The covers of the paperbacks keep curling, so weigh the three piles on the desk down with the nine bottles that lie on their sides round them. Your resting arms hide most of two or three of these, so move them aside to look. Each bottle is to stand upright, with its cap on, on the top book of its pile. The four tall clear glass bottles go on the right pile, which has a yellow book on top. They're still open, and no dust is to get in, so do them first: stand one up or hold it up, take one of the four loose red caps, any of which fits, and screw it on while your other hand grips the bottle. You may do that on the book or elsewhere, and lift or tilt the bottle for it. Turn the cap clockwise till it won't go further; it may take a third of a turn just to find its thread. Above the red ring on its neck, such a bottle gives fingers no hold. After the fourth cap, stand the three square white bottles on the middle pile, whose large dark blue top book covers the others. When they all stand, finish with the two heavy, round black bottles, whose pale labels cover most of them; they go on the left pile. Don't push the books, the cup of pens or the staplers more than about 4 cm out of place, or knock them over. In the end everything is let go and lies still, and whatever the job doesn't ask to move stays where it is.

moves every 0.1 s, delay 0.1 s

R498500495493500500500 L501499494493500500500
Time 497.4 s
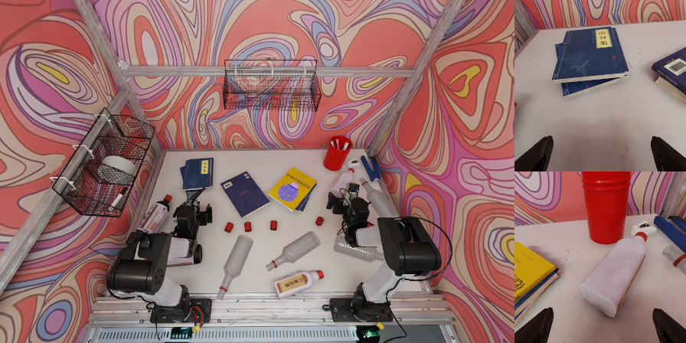C551 R593703384507535594599505491093 L436707374493544589600507505093

R497499490486499500500 L502499488486500501500
R483492477481498499500 L516490477481505503500
R469485468479496498500 L531485468479510505500
R457487452477493495500 L543488452476516508500
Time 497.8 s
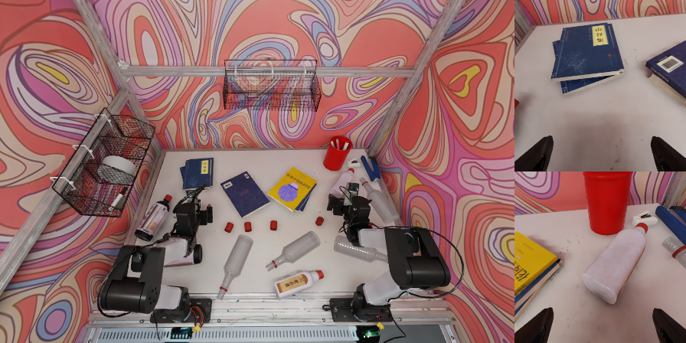C551 R590701380505544590600503492093 L439703371496550586600508500093

R457494440475492492500 L546495440474518510500
R462497432476492489500 L542495433475519510500
R467495429478490487500 L538491432477520510500
R468490430482487486500 L536485435482519508500
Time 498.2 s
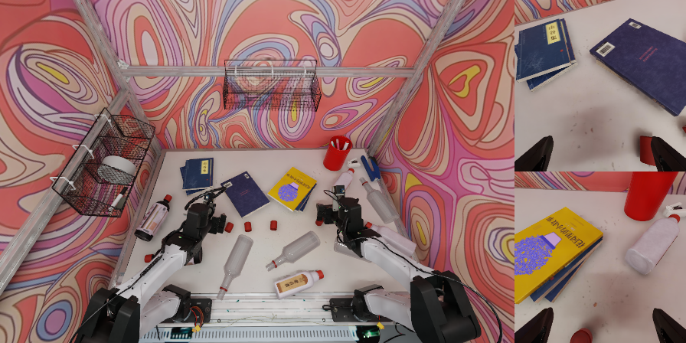C551 R572693364495558581600497508093 L458694357512563577596512476093

R468486432486484487500 L537481439485519506500
R466484435489480489500 L535482443488518504500
R465483437492477490500 L531482448491516503500
R469483441494477492500 L525482457494514502500
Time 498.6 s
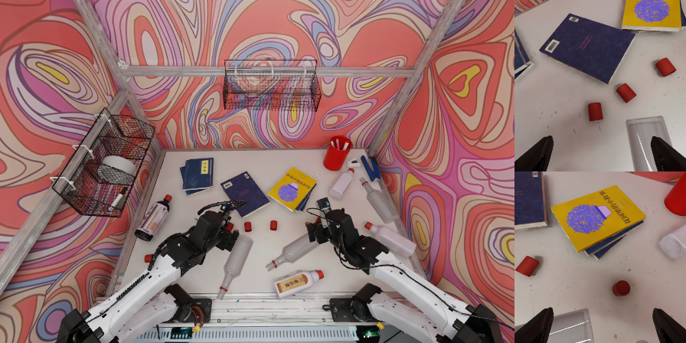C551 R556687344482567572594490533093 L474686339529570565586511450093

R471482444496477494500 L522480465497512501500
R478481454498481497500 L510486480498506501500
R481480462500484499500 L501492491
R492485479501492500500 L495497498
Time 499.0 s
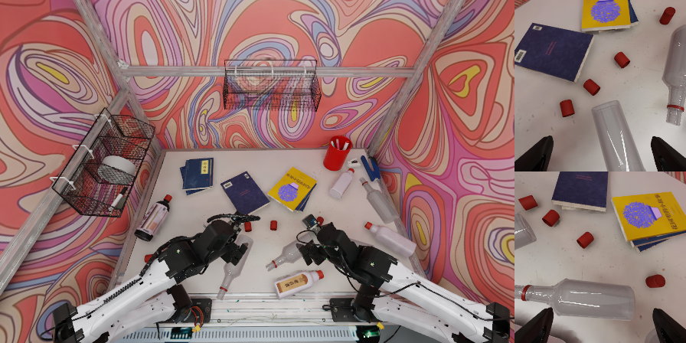C551 R543683327465570562579488559093 L482681328539572557577509437093

R499489491 L495496499
R504492500 L496495500
R504491502501503500500 L497495501
R504491503502503501500 L498496501
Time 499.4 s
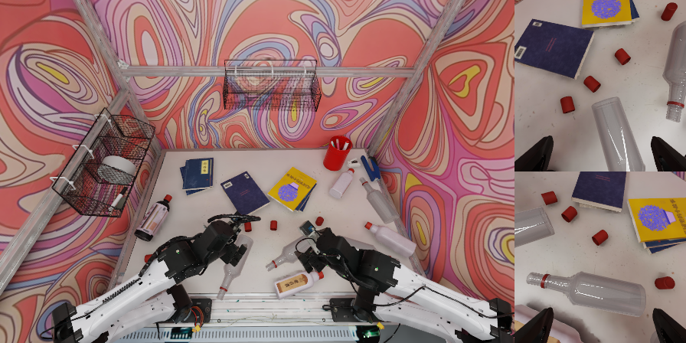C551 R541682322461571559575487565093 L481681327537573557577509437093

R503490502502502501500 L499498500
R502491502
R501493502
R501497501
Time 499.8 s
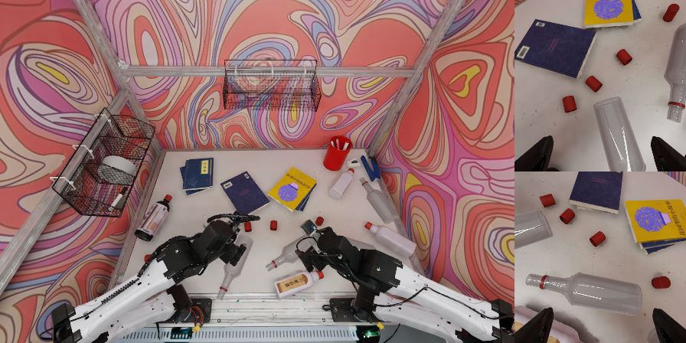C551 R542680323462570560576487564093 L481680327536573558578510438093

hold
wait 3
R514506510496502493500 L514506508490496501500
R528511521493505486500 L527511516480491502500
R546513533487509480500 L542525528470484506500
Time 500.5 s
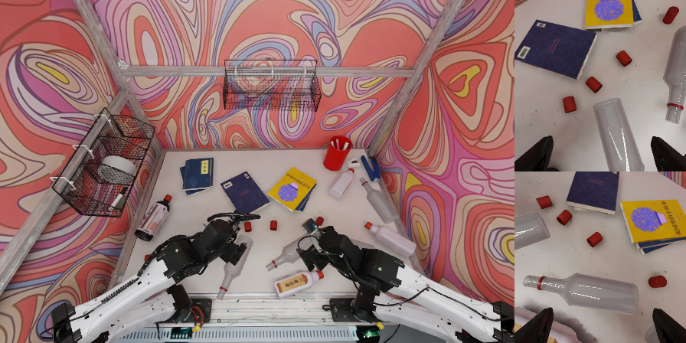C551 R545679325465571561578486560093 L483679329536574556579508439093

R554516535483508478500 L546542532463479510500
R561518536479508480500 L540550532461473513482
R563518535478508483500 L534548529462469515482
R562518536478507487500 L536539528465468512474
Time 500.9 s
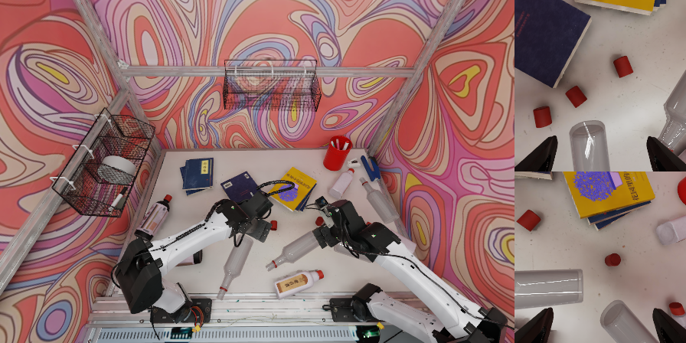C551 R565683340495585553587477545093 L501690343516593533589501455081

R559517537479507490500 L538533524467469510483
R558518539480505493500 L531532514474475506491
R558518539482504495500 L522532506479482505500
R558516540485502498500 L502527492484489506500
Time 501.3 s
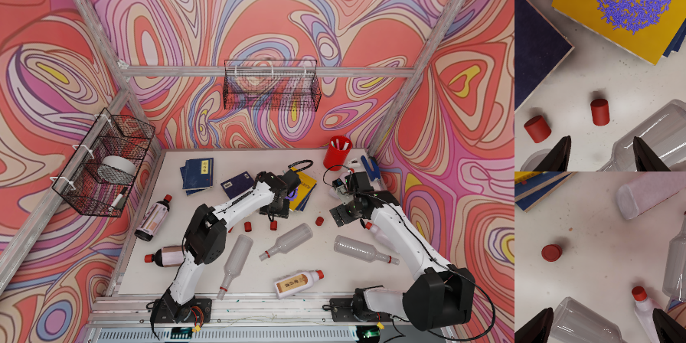C551 R589687355513593534591475534093 L519699357507599514598496481059

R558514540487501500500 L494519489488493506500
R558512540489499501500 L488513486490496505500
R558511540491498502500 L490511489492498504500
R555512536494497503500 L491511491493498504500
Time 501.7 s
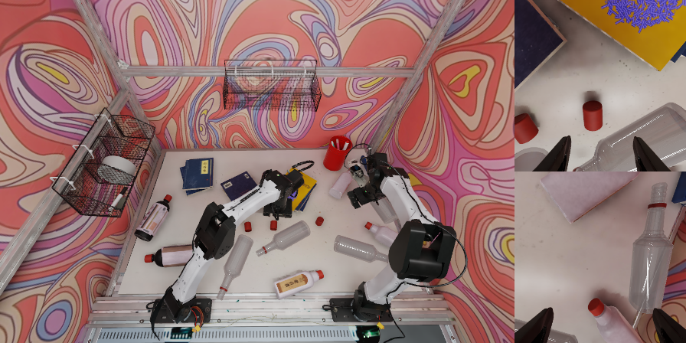C551 R611690371519595523593475527093 L521702357504600508599497487059

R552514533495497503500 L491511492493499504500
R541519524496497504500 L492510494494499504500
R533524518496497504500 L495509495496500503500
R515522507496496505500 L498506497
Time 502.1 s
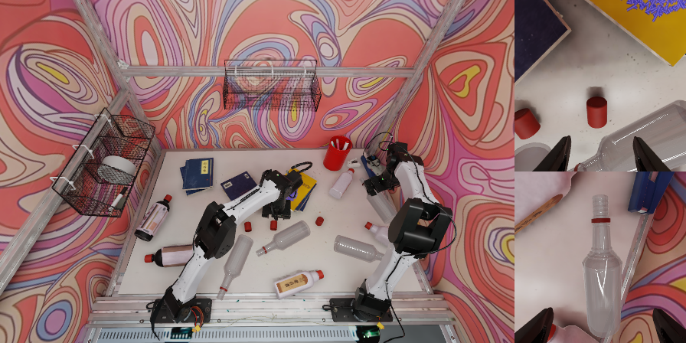C551 R631692383521595522593474524093 L519704356502600503599499489059

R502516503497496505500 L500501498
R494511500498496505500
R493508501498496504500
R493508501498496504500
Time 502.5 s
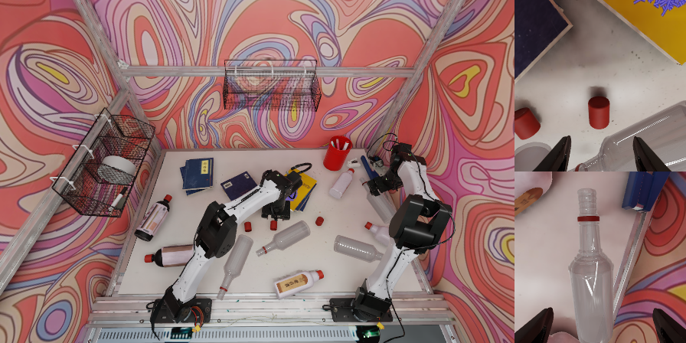C551 R635694384520596520594475525093 L519704355501600502599499489059

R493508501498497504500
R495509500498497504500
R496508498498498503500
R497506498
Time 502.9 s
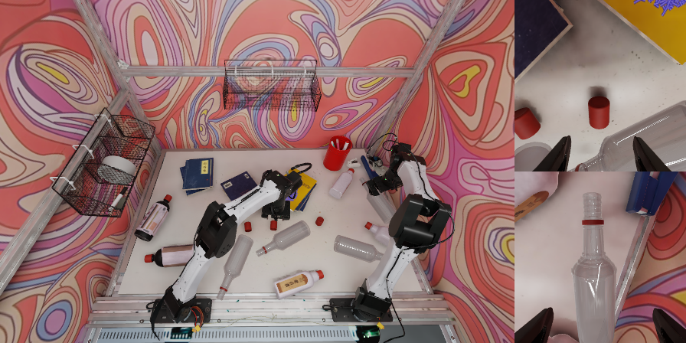C551 R634695385517596521594477527093 L519704355501600502599499489059

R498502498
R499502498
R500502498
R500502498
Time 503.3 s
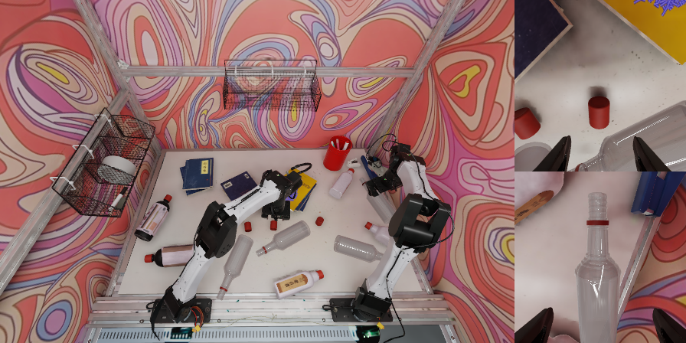C551 R633696385516597520594479528093 L519705355501600502599499489059

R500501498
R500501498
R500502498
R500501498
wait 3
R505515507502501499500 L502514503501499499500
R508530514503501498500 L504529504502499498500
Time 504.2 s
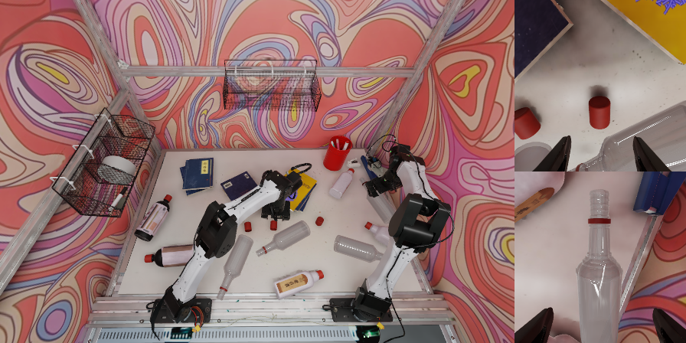C551 R633697384516597520594479528093 L519705355501600502599500489059

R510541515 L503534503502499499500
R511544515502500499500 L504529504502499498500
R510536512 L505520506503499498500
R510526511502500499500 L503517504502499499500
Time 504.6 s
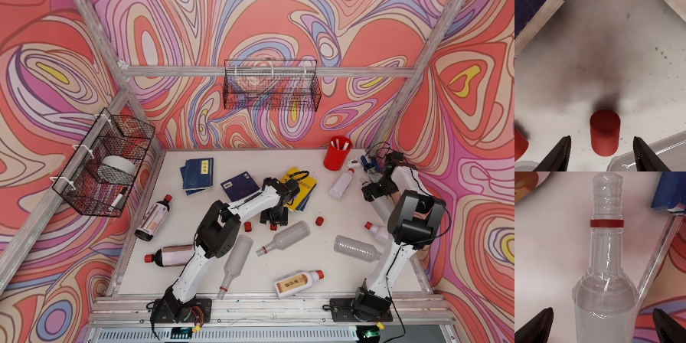C551 R634710385515597518594480529093 L517715354499600500599501489059

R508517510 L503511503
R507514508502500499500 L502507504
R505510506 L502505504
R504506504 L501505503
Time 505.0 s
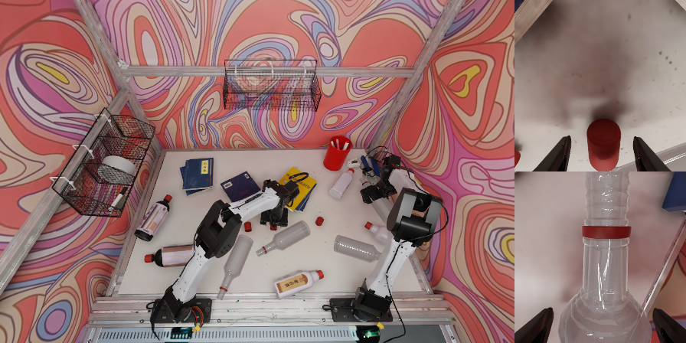C551 R635715387515597518594480529093 L518717354500600501599500489059

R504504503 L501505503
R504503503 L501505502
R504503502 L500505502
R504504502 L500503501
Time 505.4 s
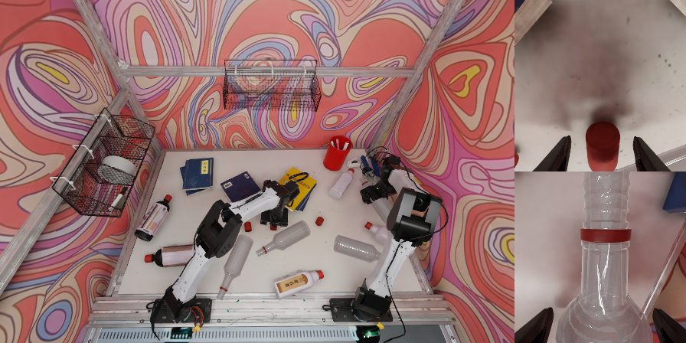C551 R635716387516597519594480529093 L518718354500600501599500489059

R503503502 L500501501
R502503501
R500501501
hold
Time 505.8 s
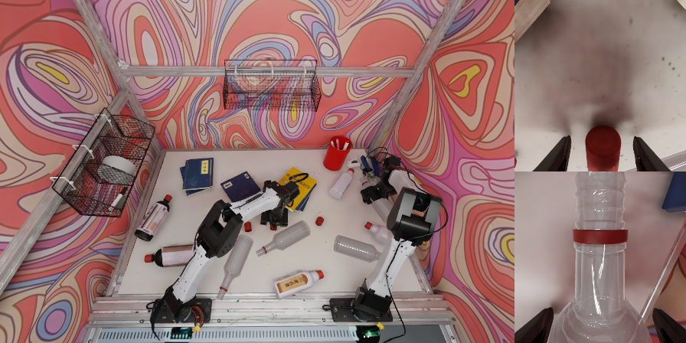C551 R636717387516597519594479528093 L518719355500600502599501490059

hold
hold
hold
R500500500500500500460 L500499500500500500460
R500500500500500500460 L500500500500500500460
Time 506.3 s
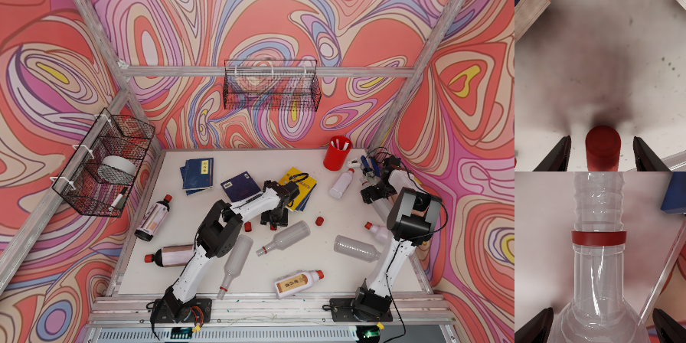C551 R636717388516597519594479528084 L518719355500600502599501490050

R500500500500500500460 L500500500500500500460
R501500500500501500460 L500500500500500500473
R501499500500501499460 L500499500500500500473
R501499500500501499460 L500500500500500500473
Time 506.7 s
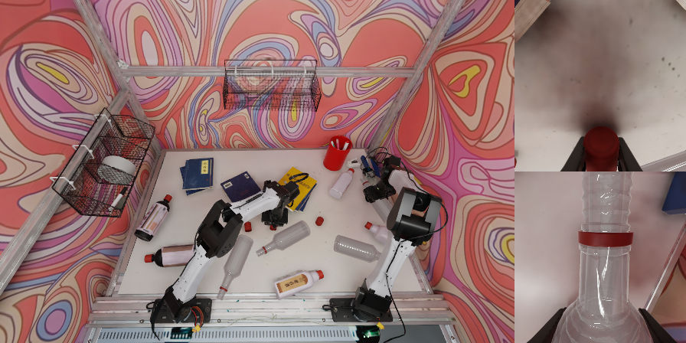C551 R636717388515597519594479529066 L518719355500600502599501490028

L499490499499500501490
L497480497
L497479500499480501490
L496481502499460500490
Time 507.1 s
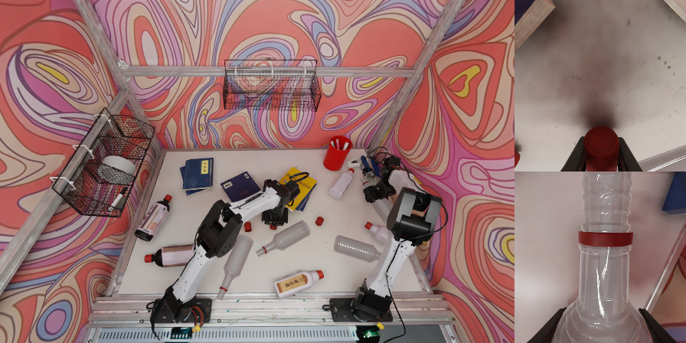C551 R636717388515597519594479529066 L518717355499600501600501491028

L496490503499445499490
L496499502499437499490
L496500501500437499490
L498500500500438498490
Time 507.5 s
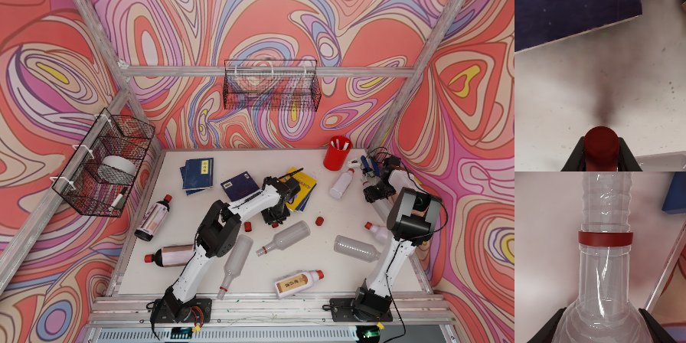C551 R636717388515597519594479528066 L518714356499600502593500538027

L499499498500447498490
L499498497500455498490
L501502499500467498490
L503506500501477497490
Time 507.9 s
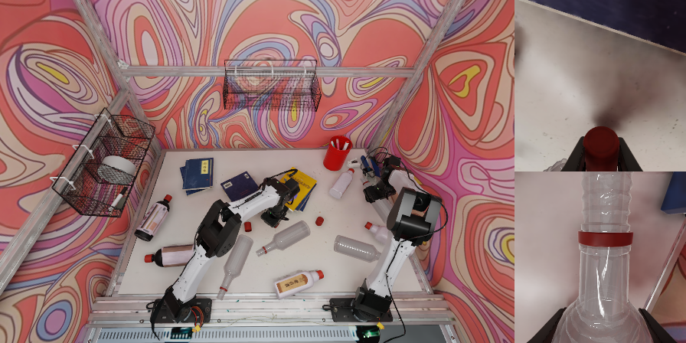C551 R636717388516597519594479528066 L518716355499600501563500577027

L502509499500486498490
L499511496499493500490
L499506497499496500490
L499504497
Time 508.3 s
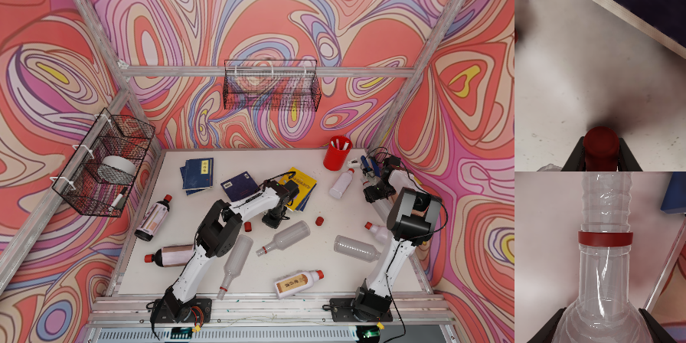C551 R636717388516597519594479528066 L518718356500600502551499586027

L499502497
L498502497
L498502497
L498502497
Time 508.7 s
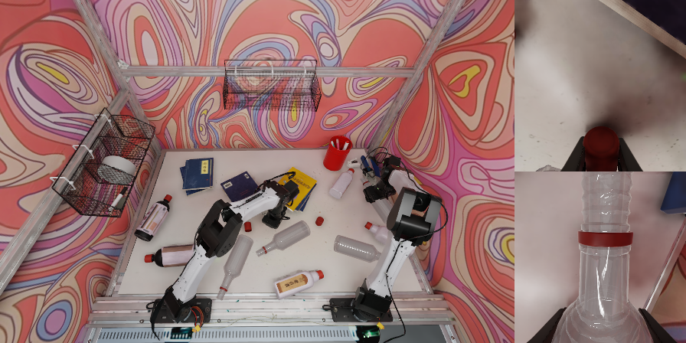C551 R636717388516597519594479528066 L518719356500600502550498587027

L499501497
L499501497
L499501497
L499501497
L499501498
L498501498
L499501498
L499501497
L499501498
L498501498
L498501498499500500517
L498501498500500500517
L498501498500500500516
L503495504
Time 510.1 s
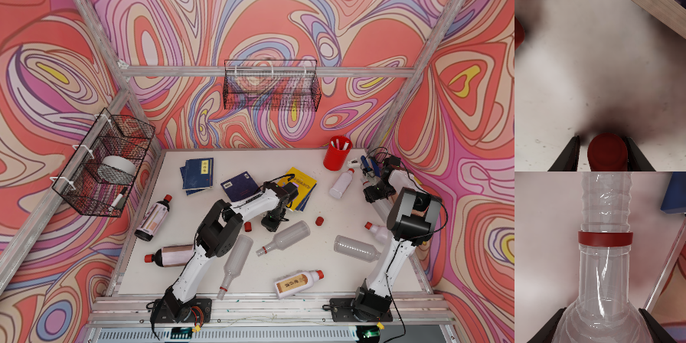C551 R636717388516597519594479528066 L517720354499600500550501587043

L503495504
L503495504
L503495504
L500485502501500500500
L498475500500500501500
L500461503500516497500
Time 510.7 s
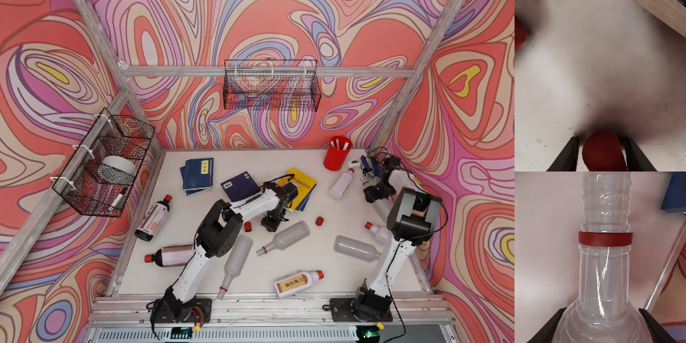C551 R636717388516597519594479528066 L516720354499600499550501587044

L502452507500532492500
L500458508500550488500
L497464510500562485500
L496473509502567484500
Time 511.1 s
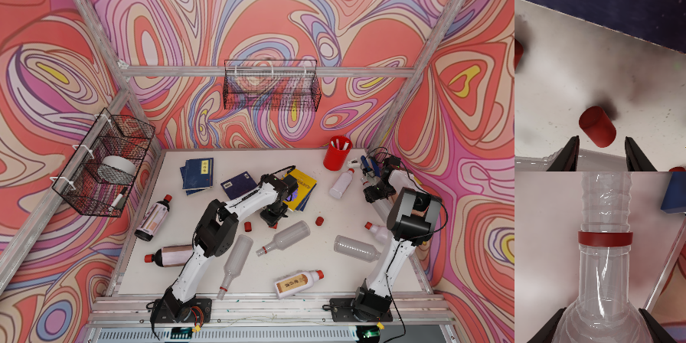C551 R636717388516597519594479528066 L517711356504600498572498570044

L499479508504569483500
L502482506507569482500
L503482504509569480500
L504483503510568479500
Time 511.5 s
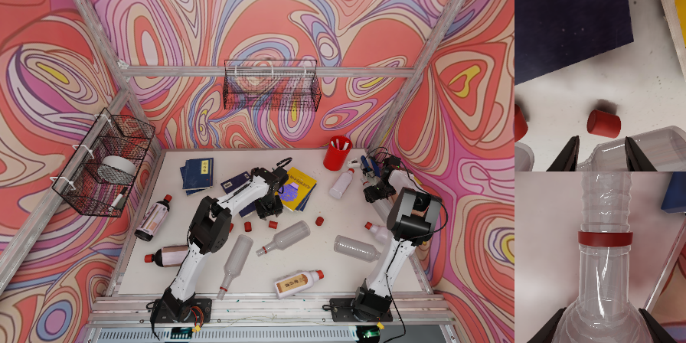C551 R636717388516597519594479528066 L515708358514599492598487516044

L505485503512568478500
L506487502514567477500
L506487500515567476500
L506486500516566475508
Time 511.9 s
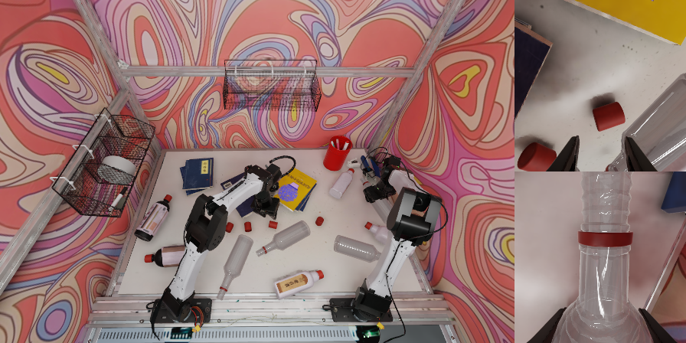C551 R636717388516597519594479528066 L514708358524596485585472456044

L507485501518566473508
L504485501519565471510
L502486501520564470506
L501485502522562468505
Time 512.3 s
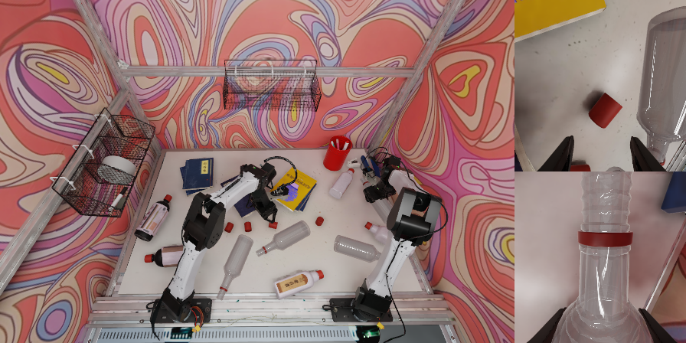C551 R636717388516597519594479528066 L513708358532592478538466414055

L500483503524561466500
L500483503524555466500
L501483505524549467500
L504489503520538472500
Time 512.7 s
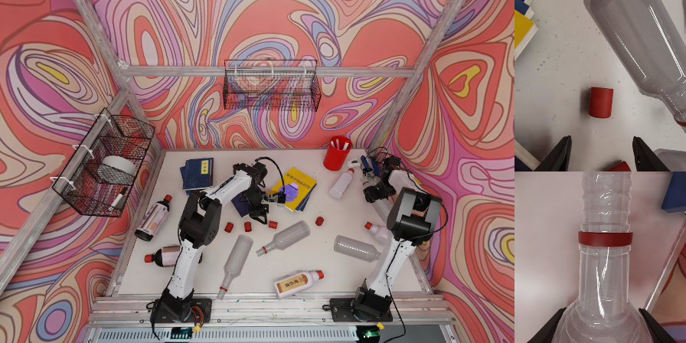C551 R636717388516597519594479528066 L510708358541586471481478405059

L507494502516528477500
L509493501512518483500
L509489502509511487500
L509486504507507489500
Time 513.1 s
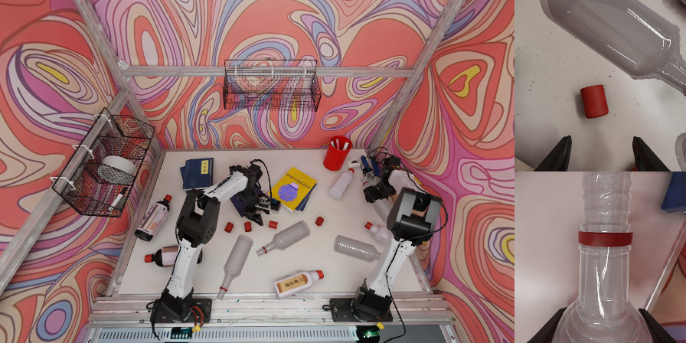C551 R636717388516597519594479528066 L509710357546583469454492411059

L508484504505504491500
L507484504504503492500
L507485503503502492500
L506486504503501493500
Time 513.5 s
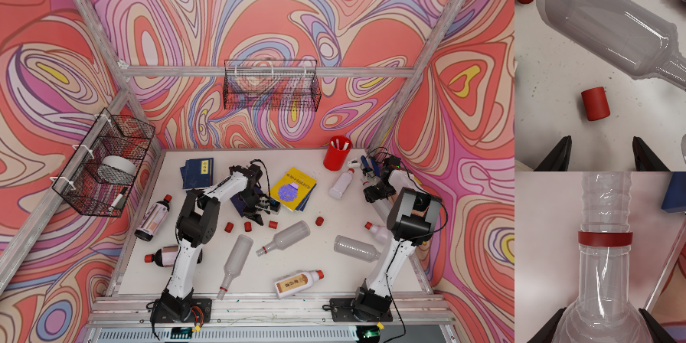C551 R636717388516597519594479528066 L510709357548582469451496413059

L504490503502501495500
L502495502
hold
hold
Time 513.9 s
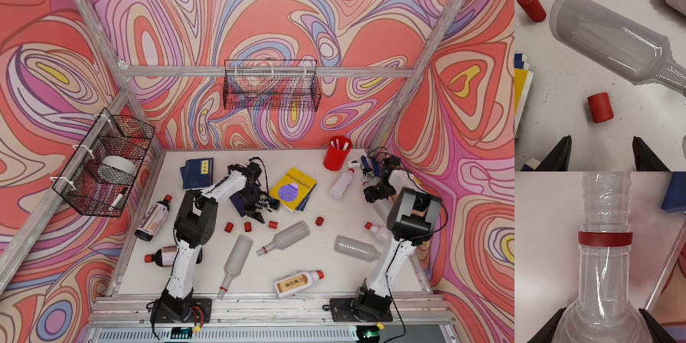C551 R636717388516597519594479528066 L511706358552580470450501414059

hold
hold
hold
hold
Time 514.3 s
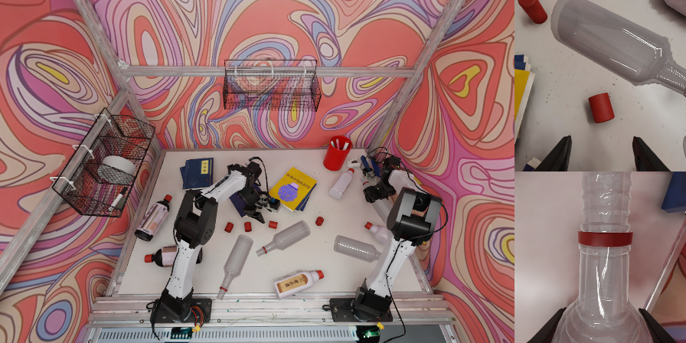C551 R636717388516597519594479528066 L511706358553580470449501414059

L499502500
L499503500
L499503500
L499503499
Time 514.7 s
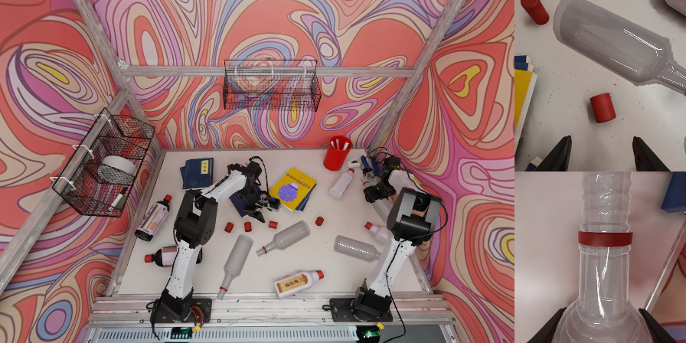C551 R636717388516597519594479528066 L512705359553580471449502414059

L499503499
L506507505501486499500
L514511511502472497500
L516520501501472498500
L519518497503478498500
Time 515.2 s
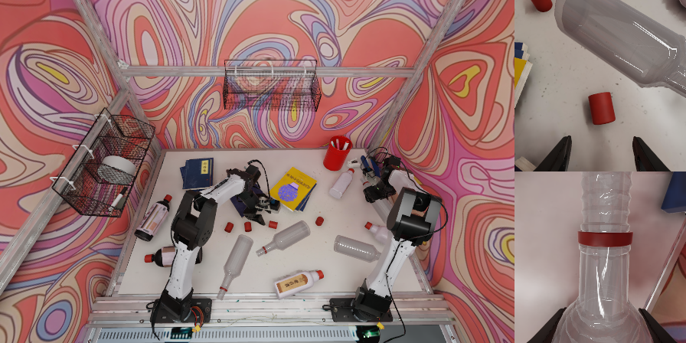C551 R636717388516597519594479528066 L511710357555580475461498408059

L523513499505487498500
L521512500505493499500
L516508504505496499500
L511509504504497500500
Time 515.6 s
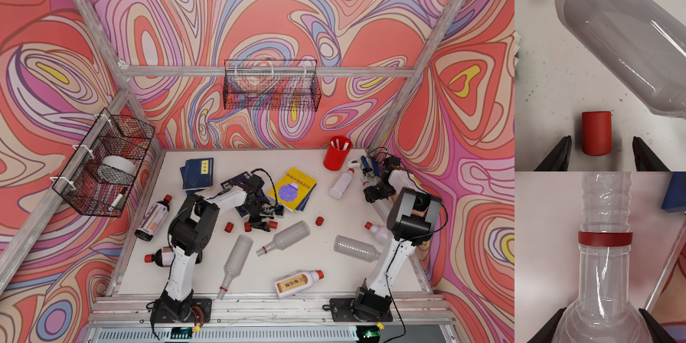C551 R636717388516597519594479528066 L516715354558579481473497404059

L506510501502498501500
L503510499
L502510498
L501510498
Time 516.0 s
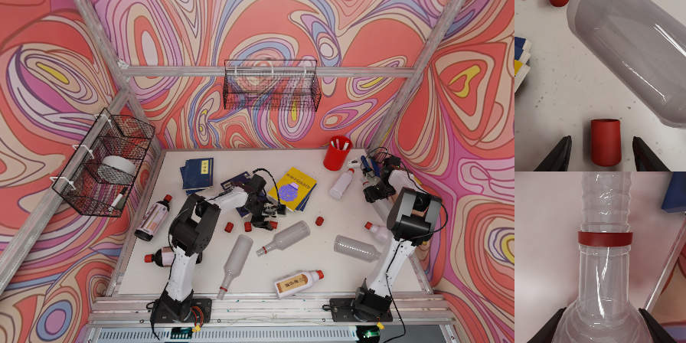C551 R636717388516597519594479528066 L518715355560579484474500403059

L501510498
L501510497
L500509497
L500507498
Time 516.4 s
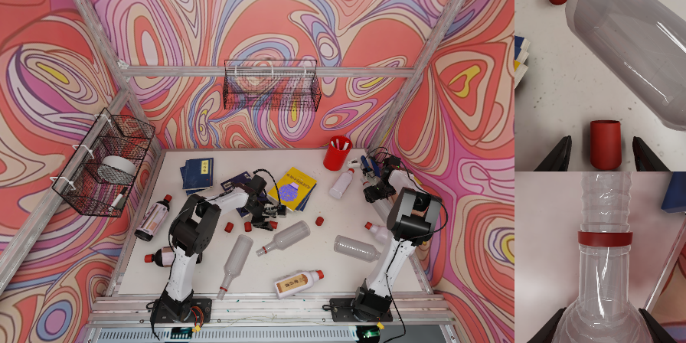C551 R636717388516597519594479528066 L518716355559579484475500403059

L500504500
hold
hold
hold
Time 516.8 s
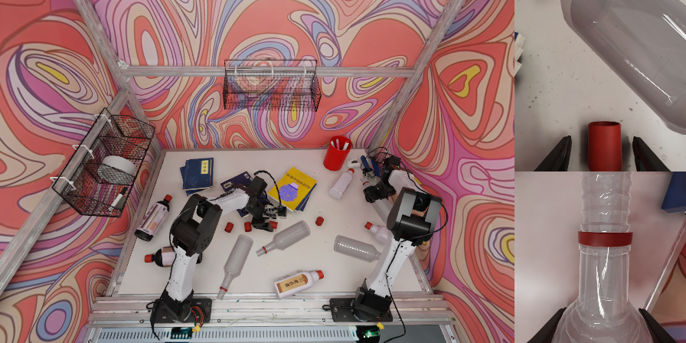C551 R636717388516597519594479528066 L518718355558580485475500403059

hold
L500500499500500500460
L500500499500500500460
L500500500500500500460
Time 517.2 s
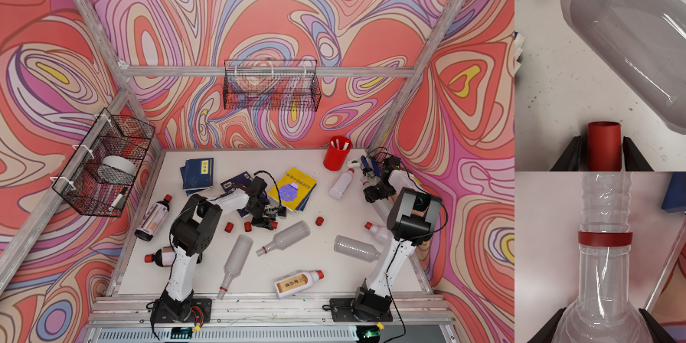C551 R636717388516597519594479528066 L518718355558580485475500403034

L500499501500500500473
L500499501500500500473
L500499501500500500473
R498490497498500501490 L498488499498499500490
R497480494497500502490 L497478497496498501490
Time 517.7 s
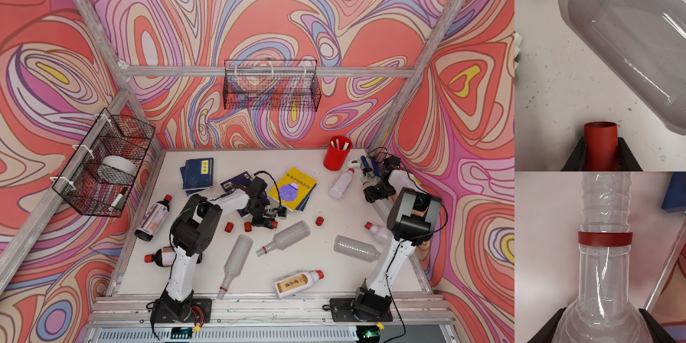C551 R636717387516597519594479528066 L518718355558580485475500403028

R493457499501498502490 L494460501481483500490
R489438507507497503490 L493443506467467498490
R473424514514493507490 L491435512458457496490
R458414518521490511490 L486434515453452495490
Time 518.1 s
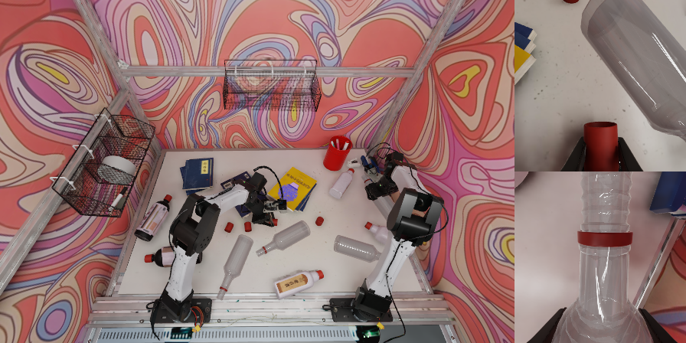C551 R635709388514597518594481528066 L517711356559578481492482402028

R443413523527485513490 L484434516451452495490
R434418528531481514490 L485433515450452495490
R430425529533479514490 L484431516449454495490
R429431530534477514490 L482430516448454495490
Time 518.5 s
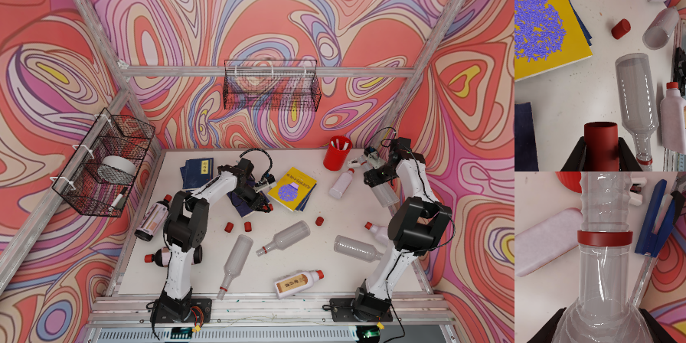C551 R621685394501591542592482535066 L512697364570568480536442427028

R428436529534475514490 L478427517447455495490
R427433530536474513490 L475427516446456495490
R424431529539472512490 L472424513445457495490
R422428527541471512490 L470424509443457494490
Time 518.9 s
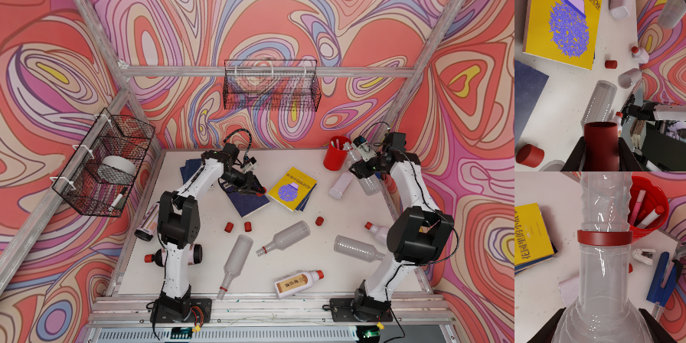C551 R601672401480576561585483549066 L504678373580558486556419483028

R419427524542470512490 L470426505446460493490
R418426523543469511490 L471429503449463493490
R416429519544468511490 L476438503463472493490
R414431515544468511490 L482448503474479493490
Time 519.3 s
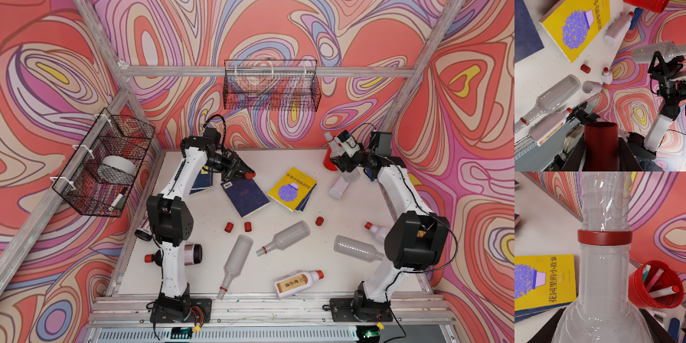C551 R578661407456554572573474564066 L495659379586550496547423542028

R413440510544469510490 L490469499483487494490
R413449508543470510490 L495484497488493496490
R415467507540472509490 L498491496493497497490
R417484506537474508490 L498491496496499497490
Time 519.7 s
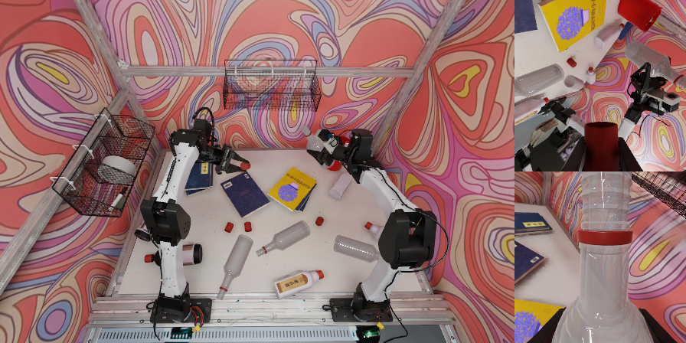C551 R552650411433526569556457571066 L492651380588547500538430560028

R421498502533478508490 L498491497498499497490
R424503497532480508490 L498491497
R428505491531482509490 L498492498
R431507486531484510490 L498493498
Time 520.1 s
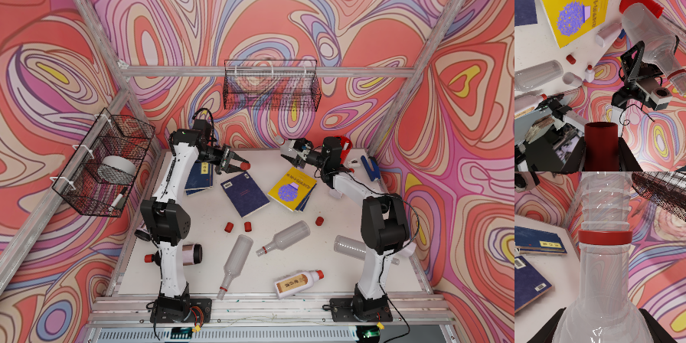C551 R526660413418511556542446572066 L491650380589546499536431563028

R439509482528486510490 L499494498
R445512479526488510490 L500495498
R455512478521490508490 L500495499
R463512479516492507490 L500496499
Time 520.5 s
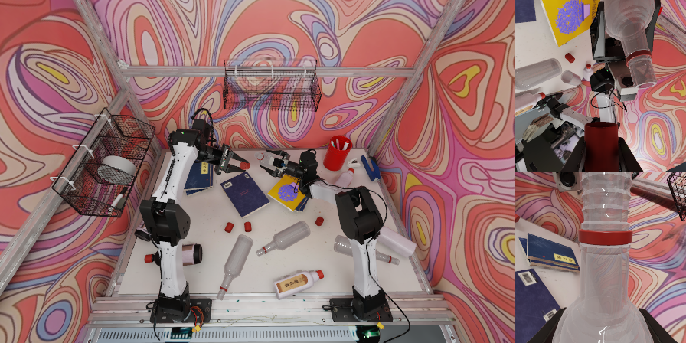C551 R505673409410500545535437570066 L491650379589545499535431564028

R479499485514495507490 L500496499
R491487491513497506490 L500497499
R500480495513498506490 L500497499
R501478496512499506490 L500497499
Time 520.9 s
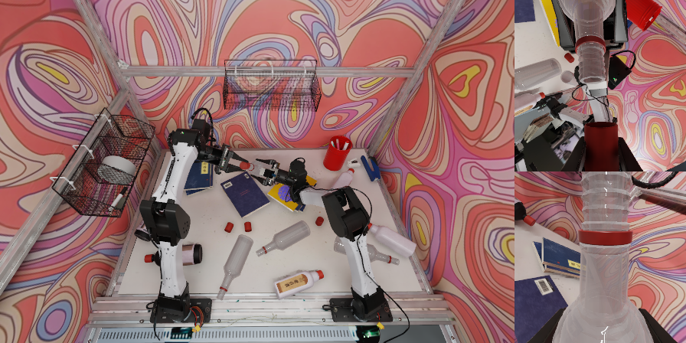C551 R497679405408497539531436570066 L491649379589545499535431563028

R502480496511499505490 L500497499
R502482497510499505490 L500498499
R502484497509499504490
R502486498508500504490
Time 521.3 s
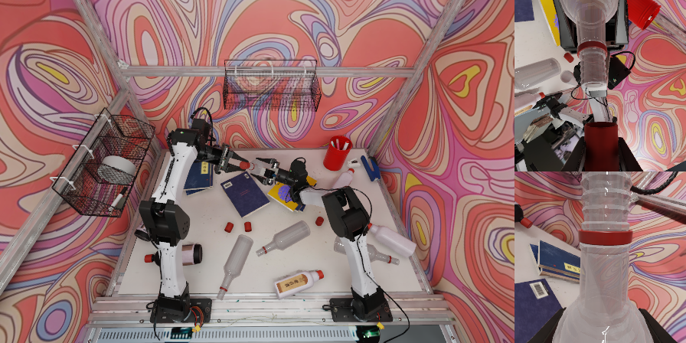C551 R497677404408494539532433567066 L491648379589545500535431563028

R501490498506500503490
R501494499504500502490 L500502501
R501498500
hold
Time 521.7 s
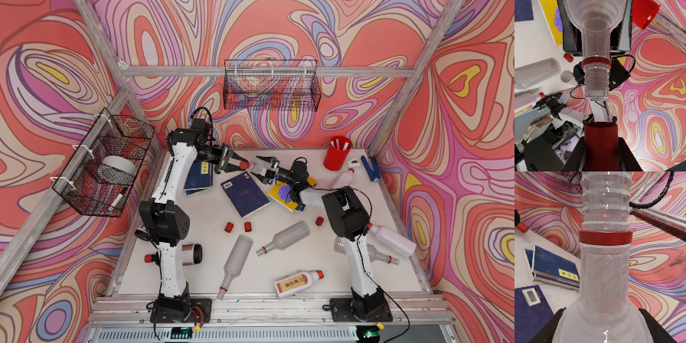C551 R497673404408489537534430563066 L491648379589545500535430563028

R501503501
R501503501
R500502501
R500502500
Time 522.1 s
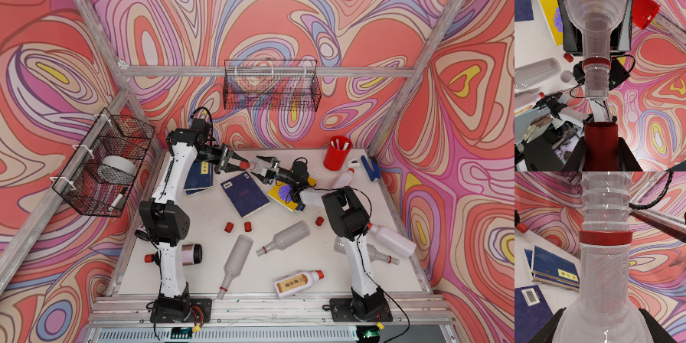C551 R497674404408488537534430563066 L491648379589545500535430563028

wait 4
L500502501
L499507502
L499512503501500500490
L499513504
L500511504
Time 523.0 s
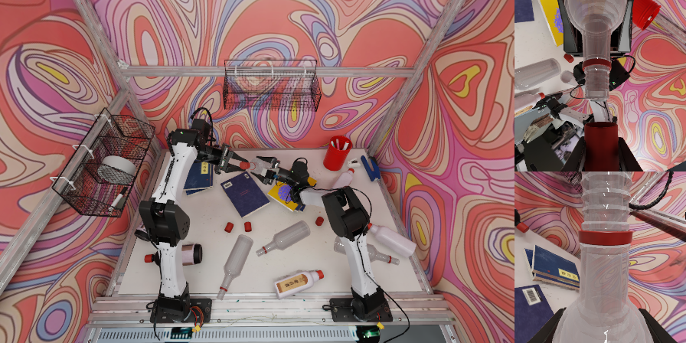C551 R497674404408489537534430563066 L491650379589545499535431563028

L501505505
L502507507
L503510507
L504512508
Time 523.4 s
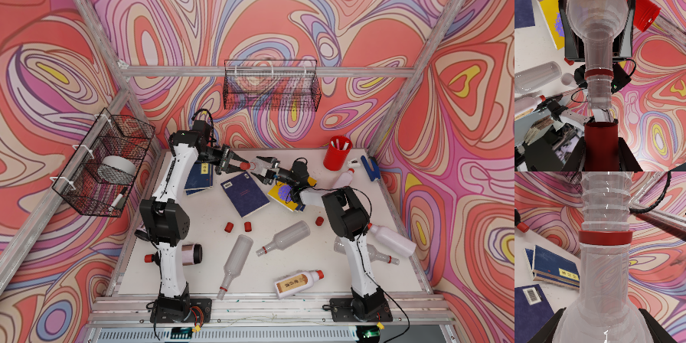C551 R497674404408489537534430563066 L491651381590545500535430562028

L504514508
L505516508
L505519509497500501490
L506520510497500501490
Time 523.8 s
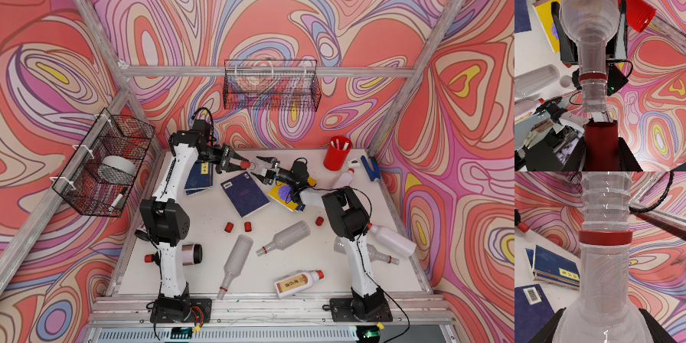C551 R497674404408489537534430563066 L492651382590544502534428560028

L505520508496500501490
R499498499 L505517508
R499496498 L503515507
R499496498 L503514507
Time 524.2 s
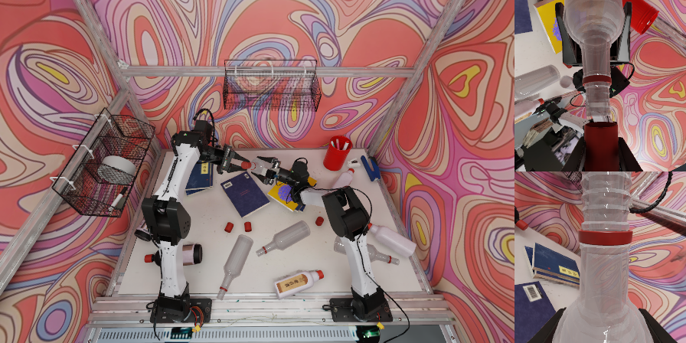C551 R498675404408490539534431564066 L492653383590544501534429562028

R499496499 L502513507
R499496499 L502513507
R499496499 L502512506
R499496499 L500509505
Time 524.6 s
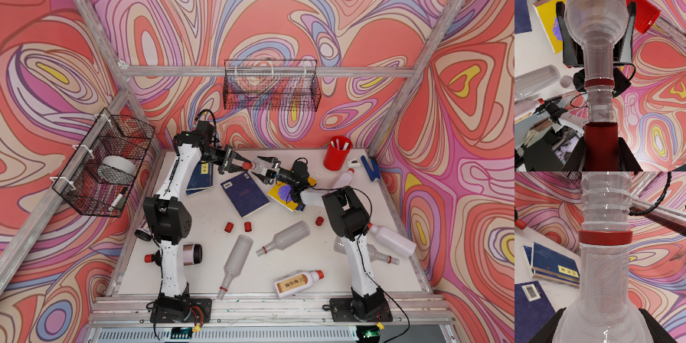C551 R498675405408490539535431564066 L494654383590544500535430562028

R500497499 L499504501
R500497500 L498501498
R500497500 L498501498
R500497500 L498501498
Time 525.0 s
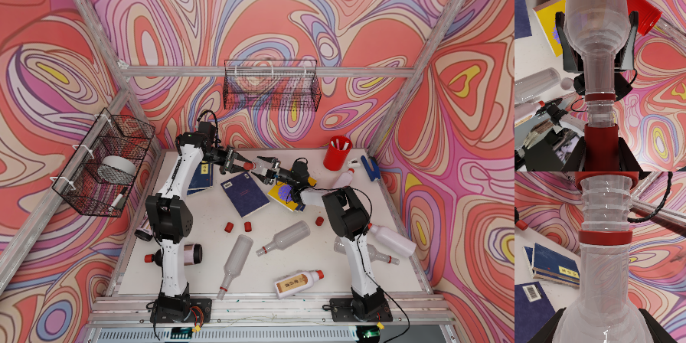C551 R498675404408490538534431564066 L494656384590544499535430562028

R500497500 L498499499
R500497501 L498498499
R500498501 L498498499
R500498501 L498498499
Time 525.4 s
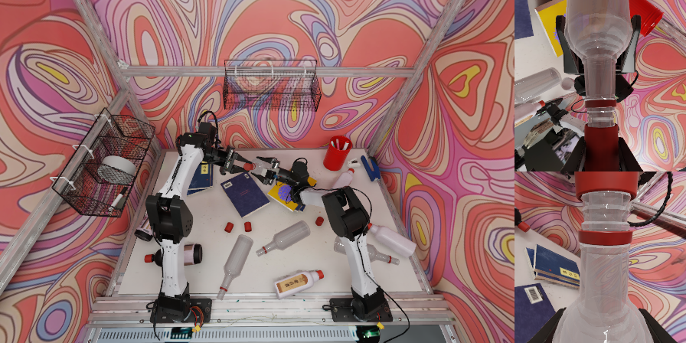C551 R497675404408490537533430564066 L494657384589545499535430563028

R500498501 L498498499
R500498501 L499497499
L499497499
R501498501 L499497499
R501499502 L499497499501500500527
R501499501 L499497500501500500527
R501499501 L499497500501500500523
L502495498
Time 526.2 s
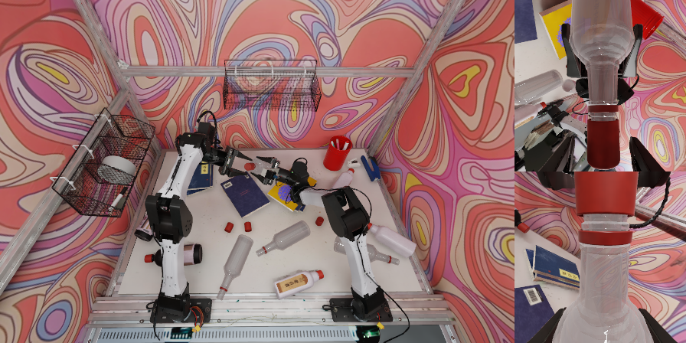C551 R497674403408489537534430563066 L493657385589546500535431563053

R500502502 L504495497
R500502502 L504495497
R500502501 L504491510506488501500
R500503501 L503488524510474504500
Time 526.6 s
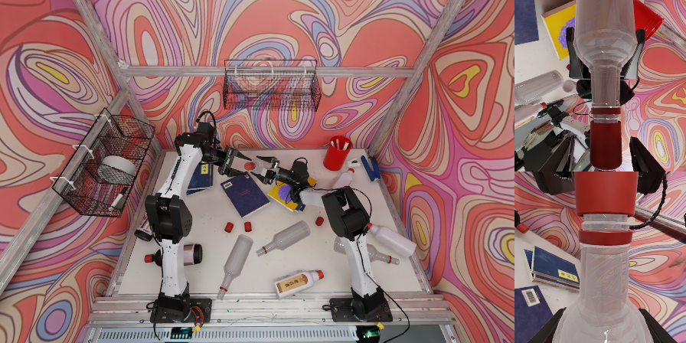C551 R497673403408488537534430562066 L493658385589546501535431564053

R501504501 L498494521508461511500
R500503501 L496496521506453515500
R500503501 L493502521504450517500
R500503501 L488508523503447519500
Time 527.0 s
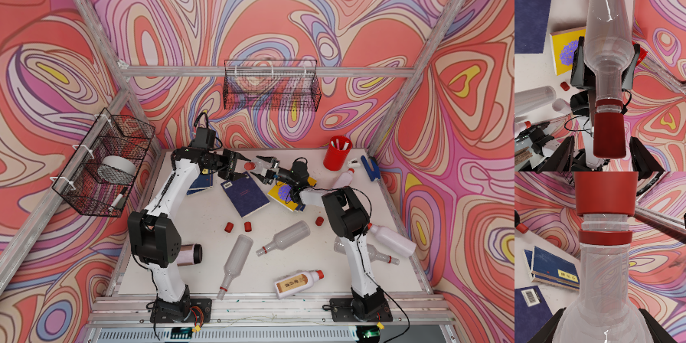C551 R497673403408488537534430562066 L493657383577557528523433571053

R501503501 L487510524502450519500
L486511520500452519500
L492507515500463515500
L498502511500473512500
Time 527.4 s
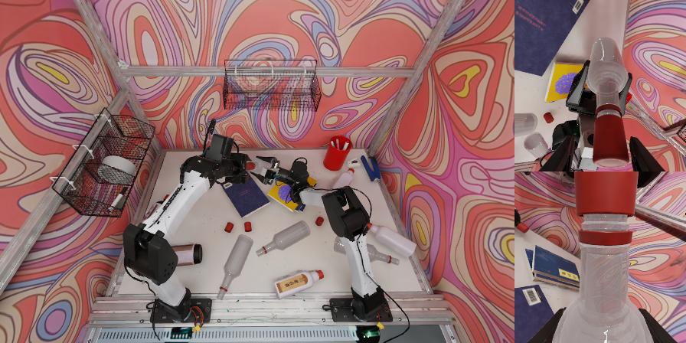C551 R497674404408489537534430563066 L494658384548568554505436576053

L497500511501482507500
L496507511500488505500
L494515509498492504500
L497516508498495504500
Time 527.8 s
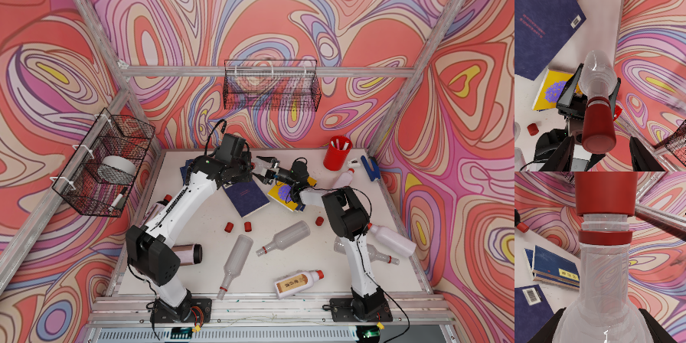C551 R497674404408489537534430563066 L494655384536569563497434575053

L498515508498496503500
L500514508498497503500
L500511507499498502500
L500505505
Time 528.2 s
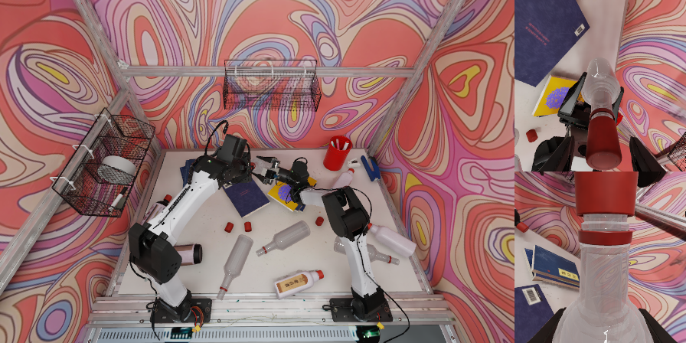C551 R497674404408489537534430563066 L493658386532572562496435576053

L500498503
L501497502
L501497501
L501497501
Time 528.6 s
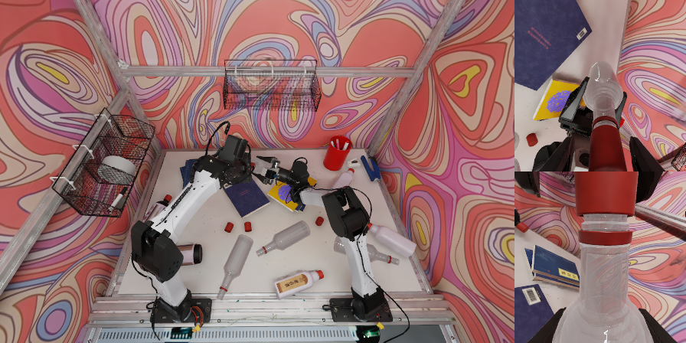C551 R497674404408489537534430563066 L493659386530572562496436577053

L501497501
L501498500
hold
hold
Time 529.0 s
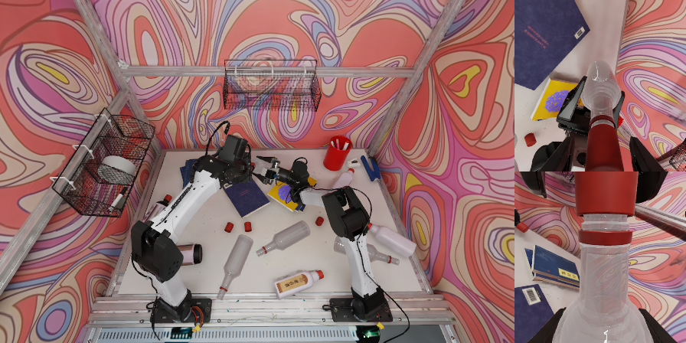C551 R497674404408489537534430563066 L493659387531572563496435576053

L500499499500500500469
L500499499500500500469
L500499499500500500484
L500500498499500500495
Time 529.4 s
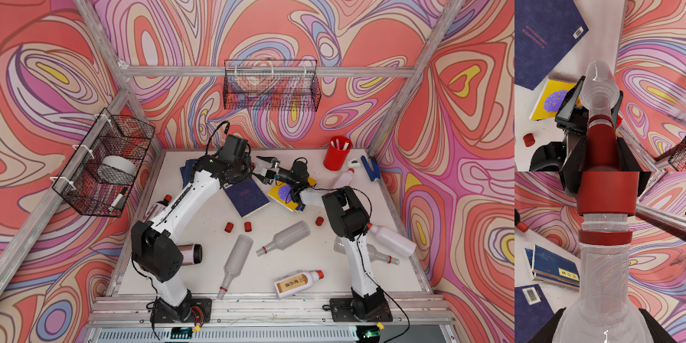C551 R497674404408489537534430563066 L493659387531571563496435576028

L500500499499500500495
L500500499499500500495
L501503501499500500505
L502505504
L504507506
L505508508
L506510509
R499500499 L506512510
R497499497 L506512509
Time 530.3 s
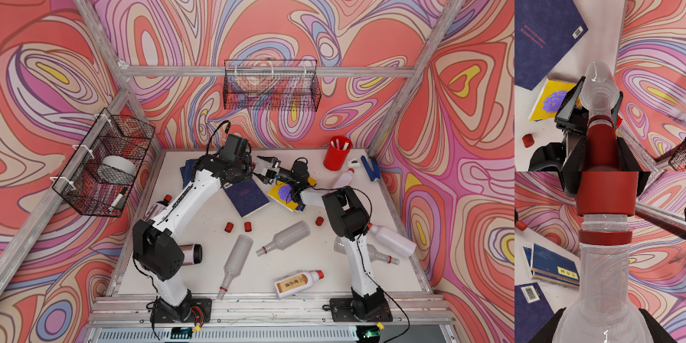C551 R498674405408489538534430563066 L494659388531571563496435576028

R497498497 L505511508507517515500
R498497498 L504509507514534531500
R498496497 L503509506521548544500
R498496497 L503509506524555551500
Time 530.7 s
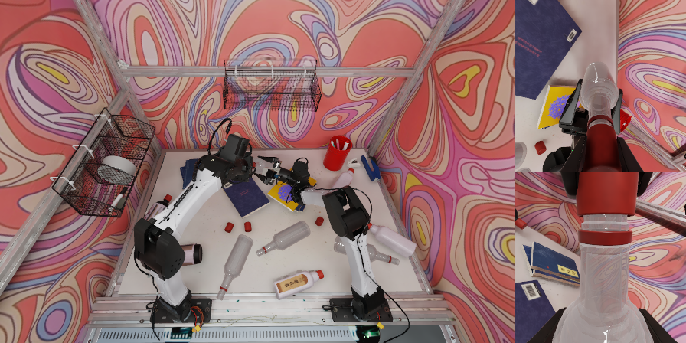C551 R499675405408490539535431563066 L494659389531571563517430570028

R498496498 L503509506525559554500
R498496498 L503510506526561556500
R498496498 L503510506527561557500
R498496498 L503510505527562557500
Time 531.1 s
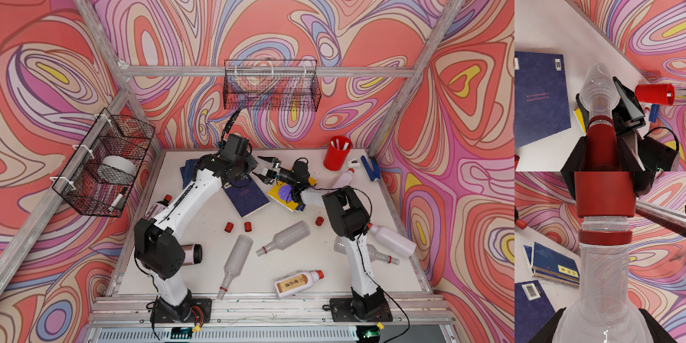C551 R499675405408490539534431563066 L495659389532570564577442527028

R498496498 L502510505527562558500
R499496499 L502509505527562558500
R500497500 L502509505520546543500
R501497501 L501508505513529527500
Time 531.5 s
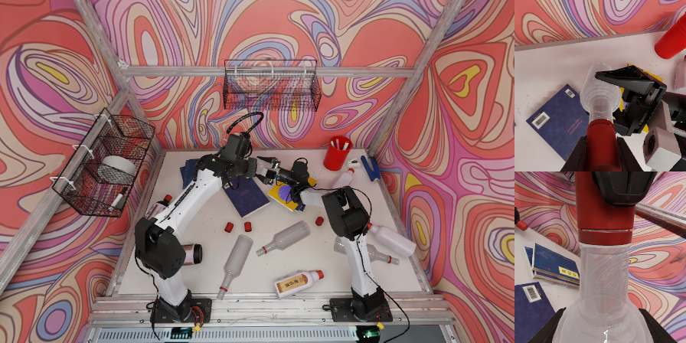C551 R498675404408489538534430563066 L495660389532570563593489466028

R501498501 L501507505507515515500
R501498501 L501507505504508508500
R501497501 L502507505502504505500
R501498501 L501507505501502503500
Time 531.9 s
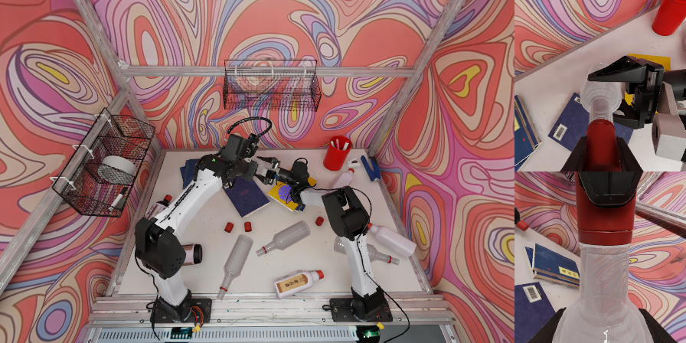C551 R498675404408490538534430563066 L495660389532570563586506449028

R501498501 L501507505
R501497501 L501507505
R500497500 L501507504
R499496499 L500506502
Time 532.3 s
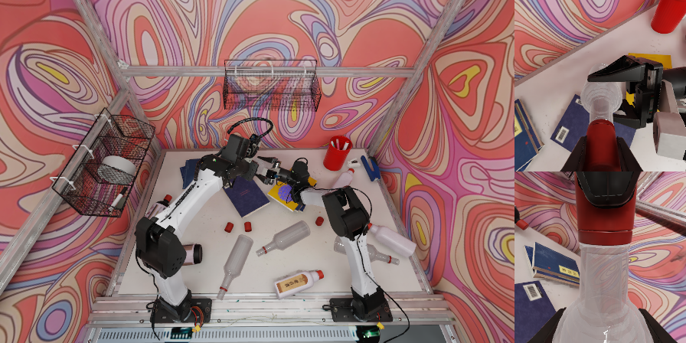C551 R498675405408490538534431564066 L496660390533570563585508447028

R498496499 L499505501
R498496498 L499505500
R498495498 L499505500
R498495498 L499505500
R498496498 L499505500
R498496498 L499505500
R498496498 L499505500
R498496498 L499505500
R498496498 L499504499
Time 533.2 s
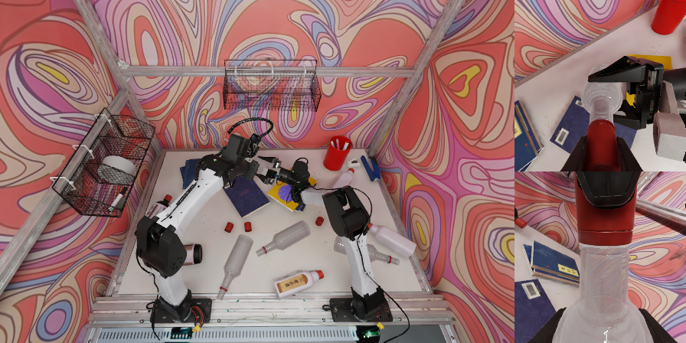C551 R499676405409490539535431563066 L496660390533570564585508447028

R498496498 L499504499
R498496498 L497501497
R498496498 L496498494
R499496498 L496498494506516516500
R499496498 L497499494513532530500
R499497498 L496499494519545543500
R499497498 L497499494522552549500
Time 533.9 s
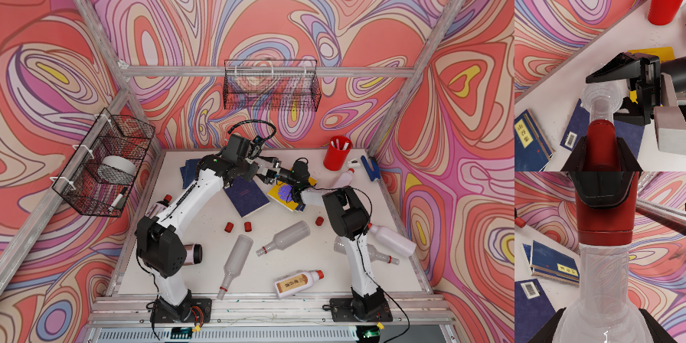C551 R499676405409490540535431563066 L496660390533570564574523437028

R499497498 L497499494524556553500
R499497498 L496498494525558555500
R499498498 L496498494526560556500
R498498497 L496498494526561557500
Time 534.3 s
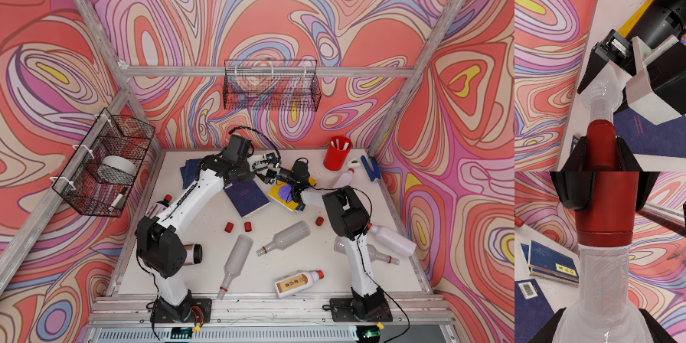C551 R499675406409489541536430562066 L497660390533569564520561423028

R498501496499497500490 L496500493522554551500
R498501496498497500490 L495500493519546544500
R498501496498497500490 L496499493514536534514
R498502496498497499490 L497499493511531529500
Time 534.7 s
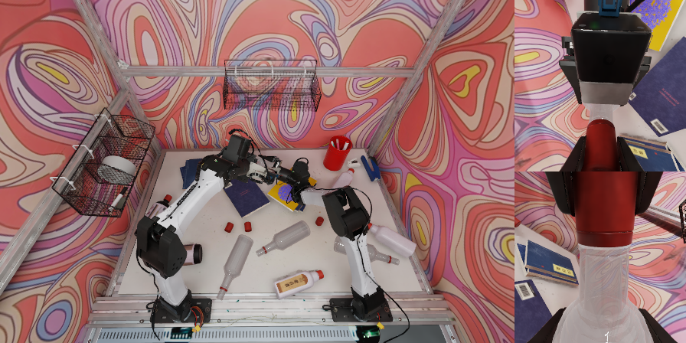C551 R499674405409488540536430562066 L496661390532570564463572441031

R499502499 L498497492508525522527
R508506511499505498490 L501486492508520514518
R514507518498509498490 L494464477506512505509
R515507518498509498490 L488447463503506499500
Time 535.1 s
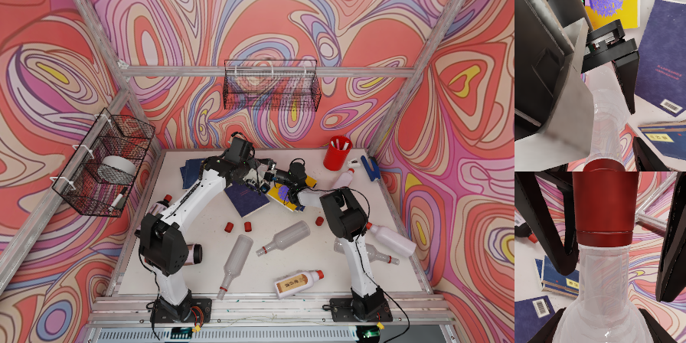C551 R494673399405487530530430565066 L495666390527574562435562455059

R513507517498508498490 L489446464502504495500
R508506512498506498490 L493447470504503494500
R504505507498504499490 L497457479504503494500
R502503503 L501466484503503494500
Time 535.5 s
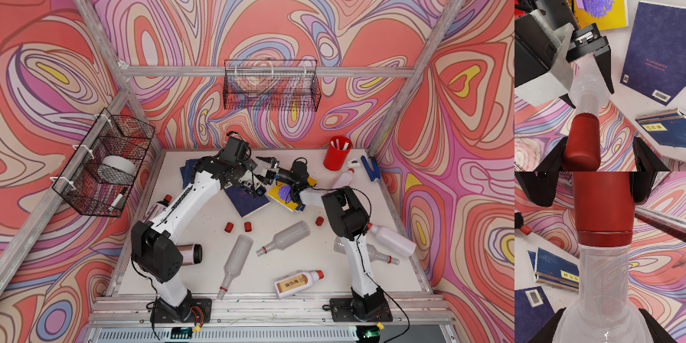C551 R497674403407489536533430564066 L492661385527574561433560456059

L501468486503503494500
L501467486503503494500
L501469487503503494500
L502473490503503495500
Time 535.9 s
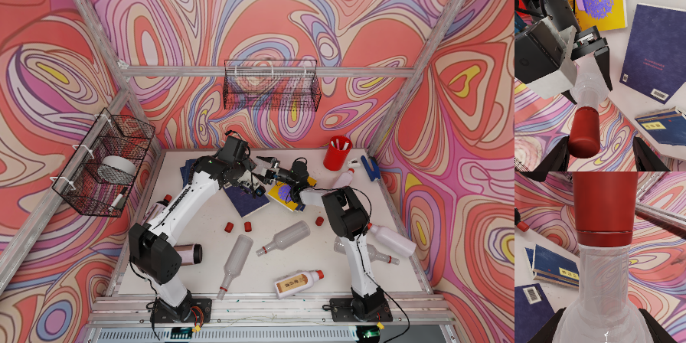C551 R497675404408489538534430563066 L491658383528574561434561457059

R499500498 L503484495502502496500
R498500497 L503497500
R498501497 L502505502
R498500497 L502506503
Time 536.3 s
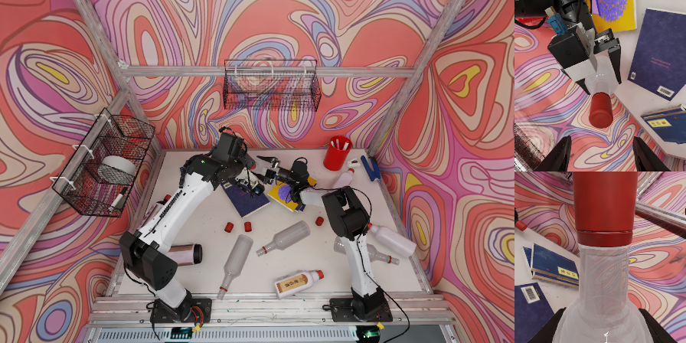C551 R498674405408489538534431563066 L491651380532571563435565460059

R498501497 L501506503
R498500497 L501506503
R499500497 L501506503
R499500497 L501505503
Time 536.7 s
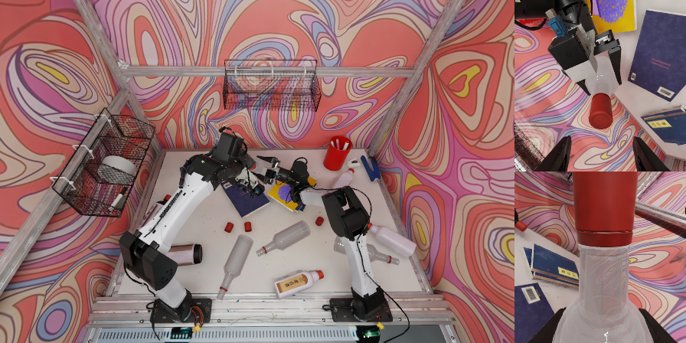C551 R498674404408489538534431564066 L492651380533571563436565460059

R499500498 L500505503
L500503502
hold
hold
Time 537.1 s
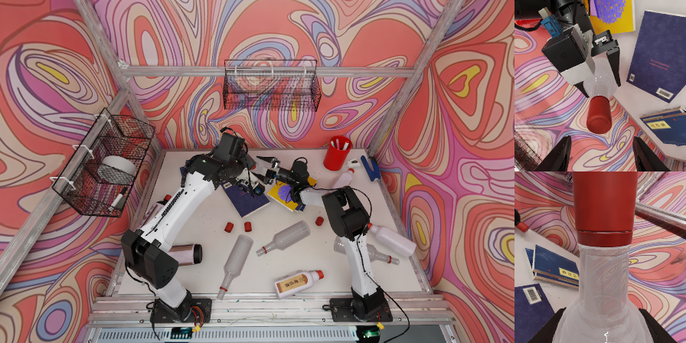C551 R497674404408489537534431564066 L492652381532572562435564459059

hold
hold
hold
hold
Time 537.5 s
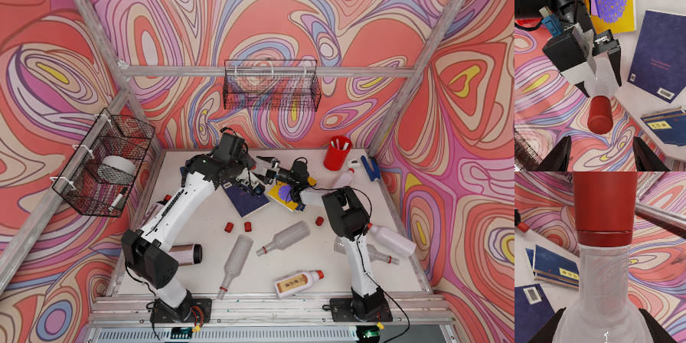C551 R497674404408489537534431564066 L492652381532571562435565459059

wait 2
R516498508493505504490
R532496516485509508490
R553495525476513514490 L494504492494492496500
R568493533472517519490 L489509485487484491500
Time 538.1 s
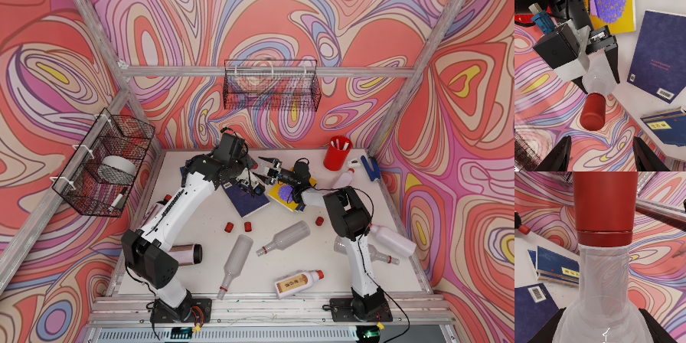C551 R501675405409490540537438569066 L492653381532571562436565459059

R576494535469518523490 L484525481478470484500
R576496533467516525490 L480538478471459478500
R568497528470513525490 L476549478467450477500
R562496525474511524490 L474551479467446477500
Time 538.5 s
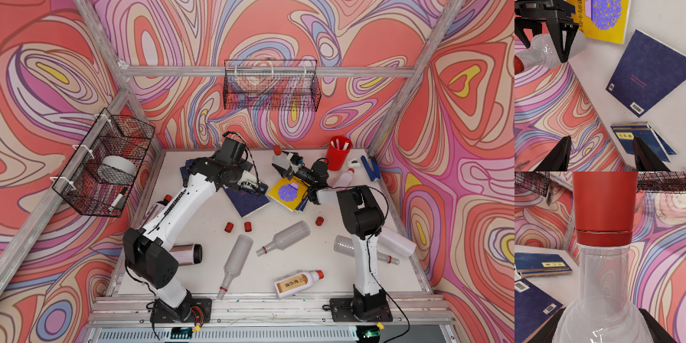C551 R525675415420489559559469575066 L489662377527579554460561432059

R551500519482509520490 L474551479468443480500
R542505516488508516490 L475556478468442482500
R526513510493505511490 L476557474469440486500
R514522506495504507490 L476556471469439488500
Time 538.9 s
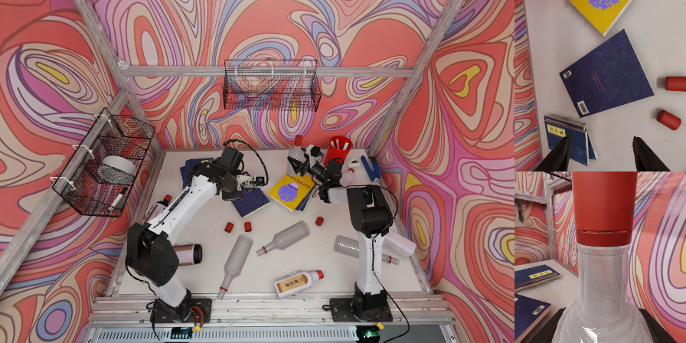C551 R542673420428486569570494571066 L482677372517590540514538409059

R506531505495502504490 L478549466471438491500
R503540505494502502490 L478544463472437494500
R502541506493502501490 L481538462475440496500
R502537506493502500490 L483534462477444498500
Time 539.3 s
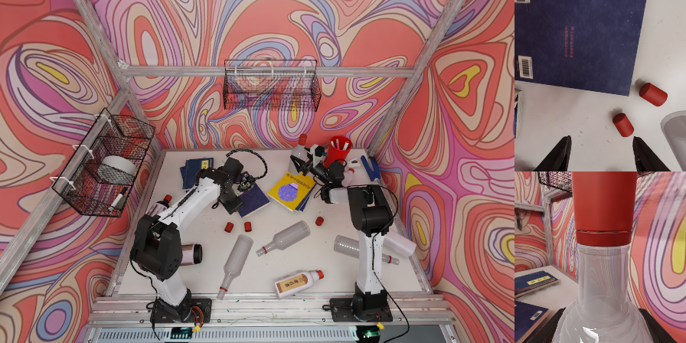C551 R544674420430483569571496571066 L476693364507597522567512426059

R503530505495502500490 L486531465480456500500
R502527505495502500490 L488529468482467502500
R502527505495502500490 L491520477487480502500
R502527505495502500490 L493511484491489502500
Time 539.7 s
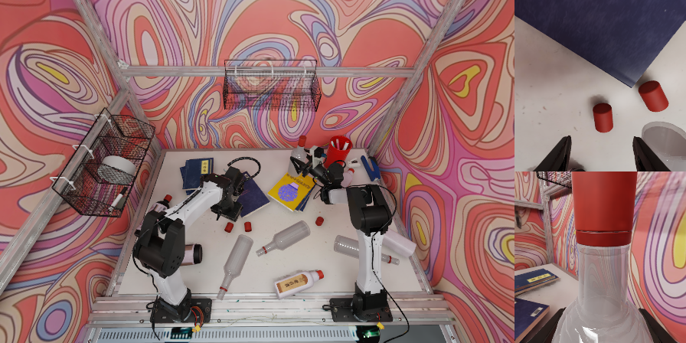C551 R544675421430484569570497571066 L473702356502600508591501459059

R502524505495502500490 L494503490494494502500
R501517503496502500490 L495501491495497502500
R501507502 L495501491495498502500
R501506502 L495501491495499502500
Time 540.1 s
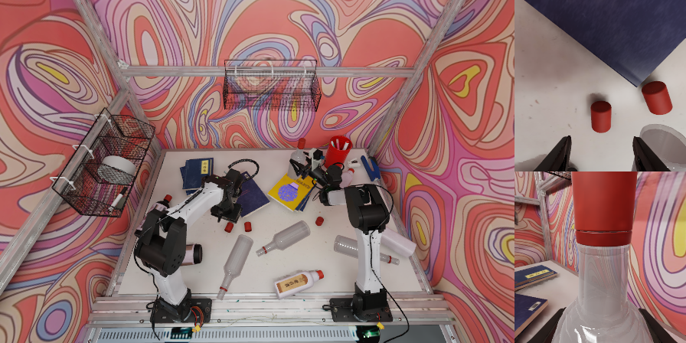C551 R544680421431486571571499570066 L472704355501600506594501465059

R501506501 L495501492496500501500
R501506501 L496501495497500501500
R500506501 L498501497
R500506500
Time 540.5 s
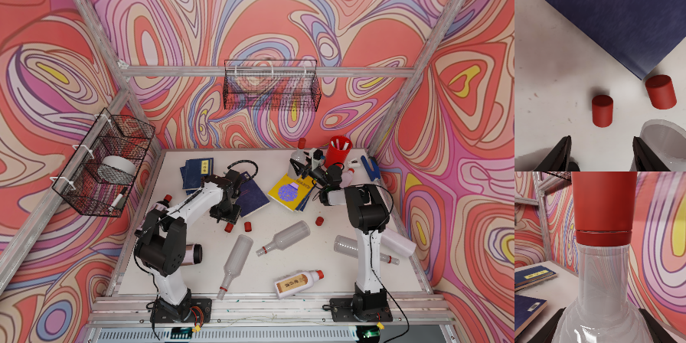C551 R544680422431486571572500570066 L471704353500600502594501466059

R500506500
R501506501
R500505501
R500505500
R500505500
R500505500
R500505500
R500505500499500500514
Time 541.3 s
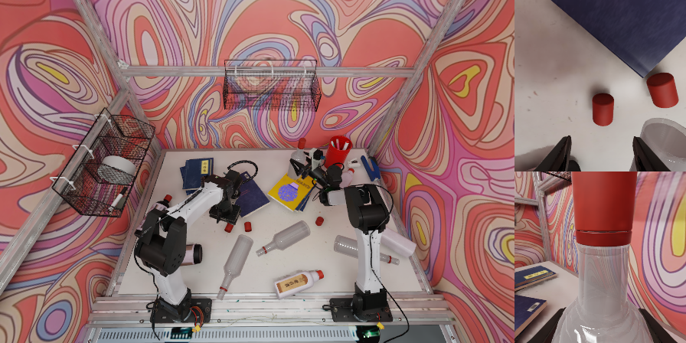C551 R544680422431485571572500570066 L471704353500600501594501466059

R500505501499500500513
R500505500499500500511
R499503499
R498499498
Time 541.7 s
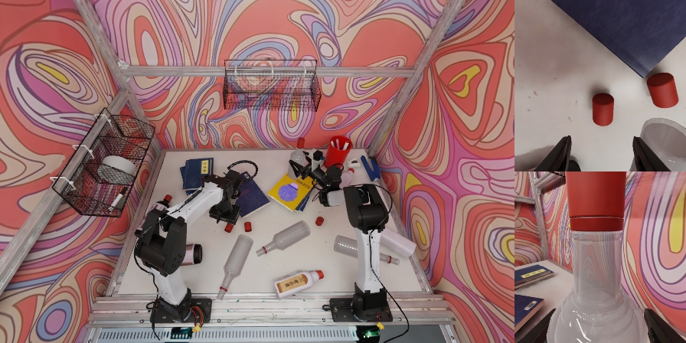C551 R545682422432486572573500568077 L471704353500600501594501466059

R498498498
R504496491501497500500 L503512504502499499500
R511493484501497500500 L505524508503499498500
R517492476501497500500 L504531506
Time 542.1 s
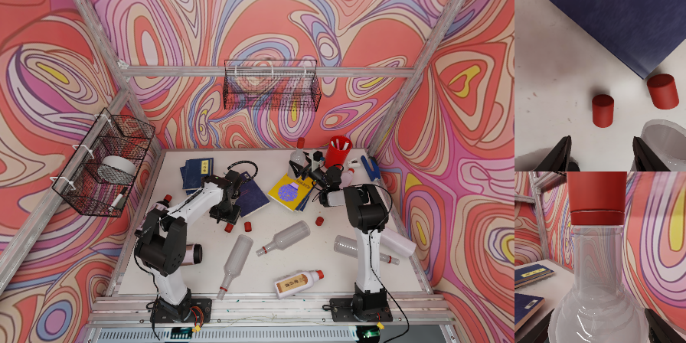C551 R545684421432487572573501568077 L471706353500600502594501466059

R524484473502497500500 L503530505502499499500
R523472472502498491500 L503523505
R518466472501498481500 L503517506502499499500
R505468464498495470500 L502513504
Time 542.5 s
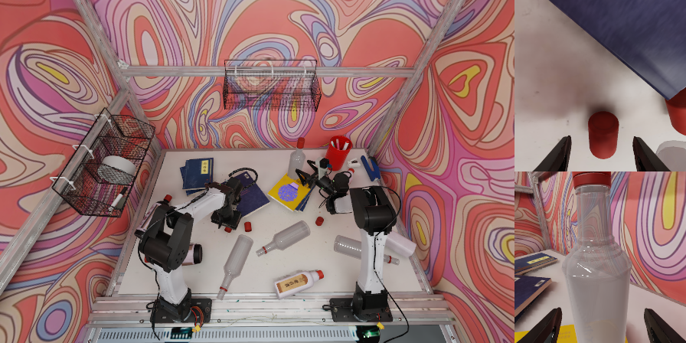C551 R553688413432495573573502568077 L471715352500600501594501466059

R494478456494492462500 L500511502500499500500
R484498443489489456500 L500507500
R480518432484488451500 L500504501
R473534425481486450500 L501502501
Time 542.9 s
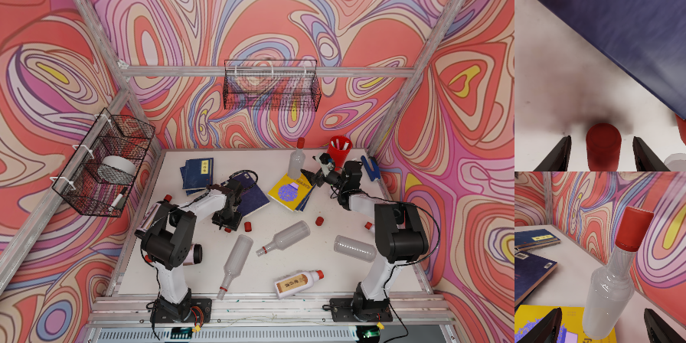C551 R552674402432518571567477571077 L471718353500600501594501466059

R473539423481486450500
R478537423483484451500
R483531425486482452500
R490526424488479454510
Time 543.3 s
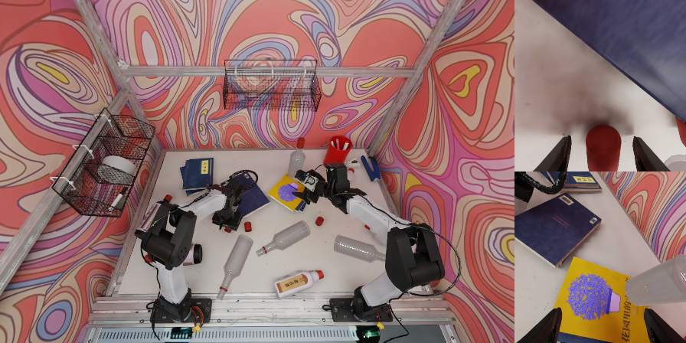C551 R540683381440559554540464584077 L471718353500600501594500466059

R495522423489477455510
R503517422490475456511
R509512422492473456506
R511505431495472461500
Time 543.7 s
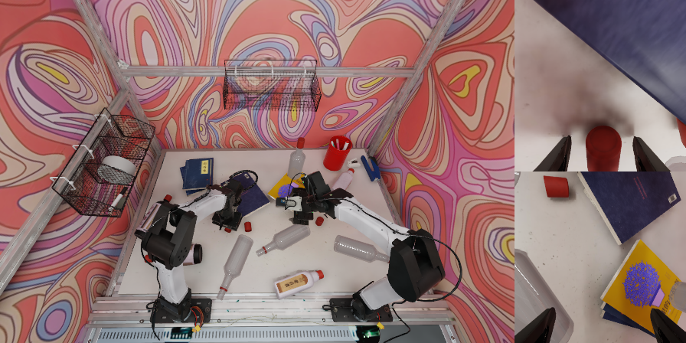C551 R533692359461586532500465594091 L471719353500600501594500467059

R512500441498473465500
R511501454498478473500
R509505463498482479500
R509503476497489487500
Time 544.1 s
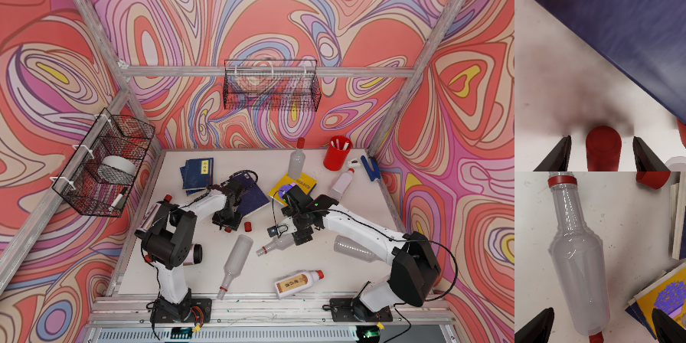C551 R532696341484596522463474589092 L471719353500600501594500467059

R509500486498494492500
R509499491497498495500
R507499492497499497500
R506499492497499497500
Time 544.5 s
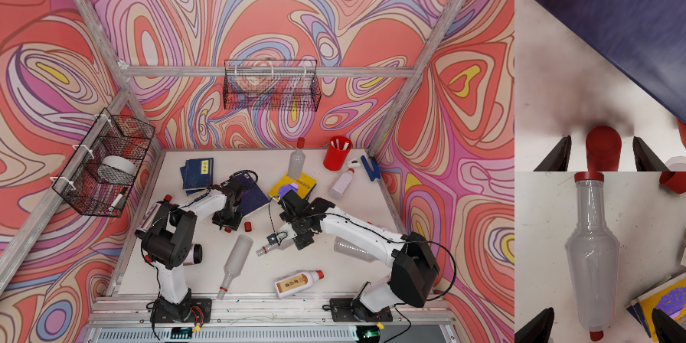C551 R532696339489597522456476586092 L471719353500600501594500467059

R505498492497499498500
R504498493498499498500
R502497495
R500497497
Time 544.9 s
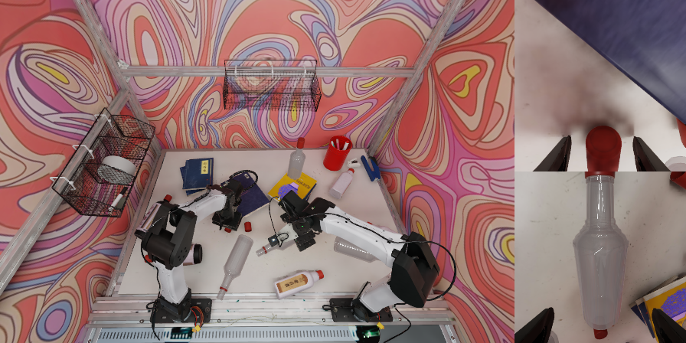C551 R534697337491598519455479587092 L471719353500600501594500467059

R499496499
R498496501
R498496501
R498496502
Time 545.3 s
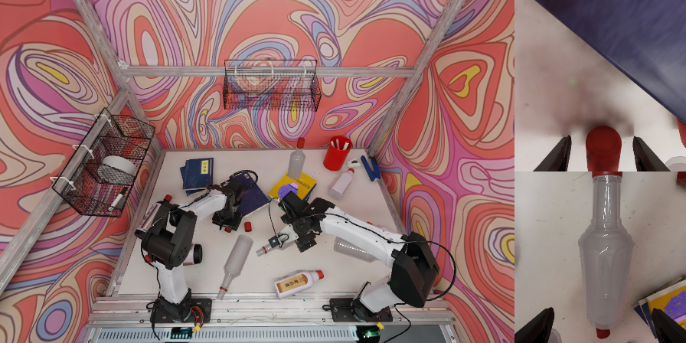C551 R534697336492598518454480587092 L471719353500600501594500467059

R498497502
R499497501
R499498501
R499498501
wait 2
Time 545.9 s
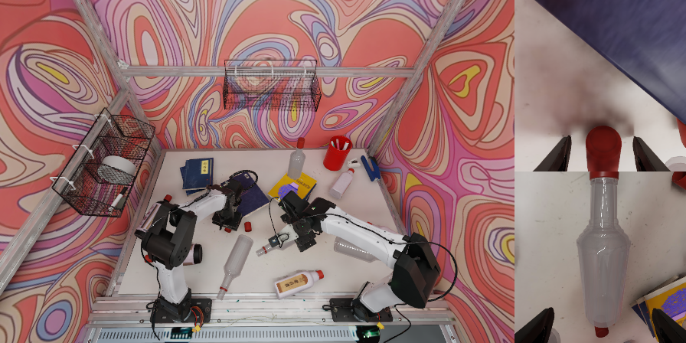C551 R534696337491598519455479587092 L471719353500600501594500467059

hold
L499500500500500500460
L499501500500500500460
R494516508501499502500 L500490499500500500460
R489531515502499503500 L500478499500499500473
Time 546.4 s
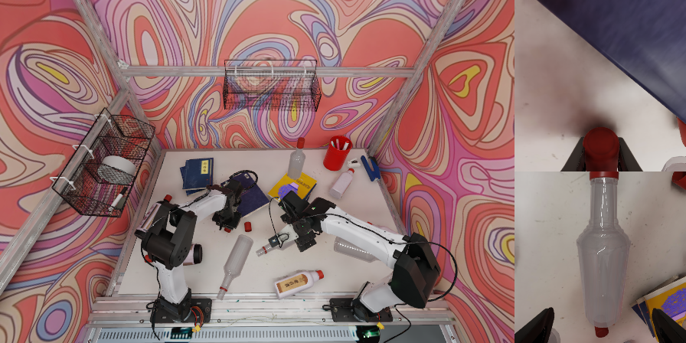C551 R534696337491598519454479586092 L471719353500600501594500467027

R490544514 L490474488501478500473
R494554509498500499500 L481471479503457499473
R498548505497500498500 L480479464504450499490
R499538505 L481490453503451499490
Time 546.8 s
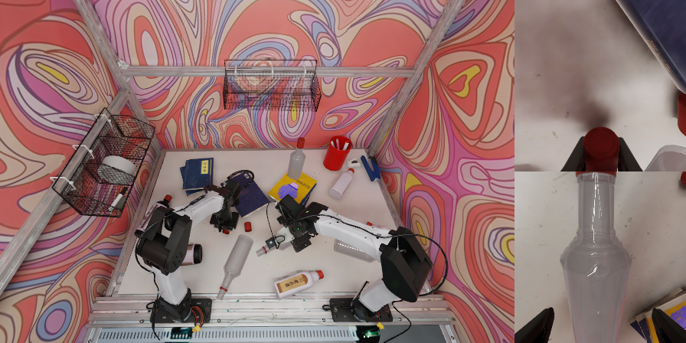C551 R531706340490597521453477585092 L468715348500600501599500486027

R502530502498501499500 L489505462502464499490
R505527500497501498500 L496514476503475498490
R506522498496501498500 L502514492503485498490
R507519497496501498500 L502511499503491499490
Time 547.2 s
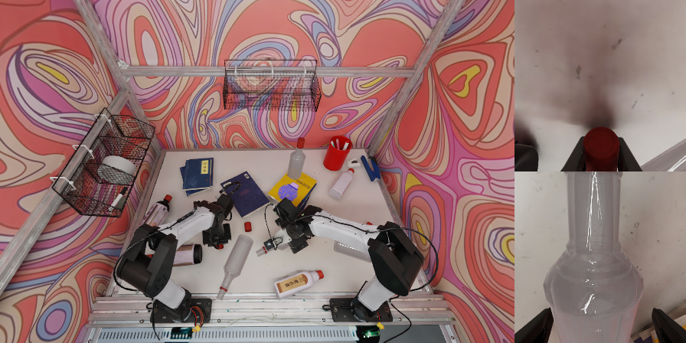C551 R530712341489597521453476585092 L463718334499600498598502521027

R507516496496501498500 L503503504504495499490
R507515495496501498500 L502503503503497499490
R507515495496501498500 L501503503
R507515495496501497500 L501503503
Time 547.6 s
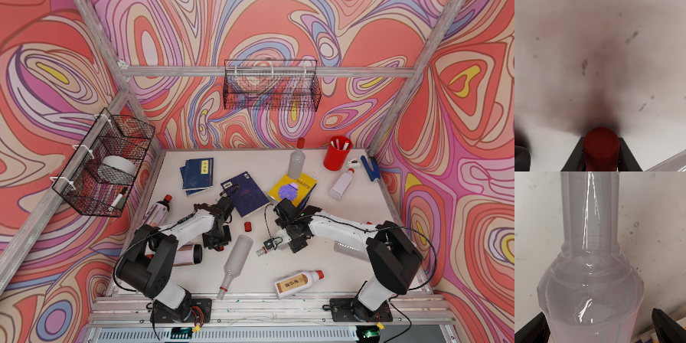C551 R530713341489597521453476585092 L463719333499600498597502526027

R507513495496501497500 L501503503
R504508497 L501503503
R502503498 L501503503
L501503503
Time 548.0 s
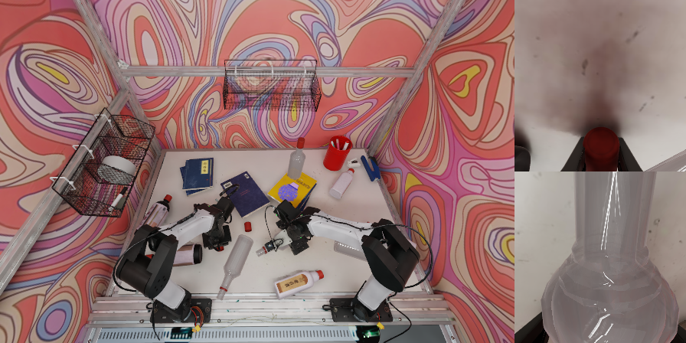C551 R531716340492598518453480586092 L463719333499600498597501526027

L501503503
L502503503
L501503503
L501503503
L501503503
R500500500500500500460 L501503503502500499518
R500500500500500500460 L501503503502500499518
R500500500500500500460 L501503503502500500516
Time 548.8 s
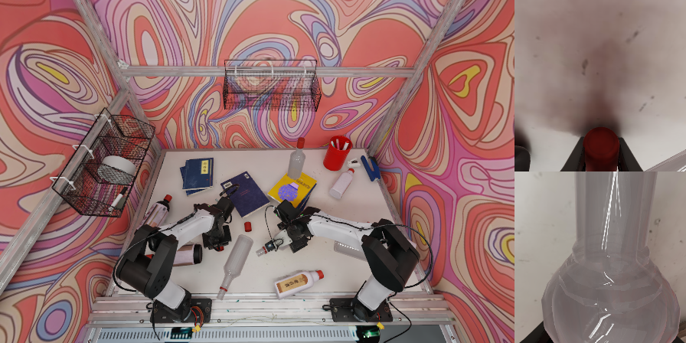C551 R531716340491598518453480586070 L463719333499600499597501526035

R500500499500500500460 L501500502
R500500499500500500460 L501499502
R501500499500500500460
L497487496499500501500
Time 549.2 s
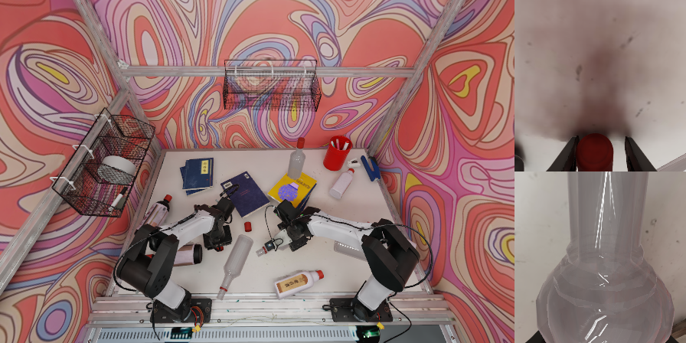C551 R531716341491598519453479586067 L463720334500600500597500526044

L495475492497499502500
L499461488485500497500
L505449488475501492500
L500457497467501489513
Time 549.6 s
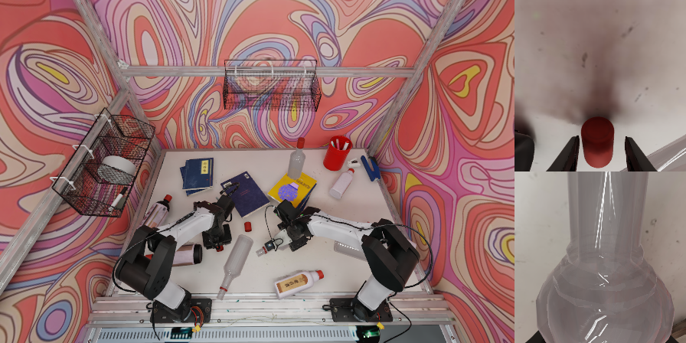C551 R531716341491598519453479586067 L464714334501600495596501526044

L490472499460502490513
L488486500464502492509
L493489502472503493500
L499486495483503494500
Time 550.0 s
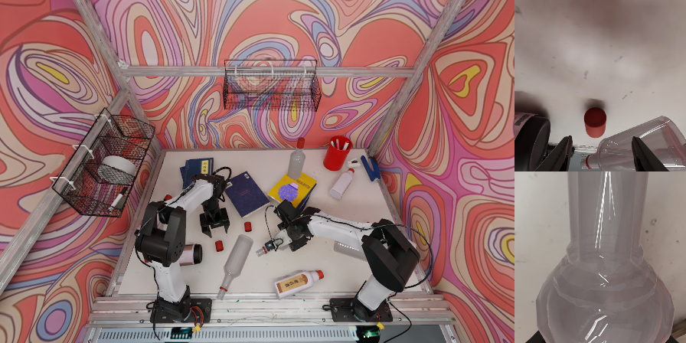C551 R531716341491598519454479586067 L462708341508594467596502529058

L501486491489503495500
L501487486492502497500
L500489489494501498500
L500491492495501498500
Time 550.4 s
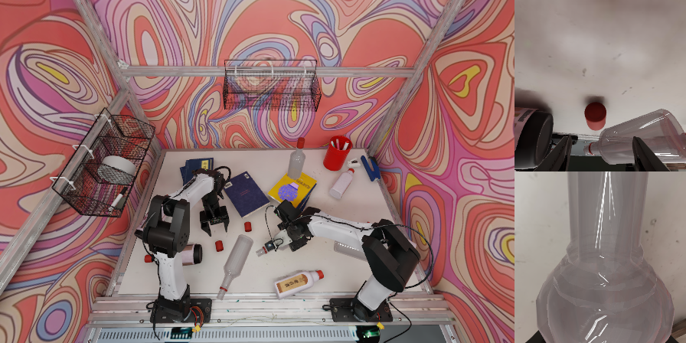C551 R531716341491598519454479586067 L462707341510590458596501526058

L500492494496501498500
L500493495497500498500
L500496496
L499498498
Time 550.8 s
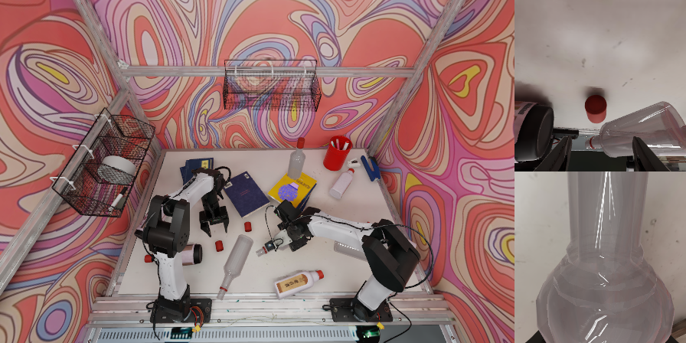C551 R531716341491598519454479586067 L462705340511589456597501526058

hold
hold
hold
hold
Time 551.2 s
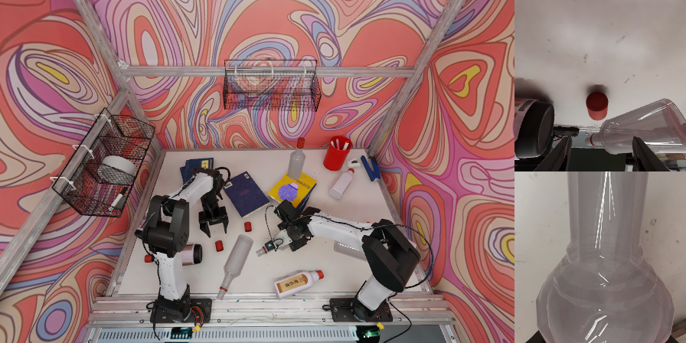C551 R531716341491598519454479586067 L462705339512588455597501526058

hold
L500513498502499500500
L501525495504498499500
L502532489503498499500
L503530489503498499500
L505522495505499499500
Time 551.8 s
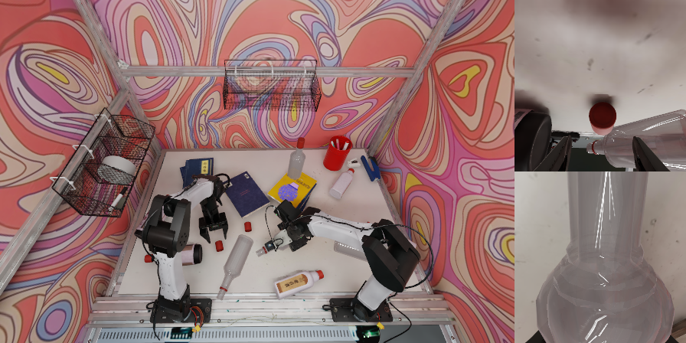C551 R531716341491598519454479586067 L461712335512587452596501526058

L506517497505499500500
L505513496504499500500
L504510495503499500500
L504506496
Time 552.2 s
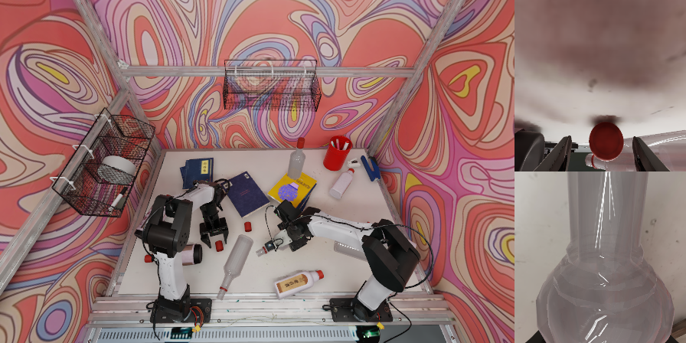C551 R531716341491598519454479586067 L461717333512587452596501527058

L503503499503499500500
L503501500503499500500
L503500500503500500500
L503500499
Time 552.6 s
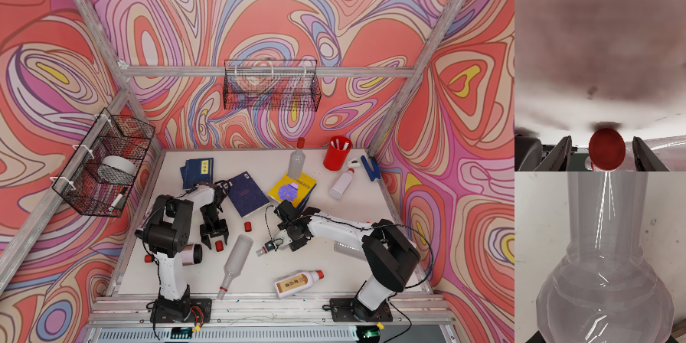C551 R531716341491598519454479586067 L461718332513587453596501527058

L503500499
L502500499
hold
hold
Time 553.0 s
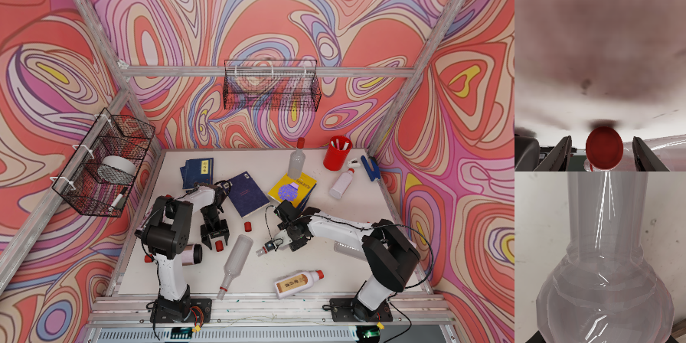C551 R531716341491598519454479586067 L462718332513588454596500527058

hold
hold
hold
hold
L500500500500500500460
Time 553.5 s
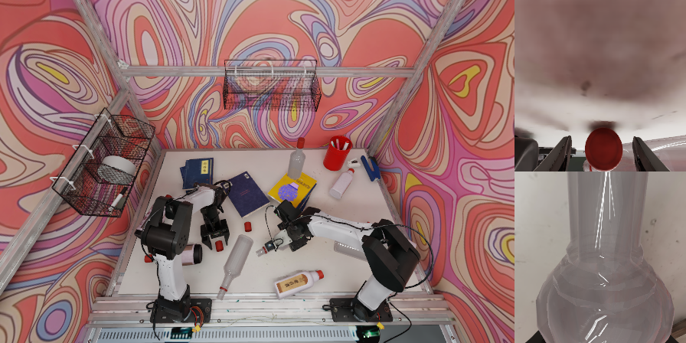C551 R531716341491598519454479586067 L462718332513588455596500528058

L500500500500500500460
L500500500500500500460
L500500500500500500472
L500500500500500500472
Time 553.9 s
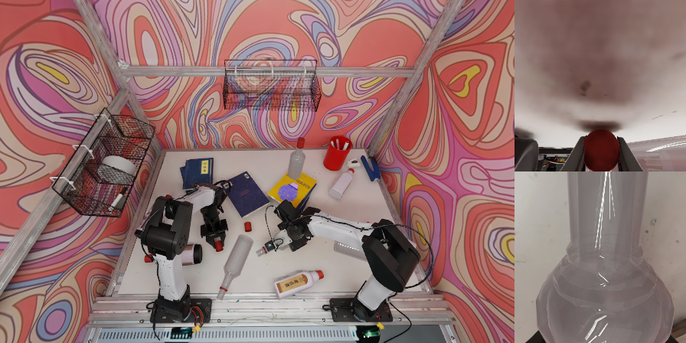C551 R531716341491598519454479586067 L462718332513588455596500528028

L500500500500500500472
L500488500500499501490
L500477499
L504460515509489508490
L507448532518480514490
R502490497499500499490 L513437544527472516490
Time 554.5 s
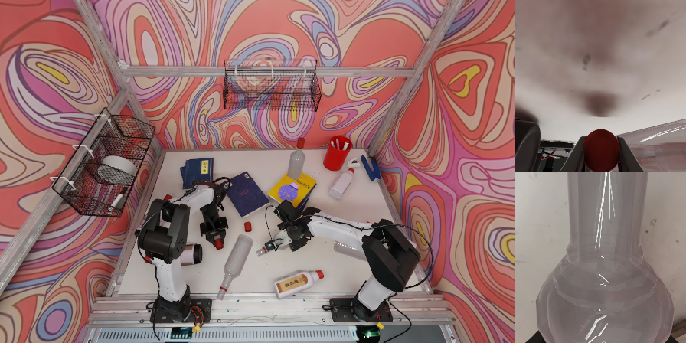C551 R531716341491598519454479586067 L463712334513591461595501532028

R504479495497500498490 L514433546532467516490
R499458503503504503490 L514430539534465515490
R488436516512509510490 L514428534535465514490
R471424537525516523490 L512426528537466514490
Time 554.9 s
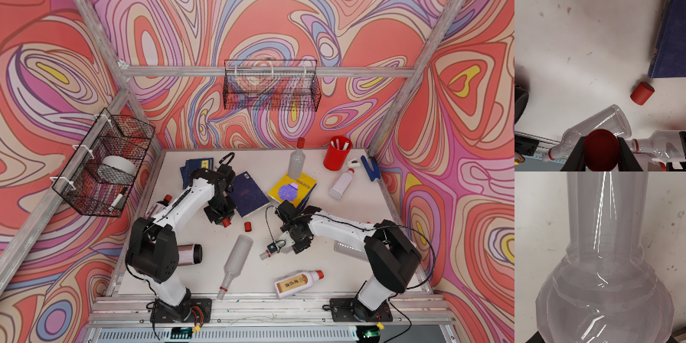C551 R535714336496599512454487588067 L472689347509600498583494555028

R457419555535522532490 L509425525540467514490
R453425562539524537490 L503425523542467512490
R451429563539524539490 L499424523544467509490
R453431562539524541490 L495426521542469505490
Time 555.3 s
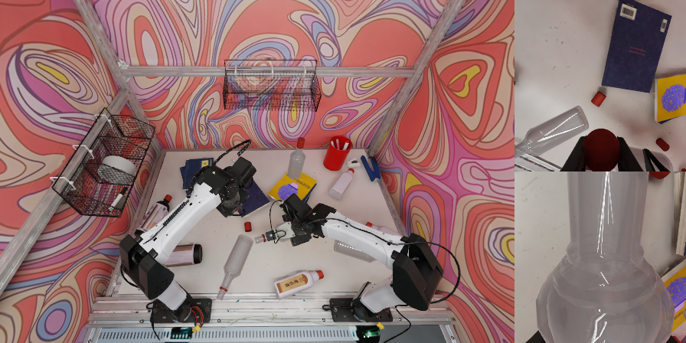C551 R531699343483593533474463589067 L480667351497593536568476569028

R453427563539524543490 L495428519541472501490
R452422566541524546490 L496441516534478498490
R451415568544523549490 L498453514528484497490
R451413568545523552490 L496469512519489498490
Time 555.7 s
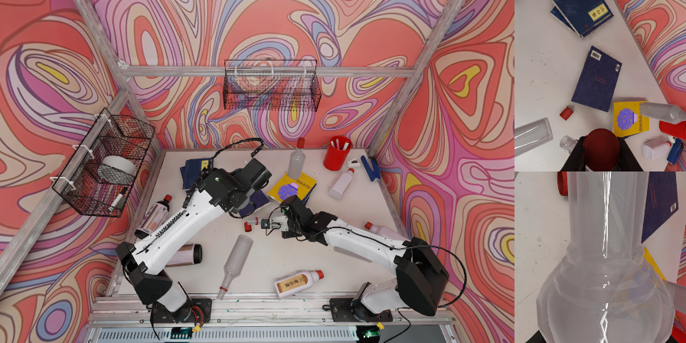C551 R524694353472578557502441581067 L482649354487577563553452569028

R452414567545523553490 L496479511513492499490
R454423562542522553490 L496484510509494499490
R457428556540521553490 L498486509508496499490
R461442545535518547490 L498487509507497500490
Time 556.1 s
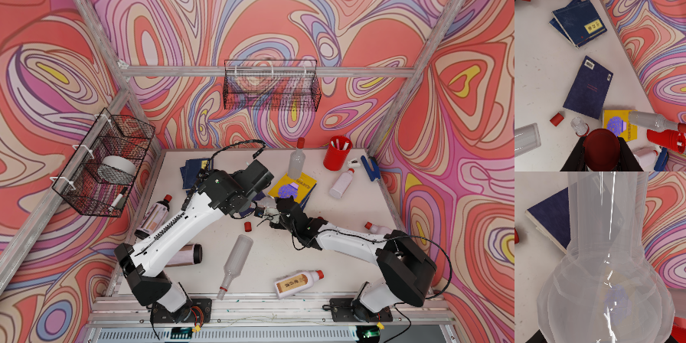C551 R516692365466555577529429564067 L482645354484572568548446569028

R465454537530515541490 L499488508506498500490
R473450528526512536490 L500490507505498500490
R482442521523509531490 L500494506504499500490
R488429518522507528490 L501499504
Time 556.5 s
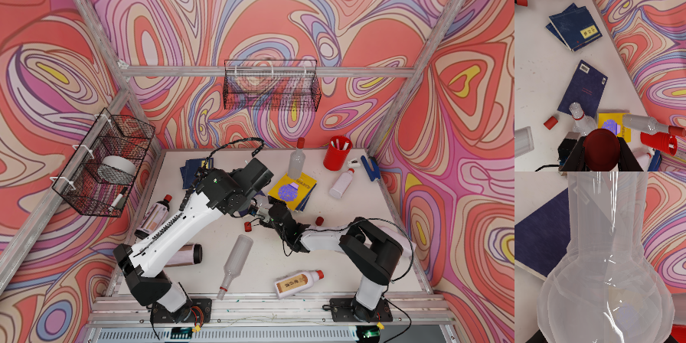C551 R509699371467543584544428554067 L481642356483568571546442567028

R488424519522506527490 L501502502
R488429517521506525490 L501503501
R490432515519505523490 L501504500
R489436514518504522490 L501504500
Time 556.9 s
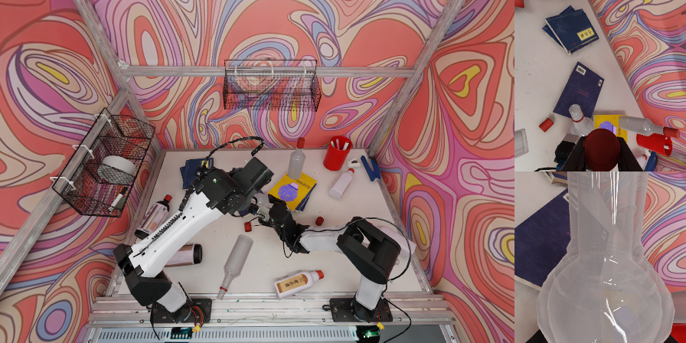C551 R509696372467537587549428549067 L481641357483567573546440566028

R489441512516503520490 L500504500
R489446510515501518490 L500504500
R491455507513500515490 L501504500
R494465504510500512490 L501504500
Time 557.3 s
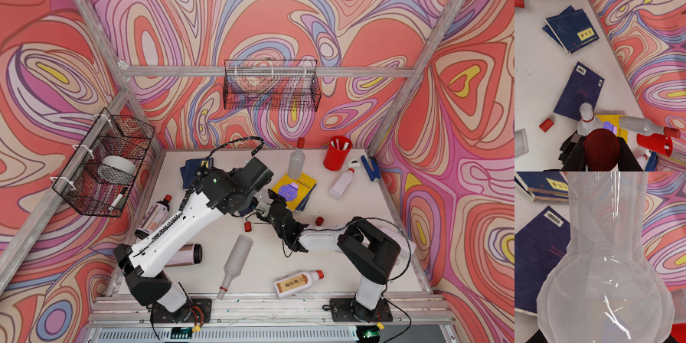C551 R508689375468528591557429542067 L481641357483567572546440566028

R496472502508500510490 L501503500
R496476502507499508490 L500502500
R497481501505499506490
R498488501504499504490
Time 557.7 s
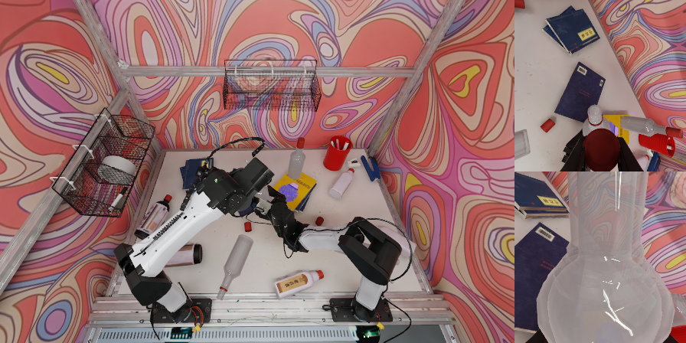C551 R507683376467520592562431538067 L481642357482567572547441566028

R498494500502499502490
hold
R499502500
R499503500
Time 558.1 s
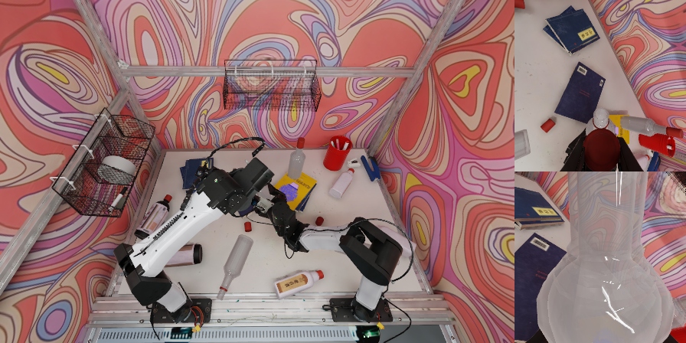C551 R506680376466516593564432535067 L481642357482567572547441566028

R499503500
R499503500
R499503500
R500503500
R500503500
R500503500
R501503500
R501503500 L494507510
R501503500 L488513521
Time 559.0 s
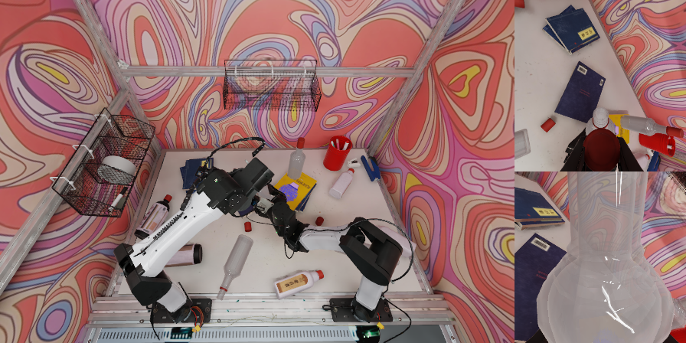C551 R506680376466516592564432536067 L481642357483567572547441566028

R501503500 L489512519
R501503500 L489506520
R500503500 L492500519504501498490
R500502500 L492500517504501498490
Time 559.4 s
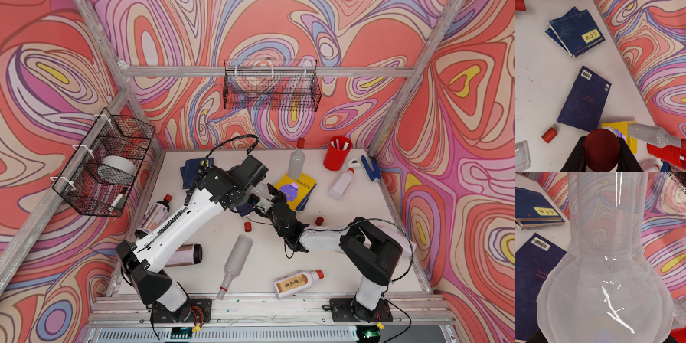C551 R506680376466516592564432536067 L478649363480569570548445568028

R500502500 L494496512504500498490
L500495506504501497490
L504495503503501497490
L505499502503501497490
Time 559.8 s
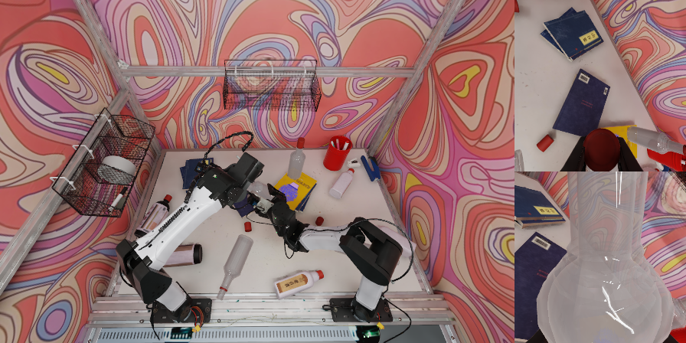C551 R506681376465517592563432536067 L477651366480568570548444568028

L507500502503500498490
L508502502
L507501502502500498490
L508503502
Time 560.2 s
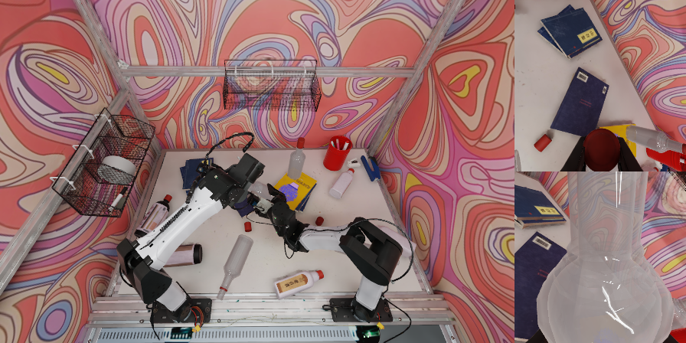C551 R506681376465517592563432536067 L478651367481568571548444567028

L508505502
L509506503502498498490
L507504503502498498490
L505501502503498498490
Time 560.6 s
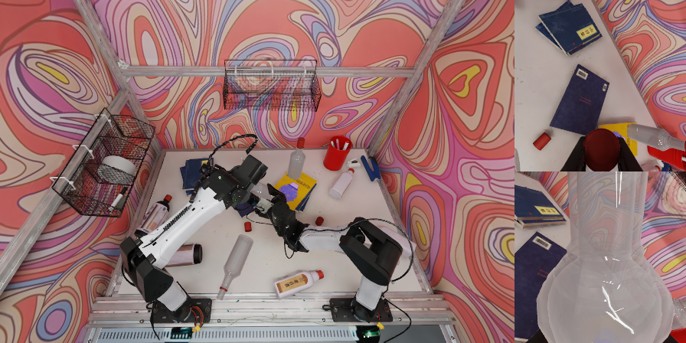C551 R506681376465517592563432536067 L480653367482569570549444567028

L502498502503498498490
L501497501503498498490
L501497501503498499490
L501497501503498499490
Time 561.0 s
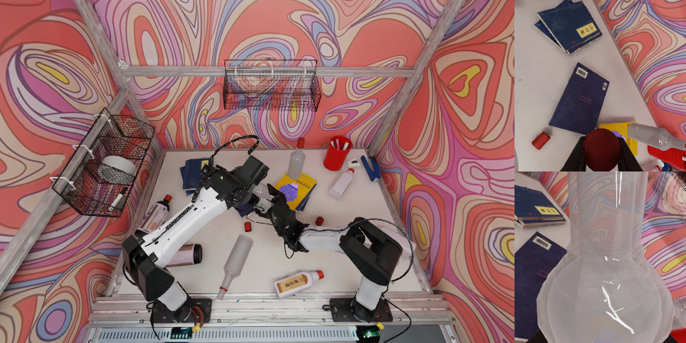C551 R506681376465517592563432536067 L481654367482569570548444567028

L501497501503498499490
L501497501
L501497501
L500497501
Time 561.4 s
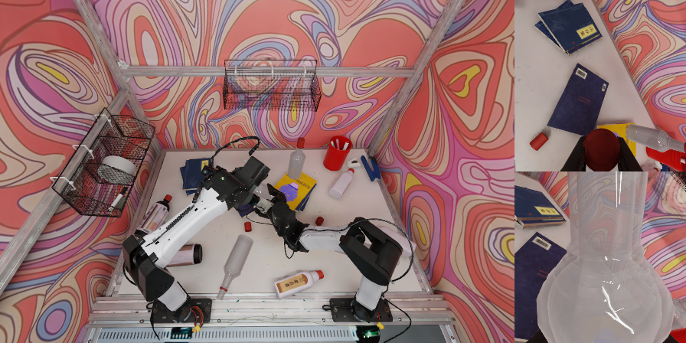C551 R506681376465517592563432536067 L481654367481568571547443567028

L500498501
L500498501
L500497501
L500497501
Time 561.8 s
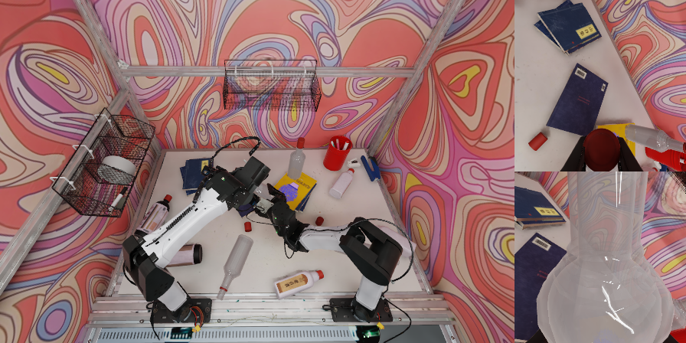C551 R506680376465516592563432536067 L481654367481567571547442567028

L500498501500500499527
L500497501500500499527
L499498501500500500523
L498499499
L498499499
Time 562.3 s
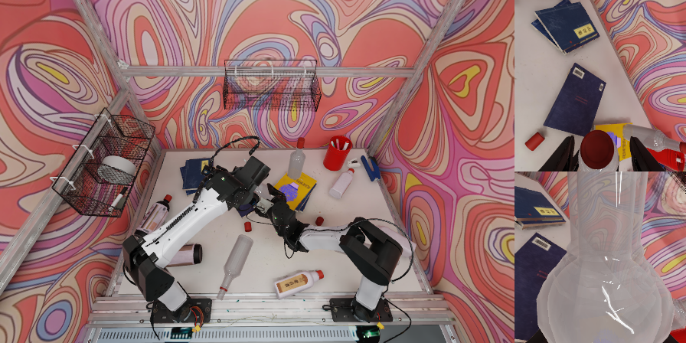C551 R506680376465516592563432536067 L481654368482567572546441566053

L498499498
L500505493489502495500
L503512488480504489500
L507514485471505480500
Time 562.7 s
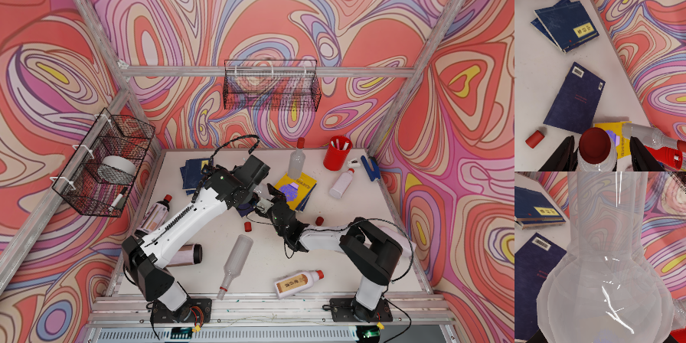C551 R506680376465516592563432536067 L482652367484569571545441567053

L509519484465504475500
L513518484464504470500
L517516484465504466500
L519512485467503463500
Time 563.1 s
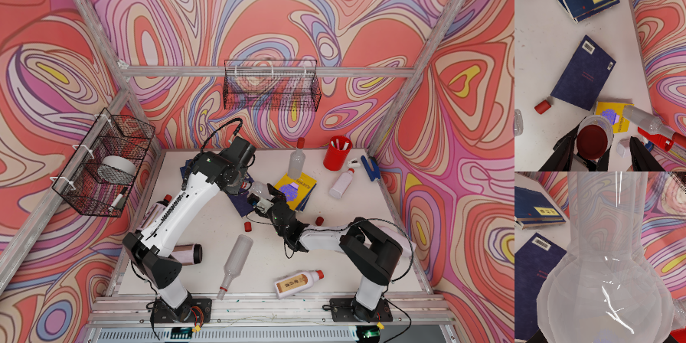C551 R506680376465516592563432536067 L482652367504585552533450580053

L520507487469502460500
L521505487472501459500
L520503488473499458500
L519502490477498460500
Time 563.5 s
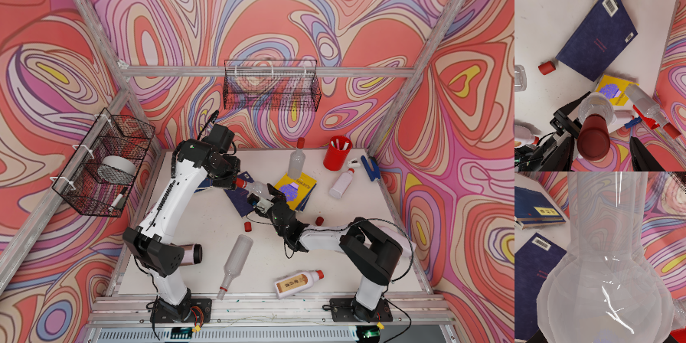C551 R506680376465516592563432536067 L483653367534589530515463592053

L517502494479496462500
L512504495483495469500
L508501496488495474500
L507497494493497482500
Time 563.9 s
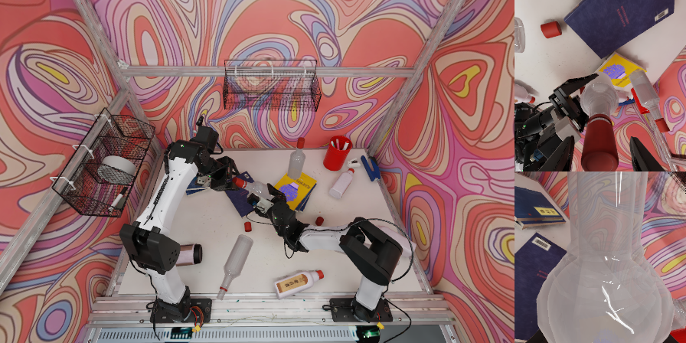C551 R506680376465516592563432536067 L484657367557581516500480598053

L507491494497499487500
L508488495500501490500
L506490494499501492500
L505493494499501494500
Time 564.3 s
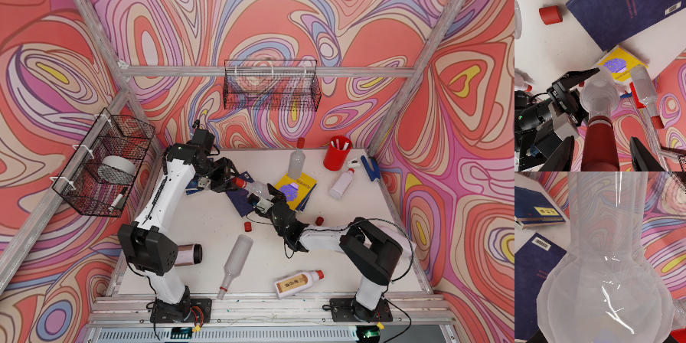C551 R506680376465516592563432536067 L484657367563576515496484599053

L504494494498501494500
L503496495499500495500
L502497496499500497500
L501499498
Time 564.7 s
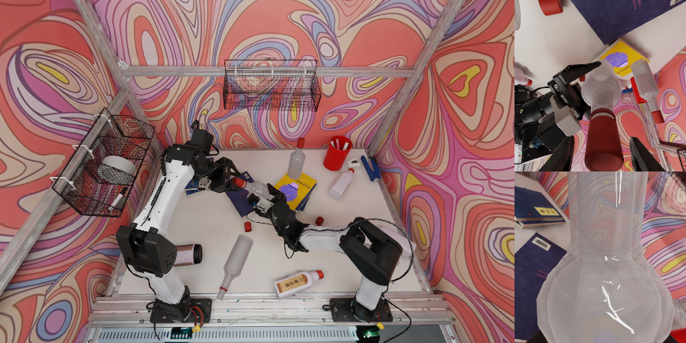C551 R506680376465516592563432536067 L485656366567573515495485599053

hold
hold
hold
hold
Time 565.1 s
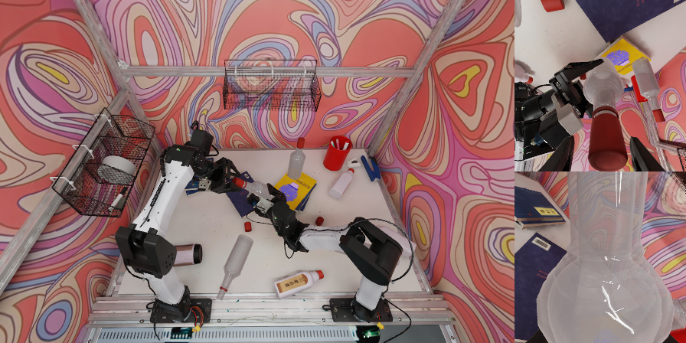C551 R506680376465516592563432536067 L486655365567573514495485599053

L500501501500500500469
L500501501500500500469
L500500501500500500483
L500501498499500501495
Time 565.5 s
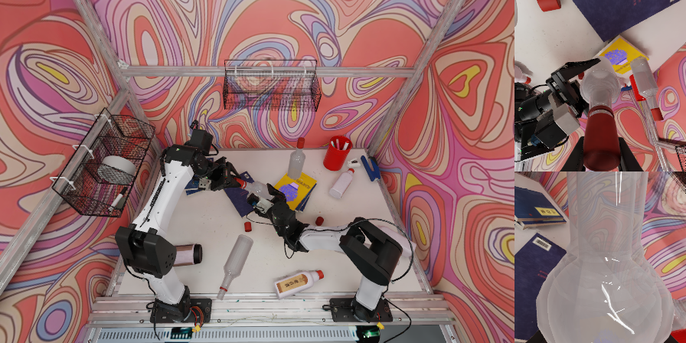C551 R506680376465517592563432536067 L486655366568572515495484599028

L500501498499500501495
L500501499499500501495
L501504500499500501505
L502506502
L503509503
L503511505
L503514505
L504516506
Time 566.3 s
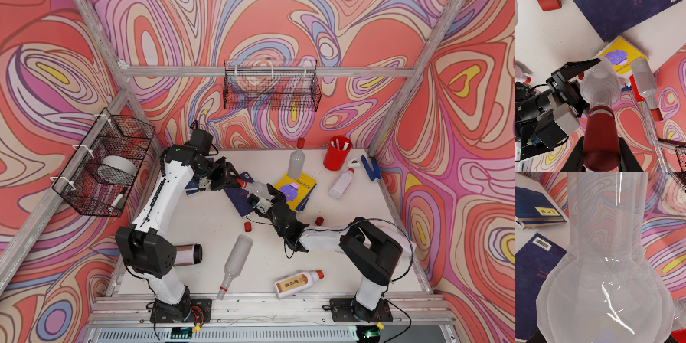C551 R506681376465517592563432536067 L486655366568572515494484599028

L503515505516517505500
L503512505532534509500
R499496500 L503510504546549512500
R499495500 L503508504554557514500
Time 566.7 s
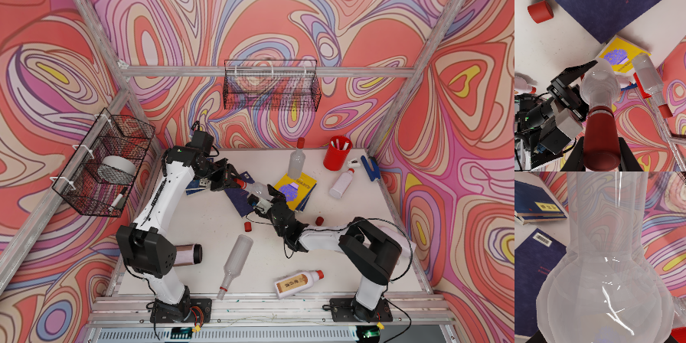C551 R506682376466518592562431537067 L486657366567572515510471595028

R499496500 L502508505558560514500
R499496499 L501508506560562515500
R498496499 L501507506561564515500
R497498498 L501507505564567516500
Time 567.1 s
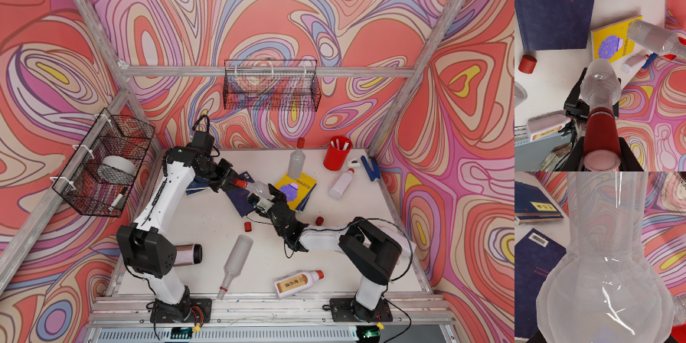C551 R507681376468517593564431535067 L486657366568572515555437554028

R497498498 L501507505566569516500
R497499498 L501507505570573517500
R496500498 L502507505557559514500
R497500498 L502507505543544511500
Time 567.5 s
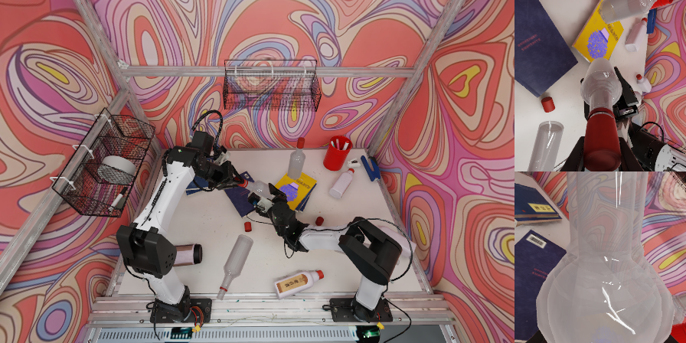C551 R507681376468516593565432534067 L486657366568572515573433490029

R497501498 L503507505530531508500
R497501498 L503507505520520505500
R497501498 L503507505513514504500
R497501498 L503507505510510503500
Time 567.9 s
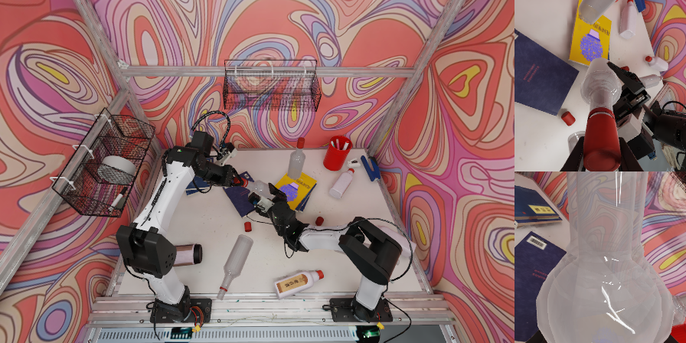C551 R507680377467516593565432534067 L486657366568572515570443457028

R498501498 L504506505508508502500
R498501498 L504506505506506501500
R498500498 L504505505505504501500
R498499498 L504504505503503500500
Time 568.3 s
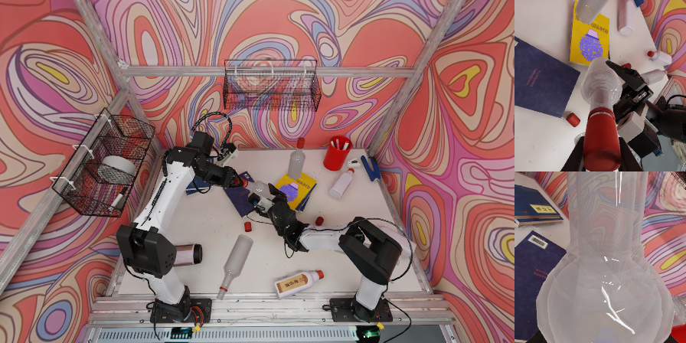C551 R507681376467517593565432535067 L486658366567572515568447450028

R498498498 L504503504
R497498498 L503502504
R496496498 L503500503
R496496498 L502499502
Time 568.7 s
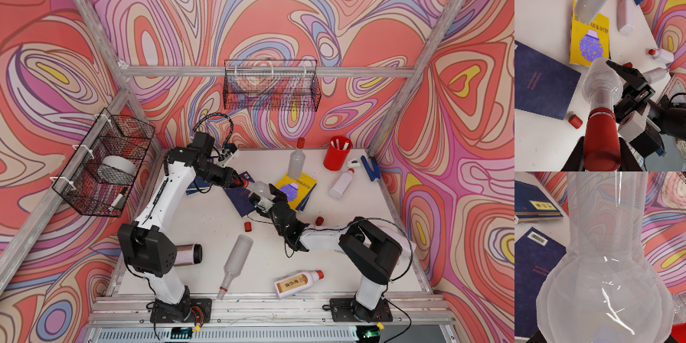C551 R508682377468518593564432535067 L486659367567572515567448448028

R496496498 L502499502
R496495498 L502499502
R496496498 L502499502
R496496498 L502499502
R496496498 L502499502
R496496498 L501499501
R496496498 L501499501
R496496498 L501499501
R496496498 L501499501
R496496498 L502500501495494498500
R496496498 L503501502490488497500
R496496499 L503501502484482496500
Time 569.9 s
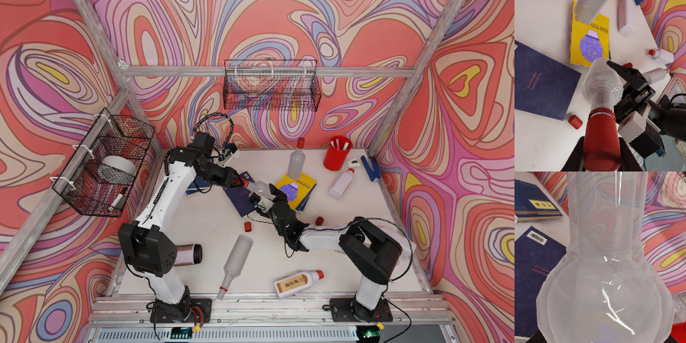C551 R508682377468518593564432535067 L486659367567572515568447449027

R497497499 L501500502479476494500
R496497499 L501500502482480495500
R496496498 L501500502487485496500
R496496498 L501500502508507501500
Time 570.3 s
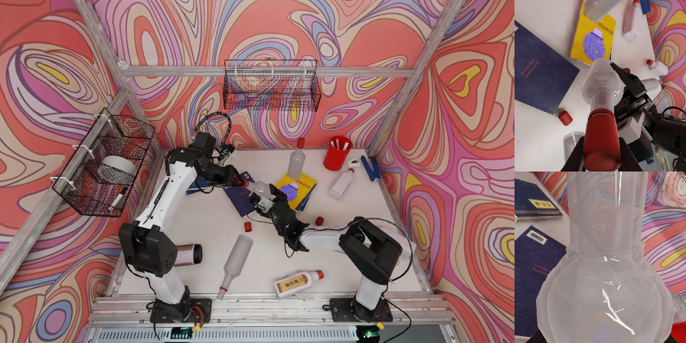C551 R508682377468518593564432535067 L487659367567573515572440466027

R496495498 L501500502526526505500
R496495498 L501500502525525505500
R496495498 L501499502517517503500
R496496498 L501499501508508501500
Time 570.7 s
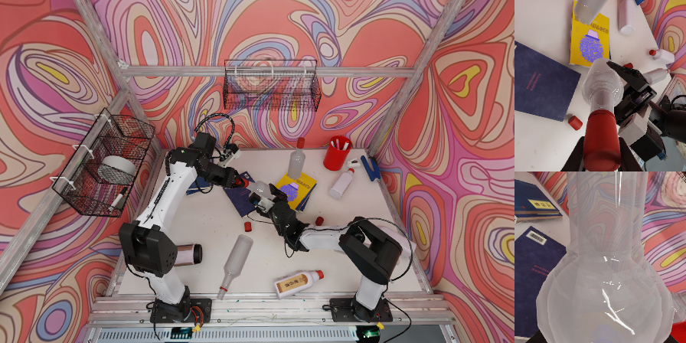C551 R508682377468518593564432535067 L487660367567572515567449446027

R496497498 L501499501503503500500
R496497498
R496497498
R496497498
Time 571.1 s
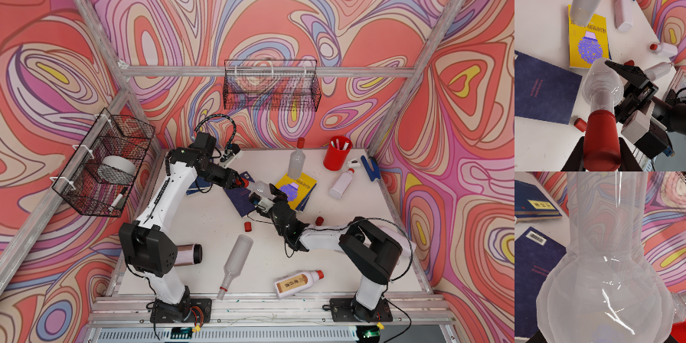C551 R508682377468518593564432535067 L487660367567572515564453439027

R496497498
R496497498
R496497498
R496497498
R496497498
R496497498
R496497498 L499497500
R496497498 L497495500
R496497498 L497495500513514502500
R496497498 L498495500527528506500
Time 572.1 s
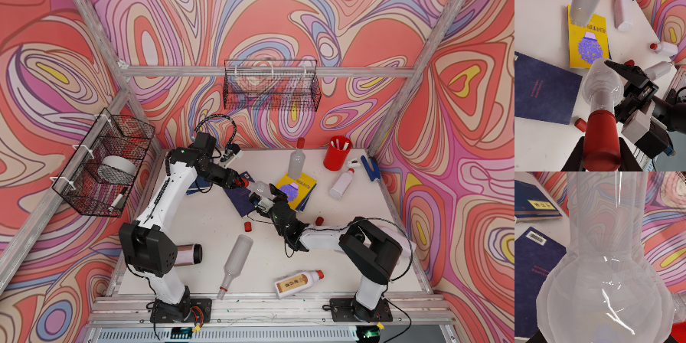C551 R508682377468518593564432535067 L487660367567572515563455437027

R496497498 L498495500538540508500
R496497498 L498495499544547510500
R496497498 L499495499547550511500
R497498498 L499496498549552511500
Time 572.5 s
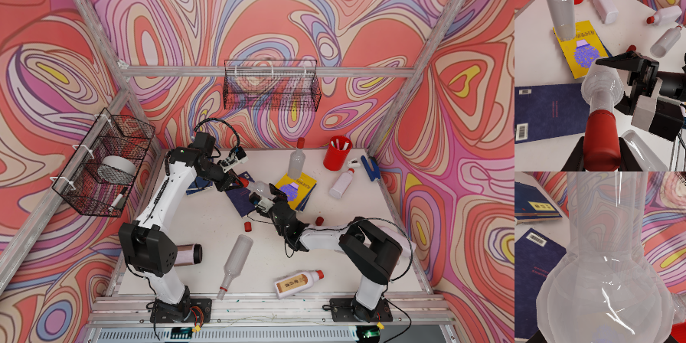C551 R508681377468517593565432535067 L486659368567572516536487408027

R497498498 L500496497549553511500
R497499499 L501496497550554511500
R498499499 L501496496541546509500
R498499499 L502496496534538508500
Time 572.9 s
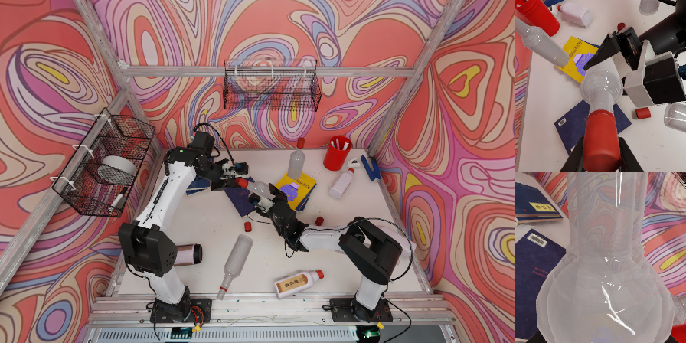C551 R508681377467517593564431535067 L486659368567572516489531406028

L502496496527531506514
L502496496523526505500
L500495496517519503527
R506500505499503501490 L495493499513513501518
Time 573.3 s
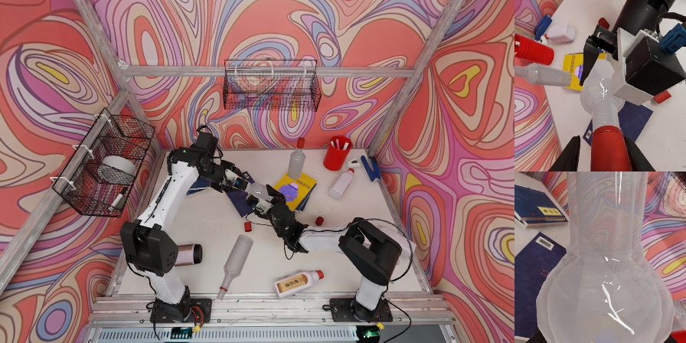C551 R505681375464517592562431537067 L488660367567573514457553427046

R509500507499505501490 L478477495501500499509
R513500509499507501490 L461461489490489497500
R513502509499507500490 L464462488487487496500
R515508507498507498490 L471472485488489496500
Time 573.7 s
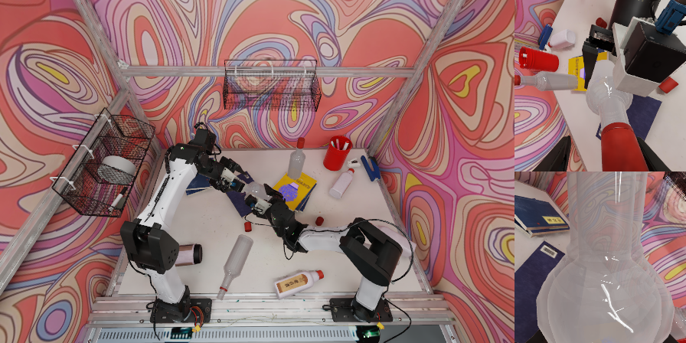C551 R503678374460514591563433538067 L485655369567572516452559435060

R515516507497506496490 L485488479487493497500
R514516506497506496490 L490496478487494497500
R511515504497505496490 L491495479487495497500
R510514504498504496490 L491495480487495497500
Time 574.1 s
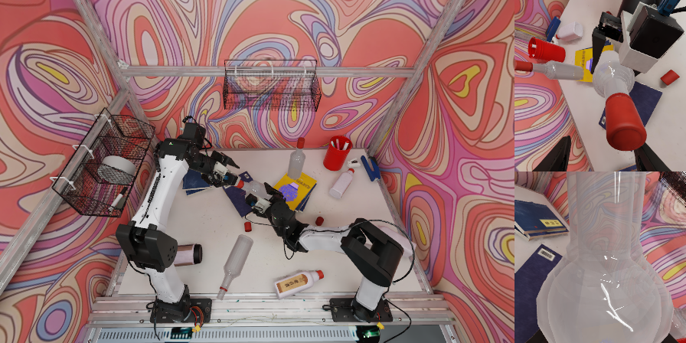C551 R503677374461514591564433537067 L481651371567571519456560433060

R508513503498503497490 L493496479488496498500
R505509502 L493495483491496499500
R501504502 L494496487494497500500
L496496490497498500500
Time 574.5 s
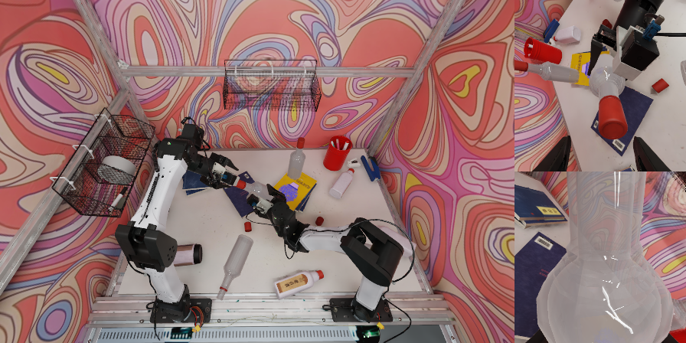C551 R506681375465517592562431537067 L480651368569571515459555427060

R498498501 L497496493
R498496500 L498497496
R499495500 L499501499
R499495500 L500503502
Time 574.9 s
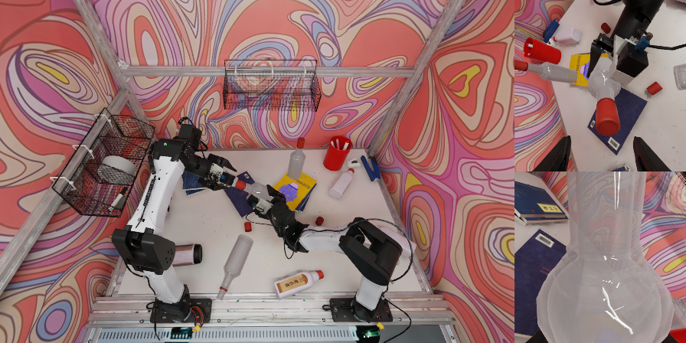C551 R506682375465518592562431537067 L479649365569571515460554426060

R499495500 L500504502
R499495500 L500503502
R499496500 L500503502
R499497500 L500503502
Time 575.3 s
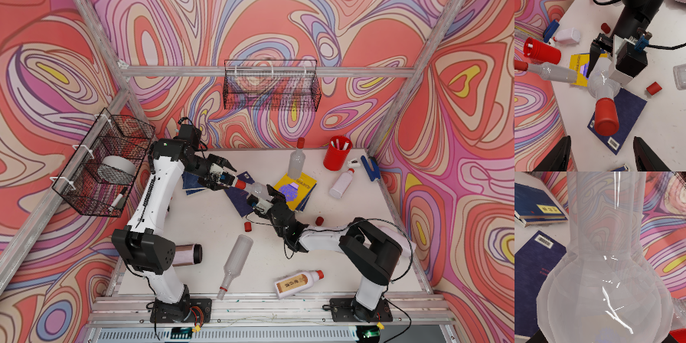C551 R506681375465518592562431537067 L479649365569571515460554426060

R499498500 L500503502
L500504502
L500504501
L500504501
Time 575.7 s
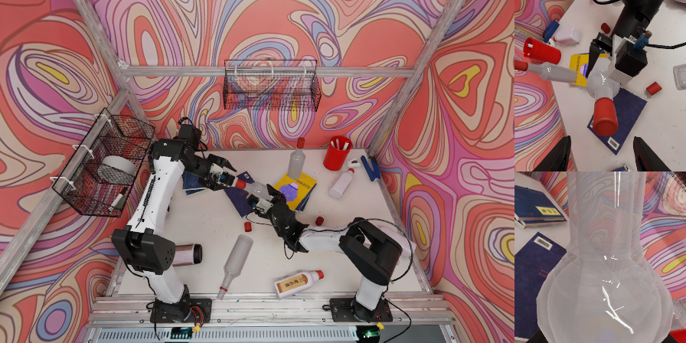C551 R506681375465517592563431536067 L479649365569571515460553425060

L500502501
hold
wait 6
R509497511500506509490 L496496498499500501500
R519494523500511518490 L493491495
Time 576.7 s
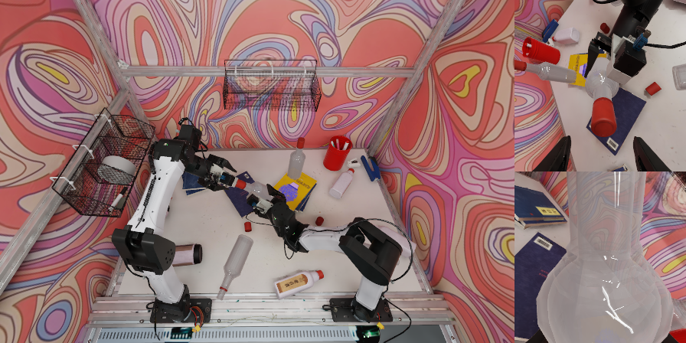C551 R506681375465517592564432536067 L479650365569571514460553425060

R530496537499516530490 L500495486495498503500
R539497547498519537490 L509502476492496504500
R540497551498518542490 L515507467491497505500
R538496550499517544490 L517505461492499504500
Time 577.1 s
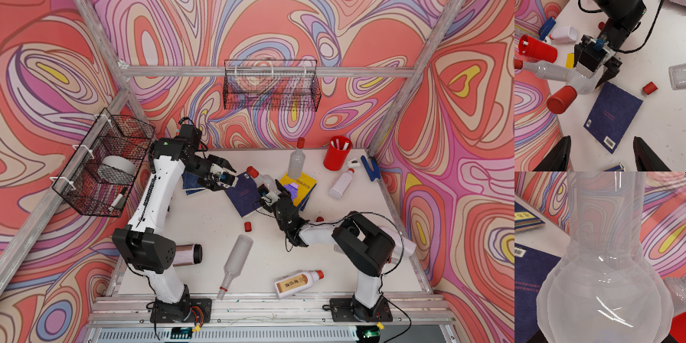C551 R515683386476512596583451527067 L480651363567574512460549423060

R535494544502516541490 L509496473497499503500
R533493539504516537490 L502493485
R528497531505514529490 L498494493
R524501526506512523490 L498496495
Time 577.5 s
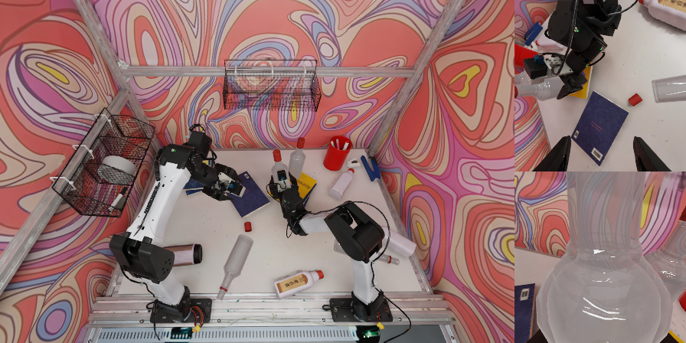C551 R527684400491506599598485510067 L484652355565576507457544421060

R516509517505508514490 L498496495
R510516510503505508490 L499495495
R504517504501502504490 L499495495
R502514502 L499496496
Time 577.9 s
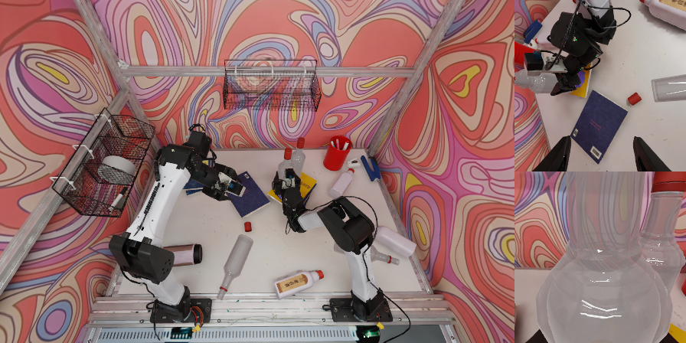C551 R532689405498502600600498502067 L483652355564576508458544421060

R502506502 L499498498
R502504502
R502504502
R501504502
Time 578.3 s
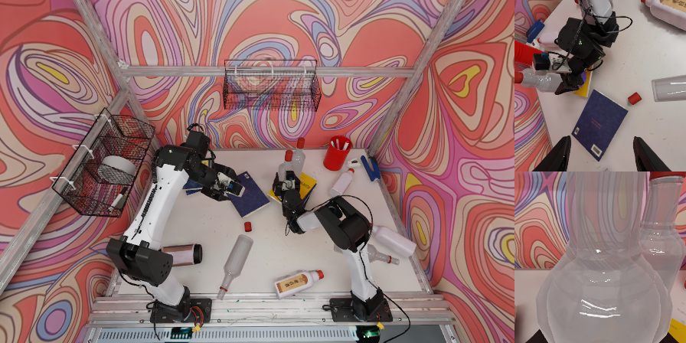C551 R532691405499500600600501501067 L483651354564576509459545421060

R501505502
R501504502
R501504501
R501505501
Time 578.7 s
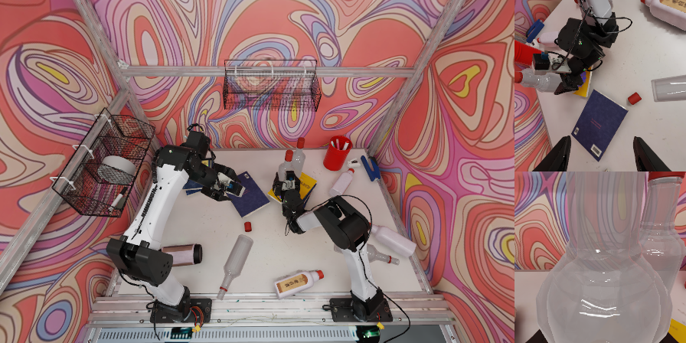C551 R532691405499500600600501501067 L483651354564576509459545421060

R501504501
R501504501
R501504500
R500504500
R500504500
R500504500498500498514
R500504500498500498511
R500504500498500498510
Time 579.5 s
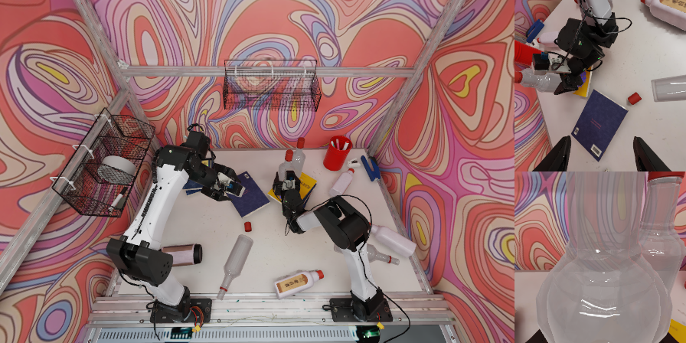C551 R532690406499499600600502501072 L483651354564576509459545421060

R500507498497500498500
R498508497497500498500
R498508497497500498500
R500505488
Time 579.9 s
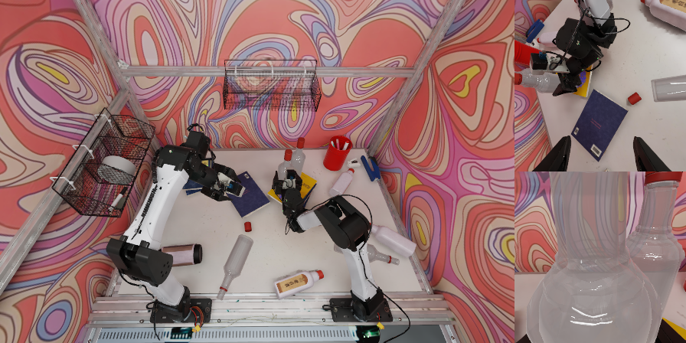C551 R533690406500499600600502500078 L483651354564576509459544421060

R502501479499501499500
R503500468
R503493461500502500500
R506493461492504507500
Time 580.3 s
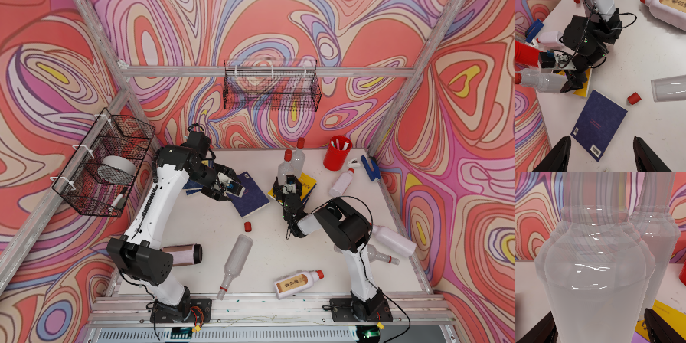C551 R533695400499504600600498501078 L483651354564576509459544420060

R508495463483505514500
R519496465475509521500
R529503465469513523500
R543511458464517526500 L516508506495494500500
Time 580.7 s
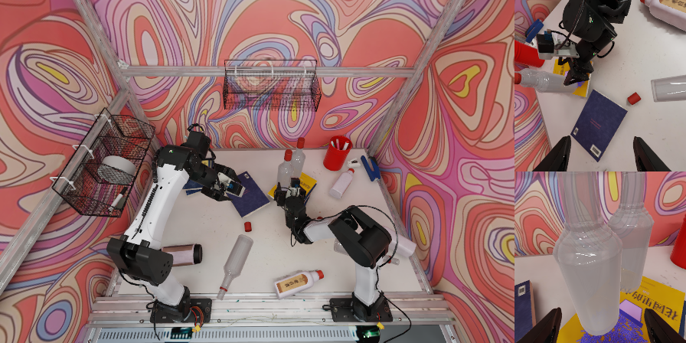C551 R535690390502518598599511496078 L483651354564576509458544420060

R552517450460519527500 L531516513490488501500
R561516442458522531500 L552527518485482502500
R566513437458525534500 L563533523484478502500
R566512434460528535500 L567536524486476502500
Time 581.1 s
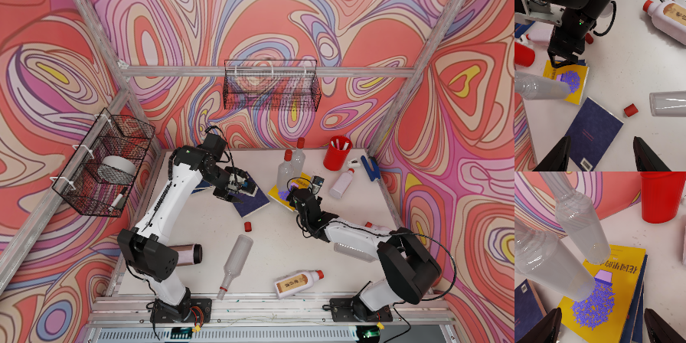C551 R550686377508548587589535472078 L494657355561579503463533413060

R563513432461530535500 L568536524488476501500
R559519431462532531505 L569536523491475500500
R556521432463534529505 L570536522493475499500
R550521431464536525509 L571535520494474497500
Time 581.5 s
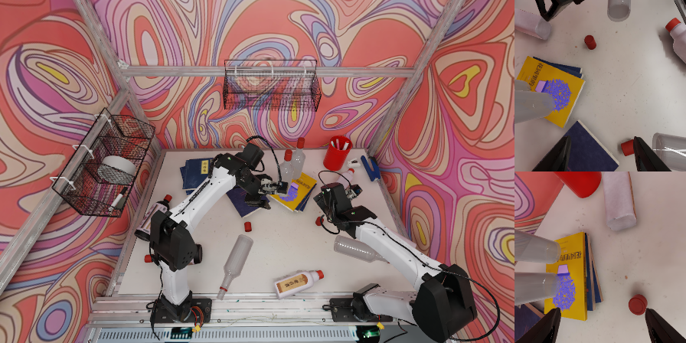C551 R572686361511576564559547434081 L516672357557582500477516404060

R547519432465537523507 L572535519495473496500
R540515431466539522508 L572535519495471494500
R535512431467540521500 L573534518496469492500
R526509438471538519500 L570529515498472491500
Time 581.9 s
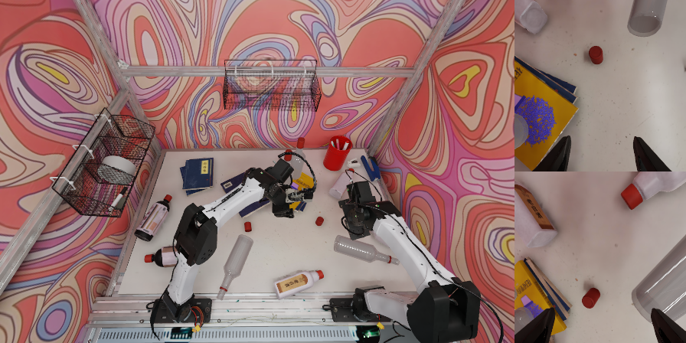C551 R589691345512594533516531406091 L537689356554584502497504400060

R521508445474535518500 L567525514499475490500
R514511454478529515500 L556520513501481491500
R511513461481524512500 L546517513502486492500
R502510472486514508500 L530504514503490493500
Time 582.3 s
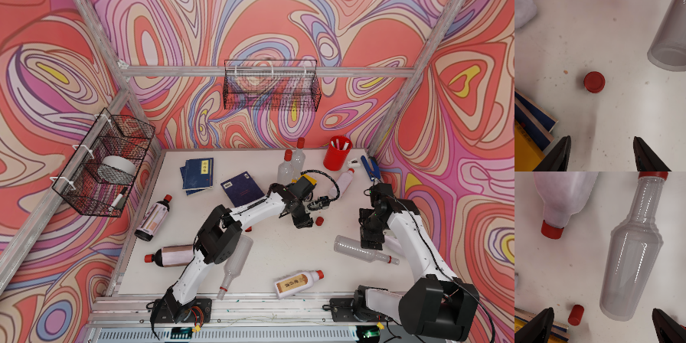C551 R598693332504599511477511403092 L554705354553584506515498401060

R497506480490507505500 L520493516504493493500
R495504484492503504500 L514484516505495493500
R495503486493502503500 L513482515506496493500
R495503486494502503500 L512484513506497494500
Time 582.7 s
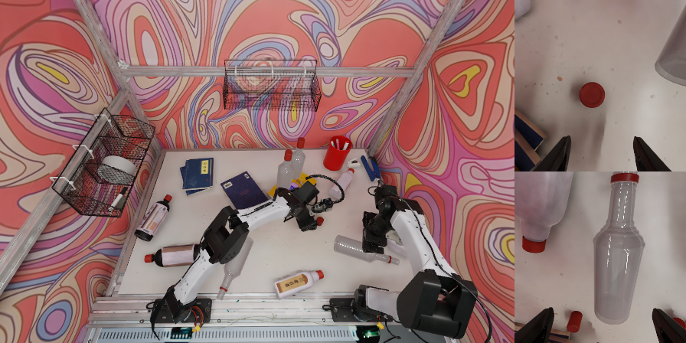C551 R599694329501600505469505405092 L558708354554584507519496402060

R496503487494502502500 L511485513506497494500
R497502489495501502500 L509486511505498495500
R498502491496501501500 L507490508503499497500
R499502494 L504493504
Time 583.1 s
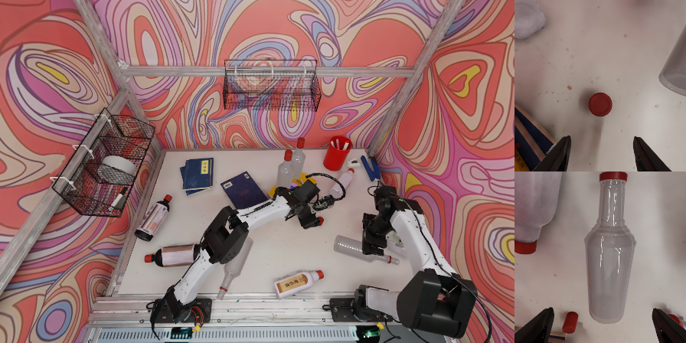C551 R598695327499600502468502405092 L560705356557581512521499402060

R500502496 L501498501
L498505498
L497507498
L497506497
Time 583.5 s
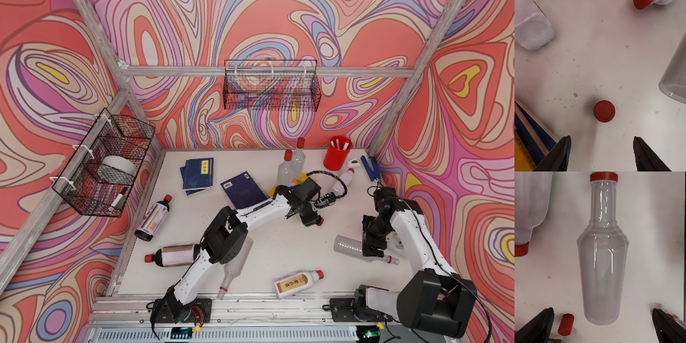C551 R598695326499600500468499405092 L561703358559580514522501402060

L497506498
L498506497
L498506497
L498506497
L497504498
L498503498
L498502499
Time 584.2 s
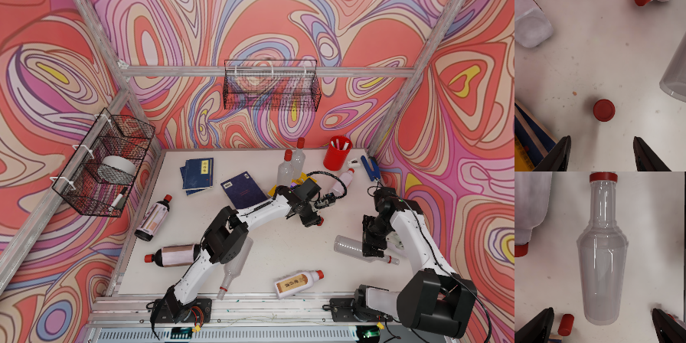C551 R598695326499600500467499405092 L561704357558581513522500402060

hold
hold
hold
R500517508503500500500 L506508501500509499500
R501534514506500499500 L512516503500518499500
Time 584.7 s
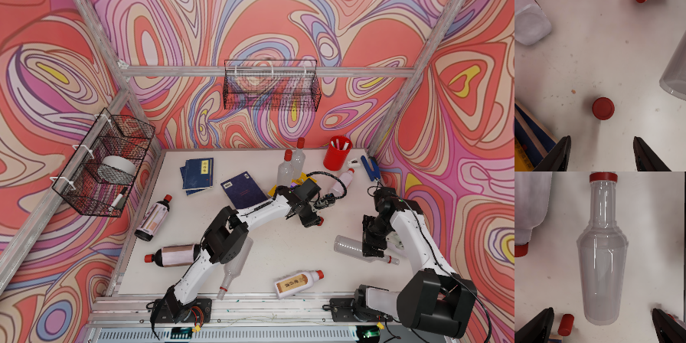C551 R598696326499600500467499405092 L561704357557581512521500402060

R501544512505500499500 L518522504500518499500
R501543512505500499500 L519521505500513499500
R501533512505500499500 L516513502501508498500
R500526510504500499500 L516504501501505497500
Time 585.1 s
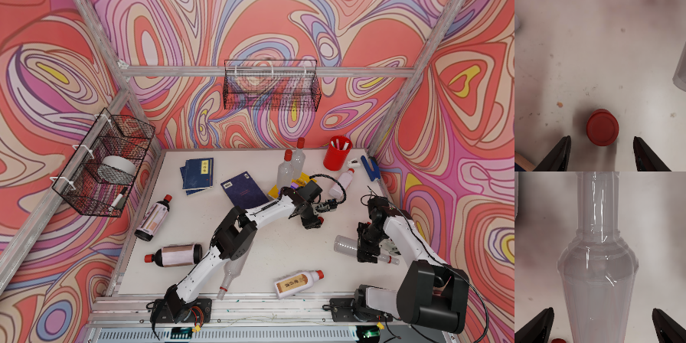C551 R598709325499600498467498405092 L565715358556583504509498400060

R500518508503500500500 L515498501502504496500
R499514504502500500500 L515496502502503496500
R499508504 L512494501502503496500
R499504504 L510492500502503496500
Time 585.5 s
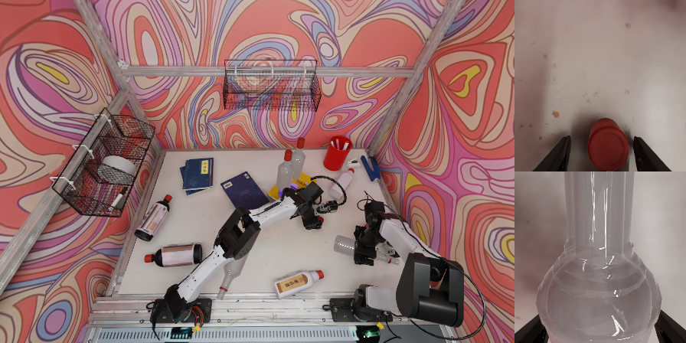C551 R598716325499600499467499406092 L567719359556583503508498400060

R499501505 L509490500501502496500
R499501504 L509489500502502496500
R499501503 L509489500502502496500
R499501502 L509489500502502496500
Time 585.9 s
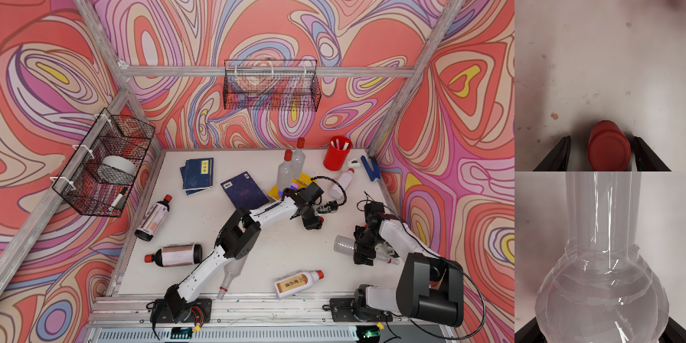C551 R598716325499600500467500406092 L567719359556583503508498400060

R499500502 L509489500502502496500
L507491501501502497500
L504494501
L501498501
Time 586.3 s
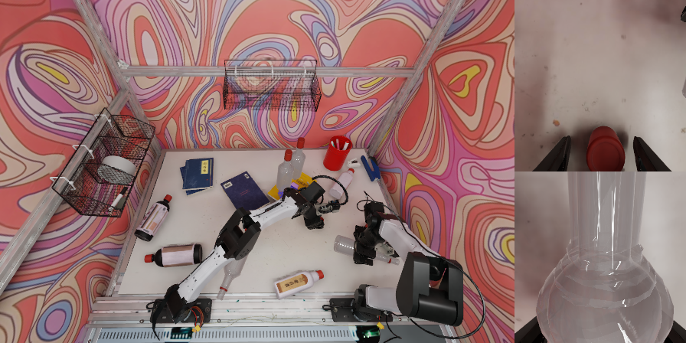C551 R598716326499600500467500406092 L569716359559581503506499400060

L498504500
L497505500
L497505500
L498503500
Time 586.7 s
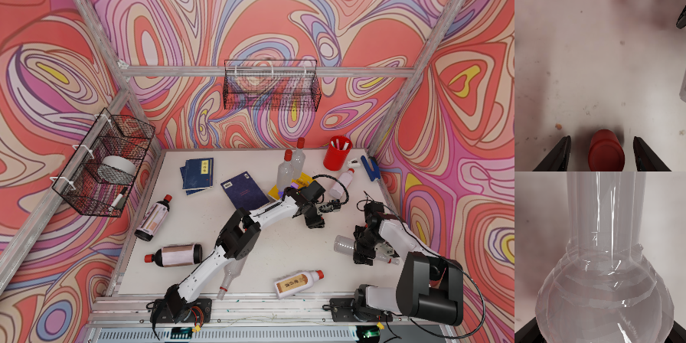C551 R598716326499600500467500406092 L570716359559580503505500400060

L498501500
hold
hold
hold
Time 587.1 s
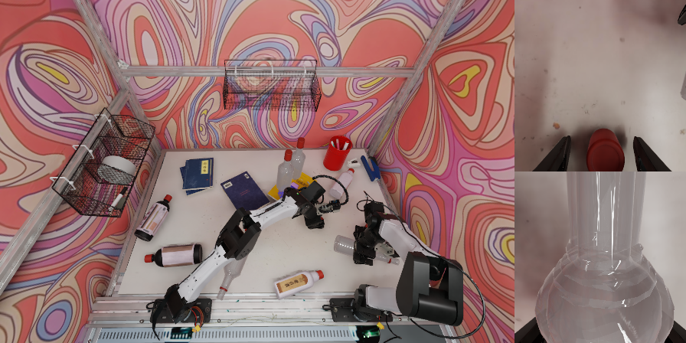C551 R598716326499600500467500406092 L569717359559581502505499400060

hold
hold
R500500500500500500460 L500500500501500500460
R500500500500500500460 L500500500501500500460
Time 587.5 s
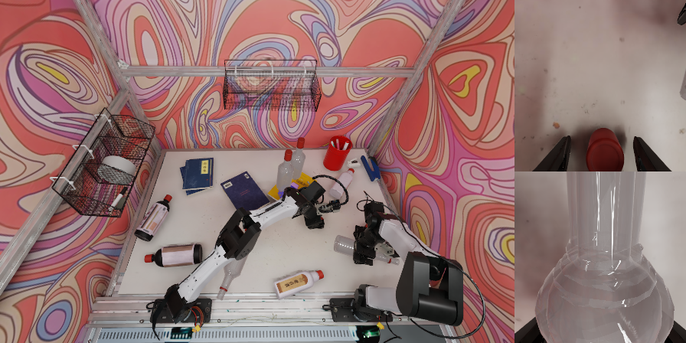C551 R598716326499600500467500406083 L569717358559581502505499400050

R500500500500500500460 L500500500501500500460
R500500501500500500460 L499500501501499500473
R500500501500500500460 L499500501501499500473
R500500501500500500460 L499500501501499500473
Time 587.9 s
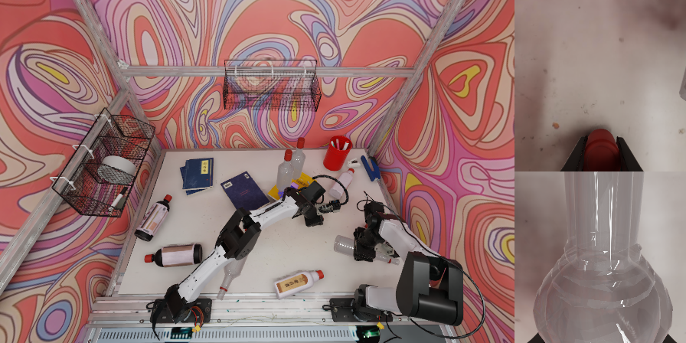C551 R598716325499600500467499406065 L569717358559581502505499400028

R499489496498500500490 L497490500499499501490
R499478492496500501490 L495478499498498502490
R493461499501492500490 L488455503493480501490
R487447508507483499490 L483435507488461499490
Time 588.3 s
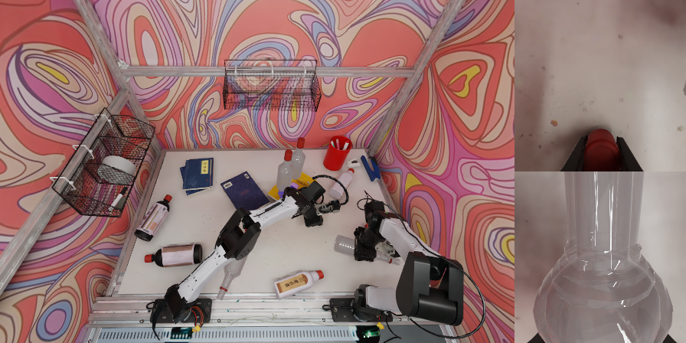C551 R598714325498600498467498406065 L569716358557582502507498400028

R477447511513471498490 L471420507483445496490
R471454509515462498490 L465407506481436493490
R468466506514458497490 L457407499481433489490
R468472507515457497490 L452414494481433488490
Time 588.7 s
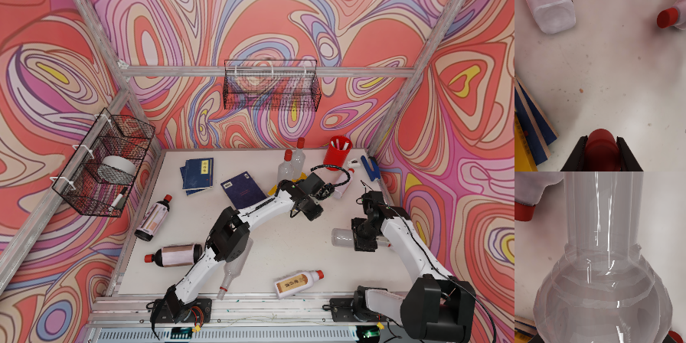C551 R591700330499599511493511401065 L561696360554582517551484415028

R469473513518457497490 L444426486480434487490
R470472519522457497490 L441429483481436486490
R471473522525457496490 L435433481483438485490
R470474526527457496490 L431434480485440485490
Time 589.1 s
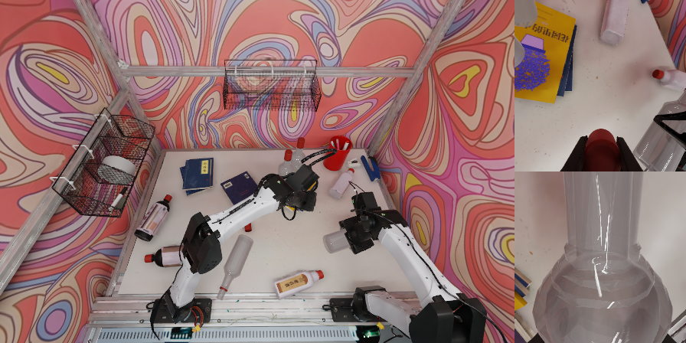C551 R582695331494598521534522408065 L546673356549580534585463463028

R471476528528457495490 L432439481488444483490
R471479528529457495490 L435443483490448482490
R471480529530458494490 L446461486492459485490
R471478530532457493490 L456474489494468489490
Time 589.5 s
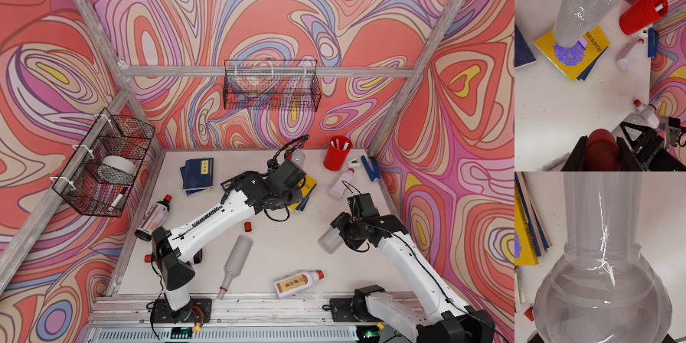C551 R574691336487592536567535435065 L528652351543576549583446512028

R470476532534458492490 L470490492496480495490
R470474533535458492490 L481497495497487498490
R470473533536458491490 L488499497499493500490
R470471532538459491490 L490497497500495500490
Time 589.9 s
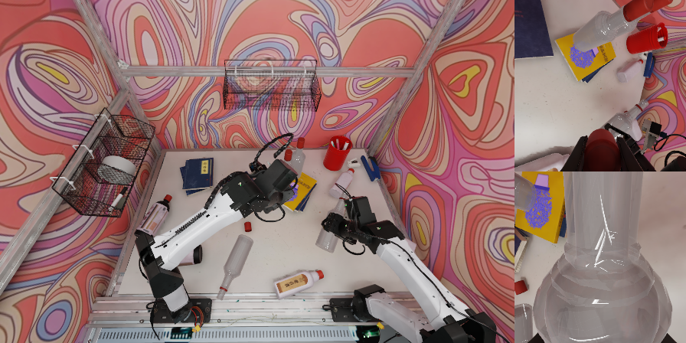C551 R568691341478586546588538473065 L521648350538575553575441530028

R469470531539459490490 L491496497501496501490
R469469529540459489490 L492495497501497501490
R468468528541459489490 L493495497
R468468527541459489490 L494495498
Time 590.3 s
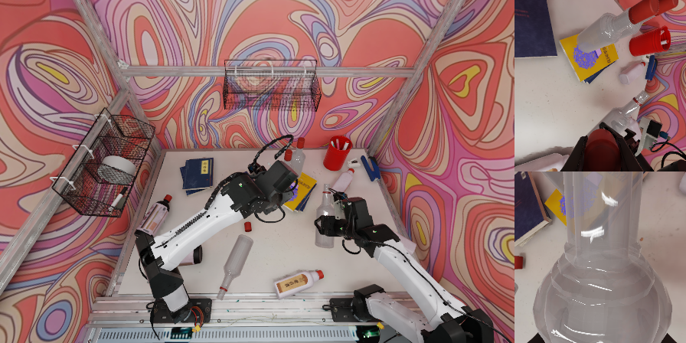C551 R562690345468578553595529515065 L520649349536576554575442532028

R468470525542459488490 L496496499
R467471524542459488490
R467472521542460487490
R467472519543460487490 L501502500
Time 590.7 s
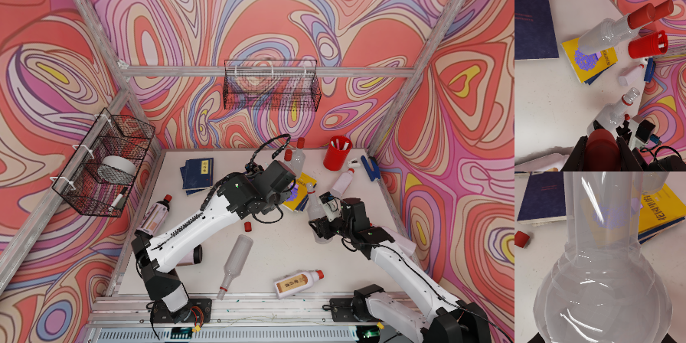C551 R556690349457570557584508553065 L519647349536575555574441532028

R469471517542463489490 L502502500
R471472516540465490490 L501502500
R475475513534472493490 L501502500
R478477511529477496490 L501502500
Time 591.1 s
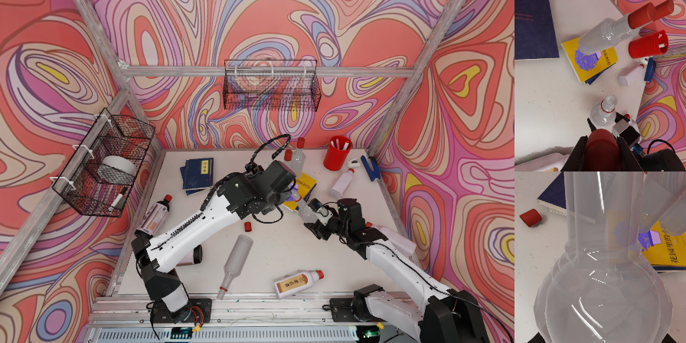C551 R550692351448564557562482577065 L519647349536575555574441532028

R482477509523484500490 L501502501
R485475509519489503490
R487473509516492504490
R488472509515493505490
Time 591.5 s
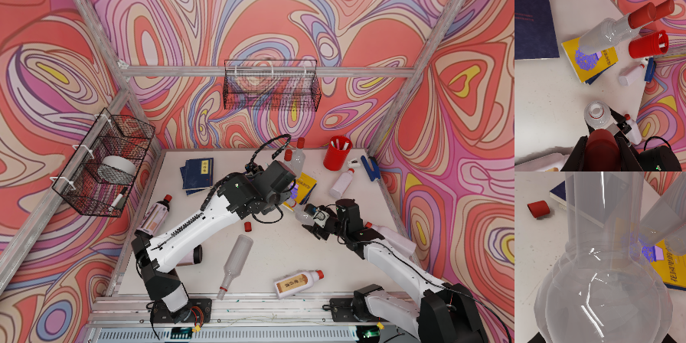C551 R548693351445562556551472581065 L519647349536575555574441532028

R488473508514494505490
R488473508514495505490
R490475508513496505490
R493478508511497505490
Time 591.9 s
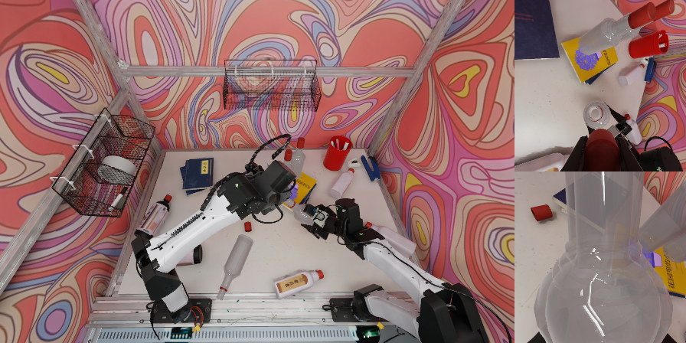C551 R547691352442559556548469582065 L519647349536575555574441532028

R496482507509499504490
R498487505506500502490
R500493504504501501490
R501498502 L502501500
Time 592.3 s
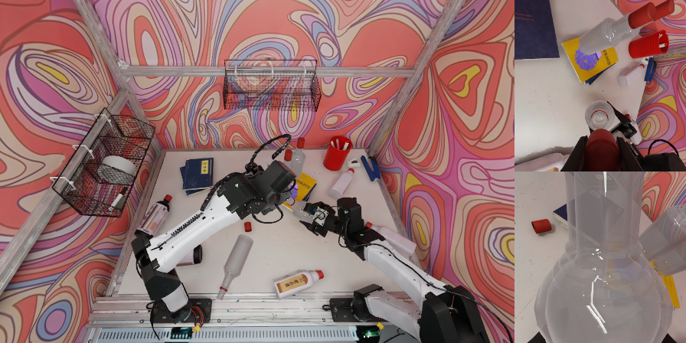C551 R545686353439552559548464580065 L519647349536575555574441532028

hold
R501502500
hold
hold
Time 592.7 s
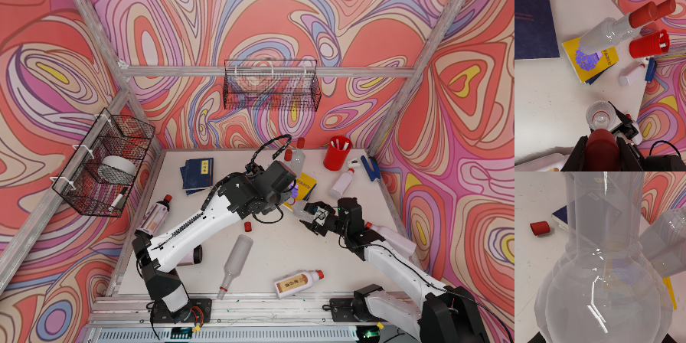C551 R545686353439551560548464580065 L519648349536576555574442532028

hold
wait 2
L500503507
L499507514
L500507513
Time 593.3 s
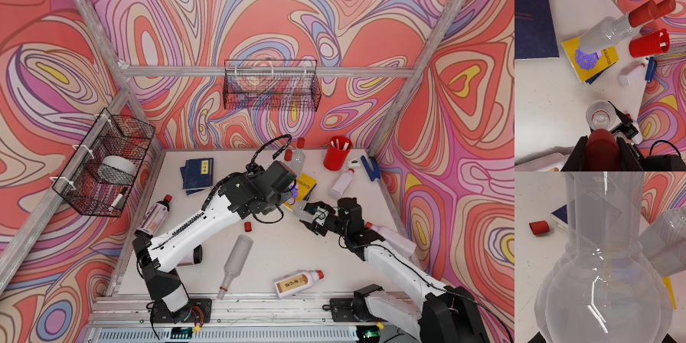C551 R545686354439551560548463580065 L519648349536575555575441532028

L500507510
L502504505
L504505502
L505507501
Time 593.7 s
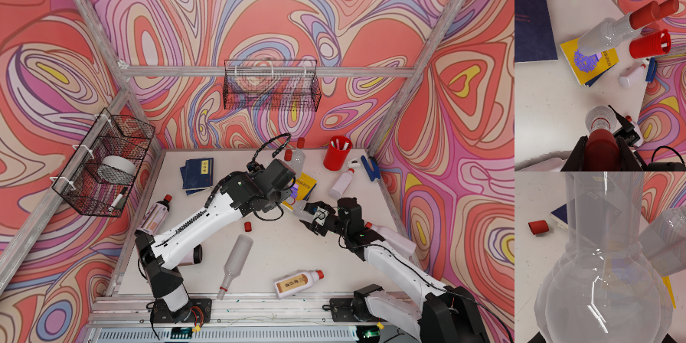C551 R545686354439551561548463580065 L520650352536576555575441532028

L506510501
L507509501
L507508502
L507507501
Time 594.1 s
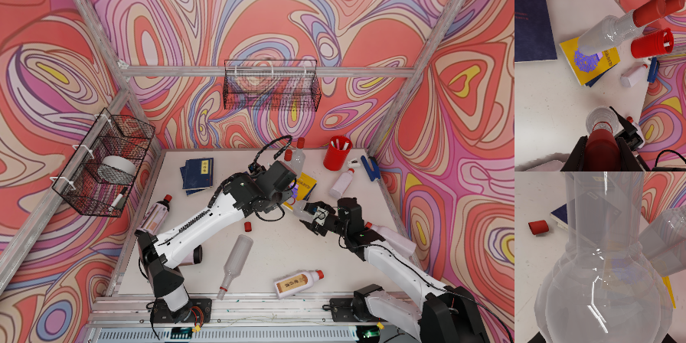C551 R545686354439551561548463580065 L521653352536576554575442532028

L508506500
L507507500
L506505500
L503503500
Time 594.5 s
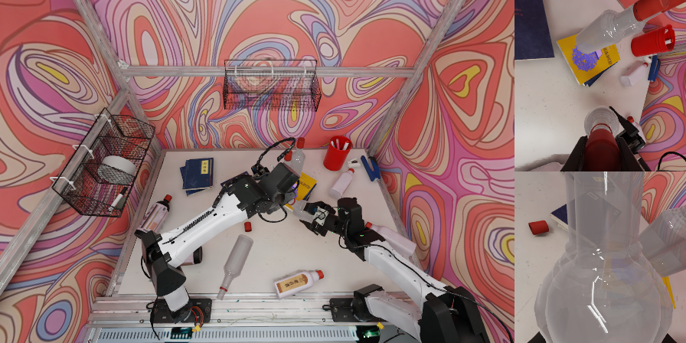C551 R545686354439551561548463580065 L523655352536576554575442531028

L501500500501497499490
L501499500501497499490
L500499500501497499490
hold
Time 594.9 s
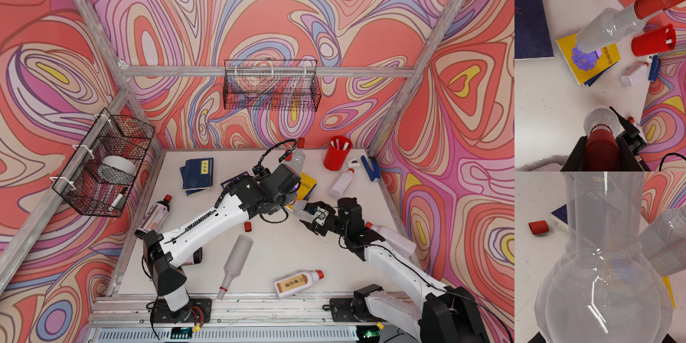C551 R545686354439551561548463580065 L524655352536576554575442531028

L500499500501498499527
L500498500501499499527
L500498500500499499523
L498498501
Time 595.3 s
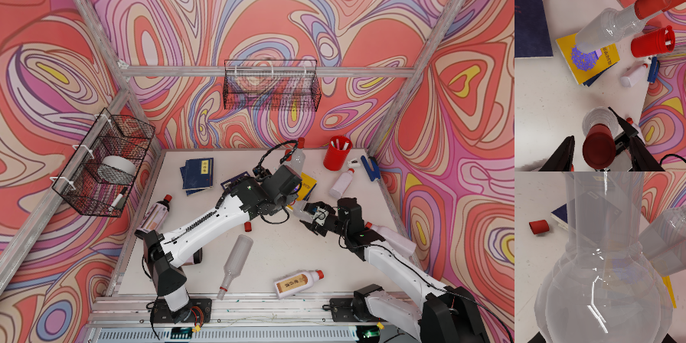C551 R545686353439552560548463580065 L524655352536575555574441532053

L498499501
L498499501
L496504493487497499500
L495509486475495497500
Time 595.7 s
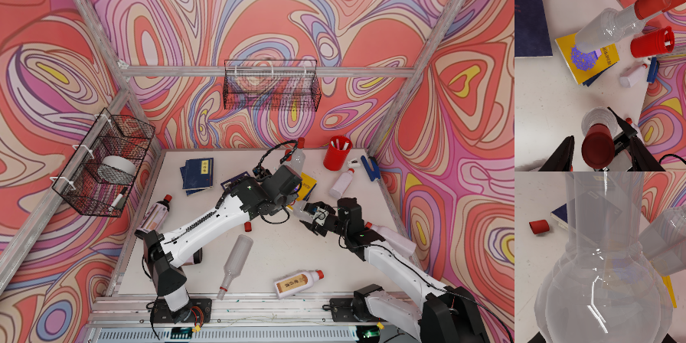C551 R545686353439552560548463580065 L524655352536576555574441533053

L501508483463492491500
L502510483455490488500
L506509484452489483500
L509506484451488479500
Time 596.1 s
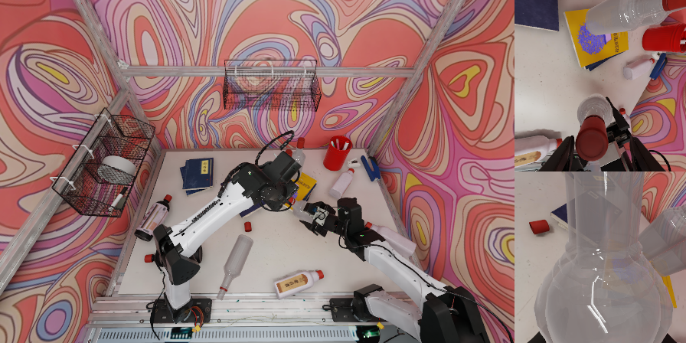C551 R545686353439552560548463580065 L526654352541584536564446555053

L507505483454488478500
L507503484458487478500
L503504487467489482500
L501507490473490486500
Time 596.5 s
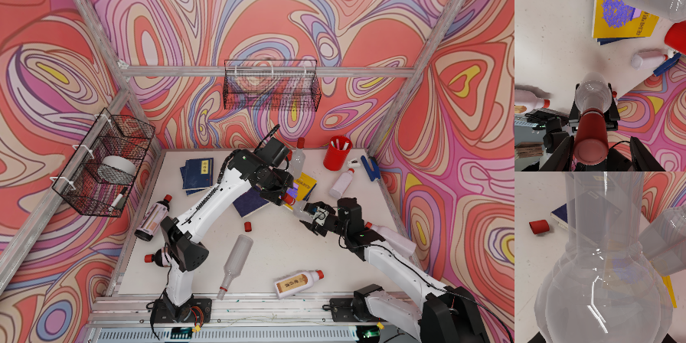C551 R545686353439552560548463580065 L526656352554584510544462581053

L502502492483494490500
L503492493491497491500
L503486493496500493500
L501486493497501494500
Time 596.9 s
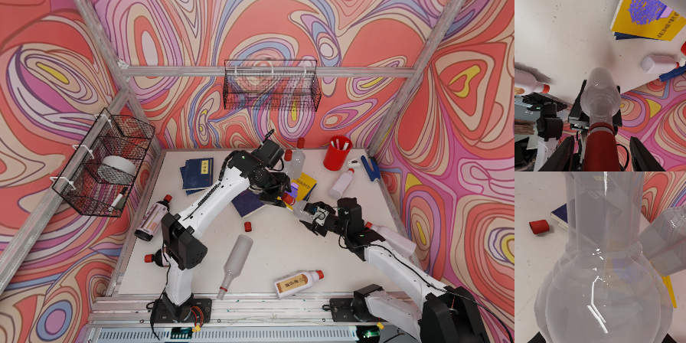C551 R545686353439552560548463580065 L527661351558582501536474590053

L500488493498501495500
L499488493498501496500
L498489495499500496500
L498493496
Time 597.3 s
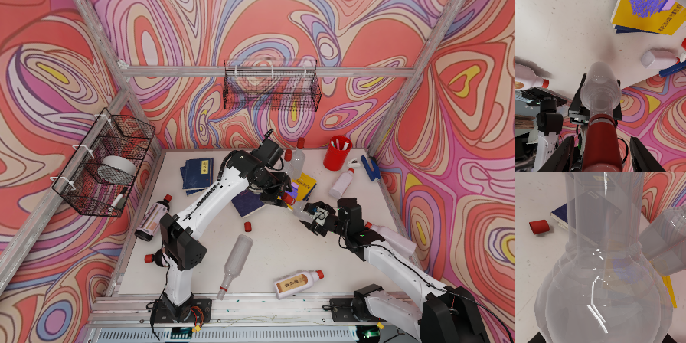C551 R545686353439552560548463580065 L527659350561580500535473590053

L499498498
L500502499
L501504501
L501504501
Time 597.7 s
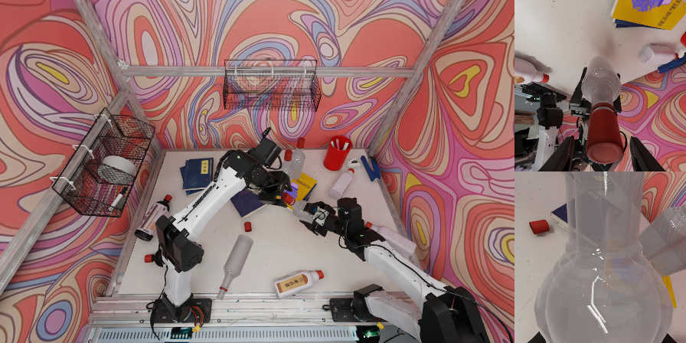C551 R545686353439552560548463580065 L526656349562578499534473590053

L501503501
L501503501
L500503501
L500503501
L500503501
hold
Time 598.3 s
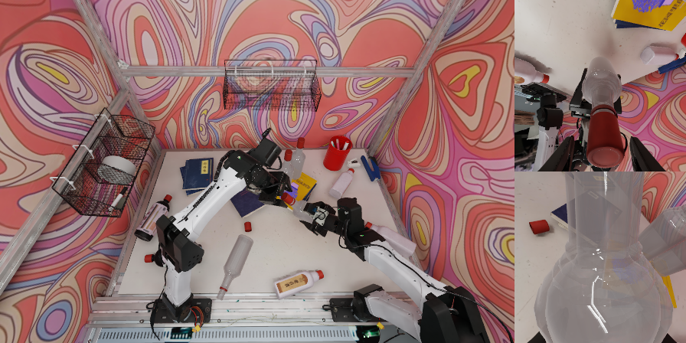C551 R545686353439552560548463580065 L527657349562578499534473590053

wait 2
L499504503
L498506504
L498507505
L499505504
L500502503
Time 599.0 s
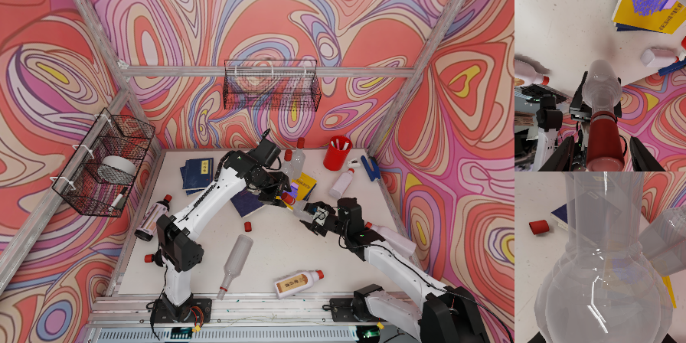C551 R545686353439552560548463580065 L526658350562579499534474590053

L500501502
hold
hold
hold
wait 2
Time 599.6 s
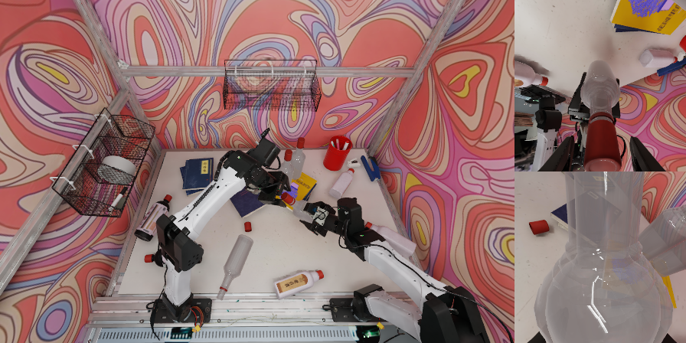C551 R545686353439552560548463580065 L526658351562578500534474590053

L501501500499501501469
L501501500499501501469
L501500500499501500483
L500499498500500500494
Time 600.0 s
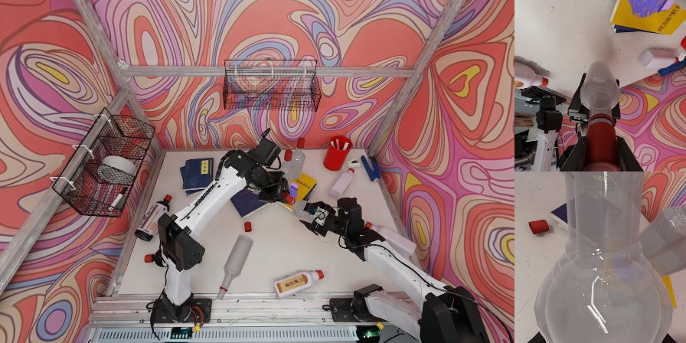C551 R545686354439552560548464580065 L526659351562579499535474590028

L500499498500500500494
L500499499500500500494
L502501499500500500505
L504504498
L506506499
L507508499
L507510501
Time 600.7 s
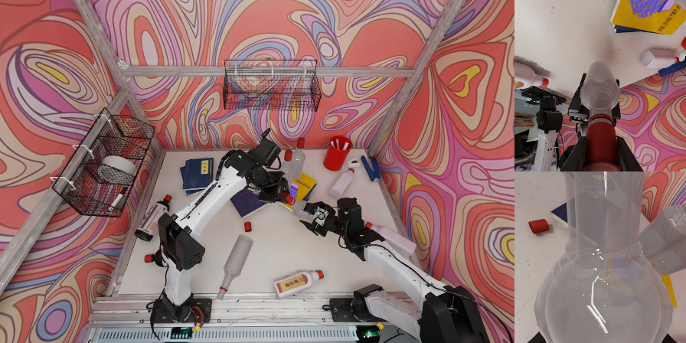C551 R545686353440552560548464580065 L526659351562579499535474590028

R499498500 L507509501
R499496501 L507507501515518500500
R498494502 L506506501531536500500
R498494502 L506505501543552500500
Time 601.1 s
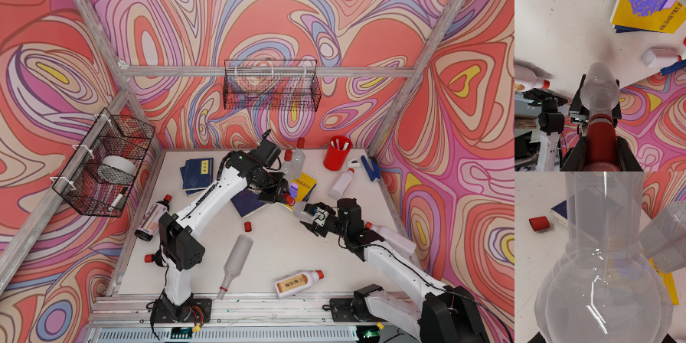C551 R546687353440553560548464580065 L526660351562579498541470586028

R498495502 L506506501550560500500
R498494502 L506505500554565500500
R498495502 L506505500555567500500
R499495501 L504505500556568500500
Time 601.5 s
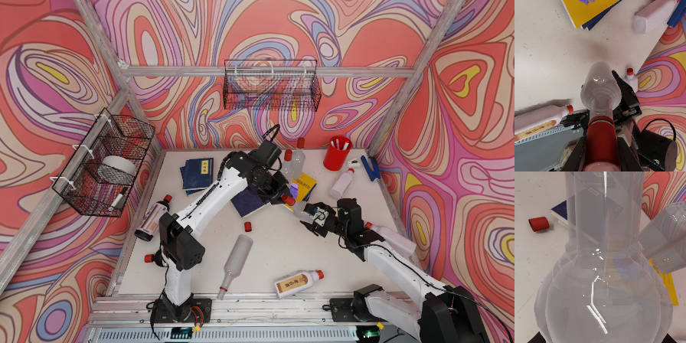C551 R546687353440553560548464580065 L527661351562578499574441533028

R499496501 L503504500556568501500
R500497501 L503505501556568501500
R500497501 L502505501556568501500
R500497501 L502505501541549501500
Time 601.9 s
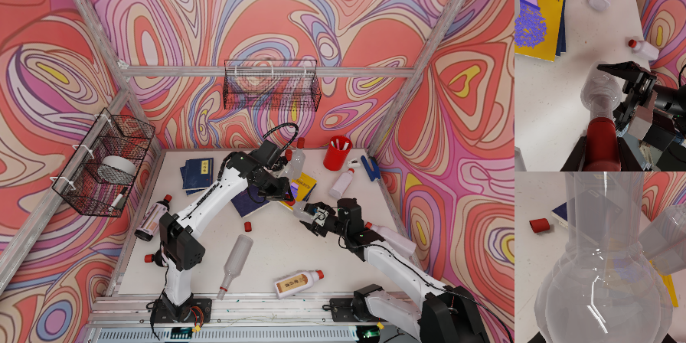C551 R545687353439552560548464580065 L528660351563578499568444453028

R500497501 L502505501526531501500
R500497501 L502505501514516501500
R500497501 L502505501508509501500
R500497501 L502505501505505501500
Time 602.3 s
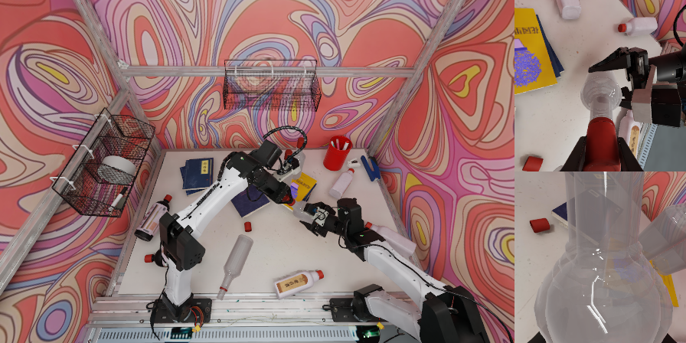C551 R545687353439552560548464580065 L528660351563577499548460422028

R500497501 L502505501504503501500
R500497501 L502505501503501501500
R500497501 L502505501
R499496502 L501504501
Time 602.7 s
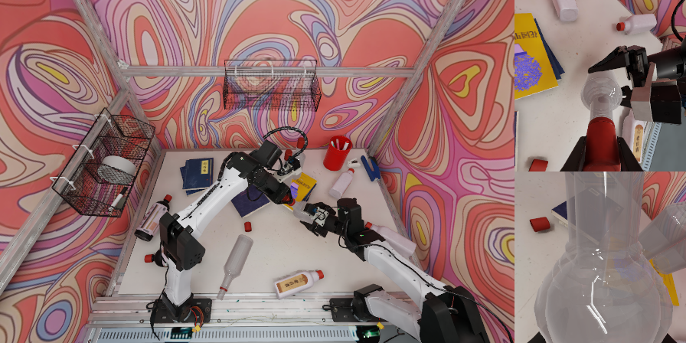C551 R546687353440553560548464580065 L528661351563577499545462419028

R498495502 L501502500
R498495502
R498495502
R498495502
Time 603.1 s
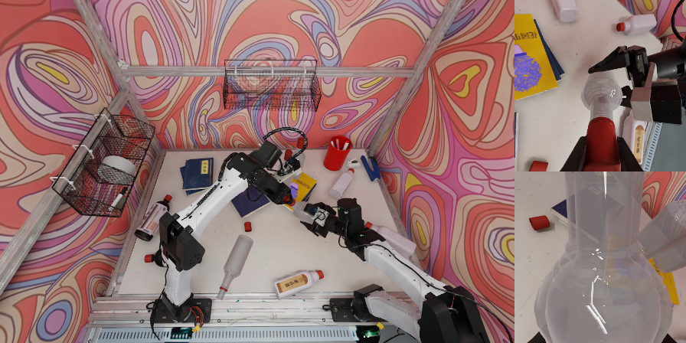C551 R546688353440554560548464580065 L528661351564577499545462419028

R498495502 L499500500
R498496502 L498498500
R498496502 L498498500514517501500
R498496502 L498499500528535501500
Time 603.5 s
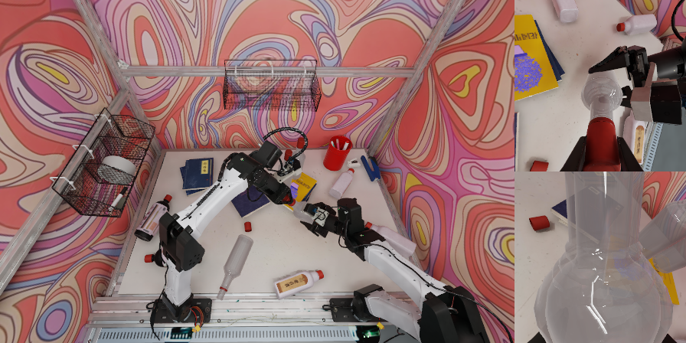C551 R546687353440554560548464580065 L528661351564577499544463418028

R498496501 L498499500540550501500
R498497500 L497500499547559502500
R497499499 L497501499551563502500
R497501497498498501490 L497502498554567503500
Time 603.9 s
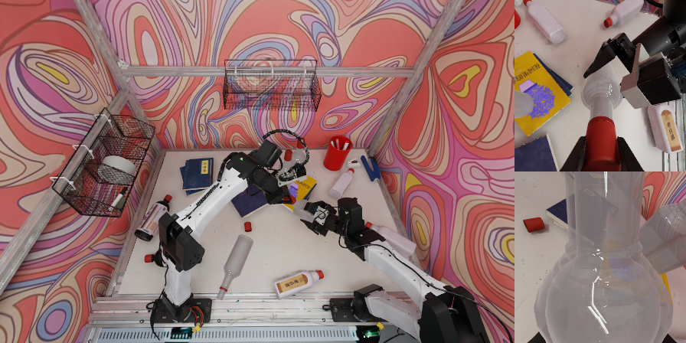C551 R546686355441552562549462578065 L528660352564577500510492401029

R497503495497497501490 L498503497556570503500
R497503495497497501490 L498502496555571503500
R497503495497498501490 L499502496548562502500
R497504495496498501490 L499502496540552502500
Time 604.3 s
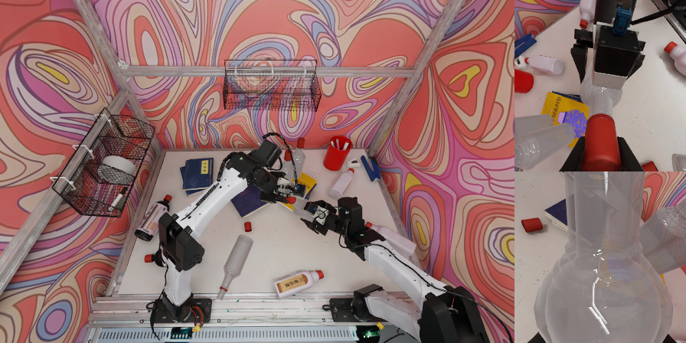C551 R546686355441551563549461578065 L528660352563577501457536417029

R498503496497498501490 L500501496529540501514
R498503496497499501490 L500501495523533501500
R501505498 L500500494516526500527
R510517499497505495490 L498498497510519499518
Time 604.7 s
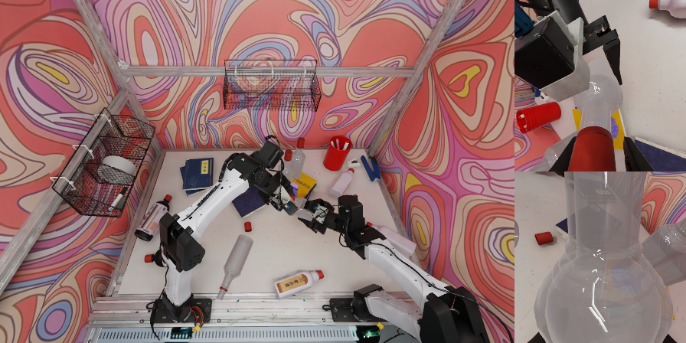C551 R542681354434547559546463581065 L528661352562579502430556456045

R514523500496506493490 L482479498500506498510
R514523500496506493490 L468461498492496498500
R513522499496506494490 L471461496491494497500
R510518499497505494490 L478471495491495497500
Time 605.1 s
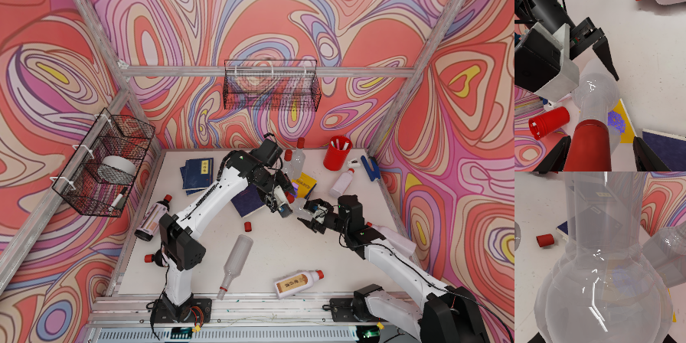C551 R542682353434547558546464581065 L525657353561579503426558467059

R508512500498503496490 L487489488489498498500
R505504501500502497490 L492491488490499497500
R502500501 L496489491492499496500
L498487492493499495500
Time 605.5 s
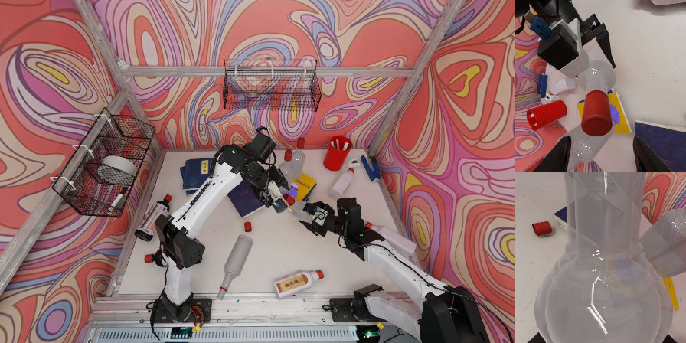C551 R545686353438552559547464580065 L521655353559581502425556463059

L499489493494499495500
L499493496495499496500
L499497498496499498500
L500497499
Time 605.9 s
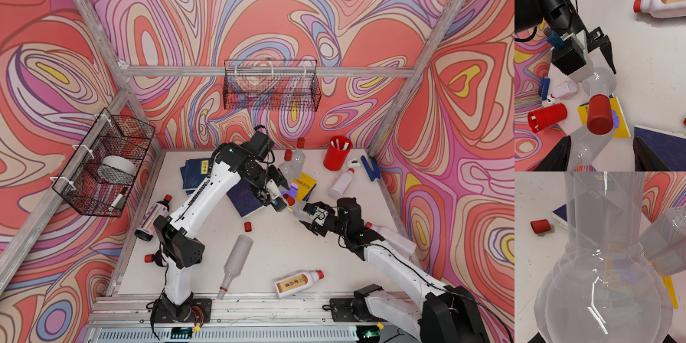C551 R545686353439552560547464580065 L521652351562579499427556460059

L501498499
hold
L500503501
L500503501
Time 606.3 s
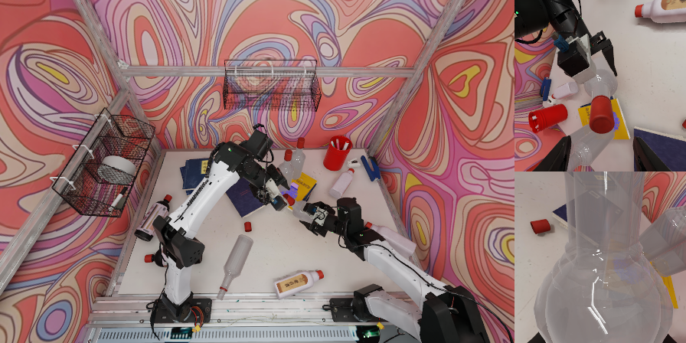C551 R545686353439552560547464580065 L521651350563578498428556459059

L500503501
L500503501
L500503501
L500503501
L500503501
L500502501
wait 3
L495501504495489502500
L490503507488479503500
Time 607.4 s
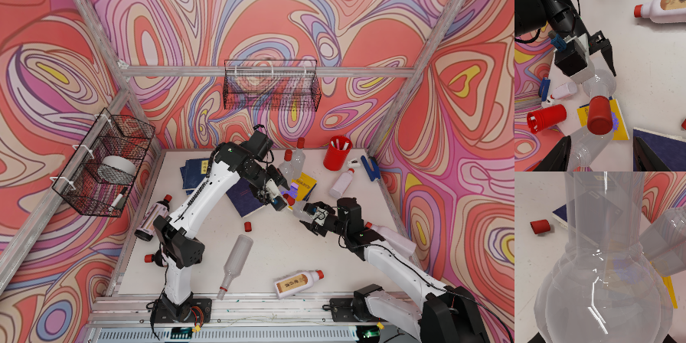C551 R545686353439552560547464580065 L521652350562578497428556458059

L488513513479462505500
L486521518473449507500
R499495506501500504490 L487524514475453507500
R498489512501501508490 L488520510481462506500
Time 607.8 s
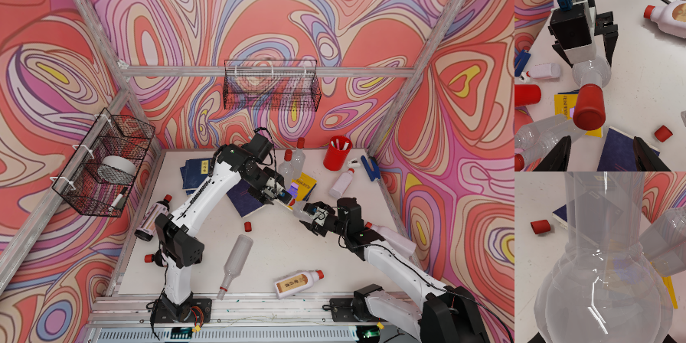C551 R545686353439552560547464580065 L518659353556583500443539427059

R498475532503504519490 L491509506489475503500
R497462550505505529490 L494498505496485501500
R503456567506507538490 L493499508494476502500
R507451576508507543490 L490506511489465504500
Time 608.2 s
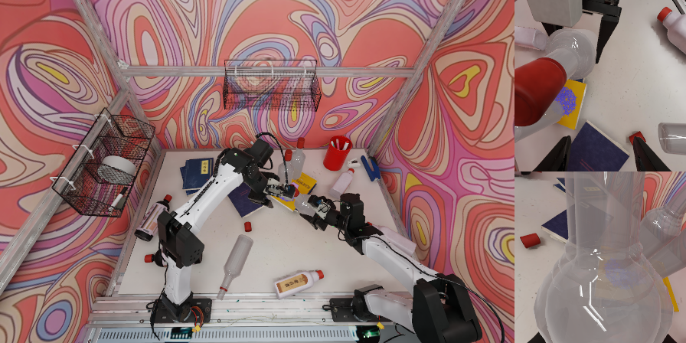C551 R547684362435543562557474578065 L517665355551586501462523411059

R509462576509504541490 L484519512482451506500
R509474574509502538490 L480526512478441508500
R503486565511498528490 L476530510478437509500
R498494557512496521490 L475528510480435510500
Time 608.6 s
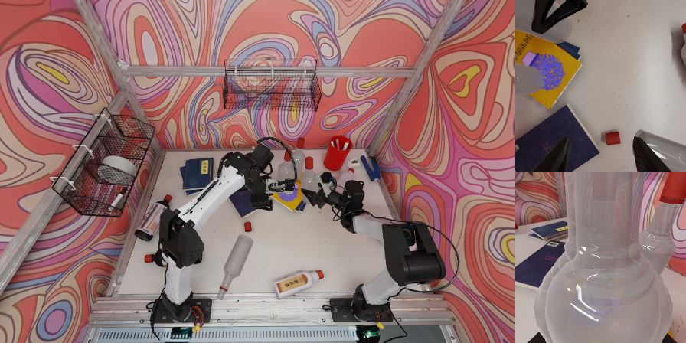C551 R552683386430519569570497572065 L513675357541591503502502400059

R494498543513495513490 L473528508482435511500
R493502532512496509490 L472527506484434511500
R495508517508498505490 L471528503485434512500
R498513509505500504490 L470528501487433512500
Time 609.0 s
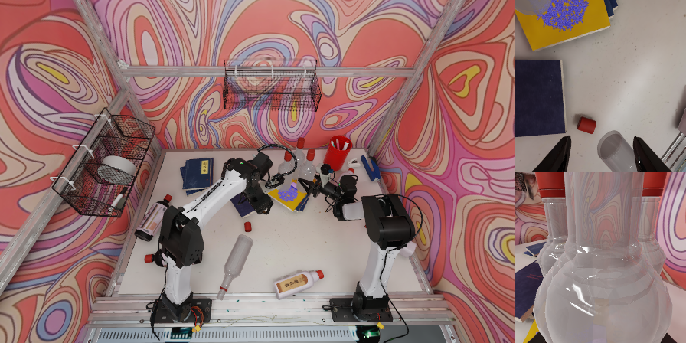C551 R551687400426505567567501574065 L505686357526596504560487421059

R499513504502501503490 L470526499490434512500
R500512504 L470527498491435513500
R500507504 L473525497494442512500
R500503504 L476523498497449511500
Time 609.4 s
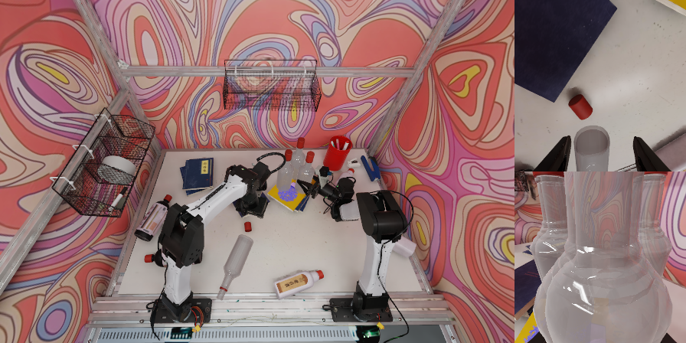C551 R550691401425502566566501575065 L497696355512599501595489471059

R501503504 L480522497498462510500
R501503504 L482519497499473509500
R501504504 L488511501501484506500
R501504504 L491505502502490505500
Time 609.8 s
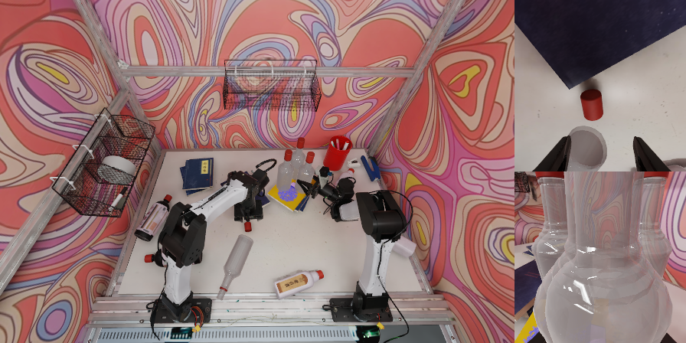C551 R550691401424501565565500576065 L493703352504600499600497507059

R501504504 L493501504502495504500
R500503503 L494499504502497503500
R501503502 L494499502501498503500
R501503502 L493499502501498503500
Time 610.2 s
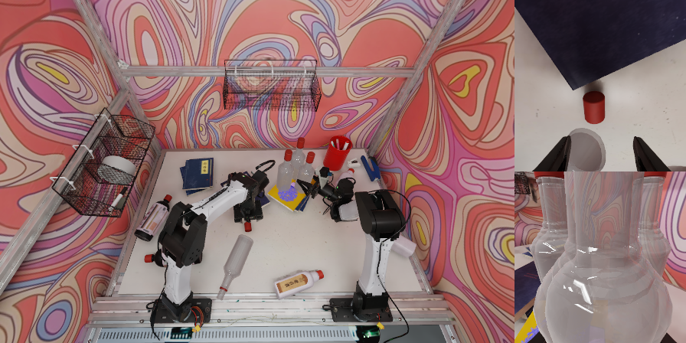C551 R550691401425500566566500575065 L492704353503600500599497512059

R502503502 L494499502501499503500
R501503501 L495499501
R501503501 L497499500
R500503500 L498499499
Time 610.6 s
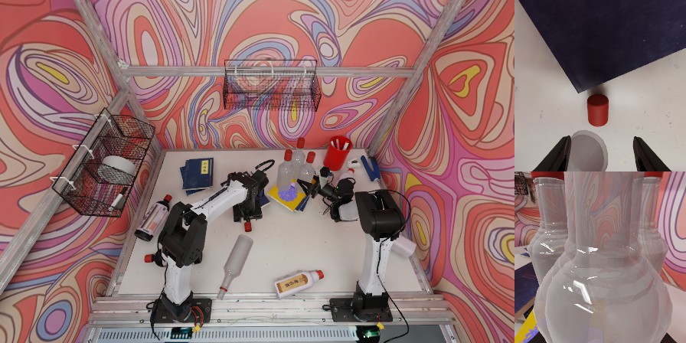C551 R550691402425500566566500575065 L491704354501600501599499513059

R501503500 L499499498
R501503500
R500503500
R499503500
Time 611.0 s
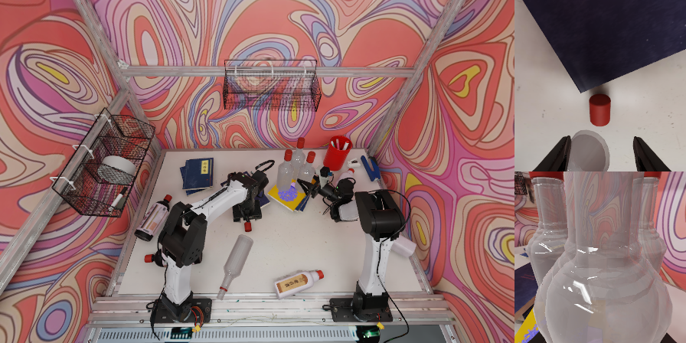C551 R551691402426500567567500574065 L491704353500600501599500513059

R500503500
R501503500
R500503500499500499514
R500503500499499499513
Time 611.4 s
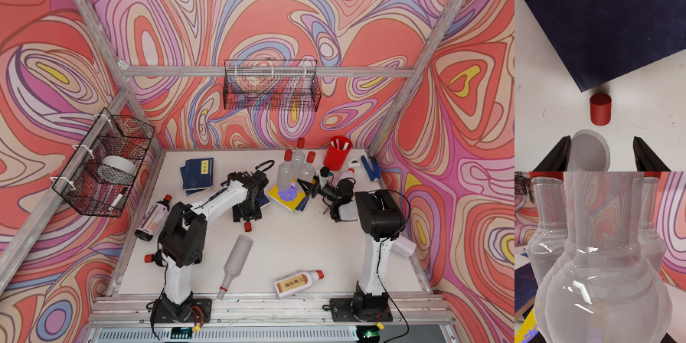C551 R551691402426500567567500574065 L491704353500600501599500513059

R500502500499500499512
R499504498
R498505497497499500500
R499505497497499500500
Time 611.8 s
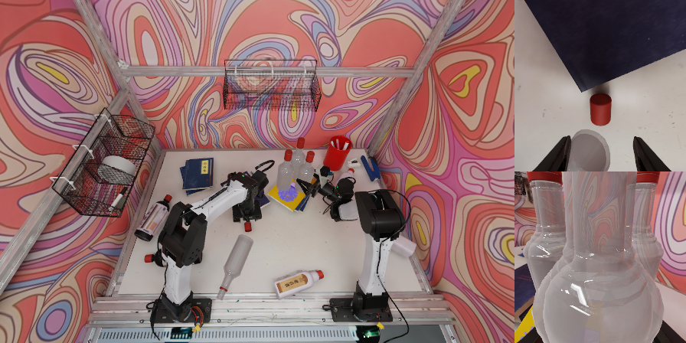C551 R551690403426499567567499574077 L491704353500600501599500513059

R500505497497499500500 L503512504502500499500
R499505497497499500500 L504524507503499497500
R499504497 L503533505502499498500
R499503497 L502535503
R499502497 L502529504501500499500
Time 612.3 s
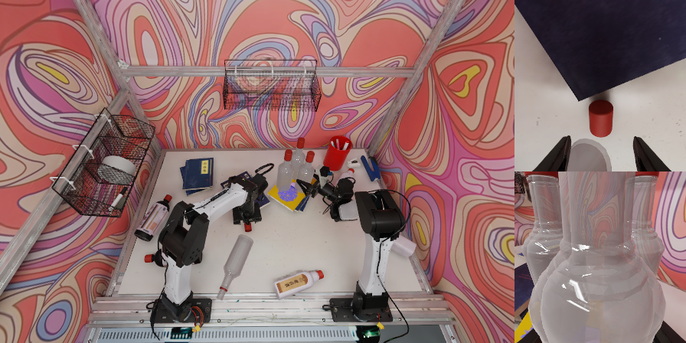C551 R551691403426501567567500574077 L491710353500600501599500513059

L502525503
L501519503501500499500
R500498500 L500517501500500500500
R500497500 L500513501
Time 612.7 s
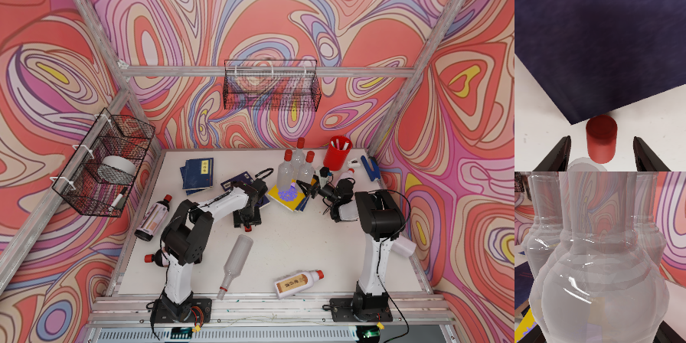C551 R551692402426501567567501574077 L491716353500600501599500513059

R500497500 L500510501
R500498500 L499508500
R500498500 L499507500
R500498500 L499507500
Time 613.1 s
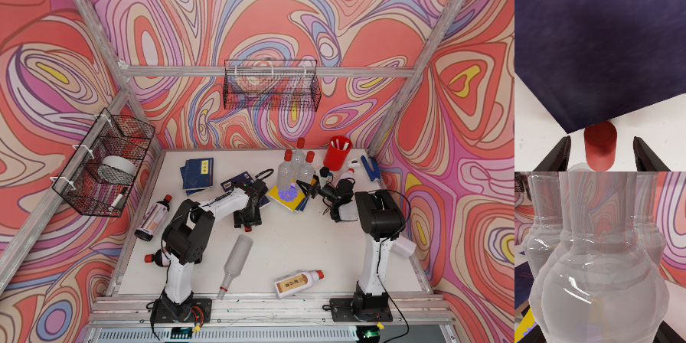C551 R551692402426501567567501574077 L491717353500600501599500513059

R499498500 L499507500
R499498500 L499506500
R500498500 L499504500
R500498500
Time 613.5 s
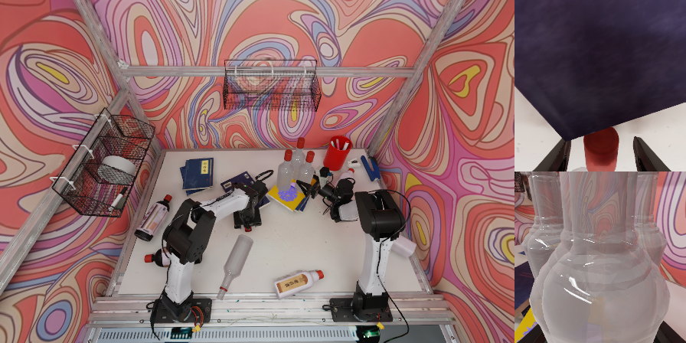C551 R551692402426501567567501574077 L491718353500600501599500513059

R500498500
R500498500
R500498500
R500498500
R500498500 L500500499500500500460
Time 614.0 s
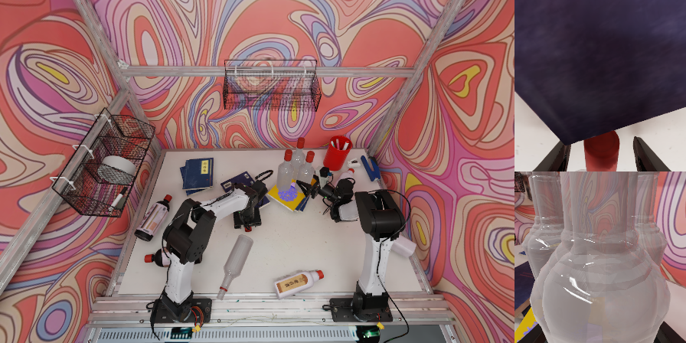C551 R551692402426501567567501574077 L491719353500600501599500513059

R500498500 L500500499500500500460
R500498500 L500500499500500500460
L500499500500500500473
L500499500500500500473
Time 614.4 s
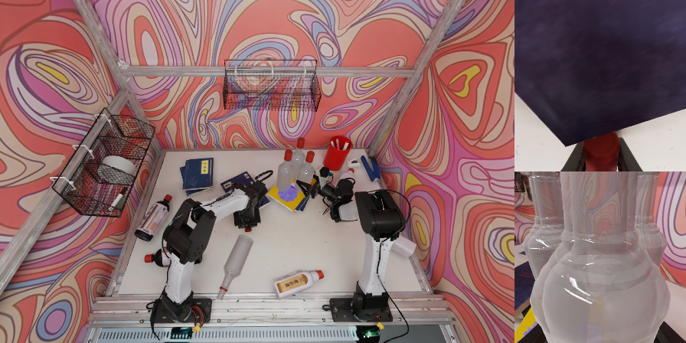C551 R551692402426501567567501574077 L490719353500600501599500513027

L500499500500500500473
R507498493501499500500 L499489498499500501490
R513496486 L497479495498500501490
R521496477501498500500 L490462500499489499490
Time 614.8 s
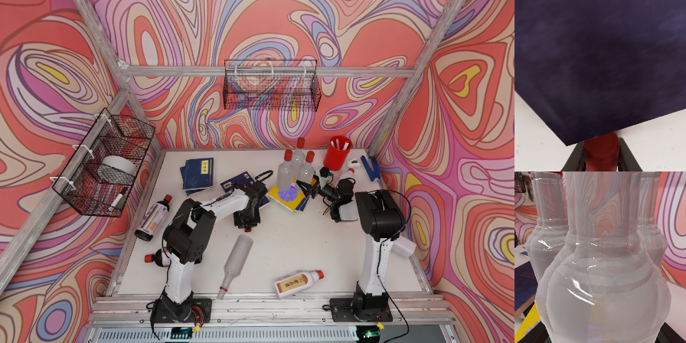C551 R551692401425501567567501575077 L490719353499600500599501513027

R528495474 L485445507501479496490
R529486475504500496500 L465452507503465498490
R527478475507501492500 L449465503503456501490
R513463475513500484500 L454496504502456500490
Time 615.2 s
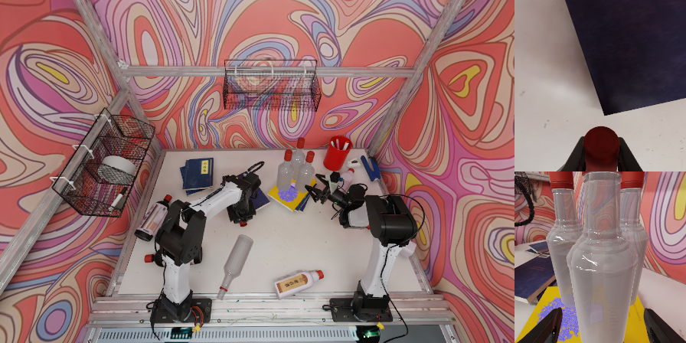C551 R560689393426501567567499574077 L483708356501600501594499534027

R502457476515500477500 L465520509502460499490
R481462474514497471500 L483530509502472499490
R467473472511496467500 L493528509503482499490
R449495471503492469500 L499523506502490499490
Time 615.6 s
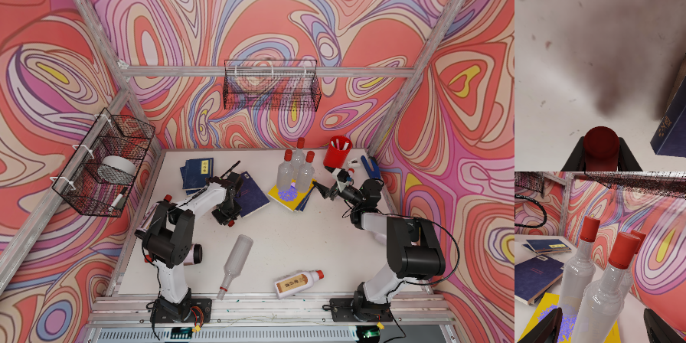C551 R560667384426501567563467570077 L471713356499600500576501566027

R442508475498491472500 L500519502500494500490
R438527476492489473500 L500510502501496500490
R435538474488488473500 L501505503
R435545469487486471500 L500502502
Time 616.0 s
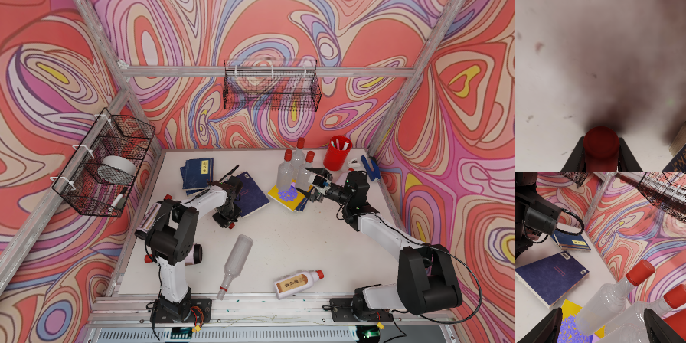C551 R538661374418516555541449575077 L471719356499600500572501570027

R437546465488485470500
R441551462489484467505
R445558459489483465505
R451562452491481460508
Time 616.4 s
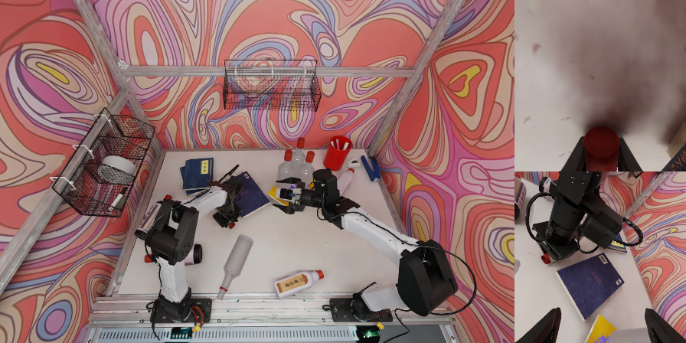C551 R513668361416540536511447584080 L471719357500600501571500570027

R457561447494479457505
R468557443500476453508
R477554441504473451506
R490549442508471450500
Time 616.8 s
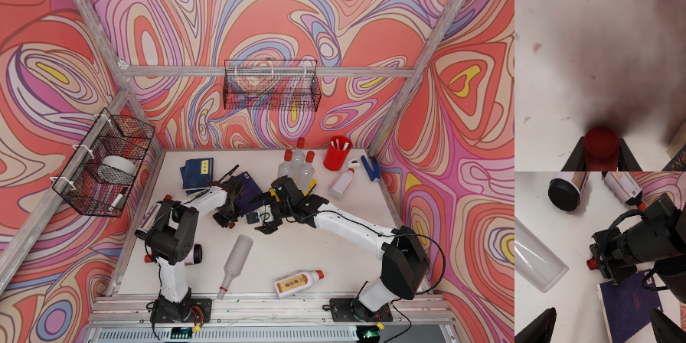C551 R494679344429569516470451582090 L471719357500600501571500571027

R498544444510468450500
R503538451512469455500
R505532458514469459500
R506533466511475467500
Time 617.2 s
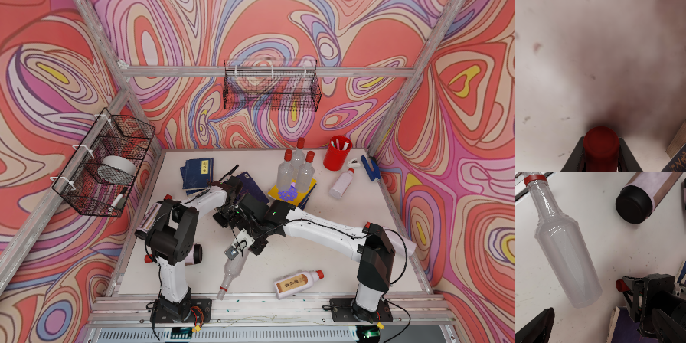C551 R484686326457590507429461559091 L471719357500600501571500571027

R504534472508479473500
R509530484504488479500
R511523494502494485500
R512516500501497489500
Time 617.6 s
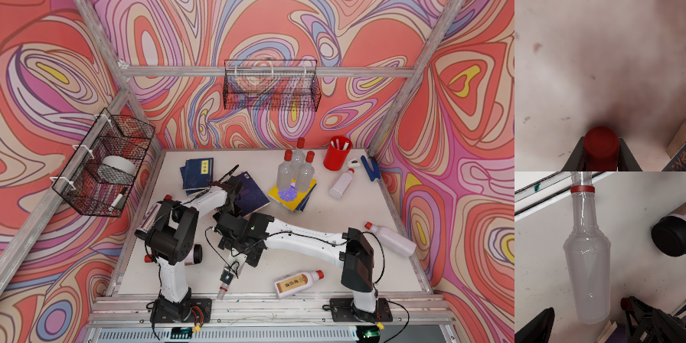C551 R481692317473596508413472539091 L471719357500600501571500571027

R510512500500499491500
R509512500499499492500
R508512500499499492500
R507512500499499494500
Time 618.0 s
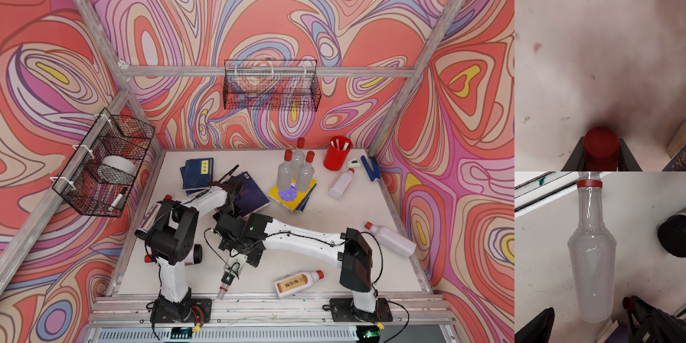C551 R482693317476597509411474538091 L471719357500600501571500571027

R505510499499500495500
R503505499
R502502499
hold
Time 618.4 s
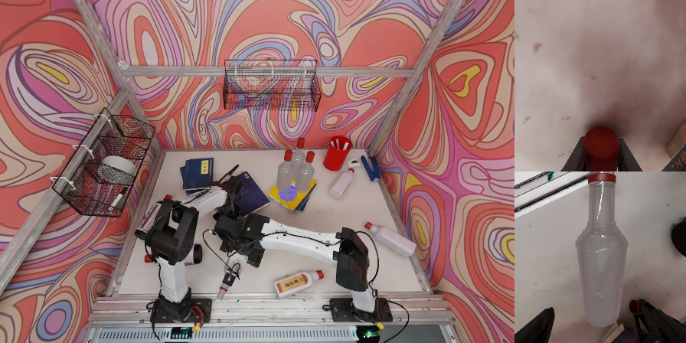C551 R484695317481598508410479538091 L471719357500600501571500571027

hold
R498499500
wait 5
L500501500500500500518
L500500500500500500518
L500500500500500500516
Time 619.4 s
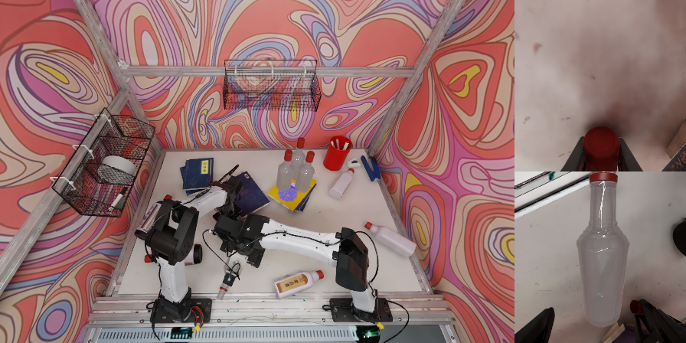C551 R484695317481598508410479538091 L471719357499600501571500571036

L502497501
L503496502
L503496502
R492516504501499502500 L502484498498500499500
R485532508502499504500 L500473495497500500500
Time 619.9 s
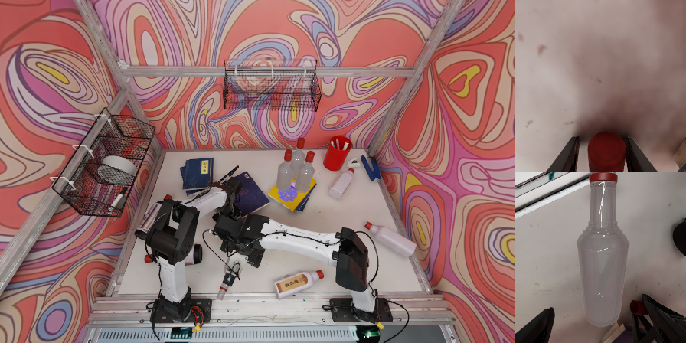C551 R484695317481598508410479538091 L470720356498600500570501571044

R486544508 L505458491488502490500
R492551505500499499500 L509449487480504480500
R495541503 L500457495474503473513
R495531502 L490475499470503471513
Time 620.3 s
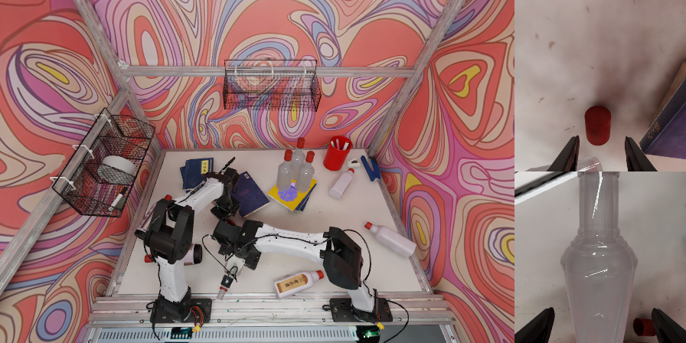C551 R481708318480598508410479538091 L471708359508599494570499572047

R499522501500499500500 L488494496472503476509
R501519500500499499500 L493498492477503480500
R503515499 L505492487486504486500
R505512499 L511487488493505490500
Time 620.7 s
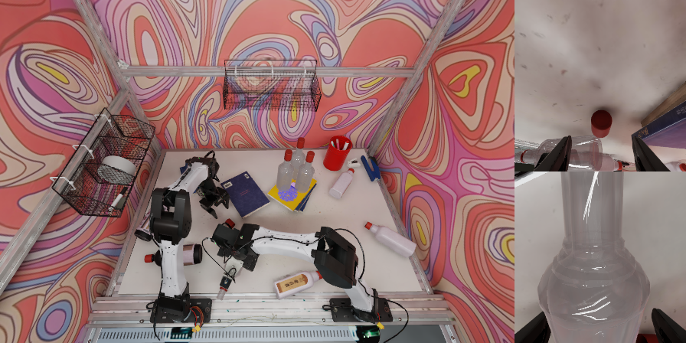C551 R479713319479597509410478537091 L463708364527592473567502574058

R506509498499498497500 L511488488495504493500
R506507499 L509491490496503495500
R506507498 L508492492497502496500
R505506499 L507493493498502496500
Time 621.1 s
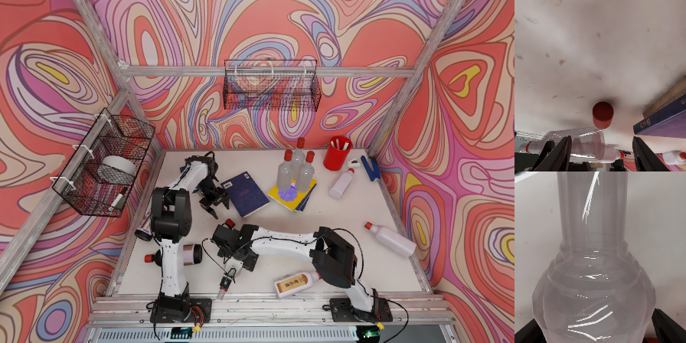C551 R479714319480598509410478537091 L464706362530590469569502573058

R505505499 L506494495498502497500
R504504499 L505495497
R504504499 L503497498
R502502500
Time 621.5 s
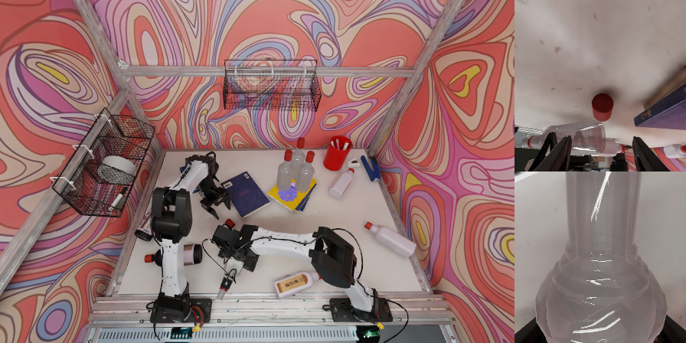C551 R479715319481598508409479536091 L466705361532589467570501571058

R502502500
hold
hold
hold
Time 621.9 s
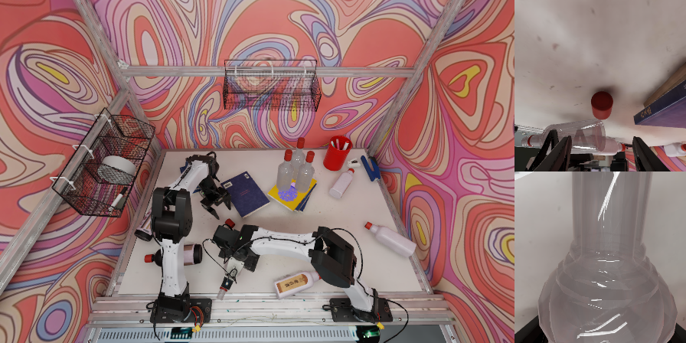C551 R480716319481598508409480536091 L466705361533588467570501571058

hold
hold
R500499499500500501460
R500499499500500501460
R499499500500501501460
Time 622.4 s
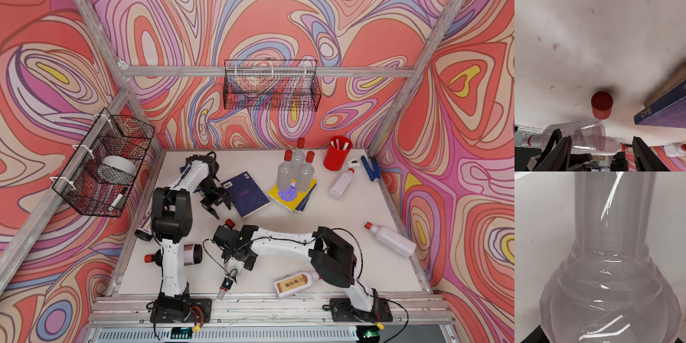C551 R480716319481598508409480536069 L466705361533588467570501571058

R501499499500500500460
R501499499500500500460
R501499499500500500460
L506512501503499500500
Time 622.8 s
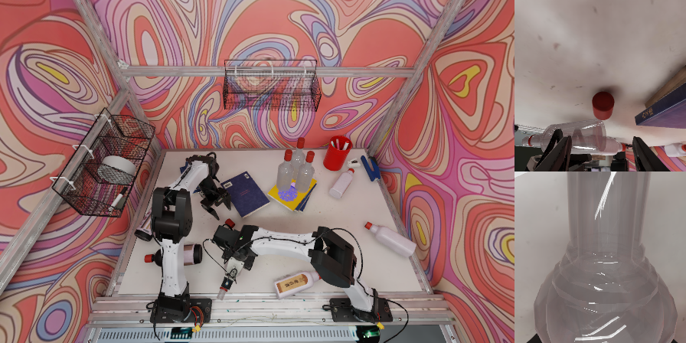C551 R480716319481598508409479536066 L466705360533588466570501571058

L513523502504499499500
L515528499504499499500
L516523501505499499500
L513518502505499499500
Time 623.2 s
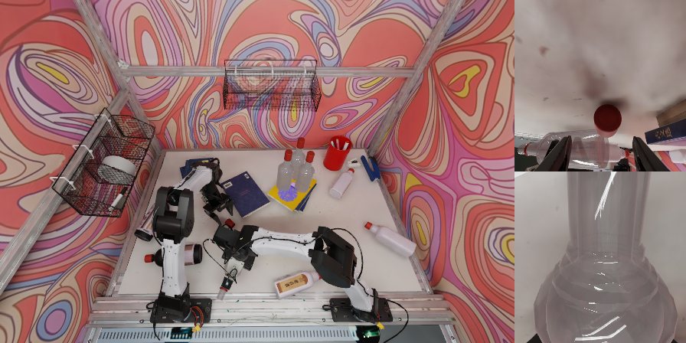C551 R480716319481598508409479536066 L468712357531588464571503570058

L510513502504498499500
L508509502504498499500
L507506501503499499500
L506502503503499499500
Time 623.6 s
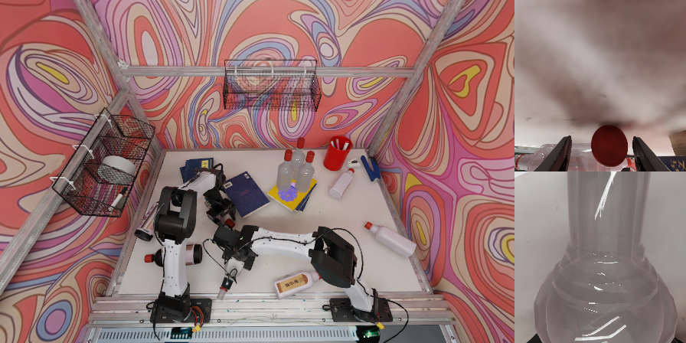C551 R480716319481598508409479536066 L470718355531588464571504570058

L505498505503499498500
L504497506503499498500
L504496505502499499500
L503496505
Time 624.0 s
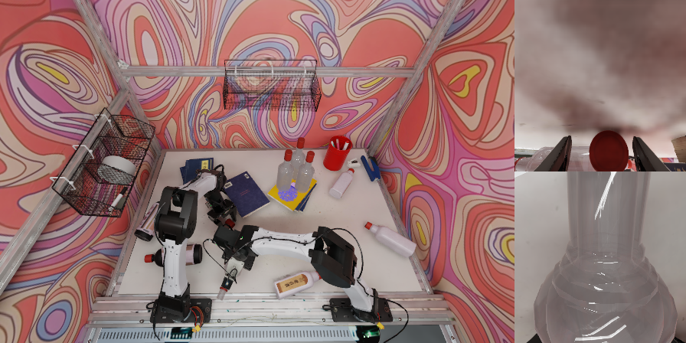C551 R480716319481598508409479536066 L471719355531588464571503570058

L503496505
L503496504
L503496504
L503497504
L502497504
L501497504
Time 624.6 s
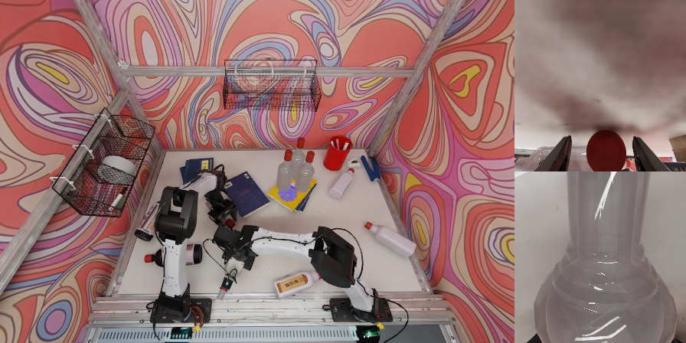C551 R480716319481598508409479536066 L472719355532588465571503571058

L500497503
L500498501
hold
hold
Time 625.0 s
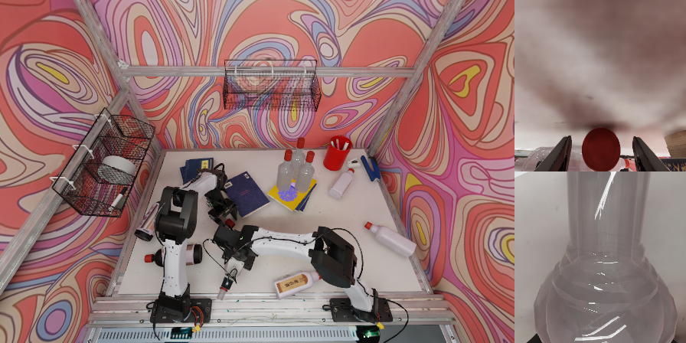C551 R480716319481598508409479536066 L472718356532588466571502571058

hold
hold
hold
hold
L499500499500500500460
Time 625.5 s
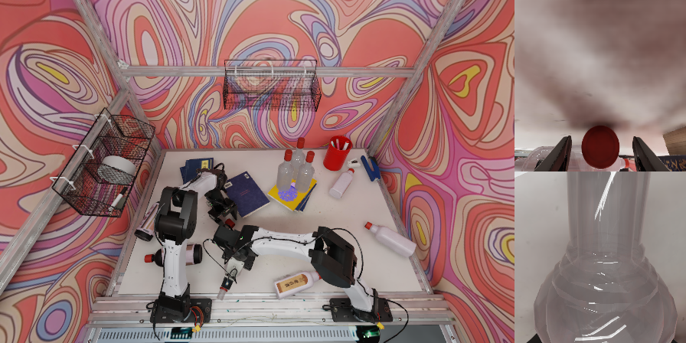C551 R480716319481598508409479536066 L472718356532589466571501571058

L499500499500500500460
L499500499500500500460
L500502499500500500473
L499502499499500500473
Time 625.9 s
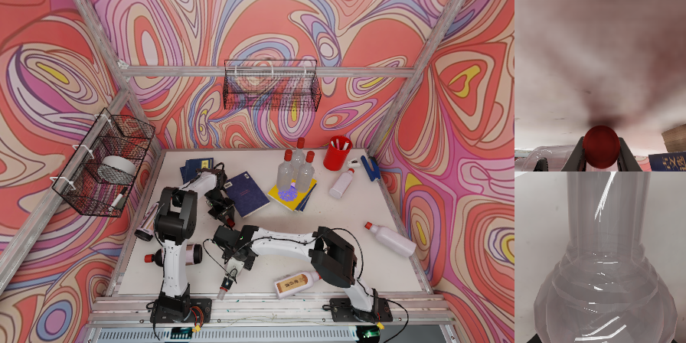C551 R480716319481598508409479536066 L472718356532589467571501571027

L499502498499500500473
R501488500 L499502498
R501477500 L500502498
R504462514505510505490 L499491497
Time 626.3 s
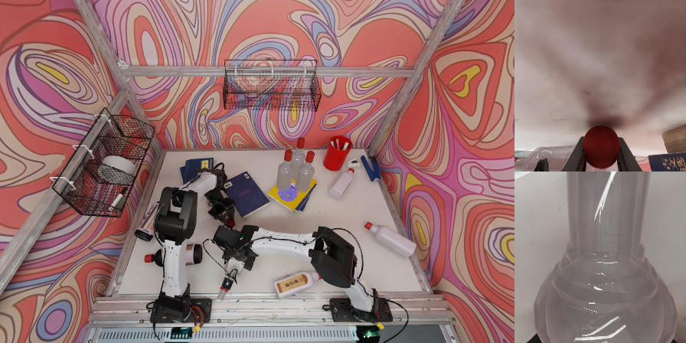C551 R481716319482598508409481536066 L472718356532589467571501571027

R503448529511520512490 L499480495498500501490
R498441549519530524490 L498460499505497506490
R496441564525536532490 L497442506514495511490
R499450568526539535490 L497425508524492516490
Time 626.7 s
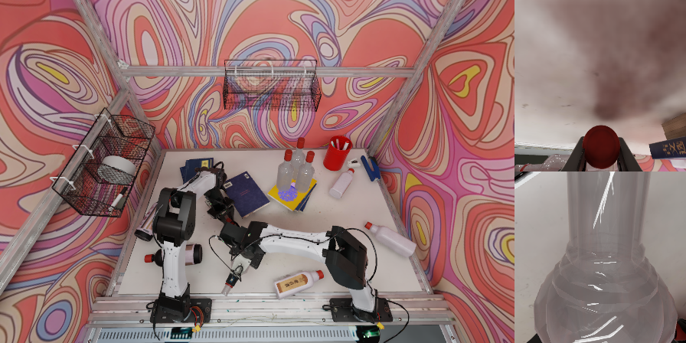C551 R489708322484598514415479549066 L472713355531590469570501572027

R499457568527540537490 L497417507530490519490
R498457566527539538490 L496417500533487519490
R497452565527538541490 L495421497534485519490
R496446566528538544490 L495425491535484517490
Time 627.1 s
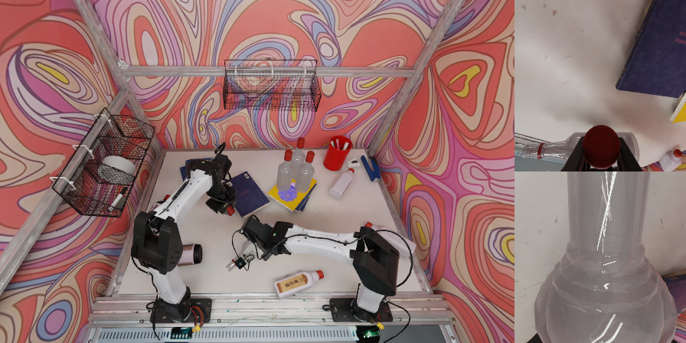C551 R501706334477590538441457569066 L474685355521598502566484574027

R497441566530538546490 L497427488537483516490
R498438564530537548490 L505430488541483516490
R499436562531537550490 L513432491544482516490
R501433557532536552490 L526443498543484512490
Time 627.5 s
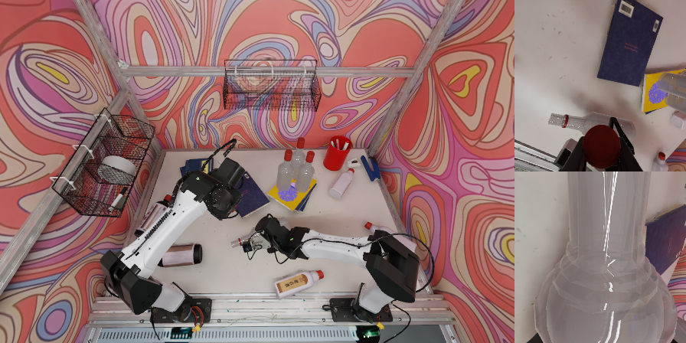C551 R510705345474576560477435573066 L479663346508592539564465569027

R502429553533535554490 L534451505541485509490
R505426546534533557490 L537468508533488505490
R507423541534532559490 L540480510527492502490
R510422532533530559490 L526489512518493501490
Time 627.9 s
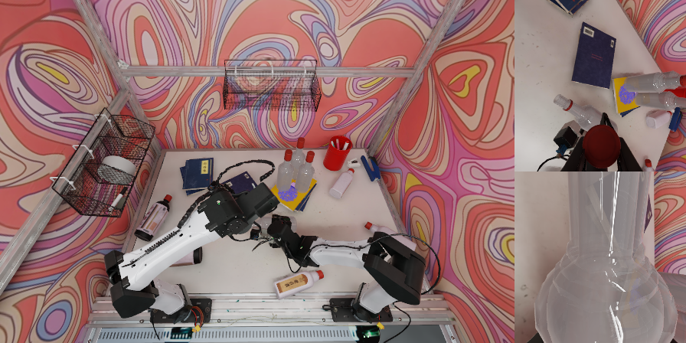C551 R517704352475557578515422561066 L492652341500575566565450557027

R511422526532528559490 L513490514513494500490
R511434519528523550490 L504489514510494499490
R511447513523518541490 L502488513508495499490
R505453512519513532490 L503490511507496499490
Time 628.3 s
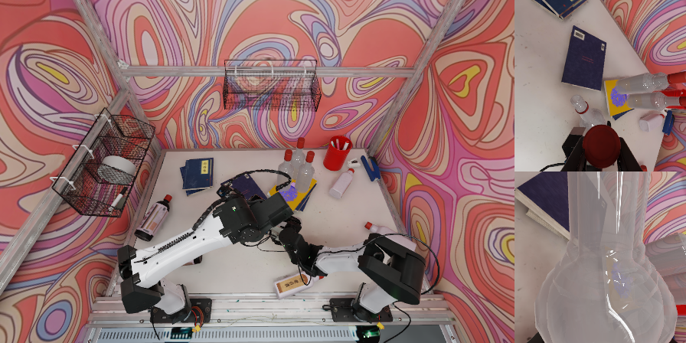C551 R523699355479536591549423542066 L497651341498570572564446555027

R500455512516510527490 L503491510507497499490
R494453514515508524490 L503494508505498500490
R493453513515507523490 L502497506503499500490
R493456513514507521490 L502499504
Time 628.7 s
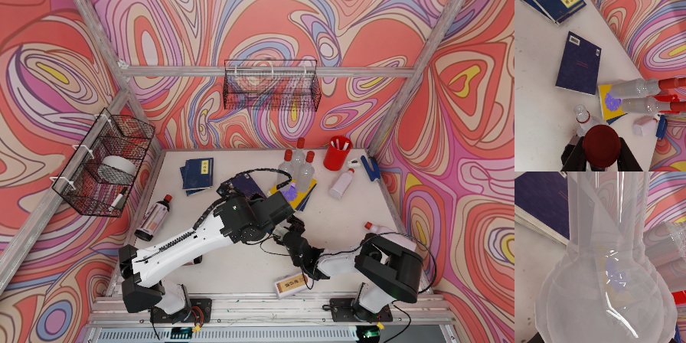C551 R526698355481531593556426537066 L497649343497566575562442553027

R494457512514507520490
R493460511513506519490
R491461510512504518490
R490465508510502516490
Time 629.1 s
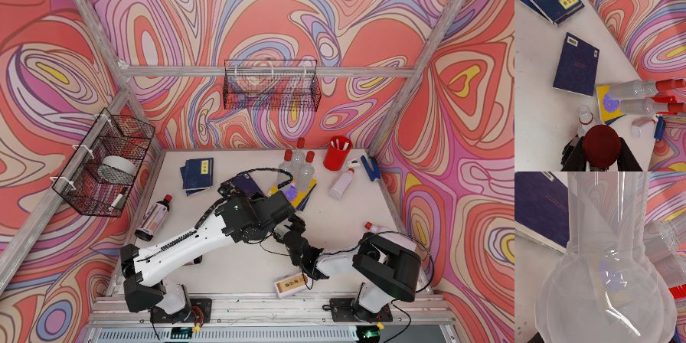C551 R526696356484526595561427530066 L498649344497565576561441553027

R492471505508500514490
R494478502506499511490
R496484501505499508490
R496487500504499506490
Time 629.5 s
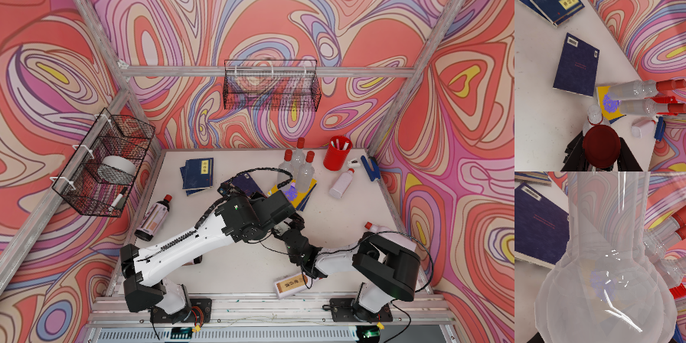C551 R525690358484520597568431525066 L498649344497565576561441553027

R497491500503499504490
R498495500
R500498500
hold
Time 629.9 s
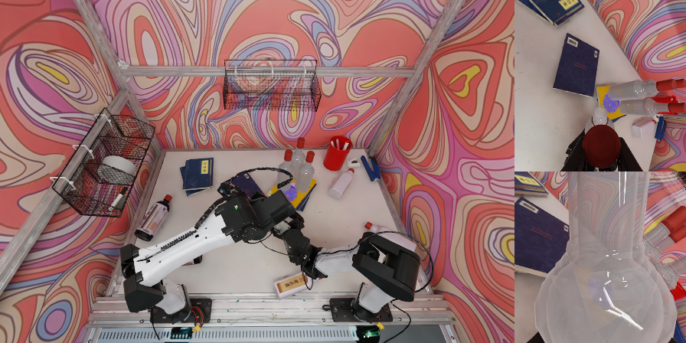C551 R524687358483516597571434523066 L498649344497565576562442553027

hold
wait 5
L496506511
L493512522
L494513520
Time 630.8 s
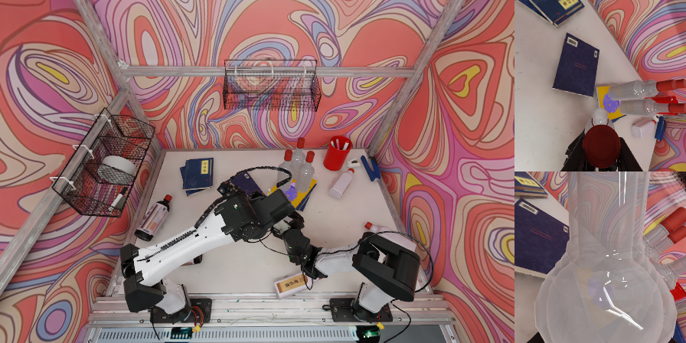C551 R524687358483515597571434523066 L497649346496565576561442554027

L496513518500502501490
L499510517
L498509515
L499507510
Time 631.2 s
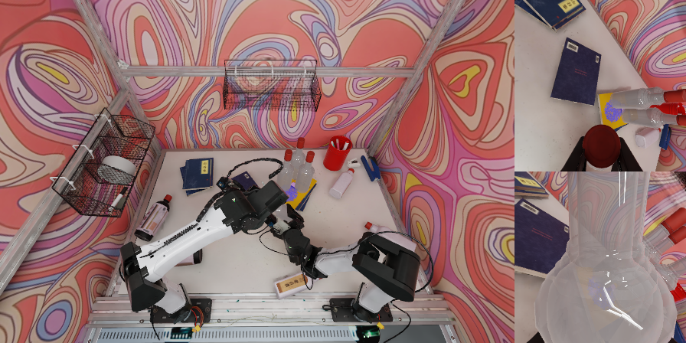C551 R524687358482515597571434524066 L495654352494566575562443555027

L504504503
L507505500
L507509499
L508512498
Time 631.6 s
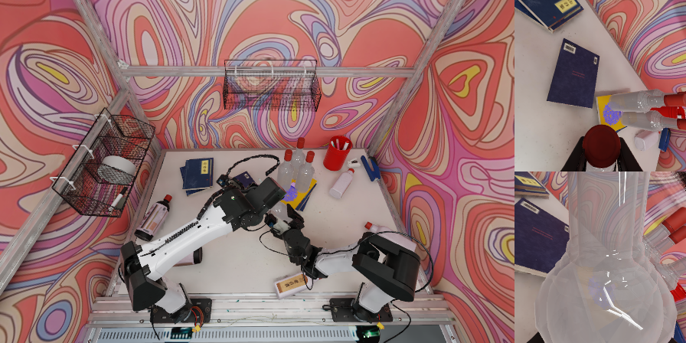C551 R524688358482516597571433524066 L495654355496565576562442554027

L509513498
L509513498
L511514498
L511516498
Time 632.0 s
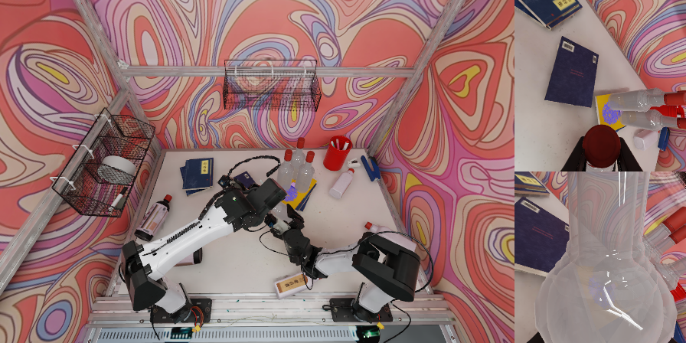C551 R524688358482516597571433524066 L496656355496565576562442553027

L510516498
R499498500 L508514498
R498496501 L507512498
R499495501 L507512498
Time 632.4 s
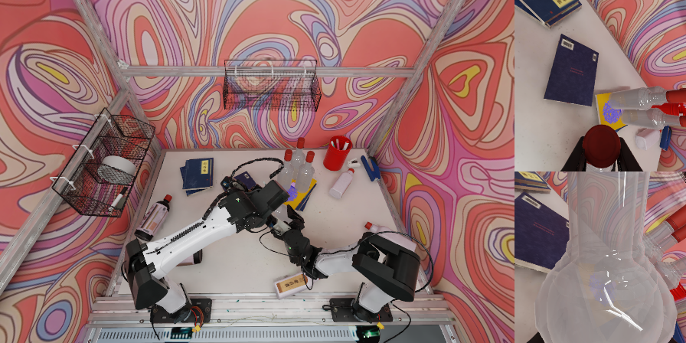C551 R525689358483517597569432525066 L497657355496565576562442553027

R499495501 L507512498
R499495501 L507512498
R498495501 L507512498
R498495501 L507511498
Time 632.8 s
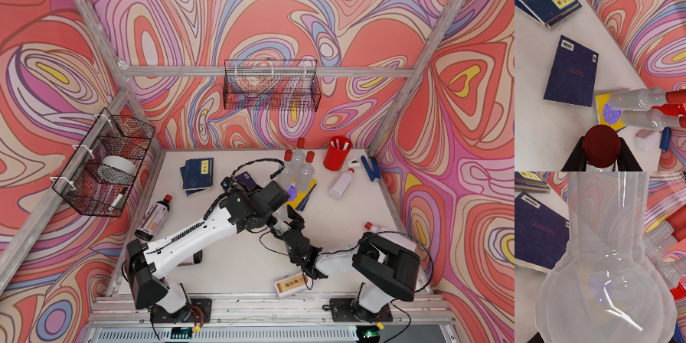C551 R525689358483517597570432524066 L498657355495565576562442553027

R497495500 L506508499
R495496499 L505502500
R497498499 L499496501
R498500500 L495495501
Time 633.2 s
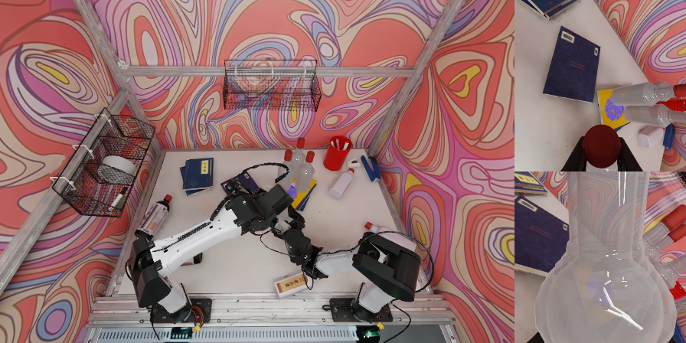C551 R525688358483516597571433523066 L500661354496566575562443553027

R498500500 L495495501
R498500500 L496495500
L496495500
L496495500
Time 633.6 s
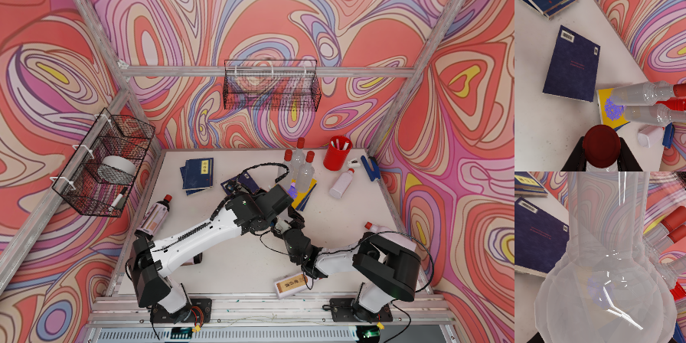C551 R524687358483515597571434523066 L501661354497566575562443553027

R500502499 L496495500
R500502499 L497496500
R500502499 L497496500
R500503500 L498497500
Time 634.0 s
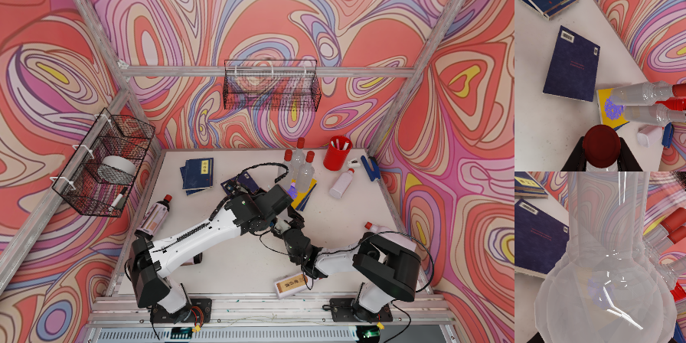C551 R524687358482515597571434523066 L500661354497566575562443553027

R501502500 L498498501
R501502500 L499498501
R501502500
R501502500 L500499501501500500527
R501502500 L500499501501500500527
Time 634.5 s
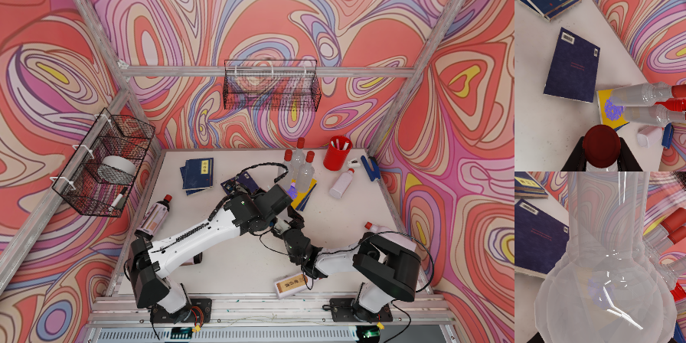C551 R524687358482515597571434523066 L500660354496566575562443553028

R501502500 L500499501500500500523
hold
hold
hold
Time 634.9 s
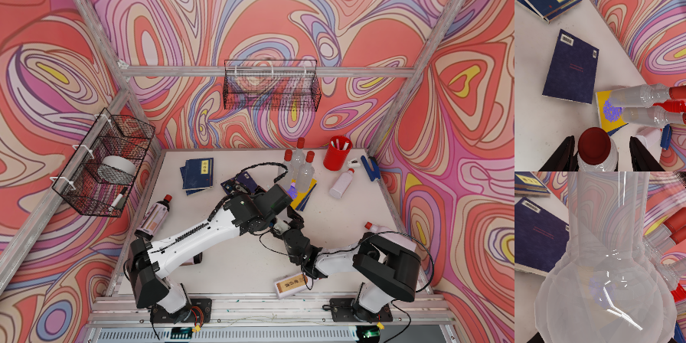C551 R524688358482516597570433524066 L500660354496565576562442553053

L502507494488501496500
L503511489478503492500
L505512487468503486500
L509518484461503482500
L513521483458503478500
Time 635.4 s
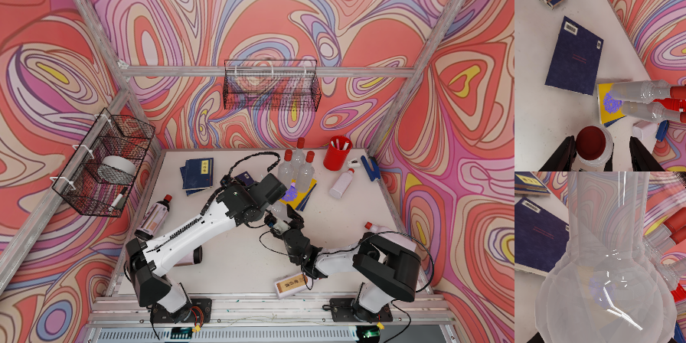C551 R524688358482516597570433524066 L499657354504575566556444561053

L515520482457503475500
L517515482459502471500
L520510484461501468500
L520508483462499466500
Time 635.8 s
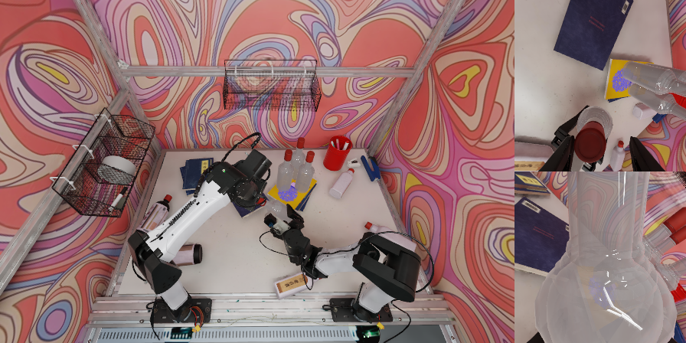C551 R524688358482516597570433524066 L500659355524590537544456578053

L520505484463498465500
L519504488467496466500
L518503491470495467500
L513509492475494473500
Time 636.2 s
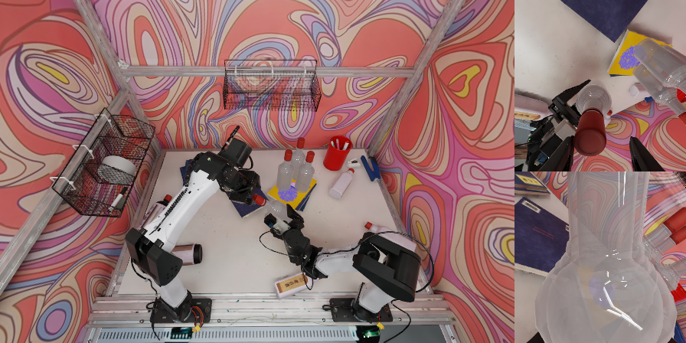C551 R524688358482516597570433524066 L500659354549586514527469591053

L509509494480494478500
L509504494487496485500
L509495494492499488500
L510491494496500491500
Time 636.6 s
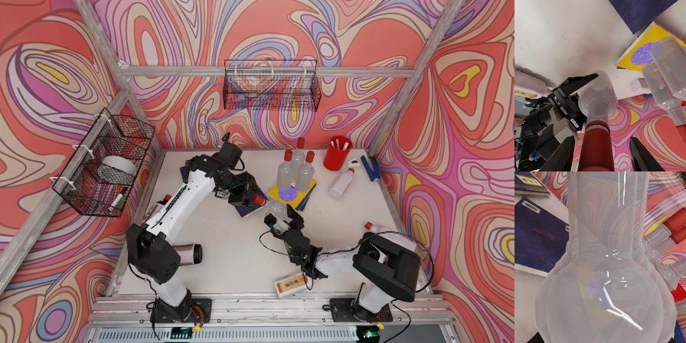C551 R524688358482516597570433524066 L501664354561579504517482597053

L508493494496500493500
L506495494496500495500
L505496494495500495500
L504498494496500496500
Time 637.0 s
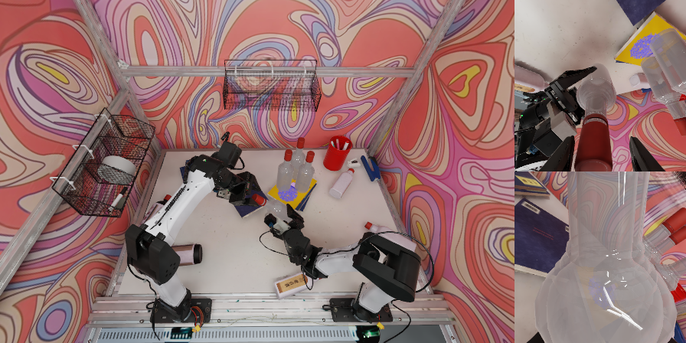C551 R524687358482516597571433524066 L502663354564576503517482597053

L503499496497500497500
L501500497
hold
hold
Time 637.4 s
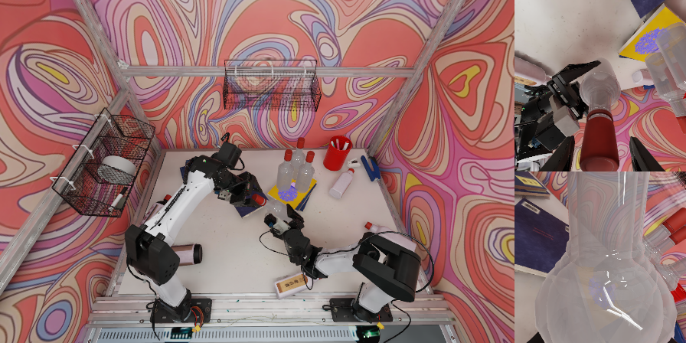C551 R524687358482516597571433524066 L503662353567574501516485598053

hold
hold
L499501501500500501469
L499500501500500501469
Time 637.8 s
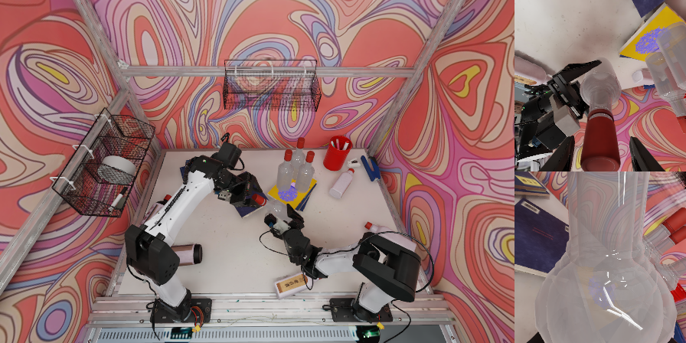C551 R524687358482516597571433524066 L503662353567574501516485598046

L500500501500500501483
L499500501501500501495
L500500501501500501495
L500500501501500501494
L501503501500500501504
L502506501
L503508501
L505511501
L505514501
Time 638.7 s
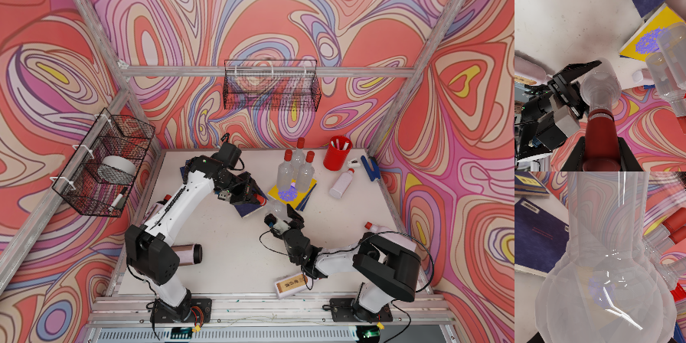C551 R524688358482516597570433524066 L503662352567574500516485598028

L504513502
R497498500 L503510502517517502500
R497497501 L502509502533534503500
R497497501 L502509501547549503500
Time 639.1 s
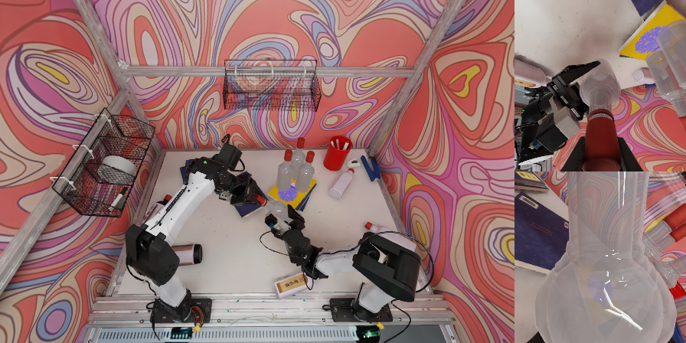C551 R525688358483517597570432524066 L503664353568574501522479595028

R497497501 L502509501554557503500
R497497500 L502508502558561504500
R496497500 L502508503560563504500
R497497500 L501507503561564504500
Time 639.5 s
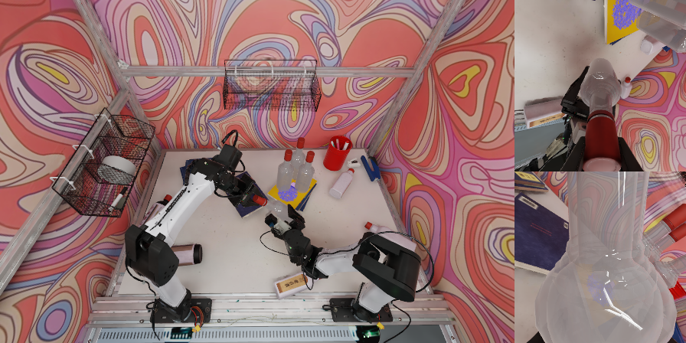C551 R525688358483516597570433523066 L504664352568573501562443554028

R497499500 L501507504561565504500
R498500500 L501507503561565503500
R498500500 L502506503561565503500
R498500500 L502506503545548502500
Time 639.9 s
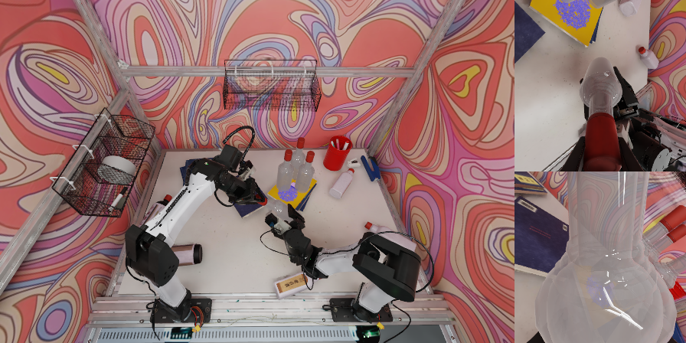C551 R525687358483515597571433523066 L504664352567574501572435475028

R498501500 L503506503529531501500
L503505502516517501500
L504505502509510500500
L504505502506506500500
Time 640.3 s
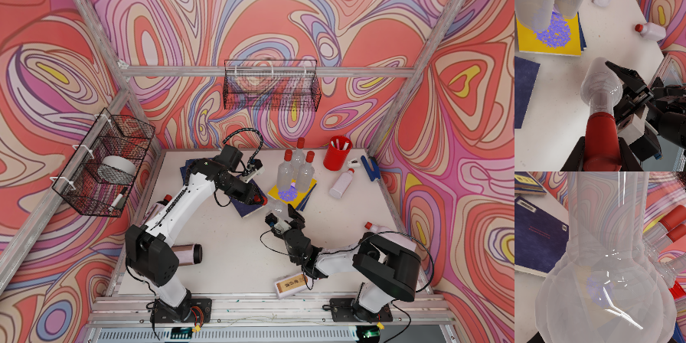C551 R525687358483515597571434523066 L504664352567574502559448439028

L504505502504505500500
L503505503503503500500
L502504503
L503504503
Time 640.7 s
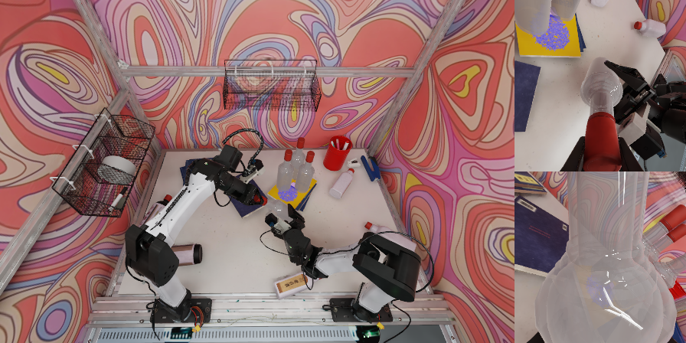C551 R525688358483516597571433523066 L503665352567574501557450435028

L503503503
L502502503
R498499500 L502502503
R498499500 L502502503
R498499500 L502502503
R498499500 L502502502
L502502502
R498499500 L502502502
R498498500 L502501502
R498498500 L501501501
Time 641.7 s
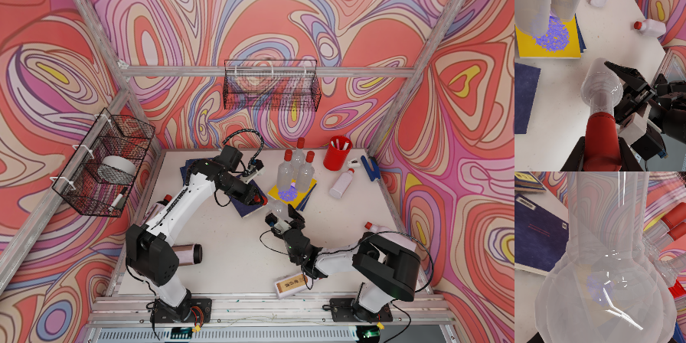C551 R525688358484516597571433523066 L504665353567574502556450434028

R498498499
R498498499
R498498499 L500499500
R498498499 L499498500
R498498499 L499498500515517500500
R498498499 L499498500530533501500
R498498499 L499498500543547502500
R498498499 L499498500550555502500
R497499499 L498498499555561503500
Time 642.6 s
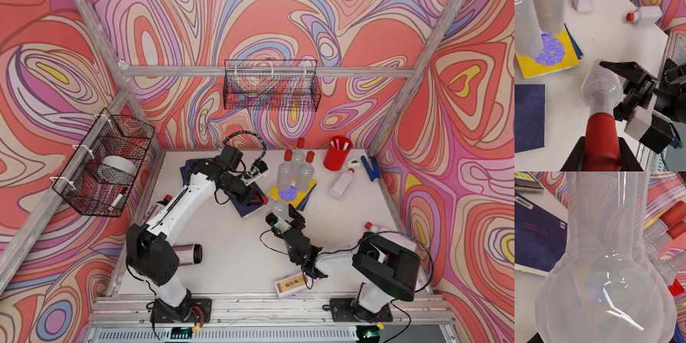C551 R526688358485516598571433522066 L504665353568573502537468413028

R496499499 L498498498557563503500
R496499499 L498498497560566503500
R496499499 L498497497562569503500
R497499499 L499496496554560503500
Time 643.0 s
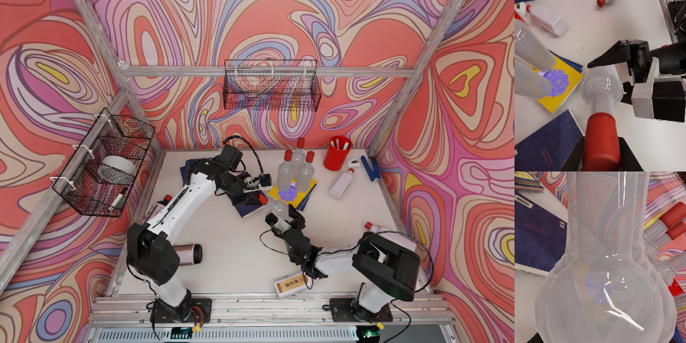C551 R526688358485516598570432522066 L504666354568574502489513401029

R497499499 L499496496545551502500
R497500499 L499496495537541502514
R498499499500499503490 L500495495528533501500
L499494494519524500527
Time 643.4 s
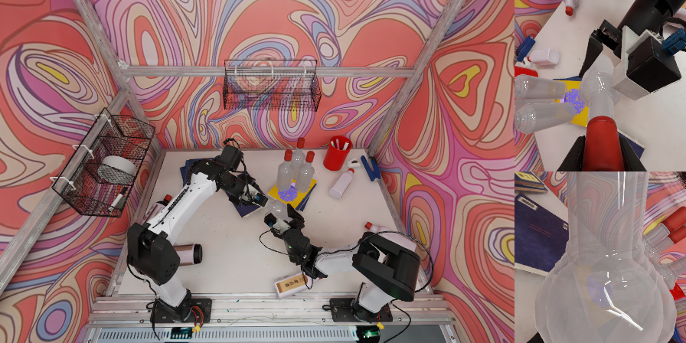C551 R523687358481516597570433524066 L504666354566575503448548429037

R512505501499505499490 L496494494512517499518
R518508503499507497490 L478476492500503499510
R521508505499509497490 L462458488488492498500
R520508504499509497490 L465460486486490498500
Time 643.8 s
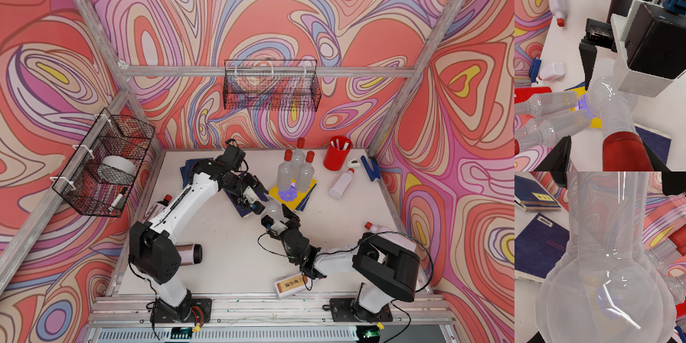C551 R519686357474514596570435529066 L504665356566575504438558448059

R518509503498508497490 L473470484486492498500
R515510502498506496490 L486487476486497498500
R510507502499505497490 L491491474486498498500
R506503501499503498490 L493490477488498497500
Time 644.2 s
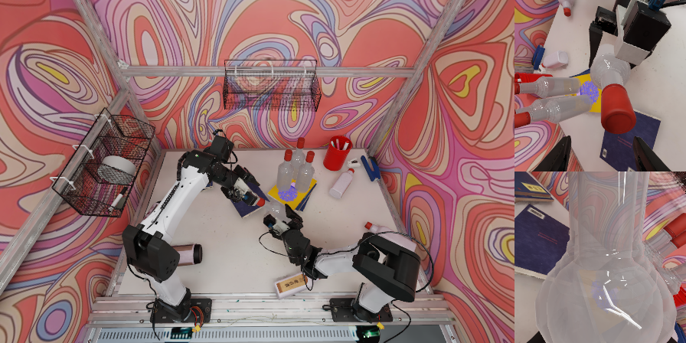C551 R523687357480515597571434525066 L498659358566575507441557443059

R502501501 L494489479489498497500
L495489481490498497500
L495490483492499498500
R498499500 L495493487494499499500
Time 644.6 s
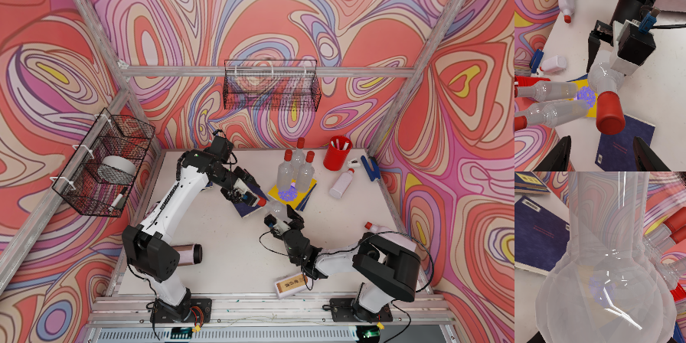C551 R524688358482516597570433524066 L498658355567574503442555439059

R498498500 L495495491497499500500
R498498500 L496497494
R498498500 L498498498
R498498500
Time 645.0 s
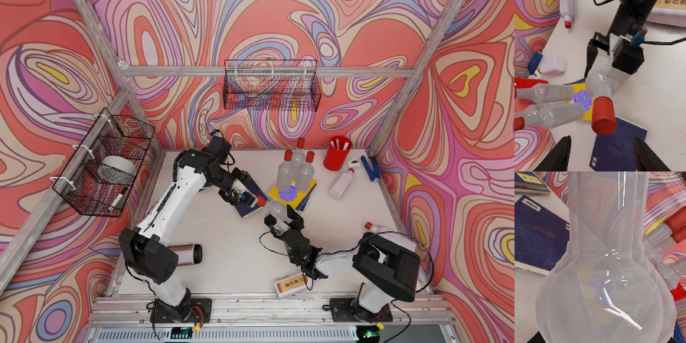C551 R524688358482517597570433524066 L497656352568574501443553437059

R498498500 L500503502
R498498500 L500503502
R498498500 L500503502
R499498500 L500503502
R499498501 L500503502
R499498501 L500503502
R499498500 L500503502
R498498500 L499503501
R499498500 L494501505499498501500
L488498508498497501500
R505492509502507509490 L491509524499491501500
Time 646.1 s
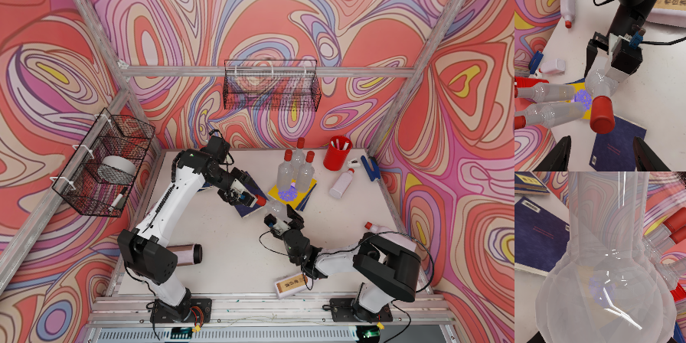C551 R524688358482516597570433524066 L496655353568574502444553436059

R510485517504514518490 L496520538500487500500
R517481526506521528490 L496531537497487500500
R523484533507526534490 L491537534495488501500
R527495536506527536490 L491526524496492501500
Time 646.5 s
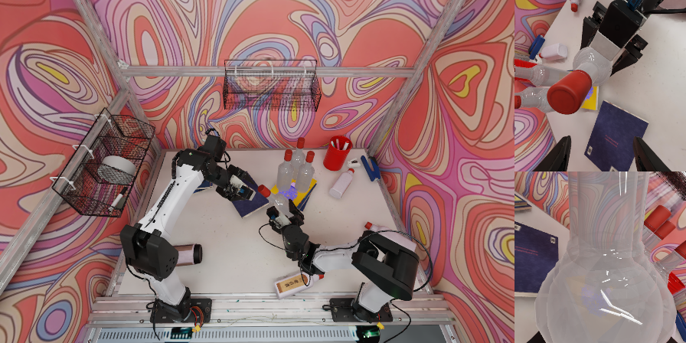C551 R526682363492509599583446512066 L493660360567574507451551429059

R529503537506526537490 L495513514499495501500
R529507538507524534490 L500505507
R528510538508523531490 L501504504
R524515535508519525490 L501504502
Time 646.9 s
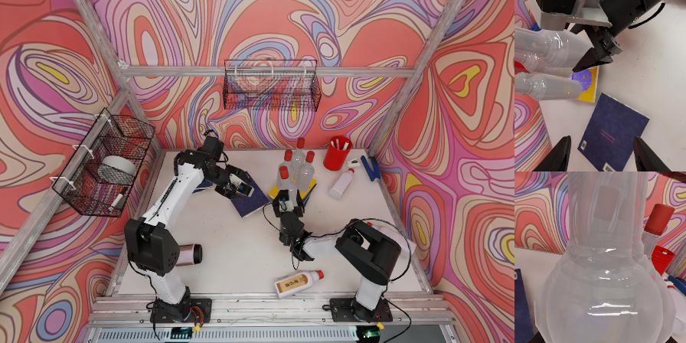C551 R534679375516503599596479485066 L491665365567574509455549425059

R520520532508515520490 L501504502
R514528520505510512490 L501503501
R509533511502506506490 L501502501
R504533503499502501490 L501502500
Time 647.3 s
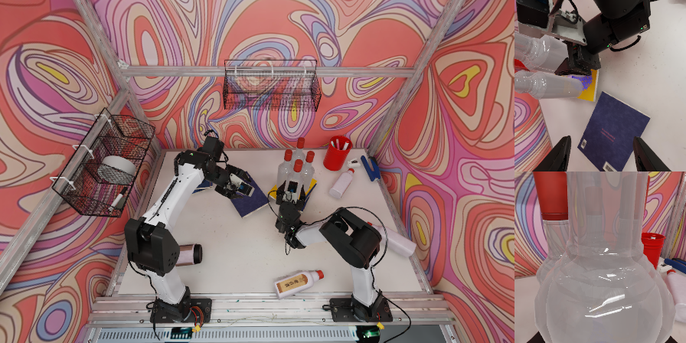C551 R540683385532500595595500468066 L491665365566574510456549425059

R501530501
R500522501
R501517500
R501514500498500498490
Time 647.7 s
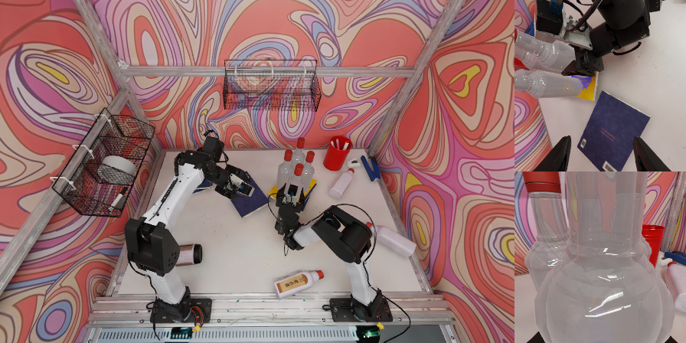C551 R540688385533500594594502467066 L491665366566575510456549425059

R501514500498500497490
R501515500497500497490
R501515500497500496490
R501514500497500496490
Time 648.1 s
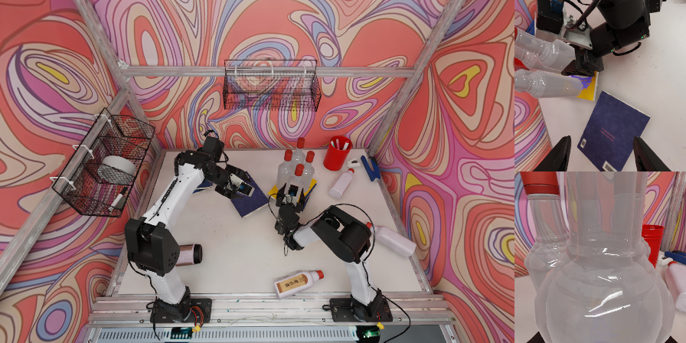C551 R540689385533499594594503467066 L491665366566575510456549425059

R501510500497500497490
R501505500
R501504500
R501504500
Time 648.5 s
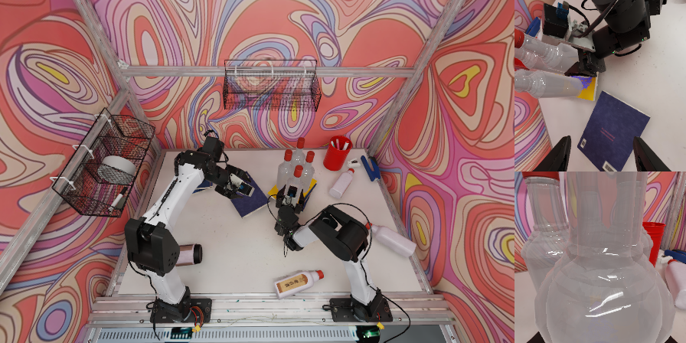C551 R540691385533500594594501467066 L491665366566575510456549425059

R501504500
R501504500
R501504500
R500504500
R500503500
R501503500
R501503500
R501503500
R501503500499500499514
R501503500499500499513
R500503500499500499511
hold
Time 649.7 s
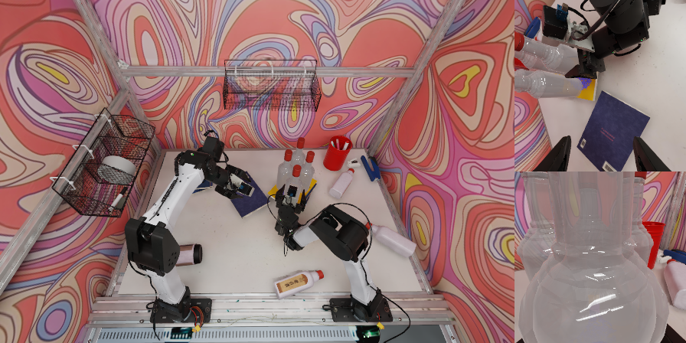C551 R541692386534501594594500466077 L491665366566575510456549425059

R497500498
R498499498
R497498491
R496497483501501501500
R495496477
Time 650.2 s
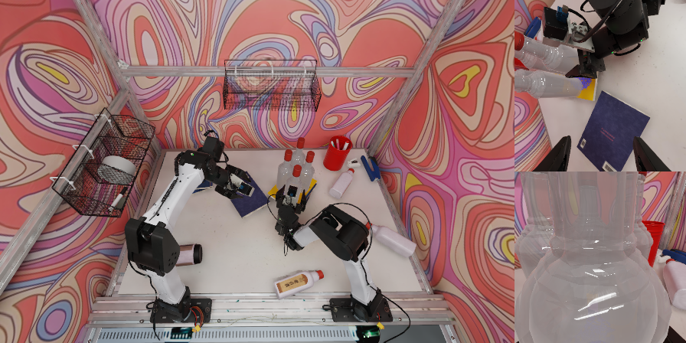C551 R541692385534501594594498466077 L491665366566575510456549425059

R493493473
R493488472502501502500
R493484472502501503500
R497481470498499499500
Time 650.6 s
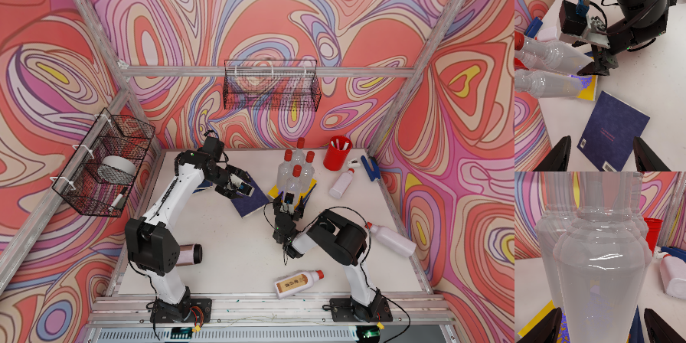C551 R537694378532502595595496468077 L491665366566575510456549425059

R501481468494497494500
R515486467484491488500
R525492468477486483500
R542503466468483483500 L511508489490491506500
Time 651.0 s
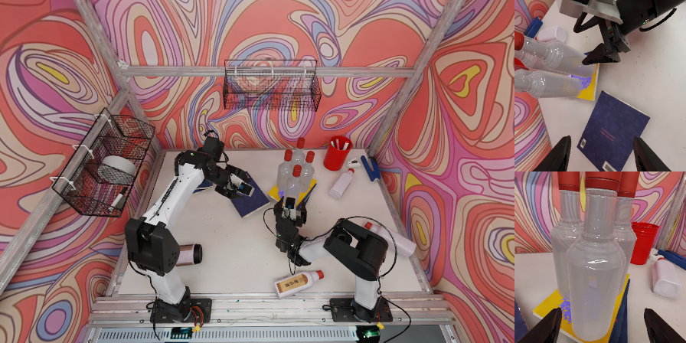C551 R538686368527507596596489474077 L491665366566575510456549425059

R551516464461482483500 L523516478480482512500
R564522466456485490500 L538524461473473519500
R569525466453487496500 L543529451471467525500
R569518467454490502500 L541531445474464527500
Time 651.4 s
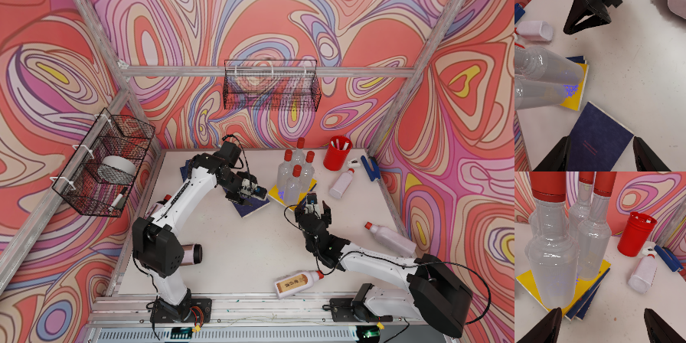C551 R556680360515532593597478491077 L501670357557582503460531414059

R562506469457491507500 L537532444478463528500
R551496466462492511500 L533530443483462527509
R543494461465492513500 L532529442487462527509
R535490463475495513500 L531525439490461525522
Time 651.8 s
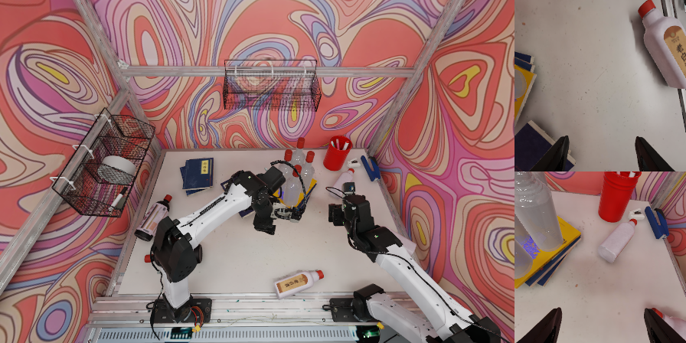C551 R582676355514563577599486494077 L517681334532595493480499402066

R531483470484499512500 L531522437492460523518
R513488479491498508500 L529518440494461519513
R500492488496495505500 L528516443497463516500
R491498493497494503500 L521517455499472512500
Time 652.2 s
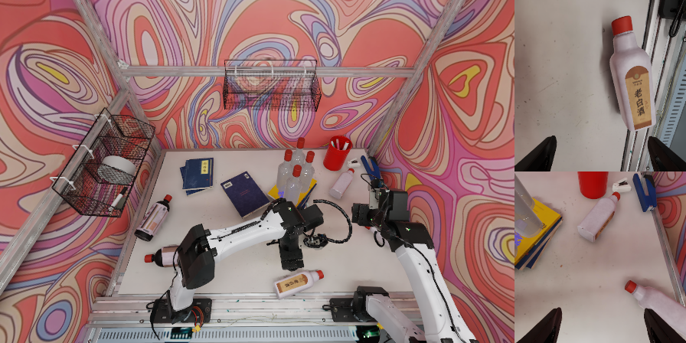C551 R595671347510575565599495490077 L530691310512599489511488401088

R493498496499495501500 L514519465501480510500
R495495499501496501500 L506512483502487506500
R496494500502497500500 L503505498503491503500
R497493501 L501499506503494501500
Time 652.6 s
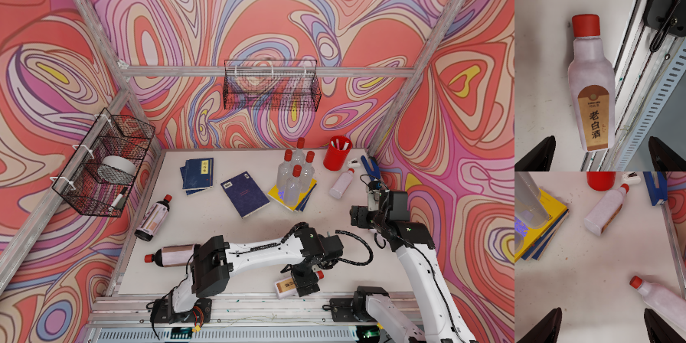C551 R594672346506577563600497494077 L534697296504599487527487405089

R498493501 L501498507503496500500
R500495501 L501498507503498500500
L501498507503499499500
L501498507503499499500
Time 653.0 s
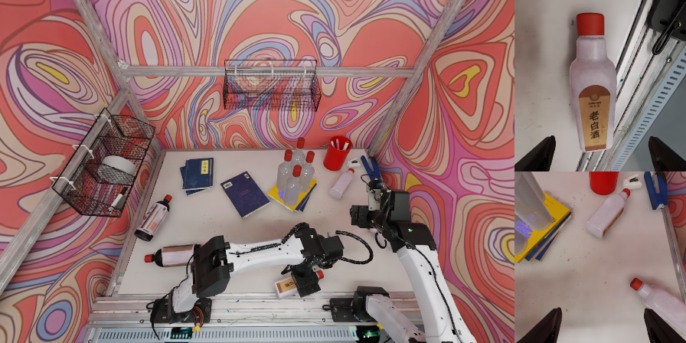C551 R593671346506576565600497495077 L534697296503599488531487406089

L501498505
L501498504
L501498502
L501498500
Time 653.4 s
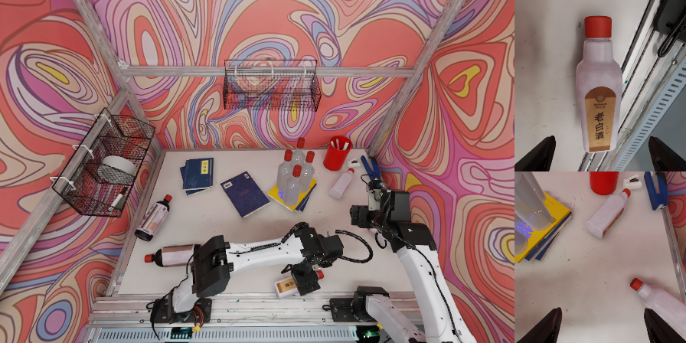C551 R593671346506576565600497495077 L534697297503599490532489406089

L501497500
L501498500
L501498499
L500498499
L500498499
L500498499
L500498499
L500498499
hold
L506514501501500497500
L511531503502499495500
L507542500501499497500
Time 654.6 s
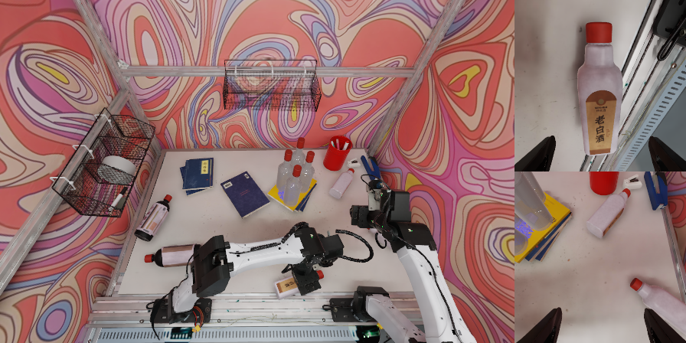C551 R593671346506576565600497495077 L536698298505599491532489406089

L503544498500499499500
L503537497500500500500
L501533496
L498530496499500503500
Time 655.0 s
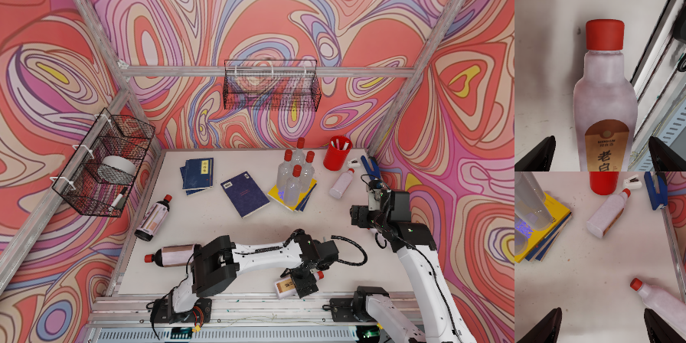C551 R593671346506576565600497495077 L536708298508599491532489406089

L494530496499500505500
L494524496499500505500
L493520496499500505500
L494517496499500504500
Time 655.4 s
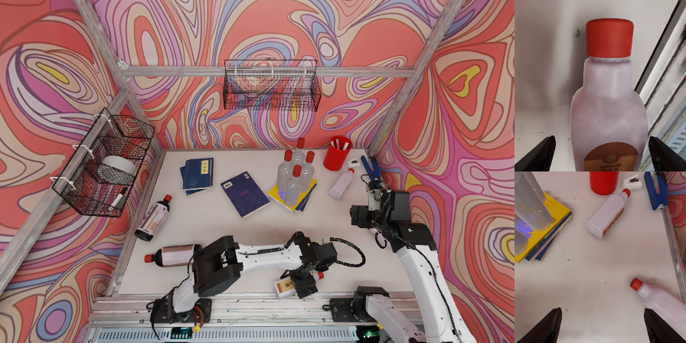C551 R593671346506576565600497495077 L537712298508599491533489406089

L493516496499500504500
L493516496499500505500
L493515496499501505500
L494513496499501504500
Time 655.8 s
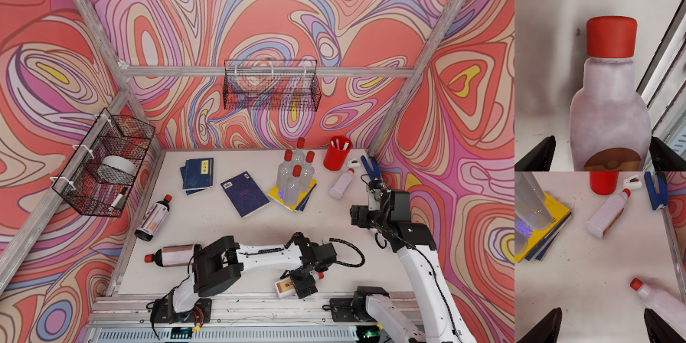C551 R593671346506576565600497495077 L536713298507599491533489406089

L495509497499501503500
L497504498
hold
hold
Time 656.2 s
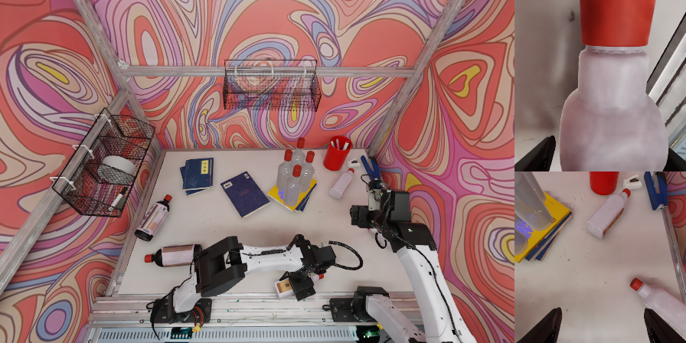C551 R593671346506576565600497495077 L535716297504599490533489406089

hold
L500500500500500500460
L500500500500500500460
L500500500500500500460
L499500502500500500460
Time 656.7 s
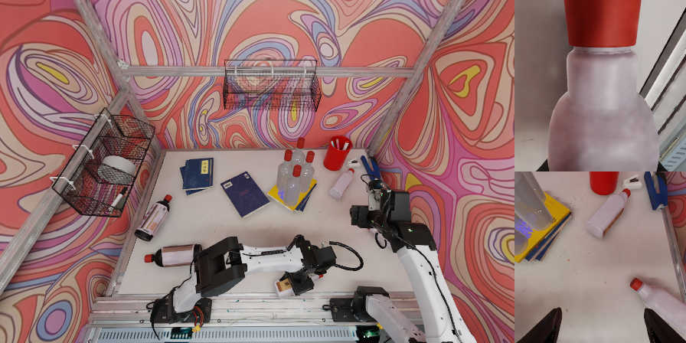C551 R593671346506576565600497495077 L535716297504599490533489406055

L499500501500500500460
L499500501500500500460
hold
R503505517495506505500 L496489499500500502490
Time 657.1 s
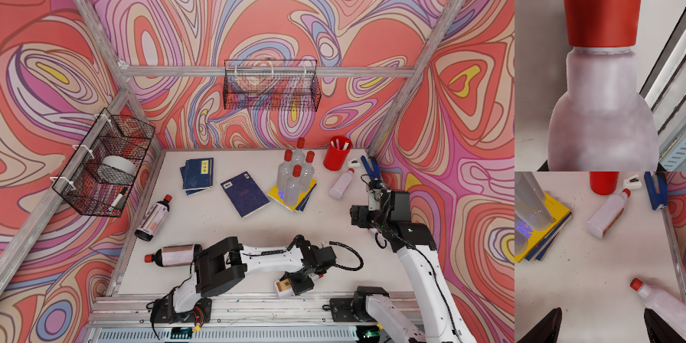C551 R593671346506576565600497495077 L535716297504599490533489406054

R505509533490512510500 L493478498499500503490
R509516552485518514500 L490461513506498501490
R512529561480523516500 L490445529513496498490
R513535561478526516500 L488440553523493491490
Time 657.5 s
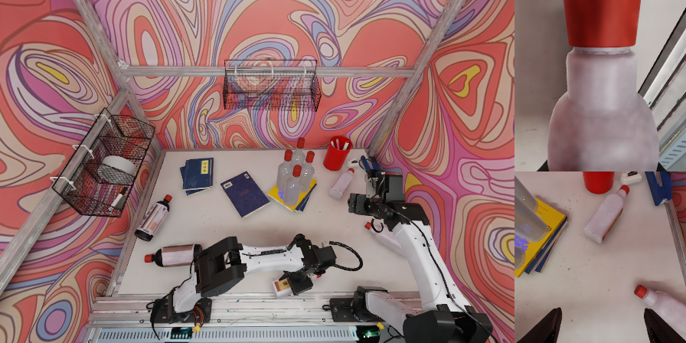C551 R595673358506583556599503485077 L533714297500600492533492406054

R511534558478527516500 L485435574532489485490
R510533554477528514509 L479438586536485482490
R509538549475528513509 L477447588537483482490
R509536545476525512509 L479452587537481481490
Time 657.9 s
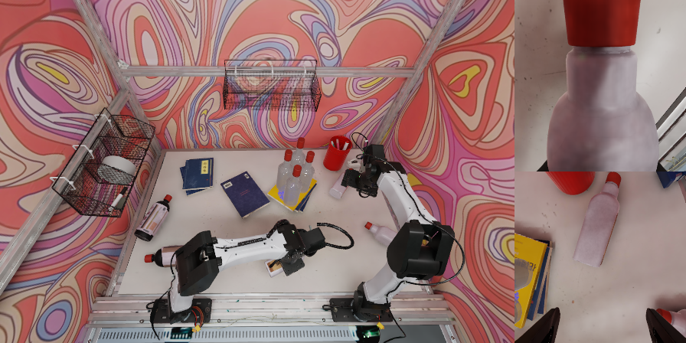C551 R599684382505593537591511460083 L526701316508598517544512411054

R509531542478522510500 L483453586537480480490
R508528532483517508500 L485446587537479476490
R508530523487512506500 L487439588538478473490
R504526500488508505500 L486432589538477471490
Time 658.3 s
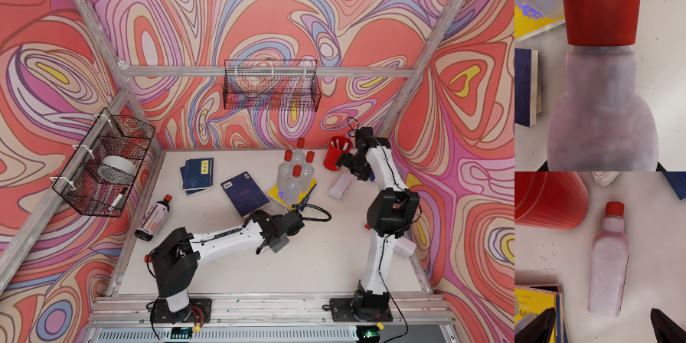C551 R602691404503596526581513443089 L515697339512589545563528428054

R502520490489505504500 L485428588539477469490
R501514484490504503500 L483424587540477469490
R501511488492503502500 L480420585541477468490
R501511490493502501500 L478415584543478468490
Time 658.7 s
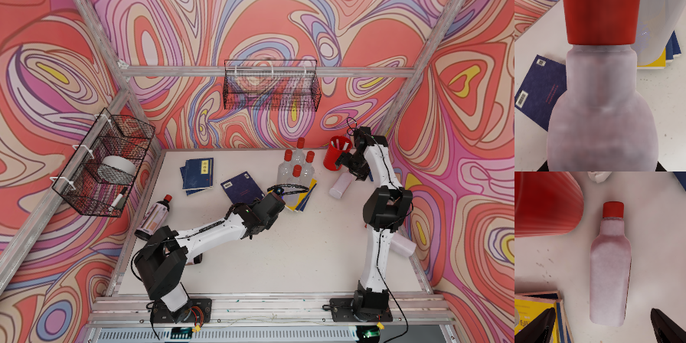C551 R602694405501598522578513439089 L507689362514571569583530452054

R501513490493502501500 L475411583545478467490
R501513491494501501500 L473412583548480467490
R501510494495501501500 L472416583549481468490
R501506496497500501500 L472433577548483472490
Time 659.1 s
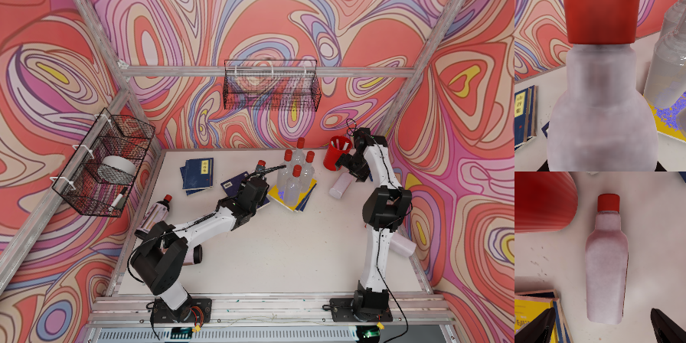C551 R602696403501598518577511438089 L497678386511544589596519479054

R500504497 L471444569546485475490
R500499500 L472461555538488481490
R500498501 L473471544531490485490
R500498501 L483461527526493488490
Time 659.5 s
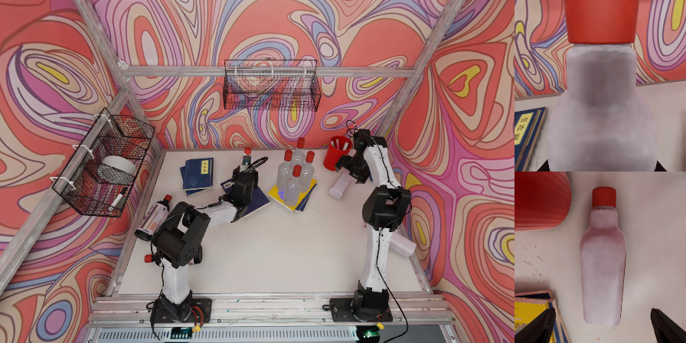C551 R603697403500599516577510437089 L488682406501521598600510497054

R500498501 L493449516524496489490
R500498501 L500439509522498490490
R500498501 L501437507521499490490
R500498500 L501443506519499491490
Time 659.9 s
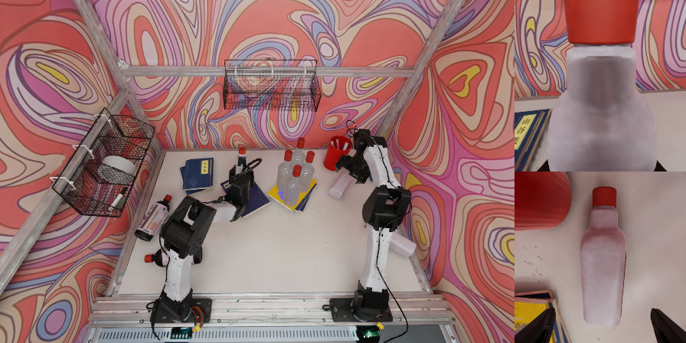C551 R603697403500599516577510437089 L484685410497515599600507502054

L501445506518499492490
L501448505516499492490
L501455503514500493490
L500466501511500495490
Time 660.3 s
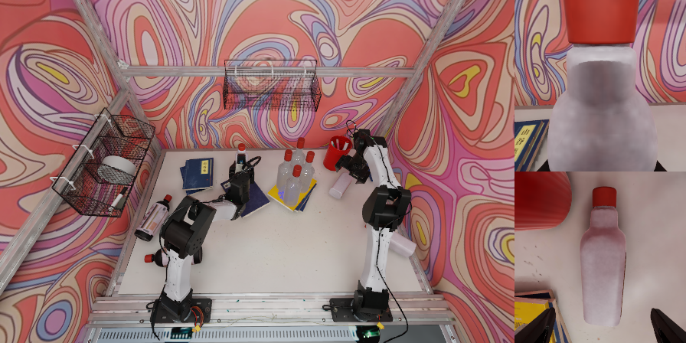C551 R603697403500599516577510437089 L484679412497507600600504503054

L499476499507500496490
L500484499504500498490
L500492499
L501498500
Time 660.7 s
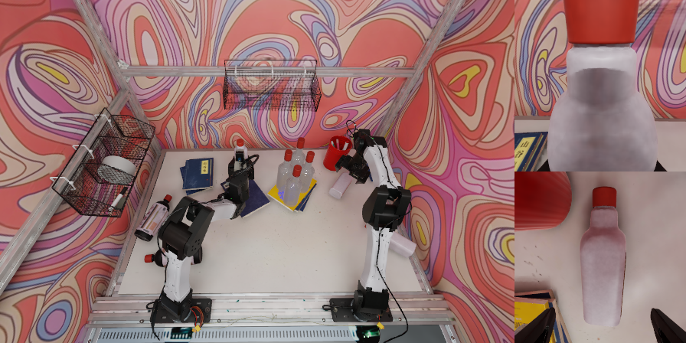C551 R603697403500599516577510437089 L484671412496500600600500504054

L501503500
L501504501
L500504501
R500498500 L500504501
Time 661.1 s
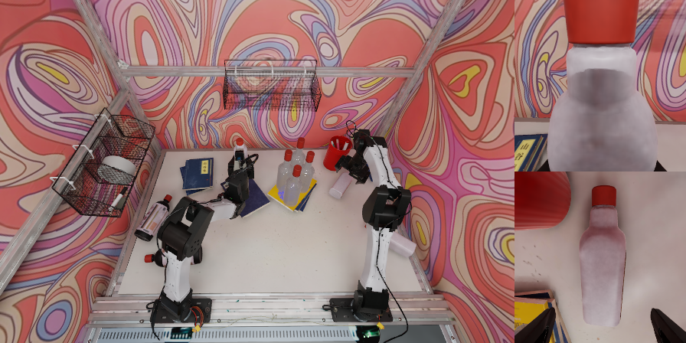C551 R603698403500599516577510437089 L484670412496499600600499504054

R500498500 L501505500
R500498500 L501505500
R500497500 L501505500
R500497501 L500505500
R500497501 L500504500
R500497501 L500503500
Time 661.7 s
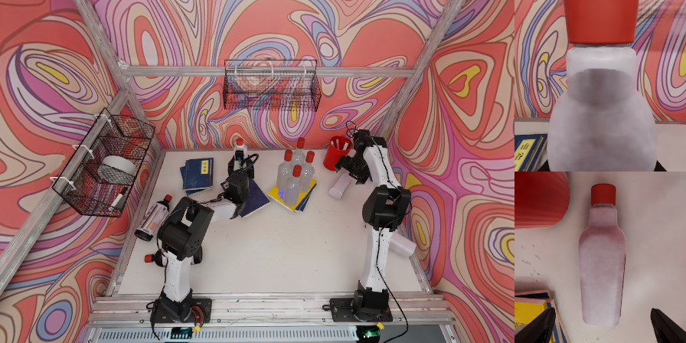C551 R603698402500599515577510437089 L484671412496499600600499504054

R500497501 L500503500
R500497501 L500502500
R500497501
R500498501
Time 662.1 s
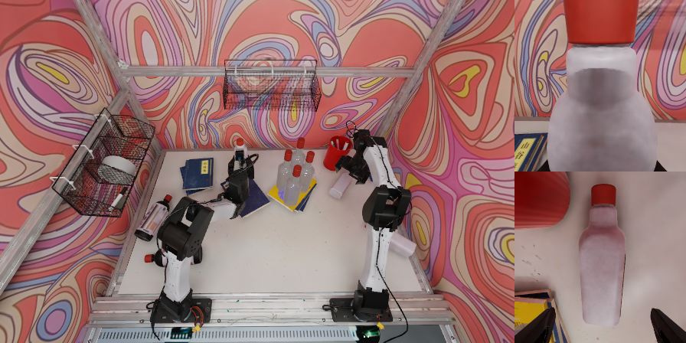C551 R603698402500599515577510437089 L484671412496500600600500504054

R500498501
R501513509503501500500 L500513500502500499490
R502528517506501500500 L501525500504500497490
R501539516504500500500 L500541500504500498490
R501544513502500500500 L500558500500500500490
R501538512 L499559498
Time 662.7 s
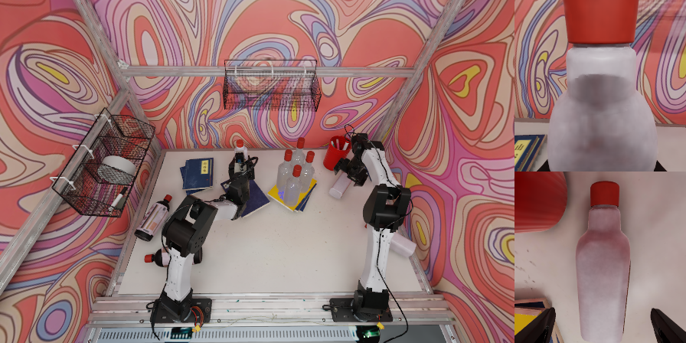C551 R603704404500599517577511437089 L485675413496496600600497504054

R501537509500501500500 L498548497498500501490
R500533506498501500500 L498532496
R500532504 L498524496500500500490
R499532501496500501500 L498519496
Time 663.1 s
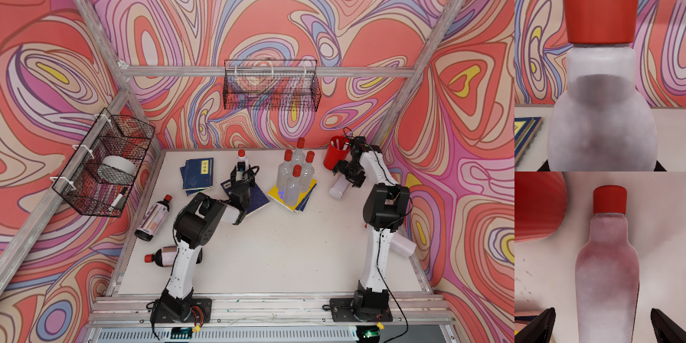C551 R603708406500598520577513438089 L485688413496499600600499504054

R499532499495500501500 L498518496
R499530498495500501500 L497517496
R499530497495500501500 L497518496
R499529497495501501500 L498519496
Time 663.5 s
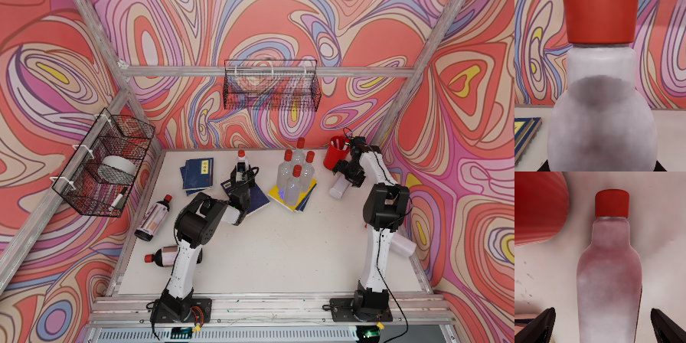C551 R603709407500598521577513438089 L485688413496498600600498504054

R499529497494501501500 L498519496
R499524497495501501500 L498518497
R499516498497500500500 L498511498
R500504500 L499502499
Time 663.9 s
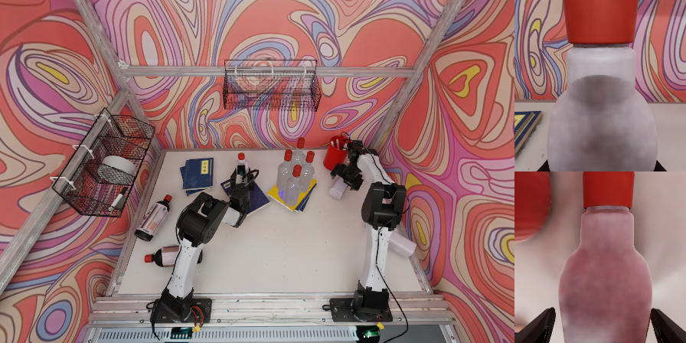C551 R603716405500599516577511437089 L484692412496499600600499504054

R500497502
R500496502
R500497501
R500497501
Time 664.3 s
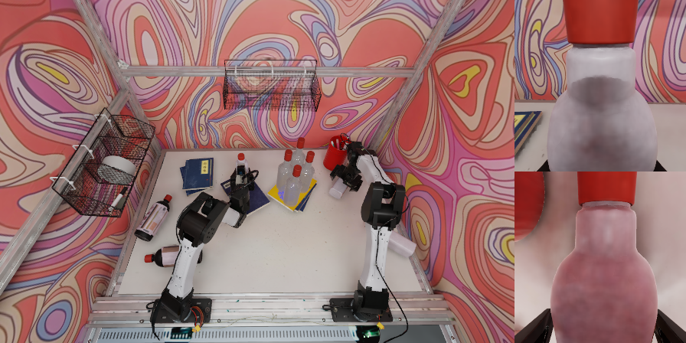C551 R603717405499599516577510437089 L484692412496499600600499504054

R499497501
R499497501
R499497501
R500497501
R500497501
R500497501
R500497501500500500460 L500502500499500500517
R500497501500500500460 L500501500499500500517
R500498500500500500460 L500501500499500500516
R500500500500500500460 L500504500
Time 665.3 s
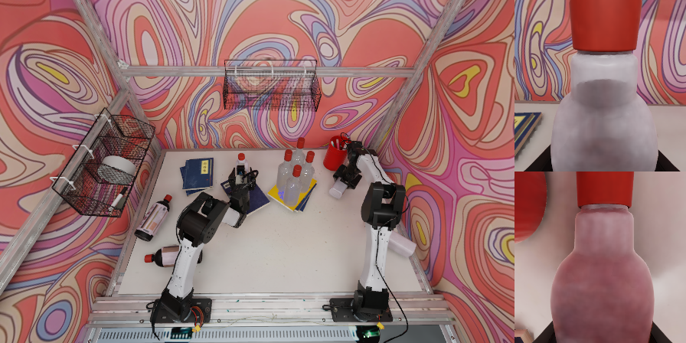C551 R603716406500599516577510437060 L484691412496498600600499504069

R500499501500500500460 L500505500
R500499501501500500460 L500505500
L500504500
L500502492499500501500
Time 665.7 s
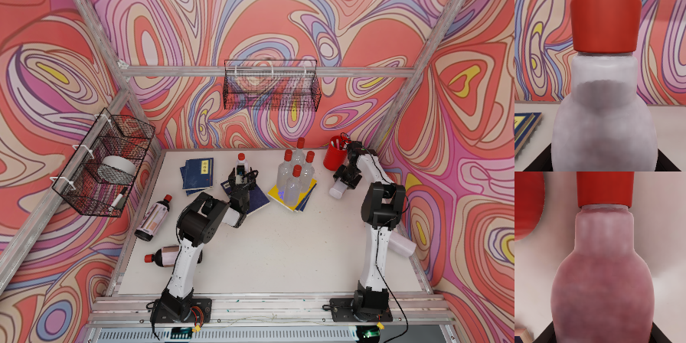C551 R603716405500599516577510437060 L484691412496498600600499504070

L500500483
R500490497499500500490 L499497476
R499479493497500501490 L502488474502499499500
R495457491500500502490 L503474477505499497500
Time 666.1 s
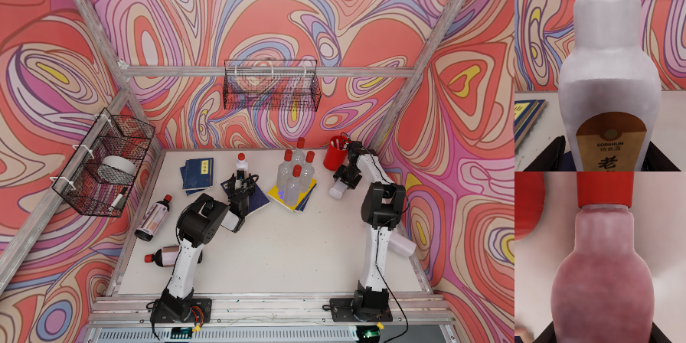C551 R603715405500599515577510437060 L483697407497504600600502503070

R491440490504499503490 L502469479506499496500
R483430479507497504490 L498466485505499496500
R477415471510496505490 L496466490504499496500
R471406464514494505490 L495465494504499496500
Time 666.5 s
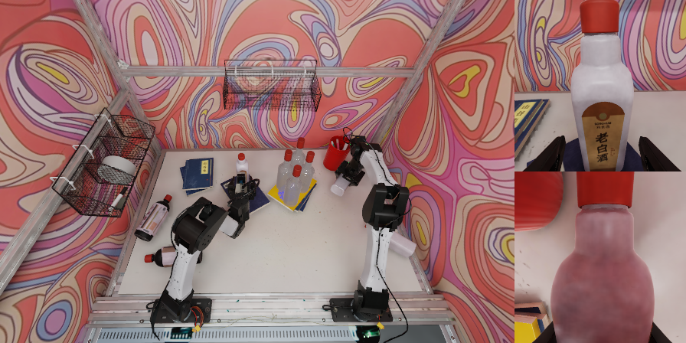C551 R601704402497599516577512438060 L484692401497502600600501503070

R465409461515492505490 L495467494502499497500
R460422457515490505490 L494471494
R458434456514488505490 L493472494500499498500
R455442457515486504490 L492473495
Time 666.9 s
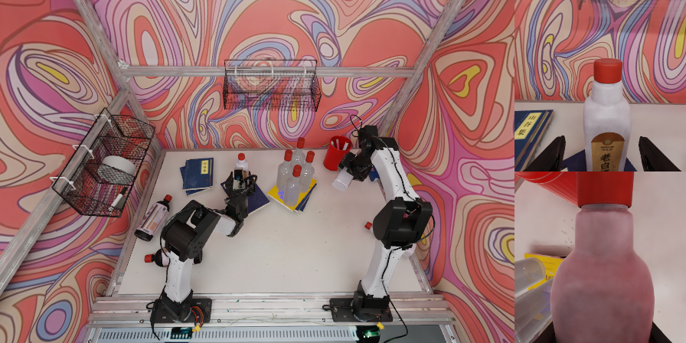C551 R592677391492595531580524446060 L483682399497499600600498503070

R453443460518485503490 L492474494500500498500
R447444463522482503490 L492475494
R443444467526479503490 L492475493500500498500
R438446474529477503490 L490475493
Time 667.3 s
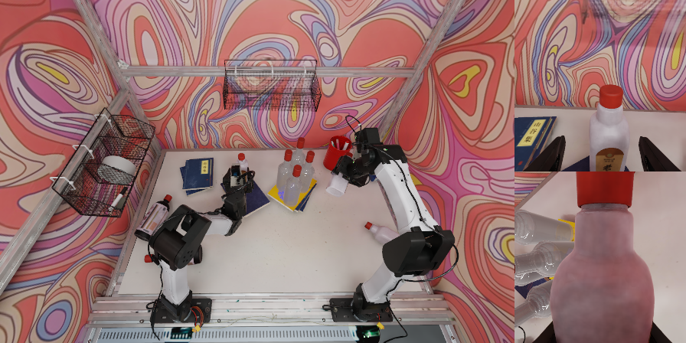C551 R576661376484589542587533463060 L482673397497498600600496503070

R434447480531476503490 L489475493499500498500
R429449487534475504490 L487472491
R427449492535475505490 L486469489498501498500
R426448497537477506490 L483466484497501498500
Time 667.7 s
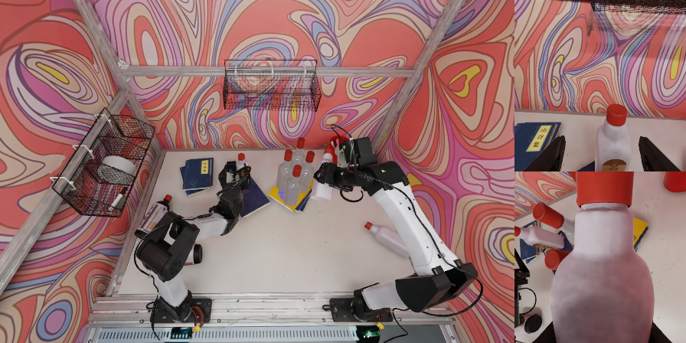C551 R554650366468577555591540496060 L479664395496497600600494504070

R426444501538478508490 L481464480496502498500
R424443505540480510490 L477464472493502498500
R423441507540481513490 L475465465491503499500
R421443511541483515490 L471476450484505501500
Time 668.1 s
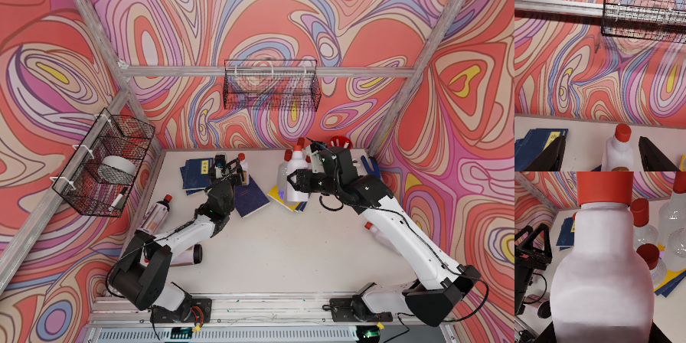C551 R529642362449561561586541531059 L472649388496498600599491504070

R419444515542484518490 L469487439477507503500
R420456525542487518490 L472518428465510507500
R422467531542489518490 L478544422455512511500
R431479536542492518490 L486564431451513513500
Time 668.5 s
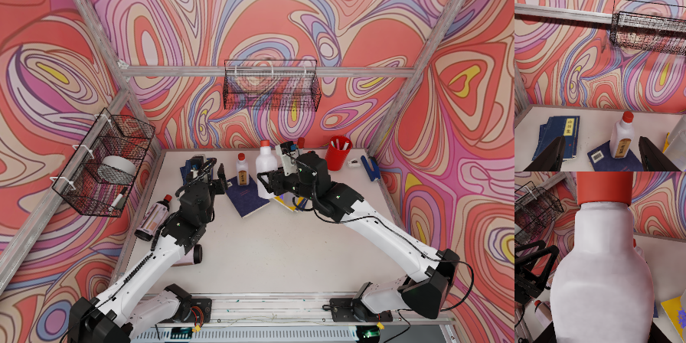C551 R504638364431538562573535559059 L461638369502512599600491499070

R439484538543494519490 L490575439450512513500
R453492537543496519490 L487577451453511511500
R463496535544497519490 L482570457458509508500
R478503528542499517490 L473563466466506504500
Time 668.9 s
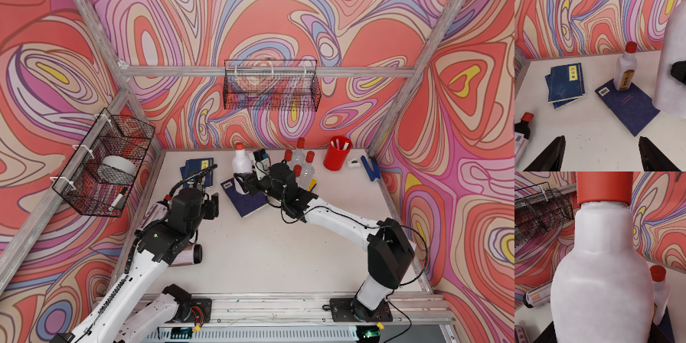C551 R485652378425518564567521571059 L457657353508554584599501490070

R490506523540500516490 L469556472473504502500
R500510516532500513490 L467550477480500500500
R507513515525501510490 L468546479484498499500
R509493508520501510490 L482527486491500499500
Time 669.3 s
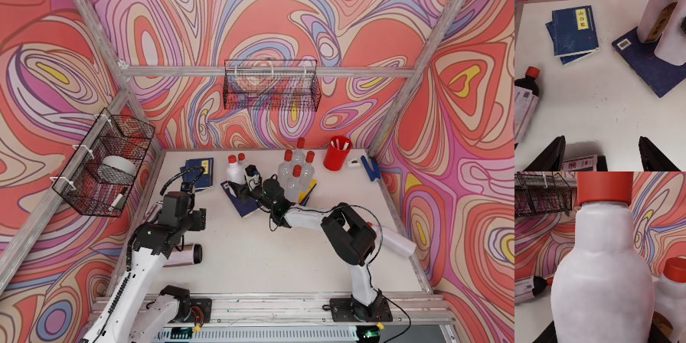C551 R479673385424504564564507576059 L444675346503575566600501494070

R507474501517501510490 L494511492496502499500
R504460497515500511490 L504501497499504499500
R503456496514499511490 L504499498500504499500
R503461496513499510490 L503499498
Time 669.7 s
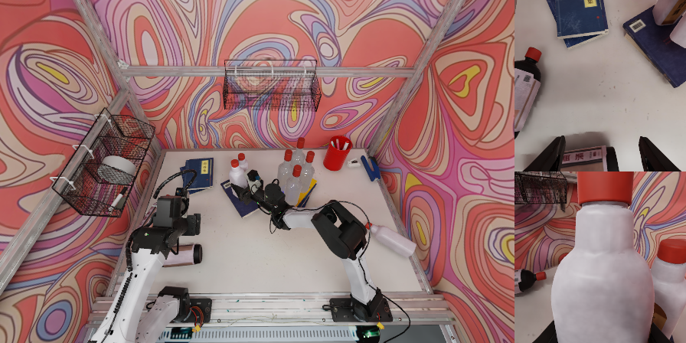C551 R480679388424501565565503576059 L440679344502579562600500496070

R503464496512500509490 L502499498
R503467497510500509490 L502499498
R503472497508500507490
R503477497507500506490
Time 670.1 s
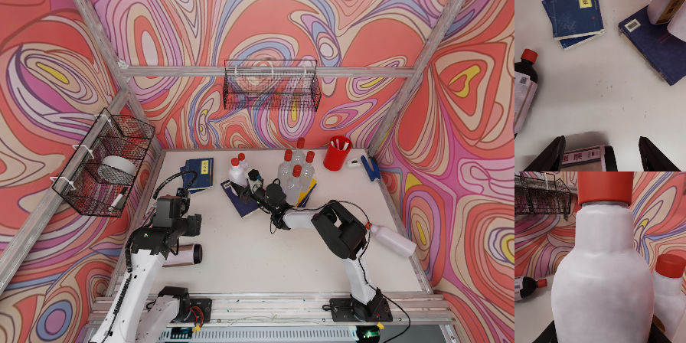C551 R480674387424494565565501576059 L441679343504579562600500493070

R503482498505500504490
R502487498503500503490
R502491499
R502494499
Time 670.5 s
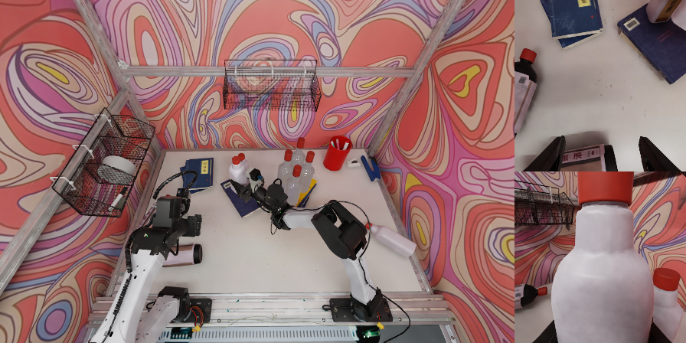C551 R480671387424488564564500576059 L441679343505579561600500493070

R501496500
hold
hold
R500503501
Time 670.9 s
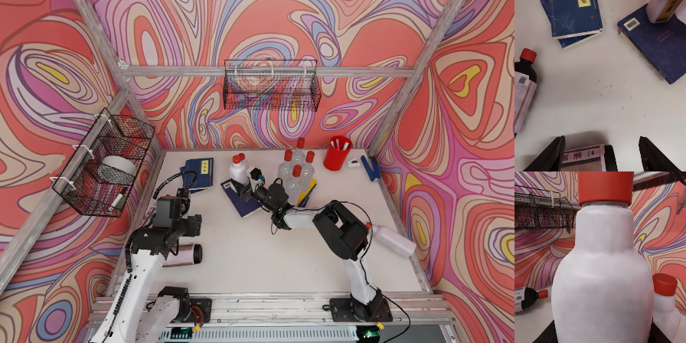C551 R480669387424487564564500576059 L441679343505579561600500493070

R500502501
R500502501
R500503501
R500502501
R500502501
R500502501
R500502501
R496514496499502501490
R492527490499503503490
R486540497499500503490
R481553507498497502490
R483559516498498499490
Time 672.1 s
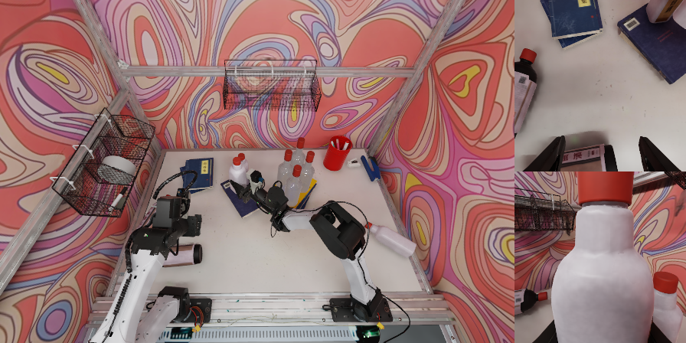C551 R479672386425484564565501576059 L441679343505579561600500493070

R489552519500500498490
R495534512
R499522508504501502490
R499517504503500502490
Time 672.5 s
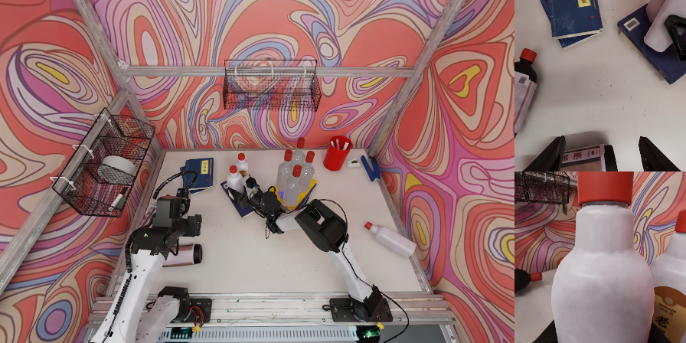C551 R476688390424490564565502576059 L441679343505579561600500493070

R497518501
R497517500
R497515500
R497513501
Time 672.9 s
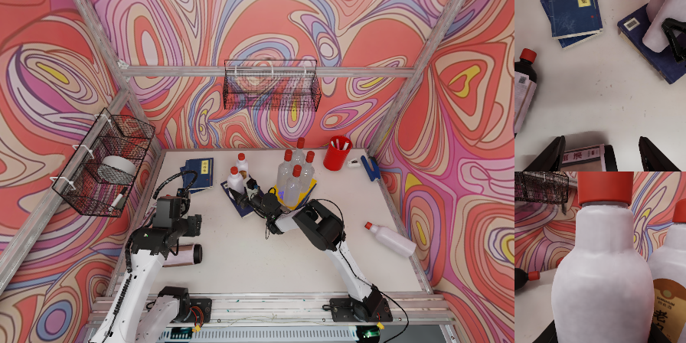C551 R476690391424488564565501576059 L441679343505579561600500493070

R497511501
R497512501
R498512500
R499509499
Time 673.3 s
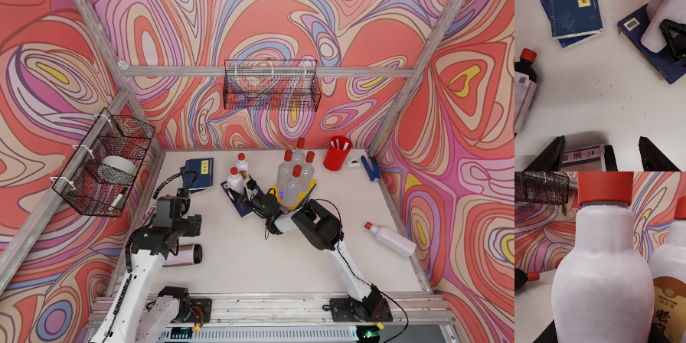C551 R476692391424487564565501576059 L441679343505579561600500493070

R499503499
R499503500
R499503500
R499503500
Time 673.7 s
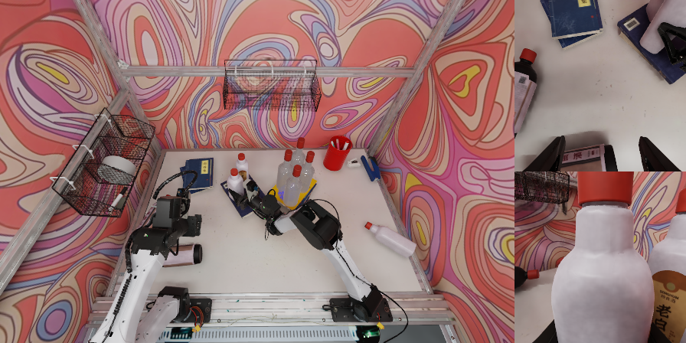C551 R476692391424486564565501576059 L441679343505579561600500493070

R499503499
R499503499
R500503500
R500503500
R500503500
R500503500
R500503501499500499514
R500503500499500499513
R500502500499500499512
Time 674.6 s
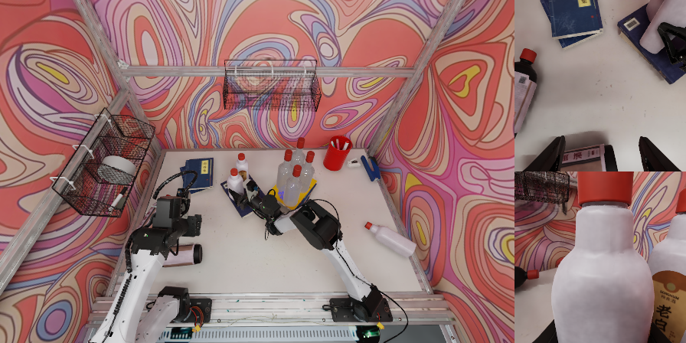C551 R476692391424485564565500576065 L441679343505579561600500493070

R500507500
R501510500497500497500
R500510500497500497500
R508507493498500498500
R515503486499500499500
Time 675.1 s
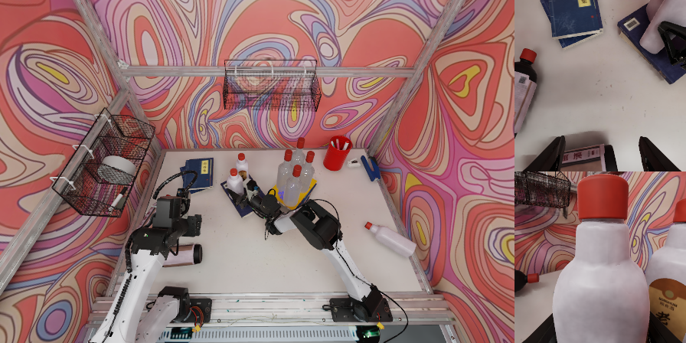C551 R476691391425484564565500576071 L441679343505579561600500493070

R523501481499500499500
R525487479501500501500
R524464482506500502500
R524451485509500502500
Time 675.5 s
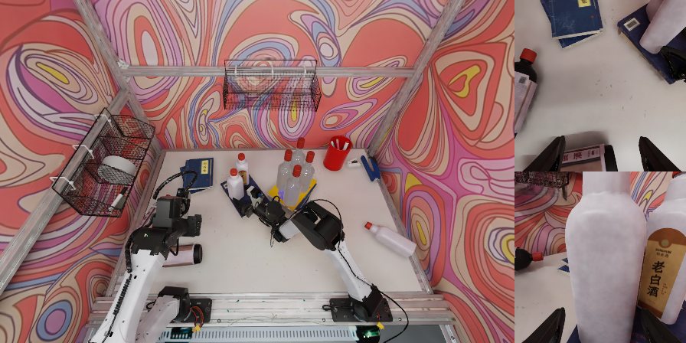C551 R482700384424494564564501576071 L441679343505579561600500493070

R520443493510501499500
R516442498510501495500
R513442502509502491500
R513446503508502488500
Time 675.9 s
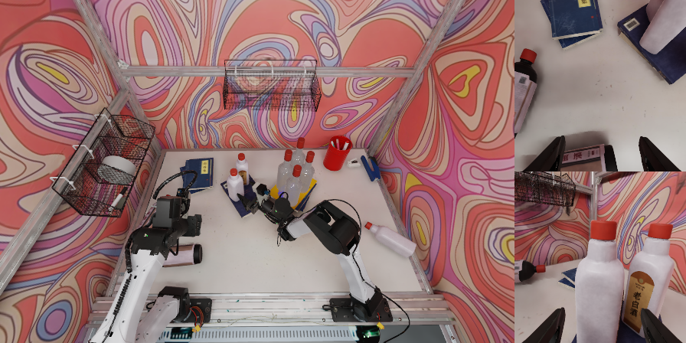C551 R487683382424489564565493576071 L441679343505579561600500493070

R519447505507504484500
R523447506507505481500
R532442506508507478500
R538437505509508476500
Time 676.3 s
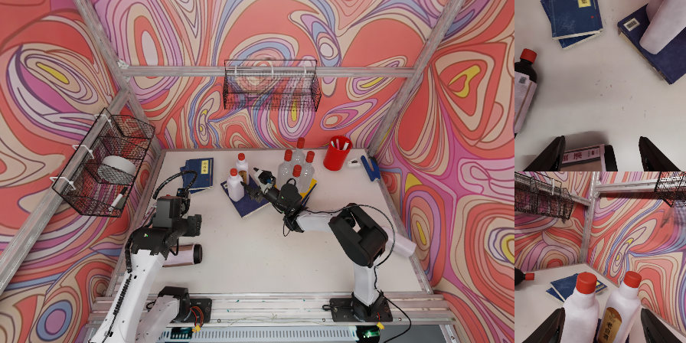C551 R493664384426491566566478571071 L441679343505579561600500493070

R550440504508510474500
R560448503507512472500
R573468505503516469500
R581484507500519467500
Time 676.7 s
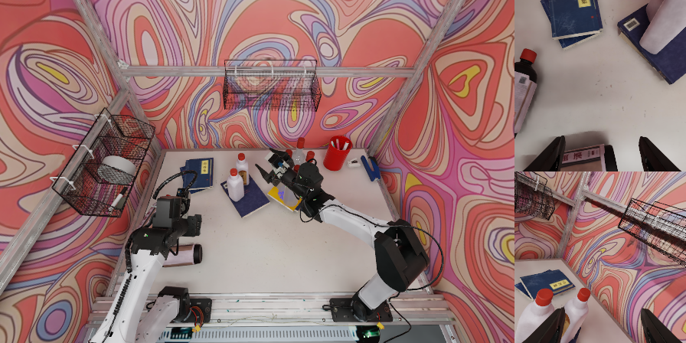C551 R509640385433497574567455559071 L441679343505579561600500493070

R585504509496520466500
R588515509493522467500
R582523508490520471500
R576525505488518474500
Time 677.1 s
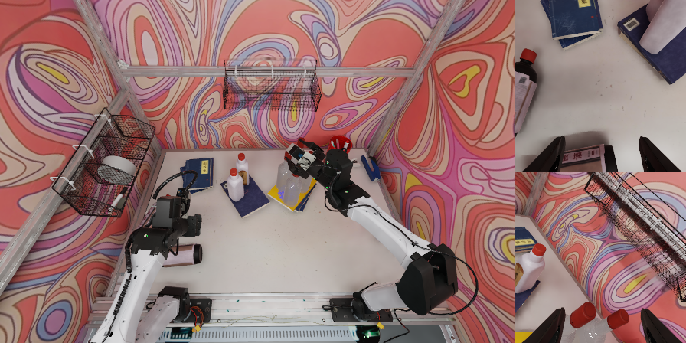C551 R535636389451515586561436546071 L441679343505579561600500493070

R573529502486517476500
R574531498485517476500
R577536493482516477505
R579539488479516477505
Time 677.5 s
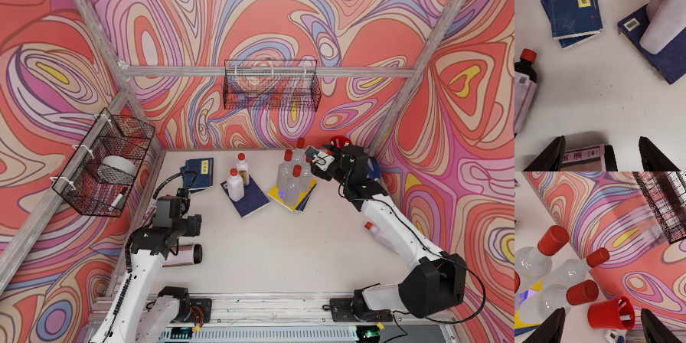C551 R559647392474538589553429546072 L441679343505579561600500493070

R579541482476515479506
R577543478474514481500
R573547471471513483506
R571552466468512484505
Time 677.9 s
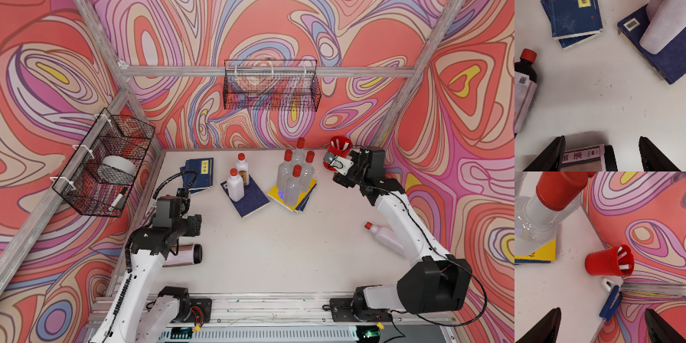C551 R584658388498559581548430553080 L441679343505579561600500493070

R567554458465511487507
R565552452464510489500
R561549443462509492500
R557546437461508494500
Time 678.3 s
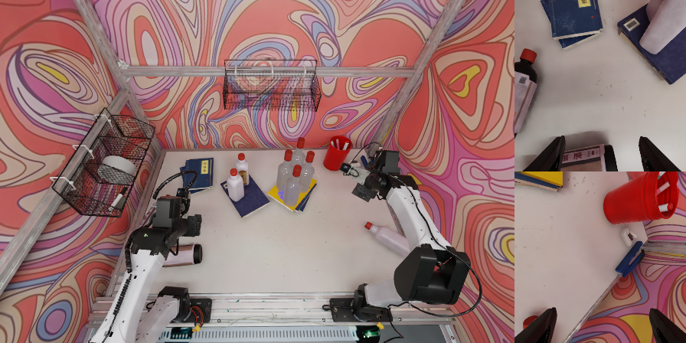C551 R606674378515581557548444567087 L441679343505579561600500493070

R551543429459507498500
R546540423458507501500
R539535424461506504500
R533531428464506506500
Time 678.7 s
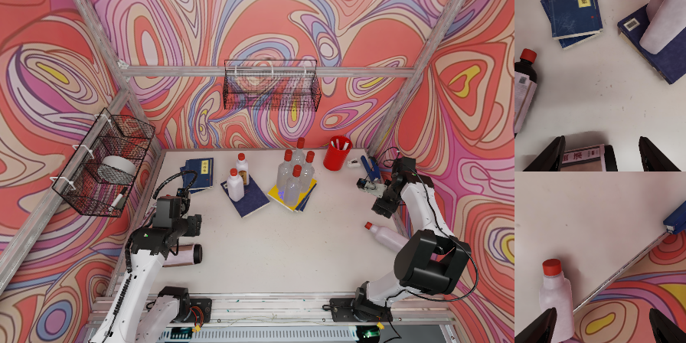C551 R625687360521595523556469577087 L441679343505579561600500493070

R522527438470505507500
R515525447475504507500
R505516462483502506500
R499509473488500505500
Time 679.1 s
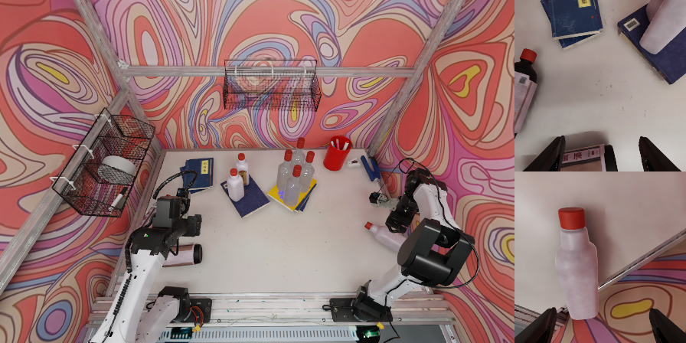C551 R635695346517598498563490577087 L441679343505579561600500493070

R494506480491499504500
R492505482491499504500
R493505482492500504500
R492505482492500504500
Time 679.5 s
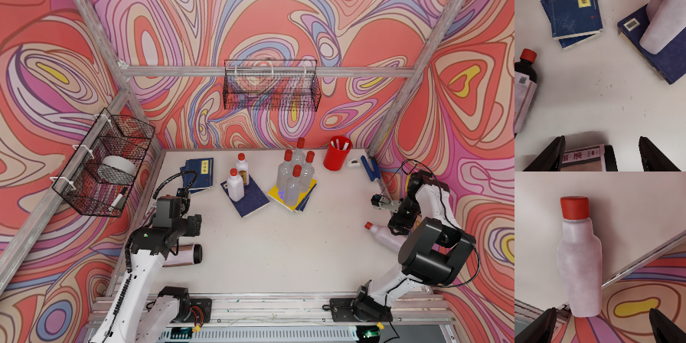C551 R635695344516599496563493578087 L441679343505579561600500493070

R494505485493500503500
R496504489494500502500
R498502494497500501500
R499501497
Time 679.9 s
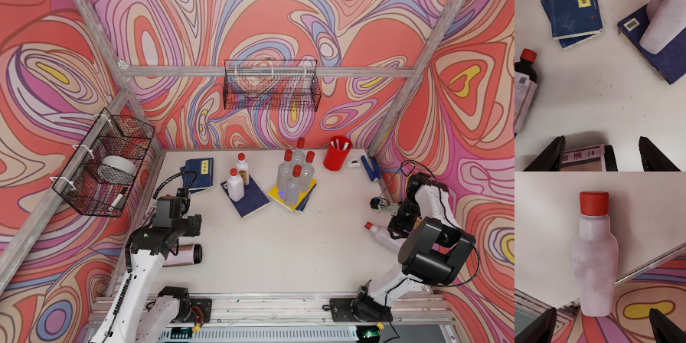C551 R634697340514599490563499578087 L441679343505579561600500493070

hold
hold
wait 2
R505515501503500498500
R510531502505500497500
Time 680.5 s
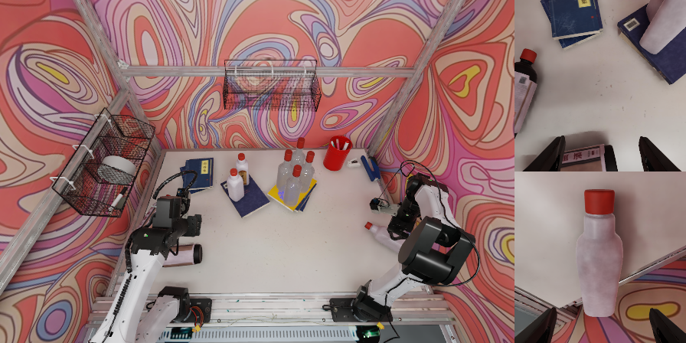C551 R633698339513599489563501578087 L441679343505579561600500493070

R510539500504500497500
R512536504505500497500
R511528508505500496500
R509525507504500497500
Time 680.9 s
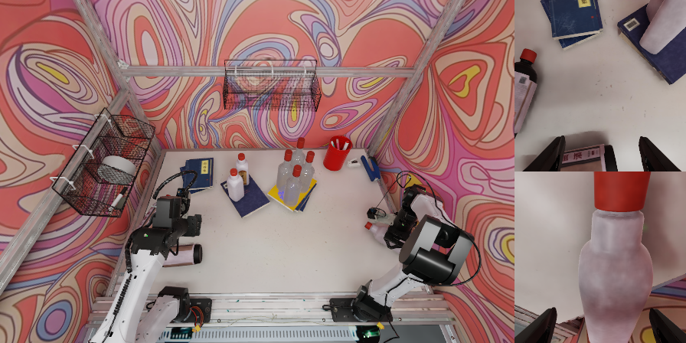C551 R634709335512598487563502577087 L441679343505579561600500493070

R507519506503500498500
R506515504502500499500
R505509505
R503505505
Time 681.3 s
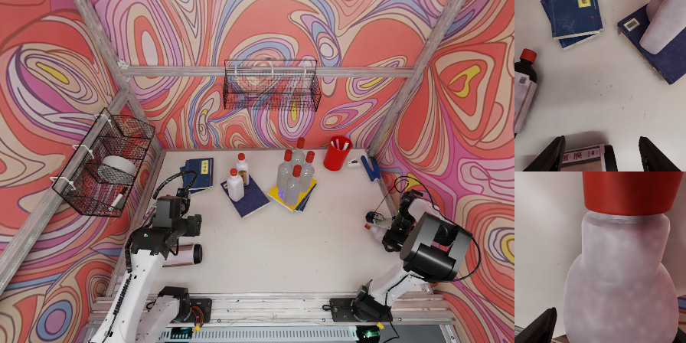C551 R635715335512598487564502577087 L441679343505579561600500493070

R503502506
R502502505
R502502505
R502502504
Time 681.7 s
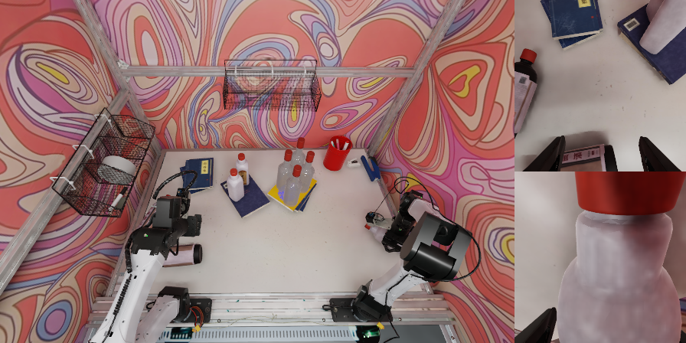C551 R635716335513598488564501577087 L441679343505579561600500493070

R501501504
R501501503
hold
hold
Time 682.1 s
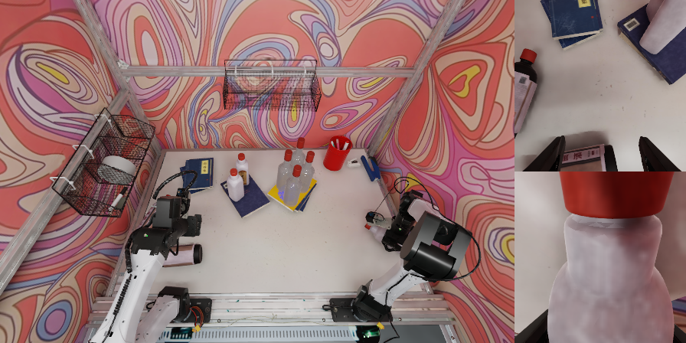C551 R636716336513598489564500577087 L441679343505579561600500493070

hold
hold
R500499500500500500460
R500499500500500500460
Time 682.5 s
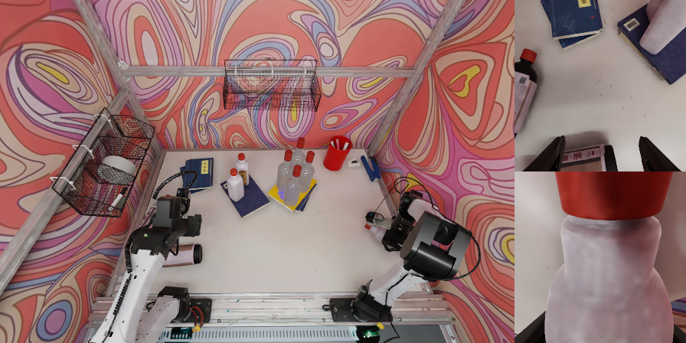C551 R636716336513598489564500577078 L441679343505579561600500493070

R500499500500500500460
R499499500500500500460
R499499500500500500460
R500499500500500500460
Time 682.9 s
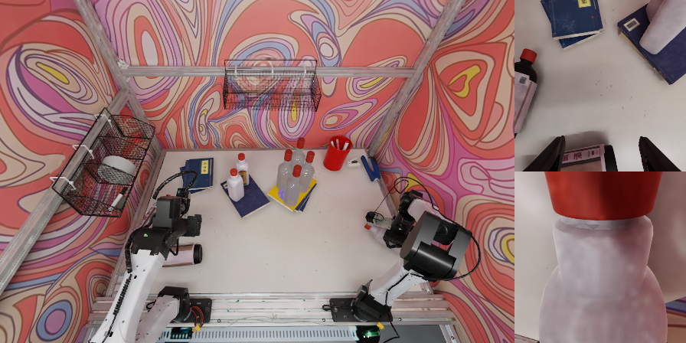C551 R636716336514598489564500577054 L441679343505579561600500493070

R498489496499500501490 L498500486492487494500
R496478493497500502490 L497500472483474487500
R483466504501499500490 L495502465478462481500
R474455517507499498490 L493510462475454478500
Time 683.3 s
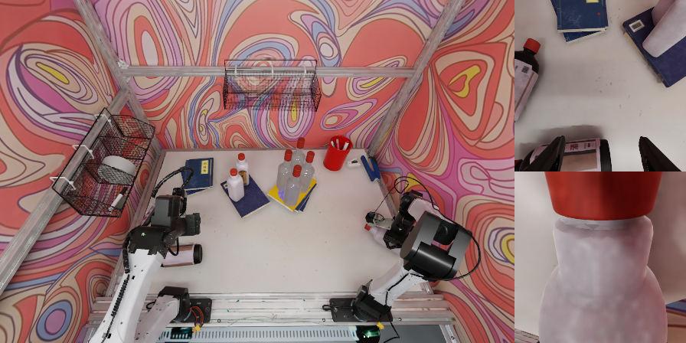C551 R635715335512598486563503577054 L440676341503581558599492506070

R454457527512498497490 L492527461472451478500
R438462531515498497490 L491539460470449479500
R427471527516498500490 L489543461470447480507
R423480522517499503490 L489543461472445482507
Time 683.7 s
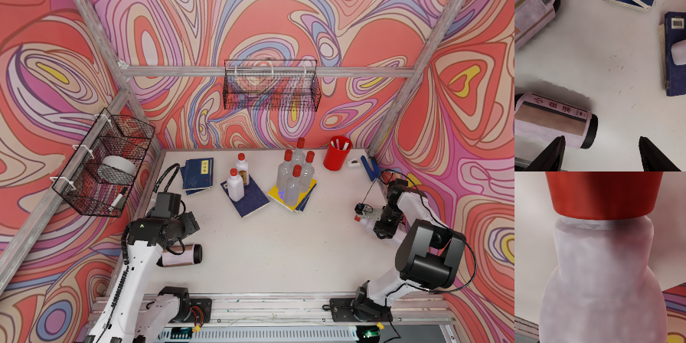C551 R620705343516599496556494582054 L438681333500592539583478551072

R423485514517501506490 L488537461472443484517
R424486514519502508490 L487529461473442486514
R422484514521503511490 L484516469477443490509
R421483514523504514490 L484507474480446493500
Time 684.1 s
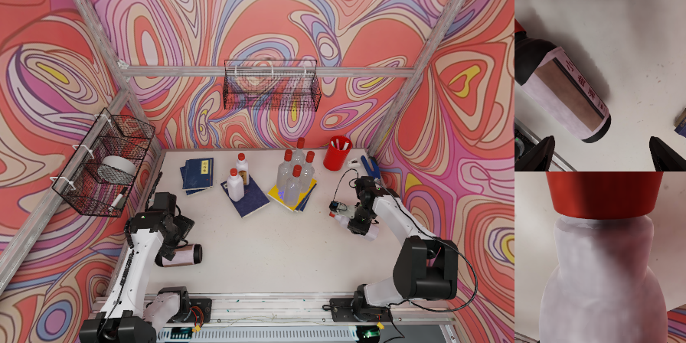C551 R595702346512599509550486586054 L432690327499598518539484591091

R419481514523505519490 L486503479484457496500
R417479514523507523490 L487504482487467497500
R416473518524509528490 L493506481488480498500
R413467521524510532490 L498505482490489499500
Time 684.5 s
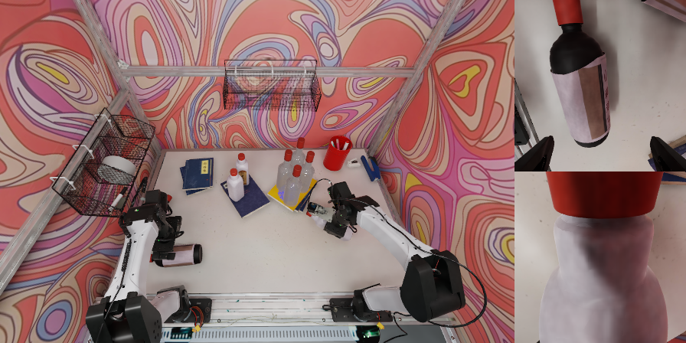C551 R570700346499597524549480584054 L427691325499600508498492600092

R413458526524511537490 L502504484491495499500
R413451530523511541490 L502503485492497499500
R415443536523511544490 L502503485492498499500
R416435539523511546490 L502503485492498499500
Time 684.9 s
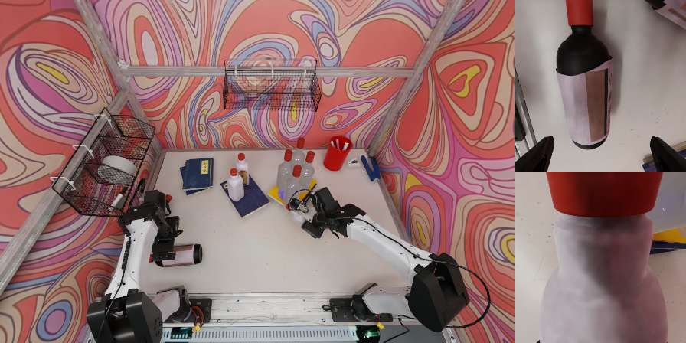C551 R546695349477589539559481578054 L426692325499600507492493599092

R417429544524509547490 L502503486493499500500
R417425547525507548490 L501502490494499500500
R418423553528506547490 L500501493496500500500
R418418556532505547490 L500501496
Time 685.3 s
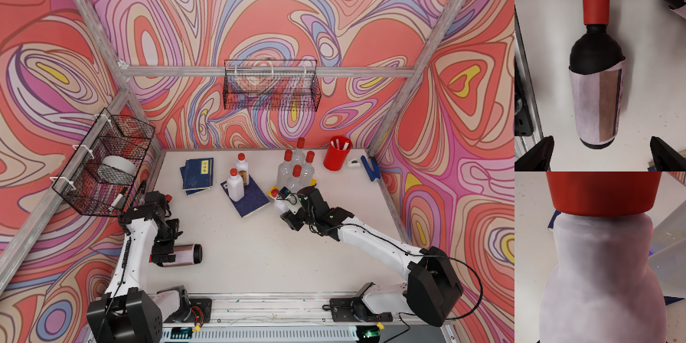C551 R526687357455572553570491571054 L426692322500600501490499599092

R423417557535505545490
R430414556538506544490
R442426548533507537490
R453438539528506531490
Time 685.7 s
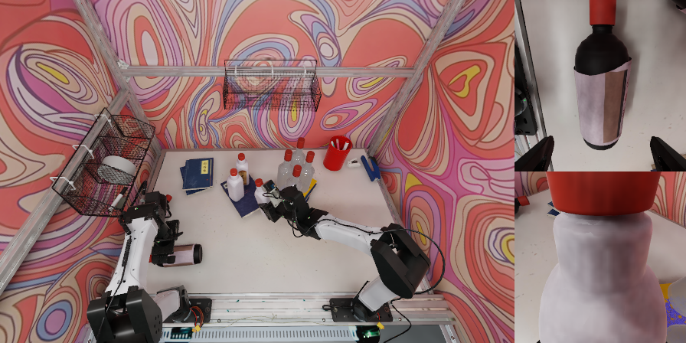C551 R506687369442550564573497568054 L426692321500600499490501599092

R469438527523505526490
R480436519519503523490
R487432515518503521490
R489432513517502520490
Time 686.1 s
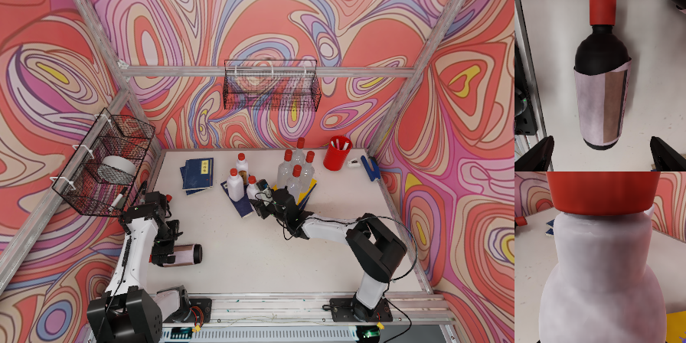C551 R499688375440540569575497566054 L426692321500600499490501599092

R490436512516502518490
R490439511515502517490
R491443509514502516490
R493451506512501514490
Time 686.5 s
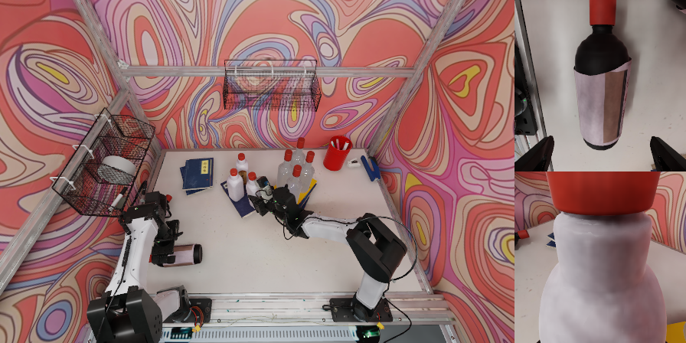C551 R497683377439533572576498565054 L426692321500600499490501599092

R495462503510500511490
R498470502508500508490
R499476501506500506490
R499481500505500504490
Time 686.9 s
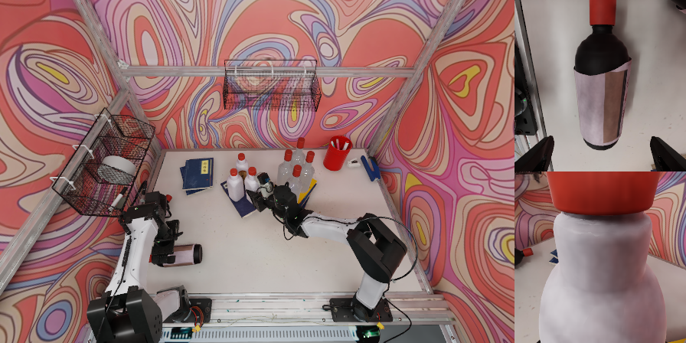C551 R496676378437524574576500564054 L426692321500600499490501599092

R500488500503500503490
R500496500
hold
R500505500
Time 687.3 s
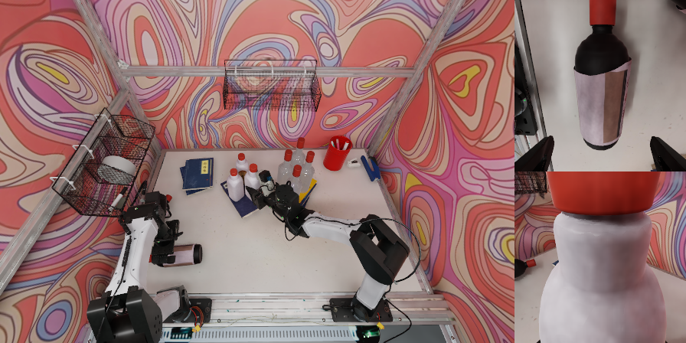C551 R496671378437518575577500564054 L426692321500600499490501599092

R500505500
R500505500
R500505500
R500505500
R500505500
R500505500
R500504500
R505513499498500499490
R509521498496501499490
R507531511498503500490
R504538523501505500490
R501543530502505501490
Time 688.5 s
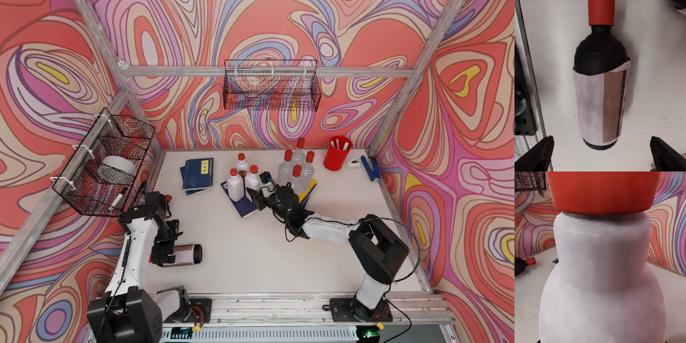C551 R496674378437518575577501564054 L426692321500600500490500599092

R504546532502506500490
R505535524502505501490
R503523516503503502490
R502514509504502502490
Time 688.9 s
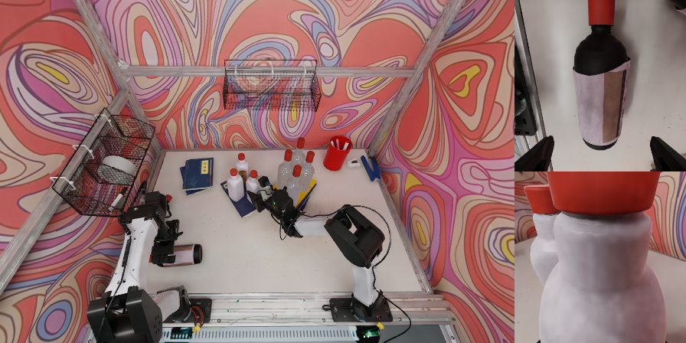C551 R497690385441522578579501561054 L426692321500600500490500599092

R502513507503501501490
R502511505
R503510505
R503509504
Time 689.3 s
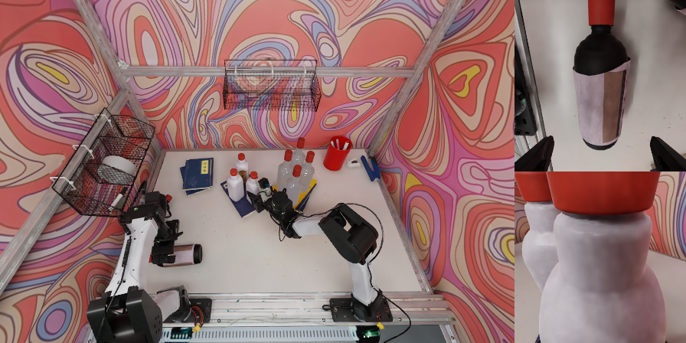C551 R496692386440519578580501560054 L426692321500600500490500599092

R504509504
R504509504
R504510504
R504510504
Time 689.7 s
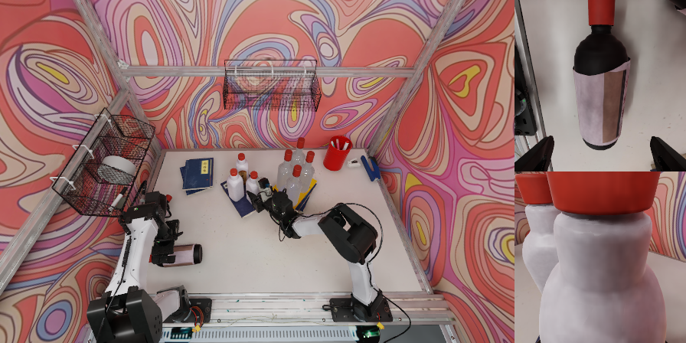C551 R496692386440518578580501560054 L426692321500600500490500599092

R503507502
R502503501
R501502500
R500502500
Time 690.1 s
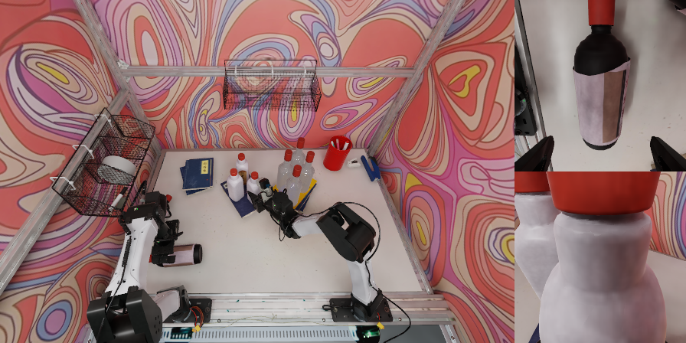C551 R497694387441518579580501560054 L426692321500600500490500599092

R500502500
R500502500
R500502500
R500502500
R501502500
R500502499
hold
R500502500
R501502500499500500518
R500502500499500500518
R500502500499500500516
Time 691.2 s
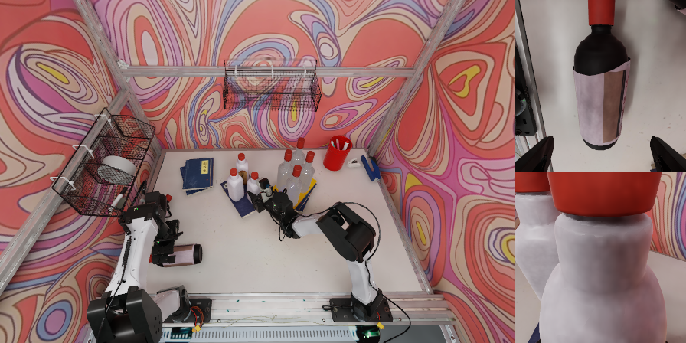C551 R497693387441517579580500560063 L426692321500600500490500599092

R501507499498500498500
R502511498496500497500
R502512498496500497500
R502511498496500497500 L499518506503500501500
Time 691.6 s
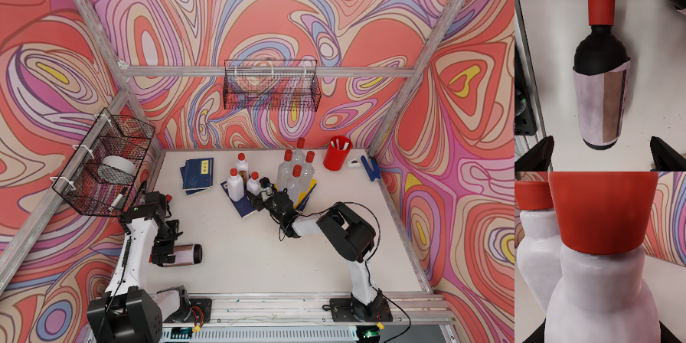C551 R497691388441515579580501560071 L426692321500600500490500599092

R501510498497500498500 L498537512506500501500
R501508498498500498500 L499548509504500501500
R501506498 L498547509504500501500
R501505498 L498537509503500501500
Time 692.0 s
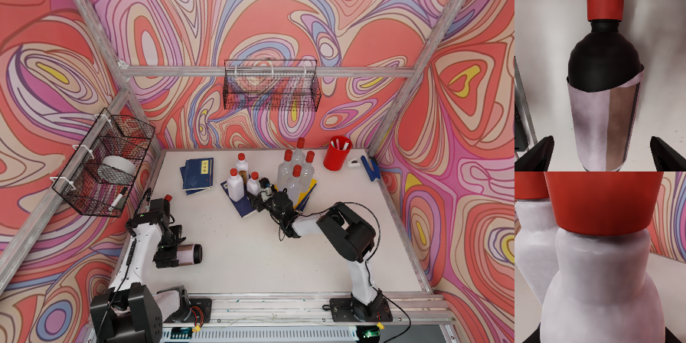C551 R497693387441517579580500560071 L427703320500600500490500599092

R501504499 L498531507
R501504499 L499523504501500500500
R501503499 L500518500499500500500
R500502499 L500512500
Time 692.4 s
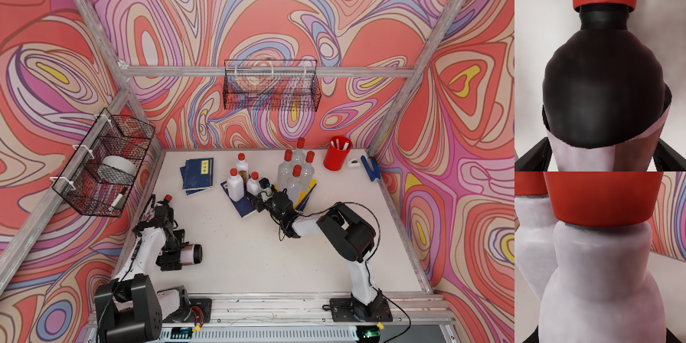C551 R497693387441518579580500560071 L426712321499600501490499599092

L500508499
L500505499
L500505498
L500504497
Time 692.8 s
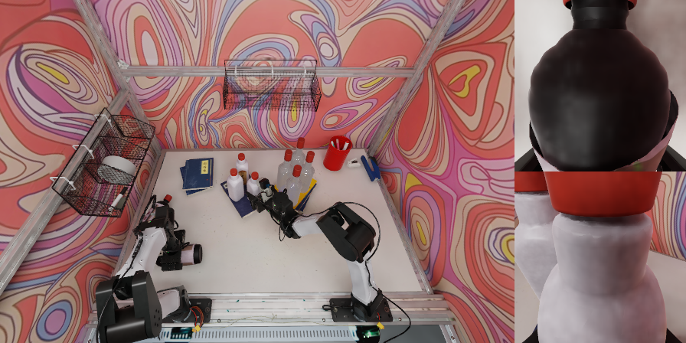C551 R497694387441518579580500560071 L426713321499600501490499599092

L500504497
L501504497
L500503498
hold
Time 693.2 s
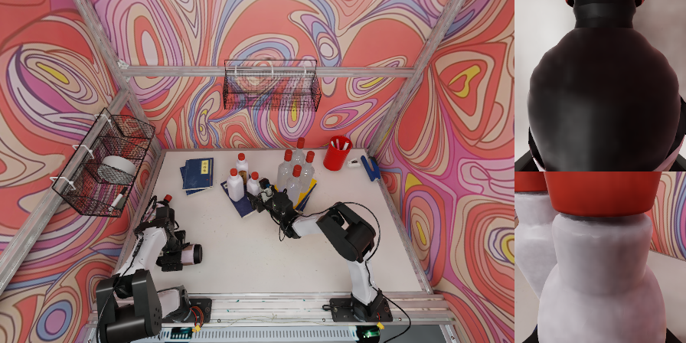C551 R497694387441518579580500560071 L426714321500600500490500599092

hold
hold
hold
L500500500500500500460
L500500500500500500460
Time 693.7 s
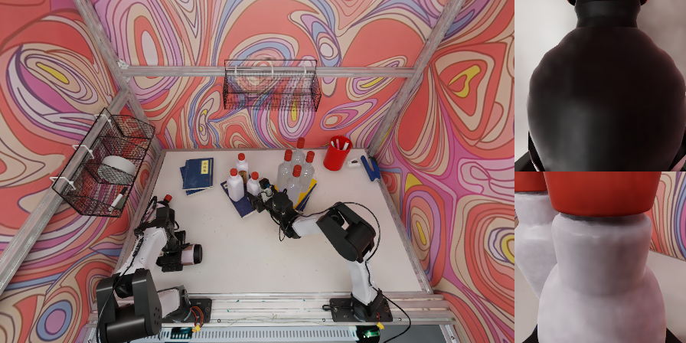C551 R497694387441518579580500560071 L426715321500600500490500599083

L500500500500500500460
L500500499500500500460
L500500499500500500460
R505498494 L501489495498500499490
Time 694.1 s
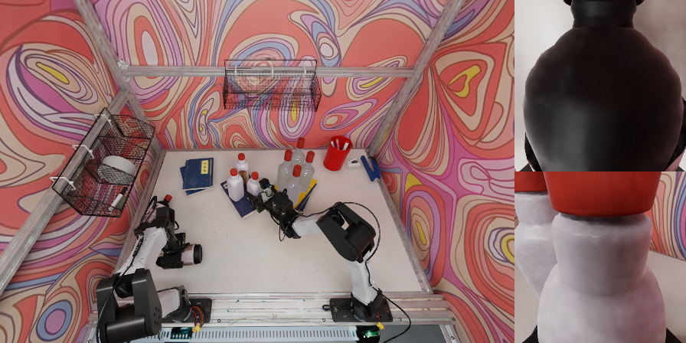C551 R497694387441518579580500560071 L426715321500600500490500599074

R509496488 L503478490496500499490
R514494483 L503462503501505500490
R515483482502501503500 L502447520508509502490
R513470482505500505500 L502448544519517504490
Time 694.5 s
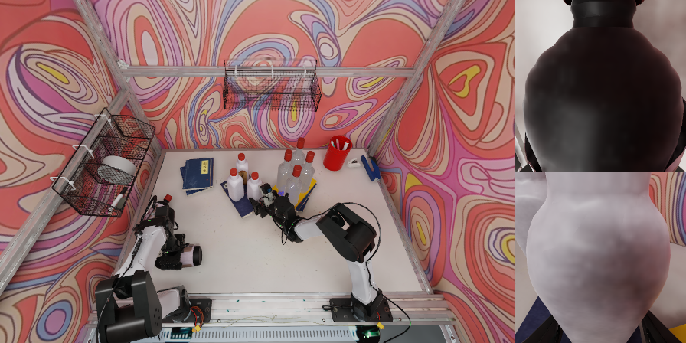C551 R501701383443525578580500559071 L427710320500600497492503600074

R512465483506500506500 L505457555524523505490
R510470479502499503500 L508468557524526506490
R509476475498498499500 L510470563526527507490
R510482468491497494500 L511465570529527508490
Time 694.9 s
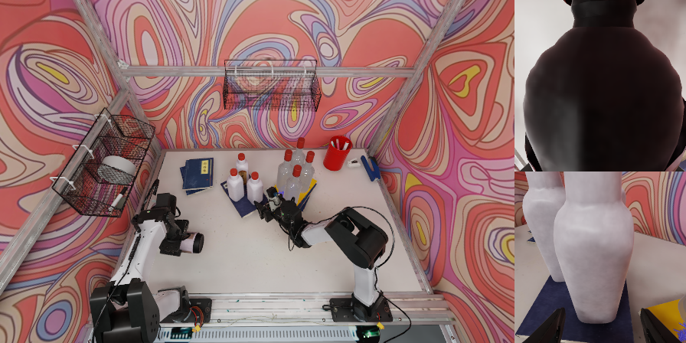C551 R506697377443525578581499559071 L429701332498599513514487598074

R512489463486497490500 L511462575532526508490
R522493458481498486500 L511457577534525509490
R532499455478499483500 L511453579535525510490
R547500456477502482500 L511448581537524511490
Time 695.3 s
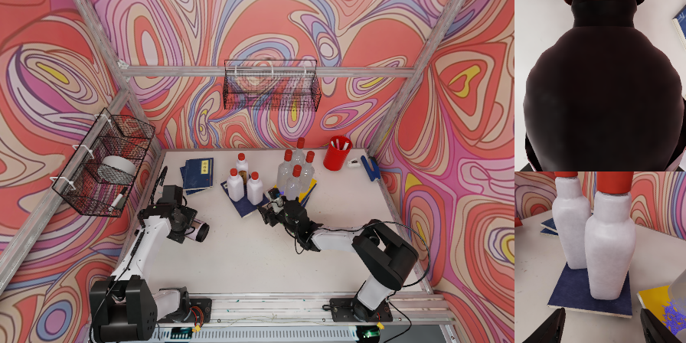C551 R509690368443537574579499562071 L434697346499595532540471587074

R559501458477505482500 L510443584539523512490
R572503466479510483500 L506436585541522514490
R582503473482514485500 L504430586543521515490
R588503480485517487500 L500424586544519517490
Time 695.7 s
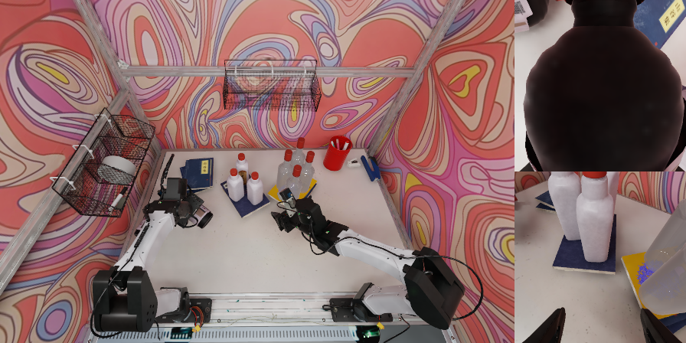C551 R525685358453555569581498558071 L437691362501586552561459567074

R588503481487519489500 L497419586546518518490
R586504481487520491500 L493414585547516520490
R585505480487521492500 L490409584548515521490
R583506476486522494500 L487405582548513523490
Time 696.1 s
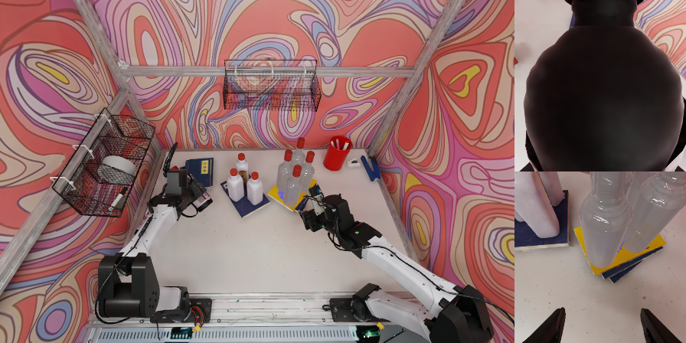C551 R553682355474565571592496538071 L437685379501572570578456544074

R579505472485522496500 L484400580550511524490
R570502468484521500500 L485399577550511526490
R562497467484520503500 L485398574550510527490
R549487473490518505500 L487399572550510528490
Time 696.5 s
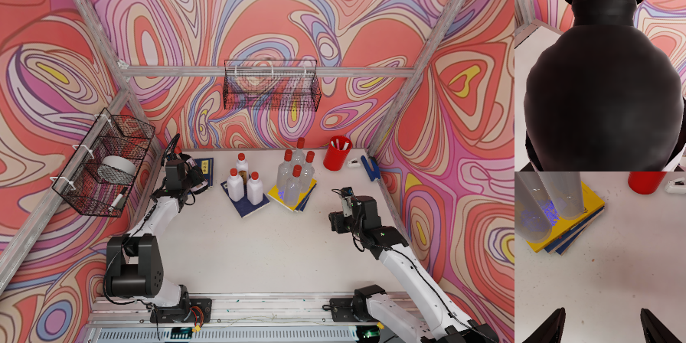C551 R580684349498576566599495510071 L433678397498553584591465524074

R539482479495516506500 L489399569551510529490
R519485485498508505500 L493404562549509528490
R505489490499502504500 L496407556548508526490
R496492494500498503500 L498416546543507521490
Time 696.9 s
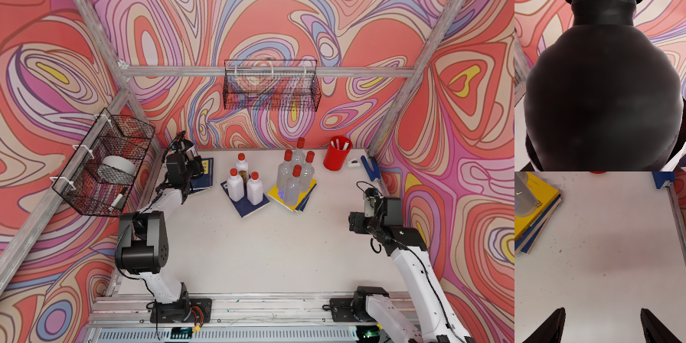C551 R594681344508580560600498490071 L430675415497534594598484509074

R495491496501497502500 L498423539538506517490
R495490497502498502500 L498422526534504511490
R495490498502498502500 L498419517531503507490
R496491499503498502500 L499415512530503505490
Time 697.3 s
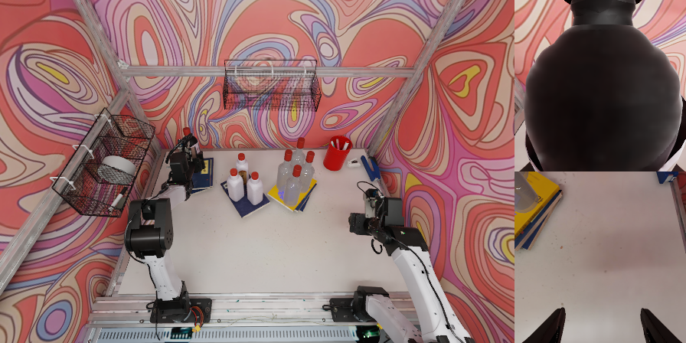C551 R594681343506581559600499491071 L430677423498525597600497503074

R498494499 L500415510529502503490
R498498499 L499417510528502503490
L500420509527502502490
L499424508526502502490
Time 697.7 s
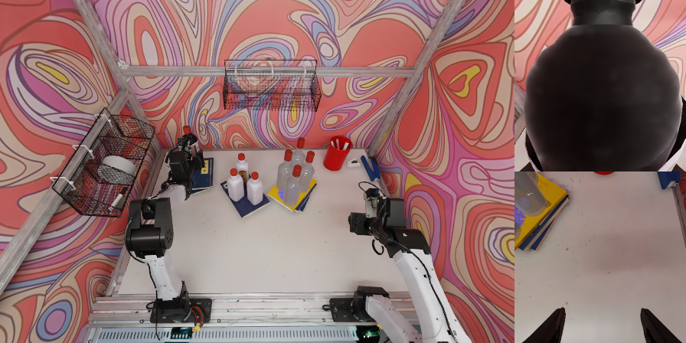C551 R593679343504580560600501493071 L430674425499521598600498502074

L500436504523501502490
L500451500518501501490
L501462498514500501490
L501469498511500501490
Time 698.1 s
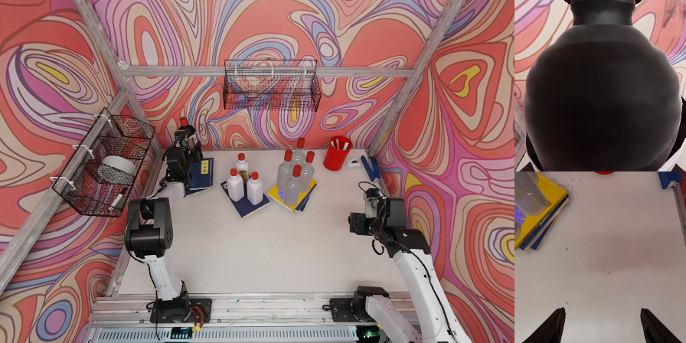C551 R593679342503580560600501493071 L430663427500508600600499500074

L500475498509500501490
L500483498507500500490
L500492499503500500490
hold
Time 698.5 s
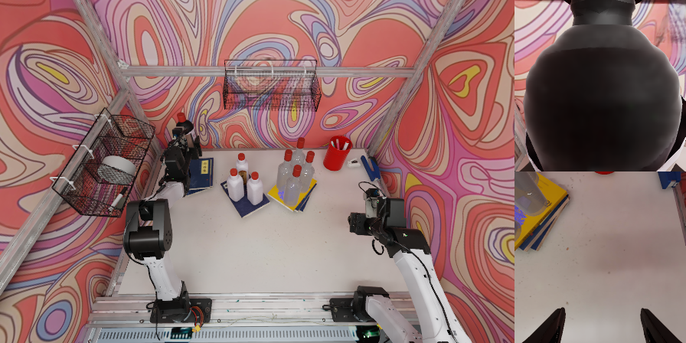C551 R593679342503580560600501493071 L430656426500499600600499500074

L500505500
L500506500
L500506501
L500506500
L500506500
L500506500
L500506500
L500505500
L500504500
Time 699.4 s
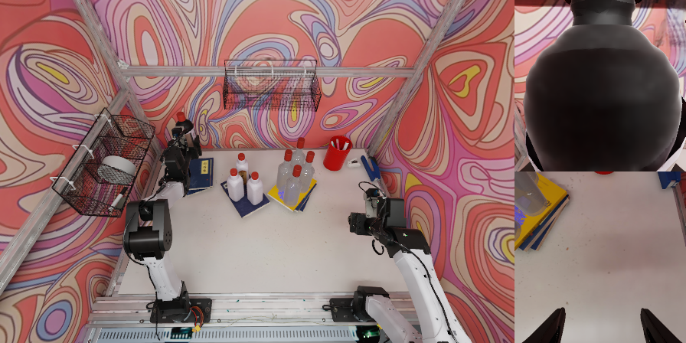C551 R593679342503580560600501493071 L430655426500498600600499500074

L500503500
hold
hold
hold
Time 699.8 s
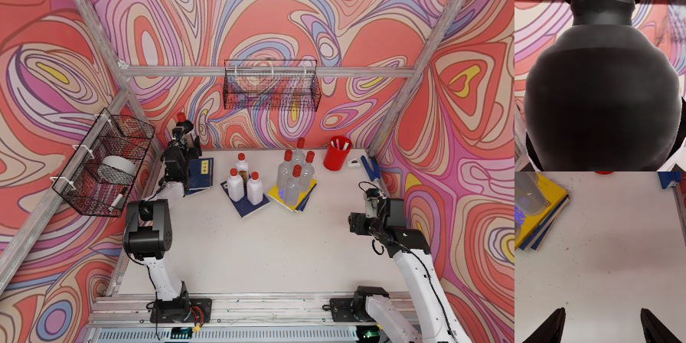C551 R593679342503580560600501493071 L430656426500500600600499500074

L499511508502500500490
L499521515503500500490
L499539524504500500490
L498557532
L499566532
L500563528
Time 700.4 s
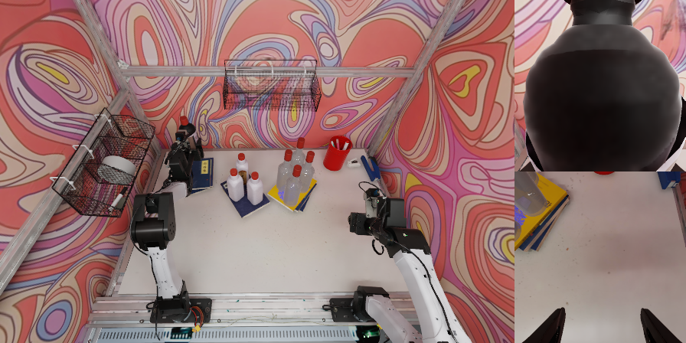C551 R593679343503580561600501493071 L429667433500498600600499500074

L501547520503500500490
L502533514505500500490
L502522509506500501490
L501519506506500501490
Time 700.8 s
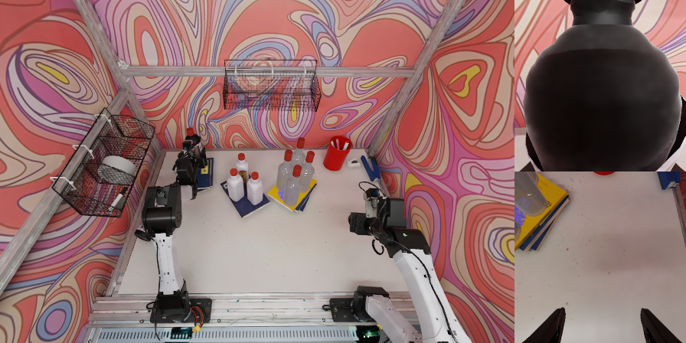C551 R593679343503579561600501493071 L429686438500503600600499500074

L501519504504500500490
L502522503
L502518503
L502514503
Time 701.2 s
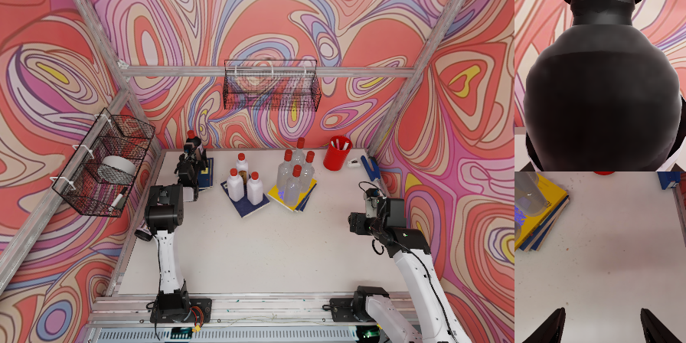C551 R593679343503579561600501493071 L429689438500500600600499500074

L502511503
L502509503
L502509503
L502511502
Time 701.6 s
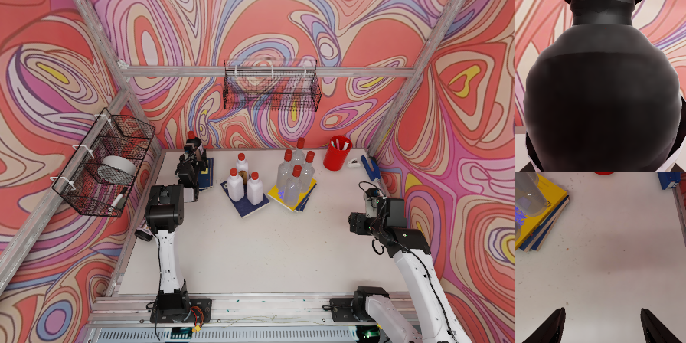C551 R593679343503579561600501493071 L429690439500500600600499500074

L502511501
L501509500
L500503500
hold
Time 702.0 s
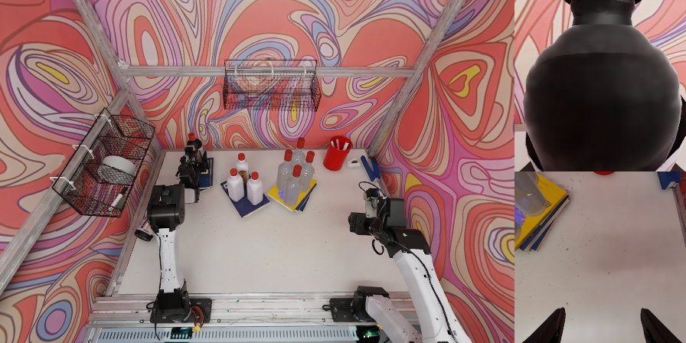C551 R593679343503579561600501493071 L429693439500499600600499500074

hold
hold
hold
hold
L500501500499500500514
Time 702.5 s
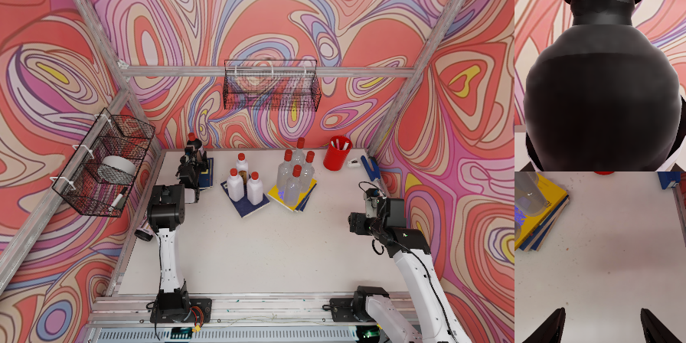C551 R593679343503579561600501493071 L429692439500499600600499500074

L500501500499500500513
L500500500499500500512
L500512499495500500500
L500524498491500500500
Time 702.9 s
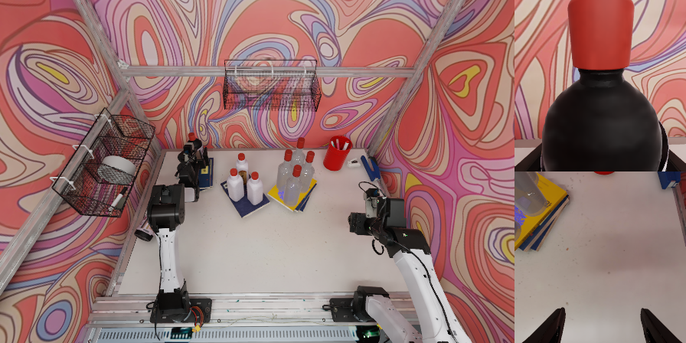C551 R593679343503580561600501493071 L429686440500490600600500500086

L500525498490500499500
L501522490491500500500
L501518482493500500500
L500512475494500500500
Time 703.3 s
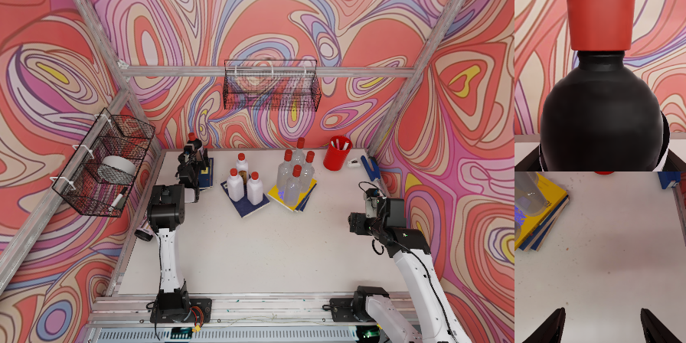C551 R593679343503580561600501493071 L429690438500495600600500500086

L500499475
L500487473499499502500
L500483471498499503500
L497492472488498507500
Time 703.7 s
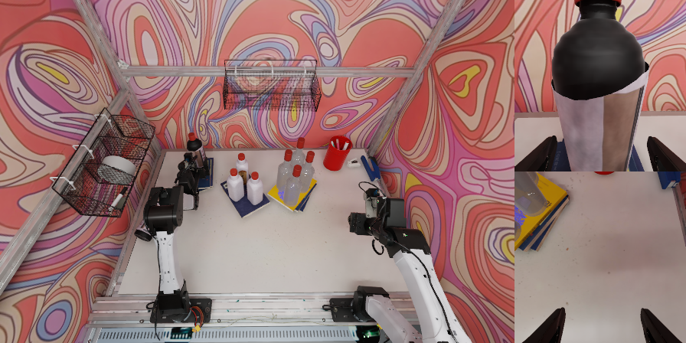C551 R593679343503580561600501493071 L430694429500502600600499500086

L495502474478498511500
L491511473469497515500
L488521467463496518500
L481531453456495520500
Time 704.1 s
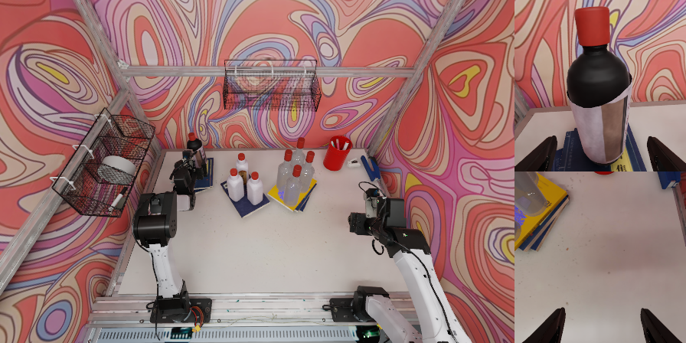C551 R593679343503580561600501493071 L429686422498514599600508501086

L475539440450494522500
L469542426447493522500
L464541418447492522500
L463538412447492521500
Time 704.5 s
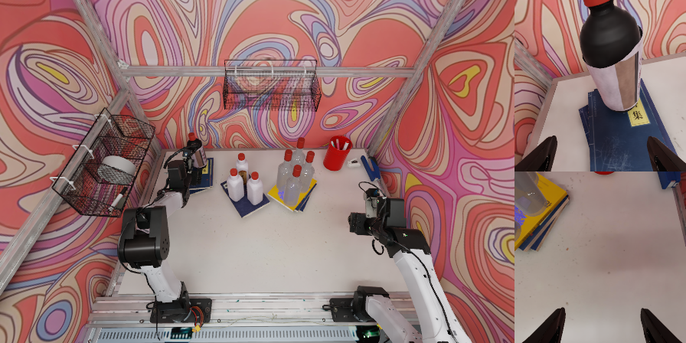C551 R593679343503580561600501493071 L423688408486547587596528500086

L463532409448492520500
L466522406448494518507
L467513404448494517507
L471504409452496515500
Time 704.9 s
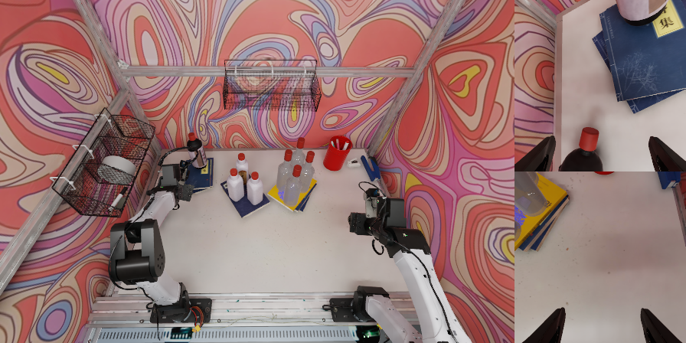C551 R593679343503580561600501493071 L412695386469576557590543492090

L474498414456497513500
L478497429464498509500
L480497444472498507500
L487498462481499504500
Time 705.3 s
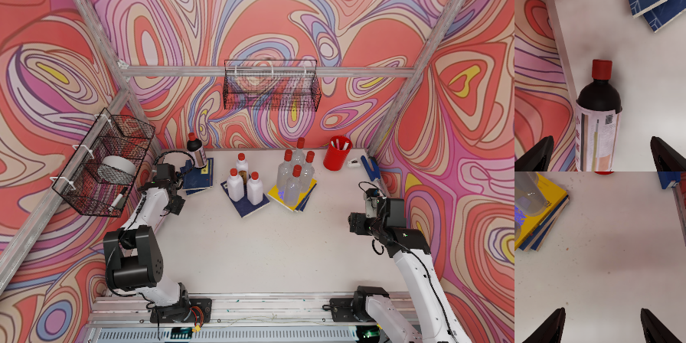C551 R593679343503580561600501493071 L405694367457586528585549479092

L492498474487500503500
L496497483491500502500
L497496488493500502500
L497496490495500502500
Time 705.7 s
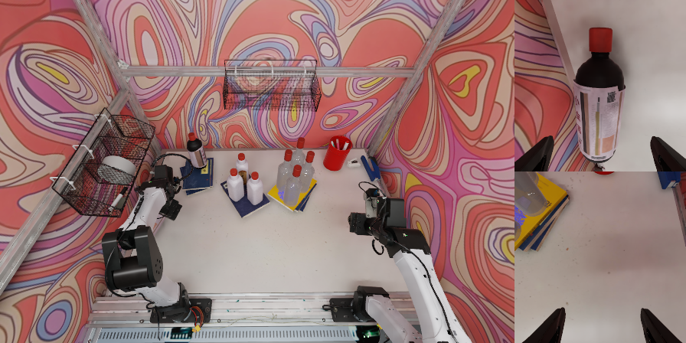C551 R593679343503580561600501493071 L403695361455587519584548475092

L497496491495500501500
L498497492496500501500
L498498494497500501500
L499499496
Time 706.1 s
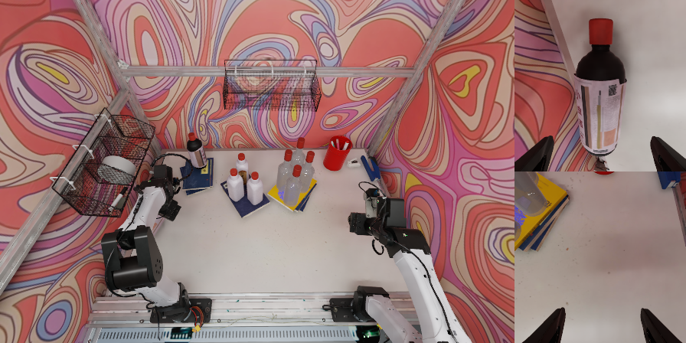C551 R593679343503580561600501493071 L402694359454587516583548474092

L499500498
hold
hold
hold
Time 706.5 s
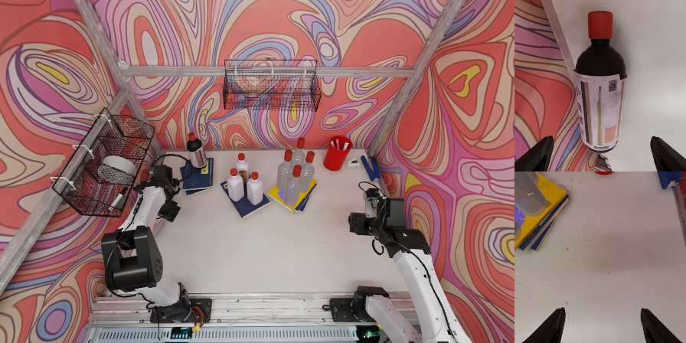C551 R593679343503580561600501493071 L402694358454587515583549473092

hold
L491514511503501500500
L481528521506502501500
L476542520504502500500
L479553514500502499500
L486550509498502498500
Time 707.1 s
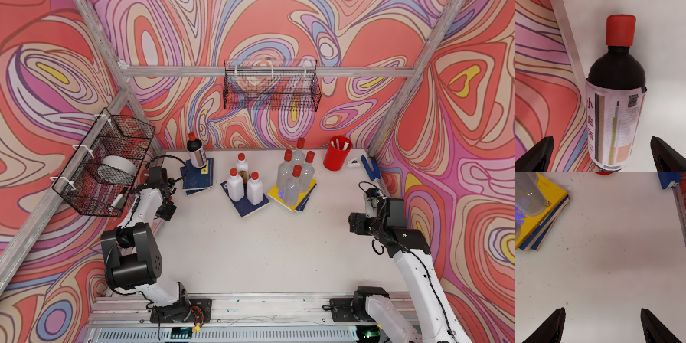C551 R593679343503580561600501493071 L395699362452586518582551476092

L491541508499502498500
L495531506499502498500
L496528503499501498500
L497523501
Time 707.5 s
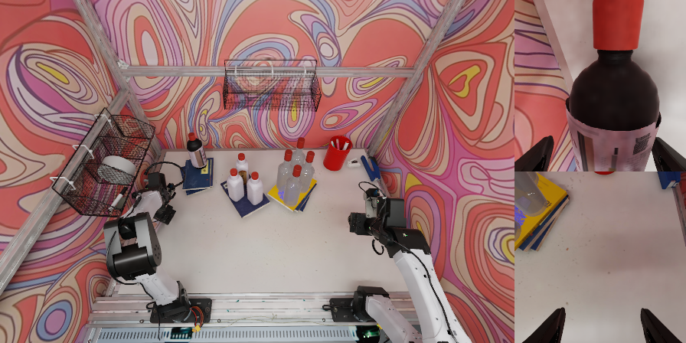C551 R593679343503580561600501493071 L392708363453587516582550473092

L498519501
L499516501
L500515501
L500515501
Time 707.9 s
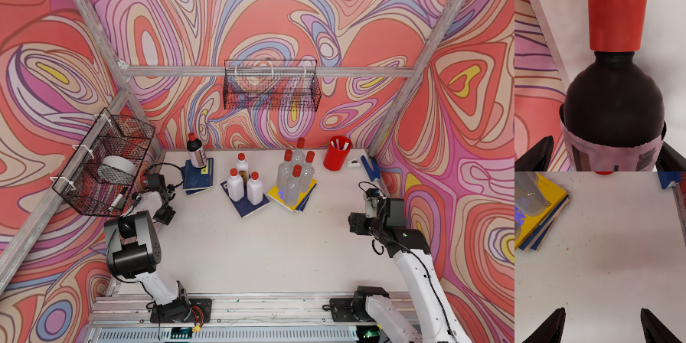C551 R593679343503580561600501493071 L392709363453587516583550473092

L500514500
L500513499
L502508498
L502504499
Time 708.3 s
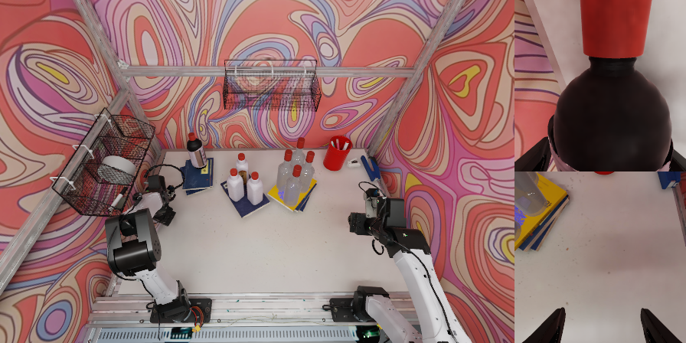C551 R593679343503580561600501493071 L391712363453587516583550474092

L502502499
L502501499
L502501499
L502501499
L502501498
L502501498
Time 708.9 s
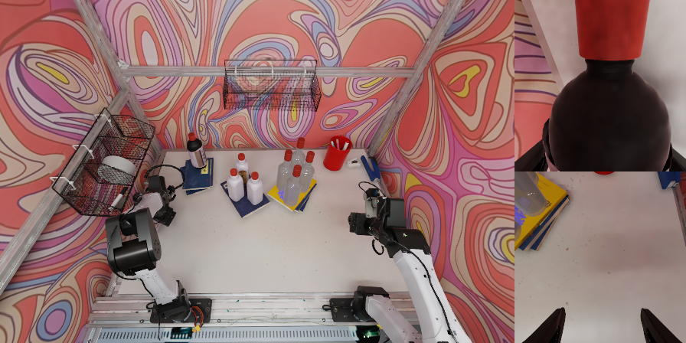C551 R593679343503580561600501493071 L391713363454587516583549473092

L501501498
L501501498
L501501498
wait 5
L500499501500500500460
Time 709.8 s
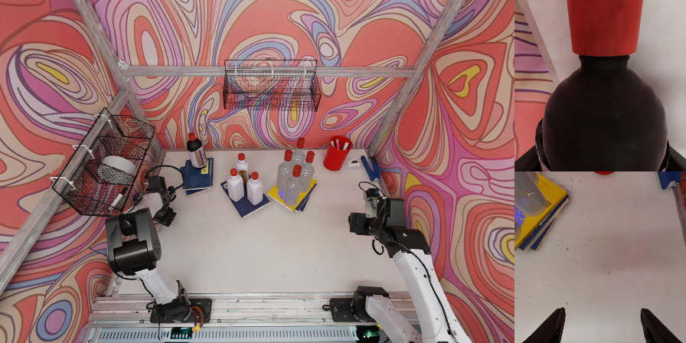C551 R593679343503580561600501493071 L391713363454587516583549473092

L500499501500500500460
L500499501500500500460
L499498501500499500460
L499499501500499500460
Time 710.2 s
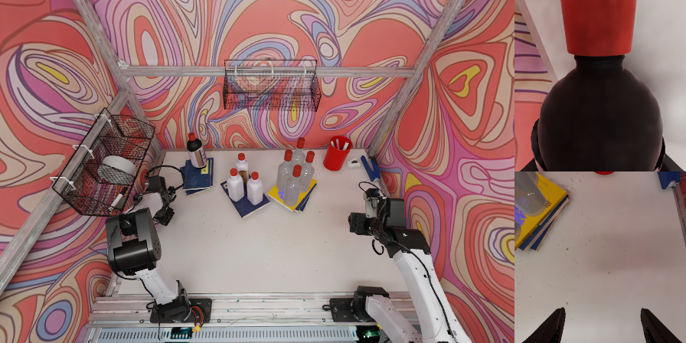C551 R593679343503580561600501493071 L392713363454588516583548473074

L499498501500499500460
L505490497499499500490
L510482493498498500490
L517463496503497501490
L522445502509496504490
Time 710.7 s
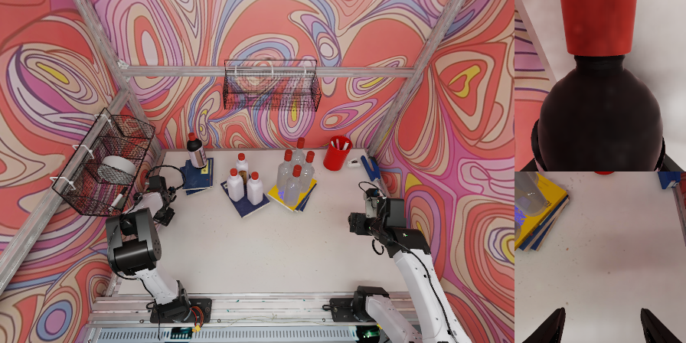C551 R593679343503580561600501493071 L393713361455589513584546472074

L523432519522495507490
L518425537535493511490
L512428546542492512490
L509434548544491511490
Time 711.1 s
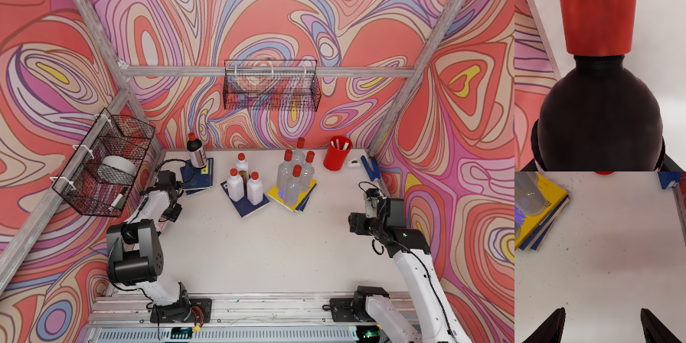C551 R593679343503580561600501493071 L404702364455586523584550477074

L508438547545491508490
L508440544546490506490
L508437542547491504490
L507432542550491503490
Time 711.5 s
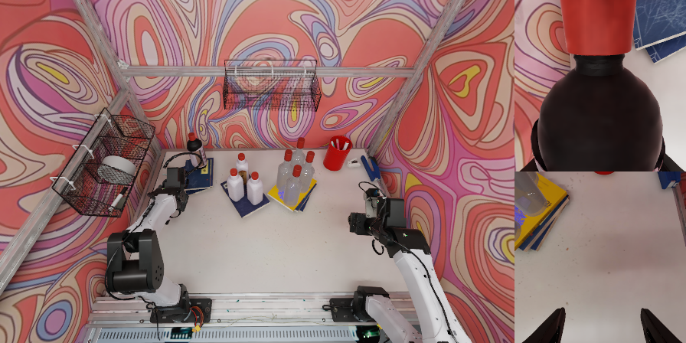C551 R593679343503580561600501493071 L410693374451575545582557496074

L506428541552491501490
L506424541553491499490
L505421538554491498490
L505418535555492496490
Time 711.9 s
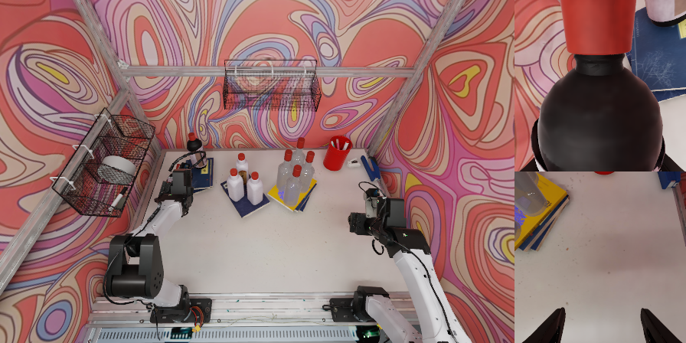C551 R593679343503580561600501493071 L415687382450559564583553516074

L504417529556492495490
L504416525557493493490
L504417521558494491490
L505418517558494489490
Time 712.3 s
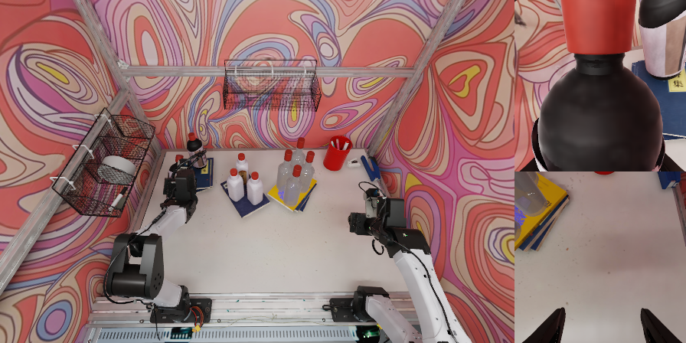C551 R593679343503580561600501493071 L418680389450539578585541534074

L507428514556496487490
L509440511552497486490
L510459507542498487490
L510471504533499489490
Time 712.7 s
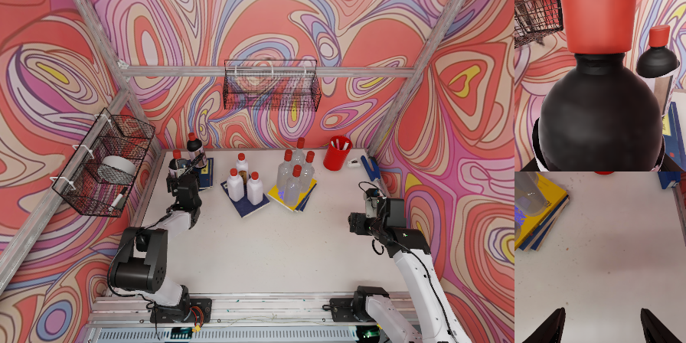C551 R593679343503580561600501493071 L422675393451518586587520545074

L505465502528499492490
L501458501525498494490
L498451501525498495490
L498450500524498496490
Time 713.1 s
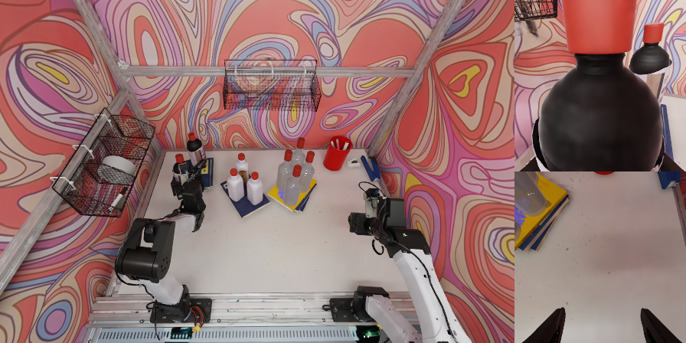C551 R593679343503580561600501493071 L424679394453514587588512546074

L498453500522498496490
L498456500520498497490
L498459499518498497490
L499462500516499498490
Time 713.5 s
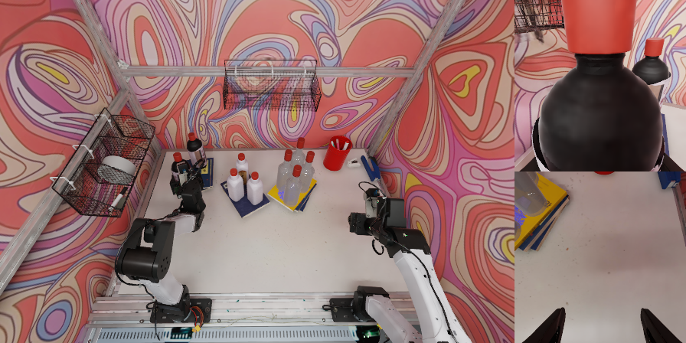C551 R593679343503580561600501493071 L424676394452510587587508548074

L500466500515500498490
L501470500513500499490
L501476500510501499490
L501484500507501499490
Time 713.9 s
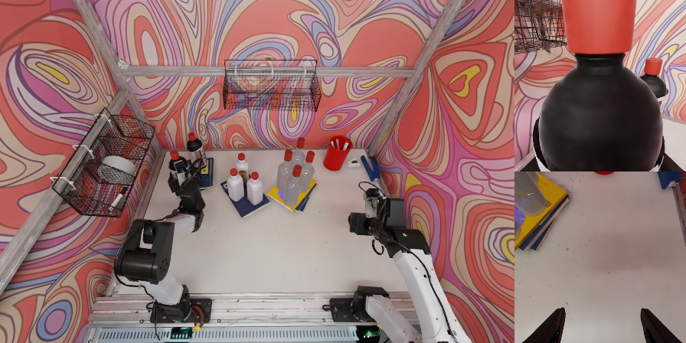C551 R593679343503580561600501493071 L423670394451503587587502549074

L501491501503501500490
L501498502
L501502502
L501502502
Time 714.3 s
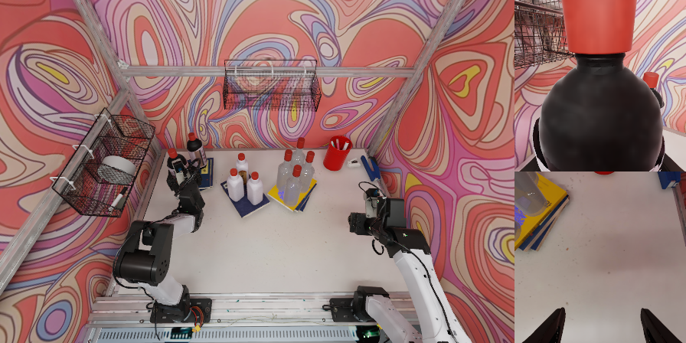C551 R593679343503580561600501493071 L423667394451498587587499549074

L501502502
L500502501
L500502501
L500502501
L500502501
L500502501
L501502501
L501503501
L501503501
L499508513
L497513526
L495522541499501501490
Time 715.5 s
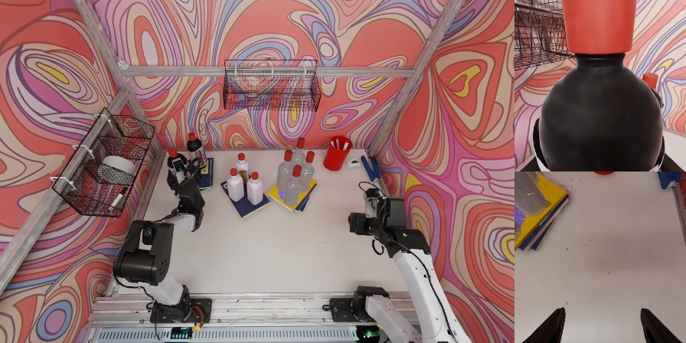C551 R593679343503580561600501493071 L424666395451498587587499549074

L494531547
L491532541500500501490
L492527534503499500490
L494521520505499499490
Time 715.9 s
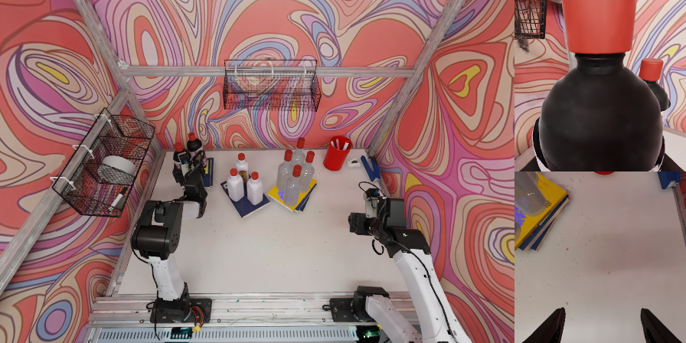C551 R593679343503580561600501493071 L423677410452501588588501548074

L496518511506499499490
L496517503506499499490
L495517500505499500490
L495515499503499500490
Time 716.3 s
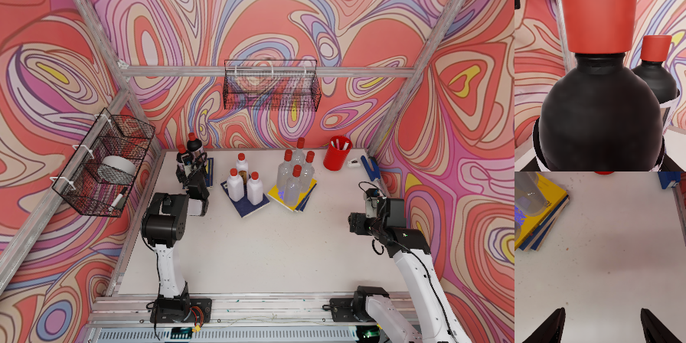C551 R593679343503580561600501493071 L423684414452501588588500548074

L495514499
L496510498
L496508498
L496506498
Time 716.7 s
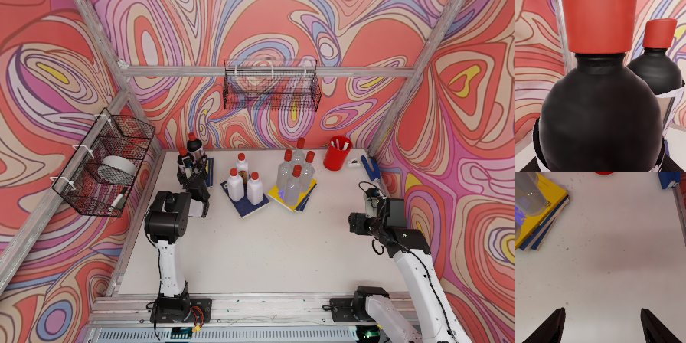C551 R593679343503580561600501493071 L423687415452500588588500548074

L496504497
L496504497
L496505497
L497505498
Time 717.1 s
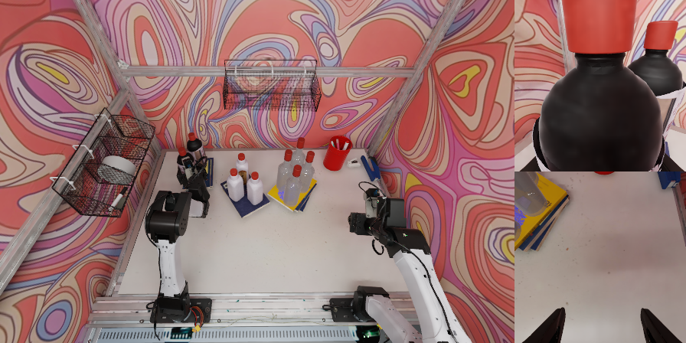C551 R593679343503580561600501493071 L422687415452498588588499548074

L498505498
L500505498
L500504498
L500504498
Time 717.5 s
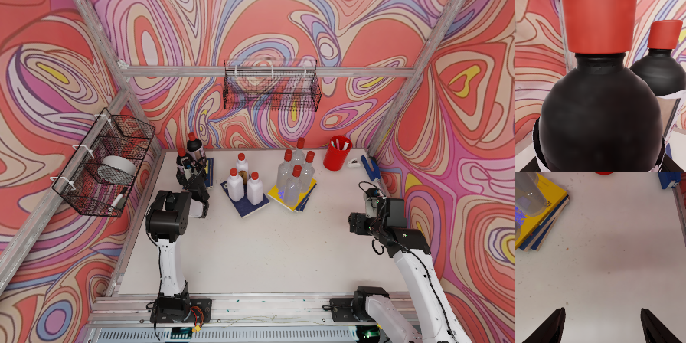C551 R593679343503580561600501493071 L422687415451497587587498549074

L500504498
L500502499
hold
hold
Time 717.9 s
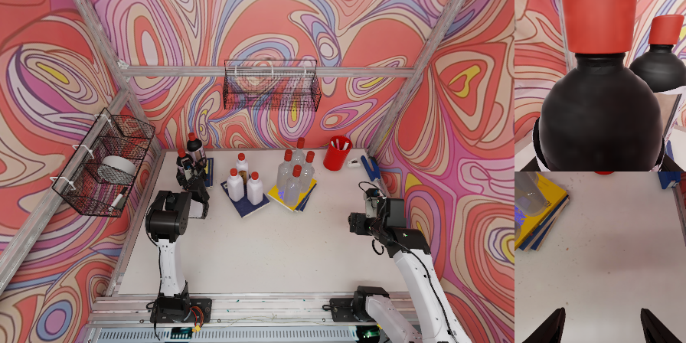C551 R593679343503580561600501493071 L421688414451498587587499549074

hold
L500500500499500500514
L500500500499500500514
L500500500499500500512
L500506500496500500500
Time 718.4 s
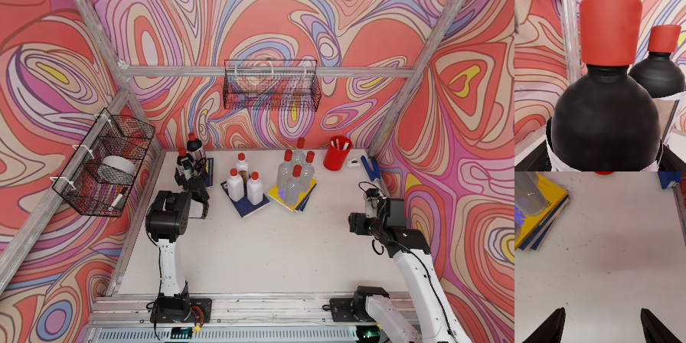C551 R593679343503580561600501493071 L421686414451495587587497549086

L500509500495500500500
L500509500494500500500
L504507493495499500500
L507504486496499500500
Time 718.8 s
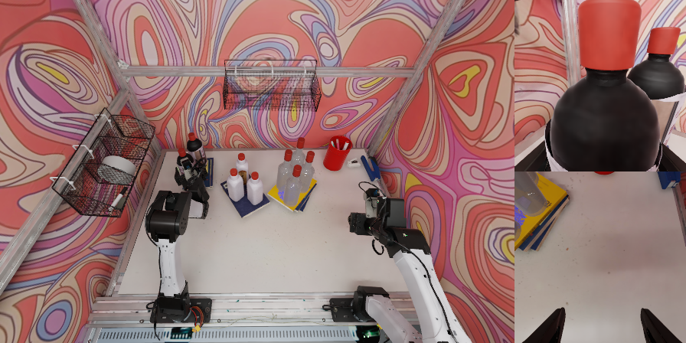C551 R593679343503580561600501493071 L421687414451496587587497549086

L511501479
L513501476
L515501473
L515499470
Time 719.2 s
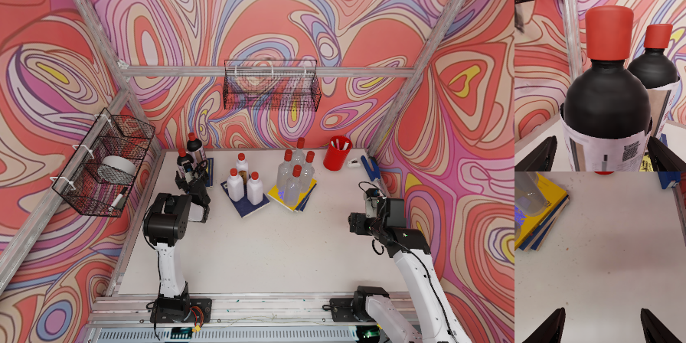C551 R593679343503580561600501493071 L424687408451499587587499549086

L517492467500498500500
L518485466
L518474468
L517471470501500500500
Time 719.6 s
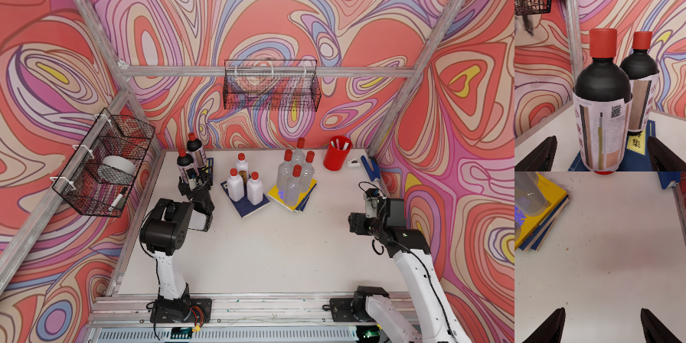C551 R593679343503580561600501493071 L430683399452499588588499548086

L510484479
L504500488496499501500
L500515496494499502500
L500519498493499502500
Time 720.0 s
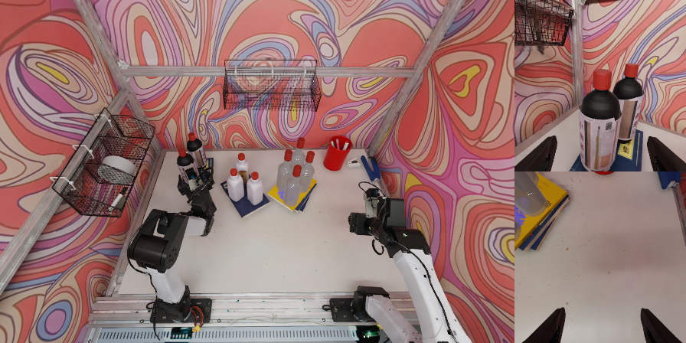C551 R593679343503580561600501493071 L433673393452494587588495548086

L501517498494499502500
L501517498494500502500
L501516498494500502500
L502513499495500501500
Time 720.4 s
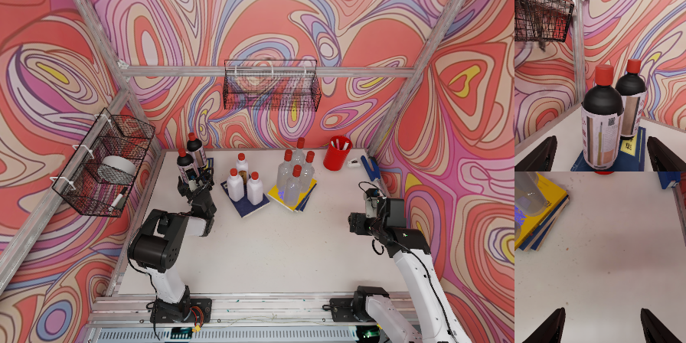C551 R593679343503580561600501493071 L433675392451496587587496549086

L502508501497500501500
L501503501
hold
L499498500
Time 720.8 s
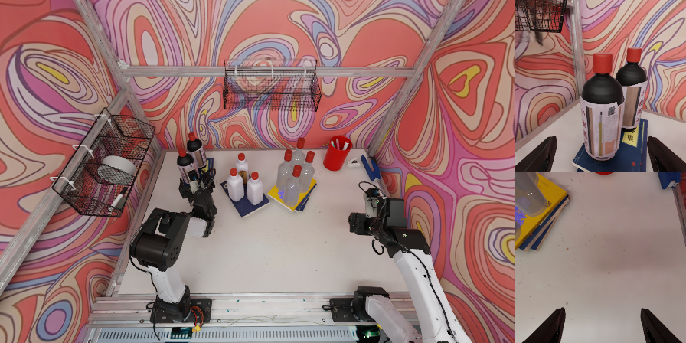C551 R593679343503580561600501493071 L433678392451499587587499549086

L499497500
L500497500
L500497500
L500497500
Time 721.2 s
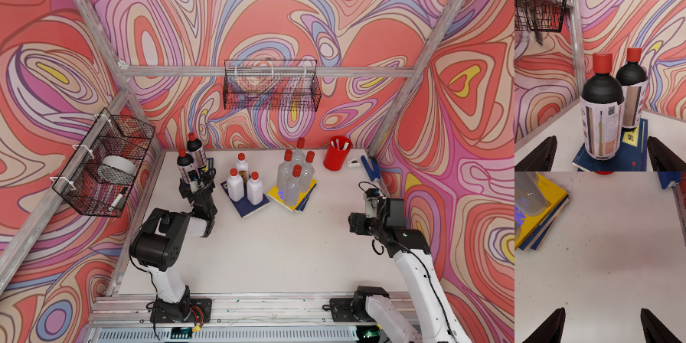C551 R593679343503580561600501493071 L433678392451499587587500549086

L500497500
L500497500
L500498500
L500497500
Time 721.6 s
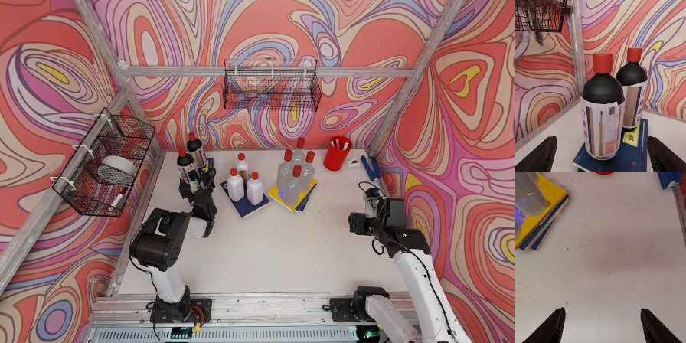C551 R593679343503580561600501493071 L433678392451499587587500549086

L500498500
L500498500
L500498500
L500498500
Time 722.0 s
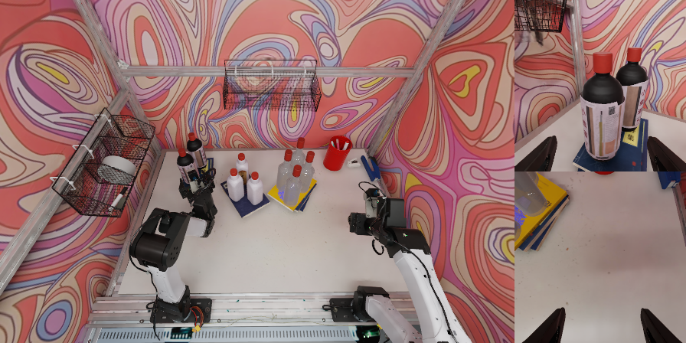C551 R593679343503580561600501493071 L433678392451499587587500549086

L500498500
L500498500
L500498500
L500498500
L500498500
done
